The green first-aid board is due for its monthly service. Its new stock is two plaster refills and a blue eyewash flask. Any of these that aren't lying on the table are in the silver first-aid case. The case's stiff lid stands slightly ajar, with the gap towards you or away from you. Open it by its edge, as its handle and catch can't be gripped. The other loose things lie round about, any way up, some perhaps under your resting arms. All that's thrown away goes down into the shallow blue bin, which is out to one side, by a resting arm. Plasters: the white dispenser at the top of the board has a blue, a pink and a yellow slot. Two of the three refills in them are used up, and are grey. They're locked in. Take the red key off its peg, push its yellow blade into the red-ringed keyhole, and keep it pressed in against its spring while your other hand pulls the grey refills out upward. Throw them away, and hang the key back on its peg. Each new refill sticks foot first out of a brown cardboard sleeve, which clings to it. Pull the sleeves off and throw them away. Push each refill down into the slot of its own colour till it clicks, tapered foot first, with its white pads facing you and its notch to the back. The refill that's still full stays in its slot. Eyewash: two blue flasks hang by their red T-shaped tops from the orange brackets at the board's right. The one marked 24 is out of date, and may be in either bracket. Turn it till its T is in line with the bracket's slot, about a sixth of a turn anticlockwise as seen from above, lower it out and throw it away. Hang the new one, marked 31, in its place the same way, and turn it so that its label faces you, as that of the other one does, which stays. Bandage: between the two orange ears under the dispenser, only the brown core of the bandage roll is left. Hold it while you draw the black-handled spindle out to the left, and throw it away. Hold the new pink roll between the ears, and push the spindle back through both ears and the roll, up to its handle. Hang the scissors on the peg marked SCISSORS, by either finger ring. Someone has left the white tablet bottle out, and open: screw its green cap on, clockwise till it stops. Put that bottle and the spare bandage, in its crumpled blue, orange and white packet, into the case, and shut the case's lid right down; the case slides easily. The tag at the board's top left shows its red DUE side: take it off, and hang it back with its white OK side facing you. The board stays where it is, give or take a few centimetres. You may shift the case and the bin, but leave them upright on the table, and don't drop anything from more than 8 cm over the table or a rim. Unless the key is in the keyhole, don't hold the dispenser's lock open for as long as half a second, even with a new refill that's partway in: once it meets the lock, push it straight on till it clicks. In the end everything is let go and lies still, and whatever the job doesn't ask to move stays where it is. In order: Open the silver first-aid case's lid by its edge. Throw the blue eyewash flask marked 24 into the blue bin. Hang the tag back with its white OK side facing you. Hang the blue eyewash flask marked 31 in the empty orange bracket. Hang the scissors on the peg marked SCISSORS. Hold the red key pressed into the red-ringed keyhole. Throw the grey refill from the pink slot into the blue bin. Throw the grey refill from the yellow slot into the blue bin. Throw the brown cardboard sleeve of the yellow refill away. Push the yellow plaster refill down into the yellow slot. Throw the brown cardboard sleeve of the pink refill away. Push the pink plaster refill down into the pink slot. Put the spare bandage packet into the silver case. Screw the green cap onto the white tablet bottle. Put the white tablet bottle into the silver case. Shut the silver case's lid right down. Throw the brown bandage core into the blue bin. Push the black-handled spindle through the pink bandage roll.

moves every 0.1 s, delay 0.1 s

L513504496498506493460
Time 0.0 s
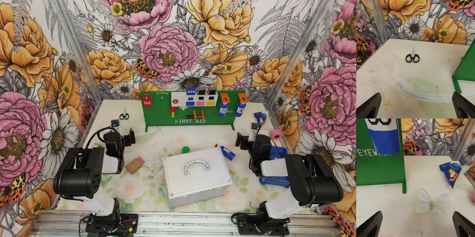C548 R592684392509532594600495492097 L428683393486527595599500515096

L525507493497512487460
L543504489496521478478
L556497486496527471500
L563490483496531467500
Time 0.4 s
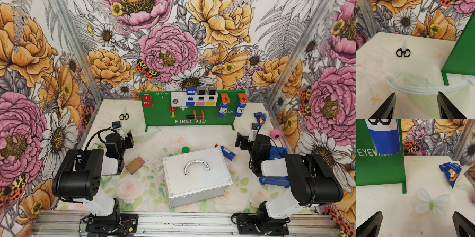C548 R592684392509532594600495492097 L434685391499531595599489504057

L566489479494533465500
L565483477492534465500
L564475478491534466500
L561472473488534467500
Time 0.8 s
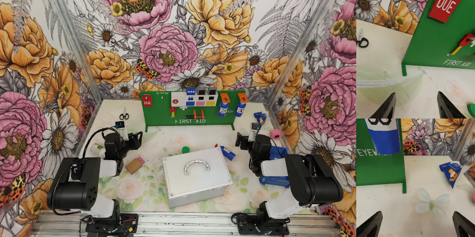C548 R592684392509532594600495492097 L451681386536529588588458478057

L559470470487534468500
L555472464483534469500
L552474460481535471500
L548472458478535473500
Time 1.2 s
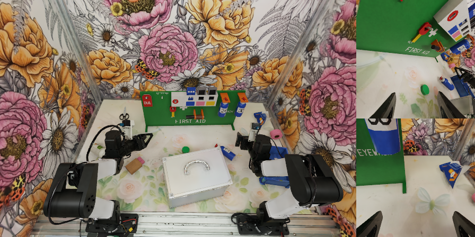C548 R592684392509532594600495492097 L467674378569523569561430462057

L544469457477535474500
L539469455475535476500
L535471454473535478500
L529477449476532482500
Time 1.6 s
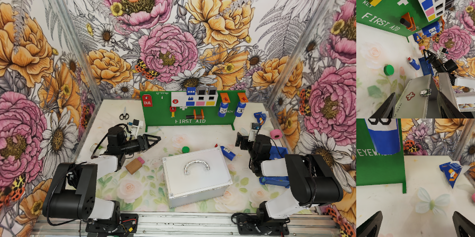C548 R592684392509532594600495492097 L480668367591515539529411466057

L525482444479529486500
L516490455487518491500
L510495467494509496500
L504496482498503498500
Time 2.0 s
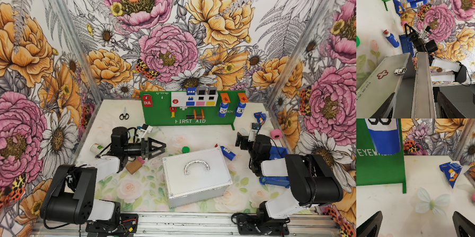C548 R592684392509532594600495492097 L487664353599508514511403479057

L502494492
L501495496
L501496497
L501496497
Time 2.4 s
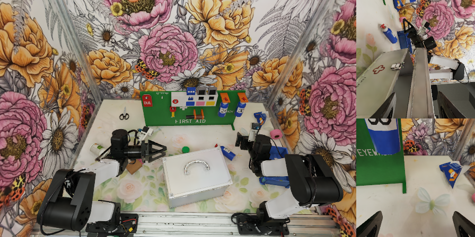C548 R592684392509532594600495492097 L487664351599507512510402480057

L501496497
L501497497
L501496497
L501497497
L500497497
L500497497
L500497497
L501497497
L503498489
L506500481
L508502476
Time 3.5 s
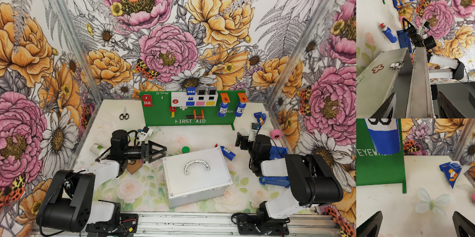C548 R592684392509532594600495492097 L488664348599507511509402480057

L509501476
L509501479
L508501479
L507502482
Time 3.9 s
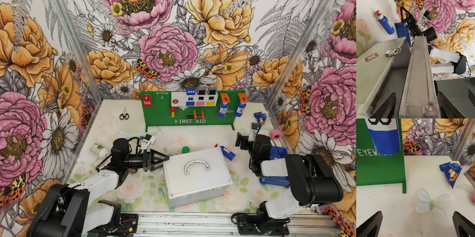C548 R592684392509532594600495492097 L491665339599507510509402480057

L506502485
L504500493
L502499499
L500498503
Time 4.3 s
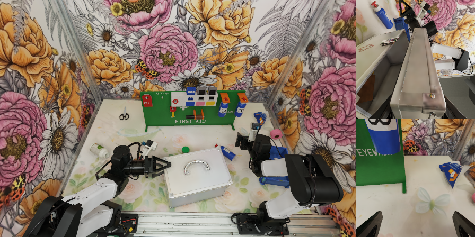C548 R592684392509532594600495492097 L493666334599507510509403479057

L500499502
hold
hold
hold
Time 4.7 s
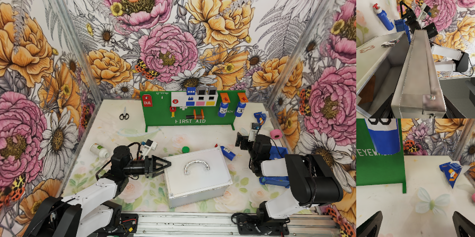C548 R592684392509532594600495492097 L493666334599507511509402480057

hold
hold
hold
hold
L500500500500500500460
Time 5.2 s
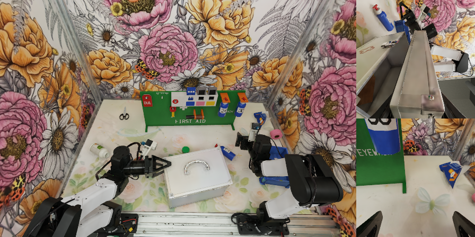C548 R592684392509532594600495492097 L493666334599507512509403479057

L500500500500500500460
L500500500500501500460
L500499500500501500460
L500499500500501500460
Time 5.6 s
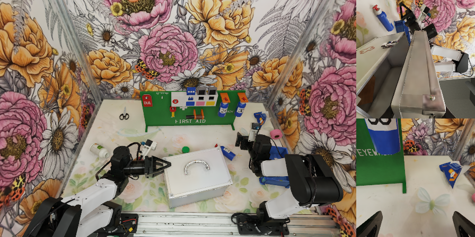C548 R592684392509532594600495492097 L493666334599507512509403479041

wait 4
L501492499508501503490
L503484497515500505490
L503477492523500507490
L503474489527500508490
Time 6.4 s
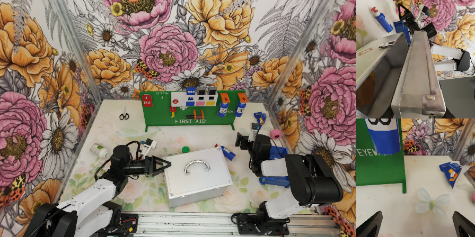C548 R592684392509532594600495492097 L493663334599508512511404473041

L503474486529500509490
L504474485530499509490
L504476483530499508490
L503477482530499508490
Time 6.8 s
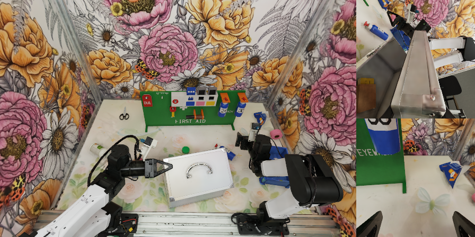C548 R592684392509532594600495492097 L494656328598512515518417448041

L503479482530498508490
L503480481530498508490
L502481483531496508490
L502481485532495508490
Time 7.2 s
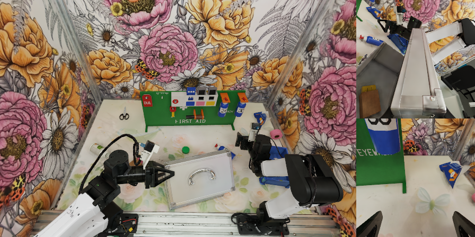C548 R592684392509532594600495492097 L496650319598514516521438424040

L501479487533493507490
L501479487534493506490
L500481488533492505490
L500481489532492505490
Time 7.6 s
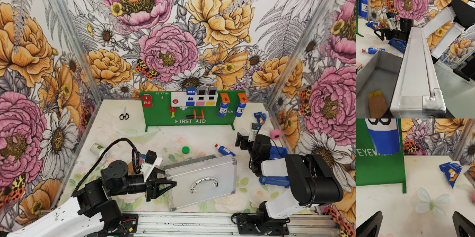C548 R592684392509532594600495492097 L498648311597516519524461411040

L501484490531492504490
L503487492530492503490
L502491492523494501490
L502494492517496499490
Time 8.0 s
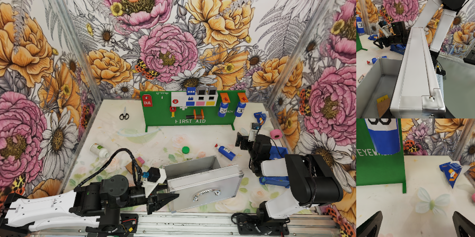C548 R592684392509532594600495492097 L500647303596517521523488404040

L501493499510496497490
L501493504506495496490
L501493506504495496490
L501493507503496496490
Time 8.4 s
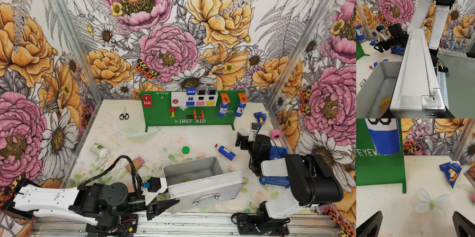C548 R592684392509532594600495492097 L500647299596516522522497403040

L501493507503496496490
L501493506503496496490
L501493506503496496490
L501493506502496496490
L500493507502496496490
L500493507502496496490
L500493507502496496490
L501493506502496496490
L501493506502496496490
L501493506502496496523
L500493507502496496523
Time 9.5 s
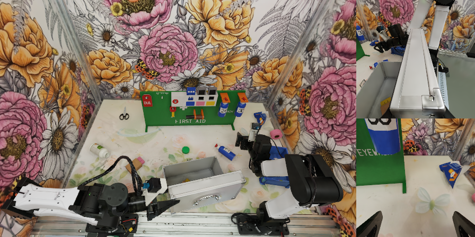C548 R592684392509532594600495492097 L500647299596516522522498403040

L500493507502496496521
L500498504502497499500
L500501503
L500502503
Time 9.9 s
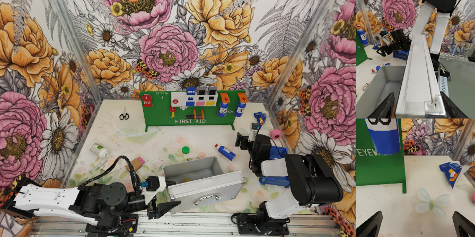C548 R592684392509532594600495492097 L500645301596512525525498403061

L500503502
L500503502
L500503501
L500503501
L500503501
L500503501
L500503501
L500503501
L500503501
L500503501
L500503501
L500503501
L500503501
R491497507500504499466 L496489501
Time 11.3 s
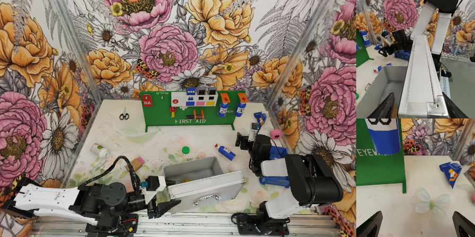C548 R592684392509532594600495492097 L500644301596512525526499403061

R483494514499509498466 L493475501499499502500
R464485517501515496481 L490459501
R453477517503520495500 L488450501497499501500
R447471507507527495500 L487452521496489496500
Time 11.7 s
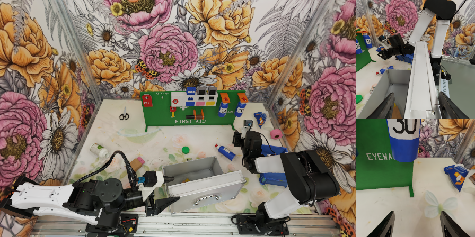C548 R578680397515531594599491488063 L498632301596510526527498404061

R448468500510533495500 L487456540495479492500
R453465499515538499500 L487480562495468493500
R457461502520541502500 L487496572495463494500
R481473510516541502500 L483507575495462496500
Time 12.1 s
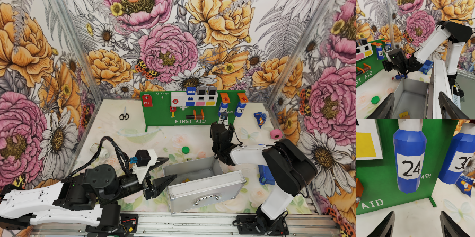C548 R557670400533520592594492468063 L495624315587506548548495413061

R501487515510540500500 L481513575496463497500
R513497512504530499500 L478515574496465499500
R512501508501520498500 L475515572497467499500
R510504499499511497500 L472509571499469498500
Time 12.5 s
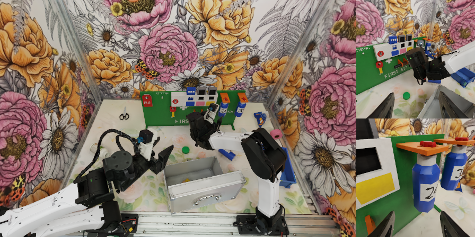C548 R551664407560511579580501440063 L489630341559511580580494441061

R505503498499507498500 L470504570501471497500
R504502498499505498500 L471498569503474497500
R503501499500504498500 L472494568504478497500
R502502499500503498500 L472494568505481497500
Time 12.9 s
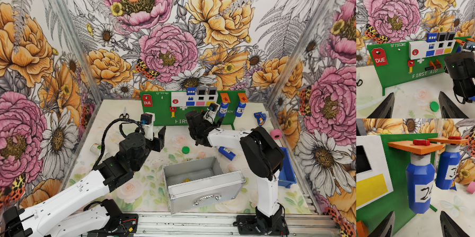C548 R553664407564511576576500435063 L479637365529517594596497471061

R502502499500503498500 L472495568506483498500
R502502499500502498500 L472493567508485498500
R502502499500502498500 L473495568509487498500
R502502500 L478494563509491498500
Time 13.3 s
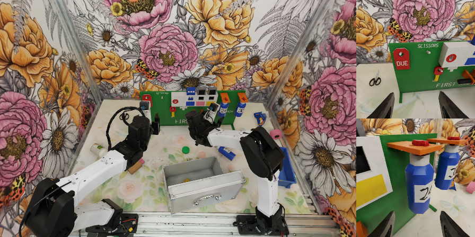C548 R553664407564511576576500435063 L467646391503519598600500497061

R502503499499502498500 L483492557509495498500
R502503499499502498500 L492491541507498498500
R502503499499502498500 L498493529505500499500
R502503499499502498500 L502496514503501499500
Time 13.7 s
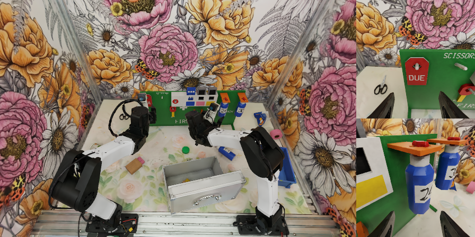C548 R553664407564511576576500435063 L461650405496518598600501504061

R502503499499502498500 L502498506501501500500
R502503499499502498500 L501497503
R502503499499502498500 L501496502
R502503499499502498500 L501496502
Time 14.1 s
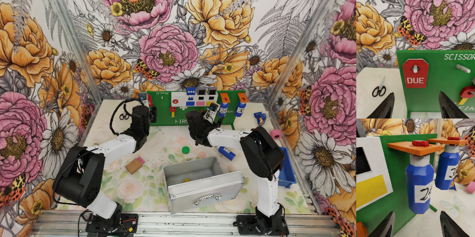C548 R553664407565511576576500435063 L462650407496517598600502504061

R501502499 L501496502
L501496502
L501496502
R500498501 L501496502
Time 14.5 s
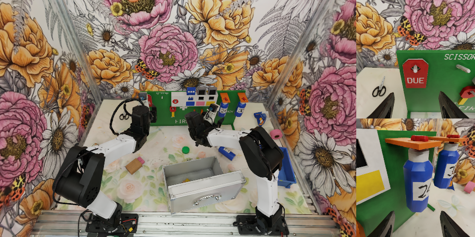C548 R553665406566511575575498434063 L462650407496517598600502504061

R500497501 L501496502
R499498501 L501496502
R499498501 L500496502
R499498501 L500496502
R499498501 L500497502
R500498501 L501497502
L501497501
L501497501
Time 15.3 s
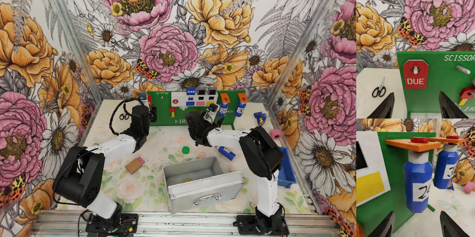C548 R553665406566511574575498434063 L462650407496517598600501504061

L501497502
L501497501
L501497501
L501498501
L501498501
L501498501
L501498501
R506501507501497500500 L501498501
R513504514501494500500 L501498501
R517507518500493500500 L500498501
R515505520500492500500
R508501519501493501500
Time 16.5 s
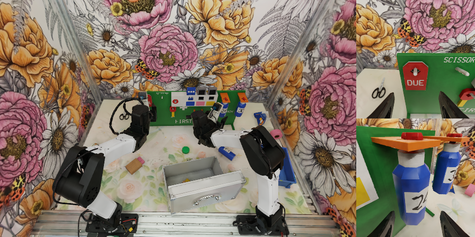C548 R560665411565510575575499434063 L462649407496516599600501504061

R504503517500493500500
R500507511499494499500
R497508506498495499500
R495506502498495500500
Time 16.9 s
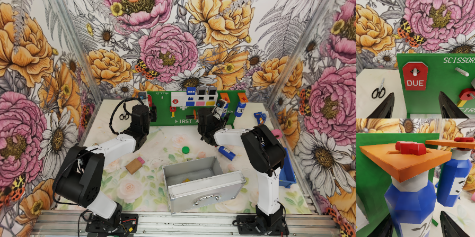C548 R562665415564509576577500436063 L462649407496516599600501503061

R495506501498496500500
R496505501499496500500
R496505500499496500500
R496505500499496500500
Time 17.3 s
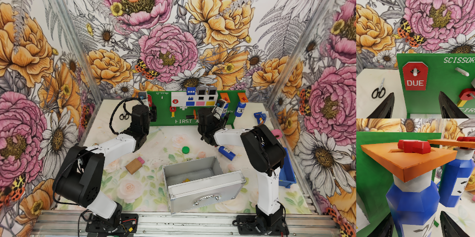C548 R562665415563509577577500437063 L462649407496516599600501503061

R496506500498496500500
R496507500498497500500
R497507500498497500500
R497507500498497500500
R497507500498497500500
R497506499498497500500
R497507499498497500500
R496507500498497500500
R497507500498497500500
R497506500498497500500
R497507499498497500500
R496507500498497500500
R497507500498497500500
R496506500498497500500
R497506500498497500500
R497507500498497500500
R497507500498497500500
R497507499498497500500
R496506500498497500500
R496506500498497500500
R497507500498497500500
R497506500498497500500
R497506499498497500500
R496506499498497500500
R496507500498497500500
R497507500498497500500
R497506500498497500500
R496506500498497500500
R497506500498497500500
R497507500498497500500
R496507500498497500500
R496506500498497500500
R497506500498497500500
R497506500498497500500
R496506499498497500500
R497507499498497500500
R497506500498497500500
R497506500498497500500
R496506500498497500500
R497506500498497500500
R497506500498497500500
R497506499498497500500
R496506499498497500500
R497507500498497500500
R497506500498497500500
R497506500498497500500
R496506500498497500500
R496506500498497500500
R497506500498497500500
R497506500498497500500
R496506500498497500500
R496506500498497500500
R496506500498497500500
R497506500498497500500
R497506500498497500500
R497506499498497500500
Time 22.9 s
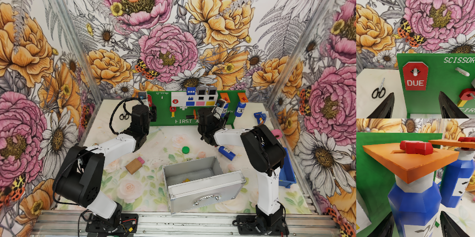C548 R562665415563509577578499437063 L462649407496516599600501504061

R497506499498497500500
R498506499
R498505499
R498505499
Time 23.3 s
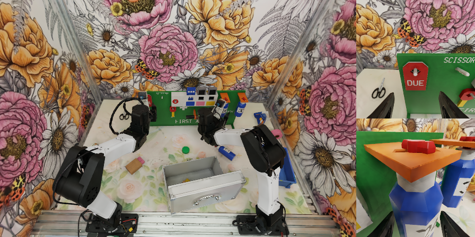C548 R561665415562510578578499438063 L462649407496516599600501504061

R498505499
R498505499
R498505499
R499505499
R500504498
R500503498
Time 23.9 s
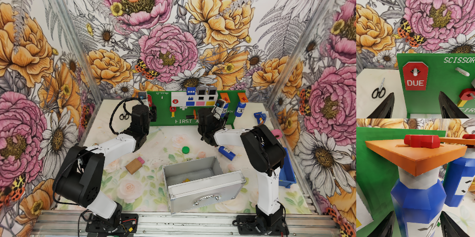C548 R561666416561510578579499438063 L462649407496516599600501504061

R500502498
R500502499
R500502499
hold
R500501499
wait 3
R500501499
R500501499
hold
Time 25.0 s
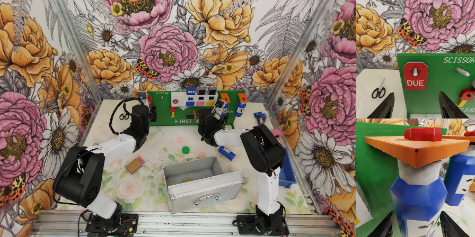C548 R561667415561511579579498439063 L462649407496516599600501504061

R501499499501500500460
R501499499501500500460
R501499500501500500460
R500498500501500500463
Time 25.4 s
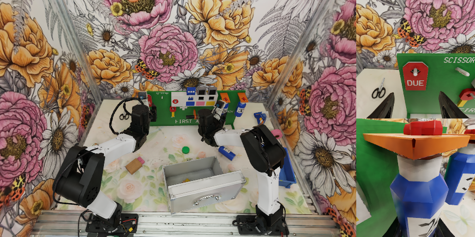C548 R561667415561511579579498439039 L462649407496516599600501504061

R500498500501500500463
R500498500501500500463
R501498500
R501498500
R500498499
R500498499
R500498499
R501498500
R501498500
R501498500
R501498500
R500498500
R500498499
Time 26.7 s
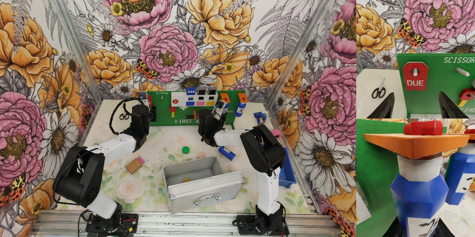C548 R561667415560511579579499439039 L462649407496516599600501504061

R500498500
R500498500
R500497500500495500490
R500497500500488500490
R499497500500481500490
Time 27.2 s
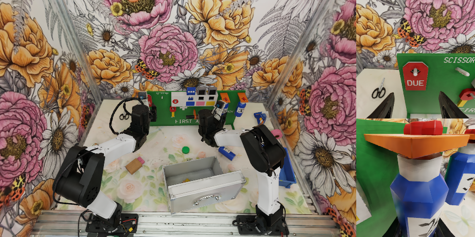C548 R561667415559510580581499441039 L462649407496516599600501504061

R497496500500476499490
R497496501501474499490
R496496501502473500490
R496496501502472500490
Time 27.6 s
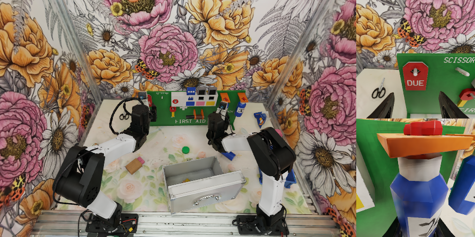C548 R561667416538511592593497462039 L462649407496516599600501504061

R495496501501472500490
R496496500501472500490
R495496500501472500490
R495496500501472500490
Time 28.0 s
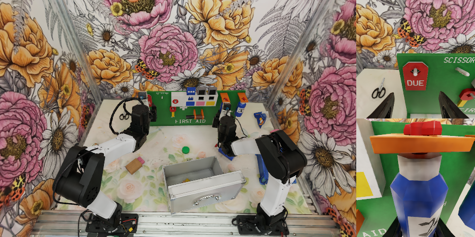C548 R560667416510511599599497490039 L462649407496516599600501504061

R495496499501473500490
R495496499501477500490
R496496499500482501490
R496496498500489501490
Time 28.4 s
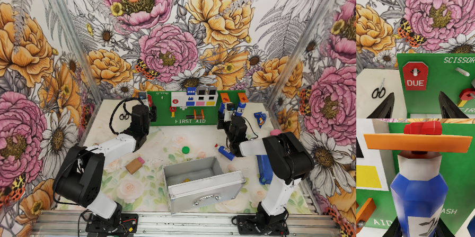C548 R559667416484510598599497517039 L462649407496516599600501504061

R497496498500494501490
R498496498500497501490
R500495499
R499495499
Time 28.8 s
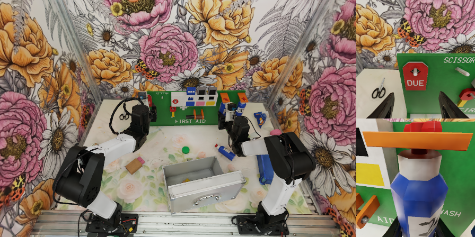C548 R559667416480511597598498520039 L462649407496516599600501504061

R500495499
R500495499
R500495499
R500495499
R500495499
R500495499
R500495499
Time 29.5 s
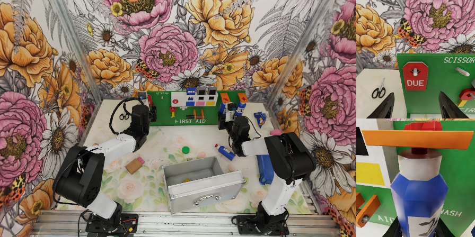C548 R558668416479512597598498521039 L462649407496516599600501504061

R500490500503500501490
R500486501505500501490
R499485501505500502490
R499485501505500502490
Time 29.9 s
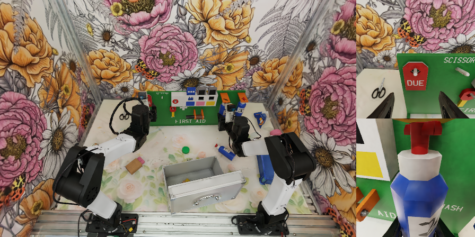C548 R559670415479515597598498521039 L462649407496516599600501504061

R499489501505500502490
R500493501506500501490
R500497501506500502490
R500499501506500502490
R499501503506500502490
R499505503505500501490
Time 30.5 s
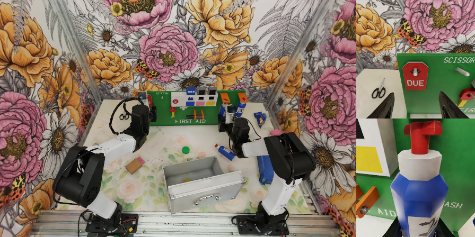C548 R559672415479515597598498521039 L462649407496516599600501504061

R499506503505500501490
R499506503506500501490
R499501503506500502490
R499496503506500502490
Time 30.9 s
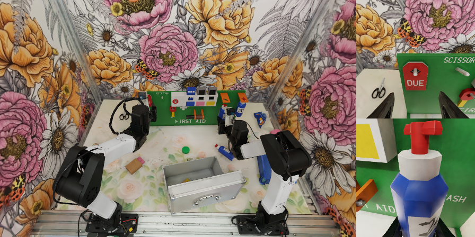C548 R559677414479516597598498521039 L462649407496516599600501504061

R499491503506500502490
R499490504506500502490
R499491504506500502490
R499492503506500501490
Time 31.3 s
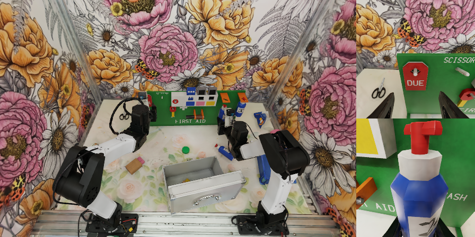C548 R559677414479515597598498521039 L462649407496516599600501504061

R499492503506500501490
R499493503505500501490
R499493503505500501490
R499494503505500501490
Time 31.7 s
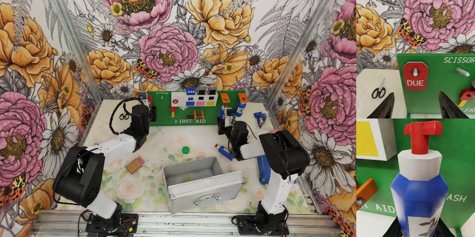C548 R559676414479514597598498521039 L462649407496516599600501504061

R499494503505500501490
R499494503505500501490
R499494503505500501490
R499494503505500501490
R499495503504500501490
R499495502503500501490
R499495502
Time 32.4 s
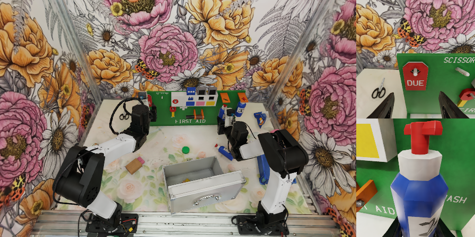C548 R559676415479512597598498521039 L462649407496516599600501504061

R499495502
R499496502
R499496502
R499497502
R499496501
R499496502
R499497501
R499497502
R499497502
R499497501
R499497501
R500492490502501501490 L500501507
R501488478503502502490 L499503513
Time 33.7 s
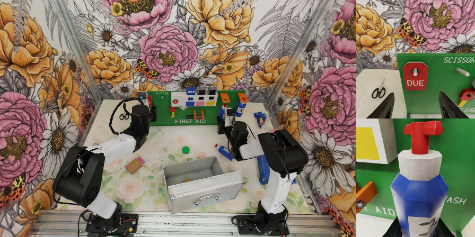C548 R559676415479511597598498521039 L462649408496516599600501504061

R514500463494508502490 L498504519
R523505455487514502490 L498503520
R542510455479523500490 L499499518
R557522457472530497490 L500496516503500499500
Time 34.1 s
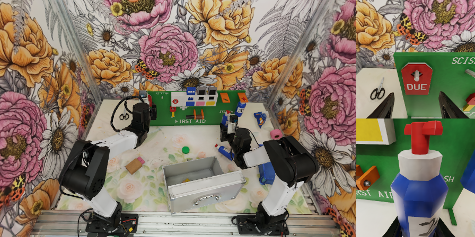C548 R563678403485519597599500515039 L461653413496519598600502504061

R566521462469534493490 L500494514504501499500
R568519463468535491490 L500495514503501499500
R572515458467535488490 L499495514503500500500
R572507454468534485490 L500496514
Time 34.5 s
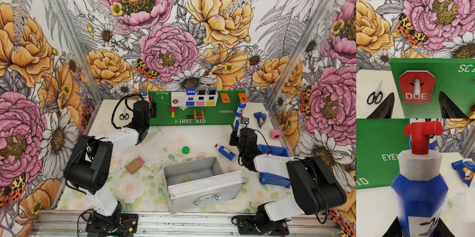C548 R580680392514542590599497486039 L461653417496518598600501504061

R572504446467532483490 L501496510
R570503439464530482490 L500496506
R566503433461527481490 L500495503
R562501429459524481490 L500494502
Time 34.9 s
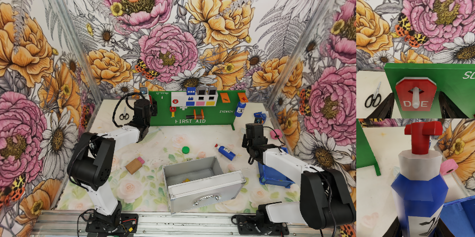C548 R601681380544561565589477461039 L461653419496518598600501504061

R554502426458520484490 L500494502
R547502424457517487490 L500494502
R542504425455514488490 L500494502
R541505427454512488490 L500494502
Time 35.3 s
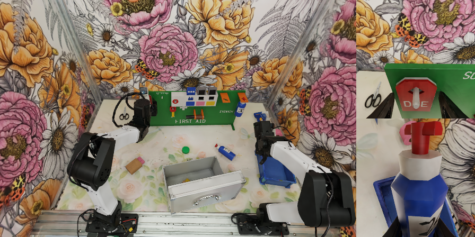C548 R617683362561573530577453457039 L461653419496518598600501504061

R536518446465508489490 L500495502
R532528464477504490490 L500497501
R523526476485501492490
R516520482489500494490
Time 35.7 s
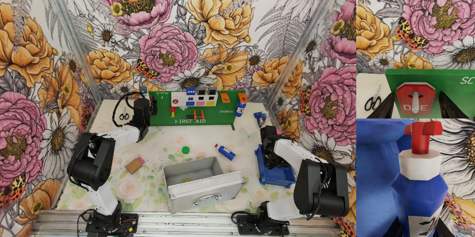C548 R627693347567574501571437467039 L461652420496516599600501504061

R510505491494499495490
R507498493495499495490 L499502500
R505496492494499495490 L499502500
R505496489494500495490 L499502500
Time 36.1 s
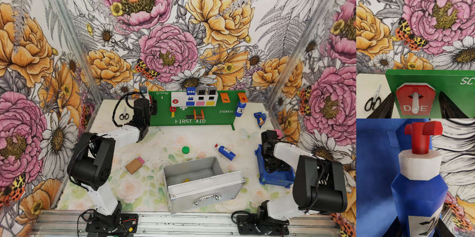C548 R629695347567574501570437468039 L461652420496516599600501504061

R505496488493500495490
R504496487493500495490
R504496487493500496490
R504496487493501496490
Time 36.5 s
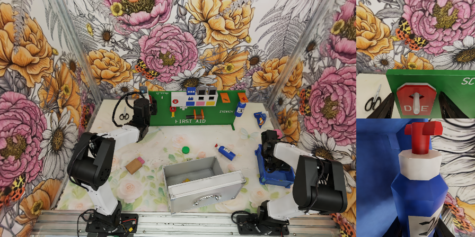C548 R629695348567574502570437468039 L461652420496516599600501504061

R504496487493501496490
R504495487493501496490
R504495487493501496490
R504495487493501496490
R504495487493501496490
R504495487493501496490 L500501500500500500460
R503496488493500496490 L500501500500500500460
R502497491495500497490 L500501500500500500460
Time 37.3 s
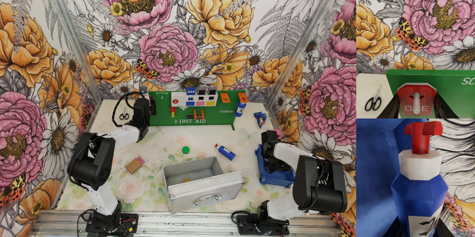C548 R630695347569573500569435469039 L461652420496516599600501504045

R501498494496500498490 L501501500500501500460
R500499496 L501501500500501500460
R500499496
R500499497
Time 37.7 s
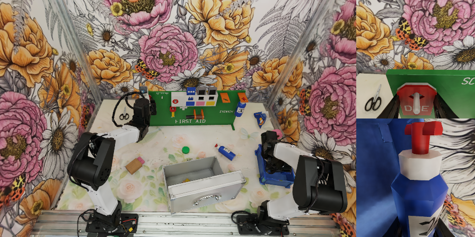C548 R630695345570571498568433470039 L461652420496516599600501504045

R500499497
R500499498
R500499498
R500499498
R500499498
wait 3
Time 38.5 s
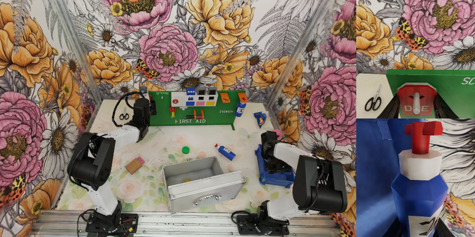C548 R630694345570571497568432471039 L461652420496516599600501504045

hold
hold
hold
R500500501501500500522
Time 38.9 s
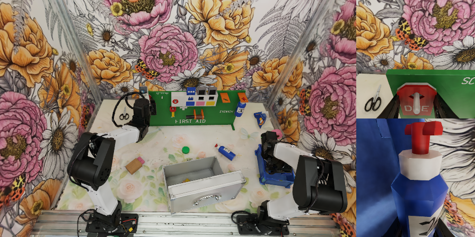C548 R630694344570571496568432472039 L461652420496516599600501504045

R500500501501500500522
R500500501501500500520
hold
R499501502
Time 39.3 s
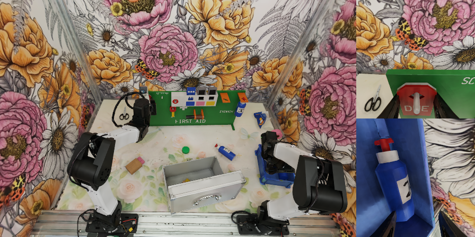C548 R630694344571570496567431472059 L461652420496515599600501504045

R499501502
R499501502
R499501501
R498501502
R498501501
hold
R499484500 L499505491497499500490
R499466500500500502500 L499509482494498501490
R486452502506500506500 L499507476494497500490
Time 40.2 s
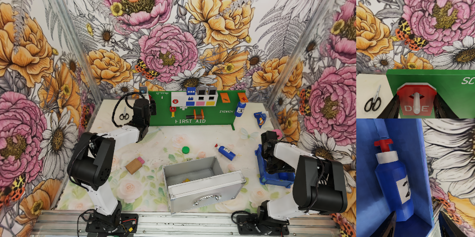C548 R631692345571570496567431472059 L461652420496515599600501504045

R473448502511499511500 L497505472493497499490
R450471501517498521500 L497505469493496500490
R433494501522497528500 L497505467492496500490
R421503506525496535500 L507512459488500495490
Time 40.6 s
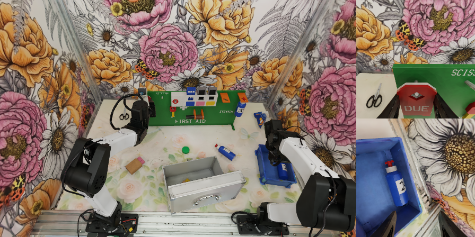C548 R620675350563576515575446461059 L461650413498516599600500502045

R417501512528495538500 L517516454484504490490
R416496511526495541500 L529509457479507479490
R414492510523494543500 L538504464474510470490
R412483508521493545500 L539507465469508466490
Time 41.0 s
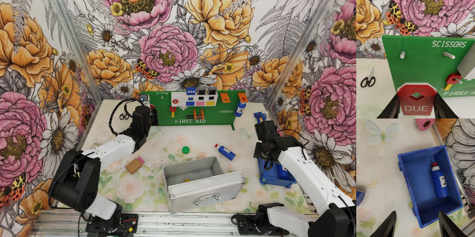C548 R599672354537584540589481458059 L468654402509530595599490494045

R409474508519491547500 L538508463465506466490
R407466504516490549500 L536513456461502468490
R406458502514489550500 L534516453458500470490
R407453496510487550500 L531513451456497472490
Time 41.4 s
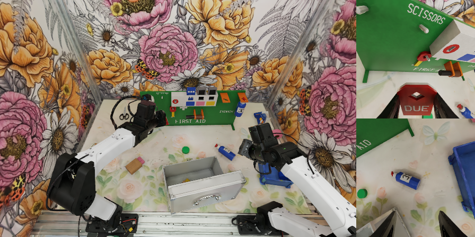C548 R569665355492580559590531470059 L483656393534555577588453495045

R408449492508485550500 L528513450454495474490
R411447486504484549500 L526512450452493478490
R413444481501482548500 L525511448451492480490
R419445479499481543500 L524507448450490483490
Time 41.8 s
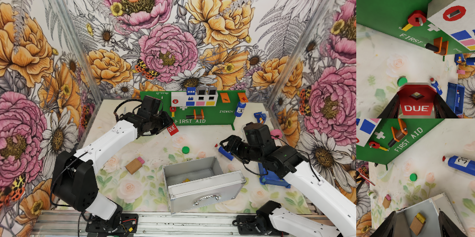C548 R547655352457568560575563482059 L491658383547570554576436516045

R424446479499480539500 L522505447450489485490
R443472491498486526500 L520503449449487488490
R460497502498493514500 L518501449449486491490
R477504506499497507500 L516500451448486494490
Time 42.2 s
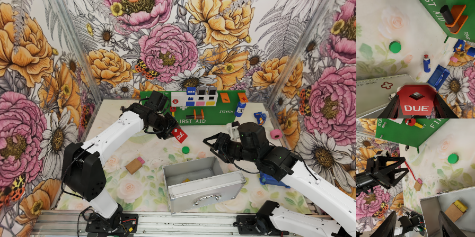C548 R526646348431552550555583490059 L501659371558579521560441554045

R486504502500497505500 L515498451447486496490
R491497499501497505500 L512497455451486499490
R492495498502497505500 L510496458455487502490
R493496498501497504500 L506496468467490503490
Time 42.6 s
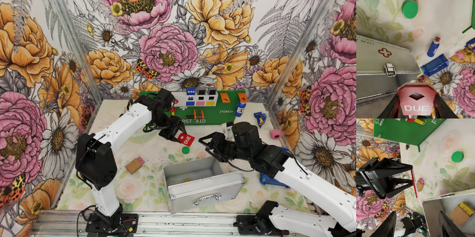C548 R524648349431552550554583488059 L507659364563578496551463578045

R493497497501497504500 L503495478478493503490
R493497497501496504500 L498496486487496503490
R493497497501496504500 L496496491493498503490
R493498497501496503500 L496497492495498504490
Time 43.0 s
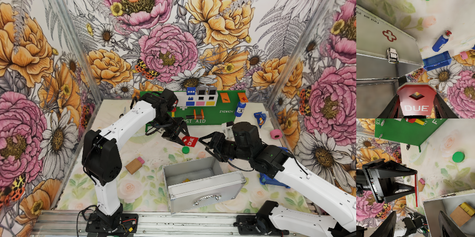C548 R524648350430552550553584488059 L510658361565575486547476585045

R494498497501497503500 L495498490496499504490
R494498497501497503500 L495499491496498505490
R494498497501497503500 L495499491496498505490
R494498497501496503500 L495499490496498505490
R494498497501496503500 L495499490495498505490
R494498497501497503500 L494499490495498505490
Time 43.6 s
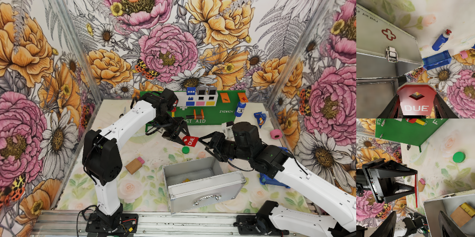C548 R524648350430551550553584488059 L510657360565575485547476585045

R495499497501497502500 L494499491495498505490
R495499497501497502500 L495499491496498505490
R495499497501497502500 L495499491496499505490
R495499497501497502500 L495499491496499505490
R495499497501497502500 L495499491496498505490
R496499497501497502500 L495499490496498505490
R496499497501497502500 L495499490496498505490
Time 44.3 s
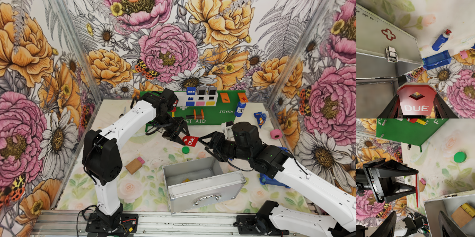C548 R524648350430551550553584489059 L510657361565574486547476585045

R496499497500498502500 L494499490495498505490
R496498498501498502500 L494499490495498505490
R497498498 L494499490495498505490
R497498498 L495499490496499505490
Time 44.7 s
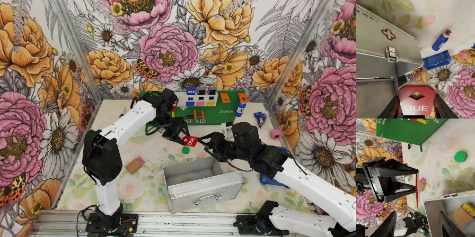C548 R523648349429550550552584489059 L510657361565574486547476585045

R497498498 L495499490496499505490
R497498498 L495499490496499505490
R498498498 L494499491496498505490
R498498498 L494499491496498505490
R498498498 L494499492496498505490
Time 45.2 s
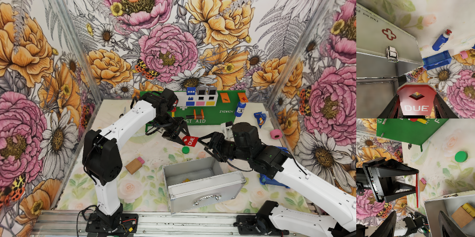C548 R523648349429550550552585489059 L510657360565575485546476585045

R498498498 L494499492496498504490
R498498498 L495499493496498504490
R498498498 L495499493497499504490
R498498498 L495499492497499504490
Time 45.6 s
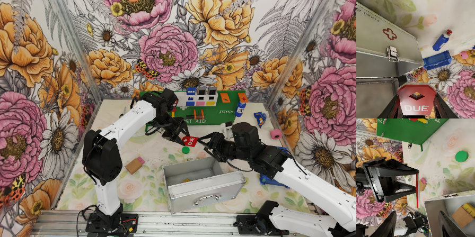C548 R523648349429550549552585490059 L510657360565575485546477586045

R499498499 L495499492497499504490
L495499493497499504490
L495499493497499504490
L495499493497499504490
L495500493497499504490
L495500492497499504490
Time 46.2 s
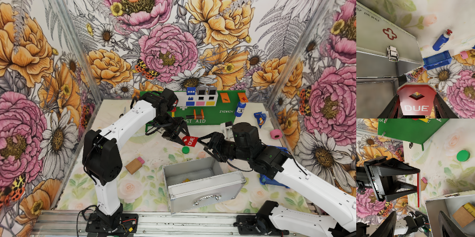C548 R523647349428549549551585490059 L510657360565575485546477586045

L495500494497499504490
L496500495498498504490
L496500495498498504490
L496500496498499503490
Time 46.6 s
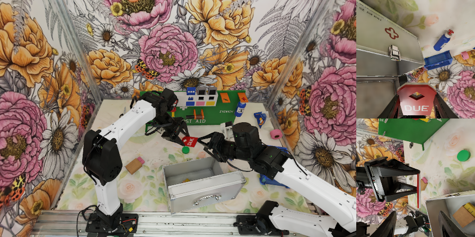C548 R523647349428549549551585491059 L509657360564575484546478586045

L496500496498499503490
L496500496498499503490
L496500496498499503490
L496501496499499503490
L497501495499499503490
L497501496499499503490
L496501496498499503490
L496501496499499503490
L496501496499499503490
L496501496499499503490
L496501496499499503490
L496501496499499503490
R500500500500500500475 L496501496499499503490
R500500500500500500475 L497500496499499503490
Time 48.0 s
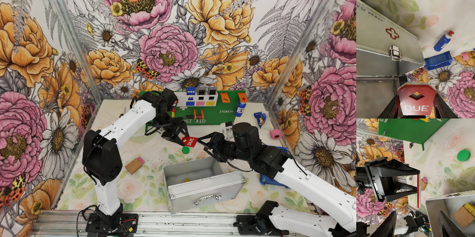C548 R523647349428549549551585491053 L509657359564575484546479586045

R500500500500500500486 L498499497
L499499497
L499498498
L500497499
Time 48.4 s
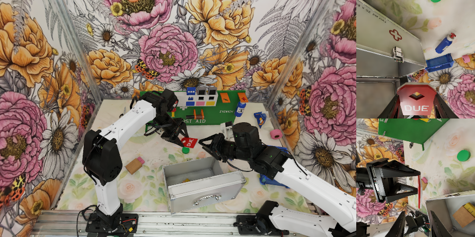C548 R523647349428549549551585491035 L508658359562577484546481587045

R494506505501500498500 L500497499
R488511510502501496500 L500497499
R483515514502501496500 L500497499
R483516517502502496500 L500497499
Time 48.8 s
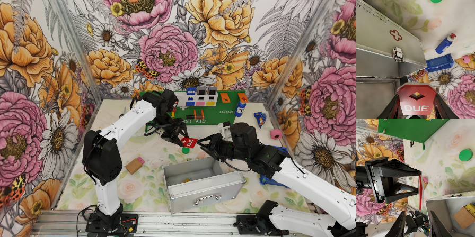C548 R520649349428550548553585492035 L508658359562577484546481587045

R487511516503503498500 L500497499
R488508515503502499500 L500497499
R493504511502502500500 L500497499
R496503508 L500497499
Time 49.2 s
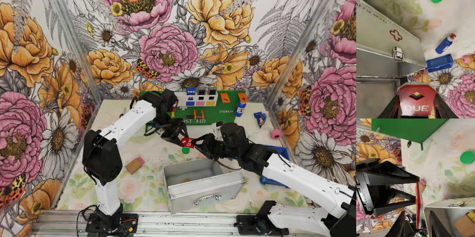C548 R515653353429551548554584493035 L508658359562577484546481587045

R499501506 L500497499
R500502505 L500497499
R500503504 L500497499
R501503504 L500497499
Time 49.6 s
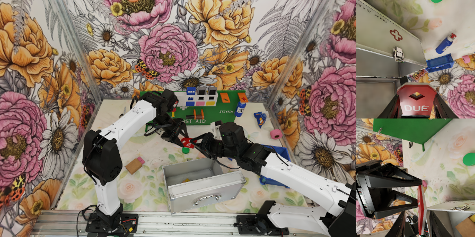C548 R515652354428549549554584494035 L508658359562577483546482587045

R501504504 L500497500
R501504504 L500497500
R501504504 L500497500
R501504504 L500497500
R501504504 L500497500
R501504503 L500498500
R501502502
R500501502
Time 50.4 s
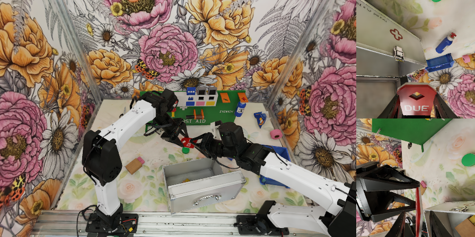C548 R515653354429550550554584493035 L508657358562577484546481587045

hold
hold
R500500501500501500466
R500500500500501500466
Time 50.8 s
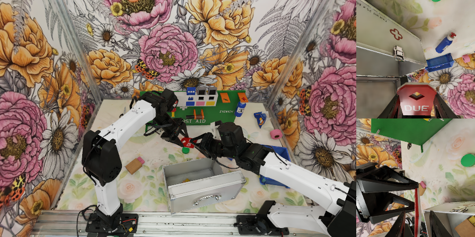C548 R515654355430551550555583493024 L508657358562577484546481587045

R500499500500500500487
R500500500500500500495
R500500500500500500495
R500500500500500500495
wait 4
L500500500499500500527
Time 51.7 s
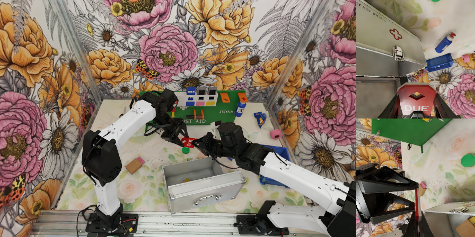C548 R515653355430550550554584492006 L508657358562577484546481587045

L500500500499500500527
L500500500499500500524
hold
hold
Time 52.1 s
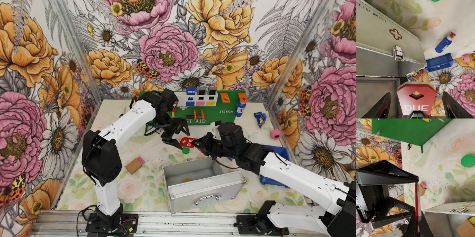C548 R515653355430550550554584492006 L508657359562577484546481587070

hold
hold
hold
hold
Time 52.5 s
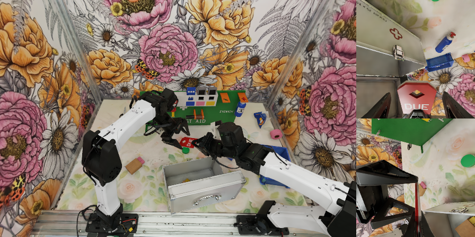C548 R515653355430550550554584492006 L508657358562577484546481587070

hold
hold
hold
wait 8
L489491502501501500500
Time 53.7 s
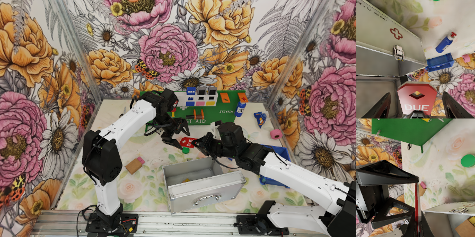C548 R515653355430550550554584492006 L508657358562577483546481587070

L478481503501502500500
L468470503500502500500
L462464502499503501500
R500500500507495495496 L473476499498503501500
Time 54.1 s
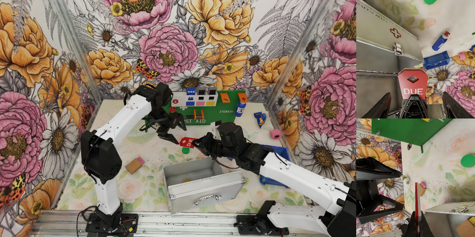C548 R515653355430550550554584492006 L501648362563576487545478587070

R500500500513491490496 L485489497498503501500
R500500500523484484496 L497506492497502502500
R500500500530479479496 L505512493499500502500
R500500500540472472496 L508515494
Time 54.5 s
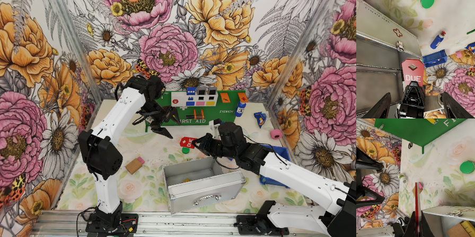C548 R515653355430550550564576513006 L499646363563576485546480587070

R500500500547468467496 L508513494500500502500
R500500500553464463496 L504501496502499500500
R500500500555462461496 L501494497502499499500
R500500500556461460496 L499494497
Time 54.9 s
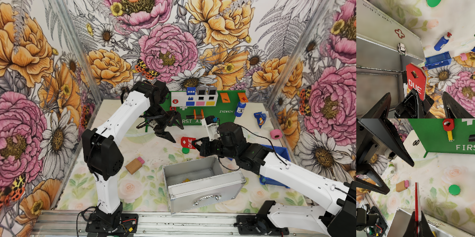C548 R515653355430550550571543556006 L501650362562577482547482587070

R500500500557461460496 L498495496
R500500500557461460496 L498495496
R500500500557461460496 L498494496
R500500500557461460496 L498494496
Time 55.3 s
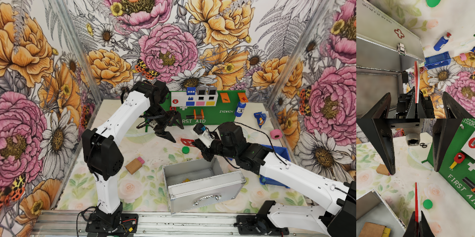C548 R515653355430551550547479586006 L501650362562576482546482587070

R500500500556461460496 L498495496
R500500500556461460496 L499495496
R500500500556461460496 L498495496
R500499499552464463496 L498494496
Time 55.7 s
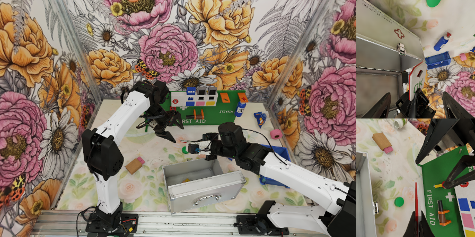C548 R515653355430551550496427568006 L501650362562576482546483587070

R500499499548467466496 L498494496
R500499499539473473496 L498494496
R500499499531478478496 L499495496
R499499499520485486496 L498495496
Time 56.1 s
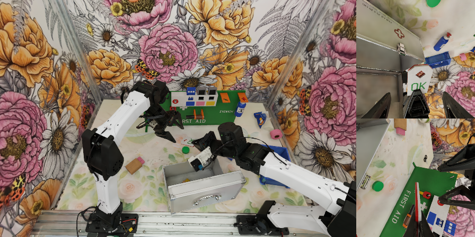C548 R515653354431551551452415520006 L501650362562576482546483587070

R499499499512491492496 L498495496
R499499499506495496496 L499495496
R499499499503497498496 L499496497
L499496497
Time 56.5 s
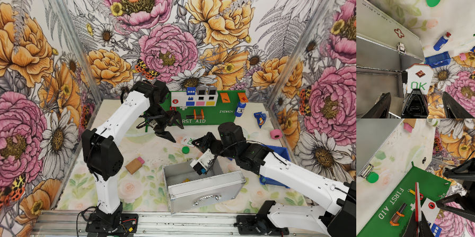C548 R515653354431551551445417508006 L501649362562576483546482587070

L499496497
L499496497
L499496497
L499496497
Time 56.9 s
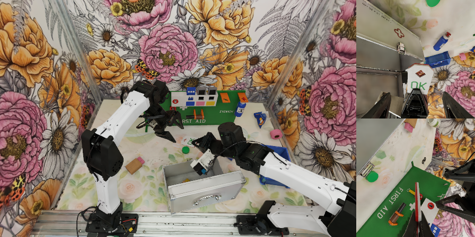C548 R515653354431551551444417507006 L501649361562576483546482587070

L499498497
hold
L500502499
hold
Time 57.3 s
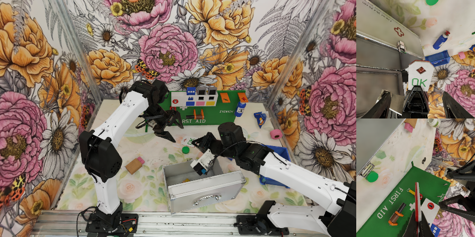C548 R515653354431551551444417507006 L501648361563576484546481587070

hold
hold
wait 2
L506507501502501502500
L513511501505502503500
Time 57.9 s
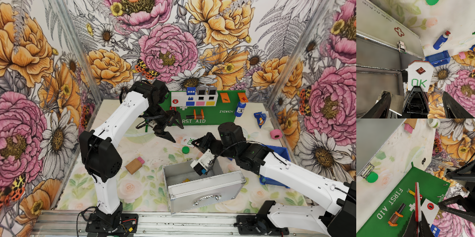C548 R515653354430551550444417507006 L501648361563576484546481587070

L517515501507502503500
L518516503508502503500
L514514506507500502500
L512513508506499501500
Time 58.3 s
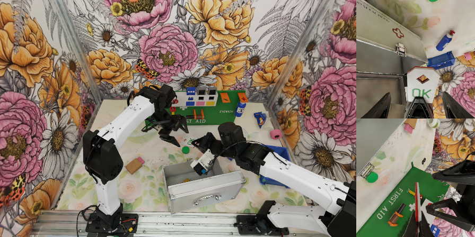C548 R515653354430551550444417507006 L508654359560579484550479584070

L509512507505498501500
L508510506504498500500
L505505505503499500500
L502501505503499500500
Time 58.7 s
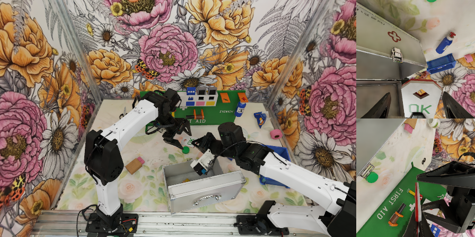C548 R515653354430551550444417507006 L510658358559579485550478584071

L500499505503499500500
L500499504
L499500503
L499500503
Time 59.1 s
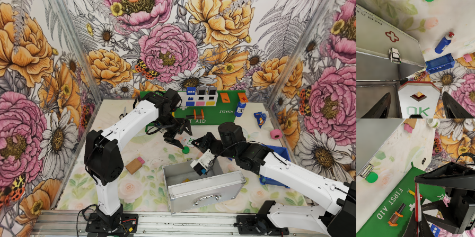C548 R515653354430551550444417507006 L511658359560579486549477584071

L499500503
L498500503
L498500502
L499500502
L499500502
L498500503
L498500502
L498500502
L498500502502499501460
L498499503502499501460
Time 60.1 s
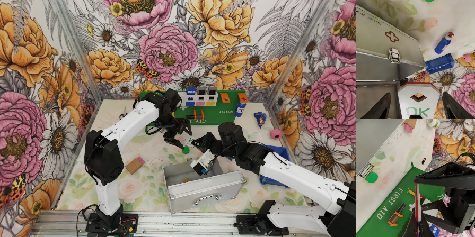C548 R515653354430551550444417507006 L511658359560579486549477584053

L499499503502500501460
L499499502501500501460
L499499502501500501460
L499499503502500501460
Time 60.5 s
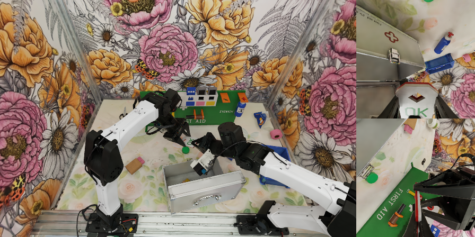C548 R514653354430551550444417507006 L511658359560579487549477584045

L499499503
L499499503
L499499503
L499499503
L499499503
L499499503
L500499502
L500499502
L500499502
L500499502
L500499502
L500499502
L500499502
L500499502
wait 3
R501501500499500500530
R501501500499500500530
R501501500499500500521
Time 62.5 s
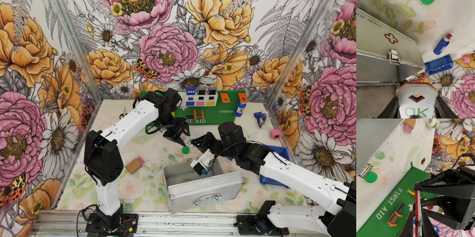C548 R514653354430551550445417507023 L510657360559580488549476584045

hold
hold
hold
hold
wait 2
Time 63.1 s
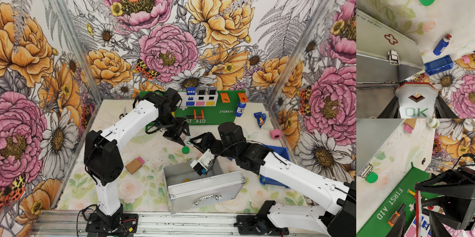C548 R515653354430551550444417507034 L510657360559580488549476584045

hold
R510492490499499500530
R521484481498498500530
R535481480492504499516
R544483482487509498500
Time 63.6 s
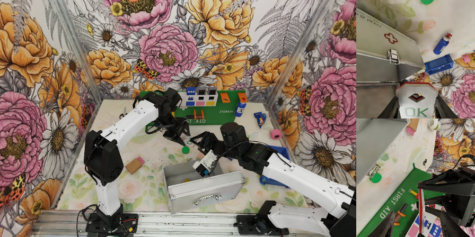C548 R518651352430552549444417509063 L510657360559580488549476583045

R543505500478520496500 L495501508508502500490
R540529513471527493500 L490501515517505501490
R536543518466531492500 L483501524530508503490
R536543518465534492500 L476499531540510506490
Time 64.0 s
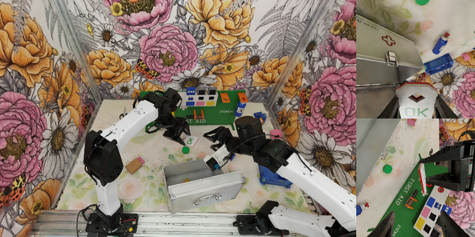C548 R530648353440561552448421533063 L510658361559580491552470580045

R537540514467535493500 L472494536547510508490
R538532511469536495500 L471491541550510510490
R538529509471537495500 L470491544550509513490
R538530508471538495500 L468490547550508515490
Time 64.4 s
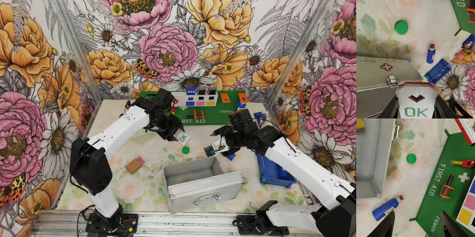C548 R541660361463582544466445576063 L502657369555581520564444553045

R537530505471539494500 L467488549550506518490
R537528504472539494500 L465485550551505520490
R536526503473540493500 L464480550550503523490
R535525502474540492500 L462476551550501524490
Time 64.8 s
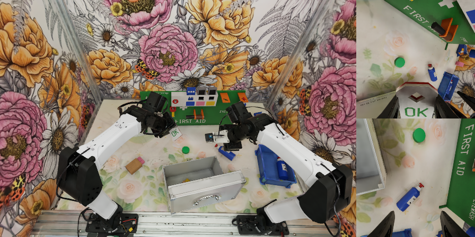C548 R550667365479592532494466594063 L494658378547576544575439525045

R534524501475541491500 L459472551549499527490
R534523500475541491500 L456469549549496528490
R534521499476542490500 L454465547547493530490
R534520499477542489500 L452460544546491531490
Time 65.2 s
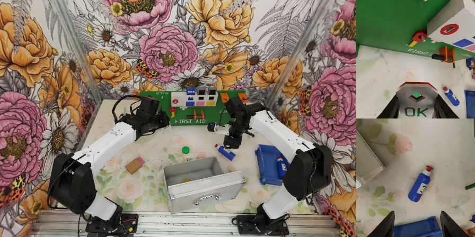C548 R559674370494599515532488594063 L483656389533562571589454500045

R528526498480537489500 L449457541544488533490
R524531498483532490500 L446457537542485534490
R517536492488520492500 L449462536537483529490
R511536490492511494500 L452467536532482523490
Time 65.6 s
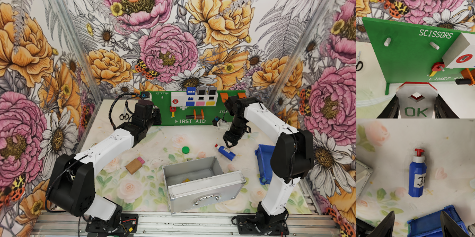C548 R567683373504600497566500575063 L469651401510538592599489494045

R507525489496505496500 L469474534523488514490
R506516492497502497500 L484484529515493507490
R505509494497501497500 L493489516510496503490
R505507494497500497500 L495487507508496500490
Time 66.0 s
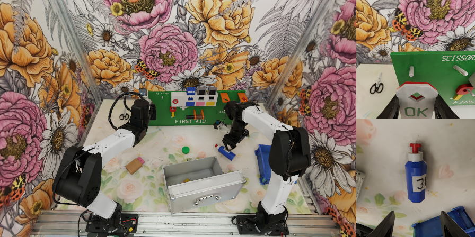C548 R568688373505600496569500572063 L463650409500527596600501500045

R504507492496499497500 L494483503508496499490
R505507492496499497500 L494485503507496499490
R505507491496499497500 L494486503507496499490
R505507491496499497500 L494486502507496499490
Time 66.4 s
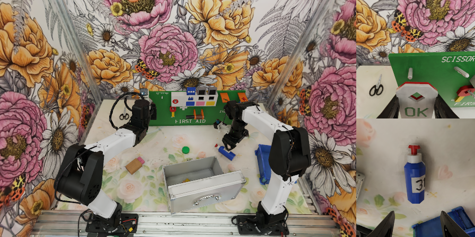C548 R568688373505600496570499572063 L463650410500525597600502499045

R505507491496499497500 L494486502507496499490
R505507490496499497500 L494487502506496499490
R505507490495499497500 L493488502506496499490
R504506491496499497500 L493488502506496499490
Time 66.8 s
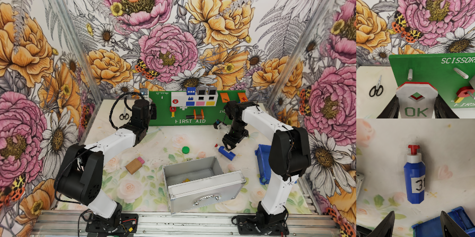C548 R568688373505600496570499572063 L463650410500525597600502499045

R504505492496499497500 L493488502506496499490
R504505492496499498500 L494488502506496499490
R504505492496499498500 L494488502506496499490
R504505492496499498500 L494489502505496499490
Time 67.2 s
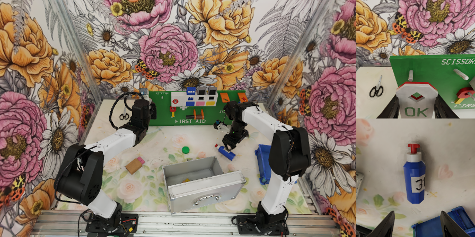C548 R568688373505600496570499572063 L463649410500524597600501500045

R503505492496499498500 L495491501504497499490
R503505492496499498500 L495492501504497499490
R503505492496499498500 L496492501504497499490
R504505492496499498500 L496492501504497499490
R504505492496499498500 L496492501504497499490
R504505492496499498500 L496492501504497499490
R503504492496499498500 L496492501504498499490
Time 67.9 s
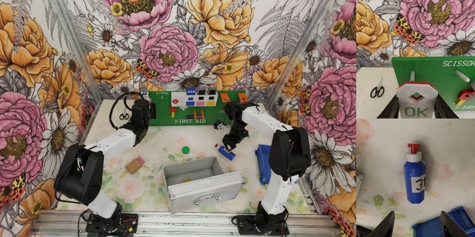C548 R568688373505600496570499572063 L463648410498523597600501501045

R503504492496499498500 L497493501503498499490
R503504493497499498500 L497494501503498499490
R502504494497499498500 L497495501503498499490
R502503495497499499500 L497495501503498499490
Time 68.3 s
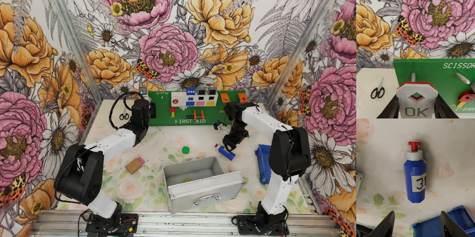C548 R569689372506600495569499572063 L462648410498522598600501502045

R502502496 L498496500
R502502496 L498496500
R501502496 L498497500
R501502496 L498497500
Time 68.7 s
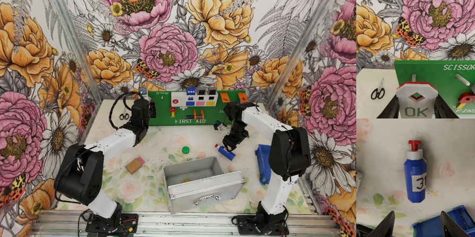C548 R569689372506600495569500572063 L462647410498521598600501502045

R501502496 L498497500
R501501497 L498497500
L498497500
L498497500
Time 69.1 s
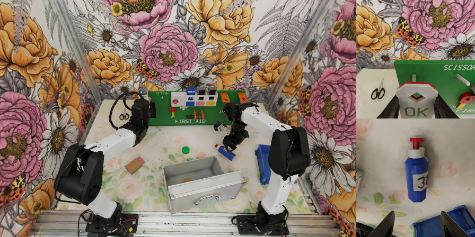C548 R569689371507600493569500572063 L462647410497521598600501502045

L498498500
hold
hold
hold
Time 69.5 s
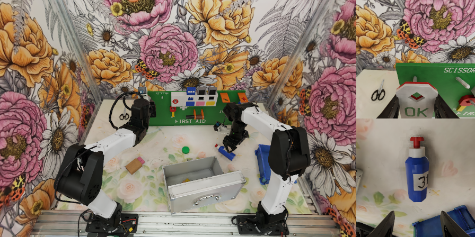C548 R569690371507599493569501573063 L462646411497519598600500503045

L500502499
L500502499
L500502499
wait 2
L499503501
L499503503
L499504505
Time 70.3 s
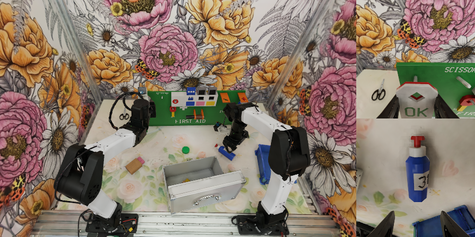C548 R569690371507599492569501573063 L462646410496519598600500504045

L499505507
L499506506
L499506505
L500503504
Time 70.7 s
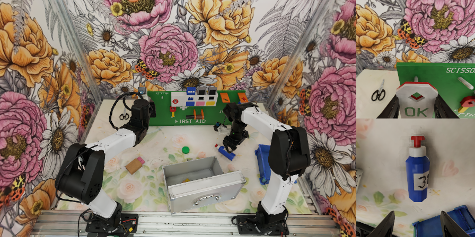C548 R569690371507599492569501573063 L461647411496519598600500504045

L500502504
L500503504
L500503504
L500503504
L500503504
L500503504
L501502503
L502499502
L502497501
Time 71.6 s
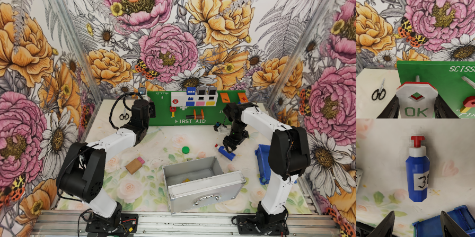C548 R569690371507599492569501573063 L461648412496520598600501504045

L501497501
L501497501
L501497501
L501497501
L501497501
L501497501
L501497501
L501497501
L500497501
L500497500
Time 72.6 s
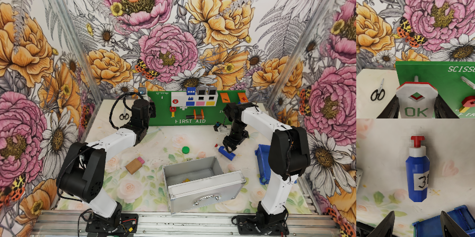C548 R569690371507599492569501573063 L461648412496519598600500504045

L500499500
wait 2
L500501504
L499503508
L499505512
L499506513
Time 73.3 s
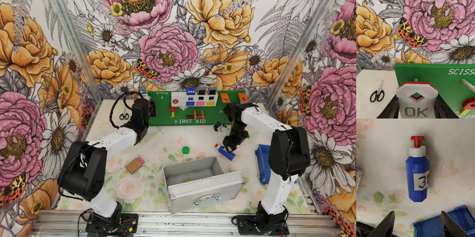C548 R569690371507599492569501573063 L461649414496520598600500504045

L499505513
L500503512
L500500508
L500499504
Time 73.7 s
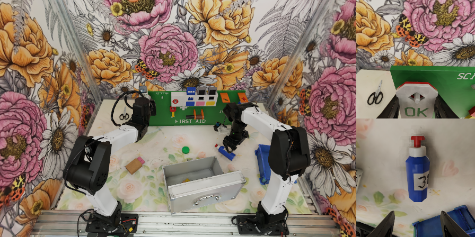C548 R569690371507599492569501573063 L461651418496520598600500504045

L500498501
L500498501
hold
hold
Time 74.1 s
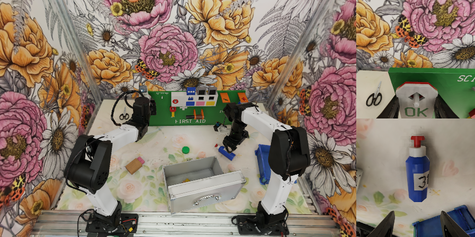C548 R569690371507599492569501573063 L461650418496520598600500504045

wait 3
L500500500500500501519
L500500500500501501519
L500500500500501501518
hold
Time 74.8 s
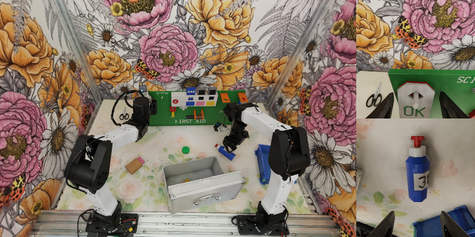C548 R569690371507599492569501573063 L461650418496519598600500504063

hold
hold
hold
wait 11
R500509500 L499507482497498500518
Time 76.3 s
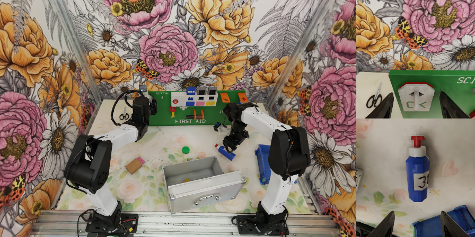C548 R569690371507599492569501573063 L461650419497519598600501503063

R501518500 L498512466494497500518
R501525500 L489525457484498503510
R501528503 L480529458477499506500
R501527506 L465537476468499506500
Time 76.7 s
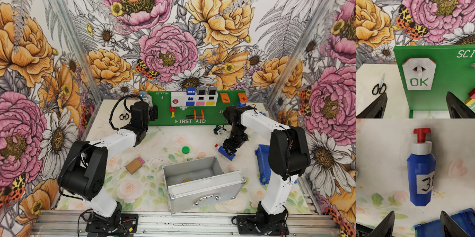C548 R570694368507599490569502573063 L460655410496527596600504503081

R500526508 L453552490459498505500
R500525508 L446557501454497501500
R500525507 L447560505452497497500
R500524505 L453563508455498494500
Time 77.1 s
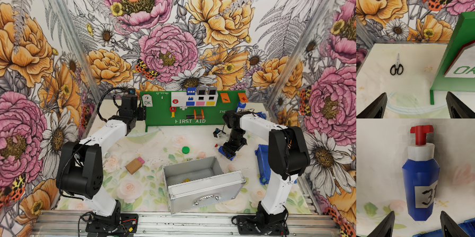C548 R570701369507599492569501572063 L440665413488561579599509509081

R501523504 L459560511458499491500
R500517504 L466554514465499490500
R500513504 L469546517471499489500
R500509505 L475544516478499491500
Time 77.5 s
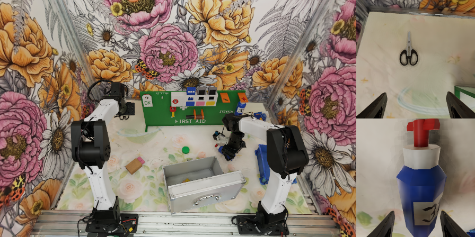C548 R570705369507599493569500572063 L425679422490582556599505511081

R500508503 L480544517484499493500
R500508502 L491538513490500495500
R500508502 L499529513496501497500
R500508501 L503516507
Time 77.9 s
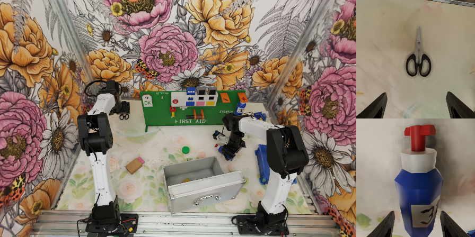C548 R570705369507600494569500572063 L417690430493589545599501514081

R500508501 L503505504
R500508502 L502501504
R500508501 L502501503
R500508501 L502501503
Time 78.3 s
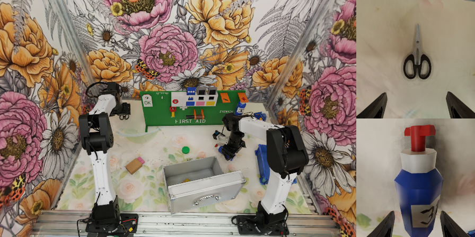C548 R570705369507600494569500572063 L418693431494589545599500513081

R500508501 L502501502
R501508501 L502502502
R500508501 L502502502
R500507501 L502502502
R500505501 L502502502
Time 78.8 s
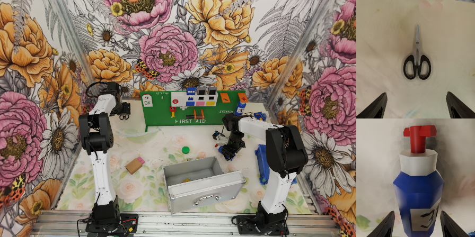C548 R570706369507600493569500572063 L418692431494589545599500513081

R501505501 L502503501
R500505501 L502503501
R500505501 L502503501
R500505501 L502503501
R500505501 L502503501
R500505501 L502503501
R500504501 L502503501
L501504500
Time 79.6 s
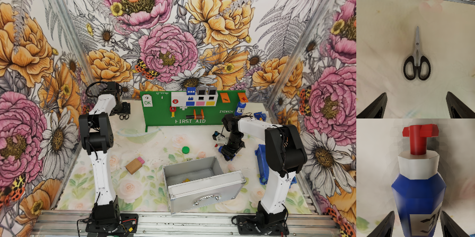C548 R570707369507599492569501573063 L418692431494589545599499513081

L501503500
L501502499
L501502500
R500499500500500500460 L501503500
R500499500500500500460 L502503500
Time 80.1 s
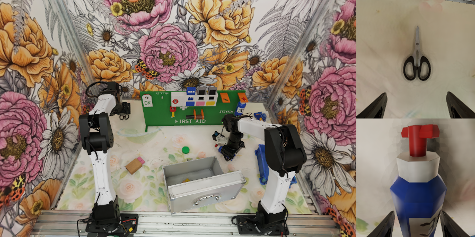C548 R570707369507599492569501573054 L418692432494589545599499513081

R500499500500500500460 L502503499
R500499500500500500463 L501503499
R500499500501500500463 L501503499
R500499500500500500463 L501503499
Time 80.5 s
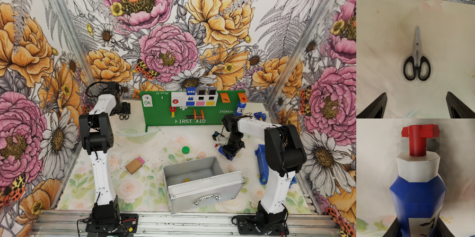C548 R570707370507599492569501573038 L418692432494589545599499513081

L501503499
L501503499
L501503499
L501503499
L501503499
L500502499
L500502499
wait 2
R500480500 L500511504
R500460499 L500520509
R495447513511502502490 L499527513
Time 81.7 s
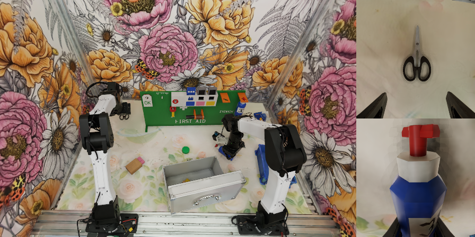C548 R570706369507599491569501573038 L418694432495589545599499513081

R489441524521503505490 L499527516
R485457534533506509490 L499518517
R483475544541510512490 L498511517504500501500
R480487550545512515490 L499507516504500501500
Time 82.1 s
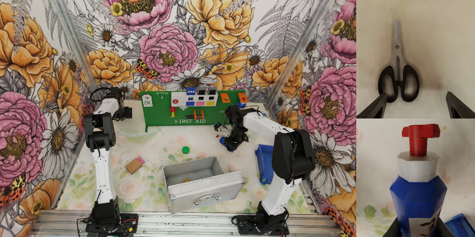C548 R569693375503600509571492570038 L417706435495591542599499513081

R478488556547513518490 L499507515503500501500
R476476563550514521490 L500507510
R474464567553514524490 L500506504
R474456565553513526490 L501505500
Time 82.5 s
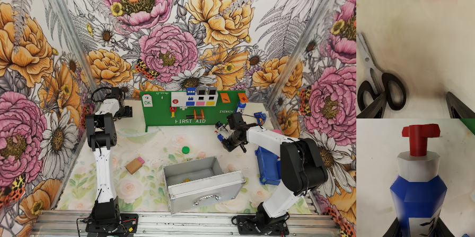C548 R565698385493589545581479554038 L416707439494589546599500513081

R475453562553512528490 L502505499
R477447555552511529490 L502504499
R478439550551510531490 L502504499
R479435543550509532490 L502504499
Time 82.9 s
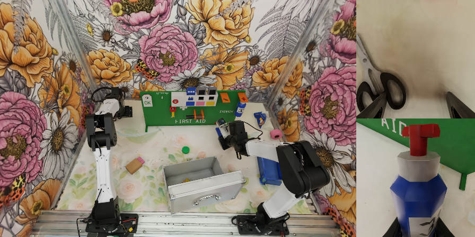C548 R560695397484564575591479537038 L416707439494589546599500513081

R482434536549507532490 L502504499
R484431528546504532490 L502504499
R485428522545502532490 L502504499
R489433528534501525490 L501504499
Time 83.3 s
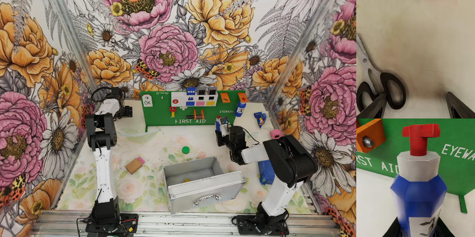C548 R557690404479538590596489527038 L416707439494589546599500513081

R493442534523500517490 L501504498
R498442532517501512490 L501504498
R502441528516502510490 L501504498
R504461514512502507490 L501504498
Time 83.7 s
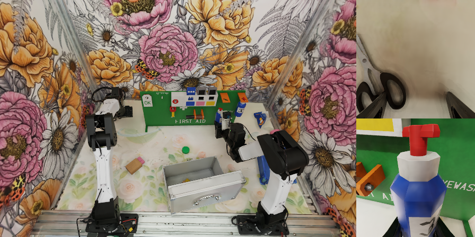C548 R556680413477520595597497524038 L417707439494589546599500513081

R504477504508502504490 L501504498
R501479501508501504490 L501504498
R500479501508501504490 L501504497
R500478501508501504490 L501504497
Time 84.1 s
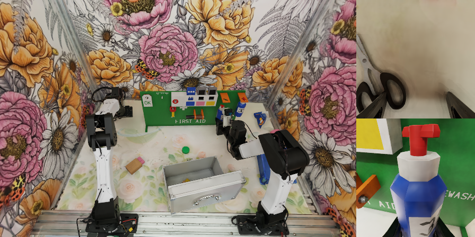C548 R557678414478519596597498523038 L417707440494589546599500513081

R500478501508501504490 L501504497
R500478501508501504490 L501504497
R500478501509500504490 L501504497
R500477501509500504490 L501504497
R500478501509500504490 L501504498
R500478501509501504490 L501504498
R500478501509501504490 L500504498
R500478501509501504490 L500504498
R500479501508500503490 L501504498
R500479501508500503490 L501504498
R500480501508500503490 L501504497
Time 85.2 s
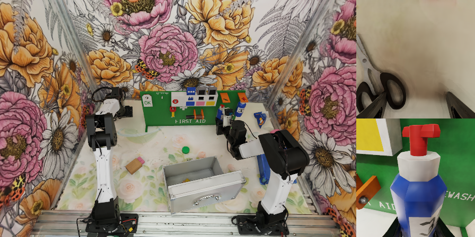C548 R557678414478518596597499523038 L417707440494589546599500513081

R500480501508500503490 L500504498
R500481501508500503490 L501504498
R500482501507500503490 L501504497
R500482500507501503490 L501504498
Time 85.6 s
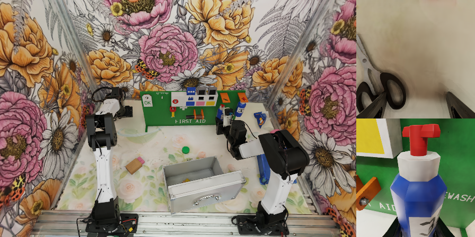C548 R557677415478517596597499523038 L417707440494589546599500513081

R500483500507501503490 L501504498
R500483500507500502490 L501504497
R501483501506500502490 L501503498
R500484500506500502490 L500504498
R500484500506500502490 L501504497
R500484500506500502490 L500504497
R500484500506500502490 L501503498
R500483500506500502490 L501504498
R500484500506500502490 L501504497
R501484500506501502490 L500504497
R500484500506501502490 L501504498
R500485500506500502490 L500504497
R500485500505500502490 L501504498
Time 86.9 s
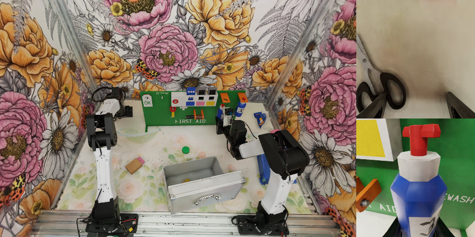C548 R557676415478516596597499523038 L417707440494589546599500513081

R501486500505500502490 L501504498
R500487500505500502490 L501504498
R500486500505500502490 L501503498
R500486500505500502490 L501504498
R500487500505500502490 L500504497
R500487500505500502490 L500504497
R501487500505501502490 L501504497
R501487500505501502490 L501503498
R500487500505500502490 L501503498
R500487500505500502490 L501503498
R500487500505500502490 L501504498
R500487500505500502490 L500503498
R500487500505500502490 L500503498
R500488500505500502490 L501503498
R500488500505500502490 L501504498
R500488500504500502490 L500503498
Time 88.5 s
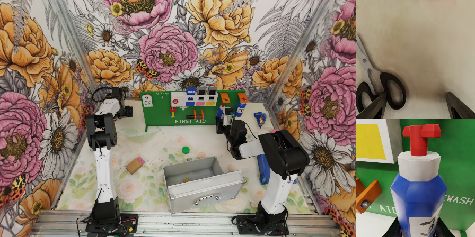C548 R557676415478515596597499523038 L417707440494589546599500513081

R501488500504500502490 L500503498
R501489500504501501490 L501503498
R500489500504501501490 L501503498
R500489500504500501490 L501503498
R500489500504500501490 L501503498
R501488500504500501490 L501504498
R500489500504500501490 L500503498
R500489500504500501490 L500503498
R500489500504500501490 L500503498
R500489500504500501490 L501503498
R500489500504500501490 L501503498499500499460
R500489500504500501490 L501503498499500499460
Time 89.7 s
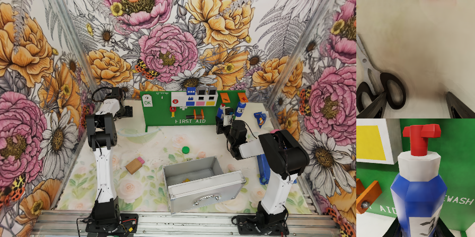C548 R557676415478515596597499523038 L416707440493589546599501513072

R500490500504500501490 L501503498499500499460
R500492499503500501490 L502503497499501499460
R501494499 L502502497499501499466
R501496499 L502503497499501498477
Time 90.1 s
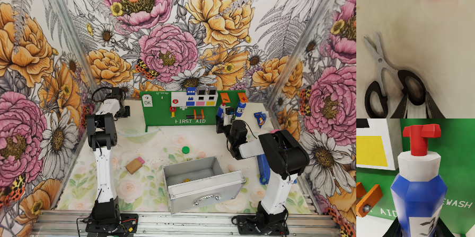C548 R557674415477512597597499523038 L416707440493589546599501513024

R500496499 L502503497499500498477
R501496500 L502503497499500498477
R501496500 L502503497
R500496499 L502503497
R501496499 L502503497
R501496500 L502503497
R501496500 L502503497
R501496500 L502503497
R501496500 L502503497
R501496500 L502503497
R500496500 L502503497
R500497499 L502502497
R500498500 L502503497
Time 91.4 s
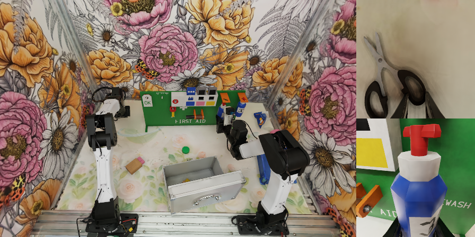C548 R557673415478511597597499523038 L416707440493588546599501513024

L502503497
L502502497
L502503497
L504495488
L506488479
L508486467499499499490
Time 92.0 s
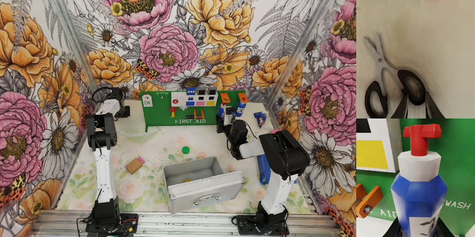C548 R557673415478511597597499523038 L416707439493588547599501513023

L510487457499498500490
L511489450499496500479
L510491449499493500481
L507491451500480500487
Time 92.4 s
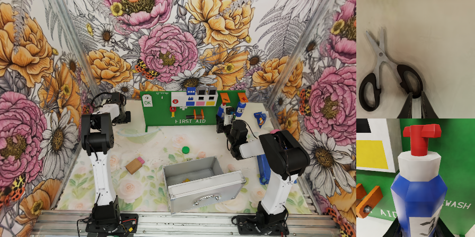C548 R557673415478511597597499523038 L421707425494589545599501513007

L500500500500500500500
L500500500500500500500
L496499507
L495500496
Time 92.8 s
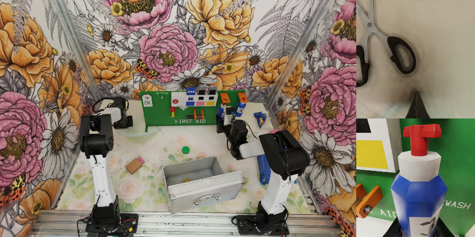C548 R557673415478511597597499523038 L424708419495590543599498516000

L495499496
L495500495
L495500495
L493485495498498502540
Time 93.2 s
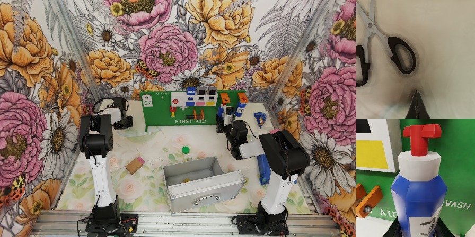C548 R557673415478511597597499523038 L424708419494590544599498516000

L490470495498497502540
L480470499496492503540
L470470506494487503540
L461470520497482504540
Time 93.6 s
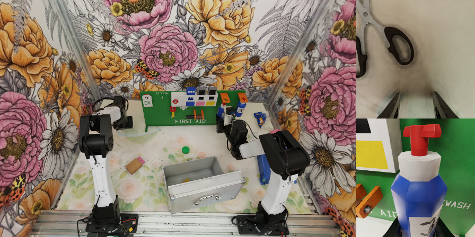C548 R557673415478511597597499523038 L424706417497593537598497517055

L456476524497480504531
L458481519496480504515
L460481517496481504507
L467477516499485504500
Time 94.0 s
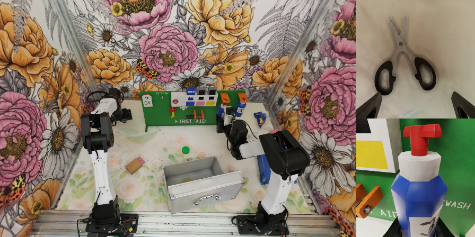C548 R557673415478511597597500523038 L415703426492594532595498532095

L473475516502489505500
L481476509503493505500
L487477506504496505500
L489479504504497505500
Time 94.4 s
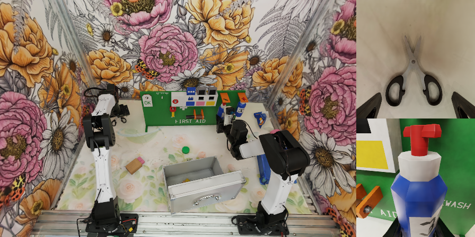C548 R557673415478511597597500523038 L411702430489595529592498540095

L488479505504497505500
L488479506505497505500
L488478507505497505500
L487478508506497505500
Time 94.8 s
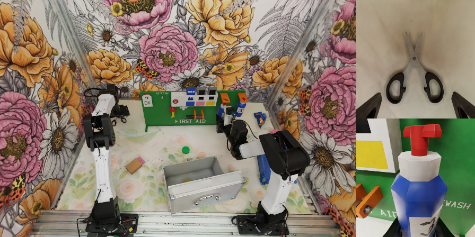C548 R557673415478511597597500523038 L411702429490596527592498540095

L487478508506497505500
L487478509506497505500
L487478509506497505500
L488478509506497505500
L487479509506497505500
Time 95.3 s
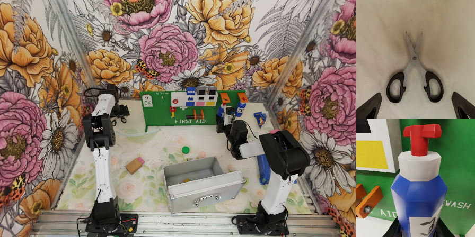C548 R557673415478511597597500523038 L411702429490596527592498540095

L487479509506497505500
L487479509506497505500
L488479509506497505500
L500500500500500500500
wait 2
L495494502
L493488505503499503500
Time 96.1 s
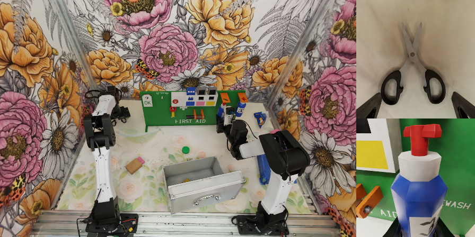C548 R557673415478511597597500523038 L412705427492597524592497540095

L493487505504499503500
L493487505504499503500
L492487507503499504500
L490485509504499504500
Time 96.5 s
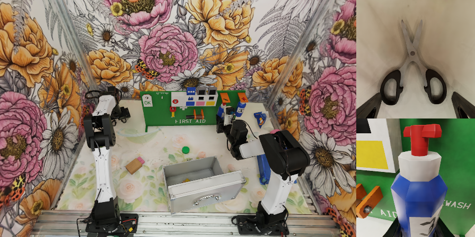C548 R557673415478511597597500523038 L412706427492597524592497540095

L488485510504499505500
L487485510503499505500
L488489509503499505500
L488493508503499505500
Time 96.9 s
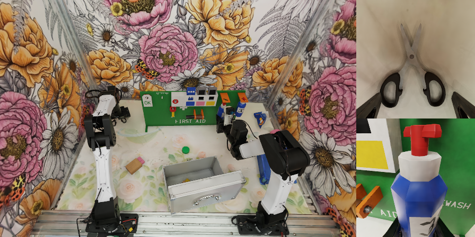C548 R557673415478511597597500523038 L412706428492597524592497540095

L489497504503499505500
L489499505503499505500
L489498505503499505500
L490497504503499504500
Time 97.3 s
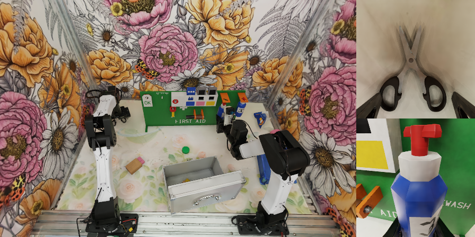C548 R557673415478511597597500523038 L411706429491597525592498540095

L490497504502499503500
L491497503502499503500
L491497503502499503500
L491497503502499503500
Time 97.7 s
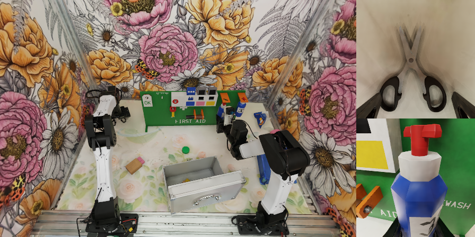C548 R557673415478511597597500523038 L411706429490596525592499540095

L491497503502499503500
L491497503502499503500
L491497503502499503500
L492497503502499503500
L493497502
L494497501
L495497500
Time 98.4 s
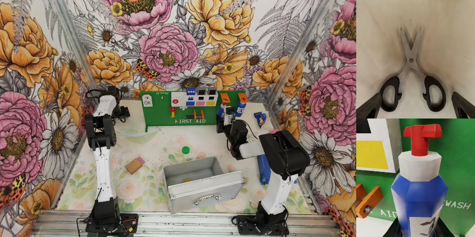C548 R557673415478511597597500523038 L410707430489596526591500540095

L496497500
L496497500
L496497500
L496497500
L497496500
L497497499
L497497499
L497497499
L497497499
L498497499
L498497499
L497482503504498501500
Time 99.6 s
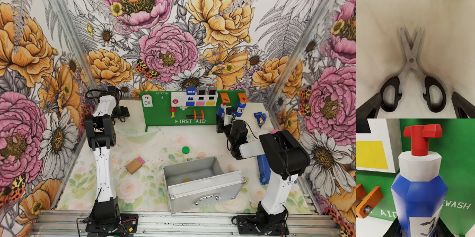C548 R557673415478511597597500523038 L410707430488596527591500541095

L495467506509496502500
L494462507511496503500
L492456508513495504500
L489460508512497505500
L487463509512498506500
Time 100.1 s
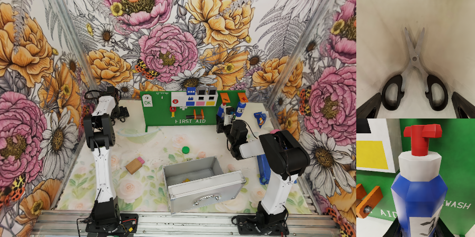C548 R557673415478511597597500523038 L409706430487595528591500542095

L490470508510499505500
L493476508508500504500
L496474509507500504500
L497471510507501504500
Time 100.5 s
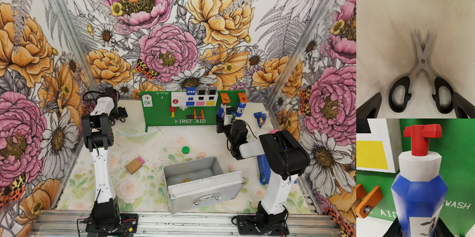C548 R557673415478511597597500523038 L406706429485594530590500544095

L498472508507501504500
L498472508506501503500
L498472508506500503500
L498471507506500503500
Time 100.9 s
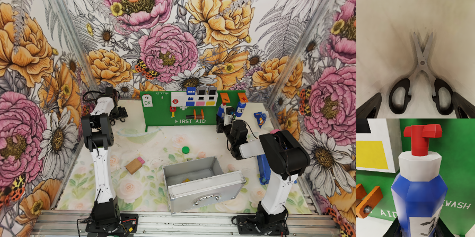C548 R557673415478511597597500523038 L406706430485594531590500544095

L498471507506500503500
L498471507506500503500
L498471507506500503500
L498471507506500503500
L498472507506500503500
L499474507506500502500
L500481506504501502500
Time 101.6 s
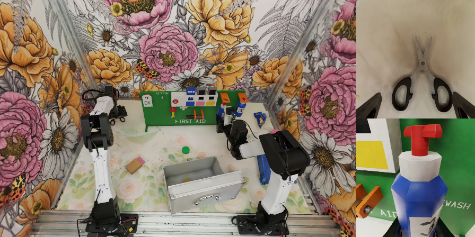C548 R557673415478511597597500523038 L406702431483592534590500544095

L501490504
L501494503
L502495502
L502495502
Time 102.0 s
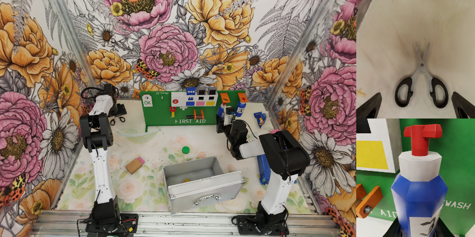C548 R557673415478511597597500523038 L405700431482592535590501544095

L502495502
L502495502
L502496502
L502495502
L501496502
L501496502
L500496502
L500496502
L501496502
L501497501
L501498501
L500498501
L501498501
L501498501
L501498500
L500498500
L501498500
L501498500
L501498501
L501498500
L506506502499500497500
L511514504497500494500
L512518506496500493500
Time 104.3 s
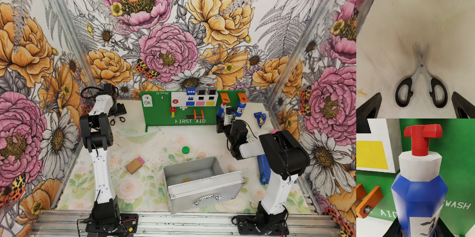C548 R557673415478511597597500523038 L405699432482592536590500544095

L514528506495500493500
L514545500493500493500
L513554496492500494500
L511551496493500495500
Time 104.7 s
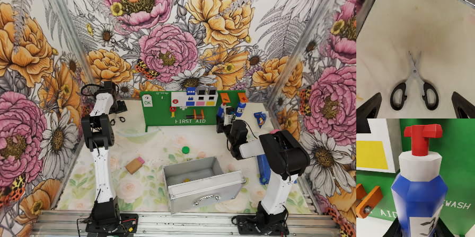C548 R557673415478511597597500523038 L407698435484591538590498543095

L508547497495500496500
L508533497498500497500
L509520495500499498500
L510513493
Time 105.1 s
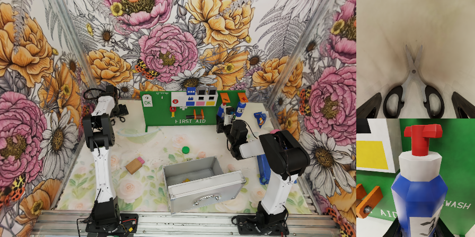C548 R557673415478511597597500523038 L407708433486593534590499543095

L509502493502499499500
L507500491501499499500
L505502489
L502502493
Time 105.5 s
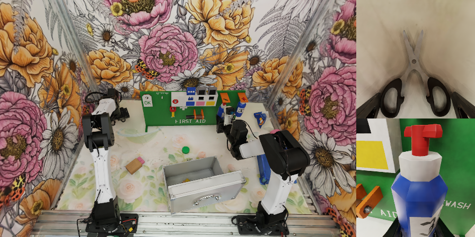C548 R557673415478511597597500523038 L409708430486593534591499542095

L500502496501499500500
hold
L500502500
L501502499
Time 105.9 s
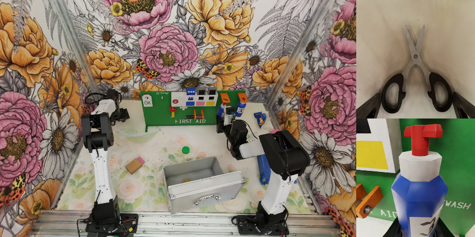C548 R557673415478511597597500523038 L409707429485593534591499542095

L501502499
L501502499
L501502499
L501502499
L501502499
L501502498
L501502499
hold
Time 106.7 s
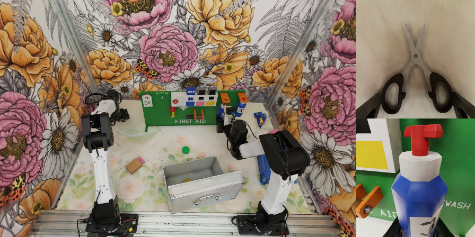C548 R557673415478511597597500523038 L409708428485593534591499542095

hold
hold
L500500500500499500494
L500500500500499500494
L500500500500499500489
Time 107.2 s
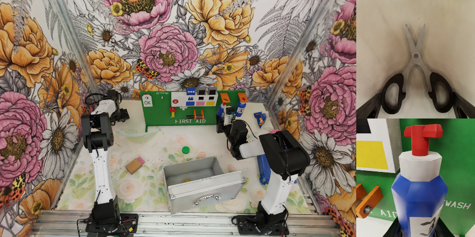C548 R557673415478511597597500523038 L409708428485593534590499543092

L500501500500500500489
L500500500500500500489
L500500500499500500489
L500501499499500500489
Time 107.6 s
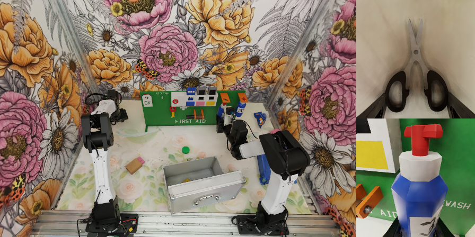C548 R557673415478511597597500523038 L409708429485593534590499543076

L500500499499500500489
L501501499499500500489
L501500500500500500489
L501501499499500499489
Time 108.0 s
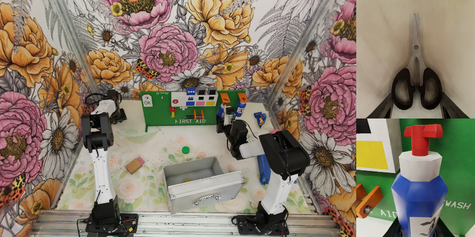C548 R557673415478511597597500523038 L409708429485593534590499543060

L501501500499500499489
L501501499499500499489
L501501500500500499494
L501500500500500499494
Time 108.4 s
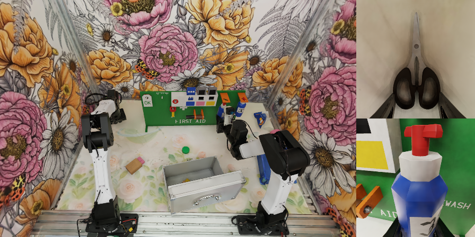C548 R557673415478511597597500523038 L409708428485593534590499543057

L501501500499500499494
L501501500500500499504
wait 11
L505496492498500500500
L508492484496500500500
L512487478498497500500
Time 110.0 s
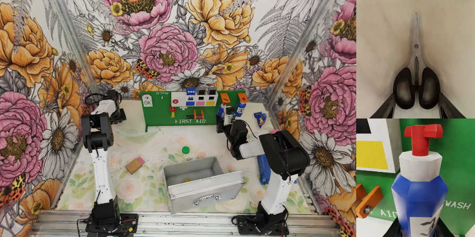C548 R557673415478511597597500523038 L409708428485593534590498543057

L517482477501495500500
L522483472503491501500
L523485471504488502500
L522491467503481502500
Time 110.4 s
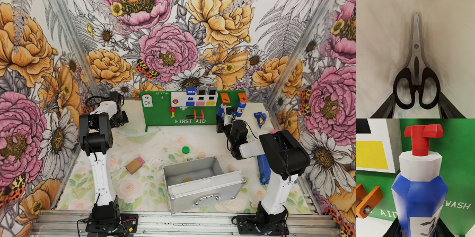C548 R557673415478511597597500523038 L416704418486594532588497547057

L520495466502474502500
L518500460500467502500
L517502454498462503500
L517503453497459503500
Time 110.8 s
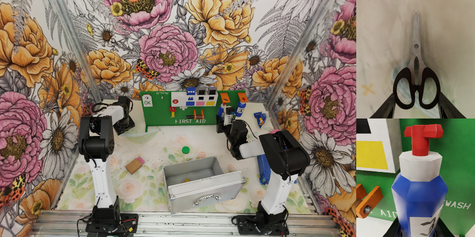C548 R557673415478511597597500523038 L426703406480594528576497565057

L516503453497458504500
L515504453497459504500
L514505452497459505500
L510509456496464505500
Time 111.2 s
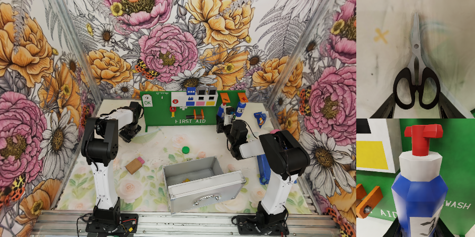C548 R557673415478511597597500523038 L434704394472594518548497588057

L507512461496469506500
L502513474498478505500
L500513484499486505500
L496508491499492505500
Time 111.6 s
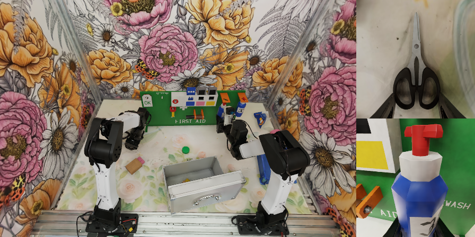C548 R557673415478511597597500523038 L439707385468594510522497598057

L495504494499496504500
L495503493497498504500
L495503492497499504500
L495503492496499504500
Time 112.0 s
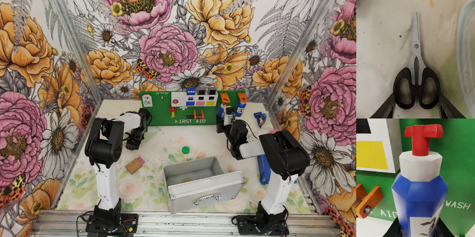C548 R557673415478511597597500523038 L439707386467594511518495598057

L495503491496500504500
L495503491496500504500
L495503491496500504500
L495503491496500504500
L495503491496500504500
L495503491496500504500
L495503491495500504500
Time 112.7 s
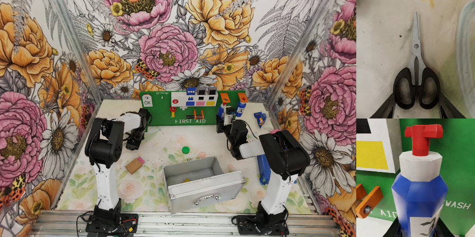C548 R557673415478511597597500523038 L439707386467594511518494598057

L495503492496500503500
L496502493496500503500
L496502494497500503500
L496502494497500503500
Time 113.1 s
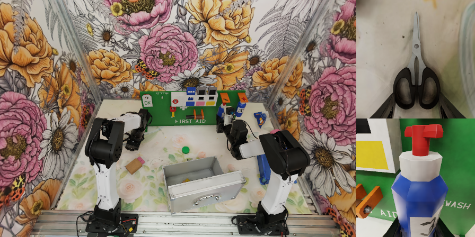C548 R557673415478511597597500523038 L439707385466593510518496598057

L496502495497500503500
L497502495497500502500
L497502495497501502500
L497502495497501502500
L497502495497501502500
L497502495497501502500
L497501495497501502500
L497501496497501502500
L498501497497500502500
L498501498
L498501498
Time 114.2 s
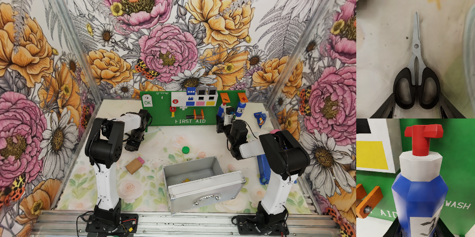C548 R557673415478511597597500523038 L439707384465593509518497598057

L498501500
L498501500
hold
hold
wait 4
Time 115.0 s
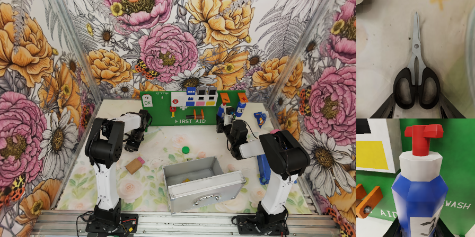C548 R557673415478511597597500523038 L438707383464593508518498598057

L500501502
L500501502
L500502502
L500502501
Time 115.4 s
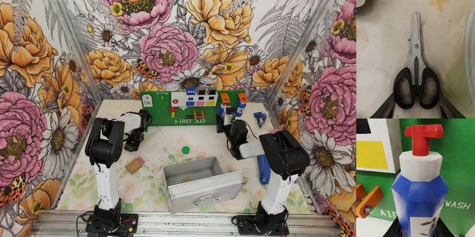C548 R557673415478511597597500523038 L438707383464593508518499598057

L500502501
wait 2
L501501501500501500520
L501501501500501500520
L500500501500500500513
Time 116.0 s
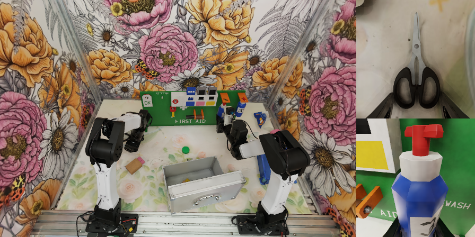C548 R557673415478511597597500523038 L438708383464593507518499598069

L501500500
hold
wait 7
R501497500 L501482499498505498500
R501495501 L503463498496510496500
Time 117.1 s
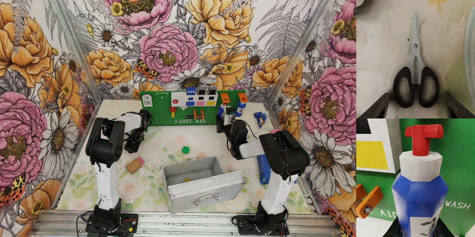C548 R557673415478511597597500523038 L438707384464593507518499598075

R501492502 L503462499492524496500
R502490503 L503467499490536495500
R502491502 L502477494487543495500
R501495501 L501483493485545495500
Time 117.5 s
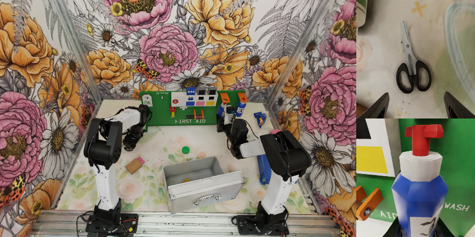C548 R557671415478510597598500522038 L439699384467594507544509590075

L501485494486546495500
L501483496487547494500
L501481497489547494500
L500481498490547493500
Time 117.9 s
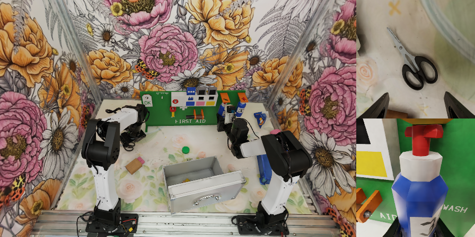C548 R557671415478511597598500522038 L439699381472596503573520565075

L500481498491548493500
R500498501 L500481499491548492500
R500497501 L501481500492548492500
R500497501 L501482501493549492500
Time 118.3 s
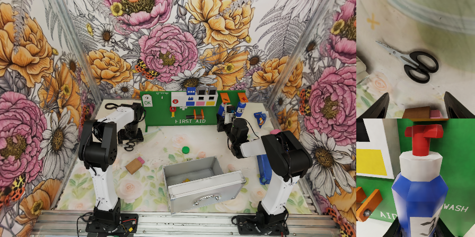C548 R557671415478511597597500522038 L438697379477597500594522524075

L501482502495549492500
L500482503496549491500
L500481505497549491500
L501481506498549491500
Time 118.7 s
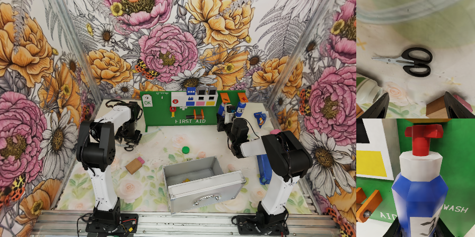C548 R557671416478511597597500523038 L437695378484599498595515472075

L502484507498549491500
L502487506498550491500
L502488507498550490500
L503490507499549490500
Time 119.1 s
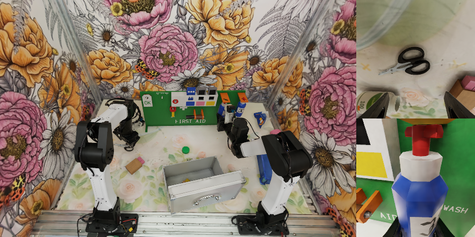C548 R557670416478511597597500523038 L435693379488599497577508437075

L504490508499549490500
L506491509500550490500
L507492509500550490500
L507494509501550490500
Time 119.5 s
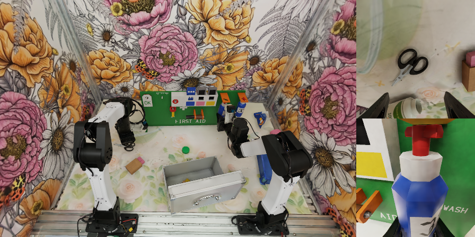C548 R557670416478511597597500523038 L435691381493600498535501406075

L507497508500548492500
L506497508500547493500
L506509507501534494500
L506521505501521494500
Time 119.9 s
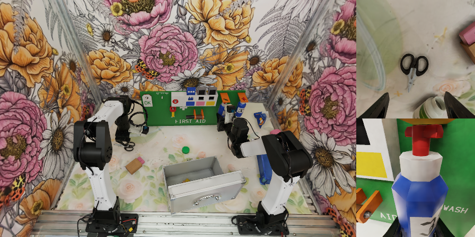C548 R557670416478511597597500523038 L435690382495600498493498400075

L505521503501511494500
L505516503501506494500
L505507505503503495500
L505502505503502495500
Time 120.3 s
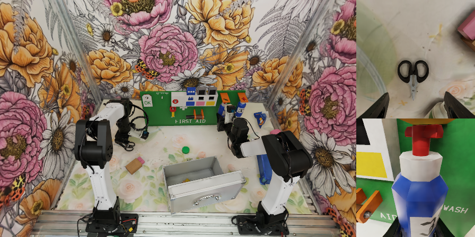C548 R557670416478511597597500523038 L435695382496600497485497401075

L505502503502501495500
L505502502502501495500
L505502501502501495500
L505502501502501495500
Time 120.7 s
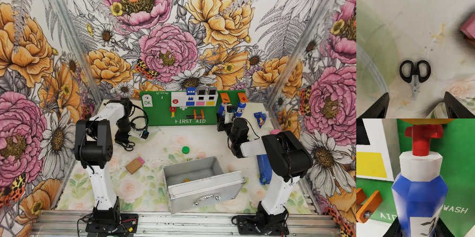C548 R557670416478511597597500523038 L435695383496600498484497401075

L505502501502501495500
L505501502502500495500
L505500502502500495500
L505500501502500495500
L505500501502500495500
L505501501502500495500
R501498500 L505500501502500495500
R502496501 L505500501502500495500
R502494502 L505500501502500495500
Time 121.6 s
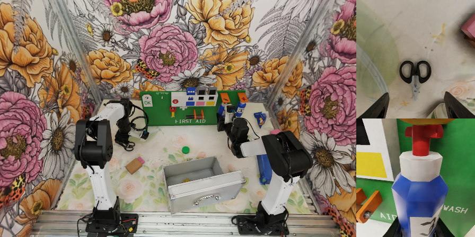C548 R558670416478511597597500523038 L435695383496600498484497401075

R503493502 L505500501502500495500
R502495501 L505500501501500495500
R502497501 L504499501501500495500
R500497500 L503499502502501496500
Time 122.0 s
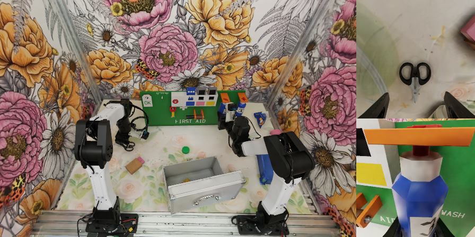C548 R558667416477510597597500523038 L436696383498600498484497401075

R499497499 L502499502502501497500
R500498499 L502499502
L502498501
R500502500 L502498501
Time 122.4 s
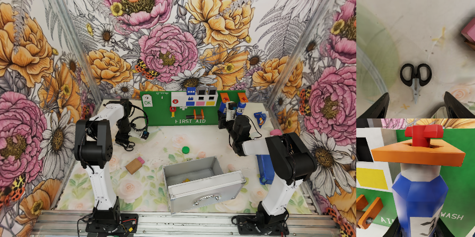C548 R558666416477510597597500523038 L436696383499600498484498401075

R500502500 L502498501
L501498501
L502498501
L501498501
L501498500
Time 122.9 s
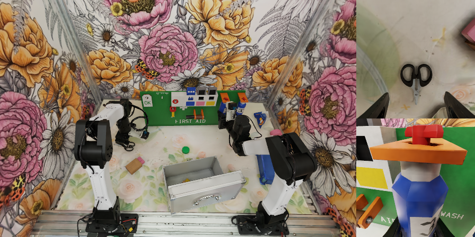C548 R558666416477511597597500523038 L436696383499600498484498401075

L501498500
L501498500
L501497501
L501497501
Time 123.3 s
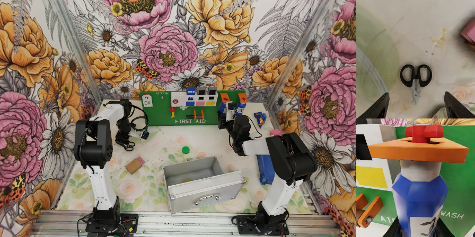C548 R558666416477511597597500523038 L436696383500600498483498401075

L501497501
R501495500501501501490 L501497501
R501490500503501501490 L501497501
R500486501504501501490 L500497501
R500483501505502502490 L500497501
R500484502505506502490 L500497500
R501484502505510502490 L500497500
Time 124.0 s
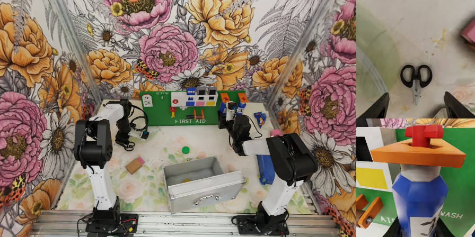C548 R558666416478511597598499522038 L436696383500600498483498401075

R501484502505513503490 L500497500
R501484501505515503490 L500497500
R501484502505515504490 L500497500
R501484502505515504490 L500497500
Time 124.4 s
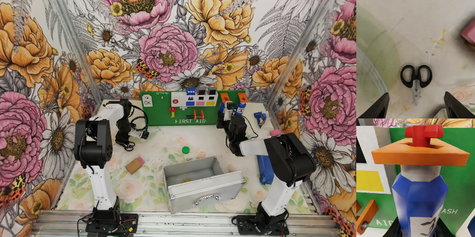C548 R559666416491512599600499510038 L436696383501600498483499401075

R502484502506515504490 L500497501
R501484503507516504490
R501484504507520504490
R502485504507525505490
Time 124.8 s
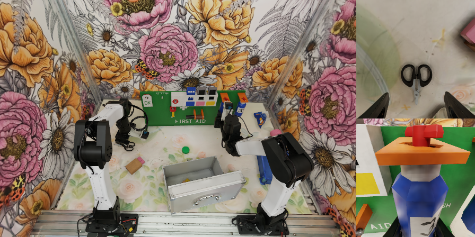C548 R559666415508513599600498492038 L436696383501600499483499401075

R502489503506528504490
R503494502505530503490
R504498501503530502490
R504502500502531501490
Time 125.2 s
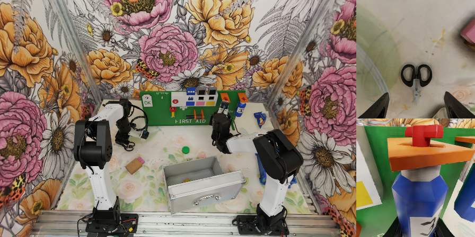C548 R560666416532513594595498468038 L436696383501600499483499401075

R505503500501531501490
R505503499501530501490
R505503499501525500490
R505503499500519500490
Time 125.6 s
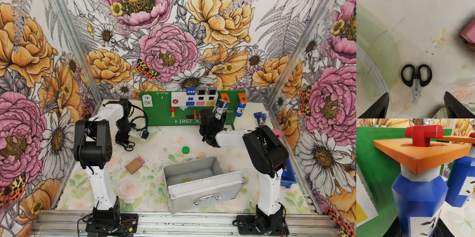C548 R560666415558512581581500442038 L436696383501600499483499401075

R504503499500512499490
R503503499500507499490
R502503499500504499490
R502503500501504499490
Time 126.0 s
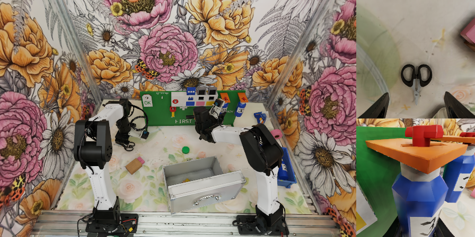C548 R560666415566512574575500434038 L436696383501600499483499401075

R502503500501504499490
R503503500501504499490
R503503500501504499490
R502503500501503499490
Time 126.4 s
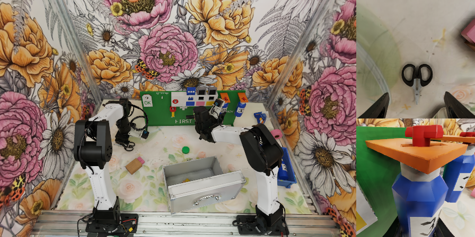C548 R560666415566512574575500434038 L436695383501600499483500401075

R502503500501503499490
R502503500501503499490
R502503500501503499490
R502503500501503499490
R502503500501503499490
R502503500501503499525
R502503500500503499525
R502503499500502499522
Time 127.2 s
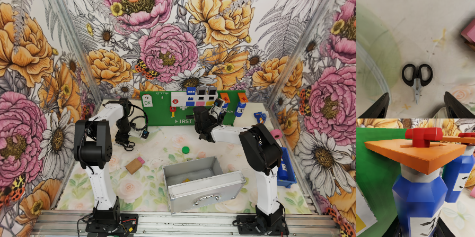C548 R560665415567511573573502432050 L436695383501600500483500401075

R500511499496500498500
R499516500494498498500
R499517500494497497500
R499519500492497497500
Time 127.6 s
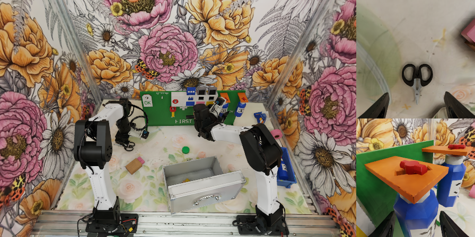C548 R561661415570508571571507430061 L436695383501600500483500401075

R498520500492496496500
R498520500491496496500
R498520500491496496500
R499521500491496496500
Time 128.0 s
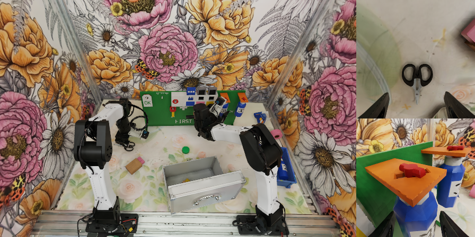C548 R561661415570508571570508430061 L436695383501600500483500401075

R499521500491496496500
R498521500491496496500
R498521499491496496500
R498521499491496496500
R499521500491496496500
R499521500491496496500
R499521500491496496500
R498521500491496496500
R491519490491491496500 L499509500500499500500
R484517480491486496500 L498518500500498500500
R478511469489482494500 L497526500500497500500
R470494465490480494500 L496533499499497500500
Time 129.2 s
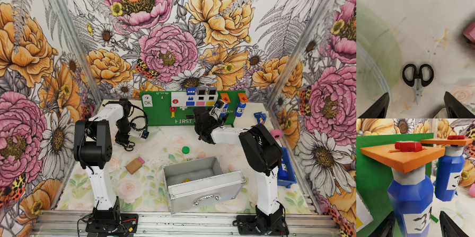C548 R559667411566510575575500434061 L436697383501600500484500401075

R463463476489478495500 L497532500499497500500
R461445489486477494500 L499531501
R459443501483469496500 L500529501
R456449507481461498500 L500527500
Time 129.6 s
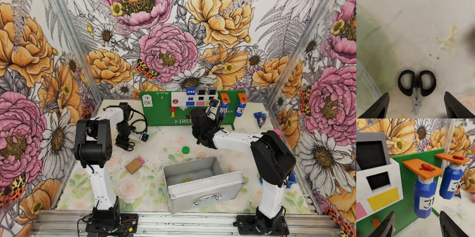C548 R548652406552512585585499448061 L435703383501600500485500401075

R456464504481455498500 L500522499
R453474501482452498500 L500518498
R461489508484458498500 L500514498
R467498515487465498500 L500514497498498500500
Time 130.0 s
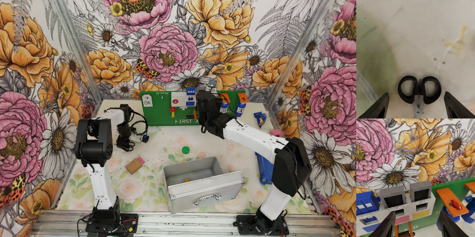C548 R536633410517521596598500482061 L435706384501600501485501401075

R476506517491476498500 L500512496497498500500
R480513516494484498500 L500509496
R483523509493490497500 L500508496
R487525503492493497500 L500508496
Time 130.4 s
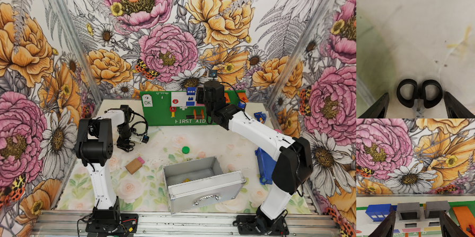C548 R532629415499524597600501500061 L435707384501600501485501401075

R490518499494495497500 L500508497
R492513498495496498500 L500508496
R493512498496496498500 L500508497
R493513498495496498500 L500507497
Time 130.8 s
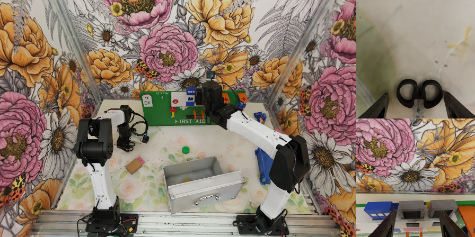C548 R531631416498526596600500502061 L435707384501600501485501401075

R493514498495496498500 L500507497
R493514498495496498500 L500507497
R493513498496496498500 L500507497
R493514498495496498500 L500507497
R493513498496496498500 L500506497
R493514499496496498500 L500504498
R493513499496496498500 L500502498
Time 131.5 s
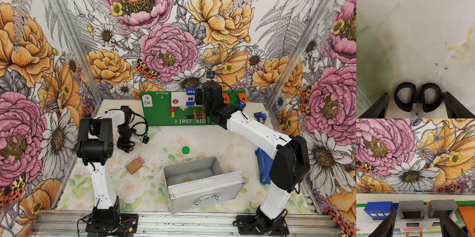C548 R531631416498527596600500502061 L435708383501600499486499401075

R493513498496496498500 L500502498
R493514498496496498500 L500502498
R493514498495496498500 L500502498
R493514499496496498500 L500502498
R493513498496496498500 L500502498
R493513498496496498500
R493514498496496498500
R493513498496496498500
R493513498496496498500
R493514499496496498500
R493514499496496498500
R493514498496496498500
R493513498496496498500
R493513499496496498500 L500501499500500500492
R493513499496496498500 L500501499500500500492
R493513498496496498500 L500501500501500500484
R493513498496496498500 L501501502501500500484
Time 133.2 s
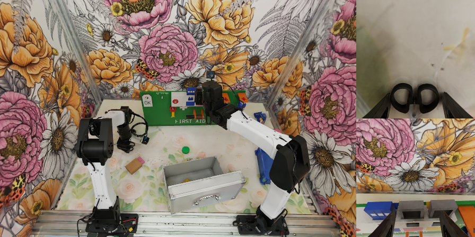C548 R531631416498527596600500502061 L435708382501600498487498401063

R493514499496496498500 L501501503502500500484
R493514499496496498500 L501501504502500500484
R493513498496496498500 L501501504502500500492
R493513498496496498500 L501501504502500500492
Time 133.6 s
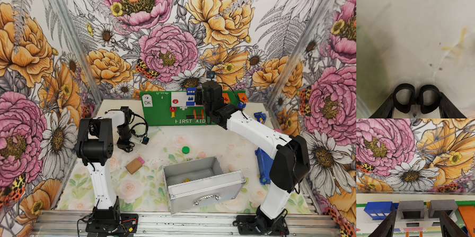C548 R531631416498527596600500502061 L435708382500600498487498401058

R493513498496496498500 L501501504502500500492
R493513499496496498500 L501501504
R493514498496496498500 L501501504
R494513499496496498500 L501501504
R494513499496496498500 L501501504
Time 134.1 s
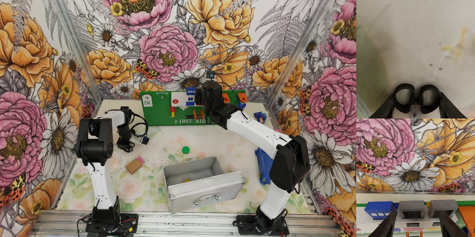C548 R531631416498527596600500502061 L435708382500600498487498401058

R494513499496496498500 L501501504
R494513499496497498500 L501501504
R495513499496497498500 L501501504
R495513499496497498500 L501501504
R495513499496497498500 L501501504
R495513499496497498500 L501501504
R495513499496497498500 L501501504
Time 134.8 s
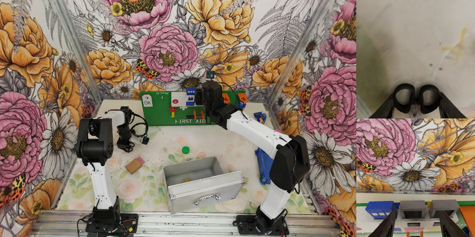C548 R531631416497527596600500503061 L435708382500600498487498401058

R496512499496497498500 L501501504
R497509499497498498500 L501501504
R498506499 L501501504
R499503499 L501501504
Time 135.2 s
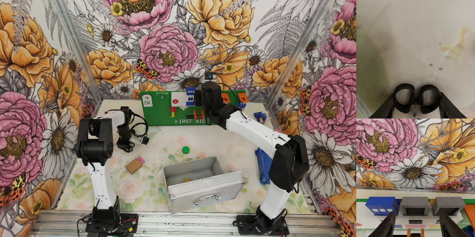C548 R530634416496530595600499505061 L435708382500600498487498401058

R499502499 L501501504
R499502499 L501501504
R499502499 L501501504
R499502499 L501501504
R499502499 L501501504
R499502499 L501501504
R499502499 L501501504
R499502499 L501501504
L501501504
L501501504
L501501504
L501501504
L501480504
L501460503
L505441512511492503490
L509425521521485506490
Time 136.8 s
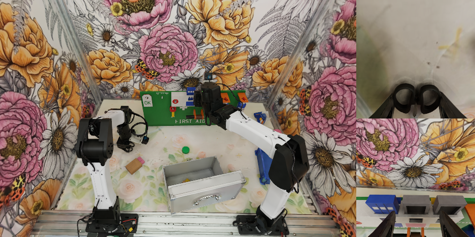C548 R529634416495530595600499505061 L435706382500600497488497401058

L515429524530475505490
L520440525534469502490
L521452524536465497490
L520456525536464493490
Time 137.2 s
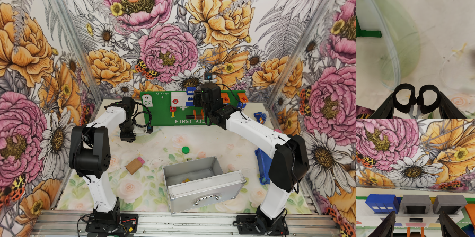C548 R529634416495531595600498505061 L441689386495598521508521403058

L521450530539464489490
L522443533542464485490
L522440532542465481490
L523439531542466477490
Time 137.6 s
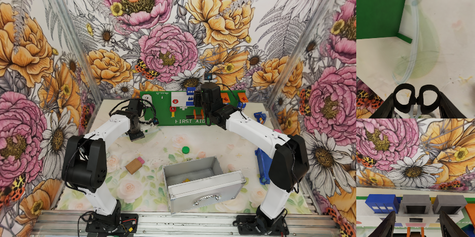C548 R529634416495531595600498505061 L449682390493589546539545420058

L523439530542468474490
L524437529542469471490
L523435527541471468490
L523431526541472465490
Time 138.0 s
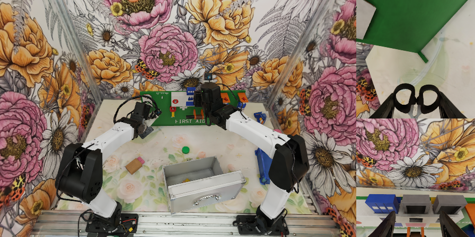C548 R529635416495531595600498505061 L458674394494573568569553450058

L523430523541474462490
L523429520540475460490
L522431518539477459490
L521432516537479458490
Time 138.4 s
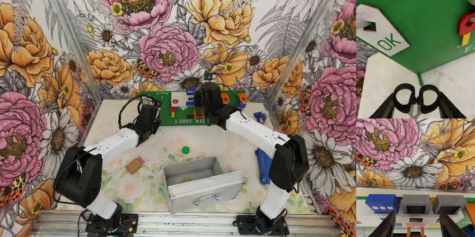C548 R529635416495531595600498505061 L468663399496550586593534484058

L520431513536481456490
L519431510535482454490
L517431515534486456490
L515432520533488458490
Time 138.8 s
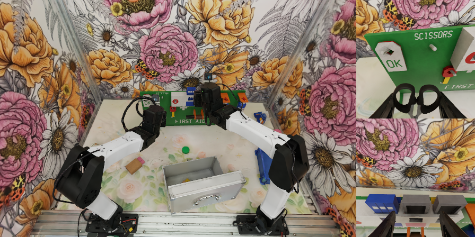C548 R529635416495531595600498505061 L475653402498531595600503501058

L507455524523493472490
L502471525515496485490
L499477517510498492490
L499478510509499494490
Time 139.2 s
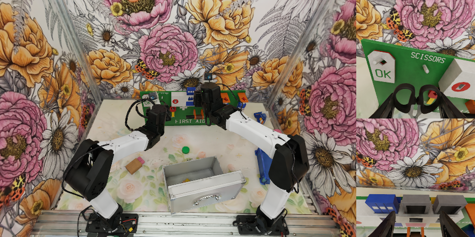C548 R529635416495531595600498505061 L477651408497520598598481507058

L500473505509499494490
L501471504509499495490
L501473504509499495490
L501473504508499496490
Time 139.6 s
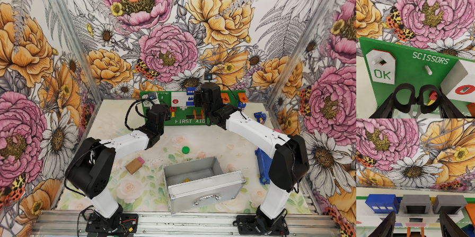C548 R529635416495531595600498505061 L477651409497520598598480507058

L500473504508499496490
L500474503508499496490
L500474503508499496490
L500474503508499496490
L500474503508498496490
L500474503508498496490
L500475503508498497490
L500476503507498497490
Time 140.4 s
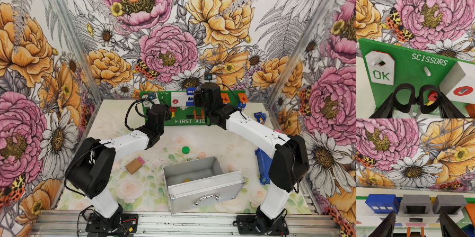C548 R529635416495531595600498505061 L478650409498519598597478507058

L499476503507498497490
L499477503507498497490
L499477503507498497490
L499477503507498497490
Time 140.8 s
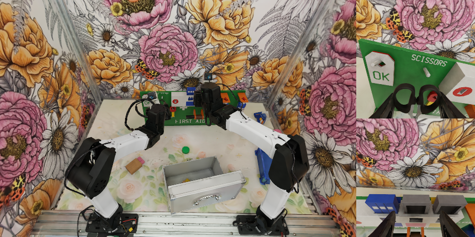C548 R529635416495531595600498505061 L478650409498518598597478506058

L499478503506498498490
L499478503506498498490
L499480502506499498490
L499483502505499498490
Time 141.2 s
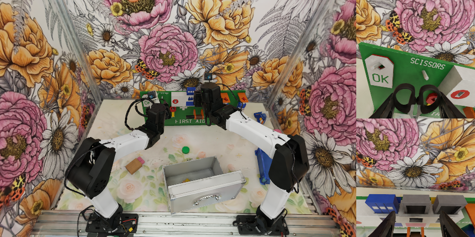C548 R529635416495531595600498505061 L478648409498516599597477506058

L499484501504499499490
L499485501504499499490
L499485501504499499490
L499485501504499499490
L499485501504499499490
L499485501504499499490
L499486501504499499490
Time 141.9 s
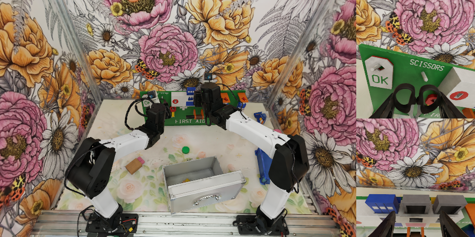C548 R529635416495531595600498505061 L478648409498516599597477506058

L498488501503499499490
L498492500
L498494499
L498495499
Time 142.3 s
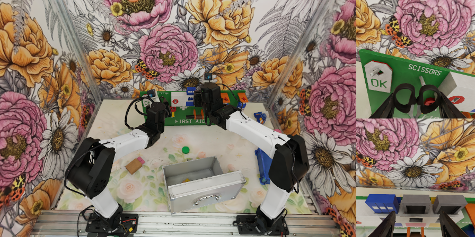C548 R529635416495531595600498505061 L478646410497514599597475506058

L498495499
L498495499
L498495499
L498495499
L499495499
L499496499
L499496499
L500497499
L500498500
L499498502
L498499504
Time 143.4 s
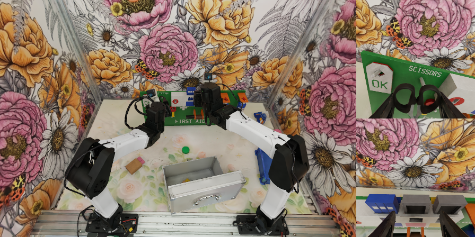C548 R529635416495531595600498505061 L478645410497513599597475506058

L498500506
L499502507
L502504505
L503507504
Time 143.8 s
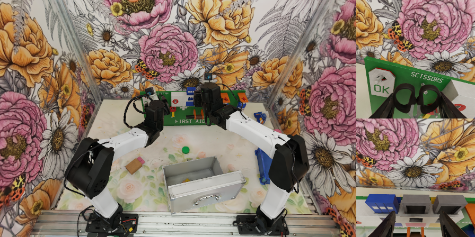C548 R529635416495531595600498505061 L476642411495511599596474507058

L504509503
L504509503
L504509503
L504509503
L504509503
L504509503
L503508502
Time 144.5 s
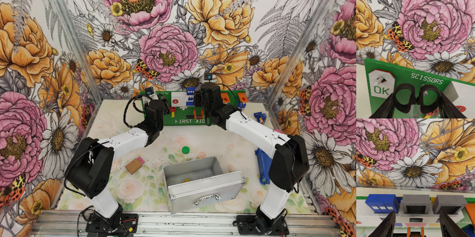C548 R529635416495531595600498505061 L476643411496512599596475507058

L502505501
L501503501
L501503501
L501503501
L501503501
L501503501
L501502500
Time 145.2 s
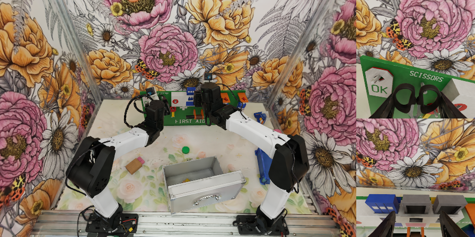C548 R529635416495531595600498505061 L477645412497513599597475506058

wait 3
L500501504
L500503508
L499505511
L499506512
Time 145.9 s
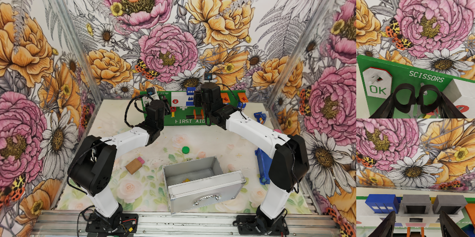C548 R529635416495531595600498505061 L477645413497513599597475506058

L499506511
L500506511
L500507509
L500509508
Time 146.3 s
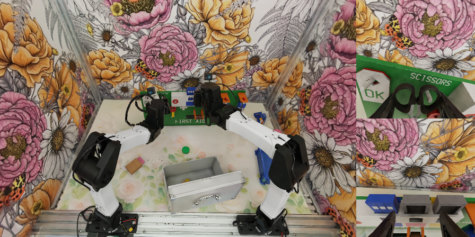C548 R529635416495531595600498505061 L477648417497513599597476507058

L500506505
L500502503
hold
hold
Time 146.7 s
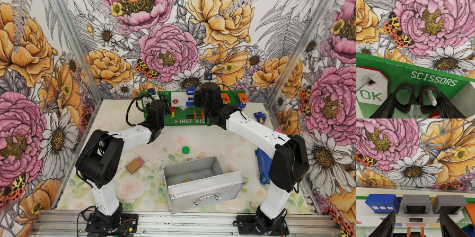C548 R529635416495531595600498505061 L477650418497513599597475506058

hold
hold
hold
hold
L500501500500500500517
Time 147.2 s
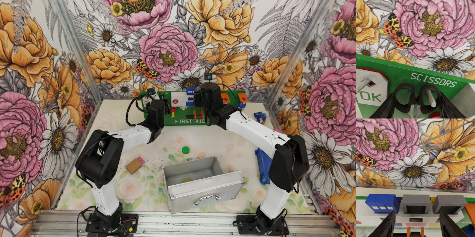C548 R529635416495531595600498505061 L477650418497513599597475506058

L500501500500500500517
L500501500500500500512
hold
L500502500
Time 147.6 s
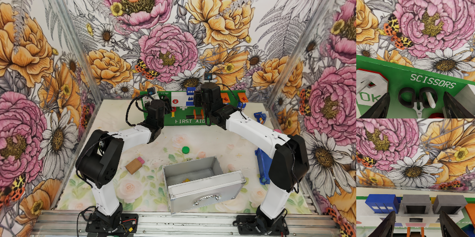C548 R529635416495531595600498505061 L477649418497512599597475506073

L500503500
L500503499
L500503499
L500503499
L500502500
L500502500
L500502499
L500502499
L500503500
L500503499
L500502499
L500502499
L500503500
L500503500
L499502484498498500500
L498502469497497499500
L504507455496496504500
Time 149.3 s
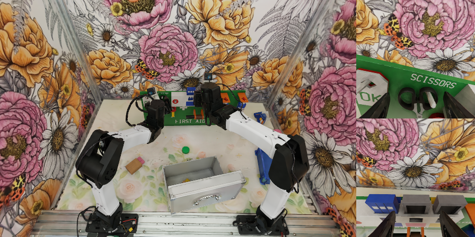C548 R529635416495531595600498505061 L476651417496513599597476507073

L511507447496497508500
L529514463498498513500
L541526481498498518500
L540534500497498518500
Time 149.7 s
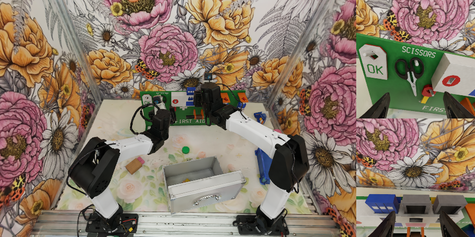C548 R529635416495531595600498505061 L484653405497514599598483505073

L534537512496499517500
L515522517498499510500
L501509519500499504500
L495503511
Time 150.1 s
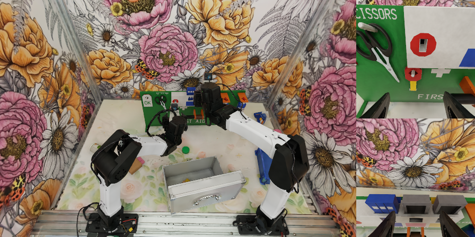C548 R529635416495531595600498505061 L496666408497519598600499503073

L495504505500499501500
L499504500
L501504498
L501504498
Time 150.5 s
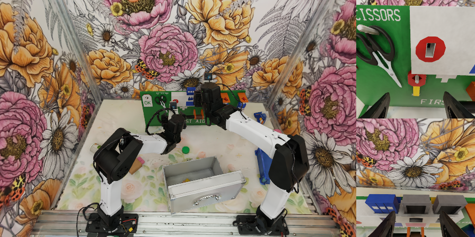C548 R529635416495531595600498505061 L494666410496518598600500505073

L501505498
L501505498
L501505498
L501505498
L501505498
L501505498
L501504498
L500504499
L499503499
L499503499
L499503499
L499503499
L499502499
L500502499
L500503499
L500503499
L499502499
L499502499
L499502499
L500502499499500500475
L500502499499500500475
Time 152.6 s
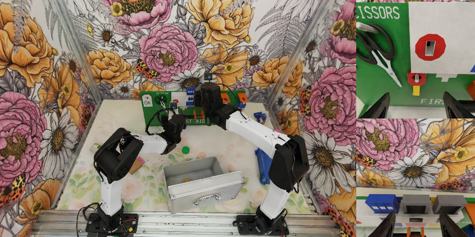C548 R529635416495531595600498505061 L494666410496518598600500505068

L500502499499500500486
L499502499
L499502499
L499502499
L500504505
L500505511
L500506516
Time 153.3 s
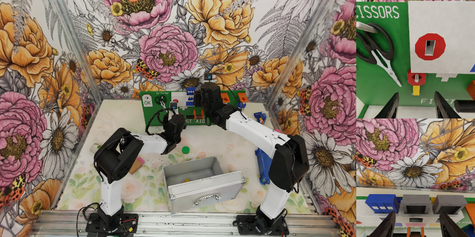C548 R529635416495531595600498505061 L495667410496519598600500504049

L499502520
L498498520
L499497518
L499497516
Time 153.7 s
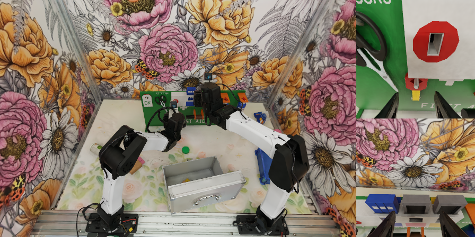C548 R529635416495531595600498505061 L494669416496520598600500505049

L499498515
L499498515
L499498515
L499498511
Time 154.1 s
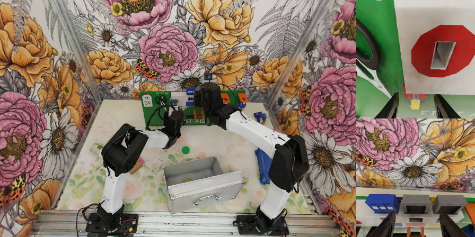C548 R529635416495531595600498505061 L494670420496519598600500504049

L499498507
L499497504
L500497504
L499496504
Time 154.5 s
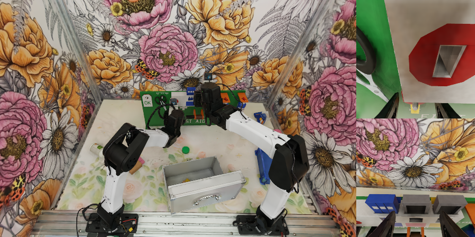C548 R529635416495531595600498505061 L494670420496520598600500504049

L499496504
L499496504
L499496504
L499496504
L499497503
L499499502
hold
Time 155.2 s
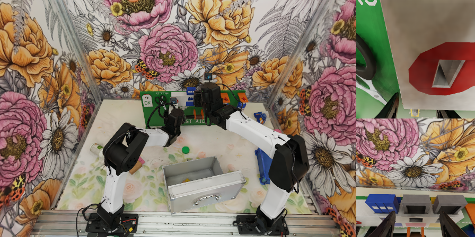C548 R529635416495531595600498505061 L494669421496519598600500504049

hold
L500500501500500500460
L500500501500500500460
L501500500500501500467
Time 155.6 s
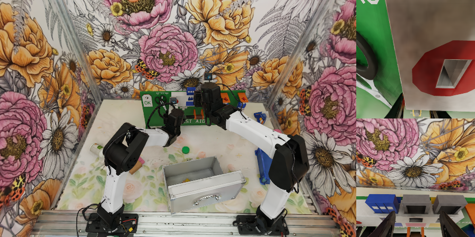C548 R529635416495531595600498505061 L494669421495519598600500505033

L501500500500501500467
L501499500501501500467
hold
hold
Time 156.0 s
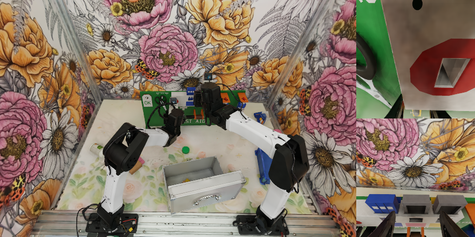C548 R529635416495531595600498505061 L494670421495519598600501505033

hold
hold
R500500500500500500486 L498498492500499499490
R500500500500500500486 L496497483499498499490
R500500500500500500492 L496494477
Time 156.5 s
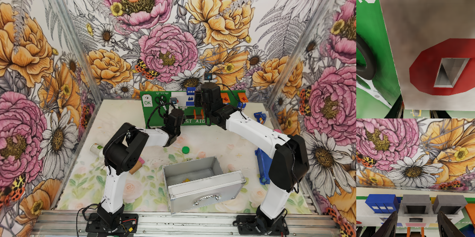C548 R529635416495531595600498505052 L494670421496519598600501504033

L496492472499497499490
L496492469498497499490
L495492467498496500490
L504490465499506503490
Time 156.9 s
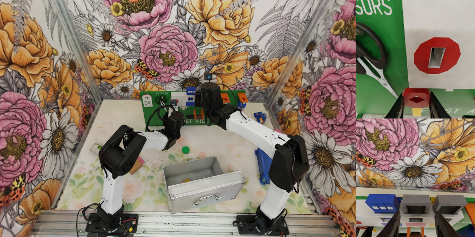C548 R529635416495531595600498505048 L494668415496519598600500504033

L513485463501516505490
L519481473504529511490
L524477484507538514490
L526476488511543517490
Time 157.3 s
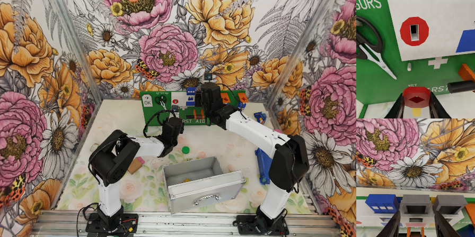C548 R529635416495531595600498505048 L497668406511522597599508487033

L522478487514544519490
L522479481518544521490
L522477476521545521490
L520475472525544520490
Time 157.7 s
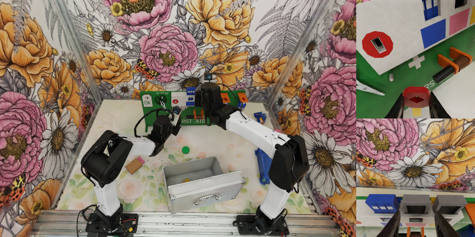C548 R529635416495531595600498505048 L500668405544521587583528452033

L517475469528542520490
L514477467531540519490
L512480466533539519490
L509473469538536517490
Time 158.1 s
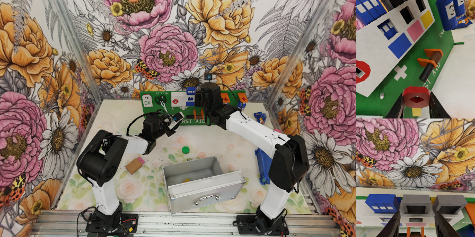C548 R529635416495531595600498505048 L503666400571516569552554434033

L507467473542534516490
L503467475544530515490
L501469477545528515490
L498473478546524514490
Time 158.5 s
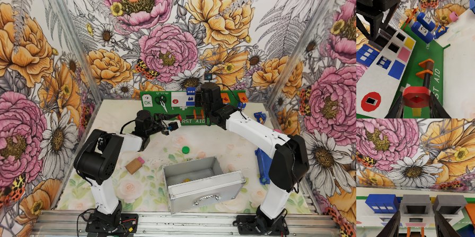C548 R529635416495531595600498505048 L502659394589506546519586452033

L495477479547522513490
L494481486543519511490
L493482493539517509490
L495489505525511506490
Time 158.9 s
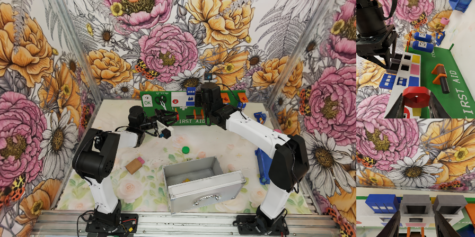C548 R529635416495531595600498505048 L499653392595501531504599486033

L498496513512506504490
L500500510504503502490
L501502504
L501502499497501501490
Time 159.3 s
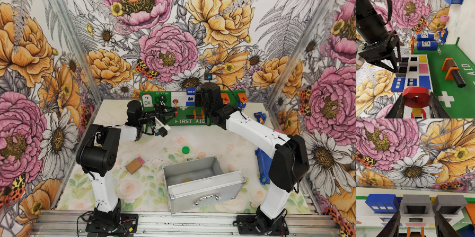C548 R529635416495531595600498505048 L498651396597499525500600504033

L501501499497501501490
L501501500496500501490
L501500500496500500490
L500500500496500500490
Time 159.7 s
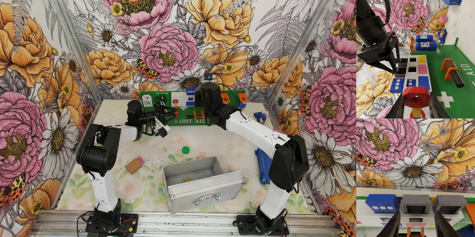C548 R529635416495531595600498505048 L498652395597500524499600504033

L500499500497500500490
L500499500497500500490
L500499502497500500490
L500499505497500500490
L500499507497500500490
L499501508496500500490
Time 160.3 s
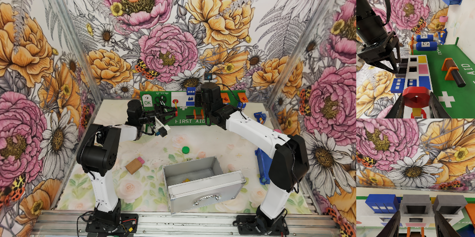C548 R529635416495531595600498505048 L498651396597499524499600506033

L499502507495500500490
L499502507495500500490
L500502507495500500490
L500502507495500500490
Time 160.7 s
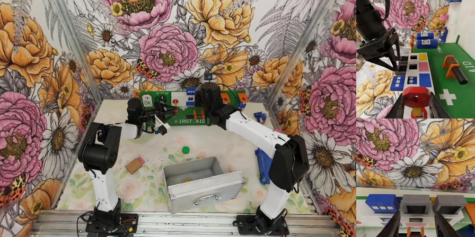C548 R529635416495531595600498505048 L498651398597499524499600506033

L500502505495500500490
L500502504495499500490
L499502504495499500490
L499502504495499500490
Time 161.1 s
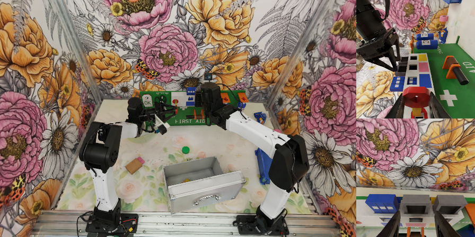C548 R529635416495531595600498505048 L498651399597499523499600506033

L499502504495499500490
L500502504495498500490
L500502504495498500490
L500502504495498500490
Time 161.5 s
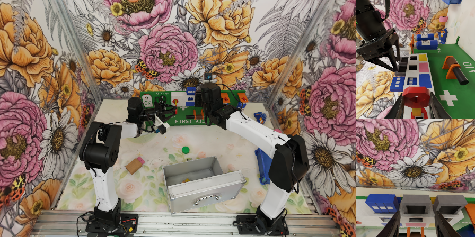C548 R529635416495531595600498505048 L498651399598499522499600506033

L500502504495498500490
L500502504495498500490
L500502504495498500490
L500502504495498500490
L500502504495498500490
L500502504496497500490
L500502504496497500490
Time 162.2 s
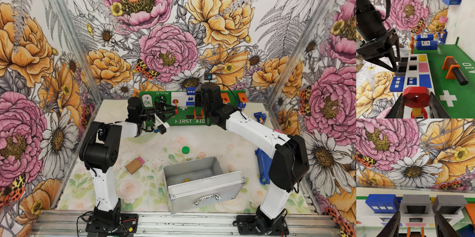C548 R529635416495531595600498505048 L498651399598500521499600505033

L500502504496497500490
L499504504496497500490
L498505504496497500490
L497507504496497500490
L496508503496497500490
L496508503496497500490
L496508503496497500490
L496508503496497500490
L496508503496497500490
L496508503496497500490
L497507503497498500490
L499504501
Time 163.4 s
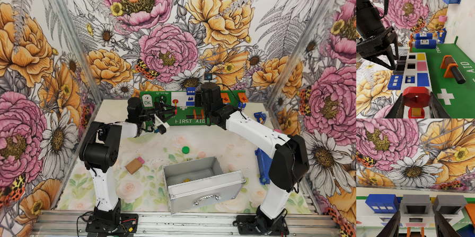C548 R529635416495531595600498505048 L497652399597500523499600503033

L499504501
L499504501
L499504501
L499504501
L499504501
L499504501
L499504501
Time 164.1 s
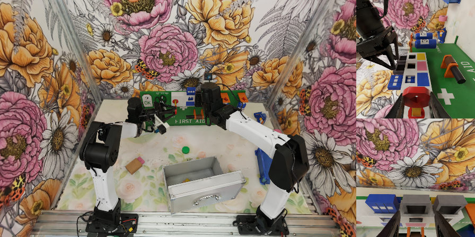C548 R529635416495531595600498505048 L497652399597500523499600504033

L499504500
L499503500
L499503500
L499503500
L499502503
L499500507
L499499510
L499499513
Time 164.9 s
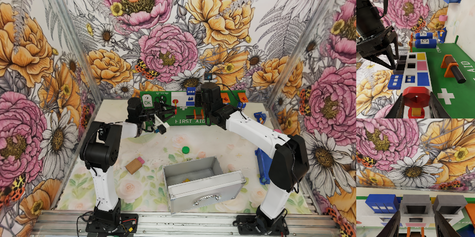C548 R529635416495531595600498505048 L497652400597500523500600504033

L498499514498498500490
L497499514
L495499515498496500490
L493499517499495500490
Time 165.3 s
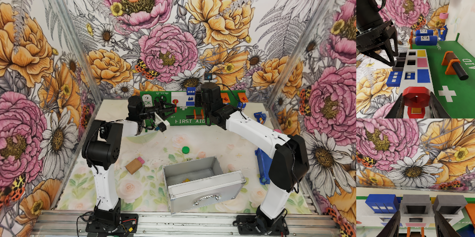C548 R529635416495531595600498505048 L497652403597499524500600504033

L492499518499493500490
L490499521499492500490
L490499519499492500490
L491499518499492500490
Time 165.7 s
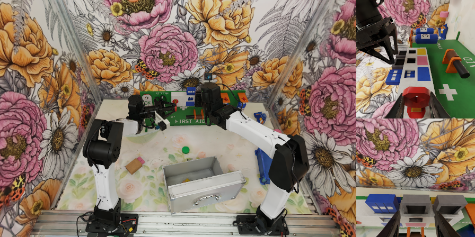C548 R529635416495531595600498505048 L497652405597499524500600504033

L491499517499492500490
L491499516499492500490
L491499516499492500490
L491499516499492500490
L491499516499492500490
L491499516499492500490
L491500516499492500490
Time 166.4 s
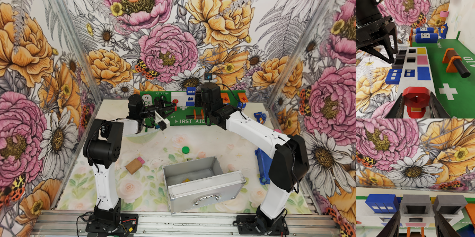C548 R529635416495531595600498505048 L497652405597500524500600503033

L491500514499493500490
L492500513500493500490
L492500514500493500490
L492500514500493500490
L492500513500493500490
L492500514500493500490
L492500514500493500490
L492500514500493500490
L492500513500492500490
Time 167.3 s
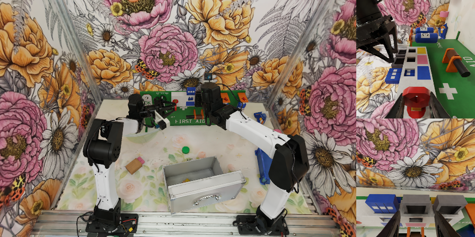C548 R529635416495531595600498505048 L497652405597500524500600502033

L492500514500492500490
R500501502 L492500514500492500490
R499501503 L492500513500492500490
R499502505 L492500514500492500490
R498503506 L492500514500492500490
R498503506 L492500513500492500490
R498503506 L492500513500492500490
R498502506 L492500513500492500490
R498502506 L492500513500492500490
R498502506 L492500514500492500490
R498502505 L492500513500492500490
R497502505 L492500513500492500490
R497501504 L492500513500492500490
R498499504 L492500514500492500490
R499498504 L492500514500492500490
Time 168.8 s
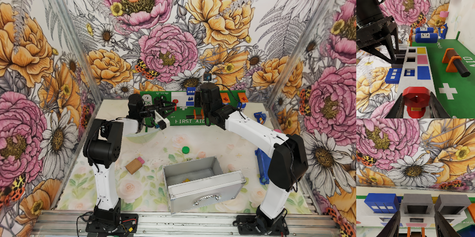C548 R529636416495531595600498506048 L497652405597500524500600502033

R499498504 L492500513500492500490
R498499503 L492500513500492500490
R498499503 L492500513500492500490
R499500503 L492500513500492500490
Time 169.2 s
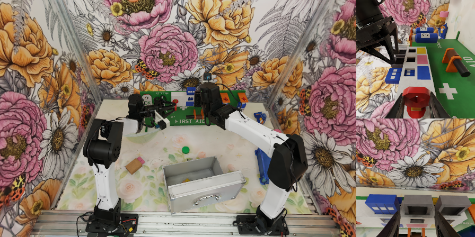C548 R529635416495531595600498506048 L497652405597500524500600502033

R499499502 L492500513500492500490
R499499502 L492500513500492500490
R499500502 L492500513500492500490
R499499502 L492500514500492500490
R499499502 L492500513500492500490
R499499502 L492500513500492500490
R499499502 L492500513500492500490
R499499502 L492500514500492500490
L492500514500492500490
L492500513500492500490
L492500513500492500490
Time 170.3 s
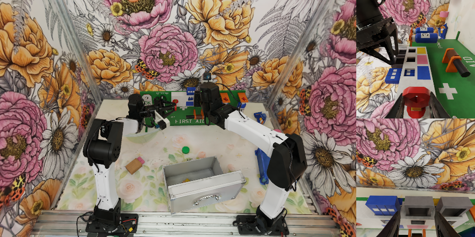C548 R528635417495531595600499506048 L497652405597500524500600502033

L492500513500492500490
L492500514500492500490
R501501502 L492500513500492500490
R502502504 L492500513500492500490
R502502504 L492500514500492500490
R502501503 L492500514500492500490
L492500513500492500490
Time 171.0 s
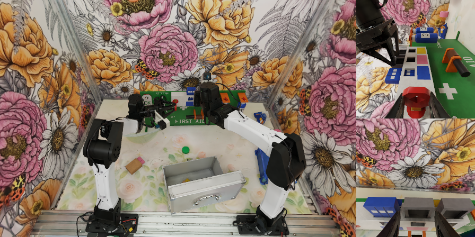C548 R529636418495531595600498506048 L497652405597500524500600502033

L492500513500492500490
L492500513500492500490
L492500513500492500490
L492500513500492500490
L492500513500492500490
L492500514500492500490
L492500514500492500490
L492500513500492500490
L492500513500492500490
L492500513500492500490
R500502504 L492500513500492500490
R500503508 L492500514500492500490
R500504512 L492500513500492500490
R499505512 L492500513500492500490
R498503508 L492500513500492500490
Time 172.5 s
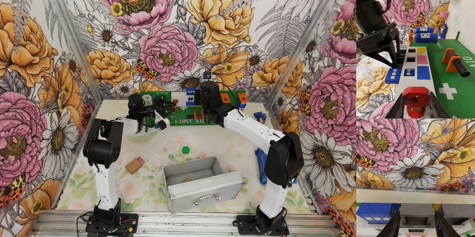C548 R529636421495531595600499505048 L497652405597500524500600502033

R498501503 L492500514500492500490
L492500513500492500490
L492500513500492500490
L492500513500492500490
L492499513500492500490
L492499513500492500490
L492500513500492500490
L492500513500492500490
L492500513500492500490
L492500514500492500490
L492500514500492500490
L492499513500492500490
R500500500500500500495 L492499513500492500490
R500500500500500500495 L492500513500492500490
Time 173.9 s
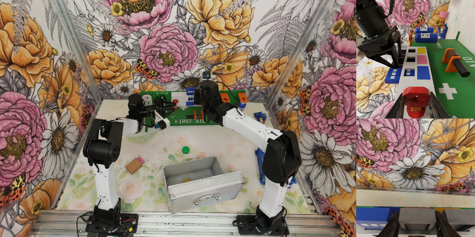C548 R529637422495531595600499506047 L497652405597500524500600502033

R500500500500500500495 L492500514500492500490
R500500500500500500495 L492500513500492500490
R500500500500500500495 L492499513500492500490
R500500500500500500495 L492500513500492500490
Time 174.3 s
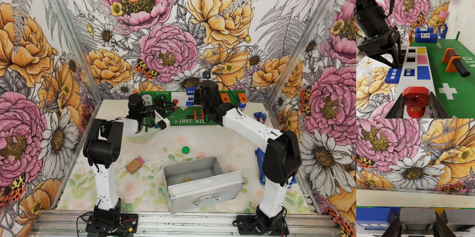C548 R529637422495531595600499506040 L497652405597500524500600502033

R500500500500500500495 L492500513500492500490
R500500500500500500495 L492500513500492500490
R500500500500500500508 L492500514500492500490
L492500513500492500490
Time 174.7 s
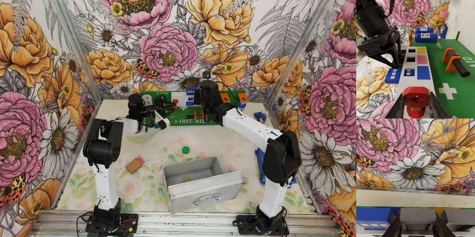C548 R529637422495531595600499506040 L497652405597500524500600502033

L492500513500492500490
L492500513500492500490
L492499514500492500490
L492499513500492500490
L492499513500492500490
L492500513500492500490
L492500513500492500490
L492499513500492500490
L492499513500492500490
L492500513500492500490
L492499513500492500490
R500497500501500501500 L492500513500492500490
R500493499 L492500513500492500490
R500490499502500502500 L492499513501492500490
R500486498503500502500 L492500513500492500490
R500483498 L492499513500492500490
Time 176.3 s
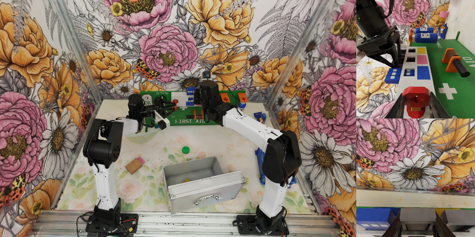C548 R529637422495530595600499506040 L497652405597500524500600502033

R501479498 L492500513500492500490
R502473499 L492500513500492500490
R502471499 L492500513500492500490
R502470498 L492500513500492500490
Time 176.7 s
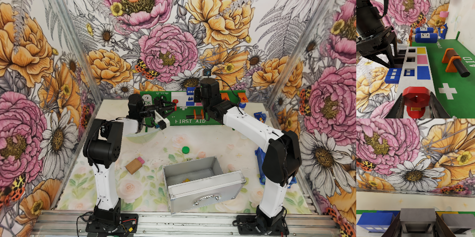C548 R529631422495529596600500506040 L497652405597500524500600502033

R502472497500500500500 L492500514501492500490
R502477498497500499500 L492500513500492500490
R502482499495500497500 L492499513500492500490
R502496499494500497500 L492500513500492500490
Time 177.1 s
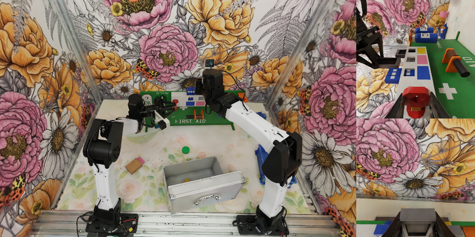C548 R529618422494525597600502506040 L497652405597500524500600502033

R501510499493500496500 L492500513501492500490
R501518499493500496500 L492500513501492500490
R501515499495500497500 L492499513501492500490
R501509499497500498500 L492500513500492500490
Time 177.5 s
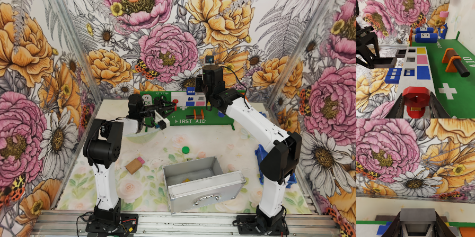C548 R528619422494529596600500506040 L497652405597500524500600502033

R501505499 L492499513501492500490
R501505499 L492499513501492500490
R501505499 L492500513500492500490
R501505499 L492499513501492500490
R501505499 L492500513501492500490
R502505499 L492499513501492500490
R501504499 L492499513501492500490
R501504499 L492500514501492500490
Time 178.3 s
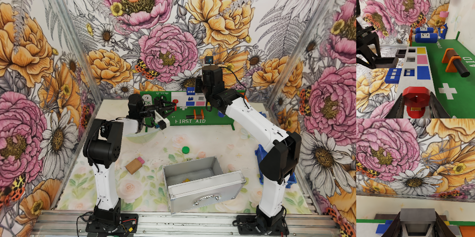C548 R528620422494530595600499506040 L497652405597500524500600502033

R501503499 L492500513500492500490
R501503499 L492499513501492500490
R501503499 L492499513501492500490
R501503499 L492500513501492500490
R501503499 L492499513501492500490
R501503499 L492499513501492500490
R501503499 L492499513501492500490
R501502500 L492500513501492500490
R501502500 L492500513501492500490
R501502500 L492500513501492500490
L492500513500492500490
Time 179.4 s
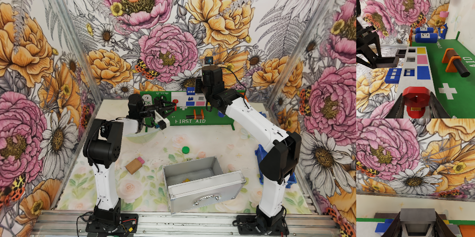C548 R529620422495530595600499506040 L497652405597500524500600502033

L492500513500492500490
R506500483498502500500 L492500513501492500490
R510500466496503499500 L492500513501492500490
R530513453488500492500 L492499513501492500490
R545516447483496488500 L492500513500492500490
R560523449479496486500 L492500513500492500490
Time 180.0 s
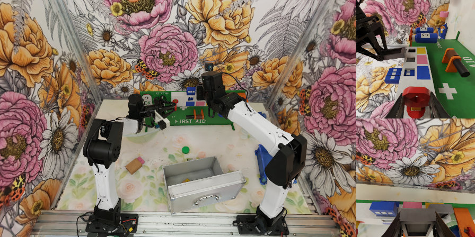C548 R532627414497540592599493507040 L497652405597500524500600502033

R566533455476496485500 L492500513501492500490
R565544458474498485500 L492499513501492500490
R562551458473498486500 L492500513501492500490
R560551456472499488500 L492499513501492500490
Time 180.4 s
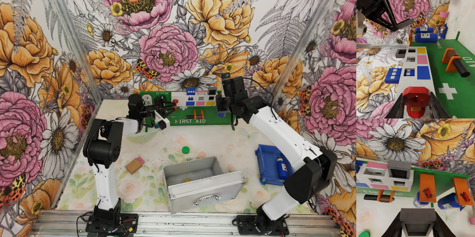C548 R557639400505562578597480510040 L497652405597500524500600502033

R561547455473500490500 L492500513500492500490
R560543454474501493500 L492499513501492500490
R559543452474502495500 L492500513501492500490
R558542451474503497500 L492500513501492500490
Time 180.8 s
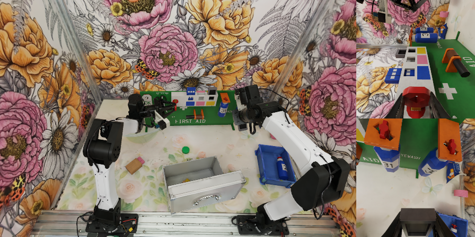C548 R576652389513578561596475511040 L497652405597500524500600502033

R557541451474505499500 L492499513501492500490
R556543451474507503500 L492499513501492500490
R554544450474509505500 L492500513501492500490
R548547448475510510500 L492499513501492500490
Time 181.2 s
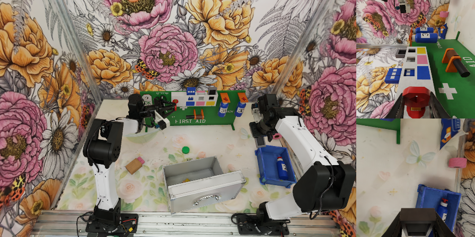C548 R600668374519592533597478505040 L497652405597500524500600502033

R541549447476512514500 L492500513501492500490
R531554453480512518500 L492500513500492500490
R523558459483512520500 L492500513501492500490
R512558473489508516500 L492499513501492500490
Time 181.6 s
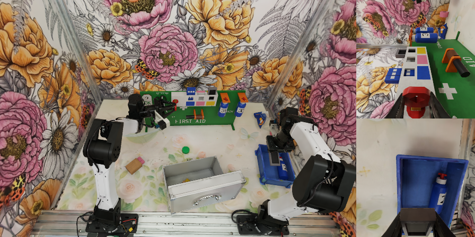C548 R615684358510599510599491490040 L497652405597500524500600502033

R505554486495505511500 L492500513501492500490
R498539495498501506500 L492499513501492500490
R495526498499500504500 L492499513501492500490
R496510501 L492500513500492500490
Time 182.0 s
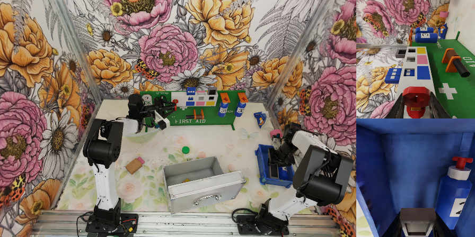C548 R617698353503600504599498485040 L497652405597500524500600502033

R496502500 L492499513501492500490
R496500498499500503500 L492500513501492500490
R496501496498500503500 L492499513501492500490
R496501496498500503500 L492499513501492500490
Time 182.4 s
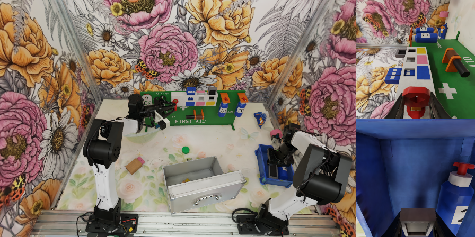C548 R617699354503600505599498485040 L497652405597500524500600502033

R495501496498499503500 L492499513501492500490
R495501496498499503500 L492500513501492500490
R495501496498499503500 L492500513500492500490
R495501496498500503500 L492499513501492500490
R495501496498500503500 L492499513501492500490
R496501496498500502500 L492500514501492500490
R496501496497500502500 L492500513501492500490
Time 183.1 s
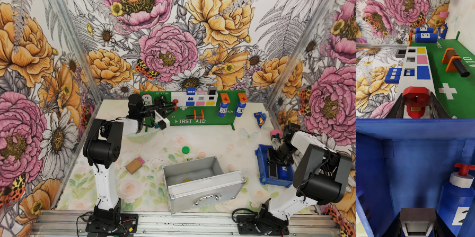C548 R617699355502600506599499486040 L497652405597500524500600502033

R496501496497500502500 L492499513501492500490
R497500495498500502500 L492499513501492500490
R497500496 L492500513501492500490
R497500496 L492499513501492500490
R497500496 L492500513501492500490
R497500496498500502514 L492499513501492500490
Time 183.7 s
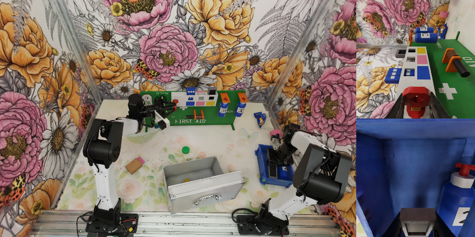C548 R617699355502600506599499486040 L497652405597500524500600502033

R496500496498500502510 L492499513501492500490
R496500496498500502505 L492499513501492500490
R496500496 L492499513501492500490
R497500496 L492500513501492500490
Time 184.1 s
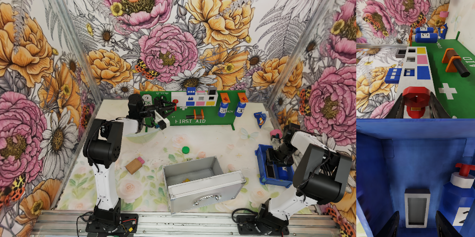C548 R617699355502600506599499486051 L497652405597500524500600502033

R497500496 L492500513500492500490
R497500496 L492499513501492500490
R497500497 L492500513501492500490
R497500497 L492500513501492500490
R498500497 L492500513501492500490
R498500497 L492499513501492500490
R498500497 L492499513501492500490
R497500497 L492499513501492500490
R497500497 L492499513501492500490
R498500497 L492500513501492500490
R498500497 L492499513501492500490
R498500497 L492499513501492500490
R498499497 L492499513501492500490
R498500497 L492500513501492500490
R498500498 L492500513500492500490
R498499498 L492500513501492500490
R499499498 L492499513501492500490
R499499498 L492499513501492500490
R499499498 L492499513501492500490
R498500498 L492499513501492500490
R498481497 L492500513501492500490
R498463496 L492499513501492500490
R495445501501499497500 L492500513501492500490
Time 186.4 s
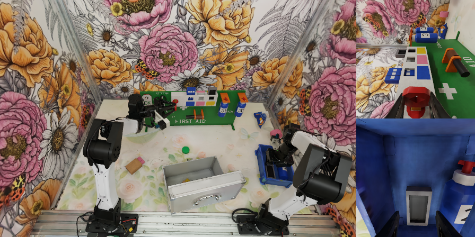C548 R616697354500600504599500486051 L497652405597500524500600502033

R490436505504499494500 L492499513501492500490
R476439525514495489500 L492500513501492500490
R465446544524491486500 L492500513501492500490
R455452551529490487500 L492499513501492500490
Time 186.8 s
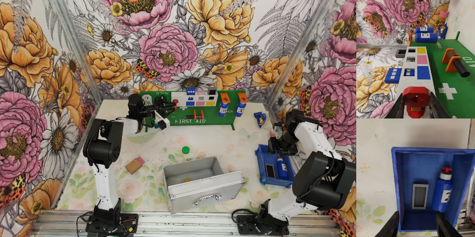C548 R612680361506599514600495492051 L497652405597500524500600502033

R453450555533491489500 L492499513501492500490
R453446555536494492500 L492500513501492500490
R451442556538495495500 L492500513501492500490
R450440555539498498500 L492499513501492500490
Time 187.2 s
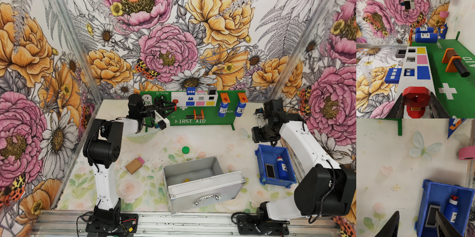C548 R594669375510591541599486506051 L497652405597500524500600502033

R449439555538499500500 L492499513501492500490
R447436552539501504500 L492500513501492500490
R447433551539502507500 L492500513501492500490
R446432548539503510500 L492500513501492500490
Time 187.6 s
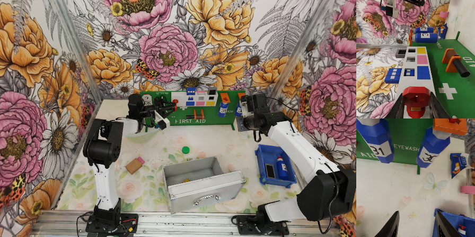C548 R572653390505571570598483510051 L497652405597500524500600502033

R445431547538504513500 L492500513501492500490
R443432545538505516500 L492499513501492500490
R441431543538506519500 L492499513501492500490
R450443543532506519500 L492500513501492500490
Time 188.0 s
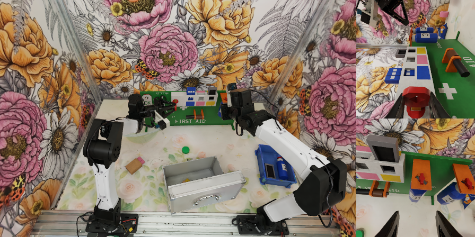C548 R555642401498551586599488509051 L497652405597500524500600502033

R459454543526505517500 L492500513501492500490
R479472538518504511500 L492500513501492500490
R491485531511502506500 L492499513501492500490
R499491518507501504500 L492499513501492500490
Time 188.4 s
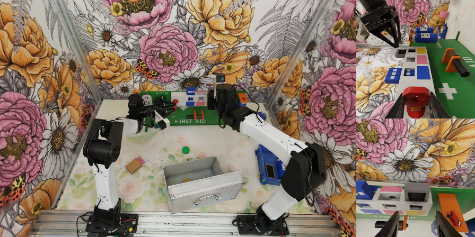C548 R542637413495536593600496507051 L497652405597500524500600502033

R500491510506501503500 L492499513501492500490
R500487506506501503500 L492499513501492500490
R499487504506501503500 L492500513501492500490
R499488504506501503500 L492500513501492500490
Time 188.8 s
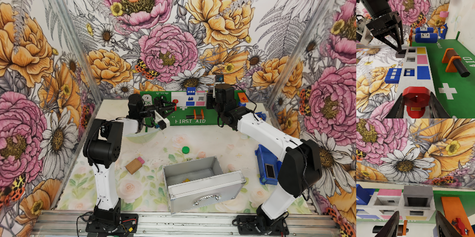C548 R542638415495536593600497507051 L497652405597500524500600502033

R499488504506501503500 L492499513501492500490
R499488504505501502500 L492499513501492500490
R499489504505501502500 L492499513501492500490
R499489504505501502500 L492500513501492500490
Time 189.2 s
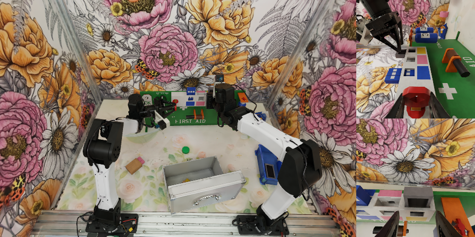C548 R542638415495535594600497507051 L497652406597500524500600502033

R499489504505501502500 L492500513501492500490
R500489504505501502500 L492499513501492500490
R500489504505501502500 L492499513501492500490
R500490503504501502500 L492500513501492500490
R500491503504501502500 L492499513501492500490
R500492503504501502500 L492499513501492500490
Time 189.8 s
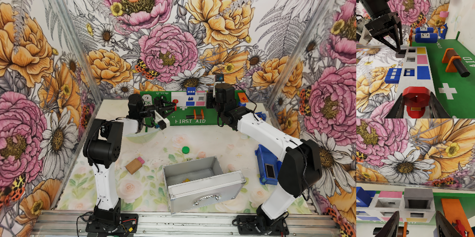C548 R542637415495534594600497507051 L497652406597500524500600502033

R500491503504501502500 L492499513501492500490
R500492503504501502500 L492500513501492500490
R500492502503501502500 L492500513501492500490
R500492502503501502500 L492499513501492500490
R500493502503501502500 L492499513501492500490
R500493502503501502500 L492500513501492500490
R500493502503501502500 L492499513501492500490
R500493502503501502500 L492499513501492500490
R500493502503501502500 L492500513501492500490
R500493502503501501500 L492499513501492500490
R500494502503501501500 L492499513501492500490
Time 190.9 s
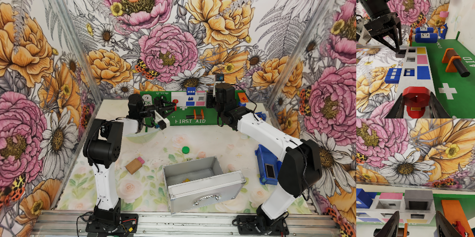C548 R542636416494533594600498507051 L497652406597500524500600502033

R501496501 L492499513501492500490
R501497501 L492499513501492500490
R502498501 L492499513501492500490
R502499501 L492500513501492500490
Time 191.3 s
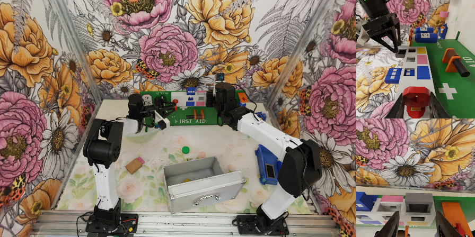C548 R542635416494531595600499507051 L497652406597500524500600502033

L492499513501492500490
R501501505500501500518 L492500513501492500490
R501502509500501500518 L492499513501492500490
R500503513500501500510 L492499513501492500490
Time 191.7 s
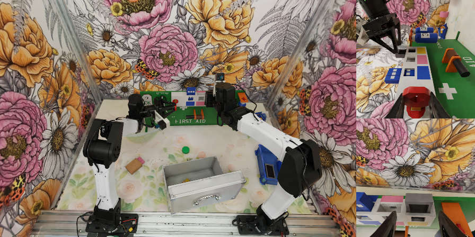C548 R541635416494531595600499507063 L497652406597500524500600502033

R501501515 L492499513501492500490
R500499515 L492499513501492500490
R500497514 L492500513501492500490
R499496510 L492500513501492500490
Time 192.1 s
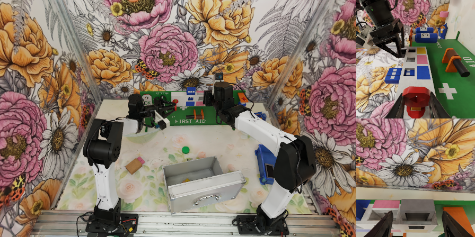C548 R542638421496532595600498505068 L497652406597500524500600502033

R499495506 L492499513501492500490
R498495503 L492500513501492500490
R498494502 L492500513501492500490
R498495502 L492500513501492500490
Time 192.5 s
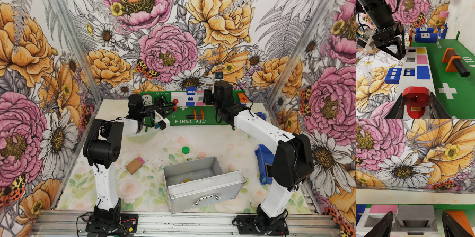C548 R542638422497532595600498504068 L497652406597500524500600502033

R498495502 L492500513501492500490
R498496502 L492499513501492500490
R498496502 L492500513501492500490
R498496502 L492500513501492500490
R498496502 L492499513501492500490
R499496502 L492499513501492500490
R499497501 L492500513501492500490
R499498501 L492500513501492500490
L492499513501492500490
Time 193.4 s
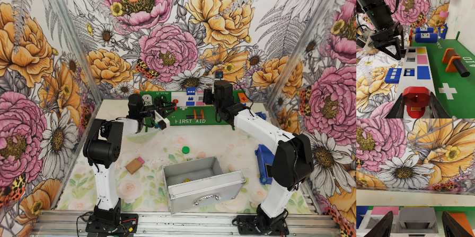C548 R542637422496531595600499505068 L497652406597500524500600502033

L492499513501492500490
R500499501500499500495 L492500513501492500490
R500500501500499500495 L492499513501492500490
R500500500500500500495 L492499513501492500490
R500500500500500500495 L492500513501492500490
R500500500500500500495 L492500513501492500490
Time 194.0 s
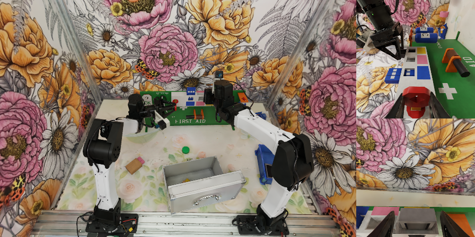C548 R542637422495531595600499505062 L497652406597500524500600502033

R500500500500500500495 L492500513501492500490
R500500500500500500495 L492499513501492500490
R500500500500500500495 L492499513501492500490
R500500500500500500495 L492499513501492500490
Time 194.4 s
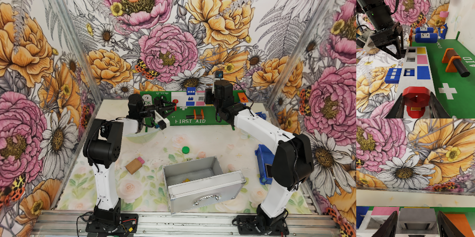C548 R542637422495531595600499505055 L497652406597500524500600502033

R500500500500500500495 L492499513501492500490
R500500500500500500495 L492500513501492500490
R500500500500500500495 L492499513501492500490
R500500500500500500495 L492499513501492500490
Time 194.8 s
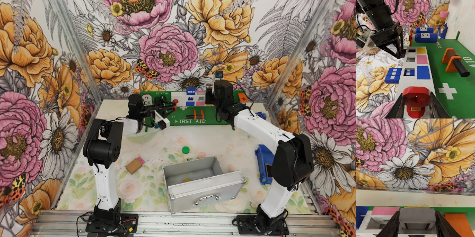C548 R542637422495531595600499505047 L497652406597500524500600502033

R500500500500500500495 L492500513501492500490
R500500500500500500495 L492499513501492500490
R500500500500500500495 L492499513501493500490
R500500500500500500495 L492499513501492500490
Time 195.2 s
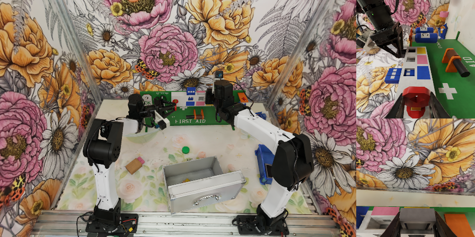C548 R542637422495531595600499506040 L497652406597500524500600502033

R500500500500500500495 L492500513501492500490
R500500500500500500495 L492499513501492500490
R500500500500500500495 L492499513501492500490
R500500500500500500508 L492499513501492500490
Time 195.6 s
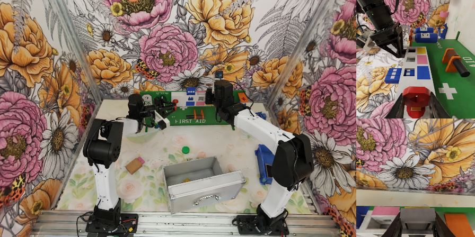C548 R542637422495531595600499506040 L497652406597500524500600502033

L492499513501492500490
L492499513501492500490
L492500513501492500490
L492500513501492500490
L492499513501492500490
L492499513501492500490
L492499513501492500490
L492499513501492500490
L492499513501492500490
L492499513501492500490
L492499513501492500490
L492499513501492500490
R500496500501500501500 L492500513501492500490
R500493499502500501500 L492499513501492500490
R499489499503500501500 L492499513501492500490
R499486499503500502500 L492499513501492500490
R500482499503500502500 L492500513501492500490
R501478499503500502500 L492500513501492500490
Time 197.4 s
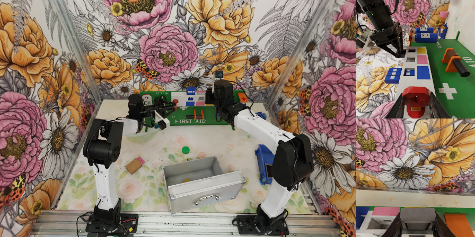C548 R542636423495531595600499506040 L497652406597500524500600502033

R501474499503500501500 L492500513501492500490
R501471498 L492499513501492500490
R501469498 L492499513501492500490
R501470498 L492500513501492500490
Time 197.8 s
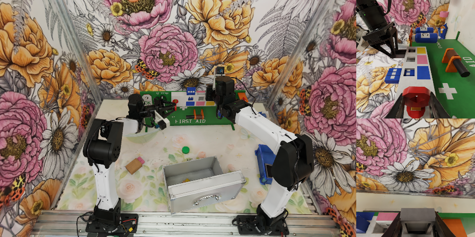C548 R542630423495529596600499505040 L497652406597500524500600502033

R501474498499500500500 L492500513501492500490
R501479498496500498500 L492499513501492500490
R501493498495500498500 L492499513501492500490
R501505498494500497500 L492499513501492500490
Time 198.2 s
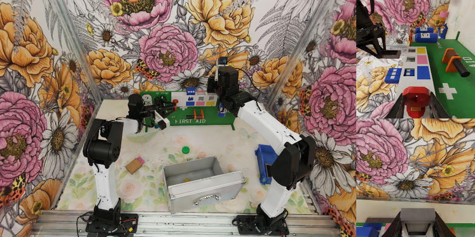C548 R542618423495525597600501505040 L497652406597500524500600502033

R501513497494500497500 L492499513501492500490
R501511498495500498500 L492500513501492500490
R501506498497500499500 L492500513501492500490
R501502498 L492499513501492500490
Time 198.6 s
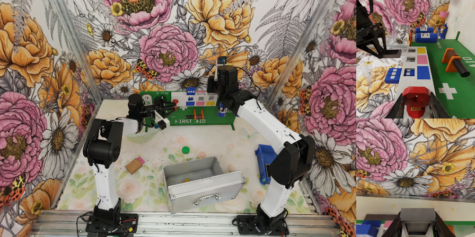C548 R542620423495530595600499505040 L497652406597500524500600502033

R501501498 L492499513501492500490
R501501498 L492500513501492500490
R501501498 L492500513501492500490
R501501498 L492499513501492500490
R501501498 L492499513501492500490
R501501498 L492499513501492500490
R501501498 L492500513501492500490
L492500513501492500490
L492499513501492500490
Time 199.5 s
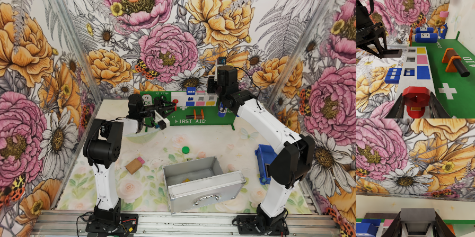C548 R542621423495531595600498505040 L497652406597500524500600502033

L493499513501493500490
R501498499 L492499513501492500490
R501497499 L492500513501492500490
R502496486500501500500 L495500506501494500490
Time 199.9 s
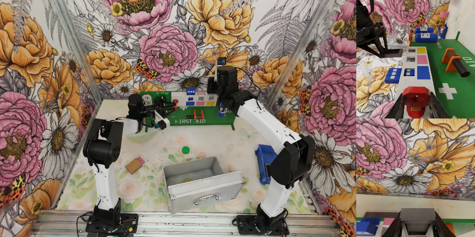C548 R542621423495531595600498505040 L497652406597500524500600502033

R504494472499502500500 L497500498501495500490
R505490469 L500500490500497500490
R504484470501501502500 L502500483500498500490
R504483482503501502500 L504500476
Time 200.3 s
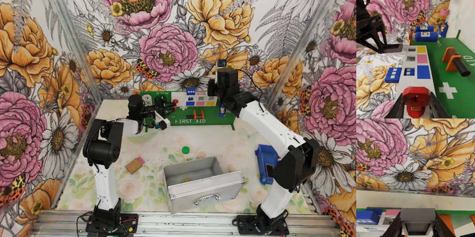C548 R542619417495532594600498506040 L497652406596499528500600503033

R504491492 L506501469499501500490
R502500496 L508500464499501500490
R502502497 L510500460499501500490
R502501497 L514500455499501500490
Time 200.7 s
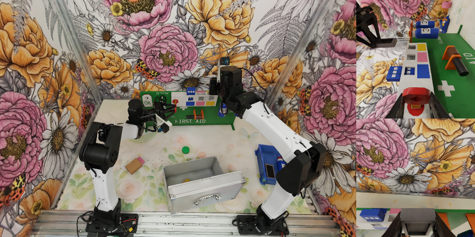C548 R542617415495531595600499506040 L497652402593499536500600503033

R501501497 L520500452499501500490
R501501497 L527499450499500500490
R501501498 L534489449504499499490
R501501498 L536470452511501498490
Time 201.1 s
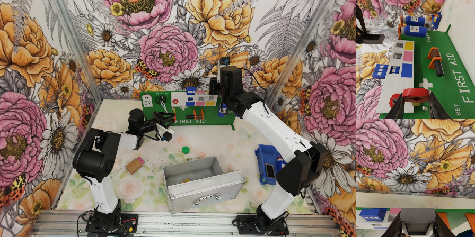C548 R542617415495531595600499506040 L497661394588507547497599490033

R501501498 L531462458514502497490
R501501497 L522463469514504496490
R501501497 L517467474513507496490
R501501498 L516468475513510496490
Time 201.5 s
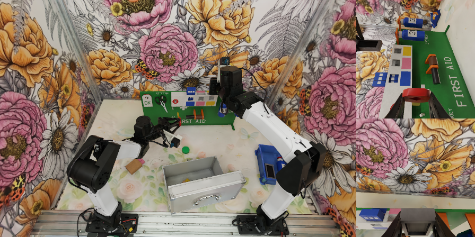C548 R542617415495531595600499505040 L502661389582509556496599489033

R501501498 L518467473513513496490
R500501497 L519467472513514496490
R500501497 L520467471513515496490
R500501498 L520467470513515496490
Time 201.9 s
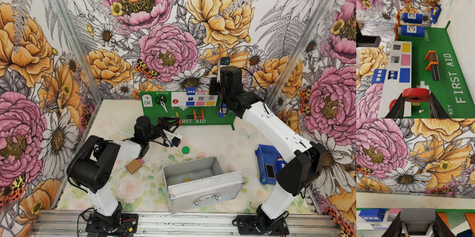C548 R542617415495531595600499505040 L501661390581509557496599489033

R500501498 L520467470513515496490
R500501498 L520467470513515496490
R500501498 L520467470513515496490
R501501498 L520467470513515496490
R500501498 L518468474513514496490
R501501498 L514474479511512497490
R500501498 L509484485508509498490
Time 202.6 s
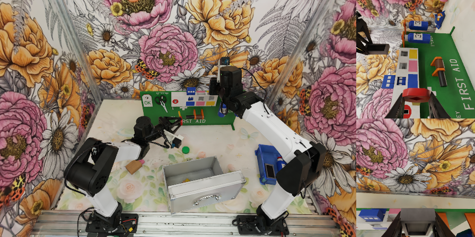C548 R542617415496531595600499505040 L504655385585504553498600496033

R500501498 L507491489506507499490
R501501498 L507492489505507499490
R501501498 L507492490505507500490
R501501498 L507493490505507500490
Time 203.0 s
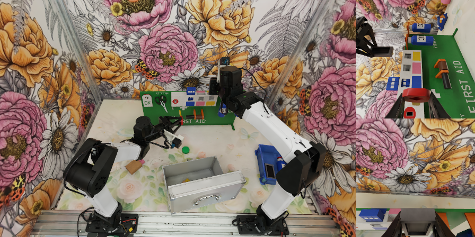C548 R542617415496531595600499505040 L504655385585503553499600497033

R501501498 L507493490505507500490
R501501498 L506493490505507500490
R501501498 L506493490505506500490
R501499498 L506493490505506499490
R500497498 L506493490505506499490
R500496498 L506492491504506499490
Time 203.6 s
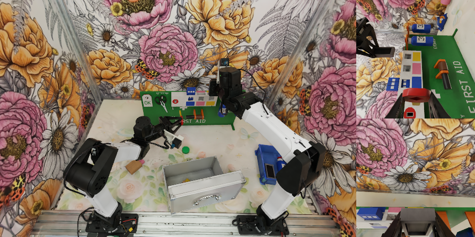C548 R542618415496532595600498505040 L504655385585503552499600497033

R500495498 L506493491504506500490
R501496499 L506492491504506500490
R501496499 L506493491504506500490
R501495499 L506493491504506500490
R501495499 L507493491504506500490
R501495499 L507493491504506500490
R512502491496497496500 L507495499495503496490
R523509484491496492500 L507496508486500493490
R539521471483495488500 L506499515476495487490
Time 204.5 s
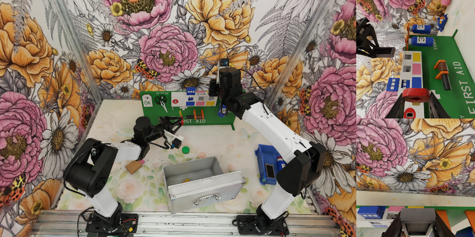C548 R543619414496533594600497506040 L504655385585503552500600495033

R551532462478496486500 L505501521469490483490
R555546458472497486500 L503506523464486480490
R554558458469497486500 L502511524462484479490
R551567460466498488500 L501512523463482477490
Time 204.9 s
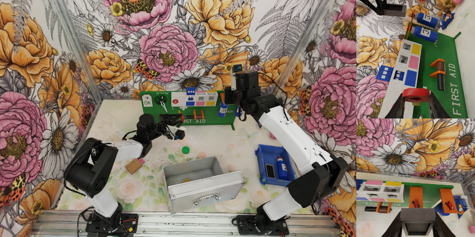C548 R560625403500550586599488506040 L505654390578507562516594469033

R551572460464499490500 L500512522464480476490
R549572459463500493500 L500512520465478475490
R549570457463501496500 L499511520467477474490
R548566454463502499500 L497510519470475473490
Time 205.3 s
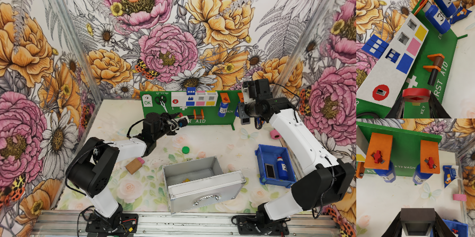C548 R578645392509575565598482507040 L504657396565515574544572447033

R548564452463503501500 L495511518472473473490
R546563450463504504500 L494510516475471473490
R545566449461506507500 L493508515478469472490
R543566447461507510500 L490506514482466472490
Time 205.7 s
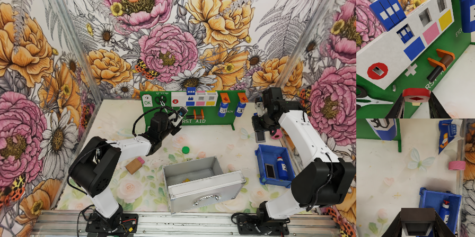C548 R599664377514593533599485501040 L502660400543525587577540450033

R541564445461508513500 L487506513484464473490
R536561445465509515500 L484506511488462474490
R532559446468510516500 L482505510491461474490
R519558462479507513500 L481508516496465478490
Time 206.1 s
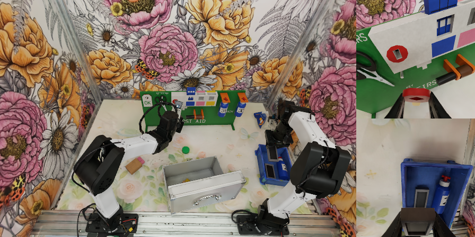C548 R614681365508600504599493491040 L498661403519529594595517475033

R510557478488503509500 L482511522498468481490
R498544486494500507500 L491511525501482488490
R493532490496498506500 L500509524502494494490
R493517491496499505500 L503505514502500497490
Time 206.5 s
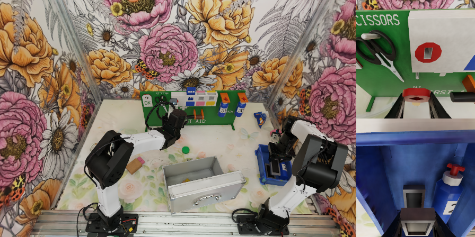C548 R618696356501600491599497485040 L494664408496531595600502503033

R493508490495499504500 L504499508503501498490
R494505490494500504500 L507494505503502498490
R494505489494500504500 L508495505503502498490
R494505489494500504500 L508496505502503498490
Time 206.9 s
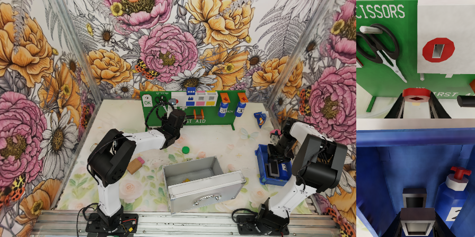C548 R618698356501600492599497485040 L492665409494530595600502506033

R494505489494500504500 L508496505502503498490
R494505489494500504500 L509496505502503498490
R494505489494500504500 L509496505502503498490
R494505489494500504500 L509496505502503498490
R494505489494500504500 L509496505502503498490
R495504490495500504500 L509496505502503498490
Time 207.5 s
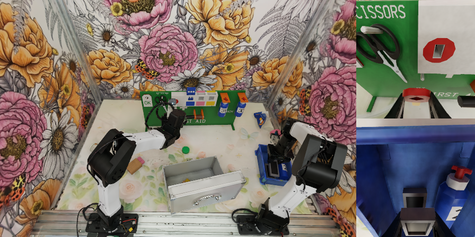C548 R618698356501600491599498485040 L492665409494530595600502506033

R496503493496500503500 L508497505502503498490
R497501496498499502500 L507498504501503499490
R498501498 L506500502
L505502501
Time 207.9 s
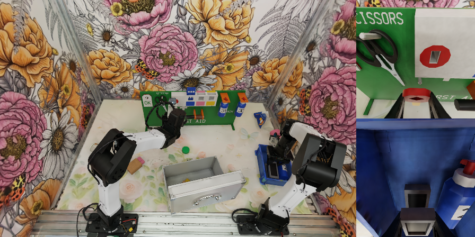C548 R617699354499599487599499485040 L493664410495529596600500505033

L504502501
L504502501
L504502501
L504502501
L504502501
L504502501
L503502501
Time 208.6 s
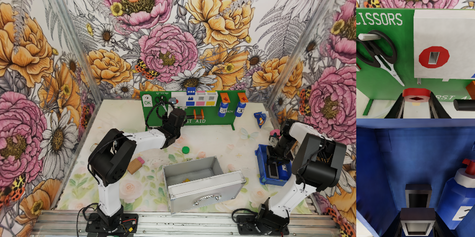C548 R617699354498599487599500485040 L493664410495529596600500505033

L502502501
hold
hold
hold
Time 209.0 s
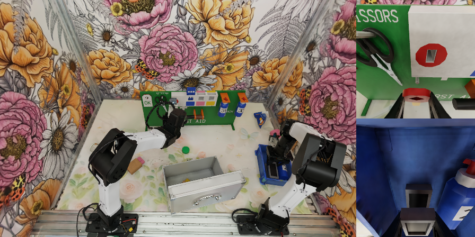C548 R616699354498599487599500486040 L494664410496529596600500504033

hold
R500500500500501500514
R500500500500501500510
R500500501500501500505
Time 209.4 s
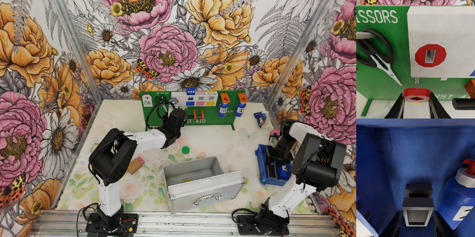C548 R616699354498599487599500486048 L494664410497529596600500503033

R500500501
hold
hold
hold
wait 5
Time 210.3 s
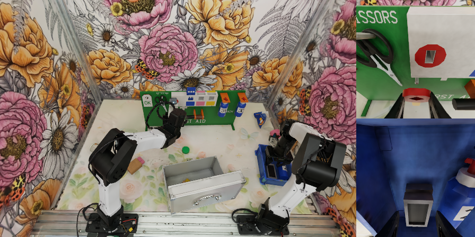C548 R616699353498599486599500485051 L494664410497529596600500503033

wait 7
R501480500500499500508 L500501502
R500461499500499500508 L499502504
R489445496500493501505 L500502505
R477438489498487503500 L499502505
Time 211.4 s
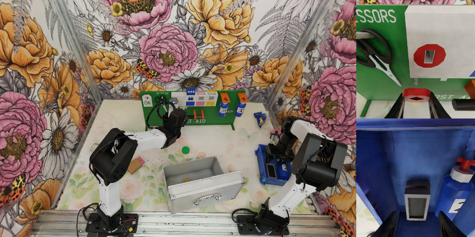C548 R617692355498599487599500485058 L495665411497529596600501503033

R456453477496474506500 L499501504
R441470470494464509500 L498500503
R436483467493458510500 L498499502
R439487468494456510500 L498499502
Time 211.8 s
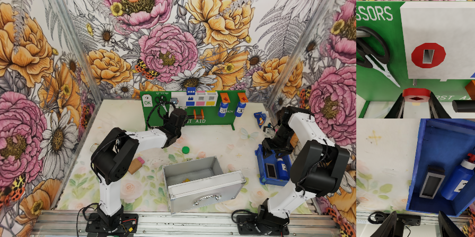C548 R601680352497599484599506516058 L495665411497529596600501503033

R444487472497456510500 L498499502
R446486474500456510500 L498499502
R447484477502456511500 L498500502
R447483480503457511500 L497500502
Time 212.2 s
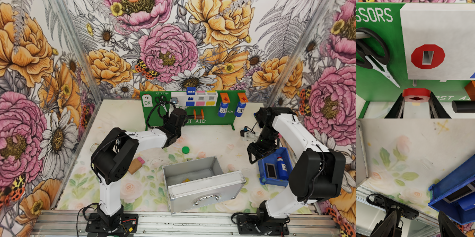C548 R585677347496598482584513553058 L495665411497529596600500503033

R447483482504457512500 L497500502
R446482484505457512500 L498500501
R444482488508457514500 L498500501
R442483490510457515500 L498500501
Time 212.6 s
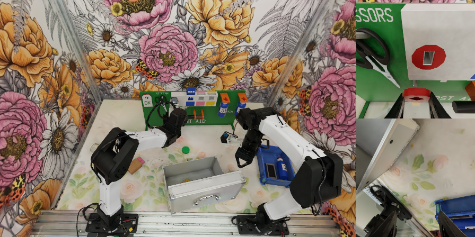C548 R567673342495598482551518584058 L495665412497529596600500503033

R441485488509457516500 L498500501
R440485487509457517500 L498500501
R438484485508458518500 L498500501
R436484484507458518500
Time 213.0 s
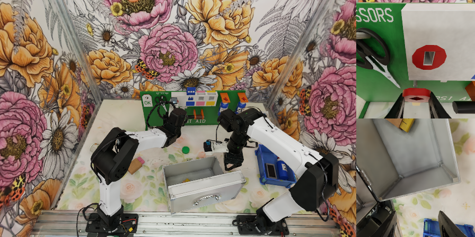C548 R546669337488598486502515599058 L495665412497529596600500503033

R432486482506458518500
R429488481506458519500
R426492479504458520500
R423494479503458521500
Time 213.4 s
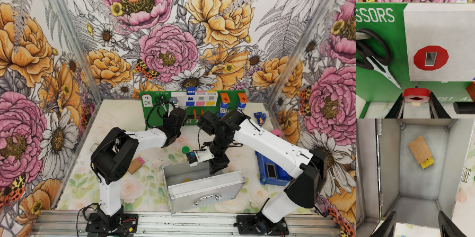C548 R525666331479596483458507591058 L494665412497529596600500503033

R435511483502466517500
R449526486500474513500
R473529491500484508500
R488527494499491505500
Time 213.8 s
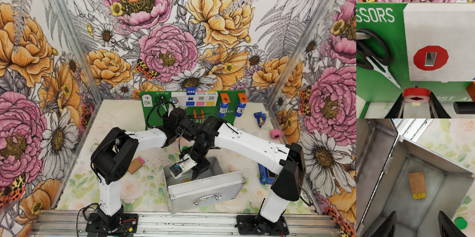C548 R509672326475594476434501575058 L494665412497529596600500503033

R494516496499495504500
R495506497500496504500
R495501498500497504500
R496501497500497503500
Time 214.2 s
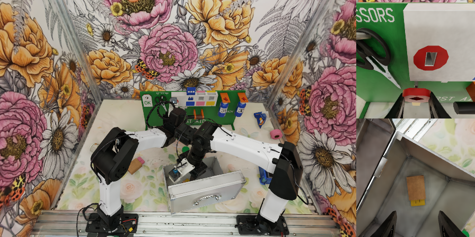C548 R508676326474594476432501573058 L494665412497529596600500503033

R497501496499498502500
R498501496499498502500
R498501496499498502500
R498501496499498502500
R498501496499498502500
R499501495
R499501495
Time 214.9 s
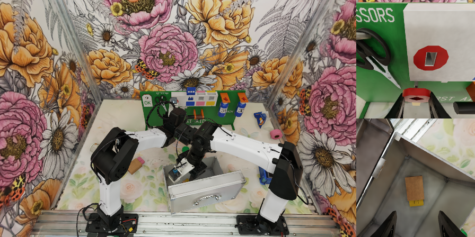C548 R508676326474593476432500573058 L494665412497529596600500503033

R499501496
R499500497
R499500497
R499500497
R499500496
R499500496
R500500496
R500500496
R500500496
R499499497
R499499497
R499499497
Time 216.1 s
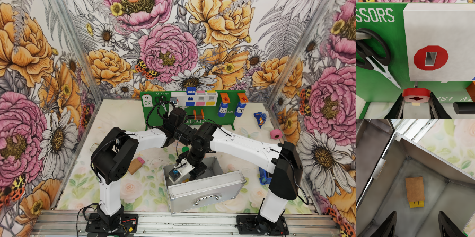C548 R507677326473593475431500573058 L494665412497529596600500503033

R499499497
R499499497 L500502504
R500499497 L500504508
R500499497 L499506512
R500499498 L501507515
R499498498 L502508516
R500498498 L503507516
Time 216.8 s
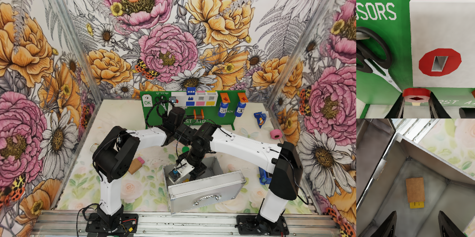C548 R507677325473593475431500573058 L493666415496529596600501504033

R500498499 L503504511
R500498499 L503503507
R500498499 L503503504
R500498499 L503503503
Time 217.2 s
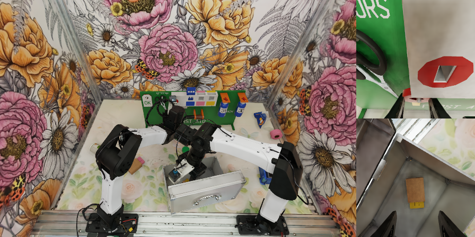C548 R507677325473593474431500572058 L493667417496529596600500504033

R500498499 L503503503
R500498499 L502503503
R500498499 L503502503
R500498499 L503503503
L502503503
L502502503
R500498500 L503503503
L503503503
L503503503
L502503503
L502503503
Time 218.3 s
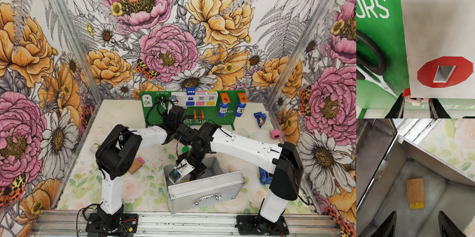C548 R507676325473593475431499572058 L493667417496529596600500504033

L502502502
L502501502
L502501502
L502501502501500500516
L501502502500500500515
L501502502500500500514
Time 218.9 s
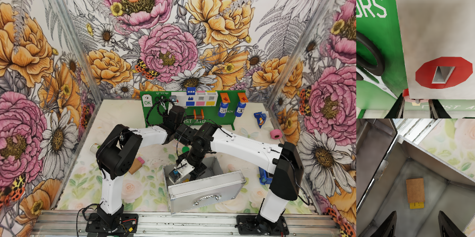C548 R507676325473593475431499572058 L494667418497529596600500504047

L501503501
L501503501
L501503501
L501503501
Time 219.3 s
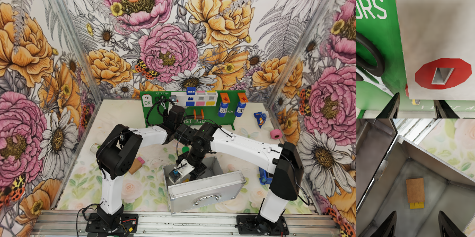C548 R507676325473593475431499572058 L494667418497529596600500504047

L501503501
L501503501
L501502501
hold
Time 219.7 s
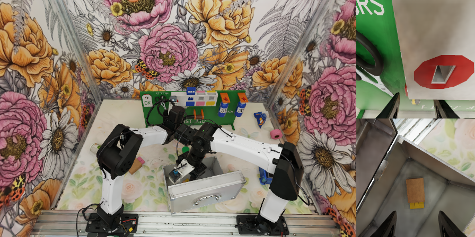C548 R507676325473593475431499572058 L494668418497529596600500504047

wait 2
L495500484499499500500
L491502468497497501500
L480496460496499502500
L472481458497501502500
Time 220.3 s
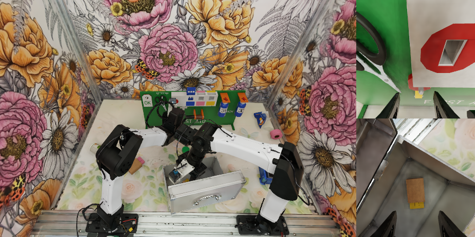C548 R507676325473593475431499572058 L492671412496533594600504504047

L467463462503503497500
L467458465507505493500
R498508500499499501500 L469460463511511488500
R497517500499498503500 L474460460515517484500
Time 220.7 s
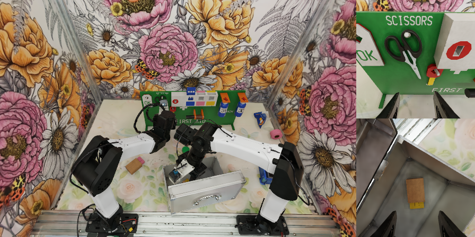C548 R507677325473593475430499572058 L481659402500527596600497501047

R497525499499498503500 L478462459517521480500
R496528499499498503500 L482460459519522477500
R493528501500498504500 L488465469516518482500
R492530503500499504500 L492473478512513487500
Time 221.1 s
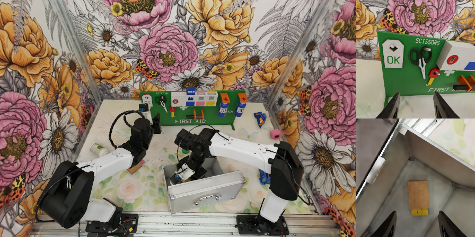C548 R508685323472592472429500570058 L470649390517511598597480485047

R493533504 L501479488508509492500
R493536504 L504487493505507496500
R494536504 L505493494503505498500
R495535503 L503495495502503498500
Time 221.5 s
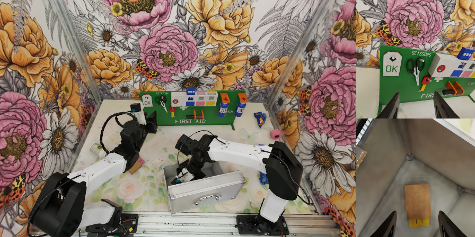C548 R507692323470591472428498570058 L470645389523504597595476478047

R496530503 L501496495502502498500
R496527503 L501497495
R498526502499500499500 L500497495
R499526500498500498500 L500498495
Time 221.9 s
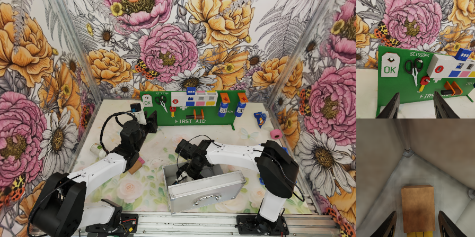C548 R507700324470591473428497570058 L470644389524503597594476477047

R500521500498500497500 L500499495
R500515500 L500499495
R500511500 L500499495
R501509500 L500499495
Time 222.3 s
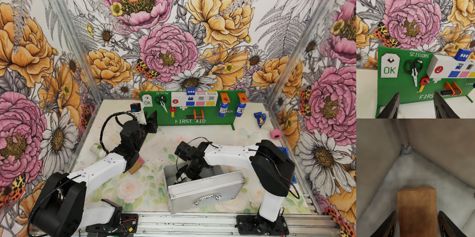C548 R507703324470591472428498570058 L470644389525503597594476477047

R502510500 L500499495
R502510500 L500499495
R502510500 L499499496
R502510500498501497500 L500500498
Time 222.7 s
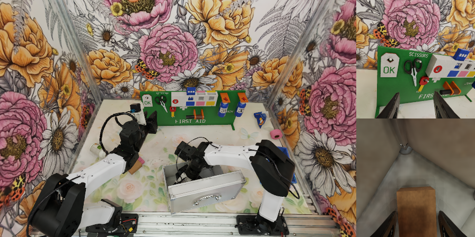C548 R507703324470591473428497570058 L470643388525502597594475476047

R502510499498501497500 L500501499
R502508499
R501506500
R502506500
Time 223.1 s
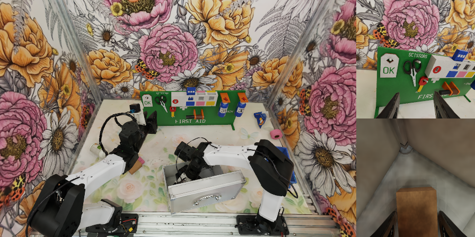C548 R507704324470591472428498570058 L470643388526501597594475475047

R502506500
R501506500
R501506500
R501506499
R501506500
R501506500
R501506500
R502506500
R501506500499501498460
R501505500499500499460
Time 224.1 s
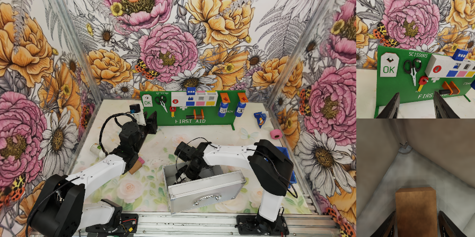C548 R507704324470591472428498570053 L470644388526502597594475476047

R501505500499500499460
R501505500499500499460
R501504499499500499460
R501505499
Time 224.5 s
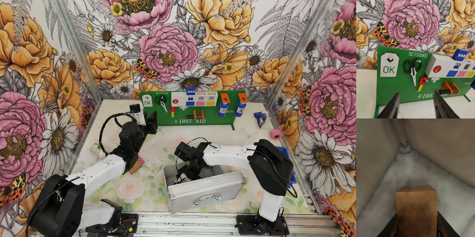C548 R507704324470591472428498570047 L470644388526502597594475476047

R502505499
R502505499
R502505499
R502505499
R502505499
R502505499
R502505499
R502505499
R502504499
R502504498
R502504499
R501504499
R501487499 L498504488499500501487
R501471499 L497508476498500502487
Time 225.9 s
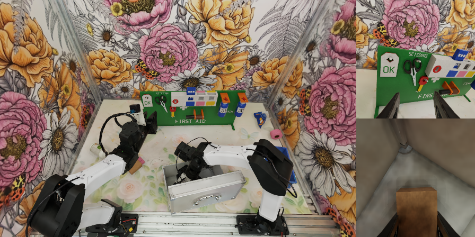C548 R507704324470591472428498570047 L470644388526502597594475476044

R501459500 L497499457502503499492
R500450500 L500490447505505496500
R503439498 L507472448511510491500
R505430497502500501490 L515458455515513488500
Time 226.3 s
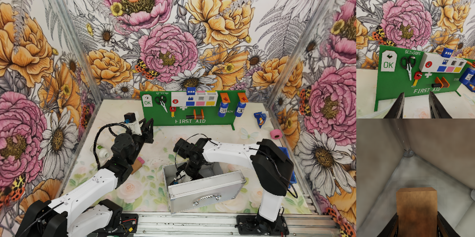C548 R507698324473591469428502570047 L469640373531494595591473469034

R506424498502502500490 L516465483510509491500
R509424498502504499490 L515475506506505495500
R503432513505519501490 L508489512502502498500
R496439529508534505490 L506497509500501500500
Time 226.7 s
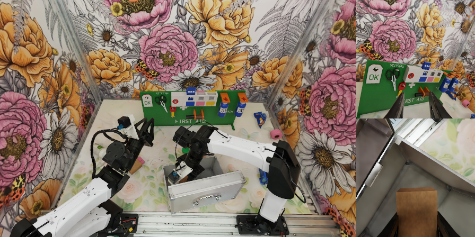C548 R505678325470591471429499571047 L473630367537480591586469459034

R495453538508544507490 L502497502
R495462541506549508490 L501493499
R493463543505551512490 L501494500
R491461543504551515490 L501495500
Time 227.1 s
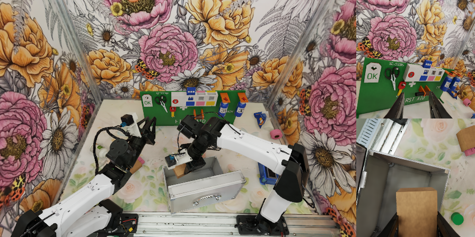C548 R504668334461591488460495592047 L474631368537481591586469459034

R490458544503551518490 L501495500
R488454545503550521490 L501495500
R487453545501550524490 L501496500
R487452545500549526490 L501496500
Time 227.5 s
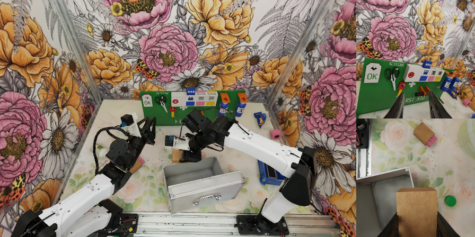C548 R502662346450586511512495599047 L474631368537481591586469459034

R486450545499548529490 L501496500
R485447546499547531490 L501496500
R485446547498546533490 L501496500
R484445548498545535490 L501496500
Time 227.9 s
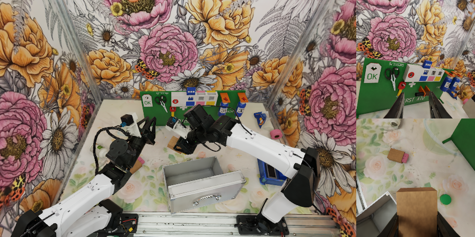C548 R498657356444578527548504588047 L474631368537481591586469459034

R485436549498544539490 L501496501
R484427550499542543490 L501496501
R485426550498540545490 L501496501
R486425550498539546490 L500496501
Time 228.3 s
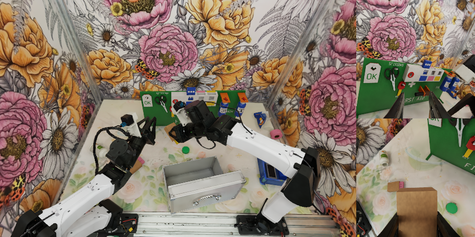C548 R495648367439565545574527562047 L474631368538481591586469458034

R485426548497536548490 L500496501
R484427545497534550490 L500496501
R481429540496531552490 L500496501
R478429536496528554490 L500496501
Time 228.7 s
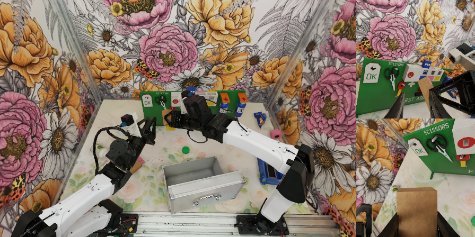C548 R489639380437547562573562529047 L474631368538481591585469458034

R478434530496524551490 L500497501
R479438524496520548490
R485446517500514537490
R491452513503511528490
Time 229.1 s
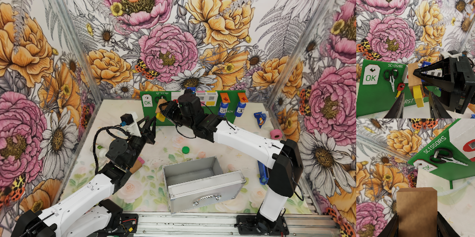C548 R482635387436533570552585508047 L474630368538480590585469458034

R498458509505507519490
R501463506506505513490
R502464505507504511490
R502465504508504510490
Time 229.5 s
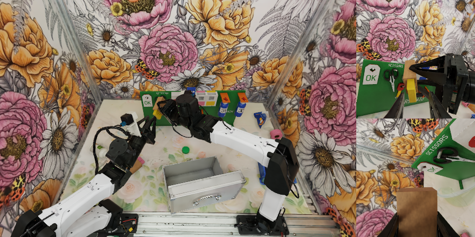C548 R481635389437530571547588505047 L474630368538480591585469458034

R502465504508504510490
R502466504507504509490
R502467504507504509490
R502468504507504508490
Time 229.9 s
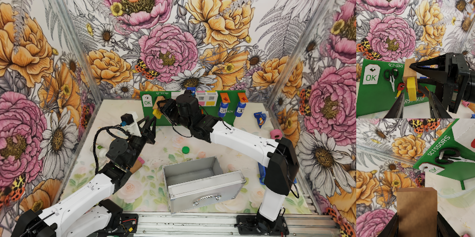C548 R481634389436529572546589505047 L474630368538481591585469458034

R502468504507504508490
R502468504507504508490
R502468504507504508490
R503468504507504508490
R502469503506503508490
R501472502505502507490
R501474501505502507490
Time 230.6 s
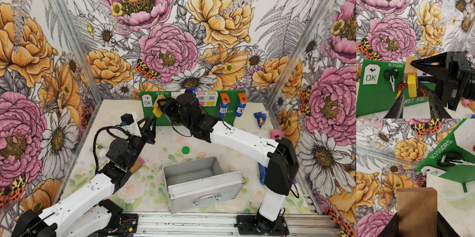C548 R481632390437526573544589506047 L474630368538481591585469458034

R501476501504502506490
R502477500504501506490
R501479500504501505490
R501479500504501505490
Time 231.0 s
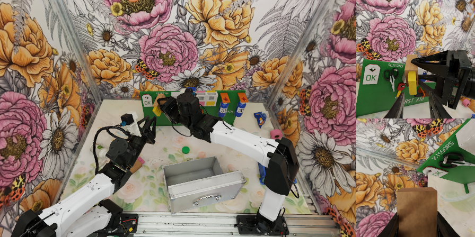C548 R481631390437525574543590507047 L474630368538481591585469458034

R501479500504501505490
R501480500504501505490
R502480500503501505490
R501480500503501505490
R501481499503501504490
R502481499503501504490
R502480500503501504490
R501481499503501504490
R502480499503501504490
R502480499503501504490
R502480500503501504490
R502481499503501504490
R502480499503501504490
R502481500503501504490
R502481500503501504490
R502481499503501504490
R502481499503501504490
R502481499503501504490
R502481499503501504490
R502481500503501504490
R501481499503501504490
R501483499503501504490
R501486499503501503490
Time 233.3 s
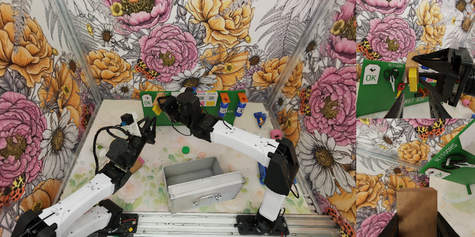C548 R481629390437523574542590507047 L474630368538481591585469458034

R501487499502500503490
R501487498502500503490
R501488498502500503490
R501488498502500503490
R501488498502500503490
R501488498502500503490
R501488498502500503490
R501489498502500502490
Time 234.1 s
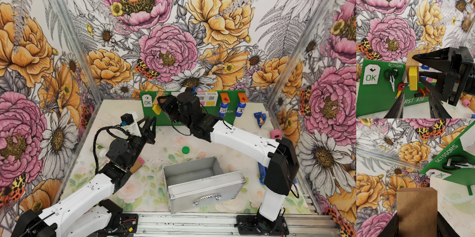C548 R481629390437522575542591508047 L474630368538481591585469458034

R501490498
R502491498
R502491499
R502491499
R502491499
R502491499
R502491499
R502491499
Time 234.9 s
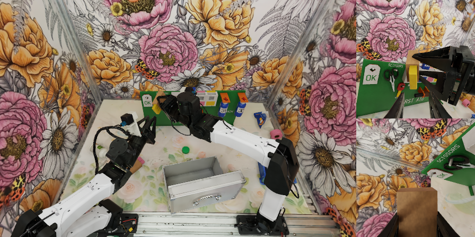C548 R481628390437522575541591508047 L474630368538481591585469458034

R502492499
R502495499
R502496499
R501499499
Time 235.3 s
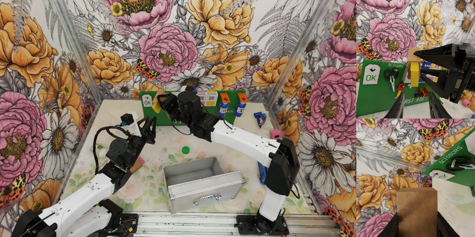C548 R481626390437520575540591509047 L474630368538481591585469458034

hold
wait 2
L503498509
L506496518
L507493523
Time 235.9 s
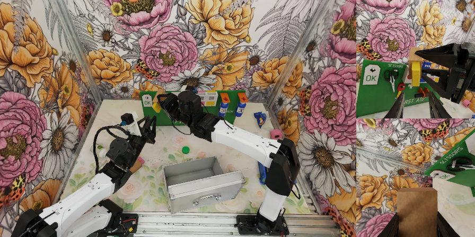C548 R481626390437520575540591509047 L474629371537480591586469459034

L509493522
L508494517
L508489513503502498500
L505491507502502498500
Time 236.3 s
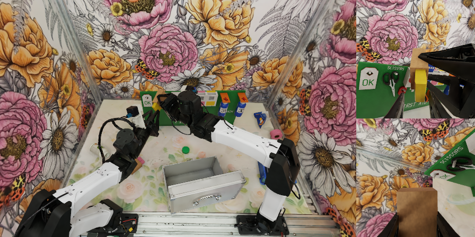C548 R481626390437520575540591509047 L477629378537482591586470460034

L503495503
L502497499
L502497499
L502498499
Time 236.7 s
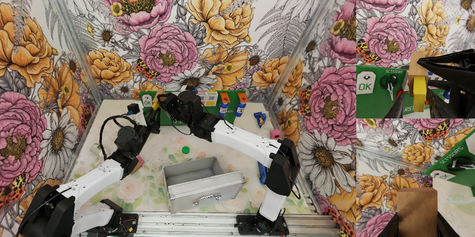C548 R481626390437520575540591509047 L478628379537481591586469459034

L502498499
L502498499
L502499499
L502499499
L502499499
L502499499
L502499499
L502499499
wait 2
L501499500501500500465
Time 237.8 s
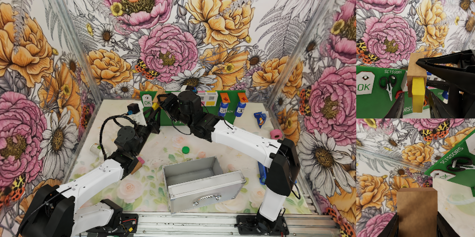C548 R481626390437520575540591509047 L478628379537481591585469458034

L500499500500500500465
L500499500500500500487
L500500500500500500487
L500500500500500500487
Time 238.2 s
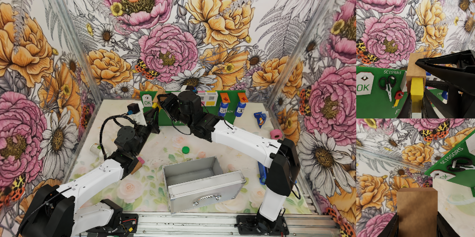C548 R481626390437520575540591509047 L478628379538481591585469458014

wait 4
R504502509499498498490 L497513494497499502490
R508504518498496495490 L494526487494498503490
R510500526498496496490 L492528481494498504490
R515494536499499497490 L491527479495499504490
R522487548501506500490 L493521482497499505490
R527484554503511501490 L496517485498500505490
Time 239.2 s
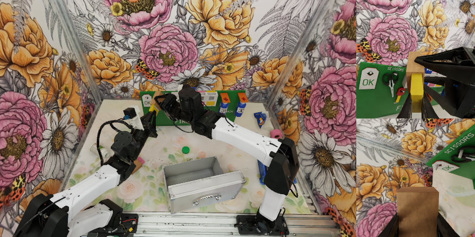C548 R482624394432523569541591510047 L476629373538480590584467457014

R514489534502508501490 L496511494499499503490
R500498516501504501490 L496503498500499501490
R492509507 L497502500
R492514507 L497503500
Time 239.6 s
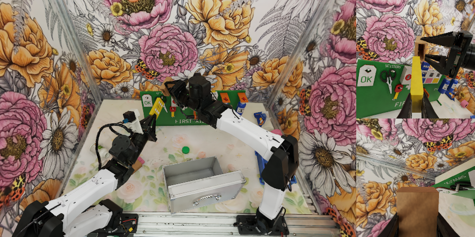C548 R488618401436517575538592511047 L476630371539480590584468456014

R493514508 L497503500
R494514508 L497503500
R494514508 L497503500
R493514508 L497503499
R494514508 L497503499
R494514508 L498503499
R494514508 L498503499
R494514508 L498503499
R493514508 L498503499
R494512507 L498503499
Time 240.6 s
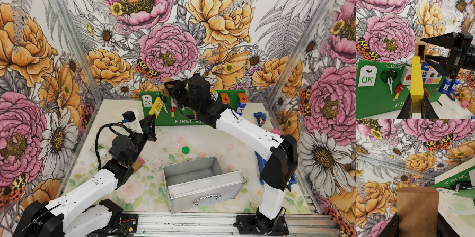C548 R487620402436519575539591510047 L476630372539480590584468457014

R497505504 L498502499
R499497501 L499501499
R499495501
R499495501
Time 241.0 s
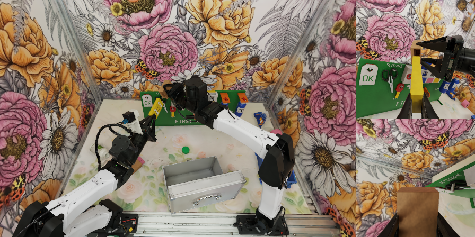C548 R487622403437520575540591509047 L475631371539481590584468457014

R499495501
R499495501
R499495501
R499497501
hold
R499504501
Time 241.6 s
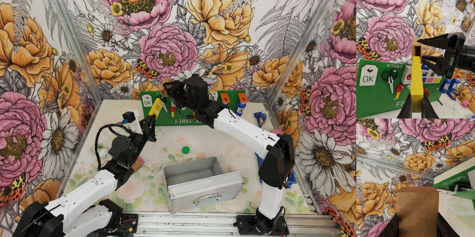C548 R487620403437518575539591510047 L475631371539480590585469457014

R499504500
R500503500
hold
hold
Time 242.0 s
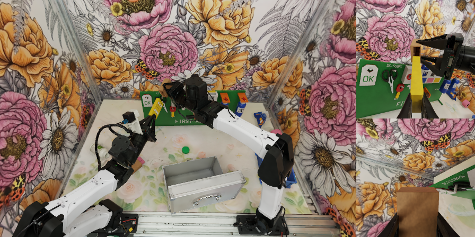C548 R486621403437519575539591510047 L475631371538480590585469457014

hold
R514511497498500494490
R527522494496500488490
R548535491494501479490
R565538488493500473490
R577532485494500472490
R581530481495498471490
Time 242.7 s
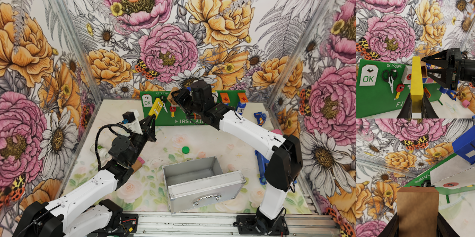C548 R499633402444536575556583502047 L475631371538480590585469457014

R580534477494497471490
R579538476492497471490
R577541475491497472490
R577542473490496473490
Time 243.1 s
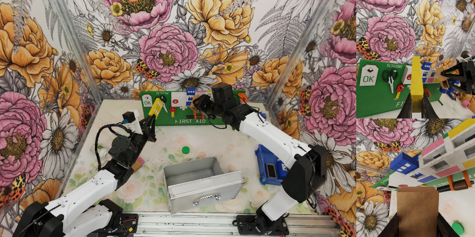C548 R525641398458553573575566496047 L475631371538480590585469457014

R576542471488496474490
R575541470488496476490
R574539468487496477490
R574539466486496478490
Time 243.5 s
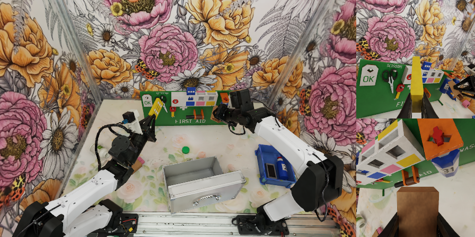C548 R553654392476571566590542488046 L475631371538480590585469457014

R574535465486497480490
R574533465487498481490
R575531464486499482490
R577530463486500482490
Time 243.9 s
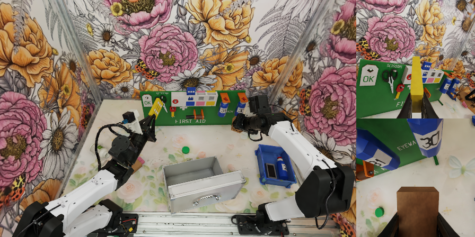C548 R575663386490581558595525481046 L475631371538480590585469457014

R574535463484499483490
R571540461482498485490
R561546460480496489490
R554551459478494493490
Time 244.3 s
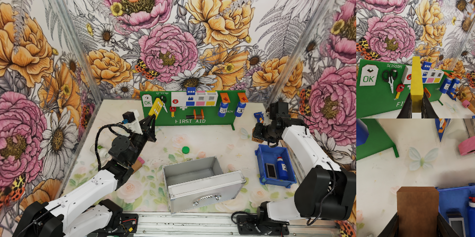C548 R600672378505588547596508474046 L475631371538480590585469457014

R543559465479493497490
R537563470482493499490
R523559483488493500490
R514554495494494500490
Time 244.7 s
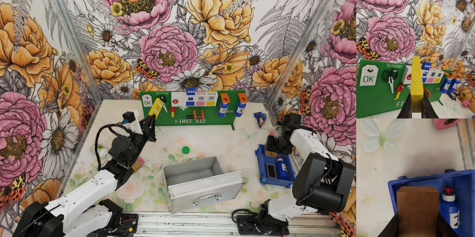C548 R618692367509596527596498473046 L475631371538480590585469457014

R503538501497495500490
R500527500498496501490
R499512499
R499504497
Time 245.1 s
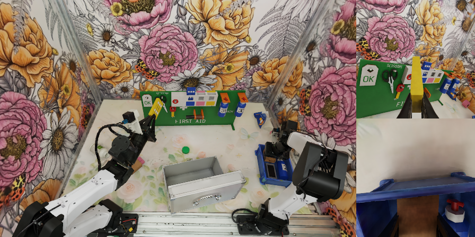C548 R620701369509596525597497477046 L475631371538480590585469457014

R498503495
R498502495
R498502495
R498502495
R498502495
R498503495
R497502496
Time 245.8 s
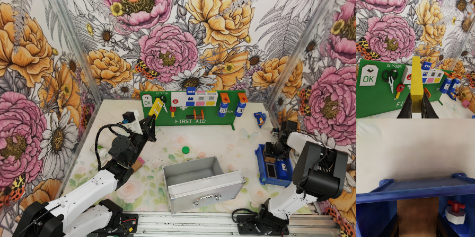C548 R620701369509596525597497478046 L475631371538480590585469457014

R497502496
R497502496
R497502496
R497502496
R497502496
R497503496
R497502496499500502514
R497502496499500502513
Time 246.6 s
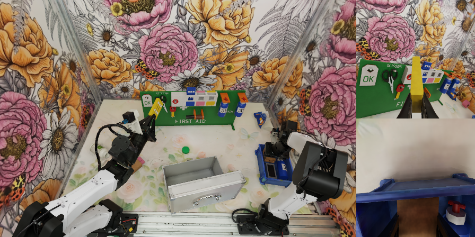C548 R620701369508596525598497479047 L475631371538480590585469457014

R498502496499500501512
R498502496
R499502496
R499502496
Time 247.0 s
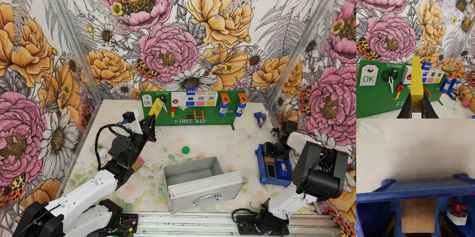C548 R619701369507596526598498479058 L475631371538480590585469457014

R499502495
R499502495
R499502496
R499502496
R499502495
R499502495
R499502496
R499502495
R499502496
R499502496
R499502496
R499502495
R499502496
R498485495 L509488490508505504490
R498467495 L519476480517511508490
R491448497501501503500 L527468470525515514490
R484433501504502504500 L534465463530517517490
R462441505511503509500 L527474469524513515490
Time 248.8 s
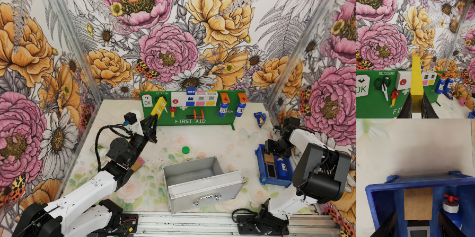C548 R619693369507596526598499478058 L479625367547471583582481447013

R441455508515503513500 L520484478517508511490
R426463508516501518500 L510495490509503507490
R424464508517501521500 L505502497503501505490
R427460508517501523500 L503505500501500504490
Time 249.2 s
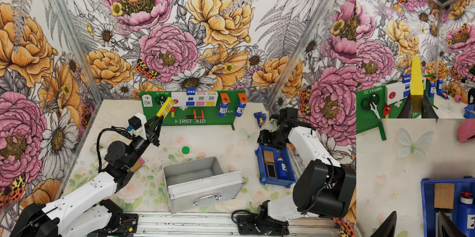C548 R602677373496591541598512482058 L485620360557463574579497438014

R428457508518500524500 L503505501
R428450508518498525500 L503505501
R428446508518496526500 L502505501
R429440506518495527500 L503505501
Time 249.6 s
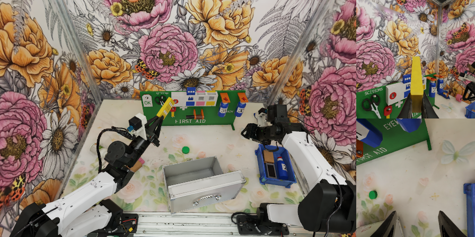C548 R578665375476580555593535490058 L485620360557463573579499438014

R429433506518494528500 L503505501
R429430503517492529500 L503505500
R430427500516491530500 L503505501
R431429497514490530500 L503505501
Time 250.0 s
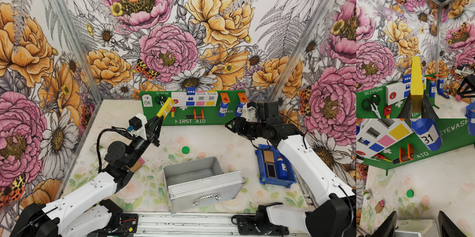C548 R555651375452564560582557504058 L485620360557463573579499438014

R431430494511489531500 L503504501
R432427491510488531500 L503504501
R434424489510487531500 L503504501
R435424486508486531500 L502504501
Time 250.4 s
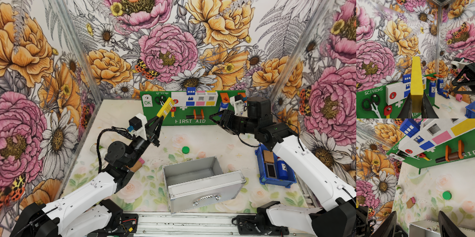C548 R531633372428541555560577521058 L485620360557463573579499438014

R437425484506485532500 L503504501
R441430483506486529500 L503504501
R445434483506487526500 L503504500
R458455493505493518500 L502504501
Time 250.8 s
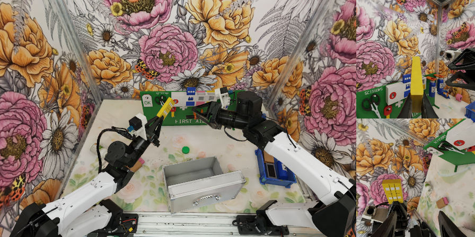C548 R513619367413523545538588529058 L485620360557463573579499438014

R469474504503498511500 L503504501
R484488508502501506500 L503504501
R493493507502501504500 L503504500
R498488503504502504500 L502504501
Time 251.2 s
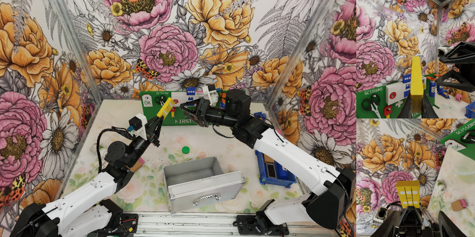C548 R503617367409517539530591530058 L485620360557463573579499438014

R499485501504501504500 L502504501
R500487501504502504500 L503504501
R500487501504501504500 L503504500
R500487501504502504500 L503504501
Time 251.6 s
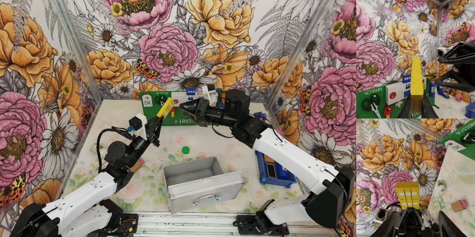C548 R502616367409516539529591530058 L485620360557463573579499438014

R500488501503502503500 L502504501
R500489501503502503500 L502504501
R500489501503501503500 L503504501
R500489501503501503500 L503504500
R500489501503501503500 L503504500
R500489501503502503500 L503504501
R500489501503502503500 L502504501
R500489501503502503500 L502504501
R500489501503501503500 L502504501
R500489501503501503500 L503504500
R493488503504501502500 L503504500
R487488506504500502500 L503504501
R482487508504500501500 L502504501
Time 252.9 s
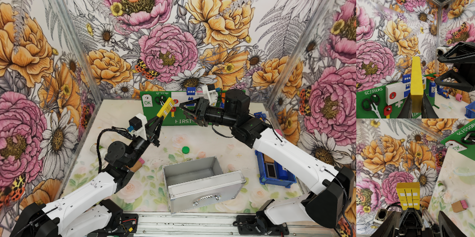C548 R502616367409516539529591530058 L485620360557463573579499438013

R481486509505499501500 L502504501
R488485506505500501500 L503504501
R495486503505501501500 L503504501
R498487500504501501500 L503504501
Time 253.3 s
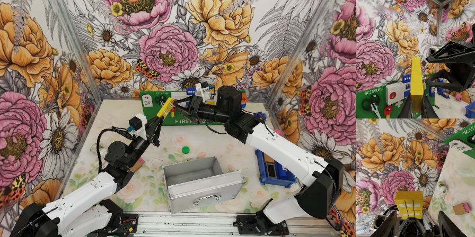C548 R497616370409516537529591531058 L485620360557463573579499438014

R499487500504501502500 L503504501
R499487500504501502500 L503504501
R499487500504501502500 L502504501
R499487500504501502500 L502504501
R499487500504501502500 L502504501
R499487500504501502500 L502504501
R499487500504501502500 L502504501
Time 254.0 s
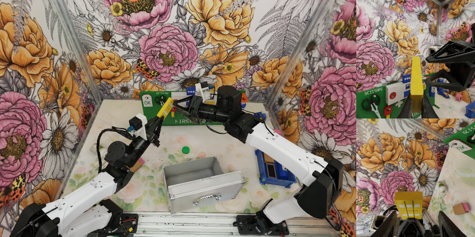C548 R497616370409517537529590531058 L485620360557463573579499438013

R499488500504501502500 L502504501
R499491500503501502500 L503504501
R500494500 L502504501
R500495501 L502504501
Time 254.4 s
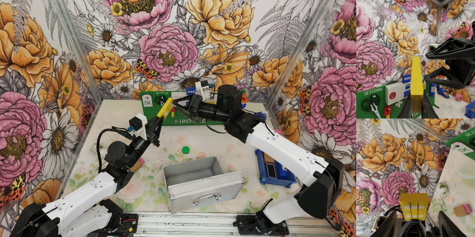C548 R496614370409516538529590533058 L485620360557463573579499438014

R500495500 L502504501
R500494500 L502504501
R500495500 L502504501
R500495500 L502504501
R500495500 L501504501
R500495500 L501504502
R500495500 L501504502
R500495500 L502504501
R500496500 L502504501
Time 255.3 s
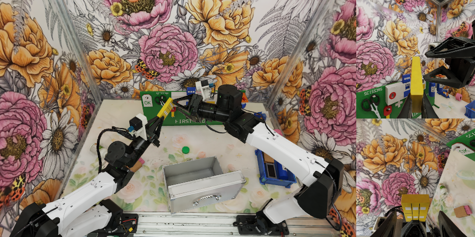C548 R496614370409515538529590533058 L485620360558463573578500438013

R500498500 L502504501
L501504502
L501504502
R493500502 L501503501
R487501505 L502503501
R483502507 L501503501
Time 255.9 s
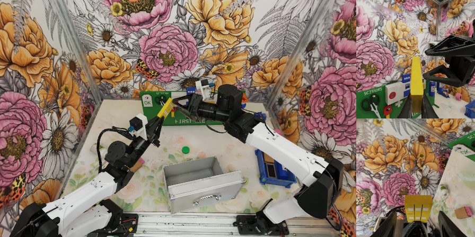C548 R496613370409514539528590534058 L485620360558463573578500438013

R483504509 L501503501
R489504507 L501503501
R495501504 L501503501
R498499503 L501503501
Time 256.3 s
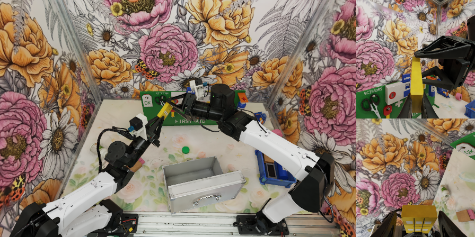C548 R491614371409514538528590534058 L485620360558463573578500438013

R499499502 L501503501
R499500502 L501503501
R499500502 L501503501
R499501502 L502503501
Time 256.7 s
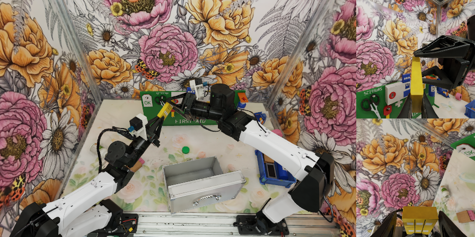C548 R491614372409514539528589535058 L485620360558464573578500438013

R499501502 L501503501
R499501502 L501502501
R499501502 L501502500
R499501502 L501502500
R499501502 L501502500
L500502501
L500502501
L500502501
R500499500500500500460 L501502501
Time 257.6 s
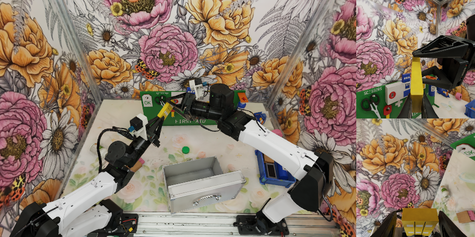C548 R491614372409514539528590534058 L485620360558464573578500438013

R500499500500500500460 L501502500
R500499500500500500461 L501502501
R500499500500500500462 L501503501
R500499500500500500462 L501503501
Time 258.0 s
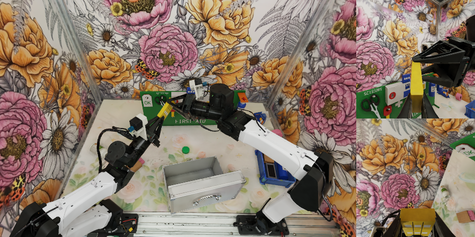C548 R491614372409514539528590534040 L485620360558463573578500438014

R500499499500500500462 L501503501
L501503501
L501503501
L501503501
L501503501
L501503501
L501503501
L501503501
L501503501
L501503501
L501503501
L500503501
L500503501
L501503501
L501503501499500500520
L501503501499500500520
L500503501499500500517
hold
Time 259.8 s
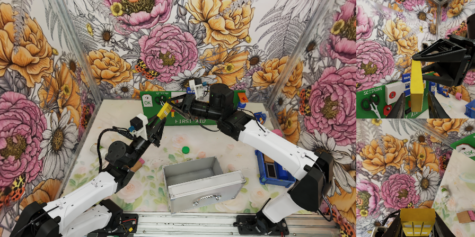C548 R491614372409514539528590534040 L485621361558464573578500438032

hold
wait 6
L493508493497500500500
L486518486494500501500
L487515486492501505500
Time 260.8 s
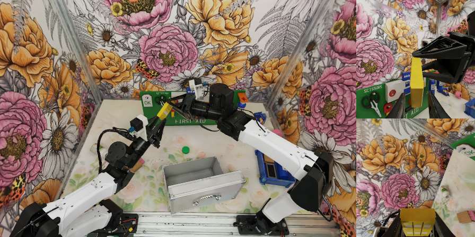C548 R490614372409514539528590534040 L484623358558466574578499438032

L492507492490501508500
R517512501503505491490 L516506519483503515500
R533523503505510483490 L535506540476505521500
R553525504510515474490 L546506555474506523500
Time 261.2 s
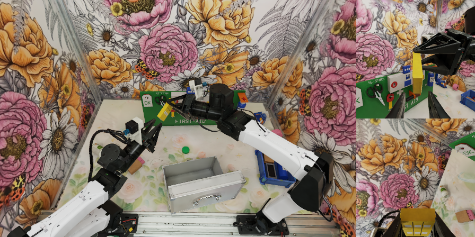C548 R492615372410517540532589534040 L483622358561475575578500437032

R567522507515519468490 L547514557473506524500
R568513510517519466490 L540512554476504522500
R564506509518518465490 L529509555479500521500
R559510519516517463490 L521505559483496519500
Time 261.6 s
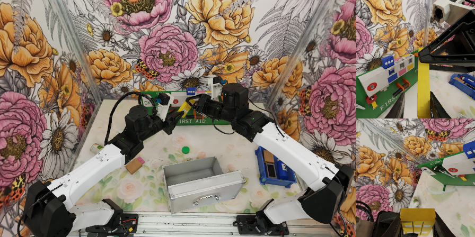C548 R514616380432529568564568535040 L507624374577514563564497423033

R556516528514518460490 L514503562487493518500
R553512540514520460490 L508501563490491516500
R549509552514522460490 L503501564492489515500
R546506563514524461490 L494497556497487510500
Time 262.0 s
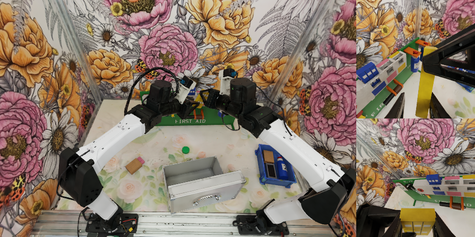C548 R527613392455531584586539532040 L520623388578532553558495418033

R547502571515528461490 L488493544501488507500
R542500568514527468490 L485493527503490504500
R531495561514523475490 L494493513503495502500
R517509543510513485490 L498496506502498501500
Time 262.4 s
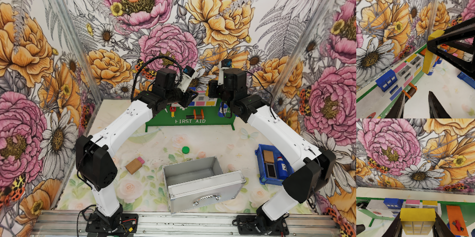C548 R539617413487531594599505512040 L517623398571536561566498425033

R506522530506505491490 L500496505
R502522518504502496490 L500496505
R499520513502501498490 L500495505
R498508510503501500490 L500495505
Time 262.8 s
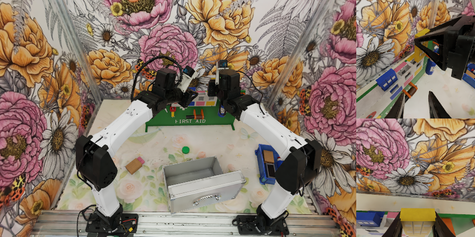C548 R541622419493528596600498507040 L517623398570537561566498425033

R499499507504502501490 L500494505503499501500
R499498506503502501490 L500494505503499501500
R500501505 L500494506
R500502505 L500494506
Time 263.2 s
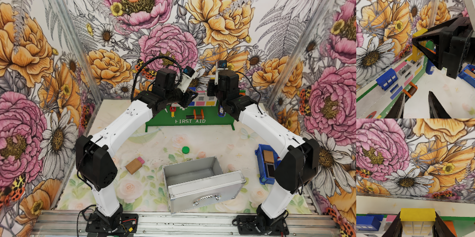C548 R541621420494526596600499507040 L517623398570537561566498425033

R500502505 L501494506
R499502505 L501494506
R499502505 L501494506
R499502505 L501494506
R499502505 L501494505
R499502505 L500495504
R499502504 L500497503
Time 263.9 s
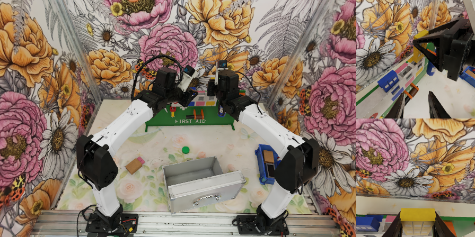C548 R541621420495526597600499506040 L517622399570537562566500425033

R500501503 L500497502
L500497502
R500498500 L500497502
L500497502
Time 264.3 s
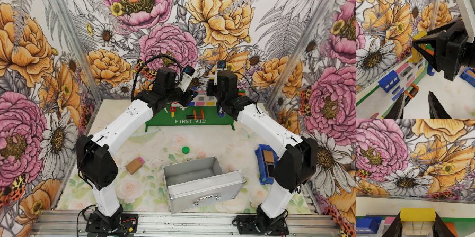C548 R541622421495525597600499506040 L517622399570537562566500425033

L500497502
L500497502
L500498502
hold
hold
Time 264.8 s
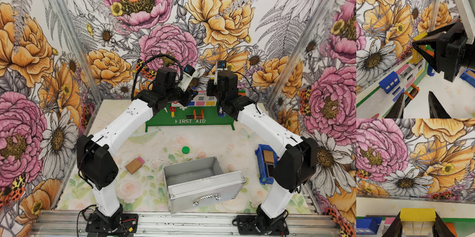C548 R541621421495525597600499505040 L517622400570536562566500425033

hold
R501503501
R502505502
R502508503
R502513503
R502514503
R501512502
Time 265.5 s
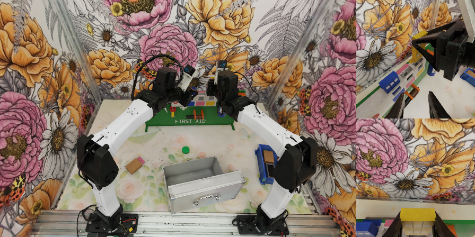C548 R542622422495524597600499505040 L517622400570537562566500425033

R500508501
R499508501
R499509501
R499509500
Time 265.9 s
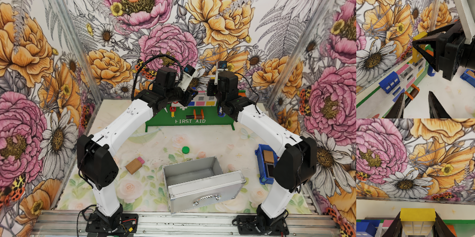C548 R542622422496523597600500505040 L517622400570536562566501425033

R499509500
R499510500
R499510500
R499510500
R500510500
R499509500
R499508500
R499506500
R499506500
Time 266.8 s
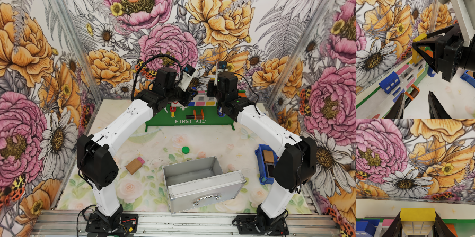C548 R542623422496524597600499505040 L517622400570536562566501425033

R499506500
R499506500
R500506500
R500505500
R500503500
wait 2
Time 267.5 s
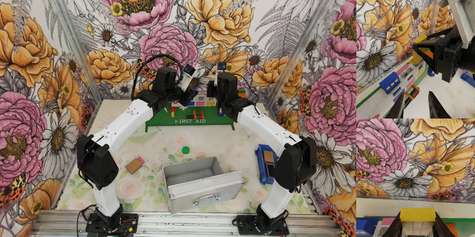C548 R542624422495524597600499505040 L517622400570536562566501425033

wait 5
R501503501
R502504501
R501504501
hold
hold
hold
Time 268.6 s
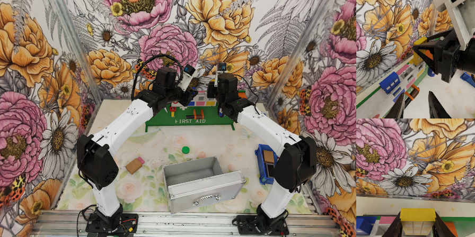C548 R543625422496525597600498505040 L517622400570536562566501425033

R499498500
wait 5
R497495501501501501490
R495492501
R497495501
R498498501500500500490
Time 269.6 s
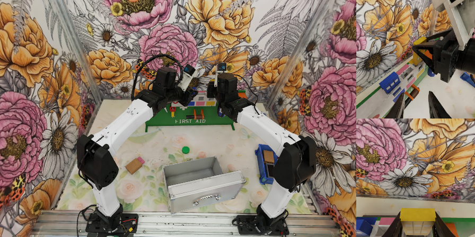C548 R542625422496525597600498505040 L517622400570536562566501425033

R499497500
R499497499
R499497499
R499497499
R500497500
R499497499
R499497499
R500497499
R500497500
R499497500
R499497499
R500497499
R500497500
R500497500
R499497499
R499497499
R499497499
R500497500
R500497500
R500497500
R499497499
R499497499
R500497500
R500497500
R500497499
R500497499
R500497500
R500497500
R499497500
R499497499
R500497499
R500497500
R500497500
R500497499
R499497499
R500497500
R500497500
R499497499
R500497500
R500497500
R500497499
R500497500
R500497500
R500497499
R499497499
R500497500
R500497500
R499497499
R499497499
R500497500
R500497500
R499497499
R499497499
R500497500
R500497500
R499497499
R500497499
R500497500
R500497500
R500497500
R499497499
R499497499
R500497500
R500497500
R499499500
R499500500
R498502500
R498504500
R498504500
R498504500
R498504500
R498504500
R499504500
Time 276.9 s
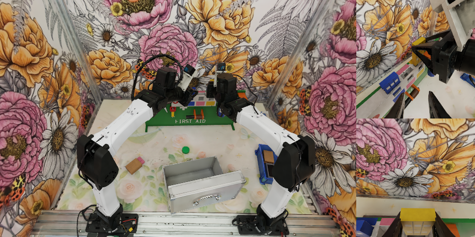C548 R542626423495525597600499505040 L517622400570536562566501425033

R500504500
R500504500
R500504500
R500504500
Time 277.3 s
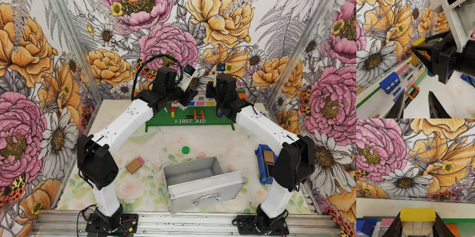C548 R541626423496524597600499505040 L517622400570536562566501425033

R500504500
R501504500
R501504500
R501504500
R501504498
R502504497
R502504497
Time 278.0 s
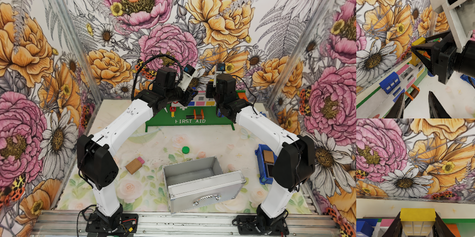C548 R542625423496523597600499504040 L517622400570536562566501425033

R502504497
R501504497
R501504497
R501504497
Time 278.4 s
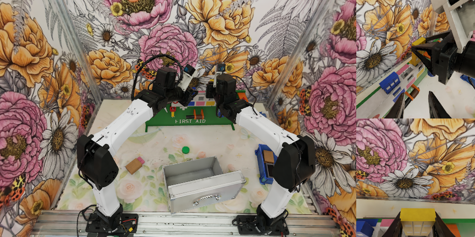C548 R542626422496523597600499504040 L517622400570536562566501425033

R501504497
R501504497
R501504497
R501504497
R501504497
R501503498
hold
R501496499
R501496499
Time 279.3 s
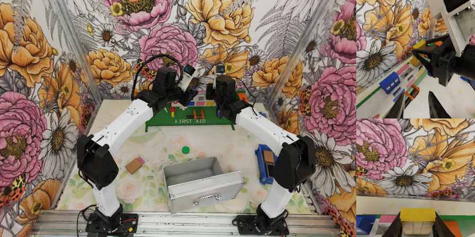C548 R542628422496525597600498505040 L517622400570536562566501425033

R502543495489499494507
R502590491477498488500
R503614487471498485500
R505629484464497482500
R504627483463497481500
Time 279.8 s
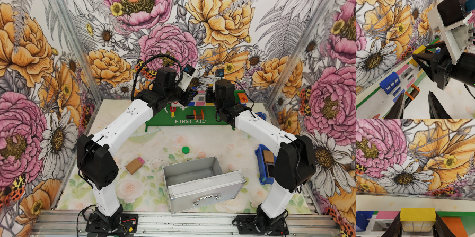C548 R542632422496525597600499505040 L517622400570536562566501425033

R504622483463497481500
R506605482466498483500
R505605482466497483500
R502547492486499492500
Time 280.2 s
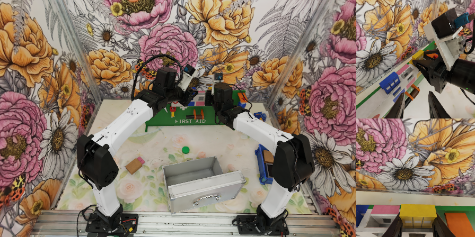C548 R542637422496528596600498505040 L517622400570536562566501425033

R500490502506500502500
R500492502505500502500
R499495502
R500496502
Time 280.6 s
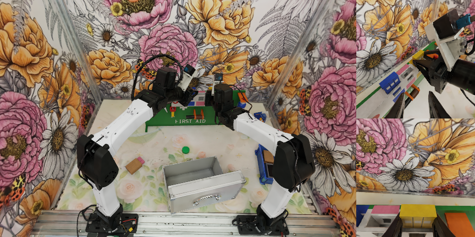C548 R542637422496526596600498505040 L517622400570536562566501425033

R500496502
R499496502
R500496502
R500496502
R500496502
R500496502
R499496502
R500496502
R500496502
R499496502
R500496502502500500514
R499496502502500500510
R499495502502500500505
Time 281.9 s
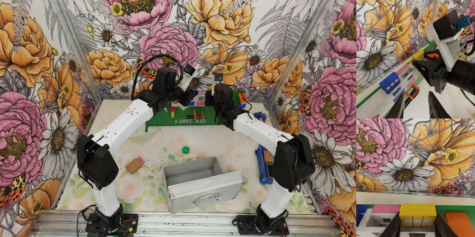C548 R542638422496527596600498505051 L517622400570536562566501425033

R499492502
R499492503
R499492503
R499492503
R499492503
R499492503
R499492502
R499492502
R499493502
R499493502
R499493502
R499493502
R499493502
R499493502
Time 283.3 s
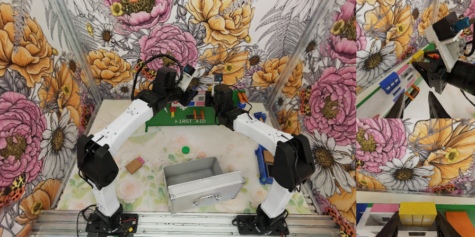C548 R542638422496526596600498505050 L517622400570536562566501425033

R499494502
R499495502
R500495501
R500496500
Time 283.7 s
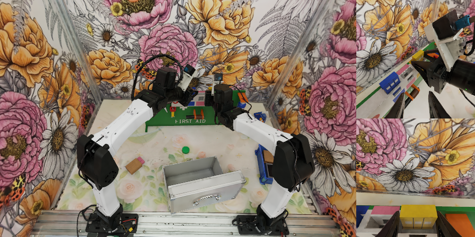C548 R541637422495525597600498505050 L517622400570536562566501425033

R500497500
R500498500
R500498500
R500498500
R500498500
hold
hold
R500498500
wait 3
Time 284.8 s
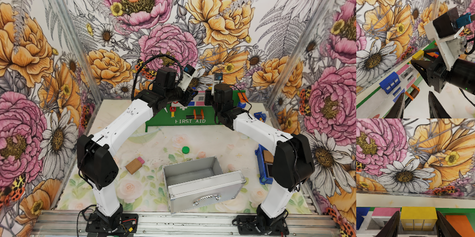C548 R541637422495525597600498505050 L517622400570536562566501425033

hold
R503509488496501499500 L487516497495496505525
R505519476493501498500 L474533495490493511525
R506515465493501498500 L460554486482491519514
R507507456495501498500 L450563477477491525500
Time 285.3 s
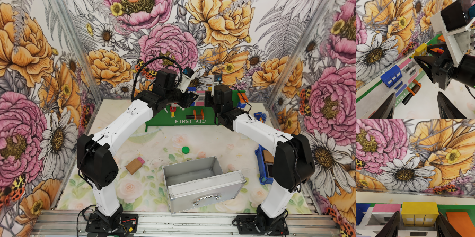C548 R541640419495528596600497506050 L513631400563547562570500429057

R506492462499501500500 L445565467474493528500
R506486471501502501500 L443567462472494530500
R506485484502502502500 L440569457470495531500
R505489491502502502500 L438570454469496532500
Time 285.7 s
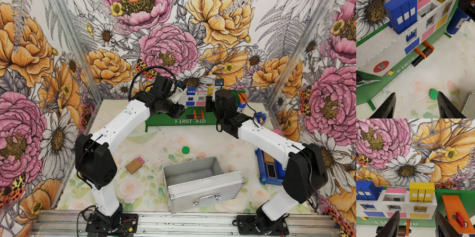C548 R541635411494525597600498507050 L497650393542575550575502434057

R505495494 L437569451467498533500
R505496494 L436568449465499533500
R505496494 L437566448462500533500
R505496494 L436564446460501533500
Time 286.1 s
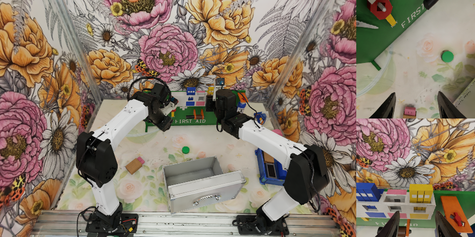C548 R541634411494525597600498507050 L480668382516595526576505435057

R505496494 L437556444459502532500
R505496494 L437549443458503531500
R504497494 L448545449464504524500
R503500495 L457543456470503518500
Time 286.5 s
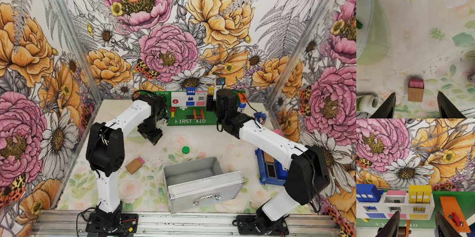C548 R541633410494524597600499506050 L466683373491600496575504434057

R501504497 L473531467481503511500
R500508498 L484520479490503506500
R500509499 L494508487495502503500
R500509499 L499502490495502501500
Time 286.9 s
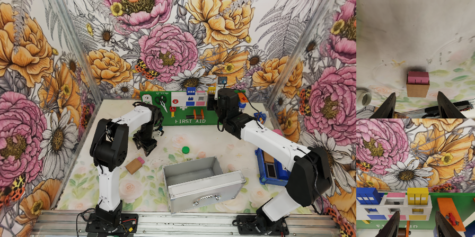C548 R542631410495523597600500505050 L458694366481596480574500432057

R500509499 L499498490495501501500
R500509499 L498498489495501502500
R500509498 L498498488495501502500
R500507499 L498498489495501502500
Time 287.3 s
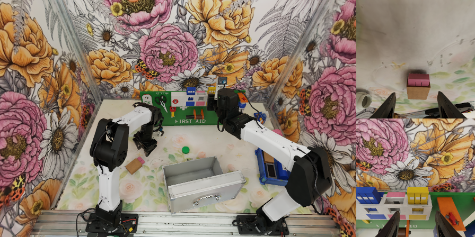C548 R542632409495523597600499505050 L458694366482596480573500432057

R499505499 L498498488494501502500
R499503499 L497498488494501502500
R499502499 L497498488494501502500
R500502499 L497498488494501502500
R500503500 L498498488494501502500
R500502500 L498498488494501502500
R500502499 L497498489495501502500
R500502500 L497498489495501502500
R500502500 L497498489495501502500
R500502500 L497498489495501502500
R500502499 L497498489495501502500
R500502500 L497498489495500502500
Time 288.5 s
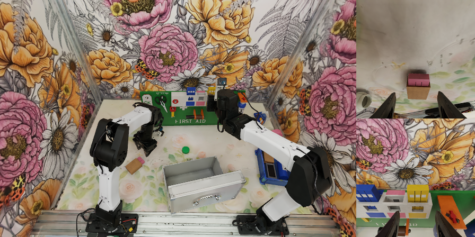C548 R542633409495524597600499505050 L458694366481596480573500432057

R500502500 L498498490495500501500
L498499492496500501500
L499499494
R500502500 L499499495
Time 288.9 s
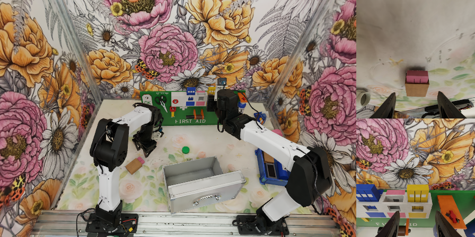C548 R542633409495524597600499505050 L457694364481596478573499432057

R500502500 L499500496
L500500496
L500500496
L500500496
L500500496
L500500496
L500500496
L500500497
L500500498
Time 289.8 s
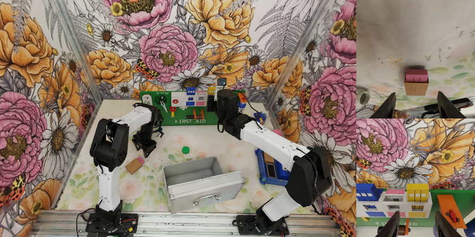C548 R542633409495525597600499505050 L457694364480595477573499432057

hold
hold
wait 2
L500509500
L499517499
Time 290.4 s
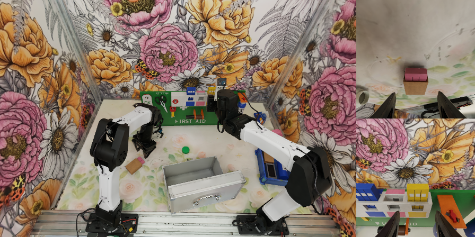C548 R542633409495525597600499505050 L457694363480595476573498432057

L498524498
L497528498
L497527501
L497524502503500499500
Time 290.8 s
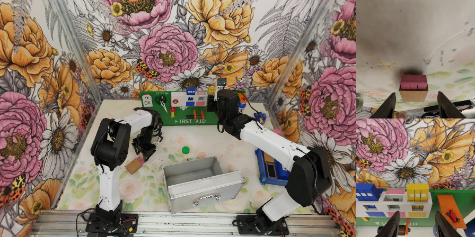C548 R542633409495525597600499505050 L456701361479594473573497432057

L498521503503500499500
L497518502503500499500
L498513503503500499500
L498509503
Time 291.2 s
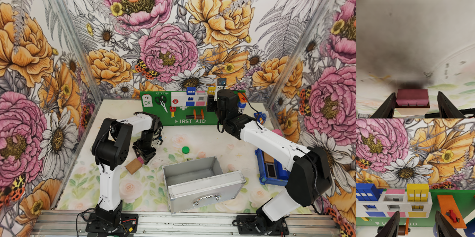C548 R542633409495525597600499505050 L456705360479594474573497431057

L498505504
L498504503
L497504502
L497503502
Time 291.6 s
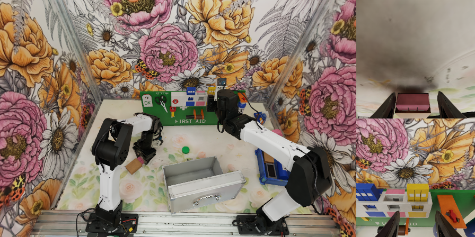C548 R542633409495525597600499505050 L456706361480595475572498431057

L497503501
L497503501
L497503501
L497503501
L497503501
L497503501
L498502501
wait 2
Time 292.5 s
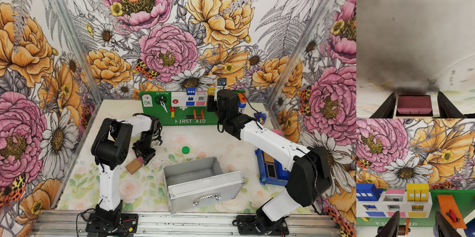C548 R542633409495525597600499505050 L456707361480595476573498432057

hold
L500500501500500500460
L500499500500500500460
L500499501500500500460
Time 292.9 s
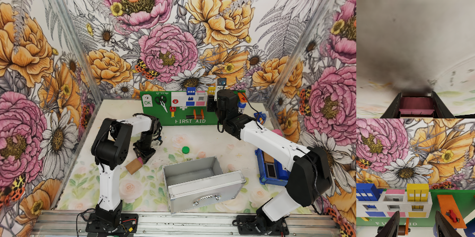C548 R542633409495525597600499505050 L456707361480595476573498432040

L500499500500500500460
L500499500500500500460
hold
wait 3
R499500500500500500517 L500480500
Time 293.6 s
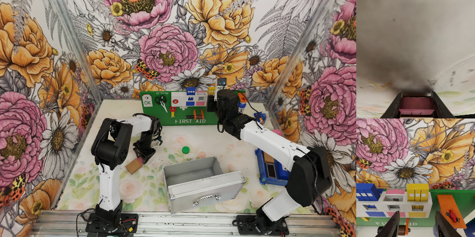C548 R542633409495525597600499505050 L456707361480595476573498431040

R499500500500500500517 L500460500
R499500500500500500509 L504442500502493498490
L509431499505486496490
L515433503510474493490
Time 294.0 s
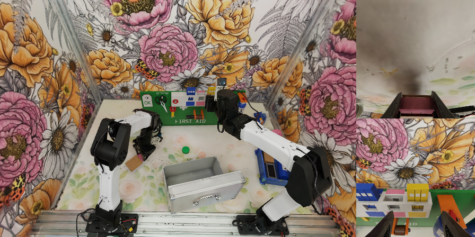C548 R542633409495525597600499505066 L457696364482596478575499434040

L521441507513463491490
L525450515515457487490
L528454522516455485490
L529452525515455482490
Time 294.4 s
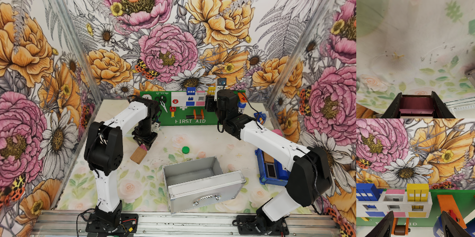C548 R542633409495525597600499505066 L462683368495599487591499458040

L530449526515455481490
R488498491502493495500 L530446525514455478490
R477495482505486490500 L530443526513456477490
R463497465508477484500 L530439528512457474490
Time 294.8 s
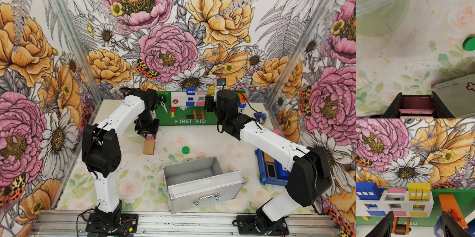C548 R540634408493525597600497508066 L470672375513599501599488497040

R456492453512471480500 L530436530512458472490
R452487445516467478500 L529434530510459470490
R450485443519466478500 L529431531509460468490
R448486444522466479500 L527434531507464468490
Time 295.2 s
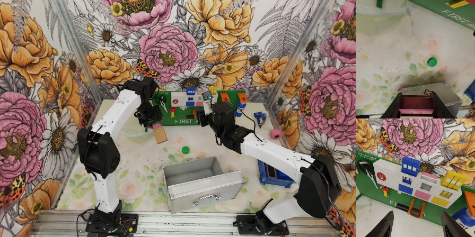C548 R526638393471524592591476535066 L477658383530594517588466533040

R446489445524467479500 L524440530506468470490
R444496457523471482500 L518455523504477477490
R444502468522474485500 L512467517504485484490
R458497491517484492500 L507482512503492491490
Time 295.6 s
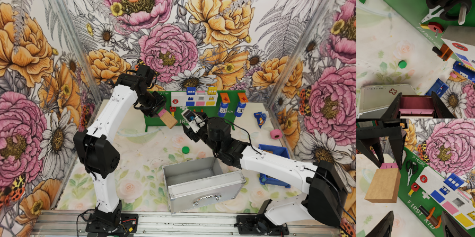C548 R507639376445518581567452556066 L483644390543585531565447555040

R471496509511492495500 L504491510503495495490
R487495511506498498500 L504493509504497496490
R495489506504500501500 L504493509504498497490
R500486502504500503500 L504493509504499497490
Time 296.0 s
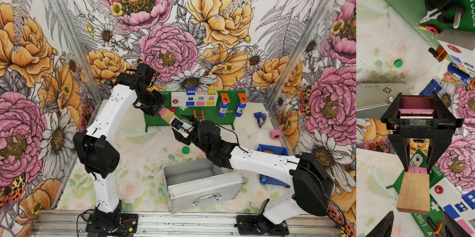C548 R498644376439519577556442559066 L483643391544584532561446558040

R501486503504500503500 L504492508504499497490
R501486503504500503500 L504492508504499497490
R501487503503500503500 L504492508505499497490
R501487502503500502500 L504492508504499497490
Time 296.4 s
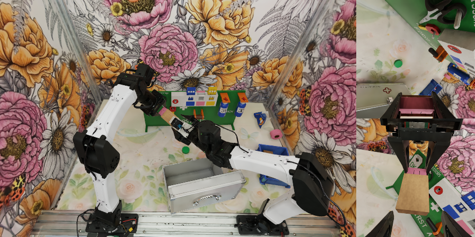C548 R498644376439518577557442559066 L483644391544584532561446558040

R501487503503500502500 L503492508504499497490
R500487502503500502500 L503492508504499497490
R501487503503500502500 L504492508504499497490
R501487502503500502500 L504492508504499497490
R501487503503500502500 L504492508504499497490
R500487502503500502500 L504492508504499497490
R501487503503500502500 L504492508504499497490
R501487503503500502500 L504492507504499497490
R501487503503500503500 L503493506504500498490
R501487502503500502500 L503494504503500498490
R500487502503500502500 L502495502
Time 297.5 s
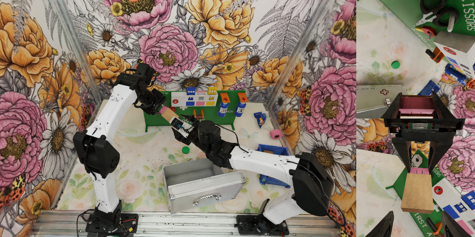C548 R498644376439518577557442559066 L483643392545583534560444557040

R501487502503500502500 L502496501
R501487503503500502500 L502496501
R501487503503500502500 L501496500
R501487503503500502500 L501496500
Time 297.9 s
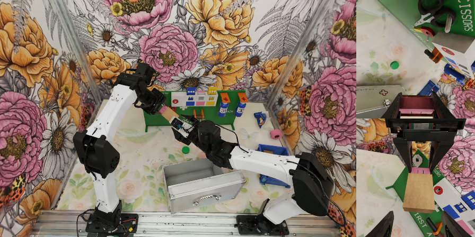C548 R498644376439518577557442559066 L483642393545582535559443557040

R501487502503500503500 L501497500
R501487502503500502500 L501497500
R500488502503500502500 L501497500
R500488502503500502500 L501497500
R500487502503500503500 L501497500
R500488502503500503500 L501497500
R500488502503500503500 L501497499
R500488502503500503500 L501497499
R500488502503500502500 L500497499
R500488501503500502500 L500497499
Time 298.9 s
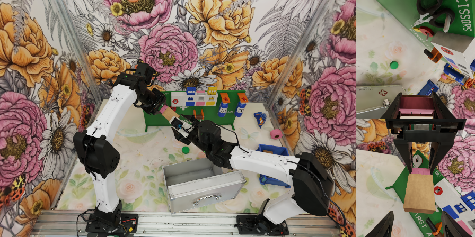C548 R498643376439518577557442559066 L484642393545582535559443557040

R500489501503500502500 L500497499
R500489502502500502500 L500497499
R500489502502500502500 L500498499
R500490501502500502500 L500497499
R500490501502500502500 L500498500
R500490501 L500498499
R500490501502500502500 L500498499
R500490501502500502500 L500498499
R500490501502500502500 L500498499
R500490501 L500498499
R494494508502502503500 L500498499
R488497516503504504500 L500498499
R484501521502504504500 L500498499
R484509523501504502500 L500498499
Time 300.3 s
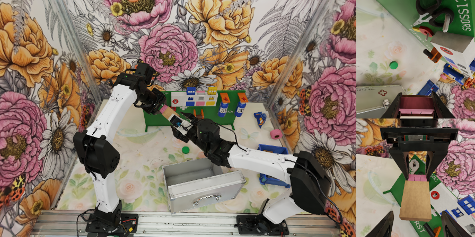C548 R495641379439513578559442556066 L484642393546582535559443557040

R487509520500503501500 L500498499
R489503518 L500498499
R494500513 L500498499
R497501509
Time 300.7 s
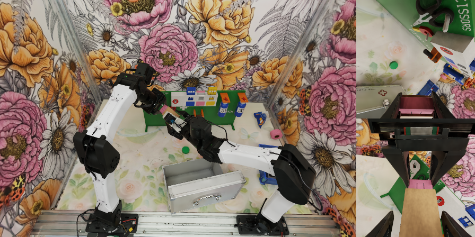C548 R491643383440513579560442555066 L484642393546582535559443557040

R500504505
R500505505
R500506505
R500506505
R500506504
R499506504
R500506504
R499506504
R499506504
R499506504
R499506504
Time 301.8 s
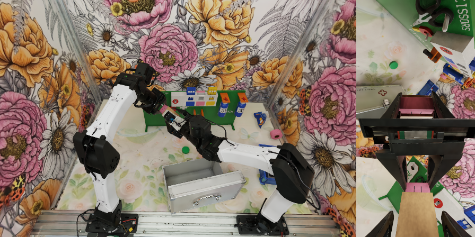C548 R491642384440512579561442555066 L484642393546582535559442557040

R499506504
R500505504
R501503503
R501500502
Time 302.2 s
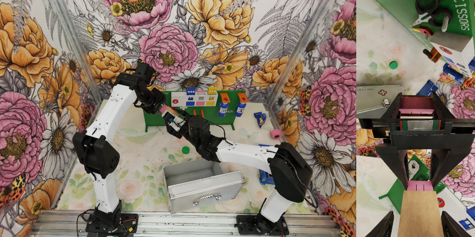C548 R491644385440513579560442555066 L484642393546582535559442557040

hold
hold
R500500500500500501460
R500500500500500500460
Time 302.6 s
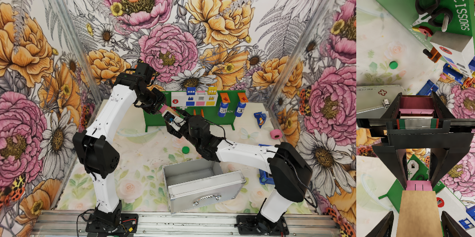C548 R491644385441513580561443555057 L484642393546582535559442557040

R500501500500500500460
R500502500499500500460
R500502499499499500460
R500502499499499500460
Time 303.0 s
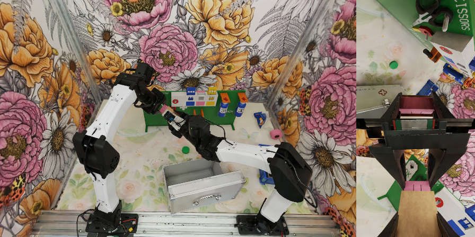C548 R491643385441512580562443554046 L484642393546582535559442557040

hold
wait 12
R503507495499501497490 L495501497499501501490
R506513490497502496490 L490501495497503502490
R506513487497502495490 L484499496497503502490
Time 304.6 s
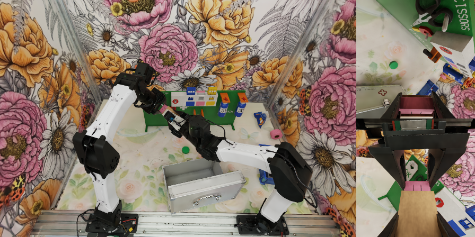C548 R491643385441512580562443555046 L483642393546582535559443557040

R506513486497503495490 L478495498497503502490
R507514487497504495490 L473495504498502501490
R507517487496504494490 L467496510
R508517487496504494490 L462497515500499503490
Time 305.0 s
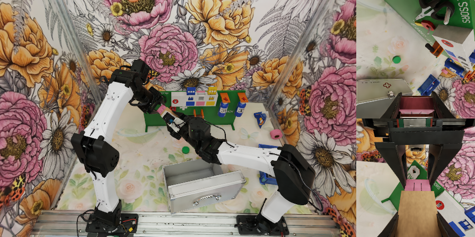C548 R490641381439510579562444555046 L480638390548582531560443556040

R506511488497504494490 L465498513500500503490
R506510491498503495490 L474500511499501503490
R504510492498502495490 L478502512500500502490
R503507496499502497490 L485504512
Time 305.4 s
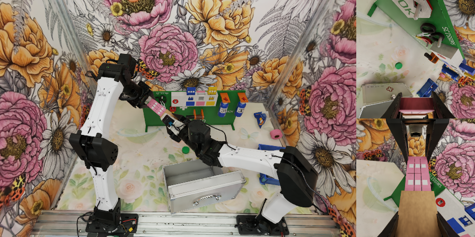C548 R490642378440512579562444555046 L470634395546581536559442556040

R499498497500500499490 L494509508498500501490
R498493497 L500513506496501500490
R498493497 L501516505495501500490
R498493497 L500515505496501501490
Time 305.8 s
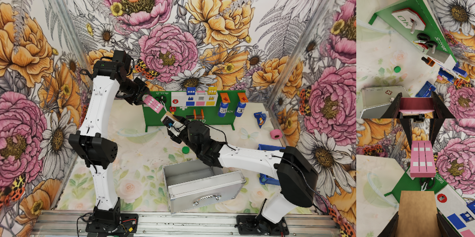C548 R491644378441515580561443555046 L467631396546580539558440555040

R498492497 L500516505496501501490
R498491497 L500516505496501501490
R498491497 L500516505496501501490
R498491497 L500516505496501501490
R498491497 L500516505496501501490
R498491497 L500514505496501501490
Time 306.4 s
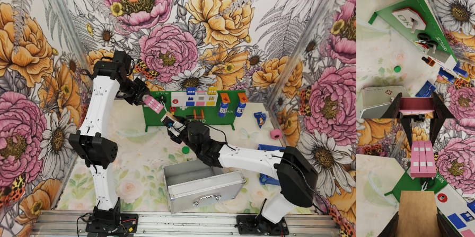C548 R491644378441515580561443556046 L467633397546581538558441556040

R498491497 L500510504
R498491497 L500505502
R498491497
R498491498 L499497498
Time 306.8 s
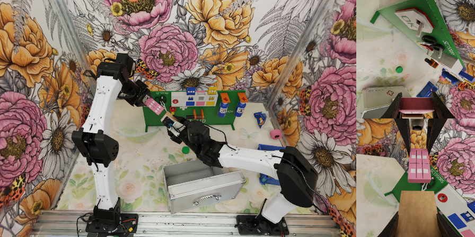C548 R490644378441515579560443556046 L467636398546582535559443557040

R499492498 L499497498
R500493499 L499497498
R501495499 L499497498
R501494499 L499497498
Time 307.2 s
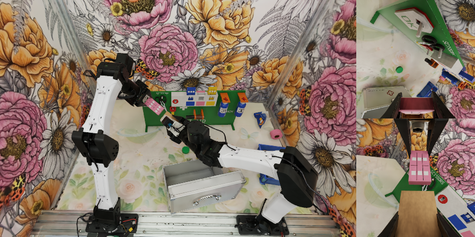C548 R490643378441515579560443556046 L467636398546582535559443557040

R501494499 L499497498
R501495499 L499497498
R501494499 L499497498
R501494499 L500497498
R501494499 L500497499
R501494499 L500498499
R501494499
R501495500
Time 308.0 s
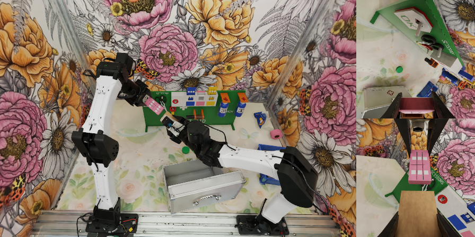C548 R490643378441514579561443556046 L467635398546582535559443557040

R500497500
hold
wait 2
R512503506497500498490
R524506511493498495490
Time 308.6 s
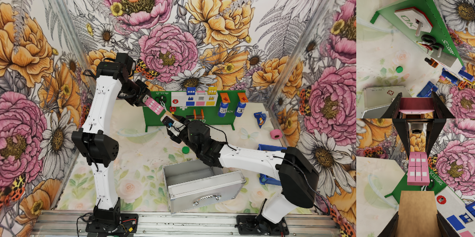C548 R490642377441514579561443556046 L467635398546582535559443557040

R547513514487499493490
R565520516482500491490
R574532507477501491490
R575548498473502492490
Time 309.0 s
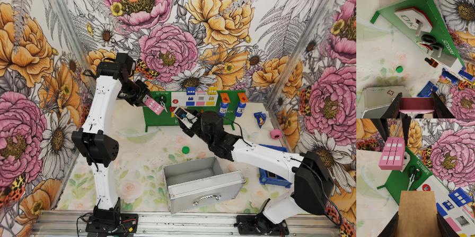C548 R510638385445523581562446557046 L467635398546582535559443557040

R574562490471503493490
R573567487471505496490
R574564484472508499490
R573558483474511503490
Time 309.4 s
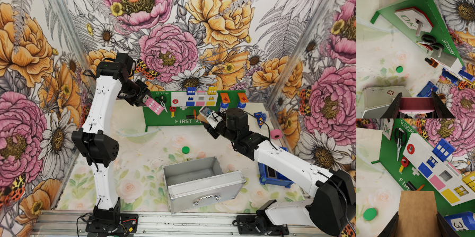C548 R533649384453540579565455561046 L467635398546582535559443557040

R573553482477514506490
R573550482479516508490
R574549481481519510490
R573547481482521511490
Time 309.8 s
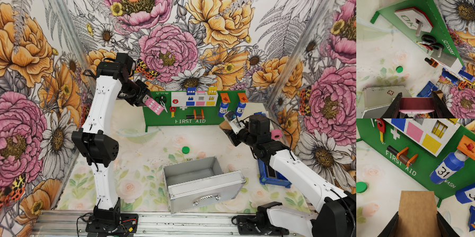C548 R564661381469552580581471551046 L467635398546582535559443557040

R572547479484523513490
R571546478486525514490
R571543477489527514490
R570537478493528514490
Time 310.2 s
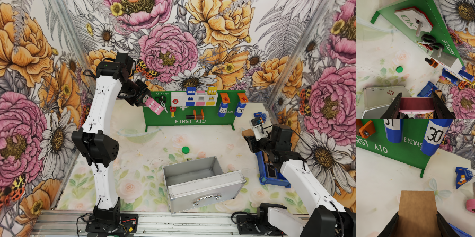C548 R589670376486557581594482528046 L467635398546582535559443557040

R569537476495528514490
R567538475497528514490
R552543488499522510490
R537547502501516506490
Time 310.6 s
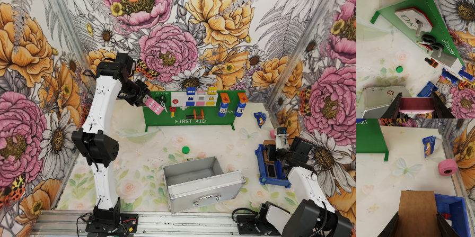C548 R615679368509560580600493493046 L467635398546582535559443557040

R513547508499506505490
R502541505497503504490
R499522502
R498514498499501502490
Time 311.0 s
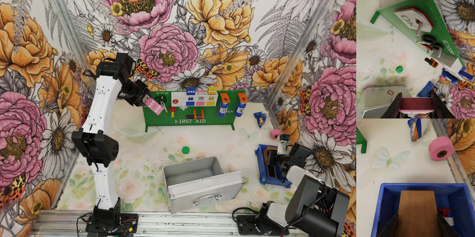C548 R620692369513563577599498485046 L467635398546582535559443557040

R497513496498500503490
R496514494497500503490
R496514494497500503490
R496514494497500503490
R496514494497500503490
R496514494497500503490
R496513495497500503490
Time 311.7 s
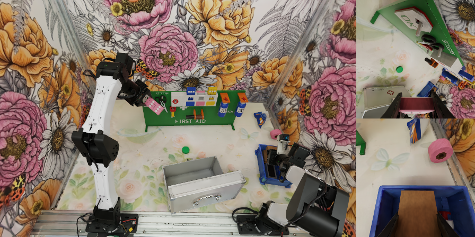C548 R621692370513562577599498485046 L467635398546582535559443557040

R497510496498500503490
R498505498
R499502499
R499502499
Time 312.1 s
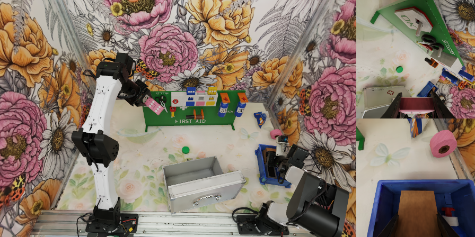C548 R620695369512564576599499485046 L467635398546582535559443557040

R499502499
R498502500
R498502500
R498502500
R499502499
R499502499
R499501499
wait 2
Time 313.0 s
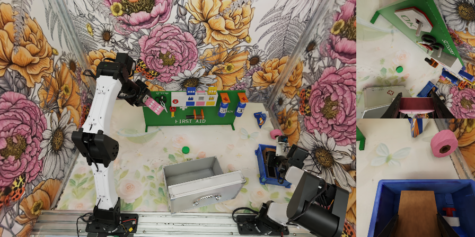C548 R620695369512564576599500485046 L467635398546582535559443557040

R499501500500500500514
R499501500500500500512
R499501499500500500510
hold
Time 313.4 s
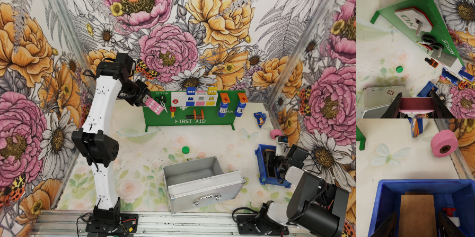C548 R620695369512564576599500485057 L467635398546582535559443557040

hold
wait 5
R500485500499500501500 L510499505505496503490
R500470500 L521497510510492507490
R493451503500500505500 L542491516519487508490
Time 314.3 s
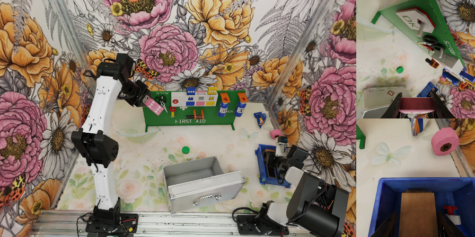C548 R619693368511565575599500485057 L469637397542583536560445558040

R486439505503500509500 L558481523528484507490
R469441510507502522500 L565475526534480502490
R453447514510504533500 L567469531538476497490
R444450517512504541500 L566465530540473488490
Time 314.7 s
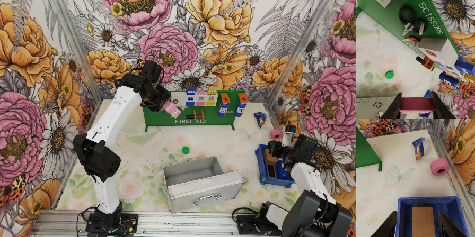C548 R616674372507558581598509484057 L489636395535578553561439550040

R444444519514504544500 L566460529541472482490
R446439517513504545500 L564461524540471475490
R447435515512503545500 L563459521539471470490
R448433512511502546500 L556459513536472465490
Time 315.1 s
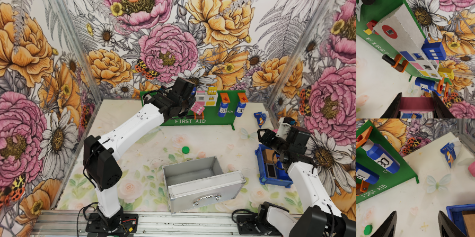C548 R595659378485545588583554487057 L517633396530548582543416534040

R449431509509500546500 L550461507533473461490
R451430507507499546500 L539471503527477463490
R452429505505497546500 L531477499522480466490
R454429503503496546500 L519485500515486475490
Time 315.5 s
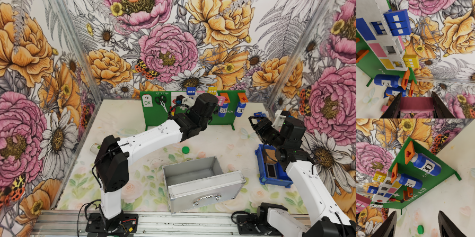C548 R578642381467529590552585492057 L534625393525516595511402514040

R456431502500495546500 L512492501510490483490
R460434504500495541500 L505495505506493491490
R464438507500496537500 L503498507503496496490
R473461513499498525500 L504502508502497498490
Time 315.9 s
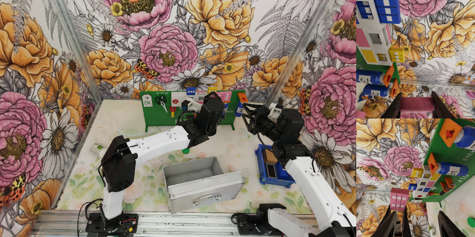C548 R563625382452513587514599493057 L536621392520507598498400507040

R482479518499500515500 L505502507
R493493515499502507500 L506502506
R498498510500503503500 L505502506
R500491504503503501500 L505501506502498498490
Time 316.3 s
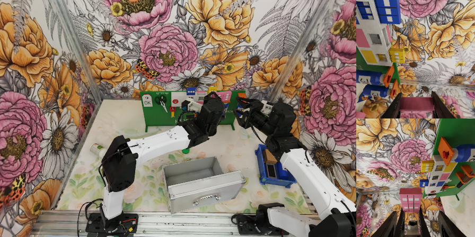C548 R559625385450512586502599488057 L536622392520507598498400507040

R501490502504502500500 L505501506
R501491502503502500500 L505501506
R501492501503502500500 L505502505
R501492501503502499500 L505502505
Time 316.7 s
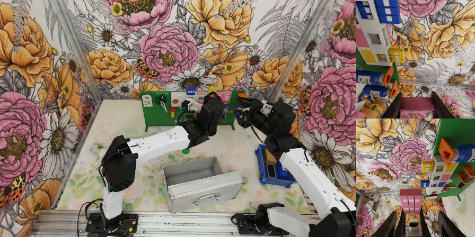C548 R558624386450511586501599488057 L536621392520506598498400507040

R501492501503501499500 L505502506
R500492501503501499500 L505502506
R500492501503501499500 L505502506
R500492501503501499500 L505502505
R500492501503501499500 L505502505
R500492501503501499500 L505503506
R500492501503501499500 L505502506
R501492501503501499500 L505503506
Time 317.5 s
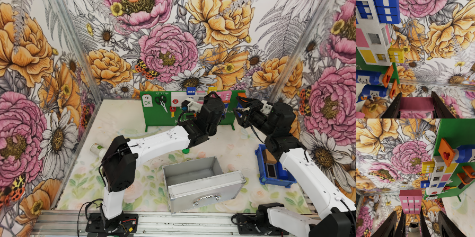C548 R559624386451511586501599488057 L536621392520506598498400507040

R501493501 L505502505
R501494500 L505502505
R500494500 L505503506
R500495500 L505503506
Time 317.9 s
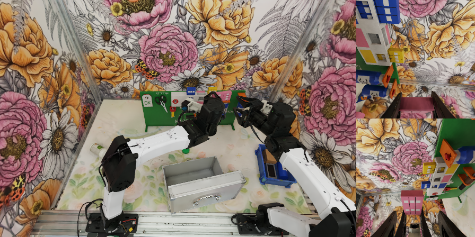C548 R559624386452510587501599489057 L536621392520506598498400507040

R500495500 L505503506
R500495500 L505503506
R500495500 L505503505
R500495500 L504502505
R500495500 L502498503
R500496500 L501494501
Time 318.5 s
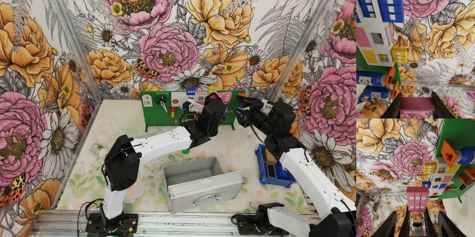C548 R559623386452510587501599490057 L537623393519506598498400507040

L501494501
L501495501
L501496501
L501496501
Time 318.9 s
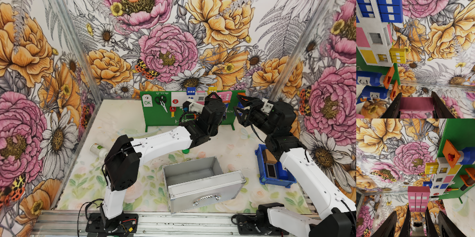C548 R559622386452509587502600490057 L537623393519506598497400506040

L501497501
hold
hold
hold
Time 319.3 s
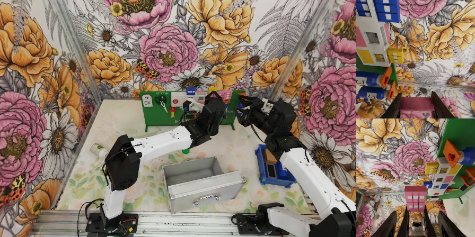C548 R559622386452509587502600491057 L537622394519505598496400505040

hold
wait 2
R495501507
R491500514
R487501520
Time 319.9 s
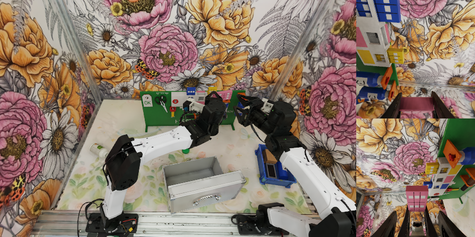C548 R558622387451509587502600491057 L537622394519505598496400505040

R488501521
R490501519
R492499517
R493499515
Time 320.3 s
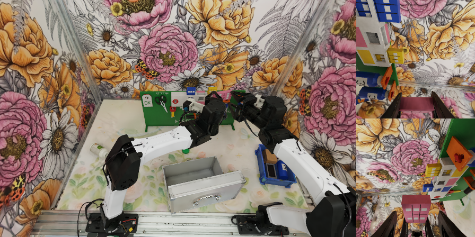C548 R553623394451510586503599490057 L537622394519505598496400505040

R494499514
R496500509
R499500505
R500500502
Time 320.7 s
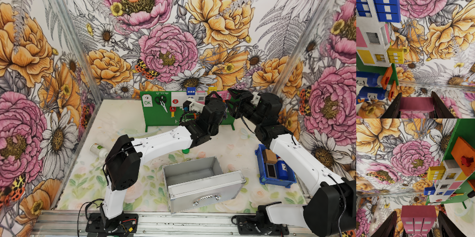C548 R552623397451510587503600490057 L537622394519505598496400505040

hold
hold
hold
hold
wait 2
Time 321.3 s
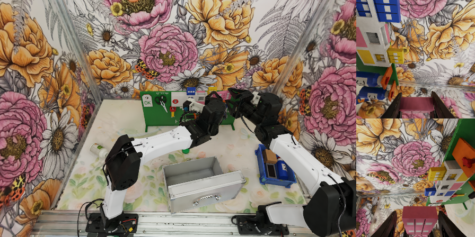C548 R552623397452509587502600491057 L537622394519505598496400505040

hold
R499501500500500501460
R500500500500500501460
R500500500500500500461
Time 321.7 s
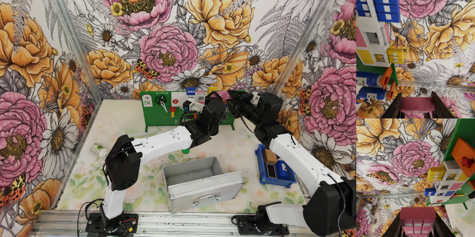C548 R552623397452509587502600490040 L537622394519504598496400505040

R500501500500500500462
R500501500500500500462
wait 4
L500501500499500500520
L500501500499500500520
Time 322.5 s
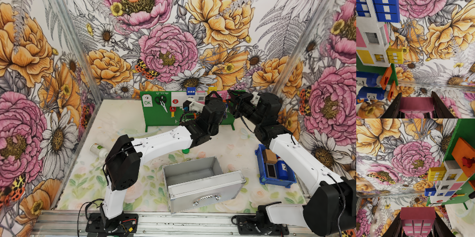C548 R552623397452509587502600490040 L537622394519504598496400505040

L500501500499500500519
hold
L500502500
L500502500
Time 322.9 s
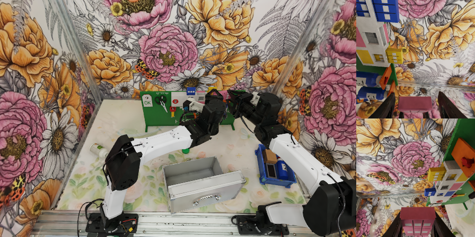C548 R552623398452509587502600490040 L537622394519505598496400505059

hold
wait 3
L495494486501500499500
L490488472501499498500
L476493476499500513500
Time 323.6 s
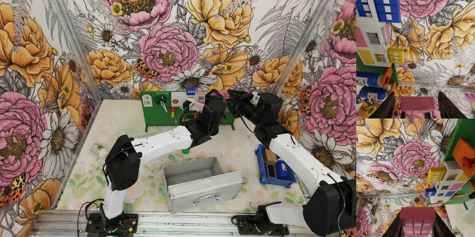C548 R552623398452509587502600491040 L537623392519506598497400506059

L464493484497501526500
R496505503501501490490 L453487507497503537500
R492509507502502480490 L448486525496505544500
R485507513505503467490 L453494526495510548500
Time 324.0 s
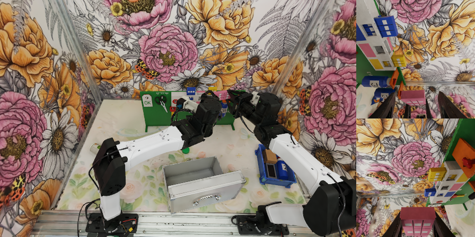C548 R551623398452510587505600491040 L528619390518511598517402508059

R482502519508505458490 L460499518493515549500
R482496520511505452490 L469505503493522548500
R484496520511506450490 L474505495493527546500
R487497519510506448490 L476502490496531543500
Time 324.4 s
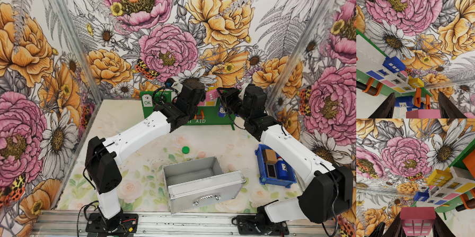C548 R543623403458519589540592500040 L515619399520526594558419510059

R489498519509506448490 L478497487499534540500
R492497518508506447490 L479498486503538538500
R493497517508506447490 L480500486505540536500
R494495516507506446490 L484497488512541533500
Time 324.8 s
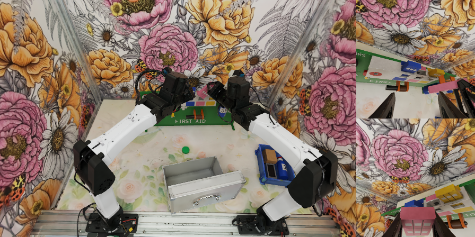C548 R535620409471525592577564507040 L506620399534540585584446492059

R495494515506506446490 L488495489517542530500
R496493514505506448490 L498495491523543526500
R497493513504506450490 L505497493526543524500
R501509515502506465490 L513498496526538520500
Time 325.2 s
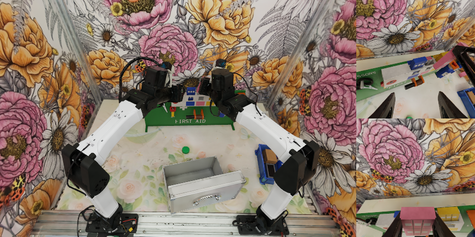C548 R530616414486527595597521509040 L500621399551544574586473456059

R504524518501505479490 L516496499526534516500
R505529516500503489490 L515497501520524510500
R500524513500500494490 L511502503513515506500
R500509509501501498490 L507506503508508503500
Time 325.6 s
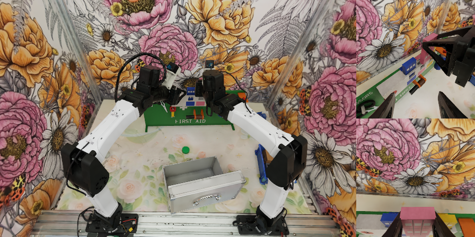C548 R528622418494528596600499507040 L503620399566538565571495430059

R501495506503501501490 L504505502505505502500
R502493504502502501490 L503504502504503501500
R502495503 L502501502504503500500
R503497503 L502501503503502500500
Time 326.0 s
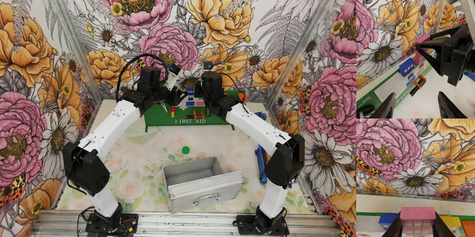C548 R528623419494526596600498507040 L504621399568538563569499427059

R504496504 L502502502503502500500
R504497504 L501503502
R503497503 L501503502502502500500
R503497503 L501503502
R503496503 L501503502
R503497504 L501503502
R503497503 L501503503
R503496504 L501503503
R503497504 L500503503
R503497504 L500503502
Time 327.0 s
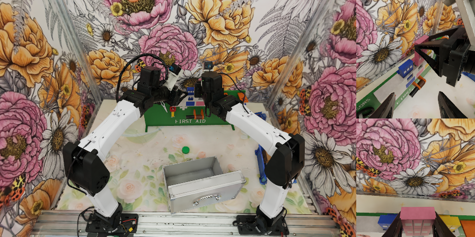C548 R528623419494526596600498507040 L504621399569537563568499426059

R503497503 L500503502
R503497503 L500503502
R503497504 L500503502
R503499505 L500503502
R503501507 L500503502
R503503508 L500502502
R502505509
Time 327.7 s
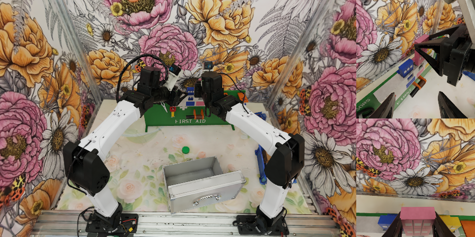C548 R528623419494526596600498507040 L504622399569537562567499426059

R502504508
R503503507
R503502505
R503501505
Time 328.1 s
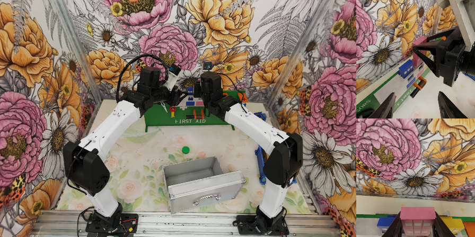C548 R527623420494526596600499506040 L504621399569536562567500426059

R503502504
R503502504
R503502504
R503502504
R503502504
R503502504
R503502504
R503502504
R503502504
R503502504
R502501503
R501498501
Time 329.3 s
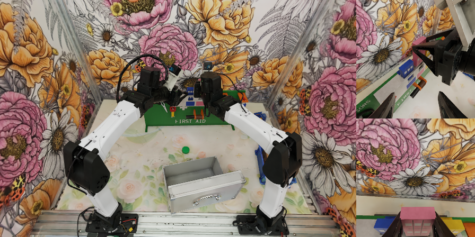C548 R528625421495526596600498506040 L504622399569536562567500426059

R501497500
R501496500
R501496500
R500497500
R501496500
R501496500
R501496500
R501496500
R501497501
R501498502
R501501502
R501503502
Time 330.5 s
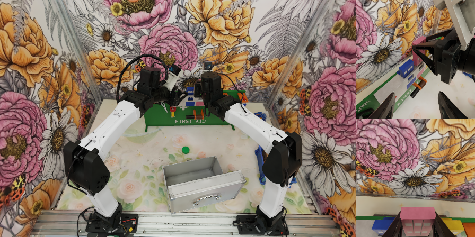C548 R529625421495526596600498505040 L504622399569536562567500426059

R500506502
R499509502
R499510501
R499511500
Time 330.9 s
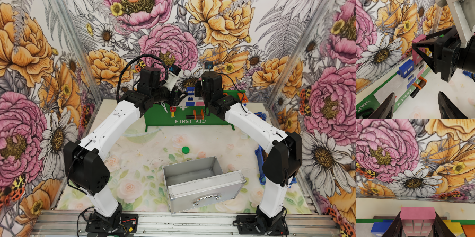C548 R529624422496525597600499505040 L504622399569536562567500426059

R499510500
R499509500
R499509500
R499509500
R499509500
R499508500
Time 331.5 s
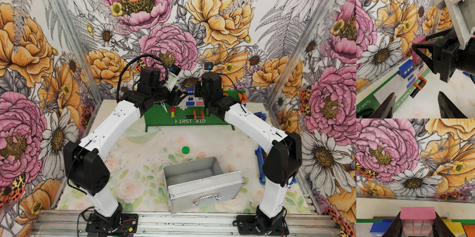C548 R529625422496525597600499505040 L504622399569536562567500426059

R499508500
R499507500
R499506500
R499504500
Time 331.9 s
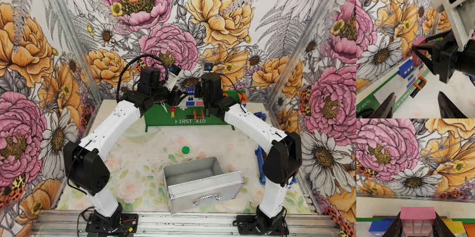C548 R529625422496525597600499505040 L504622399569536562567500426059

R499504500
R499504500
R499504500
R499503500
R500503500
R500503500
R500503500
R500503500
R500503500
R500503500
R500504499
R500505497
R500505497
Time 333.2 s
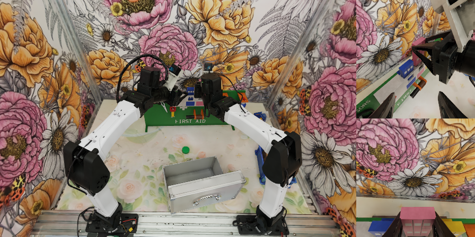C548 R529626422496525597600498505040 L504622399569536562567500426059

R500505498
R500505498
R500505498
R500505498
R500505498
R500505498
R500505498
R500505498
R500505498
R500505498
R500505498
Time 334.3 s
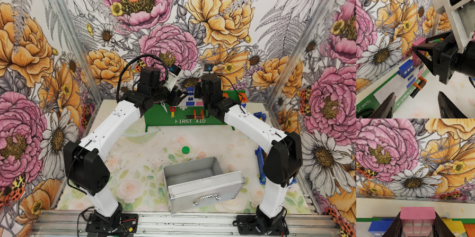C548 R529626422496524597600499505040 L504622399569536562567500426059

R500505498
R500504497
R500501496
R501496497
R501496497
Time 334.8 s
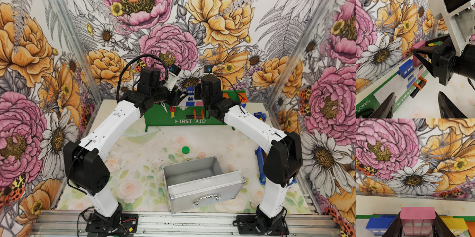C548 R529628422495526596600499505040 L504622399569536562567500426059

R501495497
R501495497
R501494497
R501495497
R501494497
R501494497
R501494497
R501494497
R501494497
R501494497
R501494497
R501541493490499493507
R501588489479498486500
R502614485472497482500
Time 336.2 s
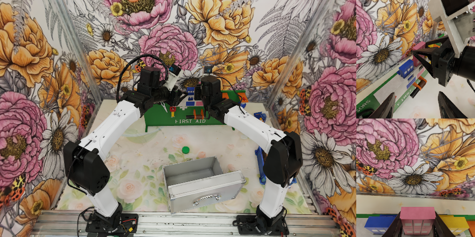C548 R529634421495530595600498506040 L504622399569536562567500426059

R503620484469496479500
R504606486471497480500
R504605486471497480500
R504605486471497480500
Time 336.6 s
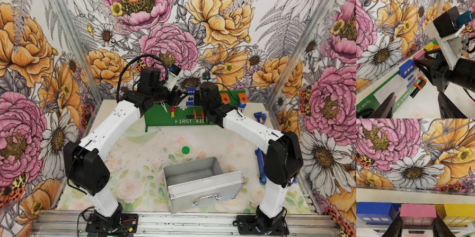C548 R529637421495530595600497506040 L504622399569536562567500426059

R505605486471498480500
R502548495489500492500
R500491503507501504500
R500493503506501503500
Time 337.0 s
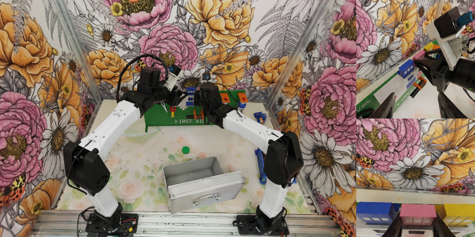C548 R529637421495529596600497506040 L504622399569536562567500426059

R499497503503501502500
R499497503503501501500
R499498503
R499497503
R499497503502501502500
R499497503502501502500
R499497503502501502500
R499497503
R499497503
R499497503
R499497503
R499497502
R499497502502501501514
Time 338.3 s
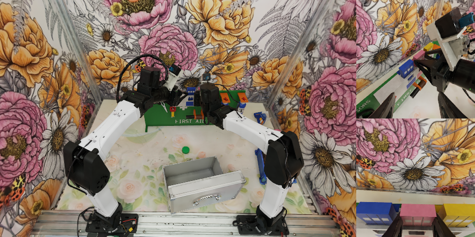C548 R529637421495528596600498506040 L504622399569536562567500426059

R499497502502501501510
R499498503502501501505
R498497503
R498497503
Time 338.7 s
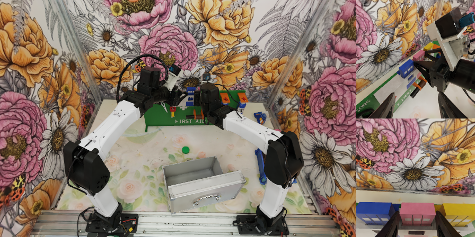C548 R529637421496527596600497505050 L504622399569536562567500426059

R498498503
R498498503
R498498503
R498498503
R498498503
R498498503
R498497502
R499496501
R499496501
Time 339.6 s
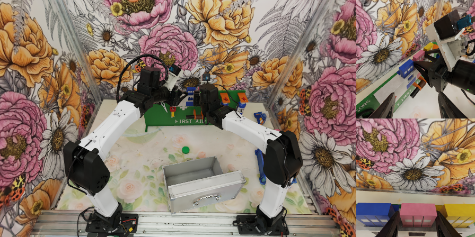C548 R529638421496527596600498505050 L504622399569536562567500426059

R500496501
R500496500
R500497500
R500497500
R500497500
R500497500
R500497500
R500497500
R500497500
R500497500
R500497500
R503506486498500499500 L486508497493494500523
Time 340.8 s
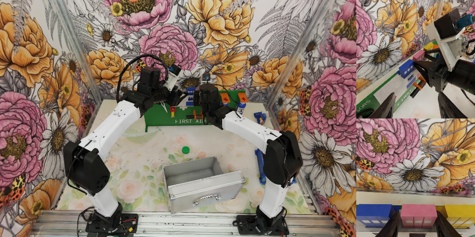C548 R529637421496526596600498505050 L504622399569536562567500426059

R506514471495501498500 L471515494486488500523
R520505462490501493500 L451528490477481500512
R535487460487501489500 L438532485471476500500
R561486470478502484500 L430532480469472499500
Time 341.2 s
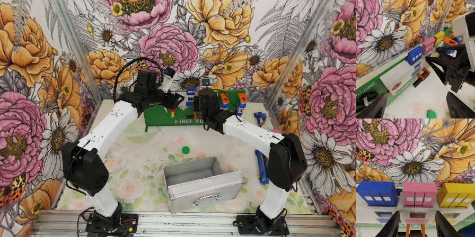C548 R530641414496532595600495505050 L496629400562546563574491434081

R580491477471503480500 L428534477468470498500
R591499479466503482500 L428538473467469497500
R589510471463501484500 L429539472467468497500
R580526463460499489500 L432540471468467498500
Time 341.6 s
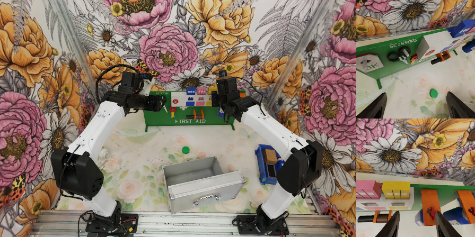C548 R554635412509551585599483500050 L473639397543565562590474465081

R574533460460499493500 L434542471468466498500
R570540465463500498500 L435536471470465498500
R566546470466501501500 L434531473473464498500
R562557479469502505500 L435531474473464498500
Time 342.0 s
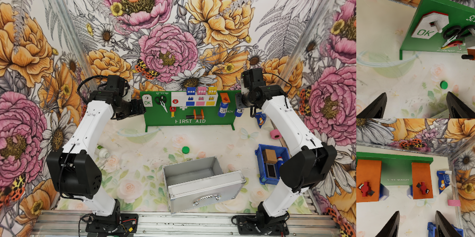C548 R584644404518577561598478499050 L448651390523583552594467511081

R559561485473503508500 L436530475474464498500
R556558502483503510500 L436530474474463499500
R553555515491503511500 L436530472475463499500
R550552527499502511500 L436531470475463500500
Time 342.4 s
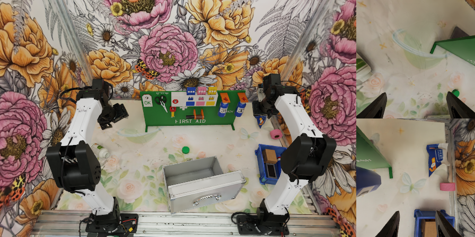C548 R606662404517589542598484492050 L426661385508593535581473552081

R549548536506501510500 L436531469475462500500
R549545540511500509500 L437531468476462499500
R550542542514499508500 L438531468476463499500
R541534543515498506500 L450537473481471499500
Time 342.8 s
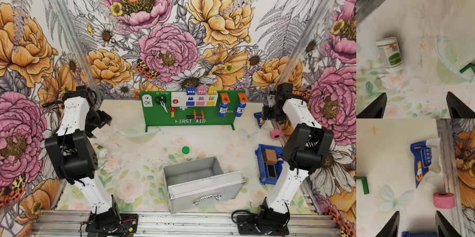C548 R623676412513588545599492486050 L407671380501598518558485580081

R533527543515497504500 L463543479486480499500
R514518534511496503500 L483537484490489499500
R498509527508495503500 L494530488493495500500
R493494518506496502500 L499517493495498501500
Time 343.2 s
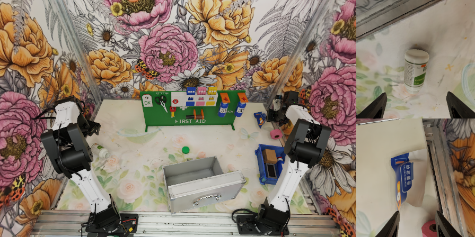C548 R634689422511584553598498483050 L395684375501600506540494591081

R494484512506496501500 L500508494496498501500
R495486507504497501500 L500503495496498501500
R496490504503497501500 L501503493496499501500
R497491502502498501500 L502503492495499501500
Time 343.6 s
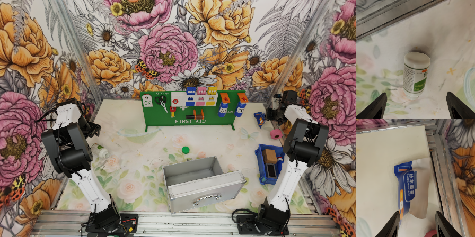C548 R634688425511582556599498484050 L395686375500600506539494592081

R497491502502498501500 L502503491495499500500
R496492502502498501500 L502503491494499500500
R496492502502498501500 L502503491494499500500
R496492501501498501500 L503503491495499500500
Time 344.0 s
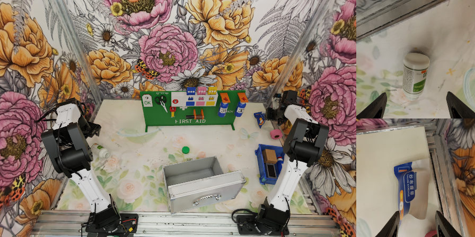C548 R634688426511582557599498484050 L394686375500600507539494592081

R496492501501498501500 L502503491495499500500
R496493501501498501500 L502502491495499500500
R496493501501498501500 L503502491494499500500
R496492501501498501500 L503502490494499500500
R496492501 L503502490494499500500
R496493500 L502502490494499500500
R497493500 L502502490494499500500
R497493500 L502502490494499500500
R497493500 L503502490494499500500
R497493500501498501540 L503514493494502500500
R497493500501498501540 L504524495495505500500
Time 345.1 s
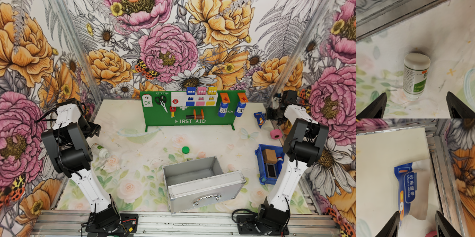C548 R634688426511581557599498484068 L394686375500600506539494592081

R496493500501498501526 L505534498495507500500
R497493500501498501505 L504538500496508501500
R497502503 L502532502498507501500
R497511506500497501500 L500527502499505502500
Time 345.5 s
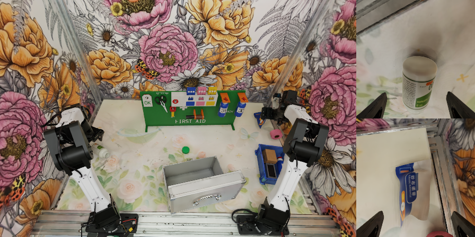C548 R633688426510581557599499485093 L396697374501600502543497590081

R497521509499496501500 L499522502500504502500
R496530511498496500500 L500520501499503502500
R497534511498496500500 L501515499499503501500
R496532510498497500500 L501509498
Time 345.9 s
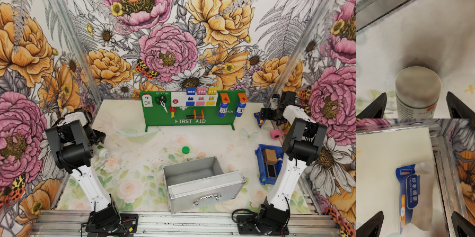C548 R633692428508582557599499487093 L395703375501600504545496589081

R498526510 L501504497
R499522511 L502503497
R500520511 L502503496497502500500
R500519510 L503503495497501500500
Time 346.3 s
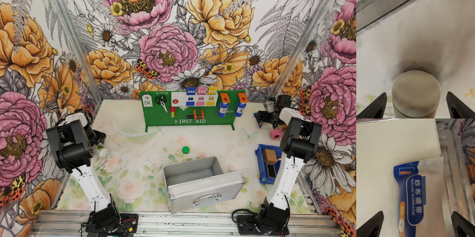C548 R632699430507582556599499488093 L395704376500600505545496589081

R499515507 L503503495497501500500
R499511505 L503503495497501500500
R499507503 L503503495497501500500
R500507503 L503503494496501500500
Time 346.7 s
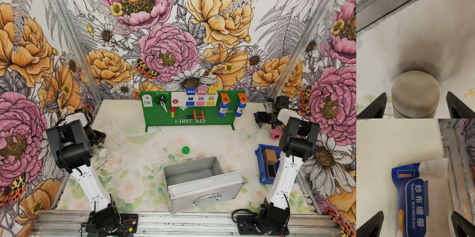C548 R632702432507582557599499489093 L395704376500600505545495589081

R499507502 L503503494496501500500
R499507502 L503503494497501500500
R499508501 L503502494497501500500
R499508501 L503502494497501500500
R499508501 L502501495497501500500
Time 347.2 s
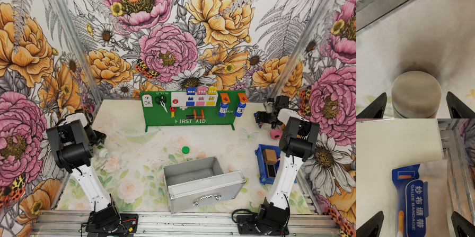C548 R632701432507582557599499489093 L395704376500600505545496589081

R499508501 L502501496497501500500
R499508501 L502501496497501500500
R499508501 L502501496497501500500
R499508501 L502501496497501500500
R499508501 L502501496497501500500
R499508501 L502501496
R499505500 L501500497
hold
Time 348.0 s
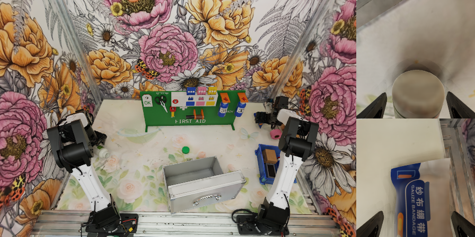C548 R632703432507582556599499489093 L396705375500600503546498589081

hold
hold
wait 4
R500499500501500500491 L500499501501500500491
R500499500501500500491 L500499501501500500491
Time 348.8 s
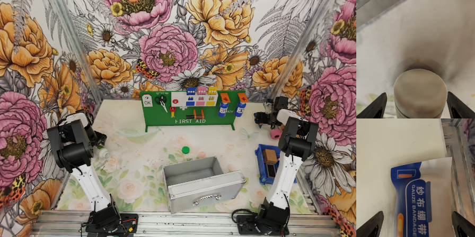C548 R632704432507582556599499489090 L396705374500600502546499589078

R500500500500500500482 L500499501501500500482
R500501499500500501482 L500499501501500500482
R500501499500500501482 L500499501501500500482
R500501499500500501482 L500499501501500500482
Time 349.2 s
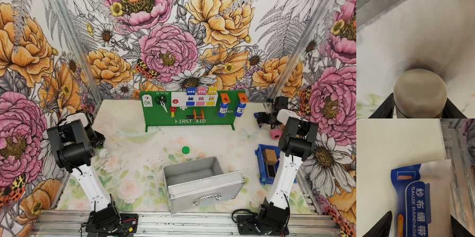C548 R632703433507582557599499489065 L396705374500600502546499589053

R500501498499500500482 L500499501500500500482
R501501498499500500482 L500499501500500500482
R501502498499500500482 L500499501501500500491
R501502497499500500482 L500499501501500500491
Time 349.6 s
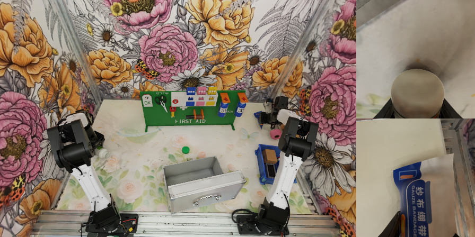C548 R632703433507581558599499490044 L396705374500600502546499589051

R501502497499500500482 L500499501500500500491
R501502497499501500491
R501502497499501500491
R501502497499501500491
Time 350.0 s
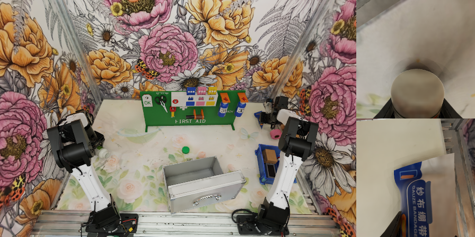C548 R632703433507581558599499490042 L396705374500600502547499589051

R501502497
R501502497
R501502497
R501502497
R501502497
R501502497
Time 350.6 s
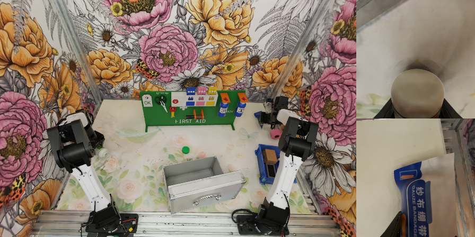C548 R632703433507581558599499490042 L396704375500600502547499588051

R501502497
R500502497
R500502498
R500501498
R500502498
R499502498
R498485493498500501490 L500480499
R497468489497500502490 L501460499
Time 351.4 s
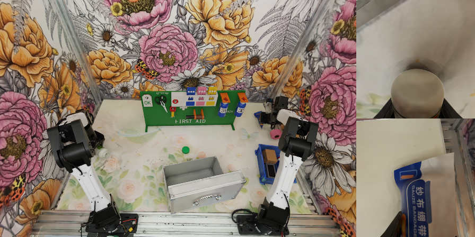C548 R632703433507581558599499490042 L396704375500600501547499588051

R495452486495499501490 L512445500503498497490
R495438484495497499490 L525440499504495493490
R484438467490493499490 L549450495504493487490
R472447447484490499490 L566462495503492483490
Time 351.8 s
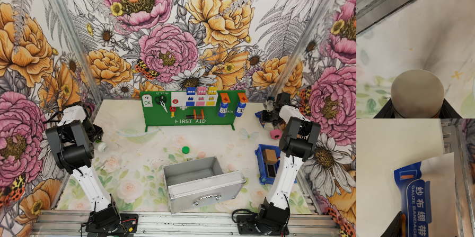C548 R631696429505585552600500490041 L398691377502600504546496589051

R462457430479487500490 L576469497504492480490
R457466424477486500490 L577471499504492479490
R457473418476485501490 L574468501505492479490
R459477416476484501490 L572463503506492479490
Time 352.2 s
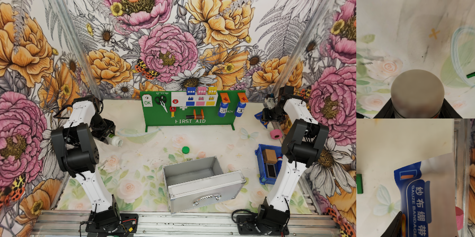C548 R621683413501593538600498501041 L420682378517598507542486590051

R460476417477483501490 L571459507508493479490
R459474418478482501490 L570454511510494479490
R456473421480479501490 L566456510510495479490
R454474422481477501490 L563459507508496479490
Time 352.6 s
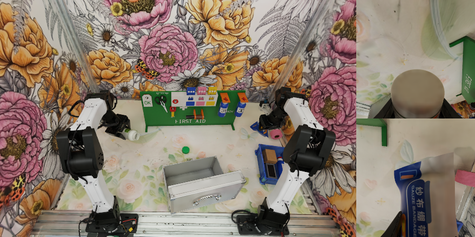C548 R609676391496598518598501517041 L441674381533594512537475590051

R449474426484473502490 L546469503506497484490
R445474429486470503490 L532477502505499489490
R440475435490465504490 L516487501504499494490
R437477439492463505490 L506493500503499497490
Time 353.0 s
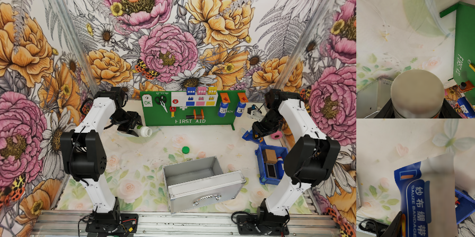C548 R592669372494600504590504543041 L455669381544589513533470589051

R436480443494459506490 L503494500503499498490
R436482446495458506490 L502494500503499498490
R438485449496456506490 L502494500503499497490
R440487451498456505490 L502494500503499498490
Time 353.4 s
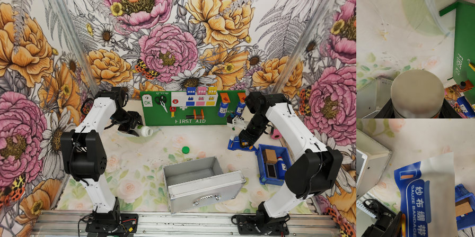C548 R570664359491600498563507577041 L456669381544589513533470589051

R440490455500456506490 L502494500503499498490
R440492459503456507490 L502494500503499498490
R440495460503456508490 L502494500503499498490
R439497460503457508490 L502494500503499498490
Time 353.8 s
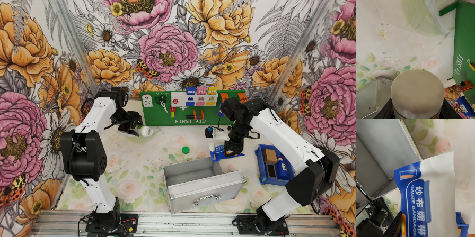C548 R546662346488599496514505599041 L456669381544589514533470589051

R444500458502460507490 L502494499503499498490
R448504458502463506490 L502494498502499498490
R467510470501475505490 L502495499
R483515482499486504490 L502497499
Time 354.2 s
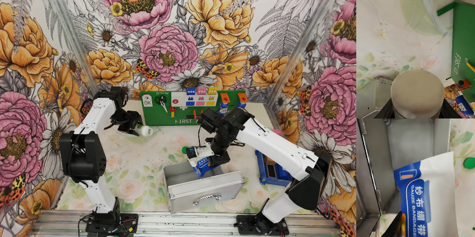C548 R528663333485599495473500596041 L456668381544588516532468589051

R494510495499496503490 L502498499
R496500500500499503490 L501498499
R496494500501500504490 L501498499
R499494498 L502498499
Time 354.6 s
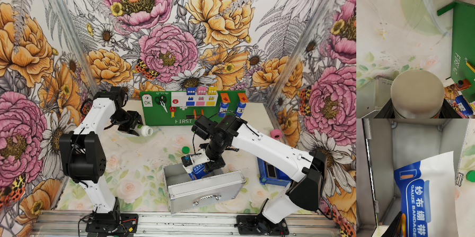C548 R527667333484599496470499595040 L456668381544588516532468589051

R500494497 L501498499
R502494496 L501498499
R502494495 L501498499
R503494495 L502498499
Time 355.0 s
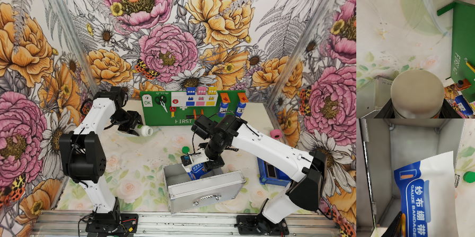C548 R526667333483599496470498595040 L456668381545588516532468589051

R503494495 L502498499
R503494495 L501498499
R503494495
R503494495
R502495495
R502495496
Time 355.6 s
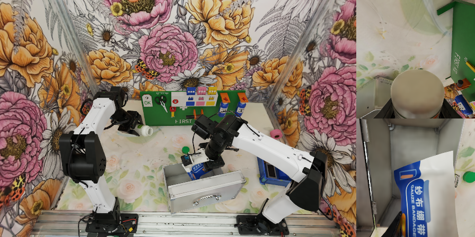C548 R526666333483598497470498595040 L456668381545588516532468589051

R501497496
R501498497
R500498497
R500498497
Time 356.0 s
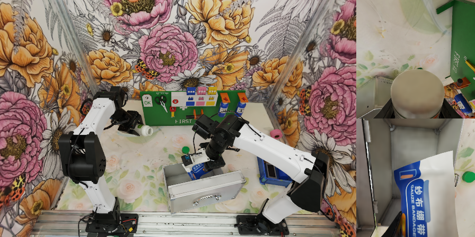C548 R527666333482598497470498595040 L456667381546588516532467589051

R500498497
R500498497
R500498497
R500498498
R500498499
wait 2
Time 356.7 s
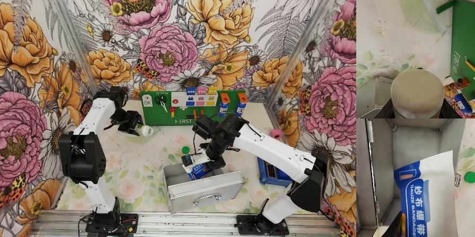C548 R527666332483598495470499595040 L456667381546588516532467589051

R499498500
R499498501
R499498501
hold
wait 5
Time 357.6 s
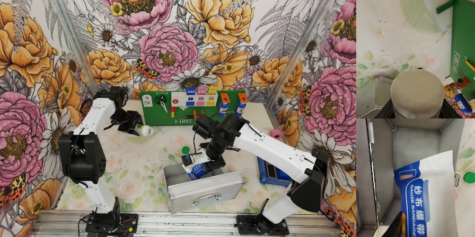C548 R527665332482598496470499595040 L456667381546588516532467589051

hold
R498511501
R496522502500501501490
R497535502500502501490
R496543502
R495546503
R493547504501501501490
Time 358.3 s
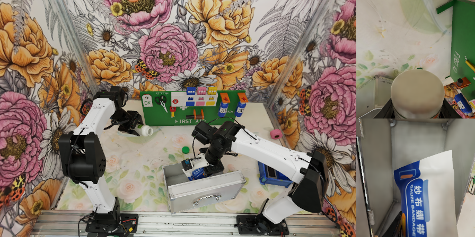C548 R527677332484598494471501596040 L456667381546588516532467589051

R493547504
R492546504
R494544503
R496540501
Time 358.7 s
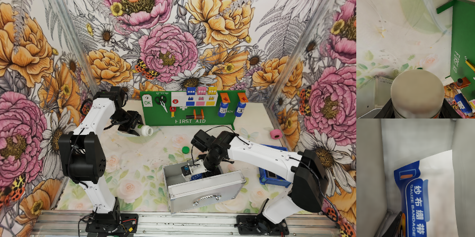C548 R527687332483598495472500596040 L456667381546588516532467589051

R497532500
R499526499500500499490
R499519499
R499514498499498499490
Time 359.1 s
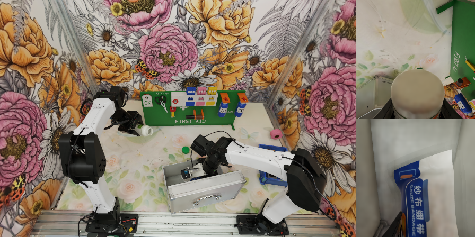C548 R527694333481598496472498596039 L456667381546588516532467589051

R500512497
R502512496
R502512496499499498490
R503512496499499497490
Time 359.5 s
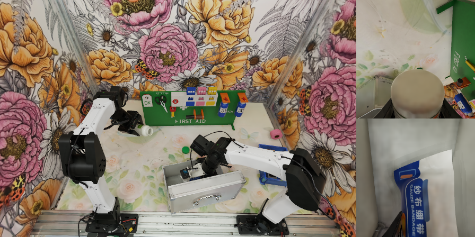C548 R526694333480598497472498596039 L456667381546588516532467589051

R503512495498499497490
R503512495498499497490
R503512495498499497490
R503512495498499497490
R503512495498499497490
R503512495498499497490
R503511496499499497490
R502508498
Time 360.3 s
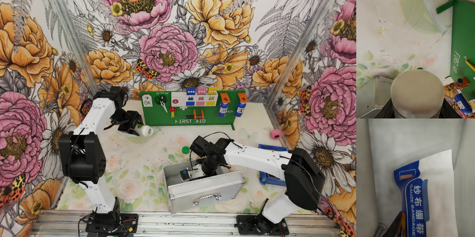C548 R526696332482598495471499596039 L456667381546588516532467589051

R501503500
R500502502
R501502501
R501502501
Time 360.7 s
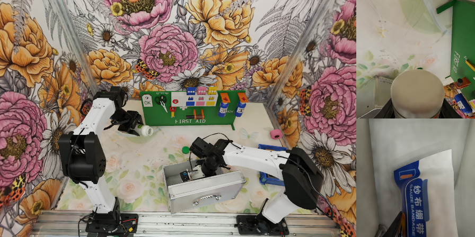C548 R526697331482598495471500596039 L456667381546588516532467589051

R501502501
R502502501
R502502501
R502502501
R502502501
R502502501
R502502501
R501501501
hold
R501500501500500500526
R501500501500500500526
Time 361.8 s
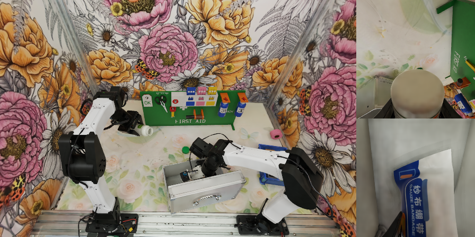C548 R526697331483598495471500596043 L456667381546588516532467589051

R501500501500500500518
hold
hold
hold
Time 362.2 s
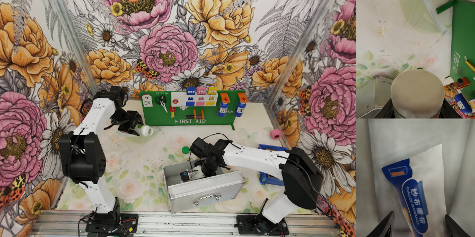C548 R526697331483598495470500596064 L456667381546588516532467589051

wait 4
R500485499
R501469499
R501453499
R502443498501500501500
R506437495
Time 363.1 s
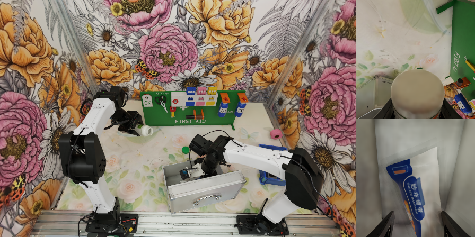C548 R526691332483598495470500595064 L456667381546588516532467589051

R510436493
R502444509497510500500
R494454525496519502500
R483472551497530508500
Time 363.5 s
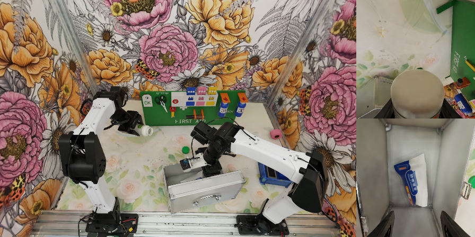C548 R524670336479598498476497597064 L456667381546588516532467589051

R473489568498537513500
R474503576500538515500
R473507581503538517500
R482526573503533513500
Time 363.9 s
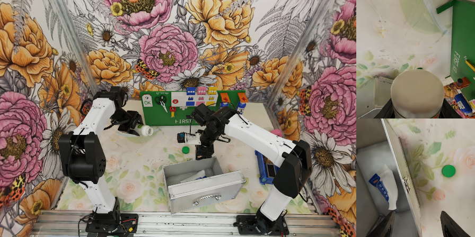C548 R520673358472596505513499599064 L456667381546588516532467589051

R490544565503530508500
R489549550503522506500
R488550539503516505500
R485534525503509504500
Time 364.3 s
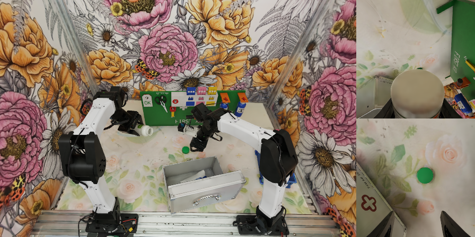C548 R520690373471595510537501593064 L456667381546588516532467589051

R484521515503504504500
R487507510504502503500
R491502507503502503500
R493500505502502502500
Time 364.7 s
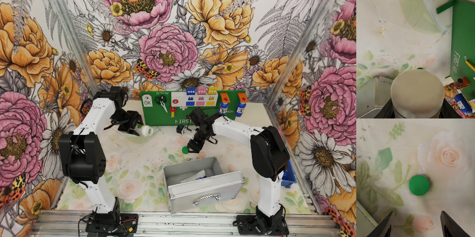C548 R517695376470595512539501592064 L456667381546588516532467589051

R495500503
R495500502
R496500502
R496500502
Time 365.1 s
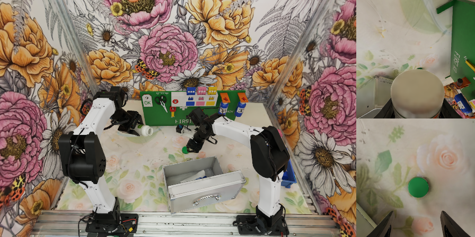C548 R517695376469594513540500592064 L456667381546588516532467589051

R496500502
R496500502
R496500502
R496500502
R497501502
R499501502
hold
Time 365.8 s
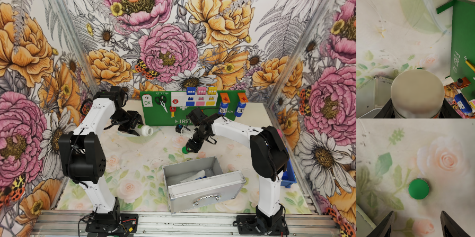C548 R516695376469594513540500592064 L456667381546588516532467589051

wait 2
R497508503
R493517504
R491523505
R491526504
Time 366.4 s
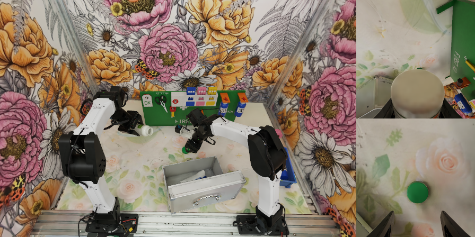C548 R515698377469594514541500591064 L456667381546588516532467589051

R491522504
R492518505
R492514505
R493512505
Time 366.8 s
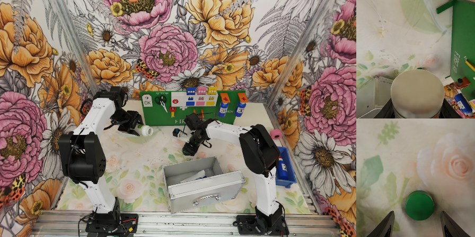C548 R513706378470594513540501591064 L456667381546588516532467589051

R496508504
R498504502
hold
hold
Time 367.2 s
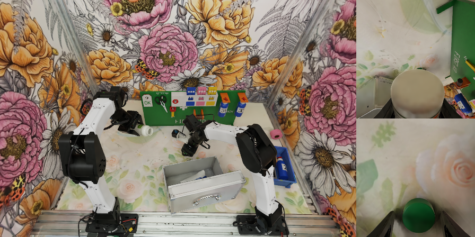C548 R511708379469594514541500591064 L456667381546588516532467589051

hold
R500501500500500500460
R500500500500500500460
R500500500500500500460
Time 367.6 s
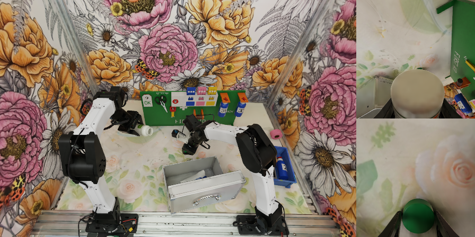C548 R511708379469594514541500591043 L456667381546588516532467589051

R500500500500500500462
R500500499500500500462
R500500499500500500462
hold
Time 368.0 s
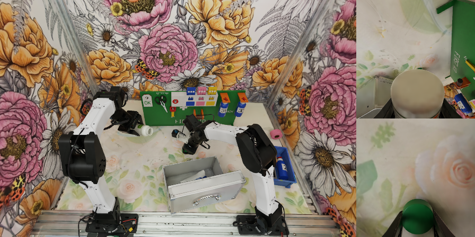C548 R511708379469594514541500591039 L456667381546588516532467589051

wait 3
R500478500501499501490 L513499490496500496490
R500456500501498501490 L526497480491500492490
R505434498501495504490 L543489472488500487490
R509414498503491507490 L555481468487501483490
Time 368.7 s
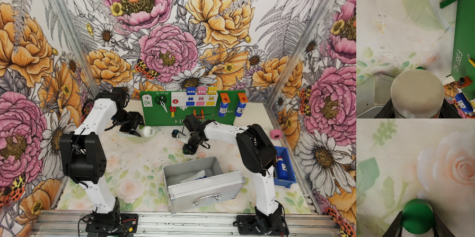C548 R512706378470595512540501591039 L460668379548587513531470590051

R517401495506487511490 L560470469489501480490
R524399493508484513490 L560464472490501480490
R528403487511481513490 L560463474490502479490
R528406482513479512490 L560462477491503479490
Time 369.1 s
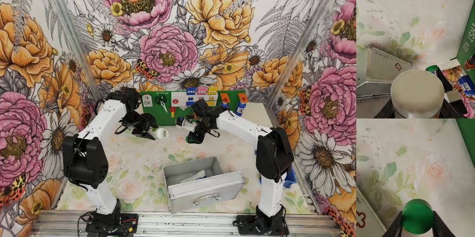C548 R517676379458589517530496595039 L480660369563578501531474591051

R524408474518474511490 L558462476490504480490
R521408469522470510490 L555461476490504480490
R516411461527465508490 L542467480493504484490
R513414456530462506490 L530474485495503488490
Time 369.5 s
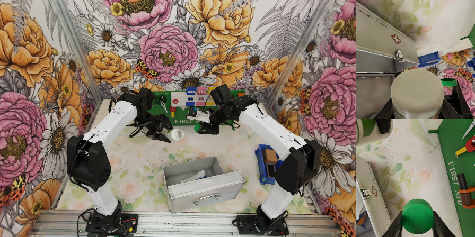C548 R524650373446581523508478597039 L497653361574567489533478592051

R505425450531460505490 L517480492497501492490
R499434446531459504490 L509483497499500494490
R492447442529458503490 L505485499500500495490
R486454440527456502490 L504487499501500496490
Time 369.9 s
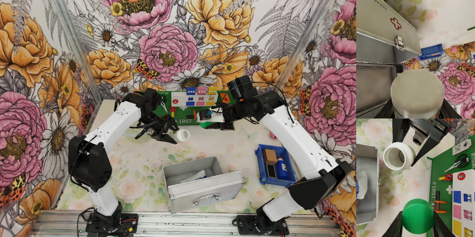C548 R525632362436573525480453586039 L500651359576564487533480592051

R479471451523462503490 L504488499501500496490
R476486463519468504490 L503488499501500496490
R480503482511482502490 L503488499501500496490
R483511497504493501490 L503488499501500496490
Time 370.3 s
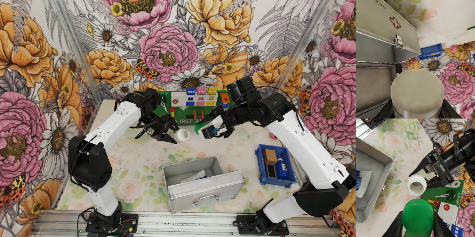C548 R518626349428568514453438562039 L501651359576564487533480592051

R490505504503499501490 L503488499501500496490
R495499505502500502490 L503488498501500496490
R498496503 L503488498501500496490
R499496501 L503488498501500496490
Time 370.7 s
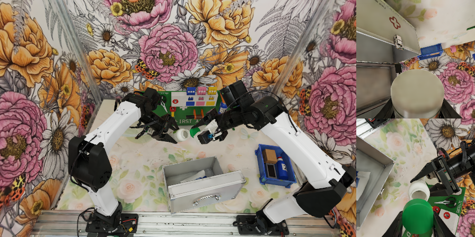C548 R514629348428568513450436559039 L501651359576564487532480592051

R500497501 L503489498500500496490
R500497501 L503490499500501496490
R500497501 L502491499500501497490
R500497501 L502492499
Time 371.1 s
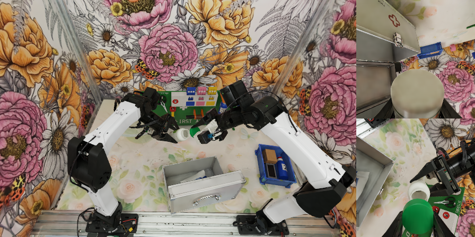C548 R514629348428568513450436559039 L501650359577563487532479592051

R500497501 L502493499
R500497501 L502494499
R500497501 L502494499
R500497500 L502494499
R500497500 L502495499
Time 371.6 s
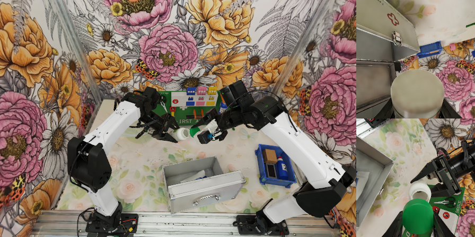C548 R514629348428568513450436559039 L501649359577562488532479592051

R500497501 L501496500
R500497500
R500497500
R500497500
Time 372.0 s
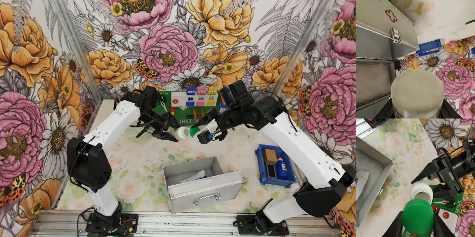C548 R514629349428568513450436558039 L502647359578561488532478592051

R500497500
R500497500
R500497500
R497499502
R494501503
R491503504
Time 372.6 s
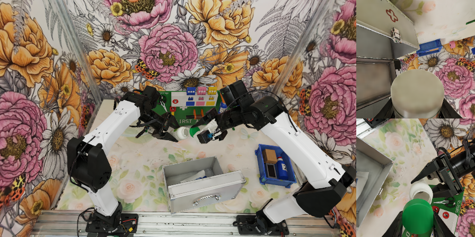C548 R514628349428568513451436559039 L501647359578561487532478592051

R489505505
R488506504
R489507504
R493506503
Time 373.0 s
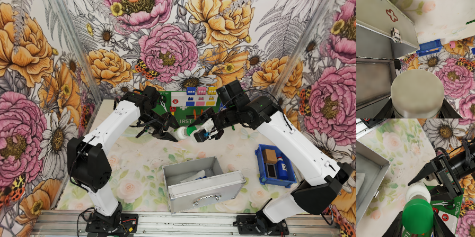C548 R511630350427567513451436559039 L501647359578561487532478592051

R496504502
R498502501
R499502501
R499502500
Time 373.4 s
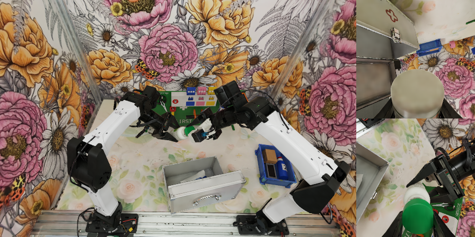C548 R510630351427567513451435559039 L501647359578561487532478592051

R499502500
R499502500
R499502500
R499502500
R499502500
R499502500
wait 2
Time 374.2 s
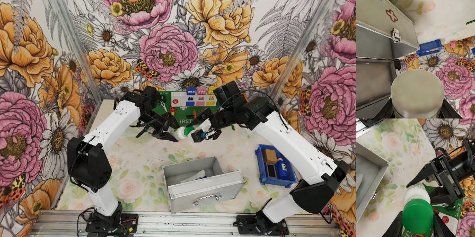C548 R510631351427567513451435559039 L502648359578561487532478592051

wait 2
R499502500
R498504501
R497505502
R497506502
R498504502
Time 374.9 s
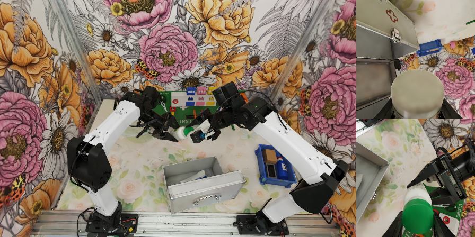C548 R509632351427567513451436559039 L502648359578561487532478592051

R499502501
hold
hold
hold
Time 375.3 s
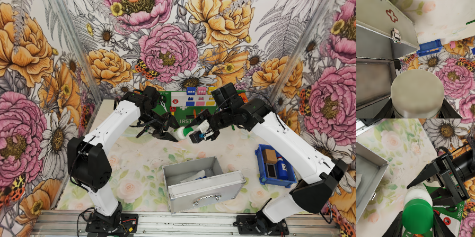C548 R509633352427567513451436559039 L502648359578561487532478592051

hold
R499502501
R497503502
R496505503
R495505503
R496504503
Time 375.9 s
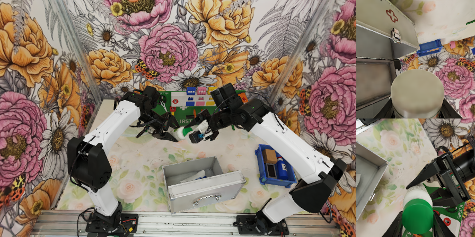C548 R508634352427567513451435559039 L502648359578561487532478592051

R497503501
R498501500
R498501500
R498501500
R498501500
R498501500
R498501500
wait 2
R499501500501500500524
R499500500501500500524
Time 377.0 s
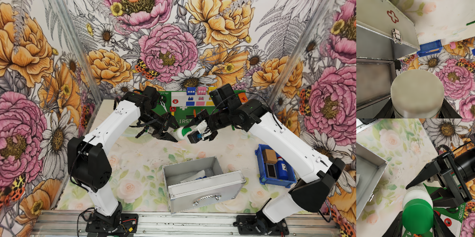C548 R507634353427567514451436559040 L501648359578561487532479592051

R499500500500500500522
R502499501
R503498501
R504497501
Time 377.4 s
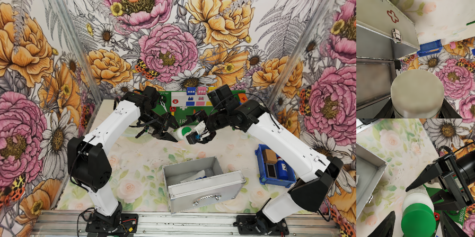C548 R506635352427568513450436558062 L501648359578561487532479592051

R504497500
R504497500
R504496502507500496500
R505495503513499492500
R505495503519499488500
R506494504521499486500
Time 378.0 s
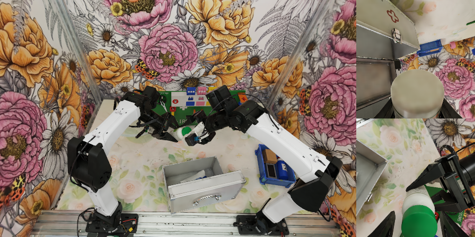C548 R505636352431570517446434553062 L501648359578561487532479592051

R508494505522500485500
R510494506522500484500
R510495506521501484500
R511494506521501485500
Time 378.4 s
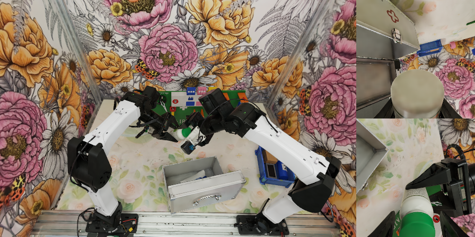C548 R505636352439574528437433540062 L501648359578561487532479592051

R510493504516501489500
R510491503512501492500
R510492503507502495500
R509494503504502497500
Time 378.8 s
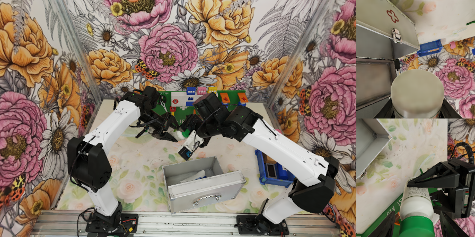C548 R505637352446576537430435530062 L501648359578561487532479592051

R508493502503502498500
R507493501
R507493501
R507493501
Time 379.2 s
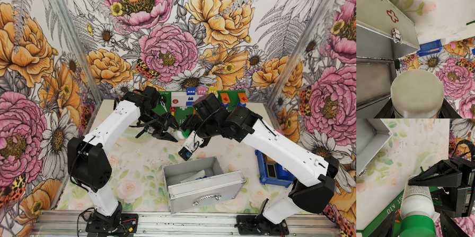C548 R505637353448576539429436530062 L501648359578561487532479592051

R507493501
R507493501
R507493501
R507493501
R506493501
R505493501
R504495500
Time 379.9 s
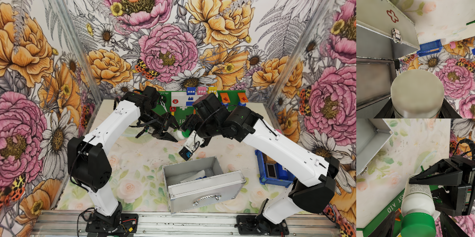C548 R506637353449576540429437530062 L501648359578561487532479592051

R503496500
R503496500
R503495500
R502495500
R502495500
R502495500
R502496500
R502496500
R502496500
R503496500
R503496500
R503496501
R502496500
R502496500
R502496500
R502496500
R502496500
R502496500
R502496500
R502496500
R502496499
R502496499
R501496499
R501496500
R501496500
R501497500
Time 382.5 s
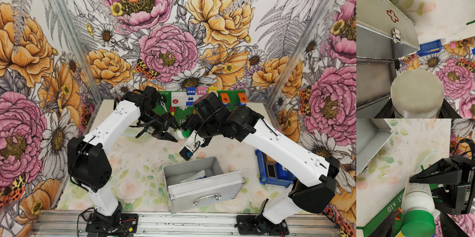C548 R506636353449576540428437530062 L501648359578561487532479592051

R501498499
R501498500
R501498500
R501498499
R501498499
R501498500
R502498500
R501498499
R501498499
R502498500
R503498501
R503498501
R502498501
R502498500
R501498500
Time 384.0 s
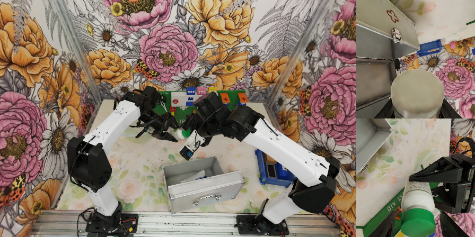C548 R506636353449576540428437529062 L501648359578561487532479592051

R501498499
R501497499
R501498499
R501498500
R501497500
R501497500
R501498499
R501498499
R501498499
R501498499500500501460
R501498500500500501460
R501498499500500501460
R501498500500500501462
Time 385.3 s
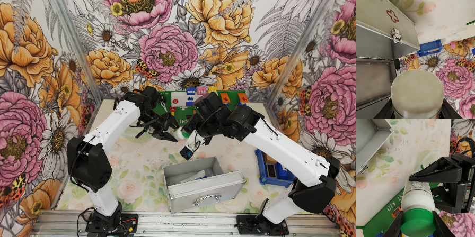C548 R506636353449576540428437529039 L501648359578561487532479592051

R501498500500500501462
R501498499500500501462
R501498499
R501498499
R501498499
R501498499
R501498499
R501498499
hold
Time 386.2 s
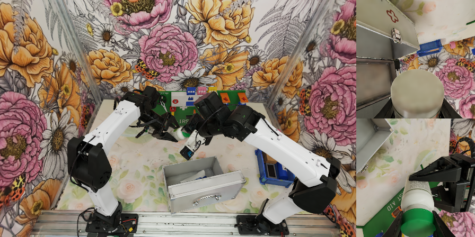C548 R507635353449576540429436529039 L501648359578561487532479592051

hold
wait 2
R498502501498499501490
R497503501497498502490
R497503501497498501490
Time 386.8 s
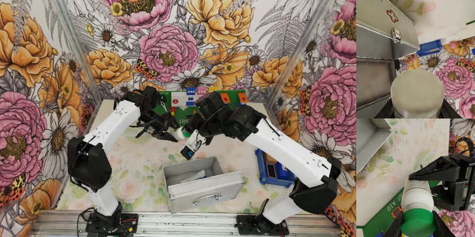C548 R507635353448576540429436530039 L501648359578561487532478592051

R497503501
R497503501
R497503501
R497503501
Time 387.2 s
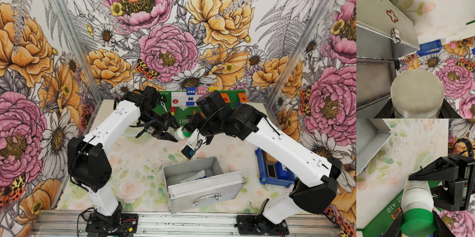C548 R507635353447576538429436530039 L501648359578561487532478592051

R497503501
R497503501
R498503501
R498502501
R499501500
hold
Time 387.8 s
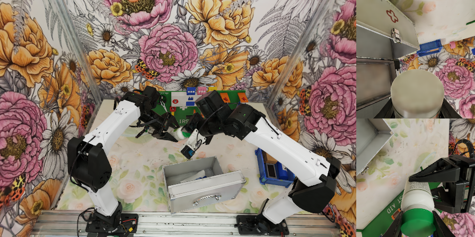C548 R506636353447576537429436530039 L501648359578561487532478592051

R498502501491512507490
R497503502482525513490
R496505502474536519490
R495506503469542521490
R496506503467545523490
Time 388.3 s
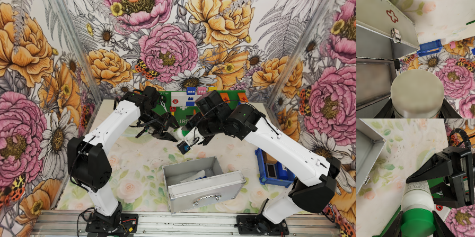C548 R506636353447576537449436558039 L501648359578561487532478592051

R496506502466546524490
R497506502465547524490
R497506502465547524490
R497506501465547524490
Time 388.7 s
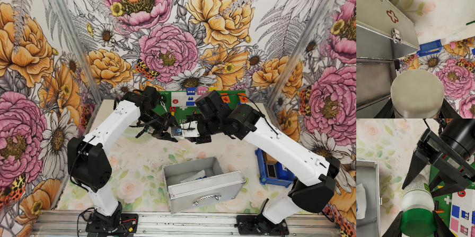C548 R506636354447576537488450586039 L501648359578561487532478592051

R497506501465547524490
R497506501474535518490
R497506501483522511490
R498505504487519509490 L502499505503499498490
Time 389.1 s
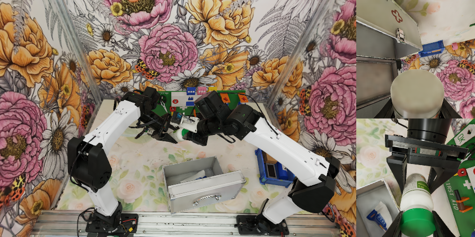C548 R506636352446576535523473593039 L501648357577562484533483593051

R498504506489518509490 L503498507505499498490
R498504507490518508490 L503498508505499498490
R497503508490518509490 L503497508505499497490
R497503508491518509490 L503497508505499497490
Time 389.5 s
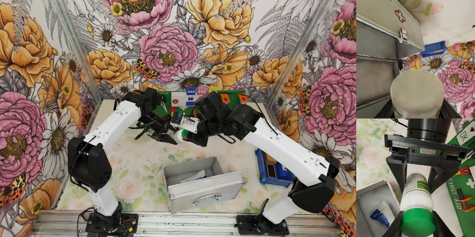C548 R506637352447577535523474594039 L501649356576562484534483593051

R497503508491518509490 L503497508505499497490
R497502508491518509490 L502496508505499497490
R497502508491517509490 L503496509505499497490
R497501508491517509490 L502495509505499497490
R497501508491517509490 L502495508505499497490
R497501508491517509490 L503495508505499497490
R497501508497509505490 L503495508505499497490
R497501508503501501490 L502495509505499497490
R497501508508493497490 L502495508505499497490
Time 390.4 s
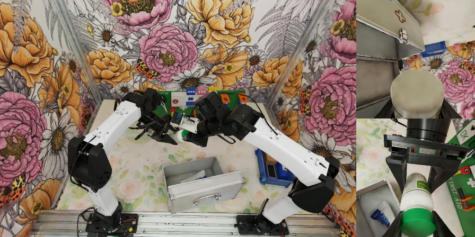C548 R506637352447577535523473593039 L501649357577562484534482593051

R496501507513486494490 L502496507504499498490
R496502504517480491490 L501497503
R495504502519475488490 L499498499
R496504501521472486490 L498499496
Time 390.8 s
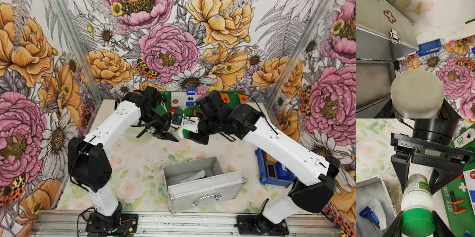C548 R507636354447576538513463592039 L502648360579561488532476592051

R496504500521470485490 L497500495
R496503500516478489490 L497500495
R496503500511485493490 L497500495497499501490
R496503499506491496490 L497500495497500502490
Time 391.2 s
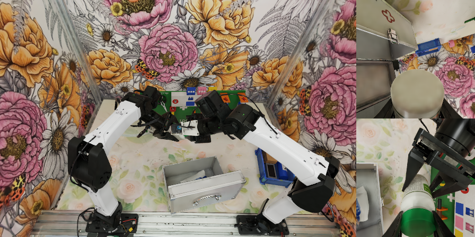C548 R506636355447576538487449585039 L502648360579560488532476591051

R496503499504494498490 L497500495497500502490
R496503499503496499490 L497500494497500502490
R496503499502497499490 L497500494497500502490
R496503499502497499490 L497500494497500502490
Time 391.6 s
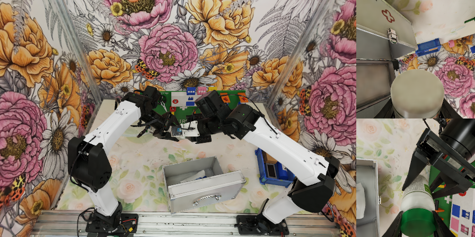C548 R506636355447576538483447583039 L502648360579560488532476592051

R496503499502497499490 L497500494497500502490
R497503499501497499490 L497501494497500502490
R497503499 L497500495
R497503499 L497500496
R496503499 L498500496
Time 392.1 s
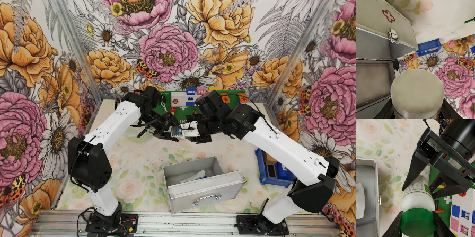C548 R506636354447576538482447583039 L502648360579561488532476592051

R496503499 L498500496
R497503500 L498500496
R497502500 L498500496
R497503500 L498500496
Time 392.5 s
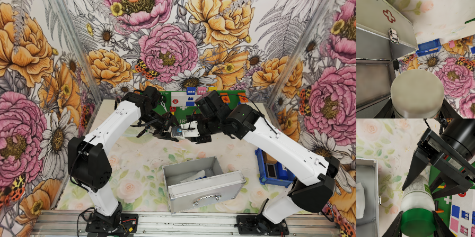C548 R506636354447576537482447582039 L502648360579561488532477592051

R497503500 L498500496
R497503500 L498500497
R497502500 L498500498
R498502501 L499500498
R498502501
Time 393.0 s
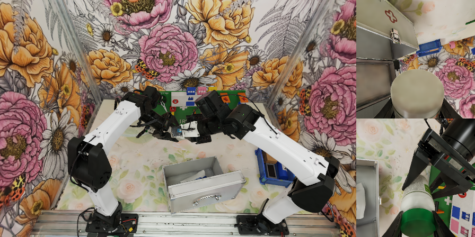C548 R506637354446576537481447583039 L502648359578561488532478592051

R498502501
R498502501
R498502501
R498502501
R498502501
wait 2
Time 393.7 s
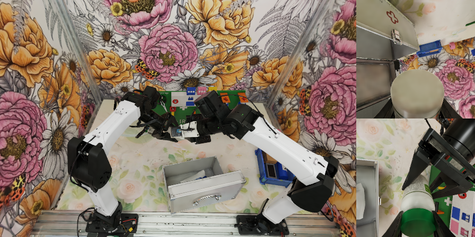C548 R506637354446576537480447582039 L501648359578562487532479592051

hold
hold
R500501501493510505490
R499502501486520510490
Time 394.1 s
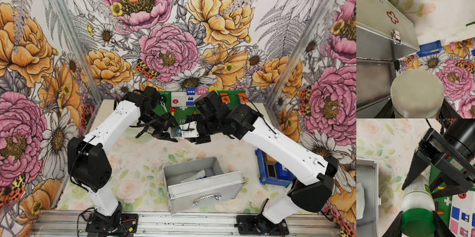C548 R506637354447576537481447583039 L501648359578562487532479592051

R499502501480529514490
R499502501476534517490
R500501500474536518490
R500501500472537519490
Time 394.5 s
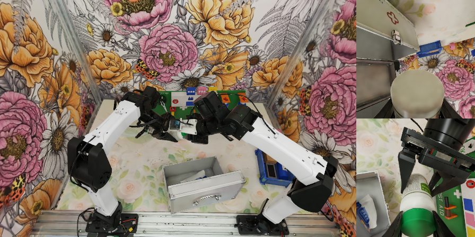C548 R505637355447576538507459591039 L501648359577562488532479592051

R500501500472538520490 L501498499
R500501499472538520490 L501498499
R500501499471538520490 L502498499
R500500499471539520490 L502497499
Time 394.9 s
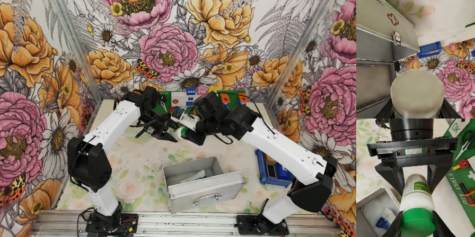C548 R505638355447576538547489588039 L501649360577563488532478592051

R500500499471539521490 L502497499
R501499499470540521490 L502497499
R501499500477531516490 L503496499499499497490
R501498500484522512490 L503496500499499497490
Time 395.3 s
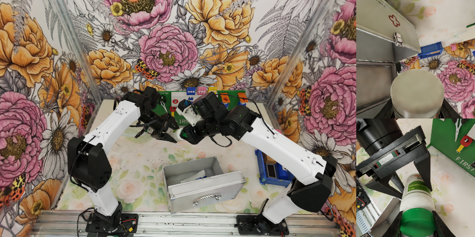C548 R505638355447576537569513572039 L500649359576563487534478592051

R501498500490514508490 L503496501499499497490
R501498500493510506490 L503496501499499497490
R501498501494508505490 L503496501498498497490
R501498501495507505490 L503496501498498497490
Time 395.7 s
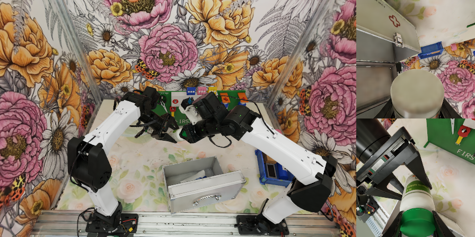C548 R505638355447576537574521563039 L500649359576563487534478591051

R501498501496507504490 L503496501498498497490
R501498500496506504490 L503496501498498497490
R501498501496506504490 L503496501498498497490
R501498500496505504490 L503496501498498497490
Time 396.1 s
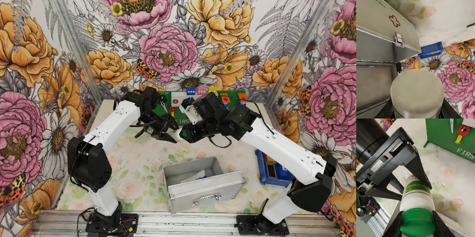C548 R505638355447576537575522562039 L500649359576563487534478592051

R501498501496505504490 L503496501499499497490
R501498501497505503490 L503496501499499497490
R501498500497505503490 L503496501499499497490
R501498500488517510490 L503496500499499497490
R501498500479529516490 L503496500499499497490
R501498500471540521490 L503496500499499497490
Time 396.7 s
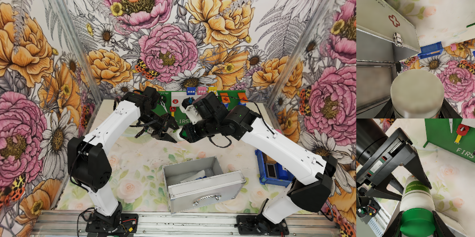C548 R506638355447576537577525559039 L501649359576563487533478592051

R500498501466546524490 L503496501
R500499501473537520490 L502496501
R500498501481527515490 L502496502
R499498502485522512490 L502495505503499498490
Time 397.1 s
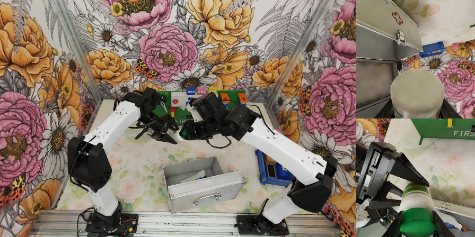C548 R506638354447577537584542534040 L500649357577562485533482593051

R499497503486521512490 L503494508505499498490
R499497503486520512490 L504494509505499498490
R499497503487520512490 L504494509506499498490
R499497504487519511490 L504494510506499497490
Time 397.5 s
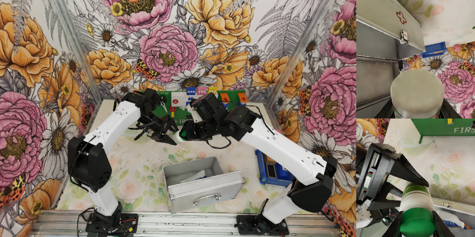C548 R505638353447577536584543531040 L500650356576562483533484593051

R499497504487519511490 L504494510506499497490
R499497504488519511490 L504494510506499497490
R499497504488519511490 L504494510506499497490
R500497504488519511490 L504494510507499497490
R499497504488519511490 L504494510507499497490
R499497504488519511490 L504494510507499497490
R500497504495509506490 L504494510507499497490
R500496503502499501490 L504494510507499497490
R500496503 L504494510506499498490
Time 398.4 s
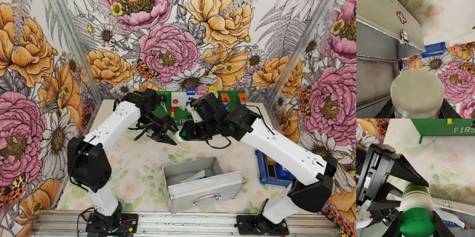C548 R506638354447577537585543532040 L500650357577562484533483593051

R500497501 L502495506504500499490
R499498498497502503490 L501497501
R499499496496502503490 L500498499
R498499496496502503490 L499498498
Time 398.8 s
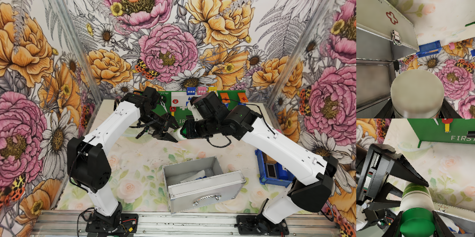C548 R506638356448576540585540535040 L501649360578561488531478593051

R498499496495502504490 L499498498
R498499495495502504490 L499498497
R498499495495502504490 L499498497
R498499495495502504490 L499498497
R498499495495502504490 L499498497
R498499495495502504490 L499498497
R498499495495502504490 L499498497
R498499495495502503490 L499498497
R499500496496502503490 L500498498
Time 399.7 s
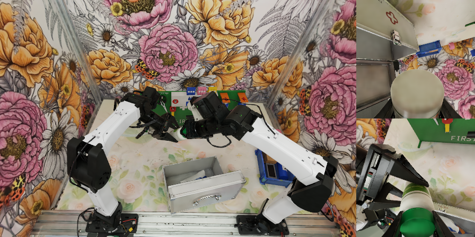C548 R506637356448576539585541535040 L501649359578562488531479593051

R499500497496502502490
R500500498497502502490
R500500498497502502490
R500501499497502501490 L501499501
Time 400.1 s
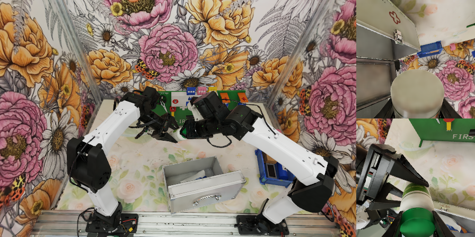C548 R506637355447575539584542534040 L501648359577562487531480593051

R500501499497502501490 L501499502
R500501499497502501490 L501499502
R500501499497502501490 L501500502
R500501499498502501490 L501500502
R500501499498502501490 L502500502
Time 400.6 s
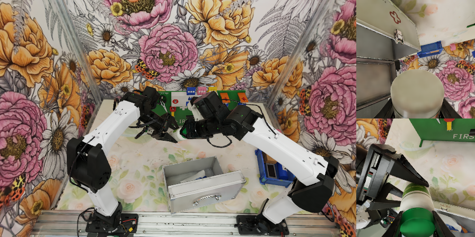C548 R506637355447575538584542534040 L501648358577562487531481593051

R500501499498502501514 L502500502
R500501499498502501514 L502500502
R500501499498502501512 L502500502
R501501501502498498500 L497507499
R501501501504496497500 L495512497497500504490
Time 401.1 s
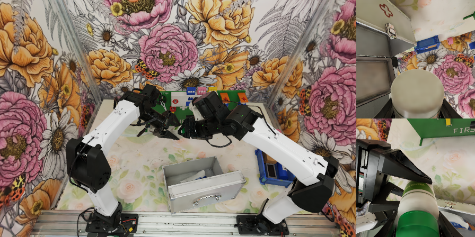C548 R505637354445575537584548526052 L503644360581558489531474591051

R502501502505496496500 L494515497496499505490
R503496500505496496500 L494515497496499505490
R505492498506497497500 L493515497496499506490
R505494499506496496500 L493516496496499506490
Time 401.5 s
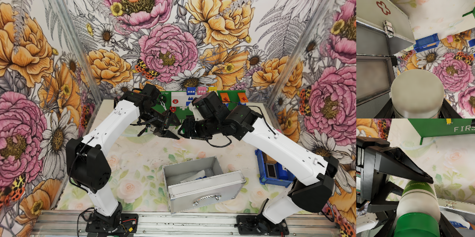C548 R505637354445575537584548526052 L503644360581557489531473591051

R506496499505496496500 L492517496495499507490
R506496499506496496500 L492517496495499507490
R506496500506496496500 L492517496495499507490
R506496500506496496500 L492517496495499507490
R506496500506496496500 L492517496495499507490
R506496500506496496500 L492517496495499507490
R506496500506496496500 L492518496495499507490
R505496500505496496500 L493517497496499507490
R505496499505497496500 L493516498496499507490
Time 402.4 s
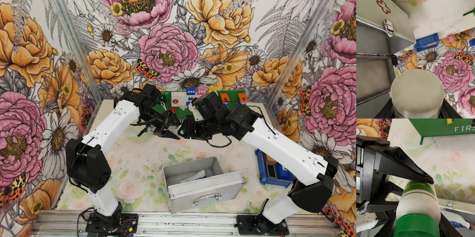C548 R505638354445575536584547528052 L503644359581557488531474591051

R504495499504498497500 L494516498497499506490
R504495500503498498500 L493516499497499506490
R504494502503499499500 L494516499497499506490
R504494502503499499500 L494516499497499506490
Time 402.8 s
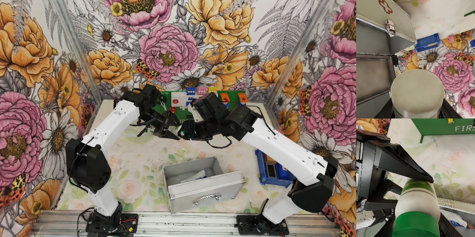C548 R505638353446576536584546530052 L503644359581557488531475591051

R504493502503500499500 L494516499497499506490
R504493502503500499500 L494516499497499506490
R504493502503500500500 L494516499497499506490
R503493503503500500500 L495514499498499505490
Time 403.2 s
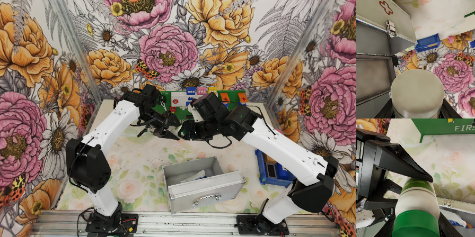C548 R506638353446577535584545530052 L503645359580558488531476592051

R503493503503500500500 L496510500499499504490
R503493503503500500500 L498506501
R503492503503500500500 L498504501
R503492503503500500500 L499503500
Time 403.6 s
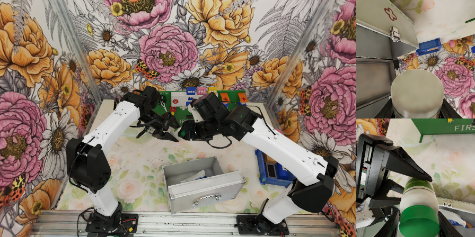C548 R506638353446577535584545530052 L502647359579560488532477592051

R503493503503500500500 L499502500
R503493503503500500500
R503493502503500500500
R503493502
R505491503
R507489504
R506490504
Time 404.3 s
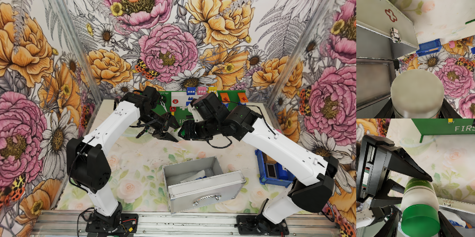C548 R506638353446576535584545530052 L502648359579561488532477592051

R505491503
R505492502
R504493502
R504492502
R504492502
R504492502
R504493502
R504493502
R504493502
R504493502
R504493502
R503493502
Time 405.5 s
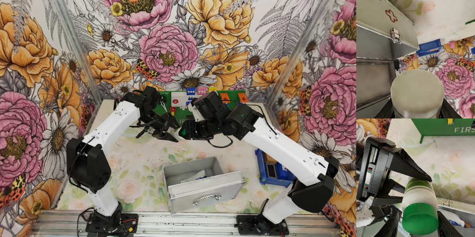C548 R506637353446576536584545531052 L502648359578561488532477592051

R503494502
R502496501
R502498500
R502498500
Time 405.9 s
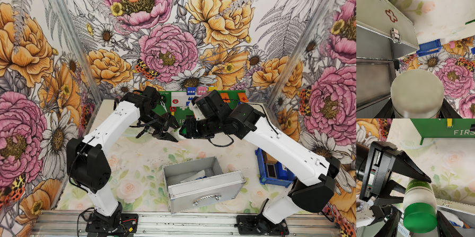C548 R507636354446576536584545532052 L502648359578561488532477592051

R502498500
R502498500
R501498500
R501498501
R501498501
R501498500
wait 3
R501502502501500500460
R500506503501500500460
R499502502501500501462
R499500501500500501462
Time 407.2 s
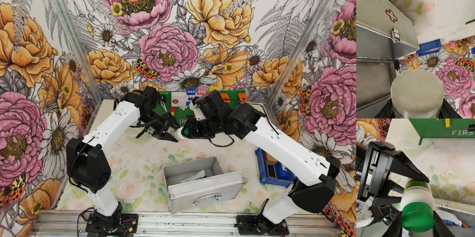C548 R507636354447576537584544531039 L502648359578561488532477592051

R499500501500500501462
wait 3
R499500501495507504490
R499500501489515508490
R499501501484522512490
R499500503480529515490
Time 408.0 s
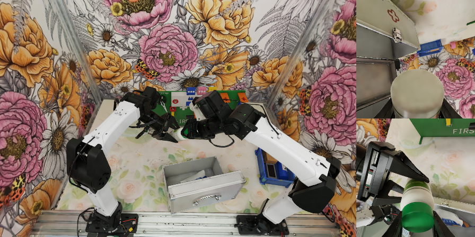C548 R507636353446577535584545529039 L501648358578561486532481593051

R499499505482528514490 L501499505
R500498509485527513490 L502498509504500499490
R500498511486525512490 L502497511506499498490
R500498512487525512490 L502497513507499498490
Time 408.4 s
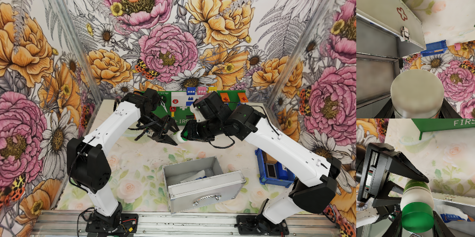C548 R507637351446577533584548525039 L501649355577561483533485593051

R500498512488524512490 L503497513507499498490
R500498512488524512490 L503497513507499498490
R500498512488524511490 L503497514507499498490
R500498512488524511490 L503497513507499498490
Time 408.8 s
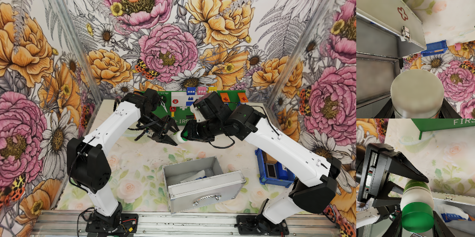C548 R507637351446577533584548524039 L501649355577561483533485593051

R500498512488524511490 L503497513507499498490
R500498512488523511490 L503497513507499498490
R500498512489523511490 L503497514507499498490
R500498512489523511490 L502497514507499498490
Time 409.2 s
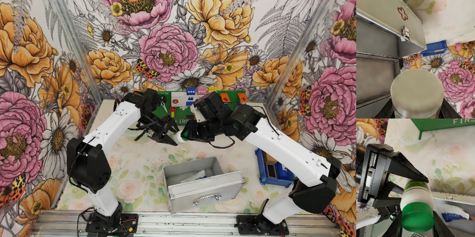C548 R507637351446577533584549523039 L501649355577561482533485593051

R500498512489523511490 L503497513507499498490
R503494510497512505490 L503497513507499498490
R505490509505500500490 L502497513507499498490
R505490508505501500490 L502497513507499498490
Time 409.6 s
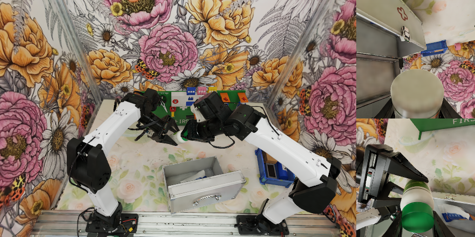C548 R507637351446577534584549523039 L501648356577561483533484593051

R504491506503502501490 L501498510505499499490
R502493504501502502490 L499499506503500500490
R502493502500503503490 L498500504
R502494501499503503490 L498500503
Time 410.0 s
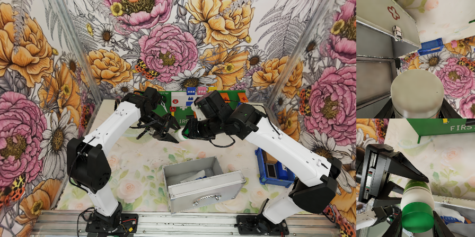C548 R508636353447577536585546526039 L502648358579560486532479592051

R501494501499503503490 L498500503
R501494501499503503490 L498500503
R501494501499503503490 L497500503
R501494501499503503490 L497500503
R501494501499503503490 L498500503
R501494501499503503490 L498500503
R501494501499503503490 L497500503
R501494501499503503490 L497500503
R501494501500503502490 L497500503501500501524
R501494501500503502490 L497500503501500501524
R500496501 L497501502501499502517
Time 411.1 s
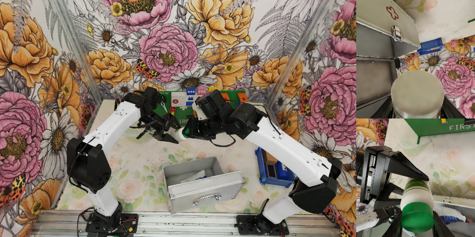C548 R509635353447576537585549522040 L502648358579560487532478592065

R497503498501496498490 L498501499
R496508499502495496490 L498501498
R496509499502494496490 L498501496497500502500
R495509498502494496490 L497501495496500502500
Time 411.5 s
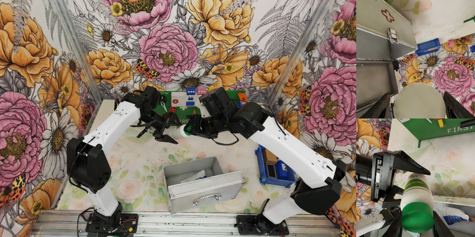C548 R510632354445574539584552518040 L502648360579560489532475591073

R495509498502494496490 L497501495496500502500
R495509498502494495490 L497501495496500502500
R495509498502494495490 L497501495496500502500
R495509498502494495490 L497501495496500502500
R494510498502493495490 L497501495496500502500
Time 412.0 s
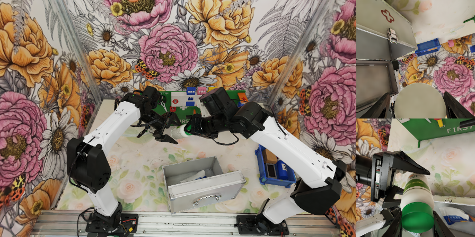C548 R510632354446574539584552517040 L502648360579560489532475591073

R494510498502493495490 L497501495496500502500
R494510498502493495490 L498501496497500501500
R494510498503493495490 L498501497
R494510498503493495490 L499501498
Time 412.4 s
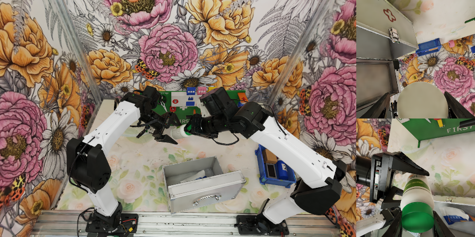C548 R510632354446574539584552517040 L502647359579561488532476592073

R495510498503493495490
R494510498502493495490
R494510498502493495490
R494510498502493495490
R494510498503493495490 L487496497497501501500
R495510498503494495490 L474491496495502502500
R495510499502494496490 L460479493502504505500
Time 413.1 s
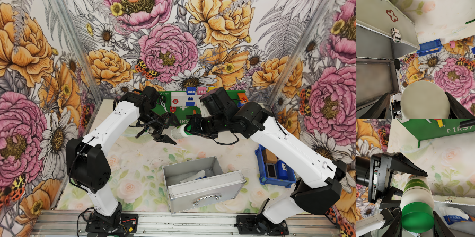C548 R510632354446574539584552518040 L498646360578561488531477592073

R495510500502494496490 L454473487509507507500
R495510499502494496490 L463481480521511511500
R495510499502494496490 L473491477530514515500
R495510499502494496490 L479495471536517517500
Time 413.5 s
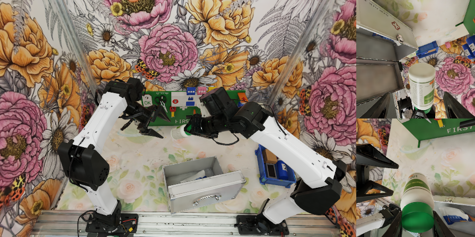C548 R510632354446574539584552518040 L487638360574567494536467587073

R495510499502494496490 L481494470538518518500
R492519486498491491490 L482497472538520519500
R489528474494487486490 L483501475537521520500
R490535460489484481490 L485504478536522521500
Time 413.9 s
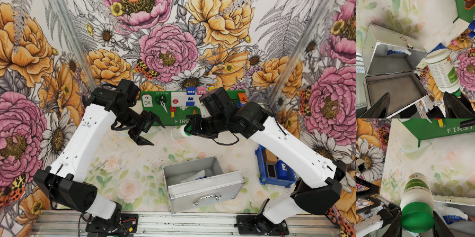C548 R509633352446575537584551519040 L482634348563577508557446562073

R492538452486482477490 L485504480536523521500
R496538447485482475490 L486502482536524521500
R500536444485481474490 L486500484536524520500
R502536445486481474490 L486498486536525520500
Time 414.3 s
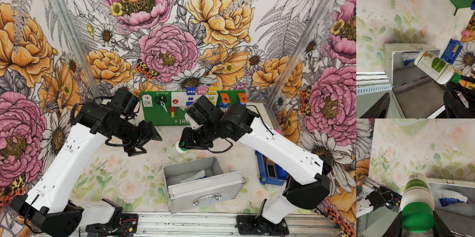C548 R505641337457588518588538528040 L478634336552583522580444521073

R504536447486482474490 L486496488537525519500
R505536463490486481490 L487494490537525518500
R504535477494491488490 L487493491537525518500
R506525490497494492490 L489491492537526517500
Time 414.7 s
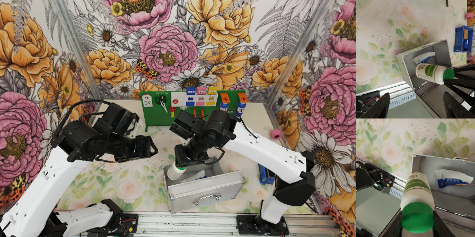C548 R503647325469595504589528536040 L474633328548581534588455484073

R506514495499496495490 L490490493537526516500
R504503497500496498490 L491489494537526514500
R504503497500496498490 L493487495537526513500
R504503496500496497490 L493485496538526511500
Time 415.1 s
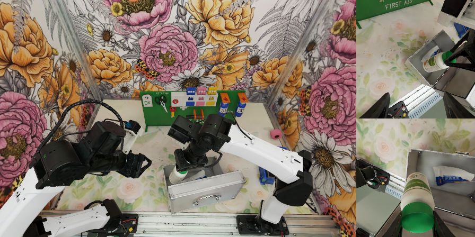C548 R504651324472596502590525536040 L470630321550573545581478446073

R504503496500496497490 L495484497537526510500
R504503496500496498490 L496483498535523507500
R504503496500496498490 L497480498532521504500
R504503496500496497490 L500482500523515500500
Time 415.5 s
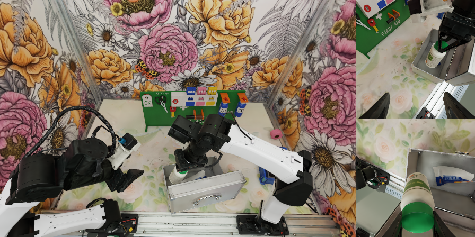C548 R504651324472596502590525536040 L467627315560562550560506421073

R504503496500496497490 L502485502516509497500
R504504496500496497490 L505486502509505495500
R504504496500496497490 L508486500505505494500
R504503496500496497490 L509487500503503494500
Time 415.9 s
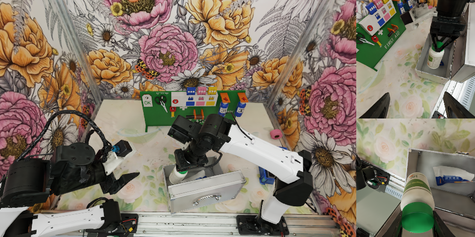C548 R504651324472596502590525536040 L466625314565556552552517416073

R504504496500496497490 L508488501503503493500
R504504496500496497490 L508488501503502493500
R504504496500496497490 L507488502503502494500
R504503497500496497490 L507488501503502494500
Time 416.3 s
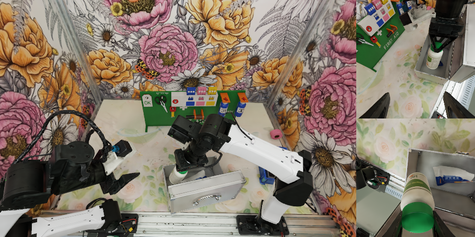C548 R504651324472596502590525536040 L466624314565556551552517416073

R504504497500496497490 L507489501503502494500
R504503497500496498490 L507488501504502494500
R504503497500497498490 L507488502504502494500
R504503497500497498490 L506488502504501494500
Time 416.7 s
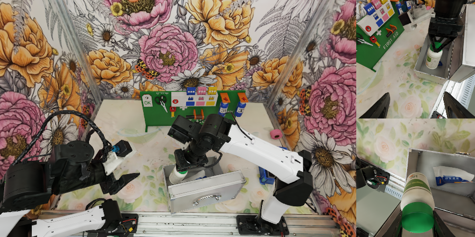C548 R504651324472596502590525537040 L466624314565556551551516416073

R504503497500497498490 L506489503504501494500
R504504497500497497490 L506489503504501494500
R504504497500497497490 L506489503504501495500
R504503497500497498490 L506489502504501495500
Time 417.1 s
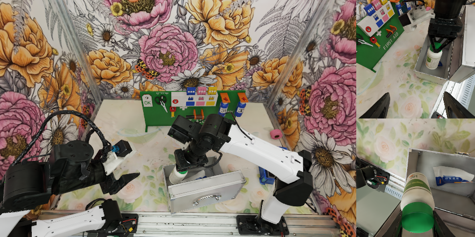C548 R504651324472596502590525537040 L466624314566556551551517416073

R504503497500497498490 L506489502503501495500
R504504497500497498490 L506489503503501495500
R504504497500497497490 L506489503503501495500
R504504497500498497490 L506489502503501495500
R504504497500497498490 L506489502503501495500
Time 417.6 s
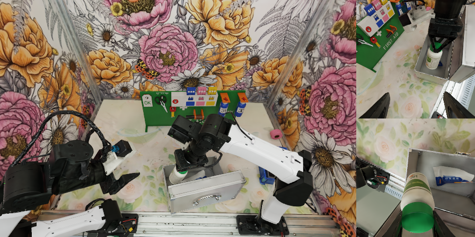C548 R504651324472596502590525537040 L466624314565556551551517416073

R504503497500497498490 L507489502504501495500
R504504497500497498490 L506489502504501495500
R504504497500497497490 L506489503504501495500
R504504497500498497490 L505489504503499494500
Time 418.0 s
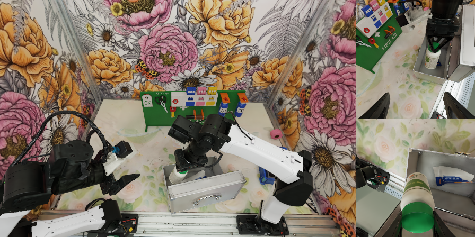C548 R504651324472596502590525537040 L467624313567556549549517414073

R504504497500498498490 L504489505503498494500
R504504497499497498490 L504489505503498494500
R502515500501498497490 L504489505503498494500
R500526503503498496490 L504489505503498494500
R498541502503497494490 L504489505503498494500
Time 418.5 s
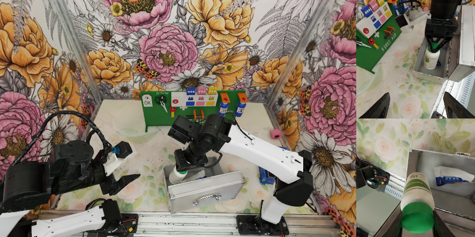C548 R504652324472596502590525537040 L467624313567556549549517414073

R496548502502497493490 L504489505503498494500
R495550500502496493490 L504489505503498494500
R494549500502496494490 L504491504503498495500
R494551499501496494490 L503493503502499496500
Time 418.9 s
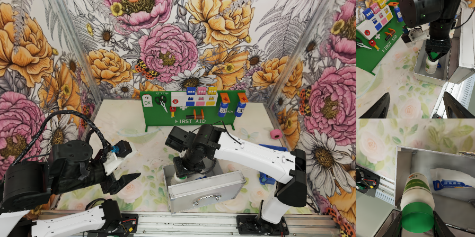C548 R504666324478598503591519538040 L467622314568553551550517415073

R494552499501496494490 L502497502
R495548498500496493490
R497542497500496493490
R500533497500497494490
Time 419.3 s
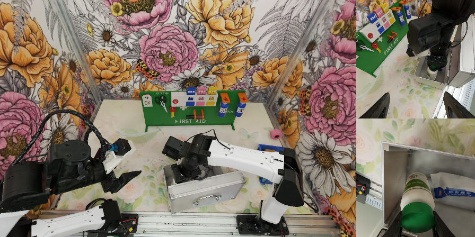C548 R503677324481598502591517539040 L468621314569551552551517416073

R503527497500497494490
R504520496499497495490
R504515494499497496490
R505515494499497495490 L501501499
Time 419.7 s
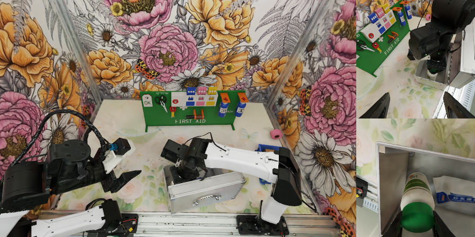C548 R502680324480598502590517539040 L467621315568551552552517416073

R506515494498497495490 L501501499
R506514494498497495490 L502501498
R506514494498497495490 L502501498
R507514494498497494490 L503501497500503501500
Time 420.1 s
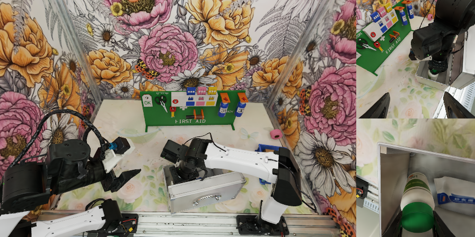C548 R501680324480598503590518539040 L467621315567551553553516417073

R507514495499497494490 L503501498
R506513495499498495490 L503501498
R506512495499498495490 L502501498
R506512495498498495490 L503501498
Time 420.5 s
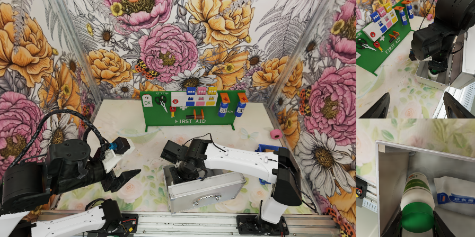C548 R502681324480598502590517540040 L467621315568551553553516417073

R505510496499498495490 L503501497
R505510496499498495490 L503501497
R505510496499498495490 L502501498
R505510496499498495490
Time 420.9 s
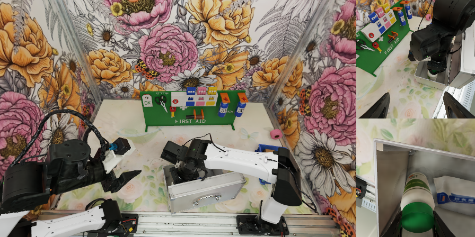C548 R502681324480598502590517540040 L468621315569551552552516416073

R505510496499498495490
R505510497499498496490
R505507498499499497490 L502501499
R504504499 L502501498
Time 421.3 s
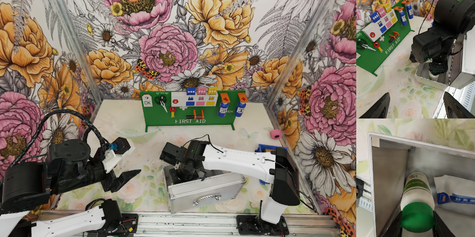C548 R502683323482598501590515541040 L467621315568551553553516417073

R503502499 L503501497
R503502499 L503501498
R503502500 L502501498
R503502499 L502501498
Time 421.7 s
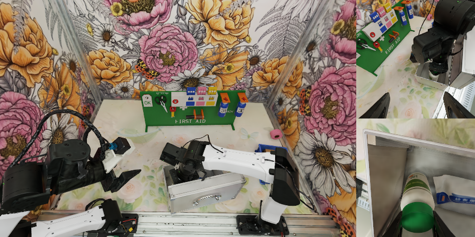C548 R502683323483599501590515541040 L467621315568551553553516417073

R503502499 L502501498
R503502499 L503501497
R503502500 L502501498
R503502500 L502501498
R502502500 L502501498
R502501500 L503501498
R502501500 L503501498
R502501500 L503501498
R502501500 L502501498
R502501500 L502501498
R502501500 L502501498
R502501500 L502501498
L502501498
L502501499
L502501499
L502501498
R500500500500500500526 L502501498
R500500500500500500526 L502501498
R500500500500500500523 L502501499
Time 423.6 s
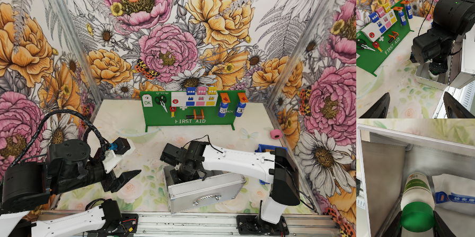C548 R503684322484599501590514541063 L468621315569551552552516416073

hold
hold
hold
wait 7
R502483499 L501501500500501500486
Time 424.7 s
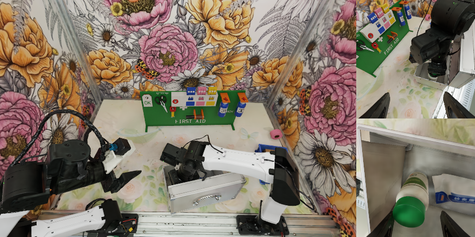C548 R503684322484599501590514541064 L468621315569551552551516416073

R504467499 L501501500500501500486
R505451499 L501501500500501500492
R506443499500500500500 L502501499
R513440512505495504500 L502501498
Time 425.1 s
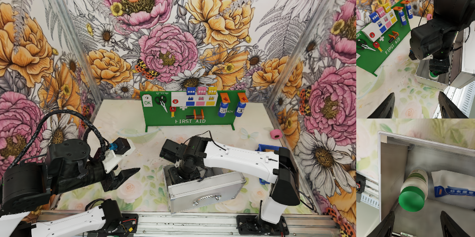C548 R503675322484599501590514542064 L467621315568551553553517417060

R519439526510490507500 L502501498
R526446545518485511500 L513499496500504494500
R526447557526481516500 L525497495500507488500
R526446562532479516500 L542496488500511480500
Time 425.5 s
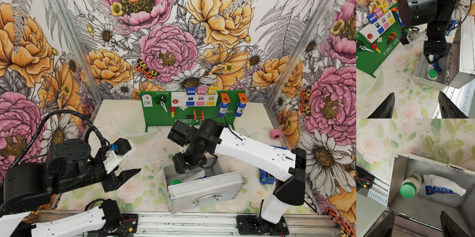C548 R509658334474596510584517551064 L471622313573550547546515412060

R524446563536479515500 L550492486500511473500
R519450557535482511500 L554488484499508467500
R516455551533485508500 L555483486498505464500
R510466536525489506500 L550484481497505465500
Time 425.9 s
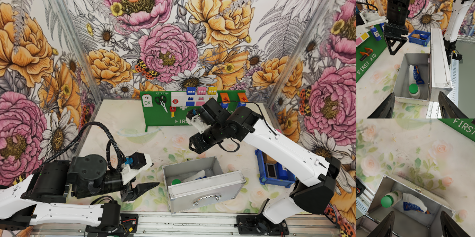C548 R518646350462587530575510565064 L486626306587537532531509405060

R505474526519493504500 L544487481496504468500
R498483514512495503500 L525496489496501477500
R495487508508497503500 L511504496497499486500
R495489505506498504500 L501498501498498491500
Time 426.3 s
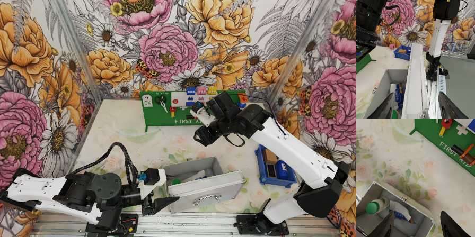C548 R521642357459582539570501571064 L499631299595519524524502403060

R495489505505499504500 L499495502498498493500
R496489505505500504500 L500494501498499495500
R496489504505500504500 L499497501498499497500
R496489504504500504500
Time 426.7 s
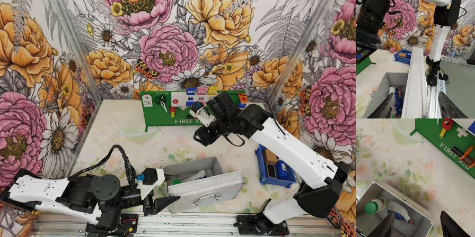C548 R521642357459582540569500572064 L499630299596514525525500403060

R496489504504500504500
R496489504504500504500
R496489504504500504500
R496489504504500504500
R496489504504500504500
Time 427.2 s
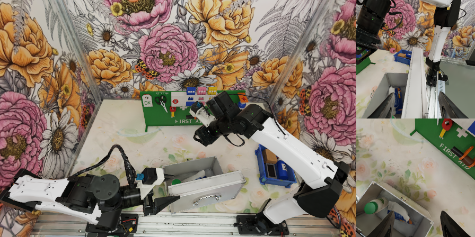C548 R521642358459582540569499572064 L499630299596514525525499403060

R496489504504500504500
R497491503503500504500
R498492501502500503500
R500493500502500502500
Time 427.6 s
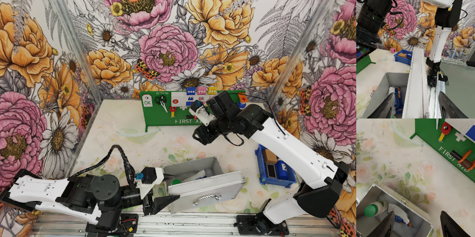C548 R520641359457580541569499572064 L499630299596513525526498403060

R500494500
R501494500
R500494500
R500494500
R500494500
R500494500
R500494500
R501494500
R500495499
R500496500
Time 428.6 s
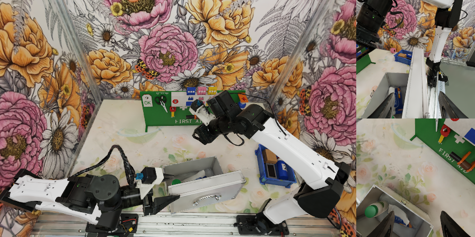C548 R520640359457580542569499572064 L499630299596513525526498403060

hold
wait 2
L499510500
L498519500500500499500
L498527499
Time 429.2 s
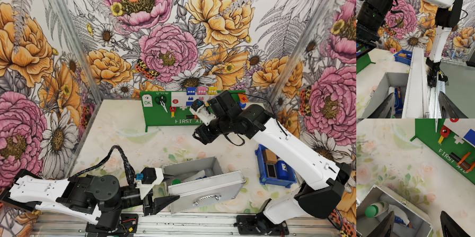C548 R520639359456579542569499572064 L499631299596513525526498403060

L498527499
L498522499
L498518501
L498514501
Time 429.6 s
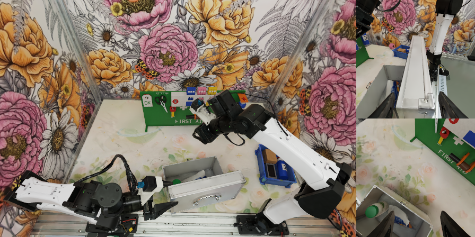C548 R520639359456579543569499572064 L498642299596514524525499403060

L498511501
L499505500
hold
L500498502
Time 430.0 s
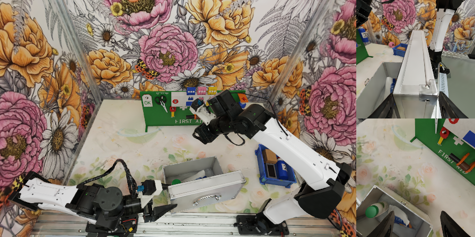C548 R520639359456579543569499572064 L498646298596513524525499403060

L500498502
hold
hold
hold
L500500501500499500460
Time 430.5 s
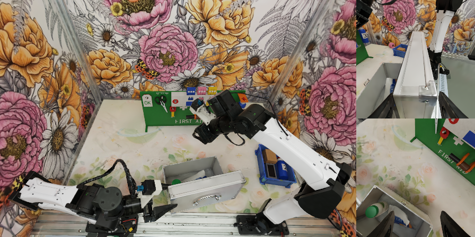C548 R520639359456579543569499572064 L498646298596513525525498403060

L500500501500499500460
L500500501500499501460
L500500501500500501461
L500500501500500500461
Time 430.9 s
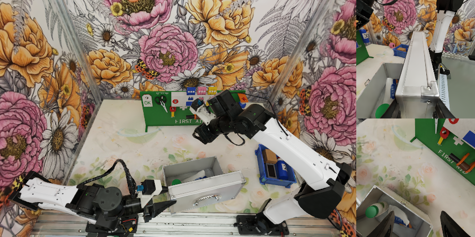C548 R520639359456579543569499572064 L498646299596512525525498403040

L500500500500500501461
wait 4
L498496502493503499490
L496492503486506498490
L494493507481507497490
L493494506479507496490
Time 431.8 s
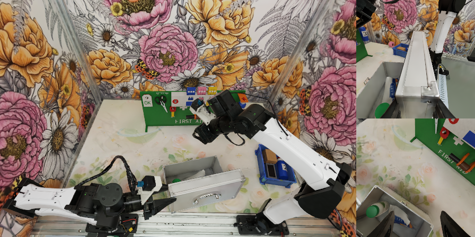C548 R520639359456579543569499572064 L497646302596514523525490404040

L496499507478507495490
L498503507478507494490
L498504508477507494490
L498505508476507493490
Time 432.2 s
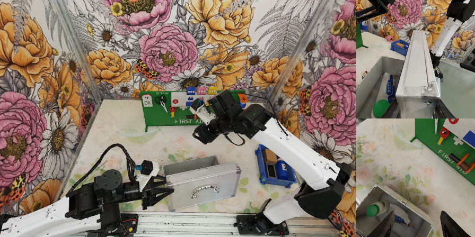C548 R520639359456579543569499572064 L495646308597514521524473407040

L498506510475507493490
L498507511473507493490
L498509512472507493490
L498511513472507492490
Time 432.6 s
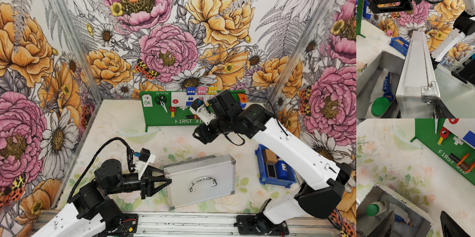C548 R520639359456579543569499572064 L493648316597512519522449417040

L498513513472506492490
L498514513472506492490
L497515511473506492490
L497517511473505493490
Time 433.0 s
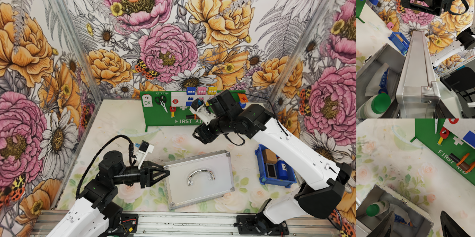C548 R520639359456579543569499572064 L492652323598511516519429432040

L497518510473505493490
L497519509473505493490
L497521510473503493490
L497522510474502493490
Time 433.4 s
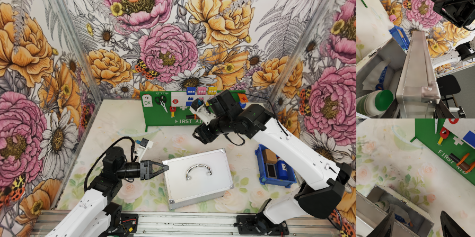C548 R520639359456579543569499572064 L490657329599508514514413452040

L499520505478501495490
L500518502482501497490
L500512498489501498490
L500509498492501499490
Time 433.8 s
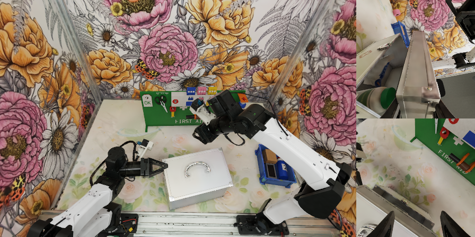C548 R520639359456579543569499572064 L490663332599506513509405470040

L500507497494501500490
L500506496495502500490
L500505496495502500490
L500505496495502500490
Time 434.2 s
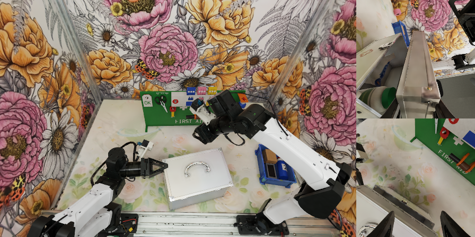C548 R520639359456579543569499572064 L490663332599506513509405471040

L500505496496502500490
L500505496496502500490
L500505496496502500490
L500505496496502500490
L500505496496502500490
L500505496496502500490
L500505496496502500490
L500505495496502500490
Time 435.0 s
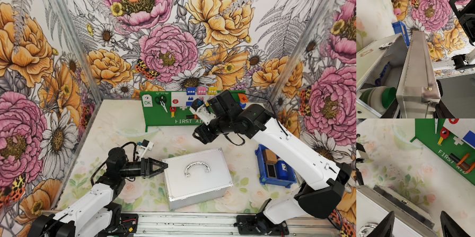C548 R520639359456579543569499572064 L490663332599506513509404472040

R500501500500500500460 L500504495496502500517
R500501500500500500460 L500504495496502500517
R500501500500500500460 L500505496496502500515
R500500499500500500475 L500505496497501501500
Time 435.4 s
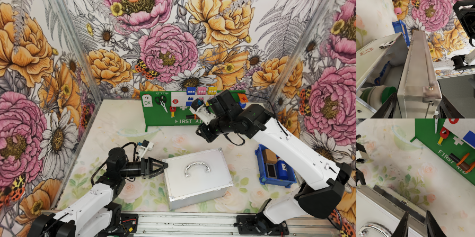C548 R520639359456579543569499572013 L490664332599506512509404475055

R500501500500500500487 L500504496
R500501500 L500503497
L500502498
L500502498
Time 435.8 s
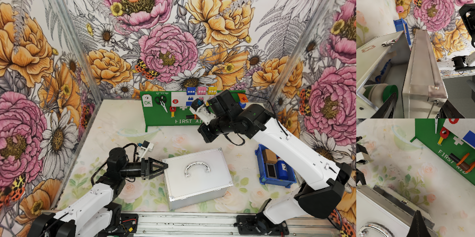C548 R520639359456579543569499572000 L490665332599507512509403477055

L500501498
L500501498
L498495509503502500500
L495487521505503500500
L492482532506503500500
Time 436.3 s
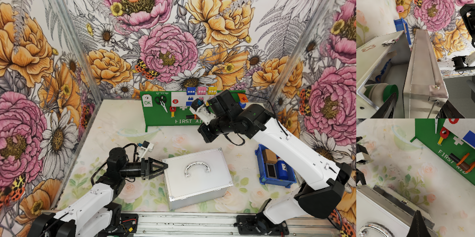C548 R520639359456579543569499572000 L489665333599507512509403478055

L491481535506503500500
R504509491499499499500 L493488539503499502500
R508517482498498498500 L495492544501495504500
R516527471496497497500 L508498558492483505500
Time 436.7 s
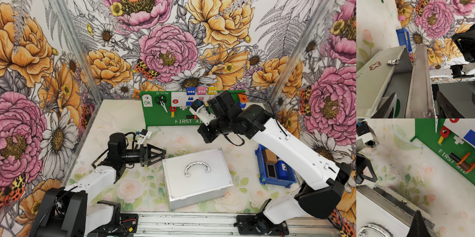C548 R521643357458581541569499573000 L487661348599509514512403479055

R520526465497496498500 L519502569485472507500
R523526466498497498500 L526505573481464505500
R523528467498497497500 L525503578481459503500
R516530481498499497500 L520503581482455500500
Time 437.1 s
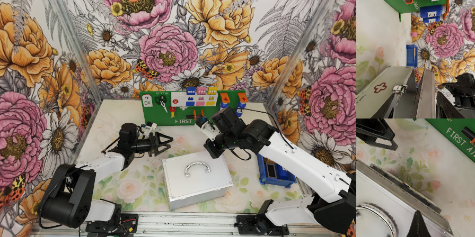C548 R528652347460584536567499575000 L495664364593520532522402499055

R510532494497501497500 L517502581484453497500
R503531503498502497500 L513500578487452493500
R501530506498502498500 L510498574489451491500
R500531508498502498500 L506496565493456489500
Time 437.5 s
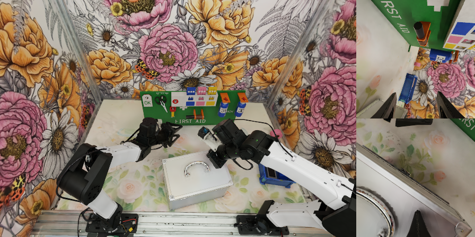C548 R531662344463586534566499575000 L504669384574530560518405526055

R500531509498503498500 L504494555497460489500
R501526505498502498500 L500497538499472492500
R500500500500500500500 L500500500500500500500
R500500500 L500500500500500500500
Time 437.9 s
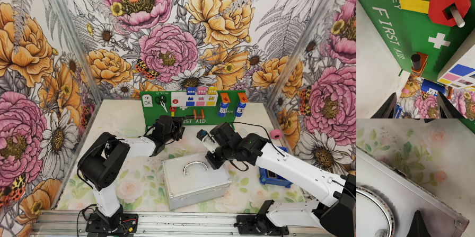C548 R530668346463587534567499574000 L508671398554531578503407535055

R502500497 L501499498
R502500498 L502495501
R503501498 L500495503
R505488497498501498540 L501493511503495498486
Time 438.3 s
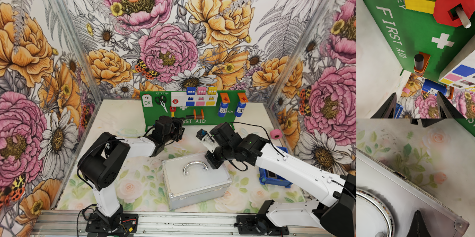C548 R530668346463586535567499574000 L508672397555532577503407537055

R506475496497502497540 L502490520504491496486
R501464516500515504536 L505493526504490496492
R496461535504529511511 L506496527503491497500
R498484543502539514506 L506499522502494499500
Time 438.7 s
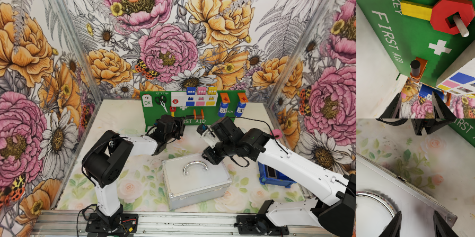C548 R529660349463585538571500570047 L509672401551531581499407536042

R499503545501544515500 L506500518502496500500
R499508546501545519500 L504500510
R499508546502545521500 L501501505501499501500
R499504546503545524500 L501499502
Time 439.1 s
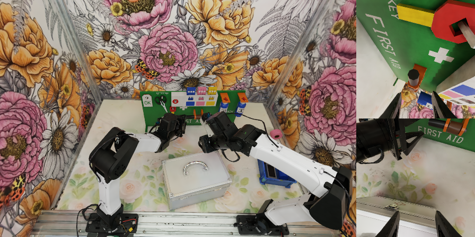C548 R528661363471579553594513532050 L510673406548530582497407536042

R498501546504544527500 L501499502
R499499545505542529500 L501499502
R500499544506542530500 L501498502
R501499542506540532500 L501499502
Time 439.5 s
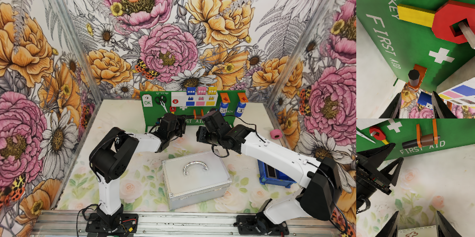C548 R528663376477571566593536494050 L510673406548530582497407536042

R502499541507540533500 L501499502
R504502538507539534500 L501499502
R504504535507538535500 L501499502
R505508531507537536500 L501499502
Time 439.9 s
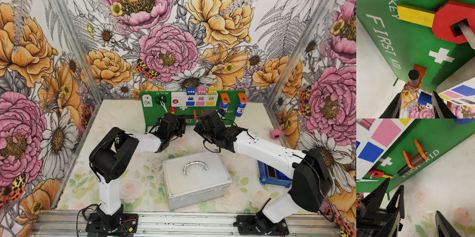C548 R528665385482563576574559469050 L510673406548530582497407536042

R507510529507536536500 L501499502
R509510526508535537500 L501499502
R510509524509535538500 L501498502
R508504530510529535500 L501498502
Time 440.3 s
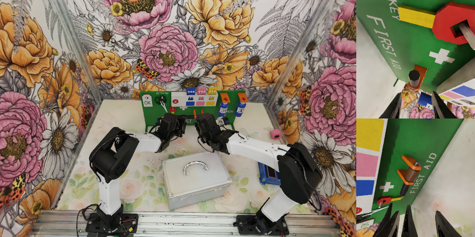C548 R529670393490554583538580453050 L510673406547531583498407536042

R504499537511524531500 L501497502
R502502533507514519500 L501497501
R499505525503506508500 L501498501
R498499514502502503500 L501498501
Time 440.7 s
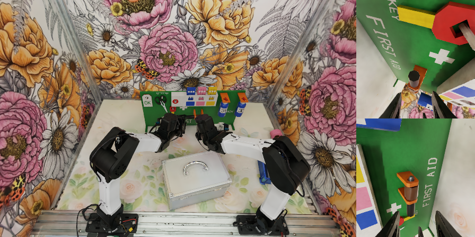C548 R531676402496548588506588453050 L510673406547531583497407536042

R498496507 L501498501
R498495503 L501498501
R499497503 L501498501
R499498502 L501498501
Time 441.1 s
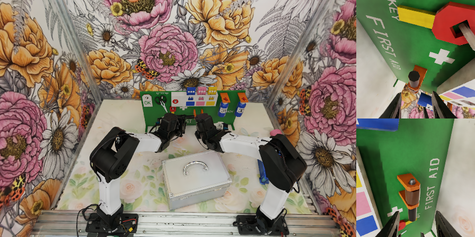C548 R530675403496546588505589454050 L510673406547530583498407536042

R499498502 L501498500
R500498502
R500499502
R500499502
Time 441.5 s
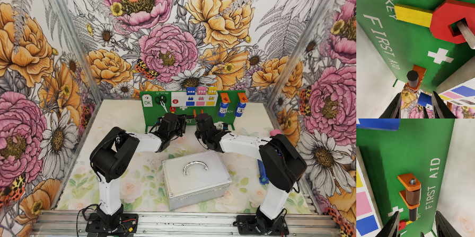C548 R530675403496546589505589454050 L510673406547530583498406535042

R500499502
R500499502
R500499502
R500499502
R500499502
R499499501
R499499501
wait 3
R497502511 L505504507
R496505521 L510508514
R496509527 L513511519
R497510527 L513513519
R496509522 L510510516
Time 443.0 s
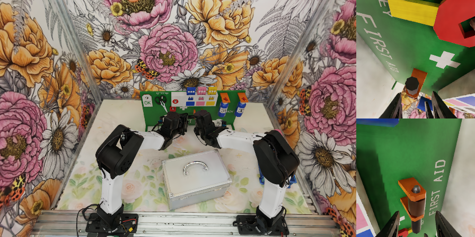C548 R530677410497546588503589454050 L513675410547530583498406535042

R496506519 L509506515
R497503511 L505504509
R498500505 L502504504
R498498501 L500505501
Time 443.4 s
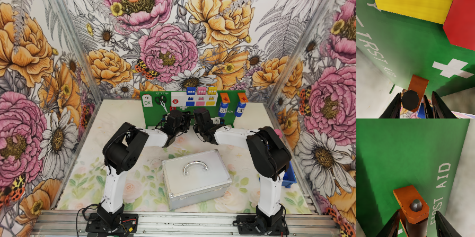C548 R530680416496547588503588453050 L516676415548529583497406534042

R498498501 L500506501
R498498501 L500506501
R498498501 L500505500
R498498501 L500505500
R499498501 L500505500
R499499500 L500505501
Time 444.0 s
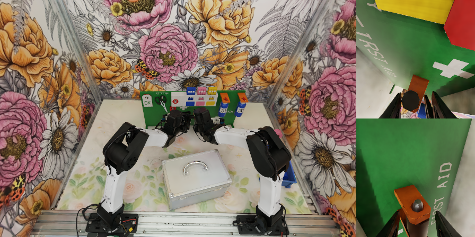C548 R529679416496546588504589454050 L516676415548529583497406534042

L500505500
L500505500
L500504500
L499504500
L500504500
L500504500
L500504500
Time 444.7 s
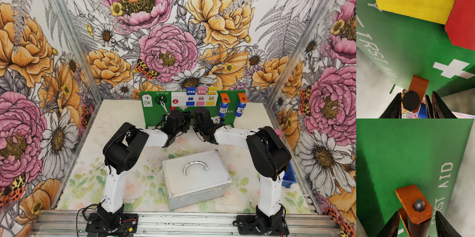C548 R529679416496546589504589454050 L516676415548529583497406534042

R500501500500500499460 L500504500499500501460
R500501500500500499460 L500504500499500501460
R500501500500500500469 L500502501500500500480
R500499500500501500474 L499498502501500499481
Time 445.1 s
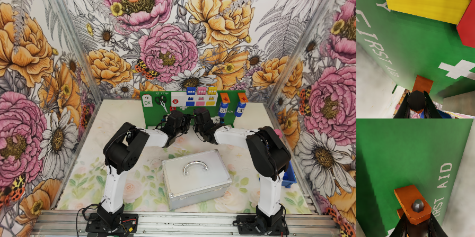C548 R529679416496546588505589454027 L516678414547531582499407536019

R500499500500501500474 L499498502501500499481
R500499500500501500474 L499498502501500499481
L500498501
L500498501
hold
L500498501
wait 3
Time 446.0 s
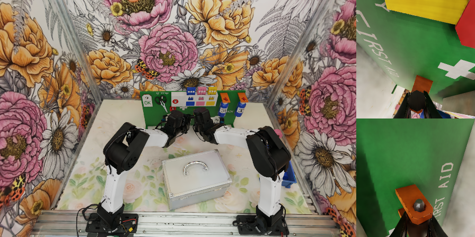C548 R529679416496546589505589454027 L516677414547530583498406535019

hold
hold
hold
hold
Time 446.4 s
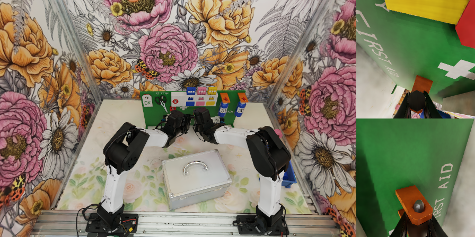C548 R529679416497546589505589454027 L516677414547530583498406535019

hold
L494500500
L487499500
L480500499
L475500498
L472499498
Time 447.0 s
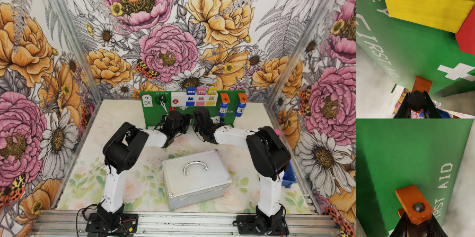C548 R529679416497546589505589454027 L515678414550528582497406534019

L467499498498498502490
L466499498497497503490
L469499497498497503490
L477499498498497503490
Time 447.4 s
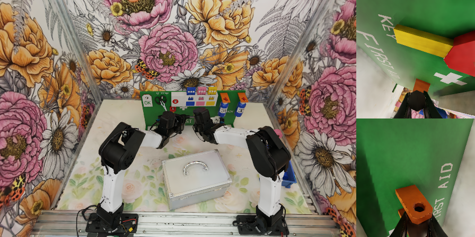C548 R529679416497546589505589454027 L509678414551527582497406534019

L482499498498497503490
L486498498498497503490
L487499498498496503490
L487498498498496503490
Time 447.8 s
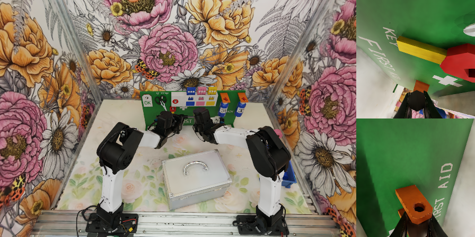C548 R529679416497546589505589454027 L507678414551527581497406534019

L487498498498496503490
L487499498498496503490
L487498498498496503490
L487499498498496503490
L487498498498496503490
L487498498498496503490
L487498498498496503490
L487498498498496503490
L486499498498496503490
L487499498498497502490
L491499499
L495499499
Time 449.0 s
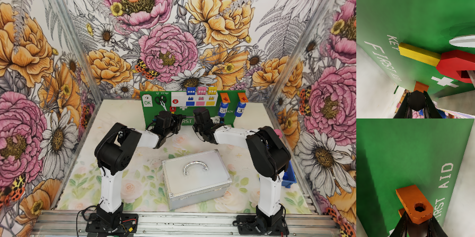C548 R529679416497546589505589454027 L505678414549529582498406534019

L495499499
L495499499
L495499500
L496499500
L496499500
L496499500
L496499499
L496499499
L497499500
L498499500
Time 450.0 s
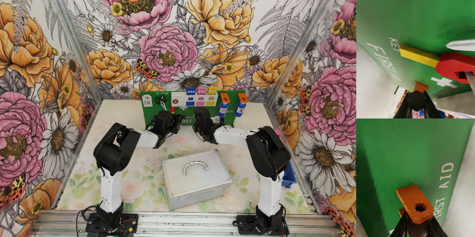C548 R529679416497546589504589454027 L504678414548530582498406535019

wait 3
R504502488500501500490
R506502477500503501490
R510501466498503499490
R511489462499503499490
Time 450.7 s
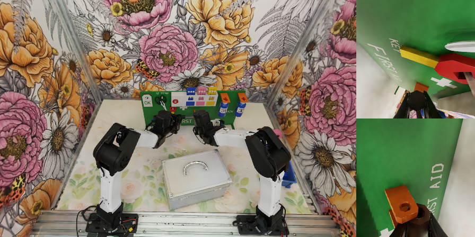C548 R530683412497549587506587451027 L504678414548530582498406535019

R518475462499501495490
R523472460497498489490
R536487462490489479490
R545504465483482470490
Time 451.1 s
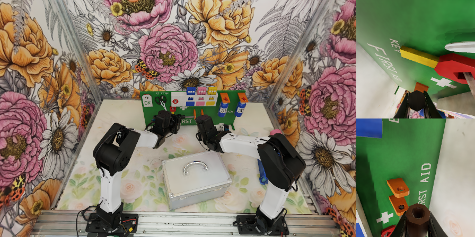C548 R534678401498551586512585449027 L504678414548530582498406535019

R553518465478477465490
R558524464475475463490
R559524457474471465490
R559520452473469467490
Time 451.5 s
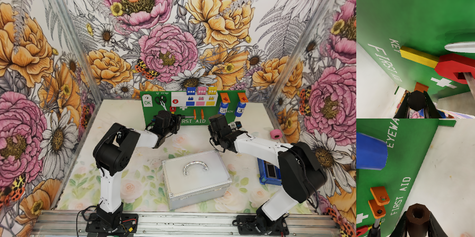C548 R553682392502569573549563439027 L504678414548530582498406535019

R562517448473467470490
R563515446472466472490
R563514443472465475490
R562513441471464478490
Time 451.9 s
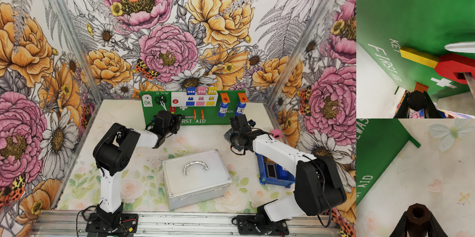C548 R575685380506583555577531444027 L504678414548530582498406535019

R560506443474465482490
R558499446477465486490
R556496446479466490490
R554493446480467493490
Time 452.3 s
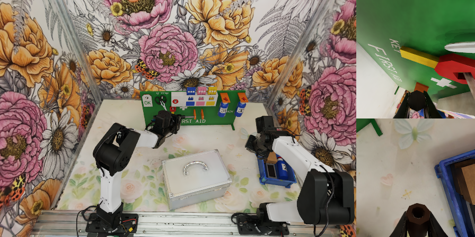C548 R595686367509592538591509459027 L504678414548530582498406535019

R547503444482470498490
R540513442483472502490
R525526461490479502490
R512536481497486500490
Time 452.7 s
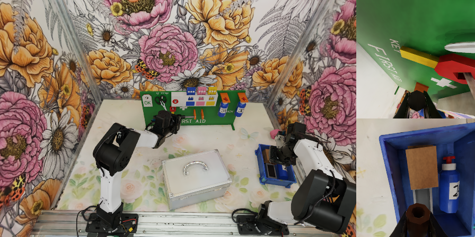C548 R615688351507597523597499476027 L504678414548530582498406535019

R499533495501490501490
R498523502503494501490
R500506508504497500490
R501497509505498500490
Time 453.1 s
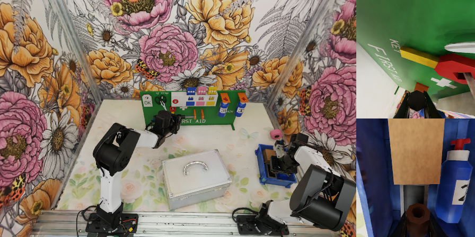C548 R617698347505598520599498485027 L504678414548530582498406535019

R499497506503499501490
R498497503
R497497502
R497497501
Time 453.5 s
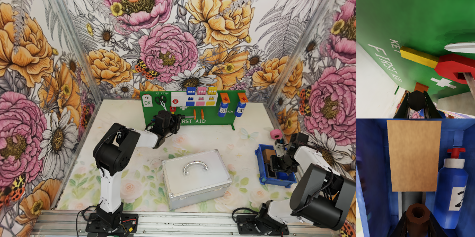C548 R618698349506597522599497486027 L503678414548530582498406535019

R496497501
R496497501
R496497501
R497497501
R497497501
R497497500
R498497500
R498497500
R498497500
R497497500501500502518
R497497500501500502518
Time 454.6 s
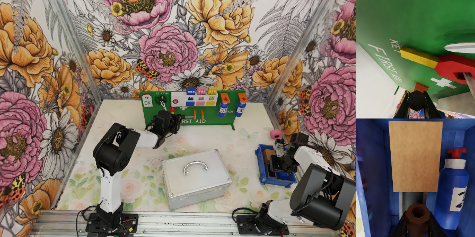C548 R617698349505597523599498486028 L503678414548530582498406535019

R498497500501500501516
R498497500
R499497500
R499497500
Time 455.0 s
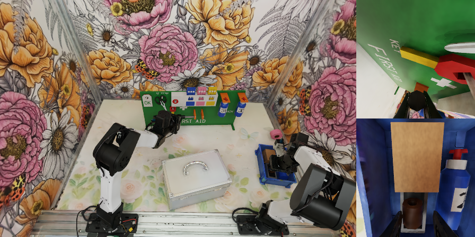C548 R617698349504597523599499486044 L503678414548530582498406535019

R499497500
R499497500
R499497500
R499497500
R499497500
R499498499
R499498499
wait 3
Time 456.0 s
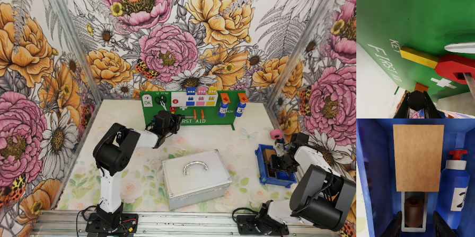C548 R617697349504597524599499487044 L503678414548530582498406535019

R499482498499500500500
R499464498498500500500
R507457513492499499500
R513462524485498498500
R518483540480497497500
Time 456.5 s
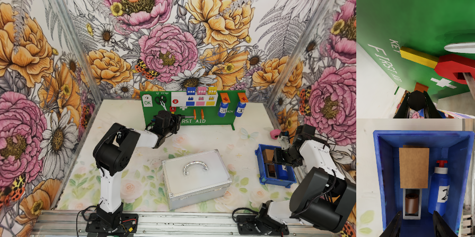C548 R620682357506597524599497488044 L503678414548530582498406535019

R520501547477497495500
R521507551479498493500
R523506554483498491500
R524505554487498489500
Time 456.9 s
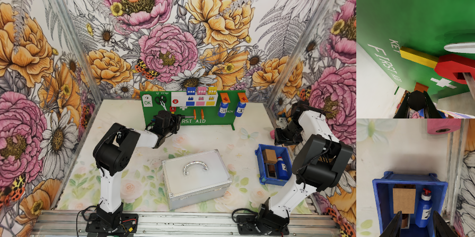C548 R627681375509599510599492493044 L503678414548530582498406535019

R524505553489498488500
R520511550492499489500
R516516549495499490500
R514530529495499493500
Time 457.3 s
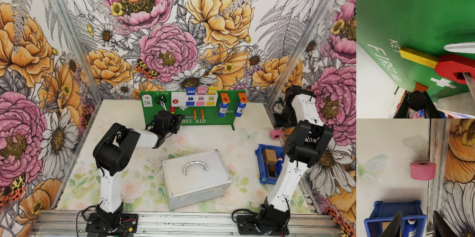C548 R635680398519598509598481497044 L503677414548530582498406535019

R515541513494499495500
R511536500494499497500
R509527499495499498500
R507520500496500498500
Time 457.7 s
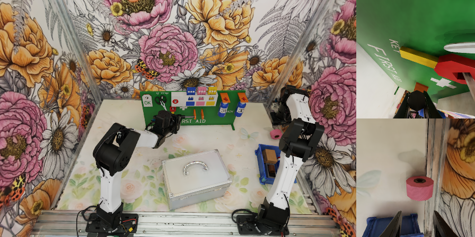C548 R637686404522597508597478498044 L503677414548530582498406535019

R506518499496500498500
R505518498496500498500
R504518498496500498500
R504518498495500499500
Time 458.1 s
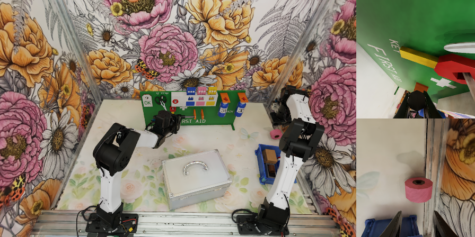C548 R637686404523597509597477498044 L503677414548530582498406535019

R504517497495500499500
R504517497495500499500
R504516497495500499500
R504516497495500499500
R504516497495500499500
R504516497495500499500
R504516497495500499500
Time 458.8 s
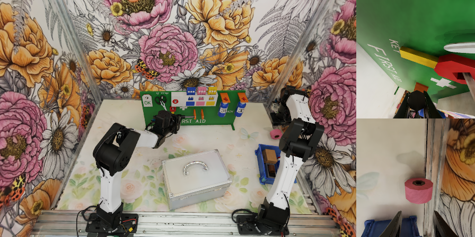C548 R638687404523597508597477498044 L503677414548530582498406535019

R503513497496500499500
R502507498
R501501499
hold
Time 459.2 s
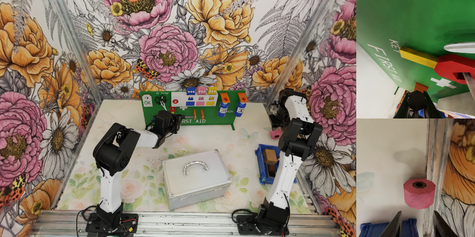C548 R638690403523597504597477499044 L503677414548530582498406535019

hold
R500500499500500499537
R500500499500500499537
R500500499500500499519
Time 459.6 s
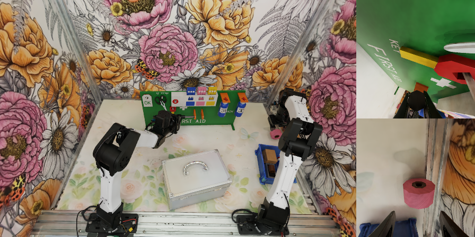C548 R638690403523597504597477499070 L503677414548530582498406535019

hold
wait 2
R501504506504499507500
R503508511507498514500
R508515510506499513500
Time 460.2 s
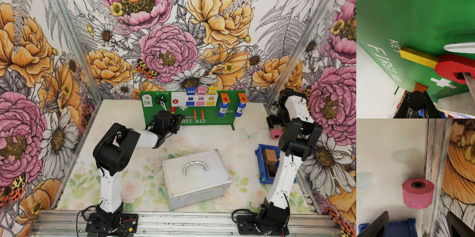C548 R639691403522597505598478499080 L503677414548530582498406535019

R512522507503499510500
R505527504501499507500
R499529503500499505500
R495525503500498504500
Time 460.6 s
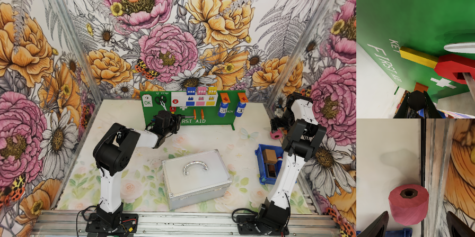C548 R644697403514599506599486497080 L503677414548530582498406535019

R495522502500499503500
R496515503
R496510503
R496507503
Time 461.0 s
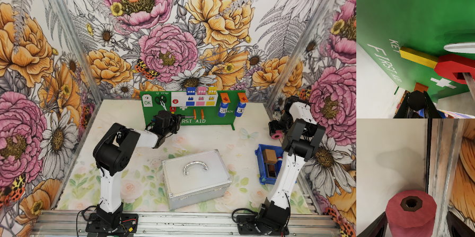C548 R644702403513599506599487498080 L503677414548530582498406535019

R496506503
R495506501
R495506501499499503500
R495506501499499503500
R495506501499499503500
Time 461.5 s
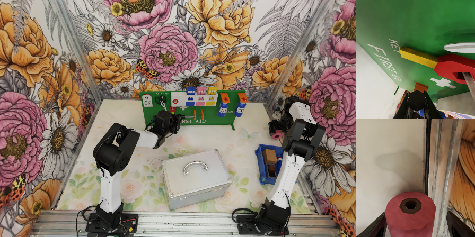C548 R644702403513599506599487498080 L503677414548530582498406535019

R496504501
R496502502
R496501502
R497500502
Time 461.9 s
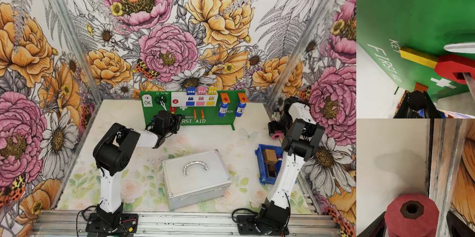C548 R644703403512599506599488498080 L503677414548530582498406535019

R497500502
R497500502
R497500502
R497500502
R497500502
R497500501
R498500501
R498500501
R498500501
R498500501
R498500501
R498500501
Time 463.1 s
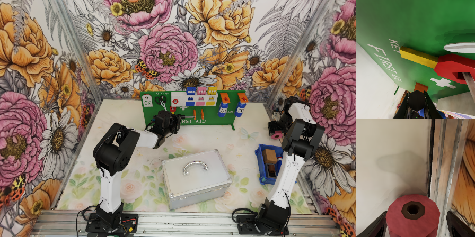C548 R643703404511599506599489498080 L503677414548530582498406535019

hold
hold
hold
R499500500500500500460
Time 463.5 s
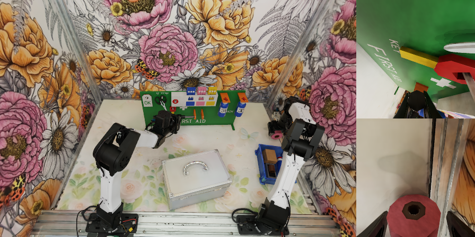C548 R643703404511599506599489498080 L503677414548530582498406535019

R499500500500500500460
R499500500500500500460
R499500500500500500460
R499500500500500500460
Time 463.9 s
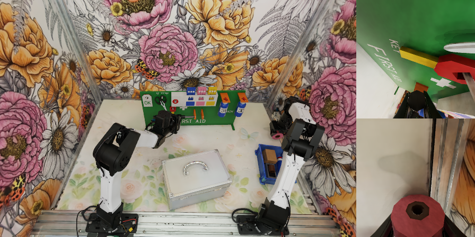C548 R643703404511599506599489498058 L503677414548530582498406535019

R500500500500500500460
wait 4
R497478497501500499490
R494455493502501499490
R484445485502505498490
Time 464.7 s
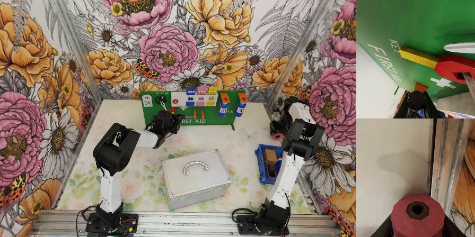C548 R643703403510599505599490498058 L503677414548530582498406535019

R476438479502510496490
R457441484511522494490
R443450491519532492490
R432462493525538495490
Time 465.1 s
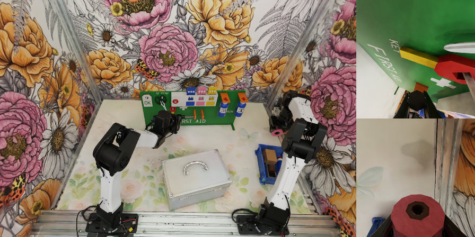C548 R629688397513599506598488486058 L503677414548530582498406535019

R430466499532540496490
R432469502537542501490
R433470505541542504490
R432474511543542510490
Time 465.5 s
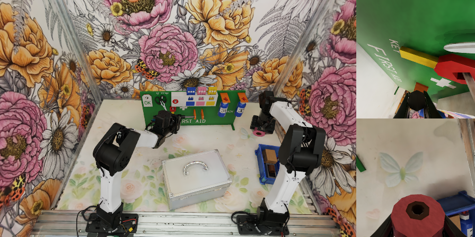C548 R601683393519595524589493455058 L503677414548530582498406535019

R430478514545541514490
R430483517544539519490
R429485518544538523490
R430486519542535528490
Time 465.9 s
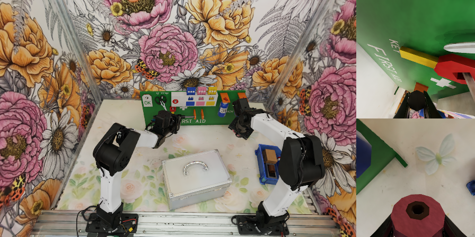C548 R578684393519587545574517435058 L503677414548530582498406535019

R430485519541534531490
R433479517540532535490
R435476516539530538490
R441478511535528540490
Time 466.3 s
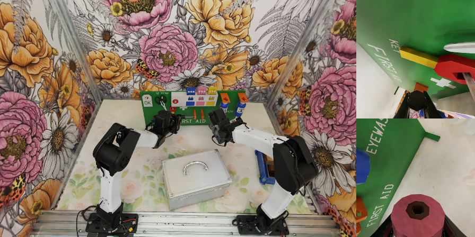C548 R548683395510571570544560433058 L503677414548530582498406535019

R446480507532526541490
R457475513527521535490
R467469520523516529490
R487477524514511517490
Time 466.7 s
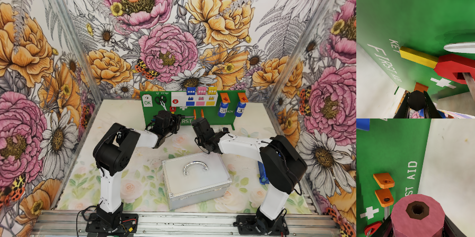C548 R531682395502558581515580442058 L503677414548530582498406535019

R499484525508506508490
R506489518506504503490
R508494511504503502490
R505493507504502501490
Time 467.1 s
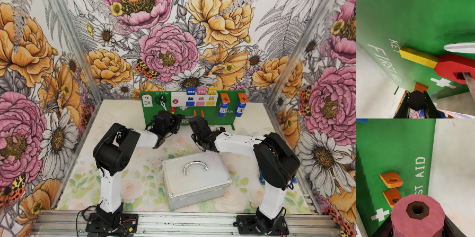C548 R529681400502554584506584446058 L503677414548530582498406535019

R503492505505501501490
R502492505505502501490
R503492505504502501490
R504493504504502501490
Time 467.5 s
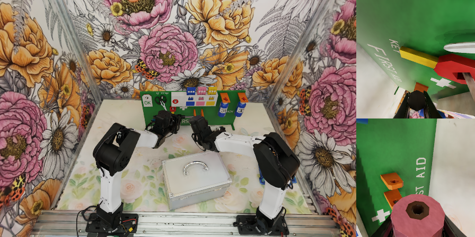C548 R529681401501554584506584446058 L503677414548530582498406535019

R504493504504502501490
R503493504504502501490
R504493504504502501490
R504493504504502501490
R504493504504502501490
R504493504504502501490
R504493504504502501490
R504494503503502501490
R505496502503502500490
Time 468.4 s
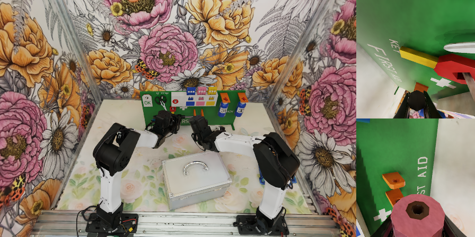C548 R528680401501552585504585448058 L503677414548530582498406535019

R505497501
R504498501
R504497501
R504498500
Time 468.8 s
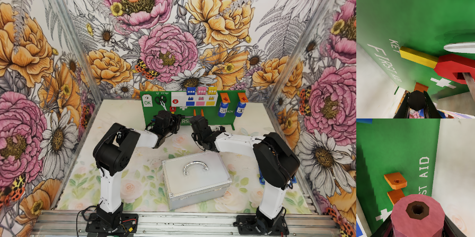C548 R528680402501552586504586448058 L503677414548530582498406535019

R504498500
R504498500
R504498500
R504498500
R504498500
R504498500
R503499500
R502499500
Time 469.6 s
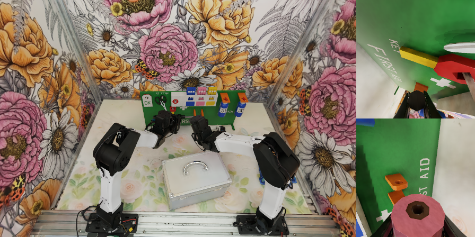C548 R529680402502551586504586449058 L503677414548530582498406535019

R501498500
R501498500
R501498500
R501498500
R501498500
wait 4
R500497502
R500497505
R499496507
R498495509
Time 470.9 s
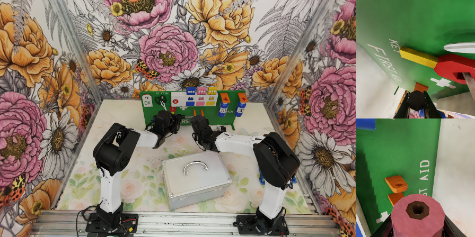C548 R530680402503551586504586449058 L503677414548530582498406535019

R496495508
R495495507
R494498504
R494500503
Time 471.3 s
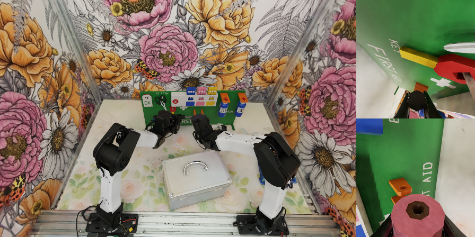C548 R531679404503550586504586450058 L503677414548530582498406535019

R495501503
R495503502
R495503502
R496503502
R496504501
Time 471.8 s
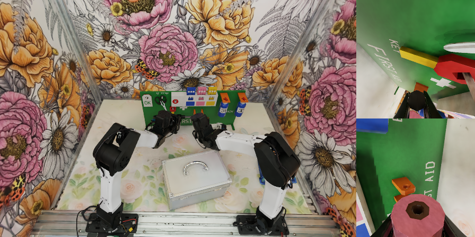C548 R530677404503549587503587450058 L503677414548530582498406535019

R496504501
R496504501
R496504501
R496504501
R496505501
R496504501
R497504500
R497502500
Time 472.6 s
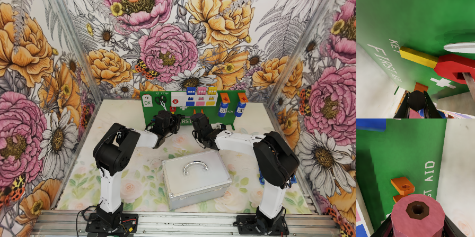C548 R530678404503550587504586450058 L503677414548530582498406535019

R498502500
R498502500
R498502500
R498502500
R498502500
R498502500
R498501500
hold
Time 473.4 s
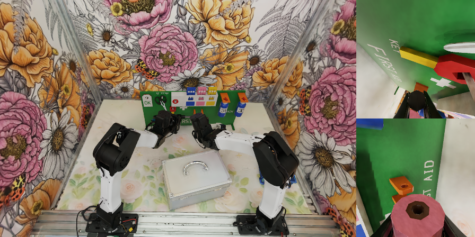C548 R530679404502551586504586449058 L503677414548530582498406535019

hold
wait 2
R499501501
R499502502
R499502502
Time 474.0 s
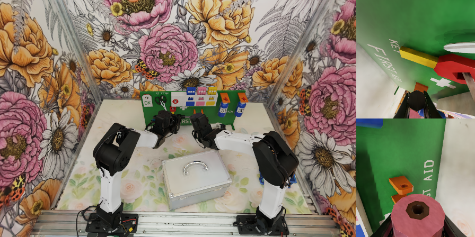C548 R529679405502551586504586449058 L503677414548530582498406535019

hold
hold
R499498501
R499498500
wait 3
R500498504
R501497508
R500497513
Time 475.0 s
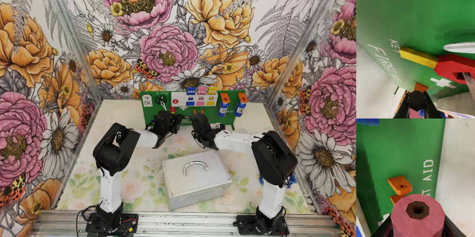C548 R529679405502551586504586449058 L503677414548530582498406535019

R500499516
R500501517
R500503517
R500503516
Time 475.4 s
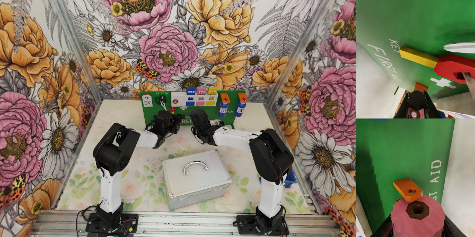C548 R529678410502550587503587450058 L503677414548530582498406535019

R500502515
R500502509
R501502504
R501503501
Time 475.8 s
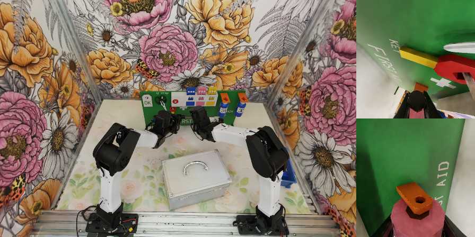C548 R529678415502550587503587450058 L503677414548530582498406535019

R501503500
R501502500
R501502500
R501502501
R501502501
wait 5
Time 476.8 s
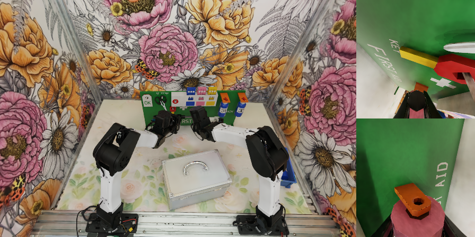C548 R529679415502551586504586449058 L503677414548530583498406535019

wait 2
L506500500
L511500501
L516500501
L518500503
L516500503
L512501503
L508501503
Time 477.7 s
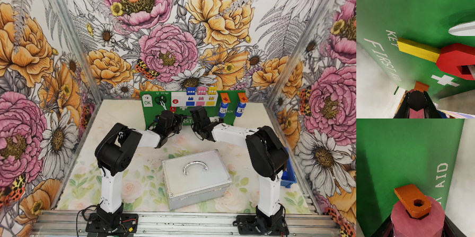C548 R529679415502551586504586449058 L506677414547531583499407535019

L507501503
L507501503
L507501503
L507501503
L505501503
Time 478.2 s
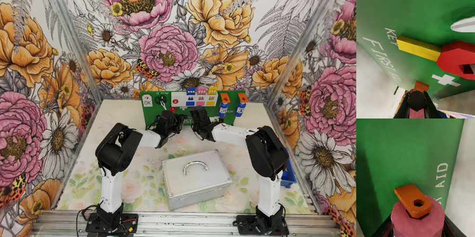C548 R529679415502551586504586449058 L507677414547531583499407535019

L502501502
hold
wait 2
L505500502
L512500502
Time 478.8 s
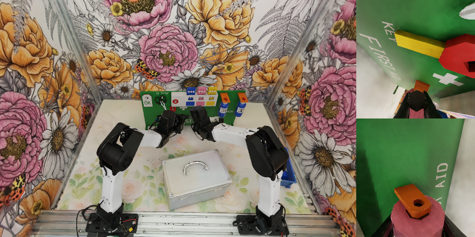C548 R529679415502551586504586449058 L509677414548530582498406535019

L517500503
L518499503
L517499500500500500490
L515497497500501499490
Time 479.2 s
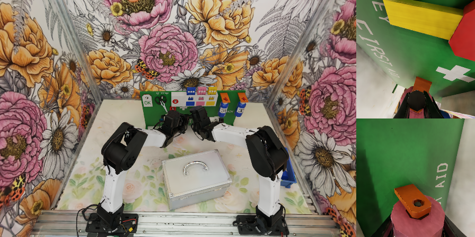C548 R529679415502551586504586449058 L515677414549530582499406535019

L516496494500504498490
L518494492501507498490
L512496495500504499490
L506497498500502499490
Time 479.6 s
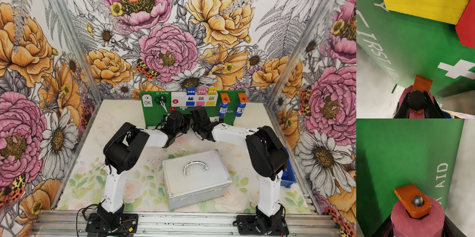C548 R529679415502551586504586449058 L516677414548530583498406535019

L502499501500500500490
L498500503500498500490
L499500502
L499500502
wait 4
L499500502
hold
hold
R500500500500500500523 L500500501500499500525
R500500500500500500523 L500500501500499500525
R500500499500500500521 L500500501500500500521
L498510496497501503500
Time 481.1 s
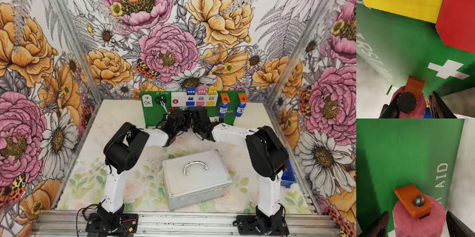C548 R529679415502551586504586449079 L516675416547527584495406533042

L498511496497501503500
L499511496497501503500
L499511496497501503500
L499511495497501503500
L499511496497501503500
L499511496497501503500
L499511496497501503500
L499510496497501503500
L499511496497501503500
L498510496498501503500
L498510496498501503500
L498510496498501503500
L499510496497501503500
L499511496497501503500
L499510496498501503500
R503495487499501500500 L494501483499502502500
R506489474499503500500 L489491469501502501500
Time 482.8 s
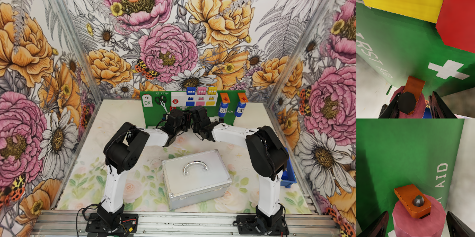C548 R529679415502551586504586449080 L516675416547527584495406533043

R507480463499503500500 L478489454499503502500
R504467459501503500500 L471482448498504503500
R506461460502503500500 L465473450499504503500
R511464461501503500500 L462474452497505505500
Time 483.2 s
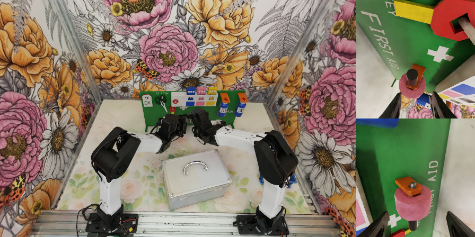C548 R529674405503552585504585448080 L510671404548527584496406533043

R521466463499503498500 L459480455495504506500
R528466465498502498500 L459485458494503507500
R531465469 L468494466494503506500
R530466472498500498500 L477501474494503506500
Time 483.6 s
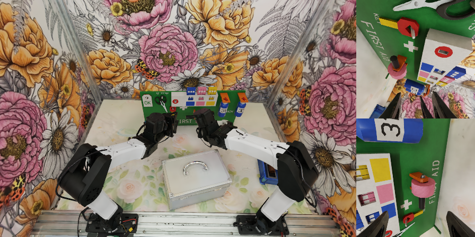C548 R534661395503551586503586449080 L497655394548523585494405529043

R523476479 L486513484493502505500
R515487485498499498500 L492520489492501505500
R508495493498499498500 L495522491493502505500
R503496498 L496520491493502504500
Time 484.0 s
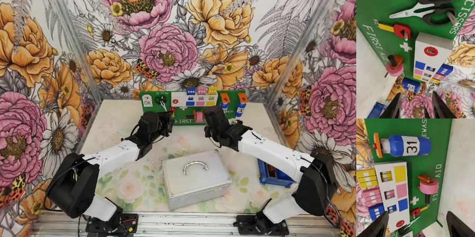C548 R539652389502550586503586450080 L494652391547524585494405530043

R501496499 L497518491494502504500
R501495499 L497518491494502504500
R500494500 L497517491495502503500
R500493500 L497516491495502503500
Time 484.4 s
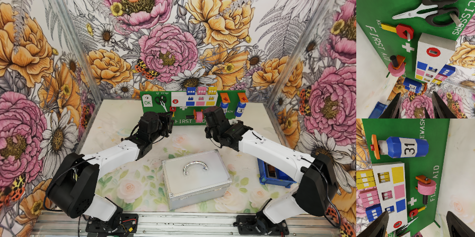C548 R540653388503552586504586448080 L493653391547525585495405531043

R500493500 L497516491495502503500
R500493500 L497516491495502503500
R500493500 L497516491495502503500
R499493500 L497516491495502503500
R499493500 L498514492496502503500
R499493501 L498508494497502502500
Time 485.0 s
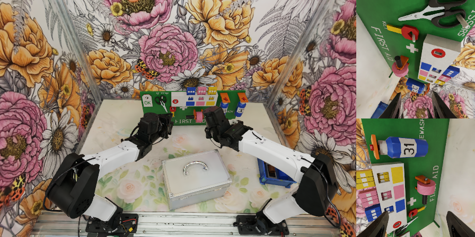C548 R540653388503552585504585448080 L493656390546529584497406534043

R499492501 L499502497
R499492501 L499499498
R500492501 L500498499
R500493501 L500498499
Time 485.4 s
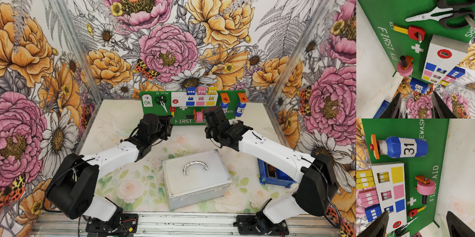C548 R540653388503552585504585448080 L493657389547531583498407536043

R499493501 L500497499
R500493501 L499497499
R500493501 L499497499
R500493501 L500497499
R500493501 L500497499
R499492501 L500497499
R500493501 L500497499
R500494500 L500497499
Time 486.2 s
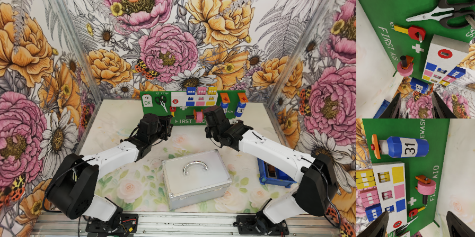C548 R540653388503552585504585448080 L493657389547531583498407536043

R500497500 L500497499
R500497499
R500497499
R500497500
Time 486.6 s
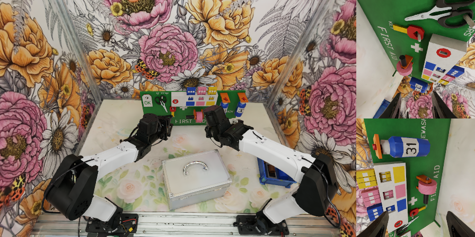C548 R540652388503552586504585448080 L493657389547530583498406535043

R500497500
R500497500
R500497500
R500497499
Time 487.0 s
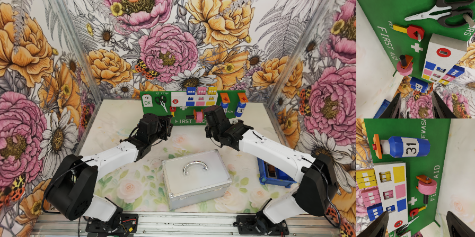C548 R539652388503552586504585448080 L493657389547530583498406535043

done
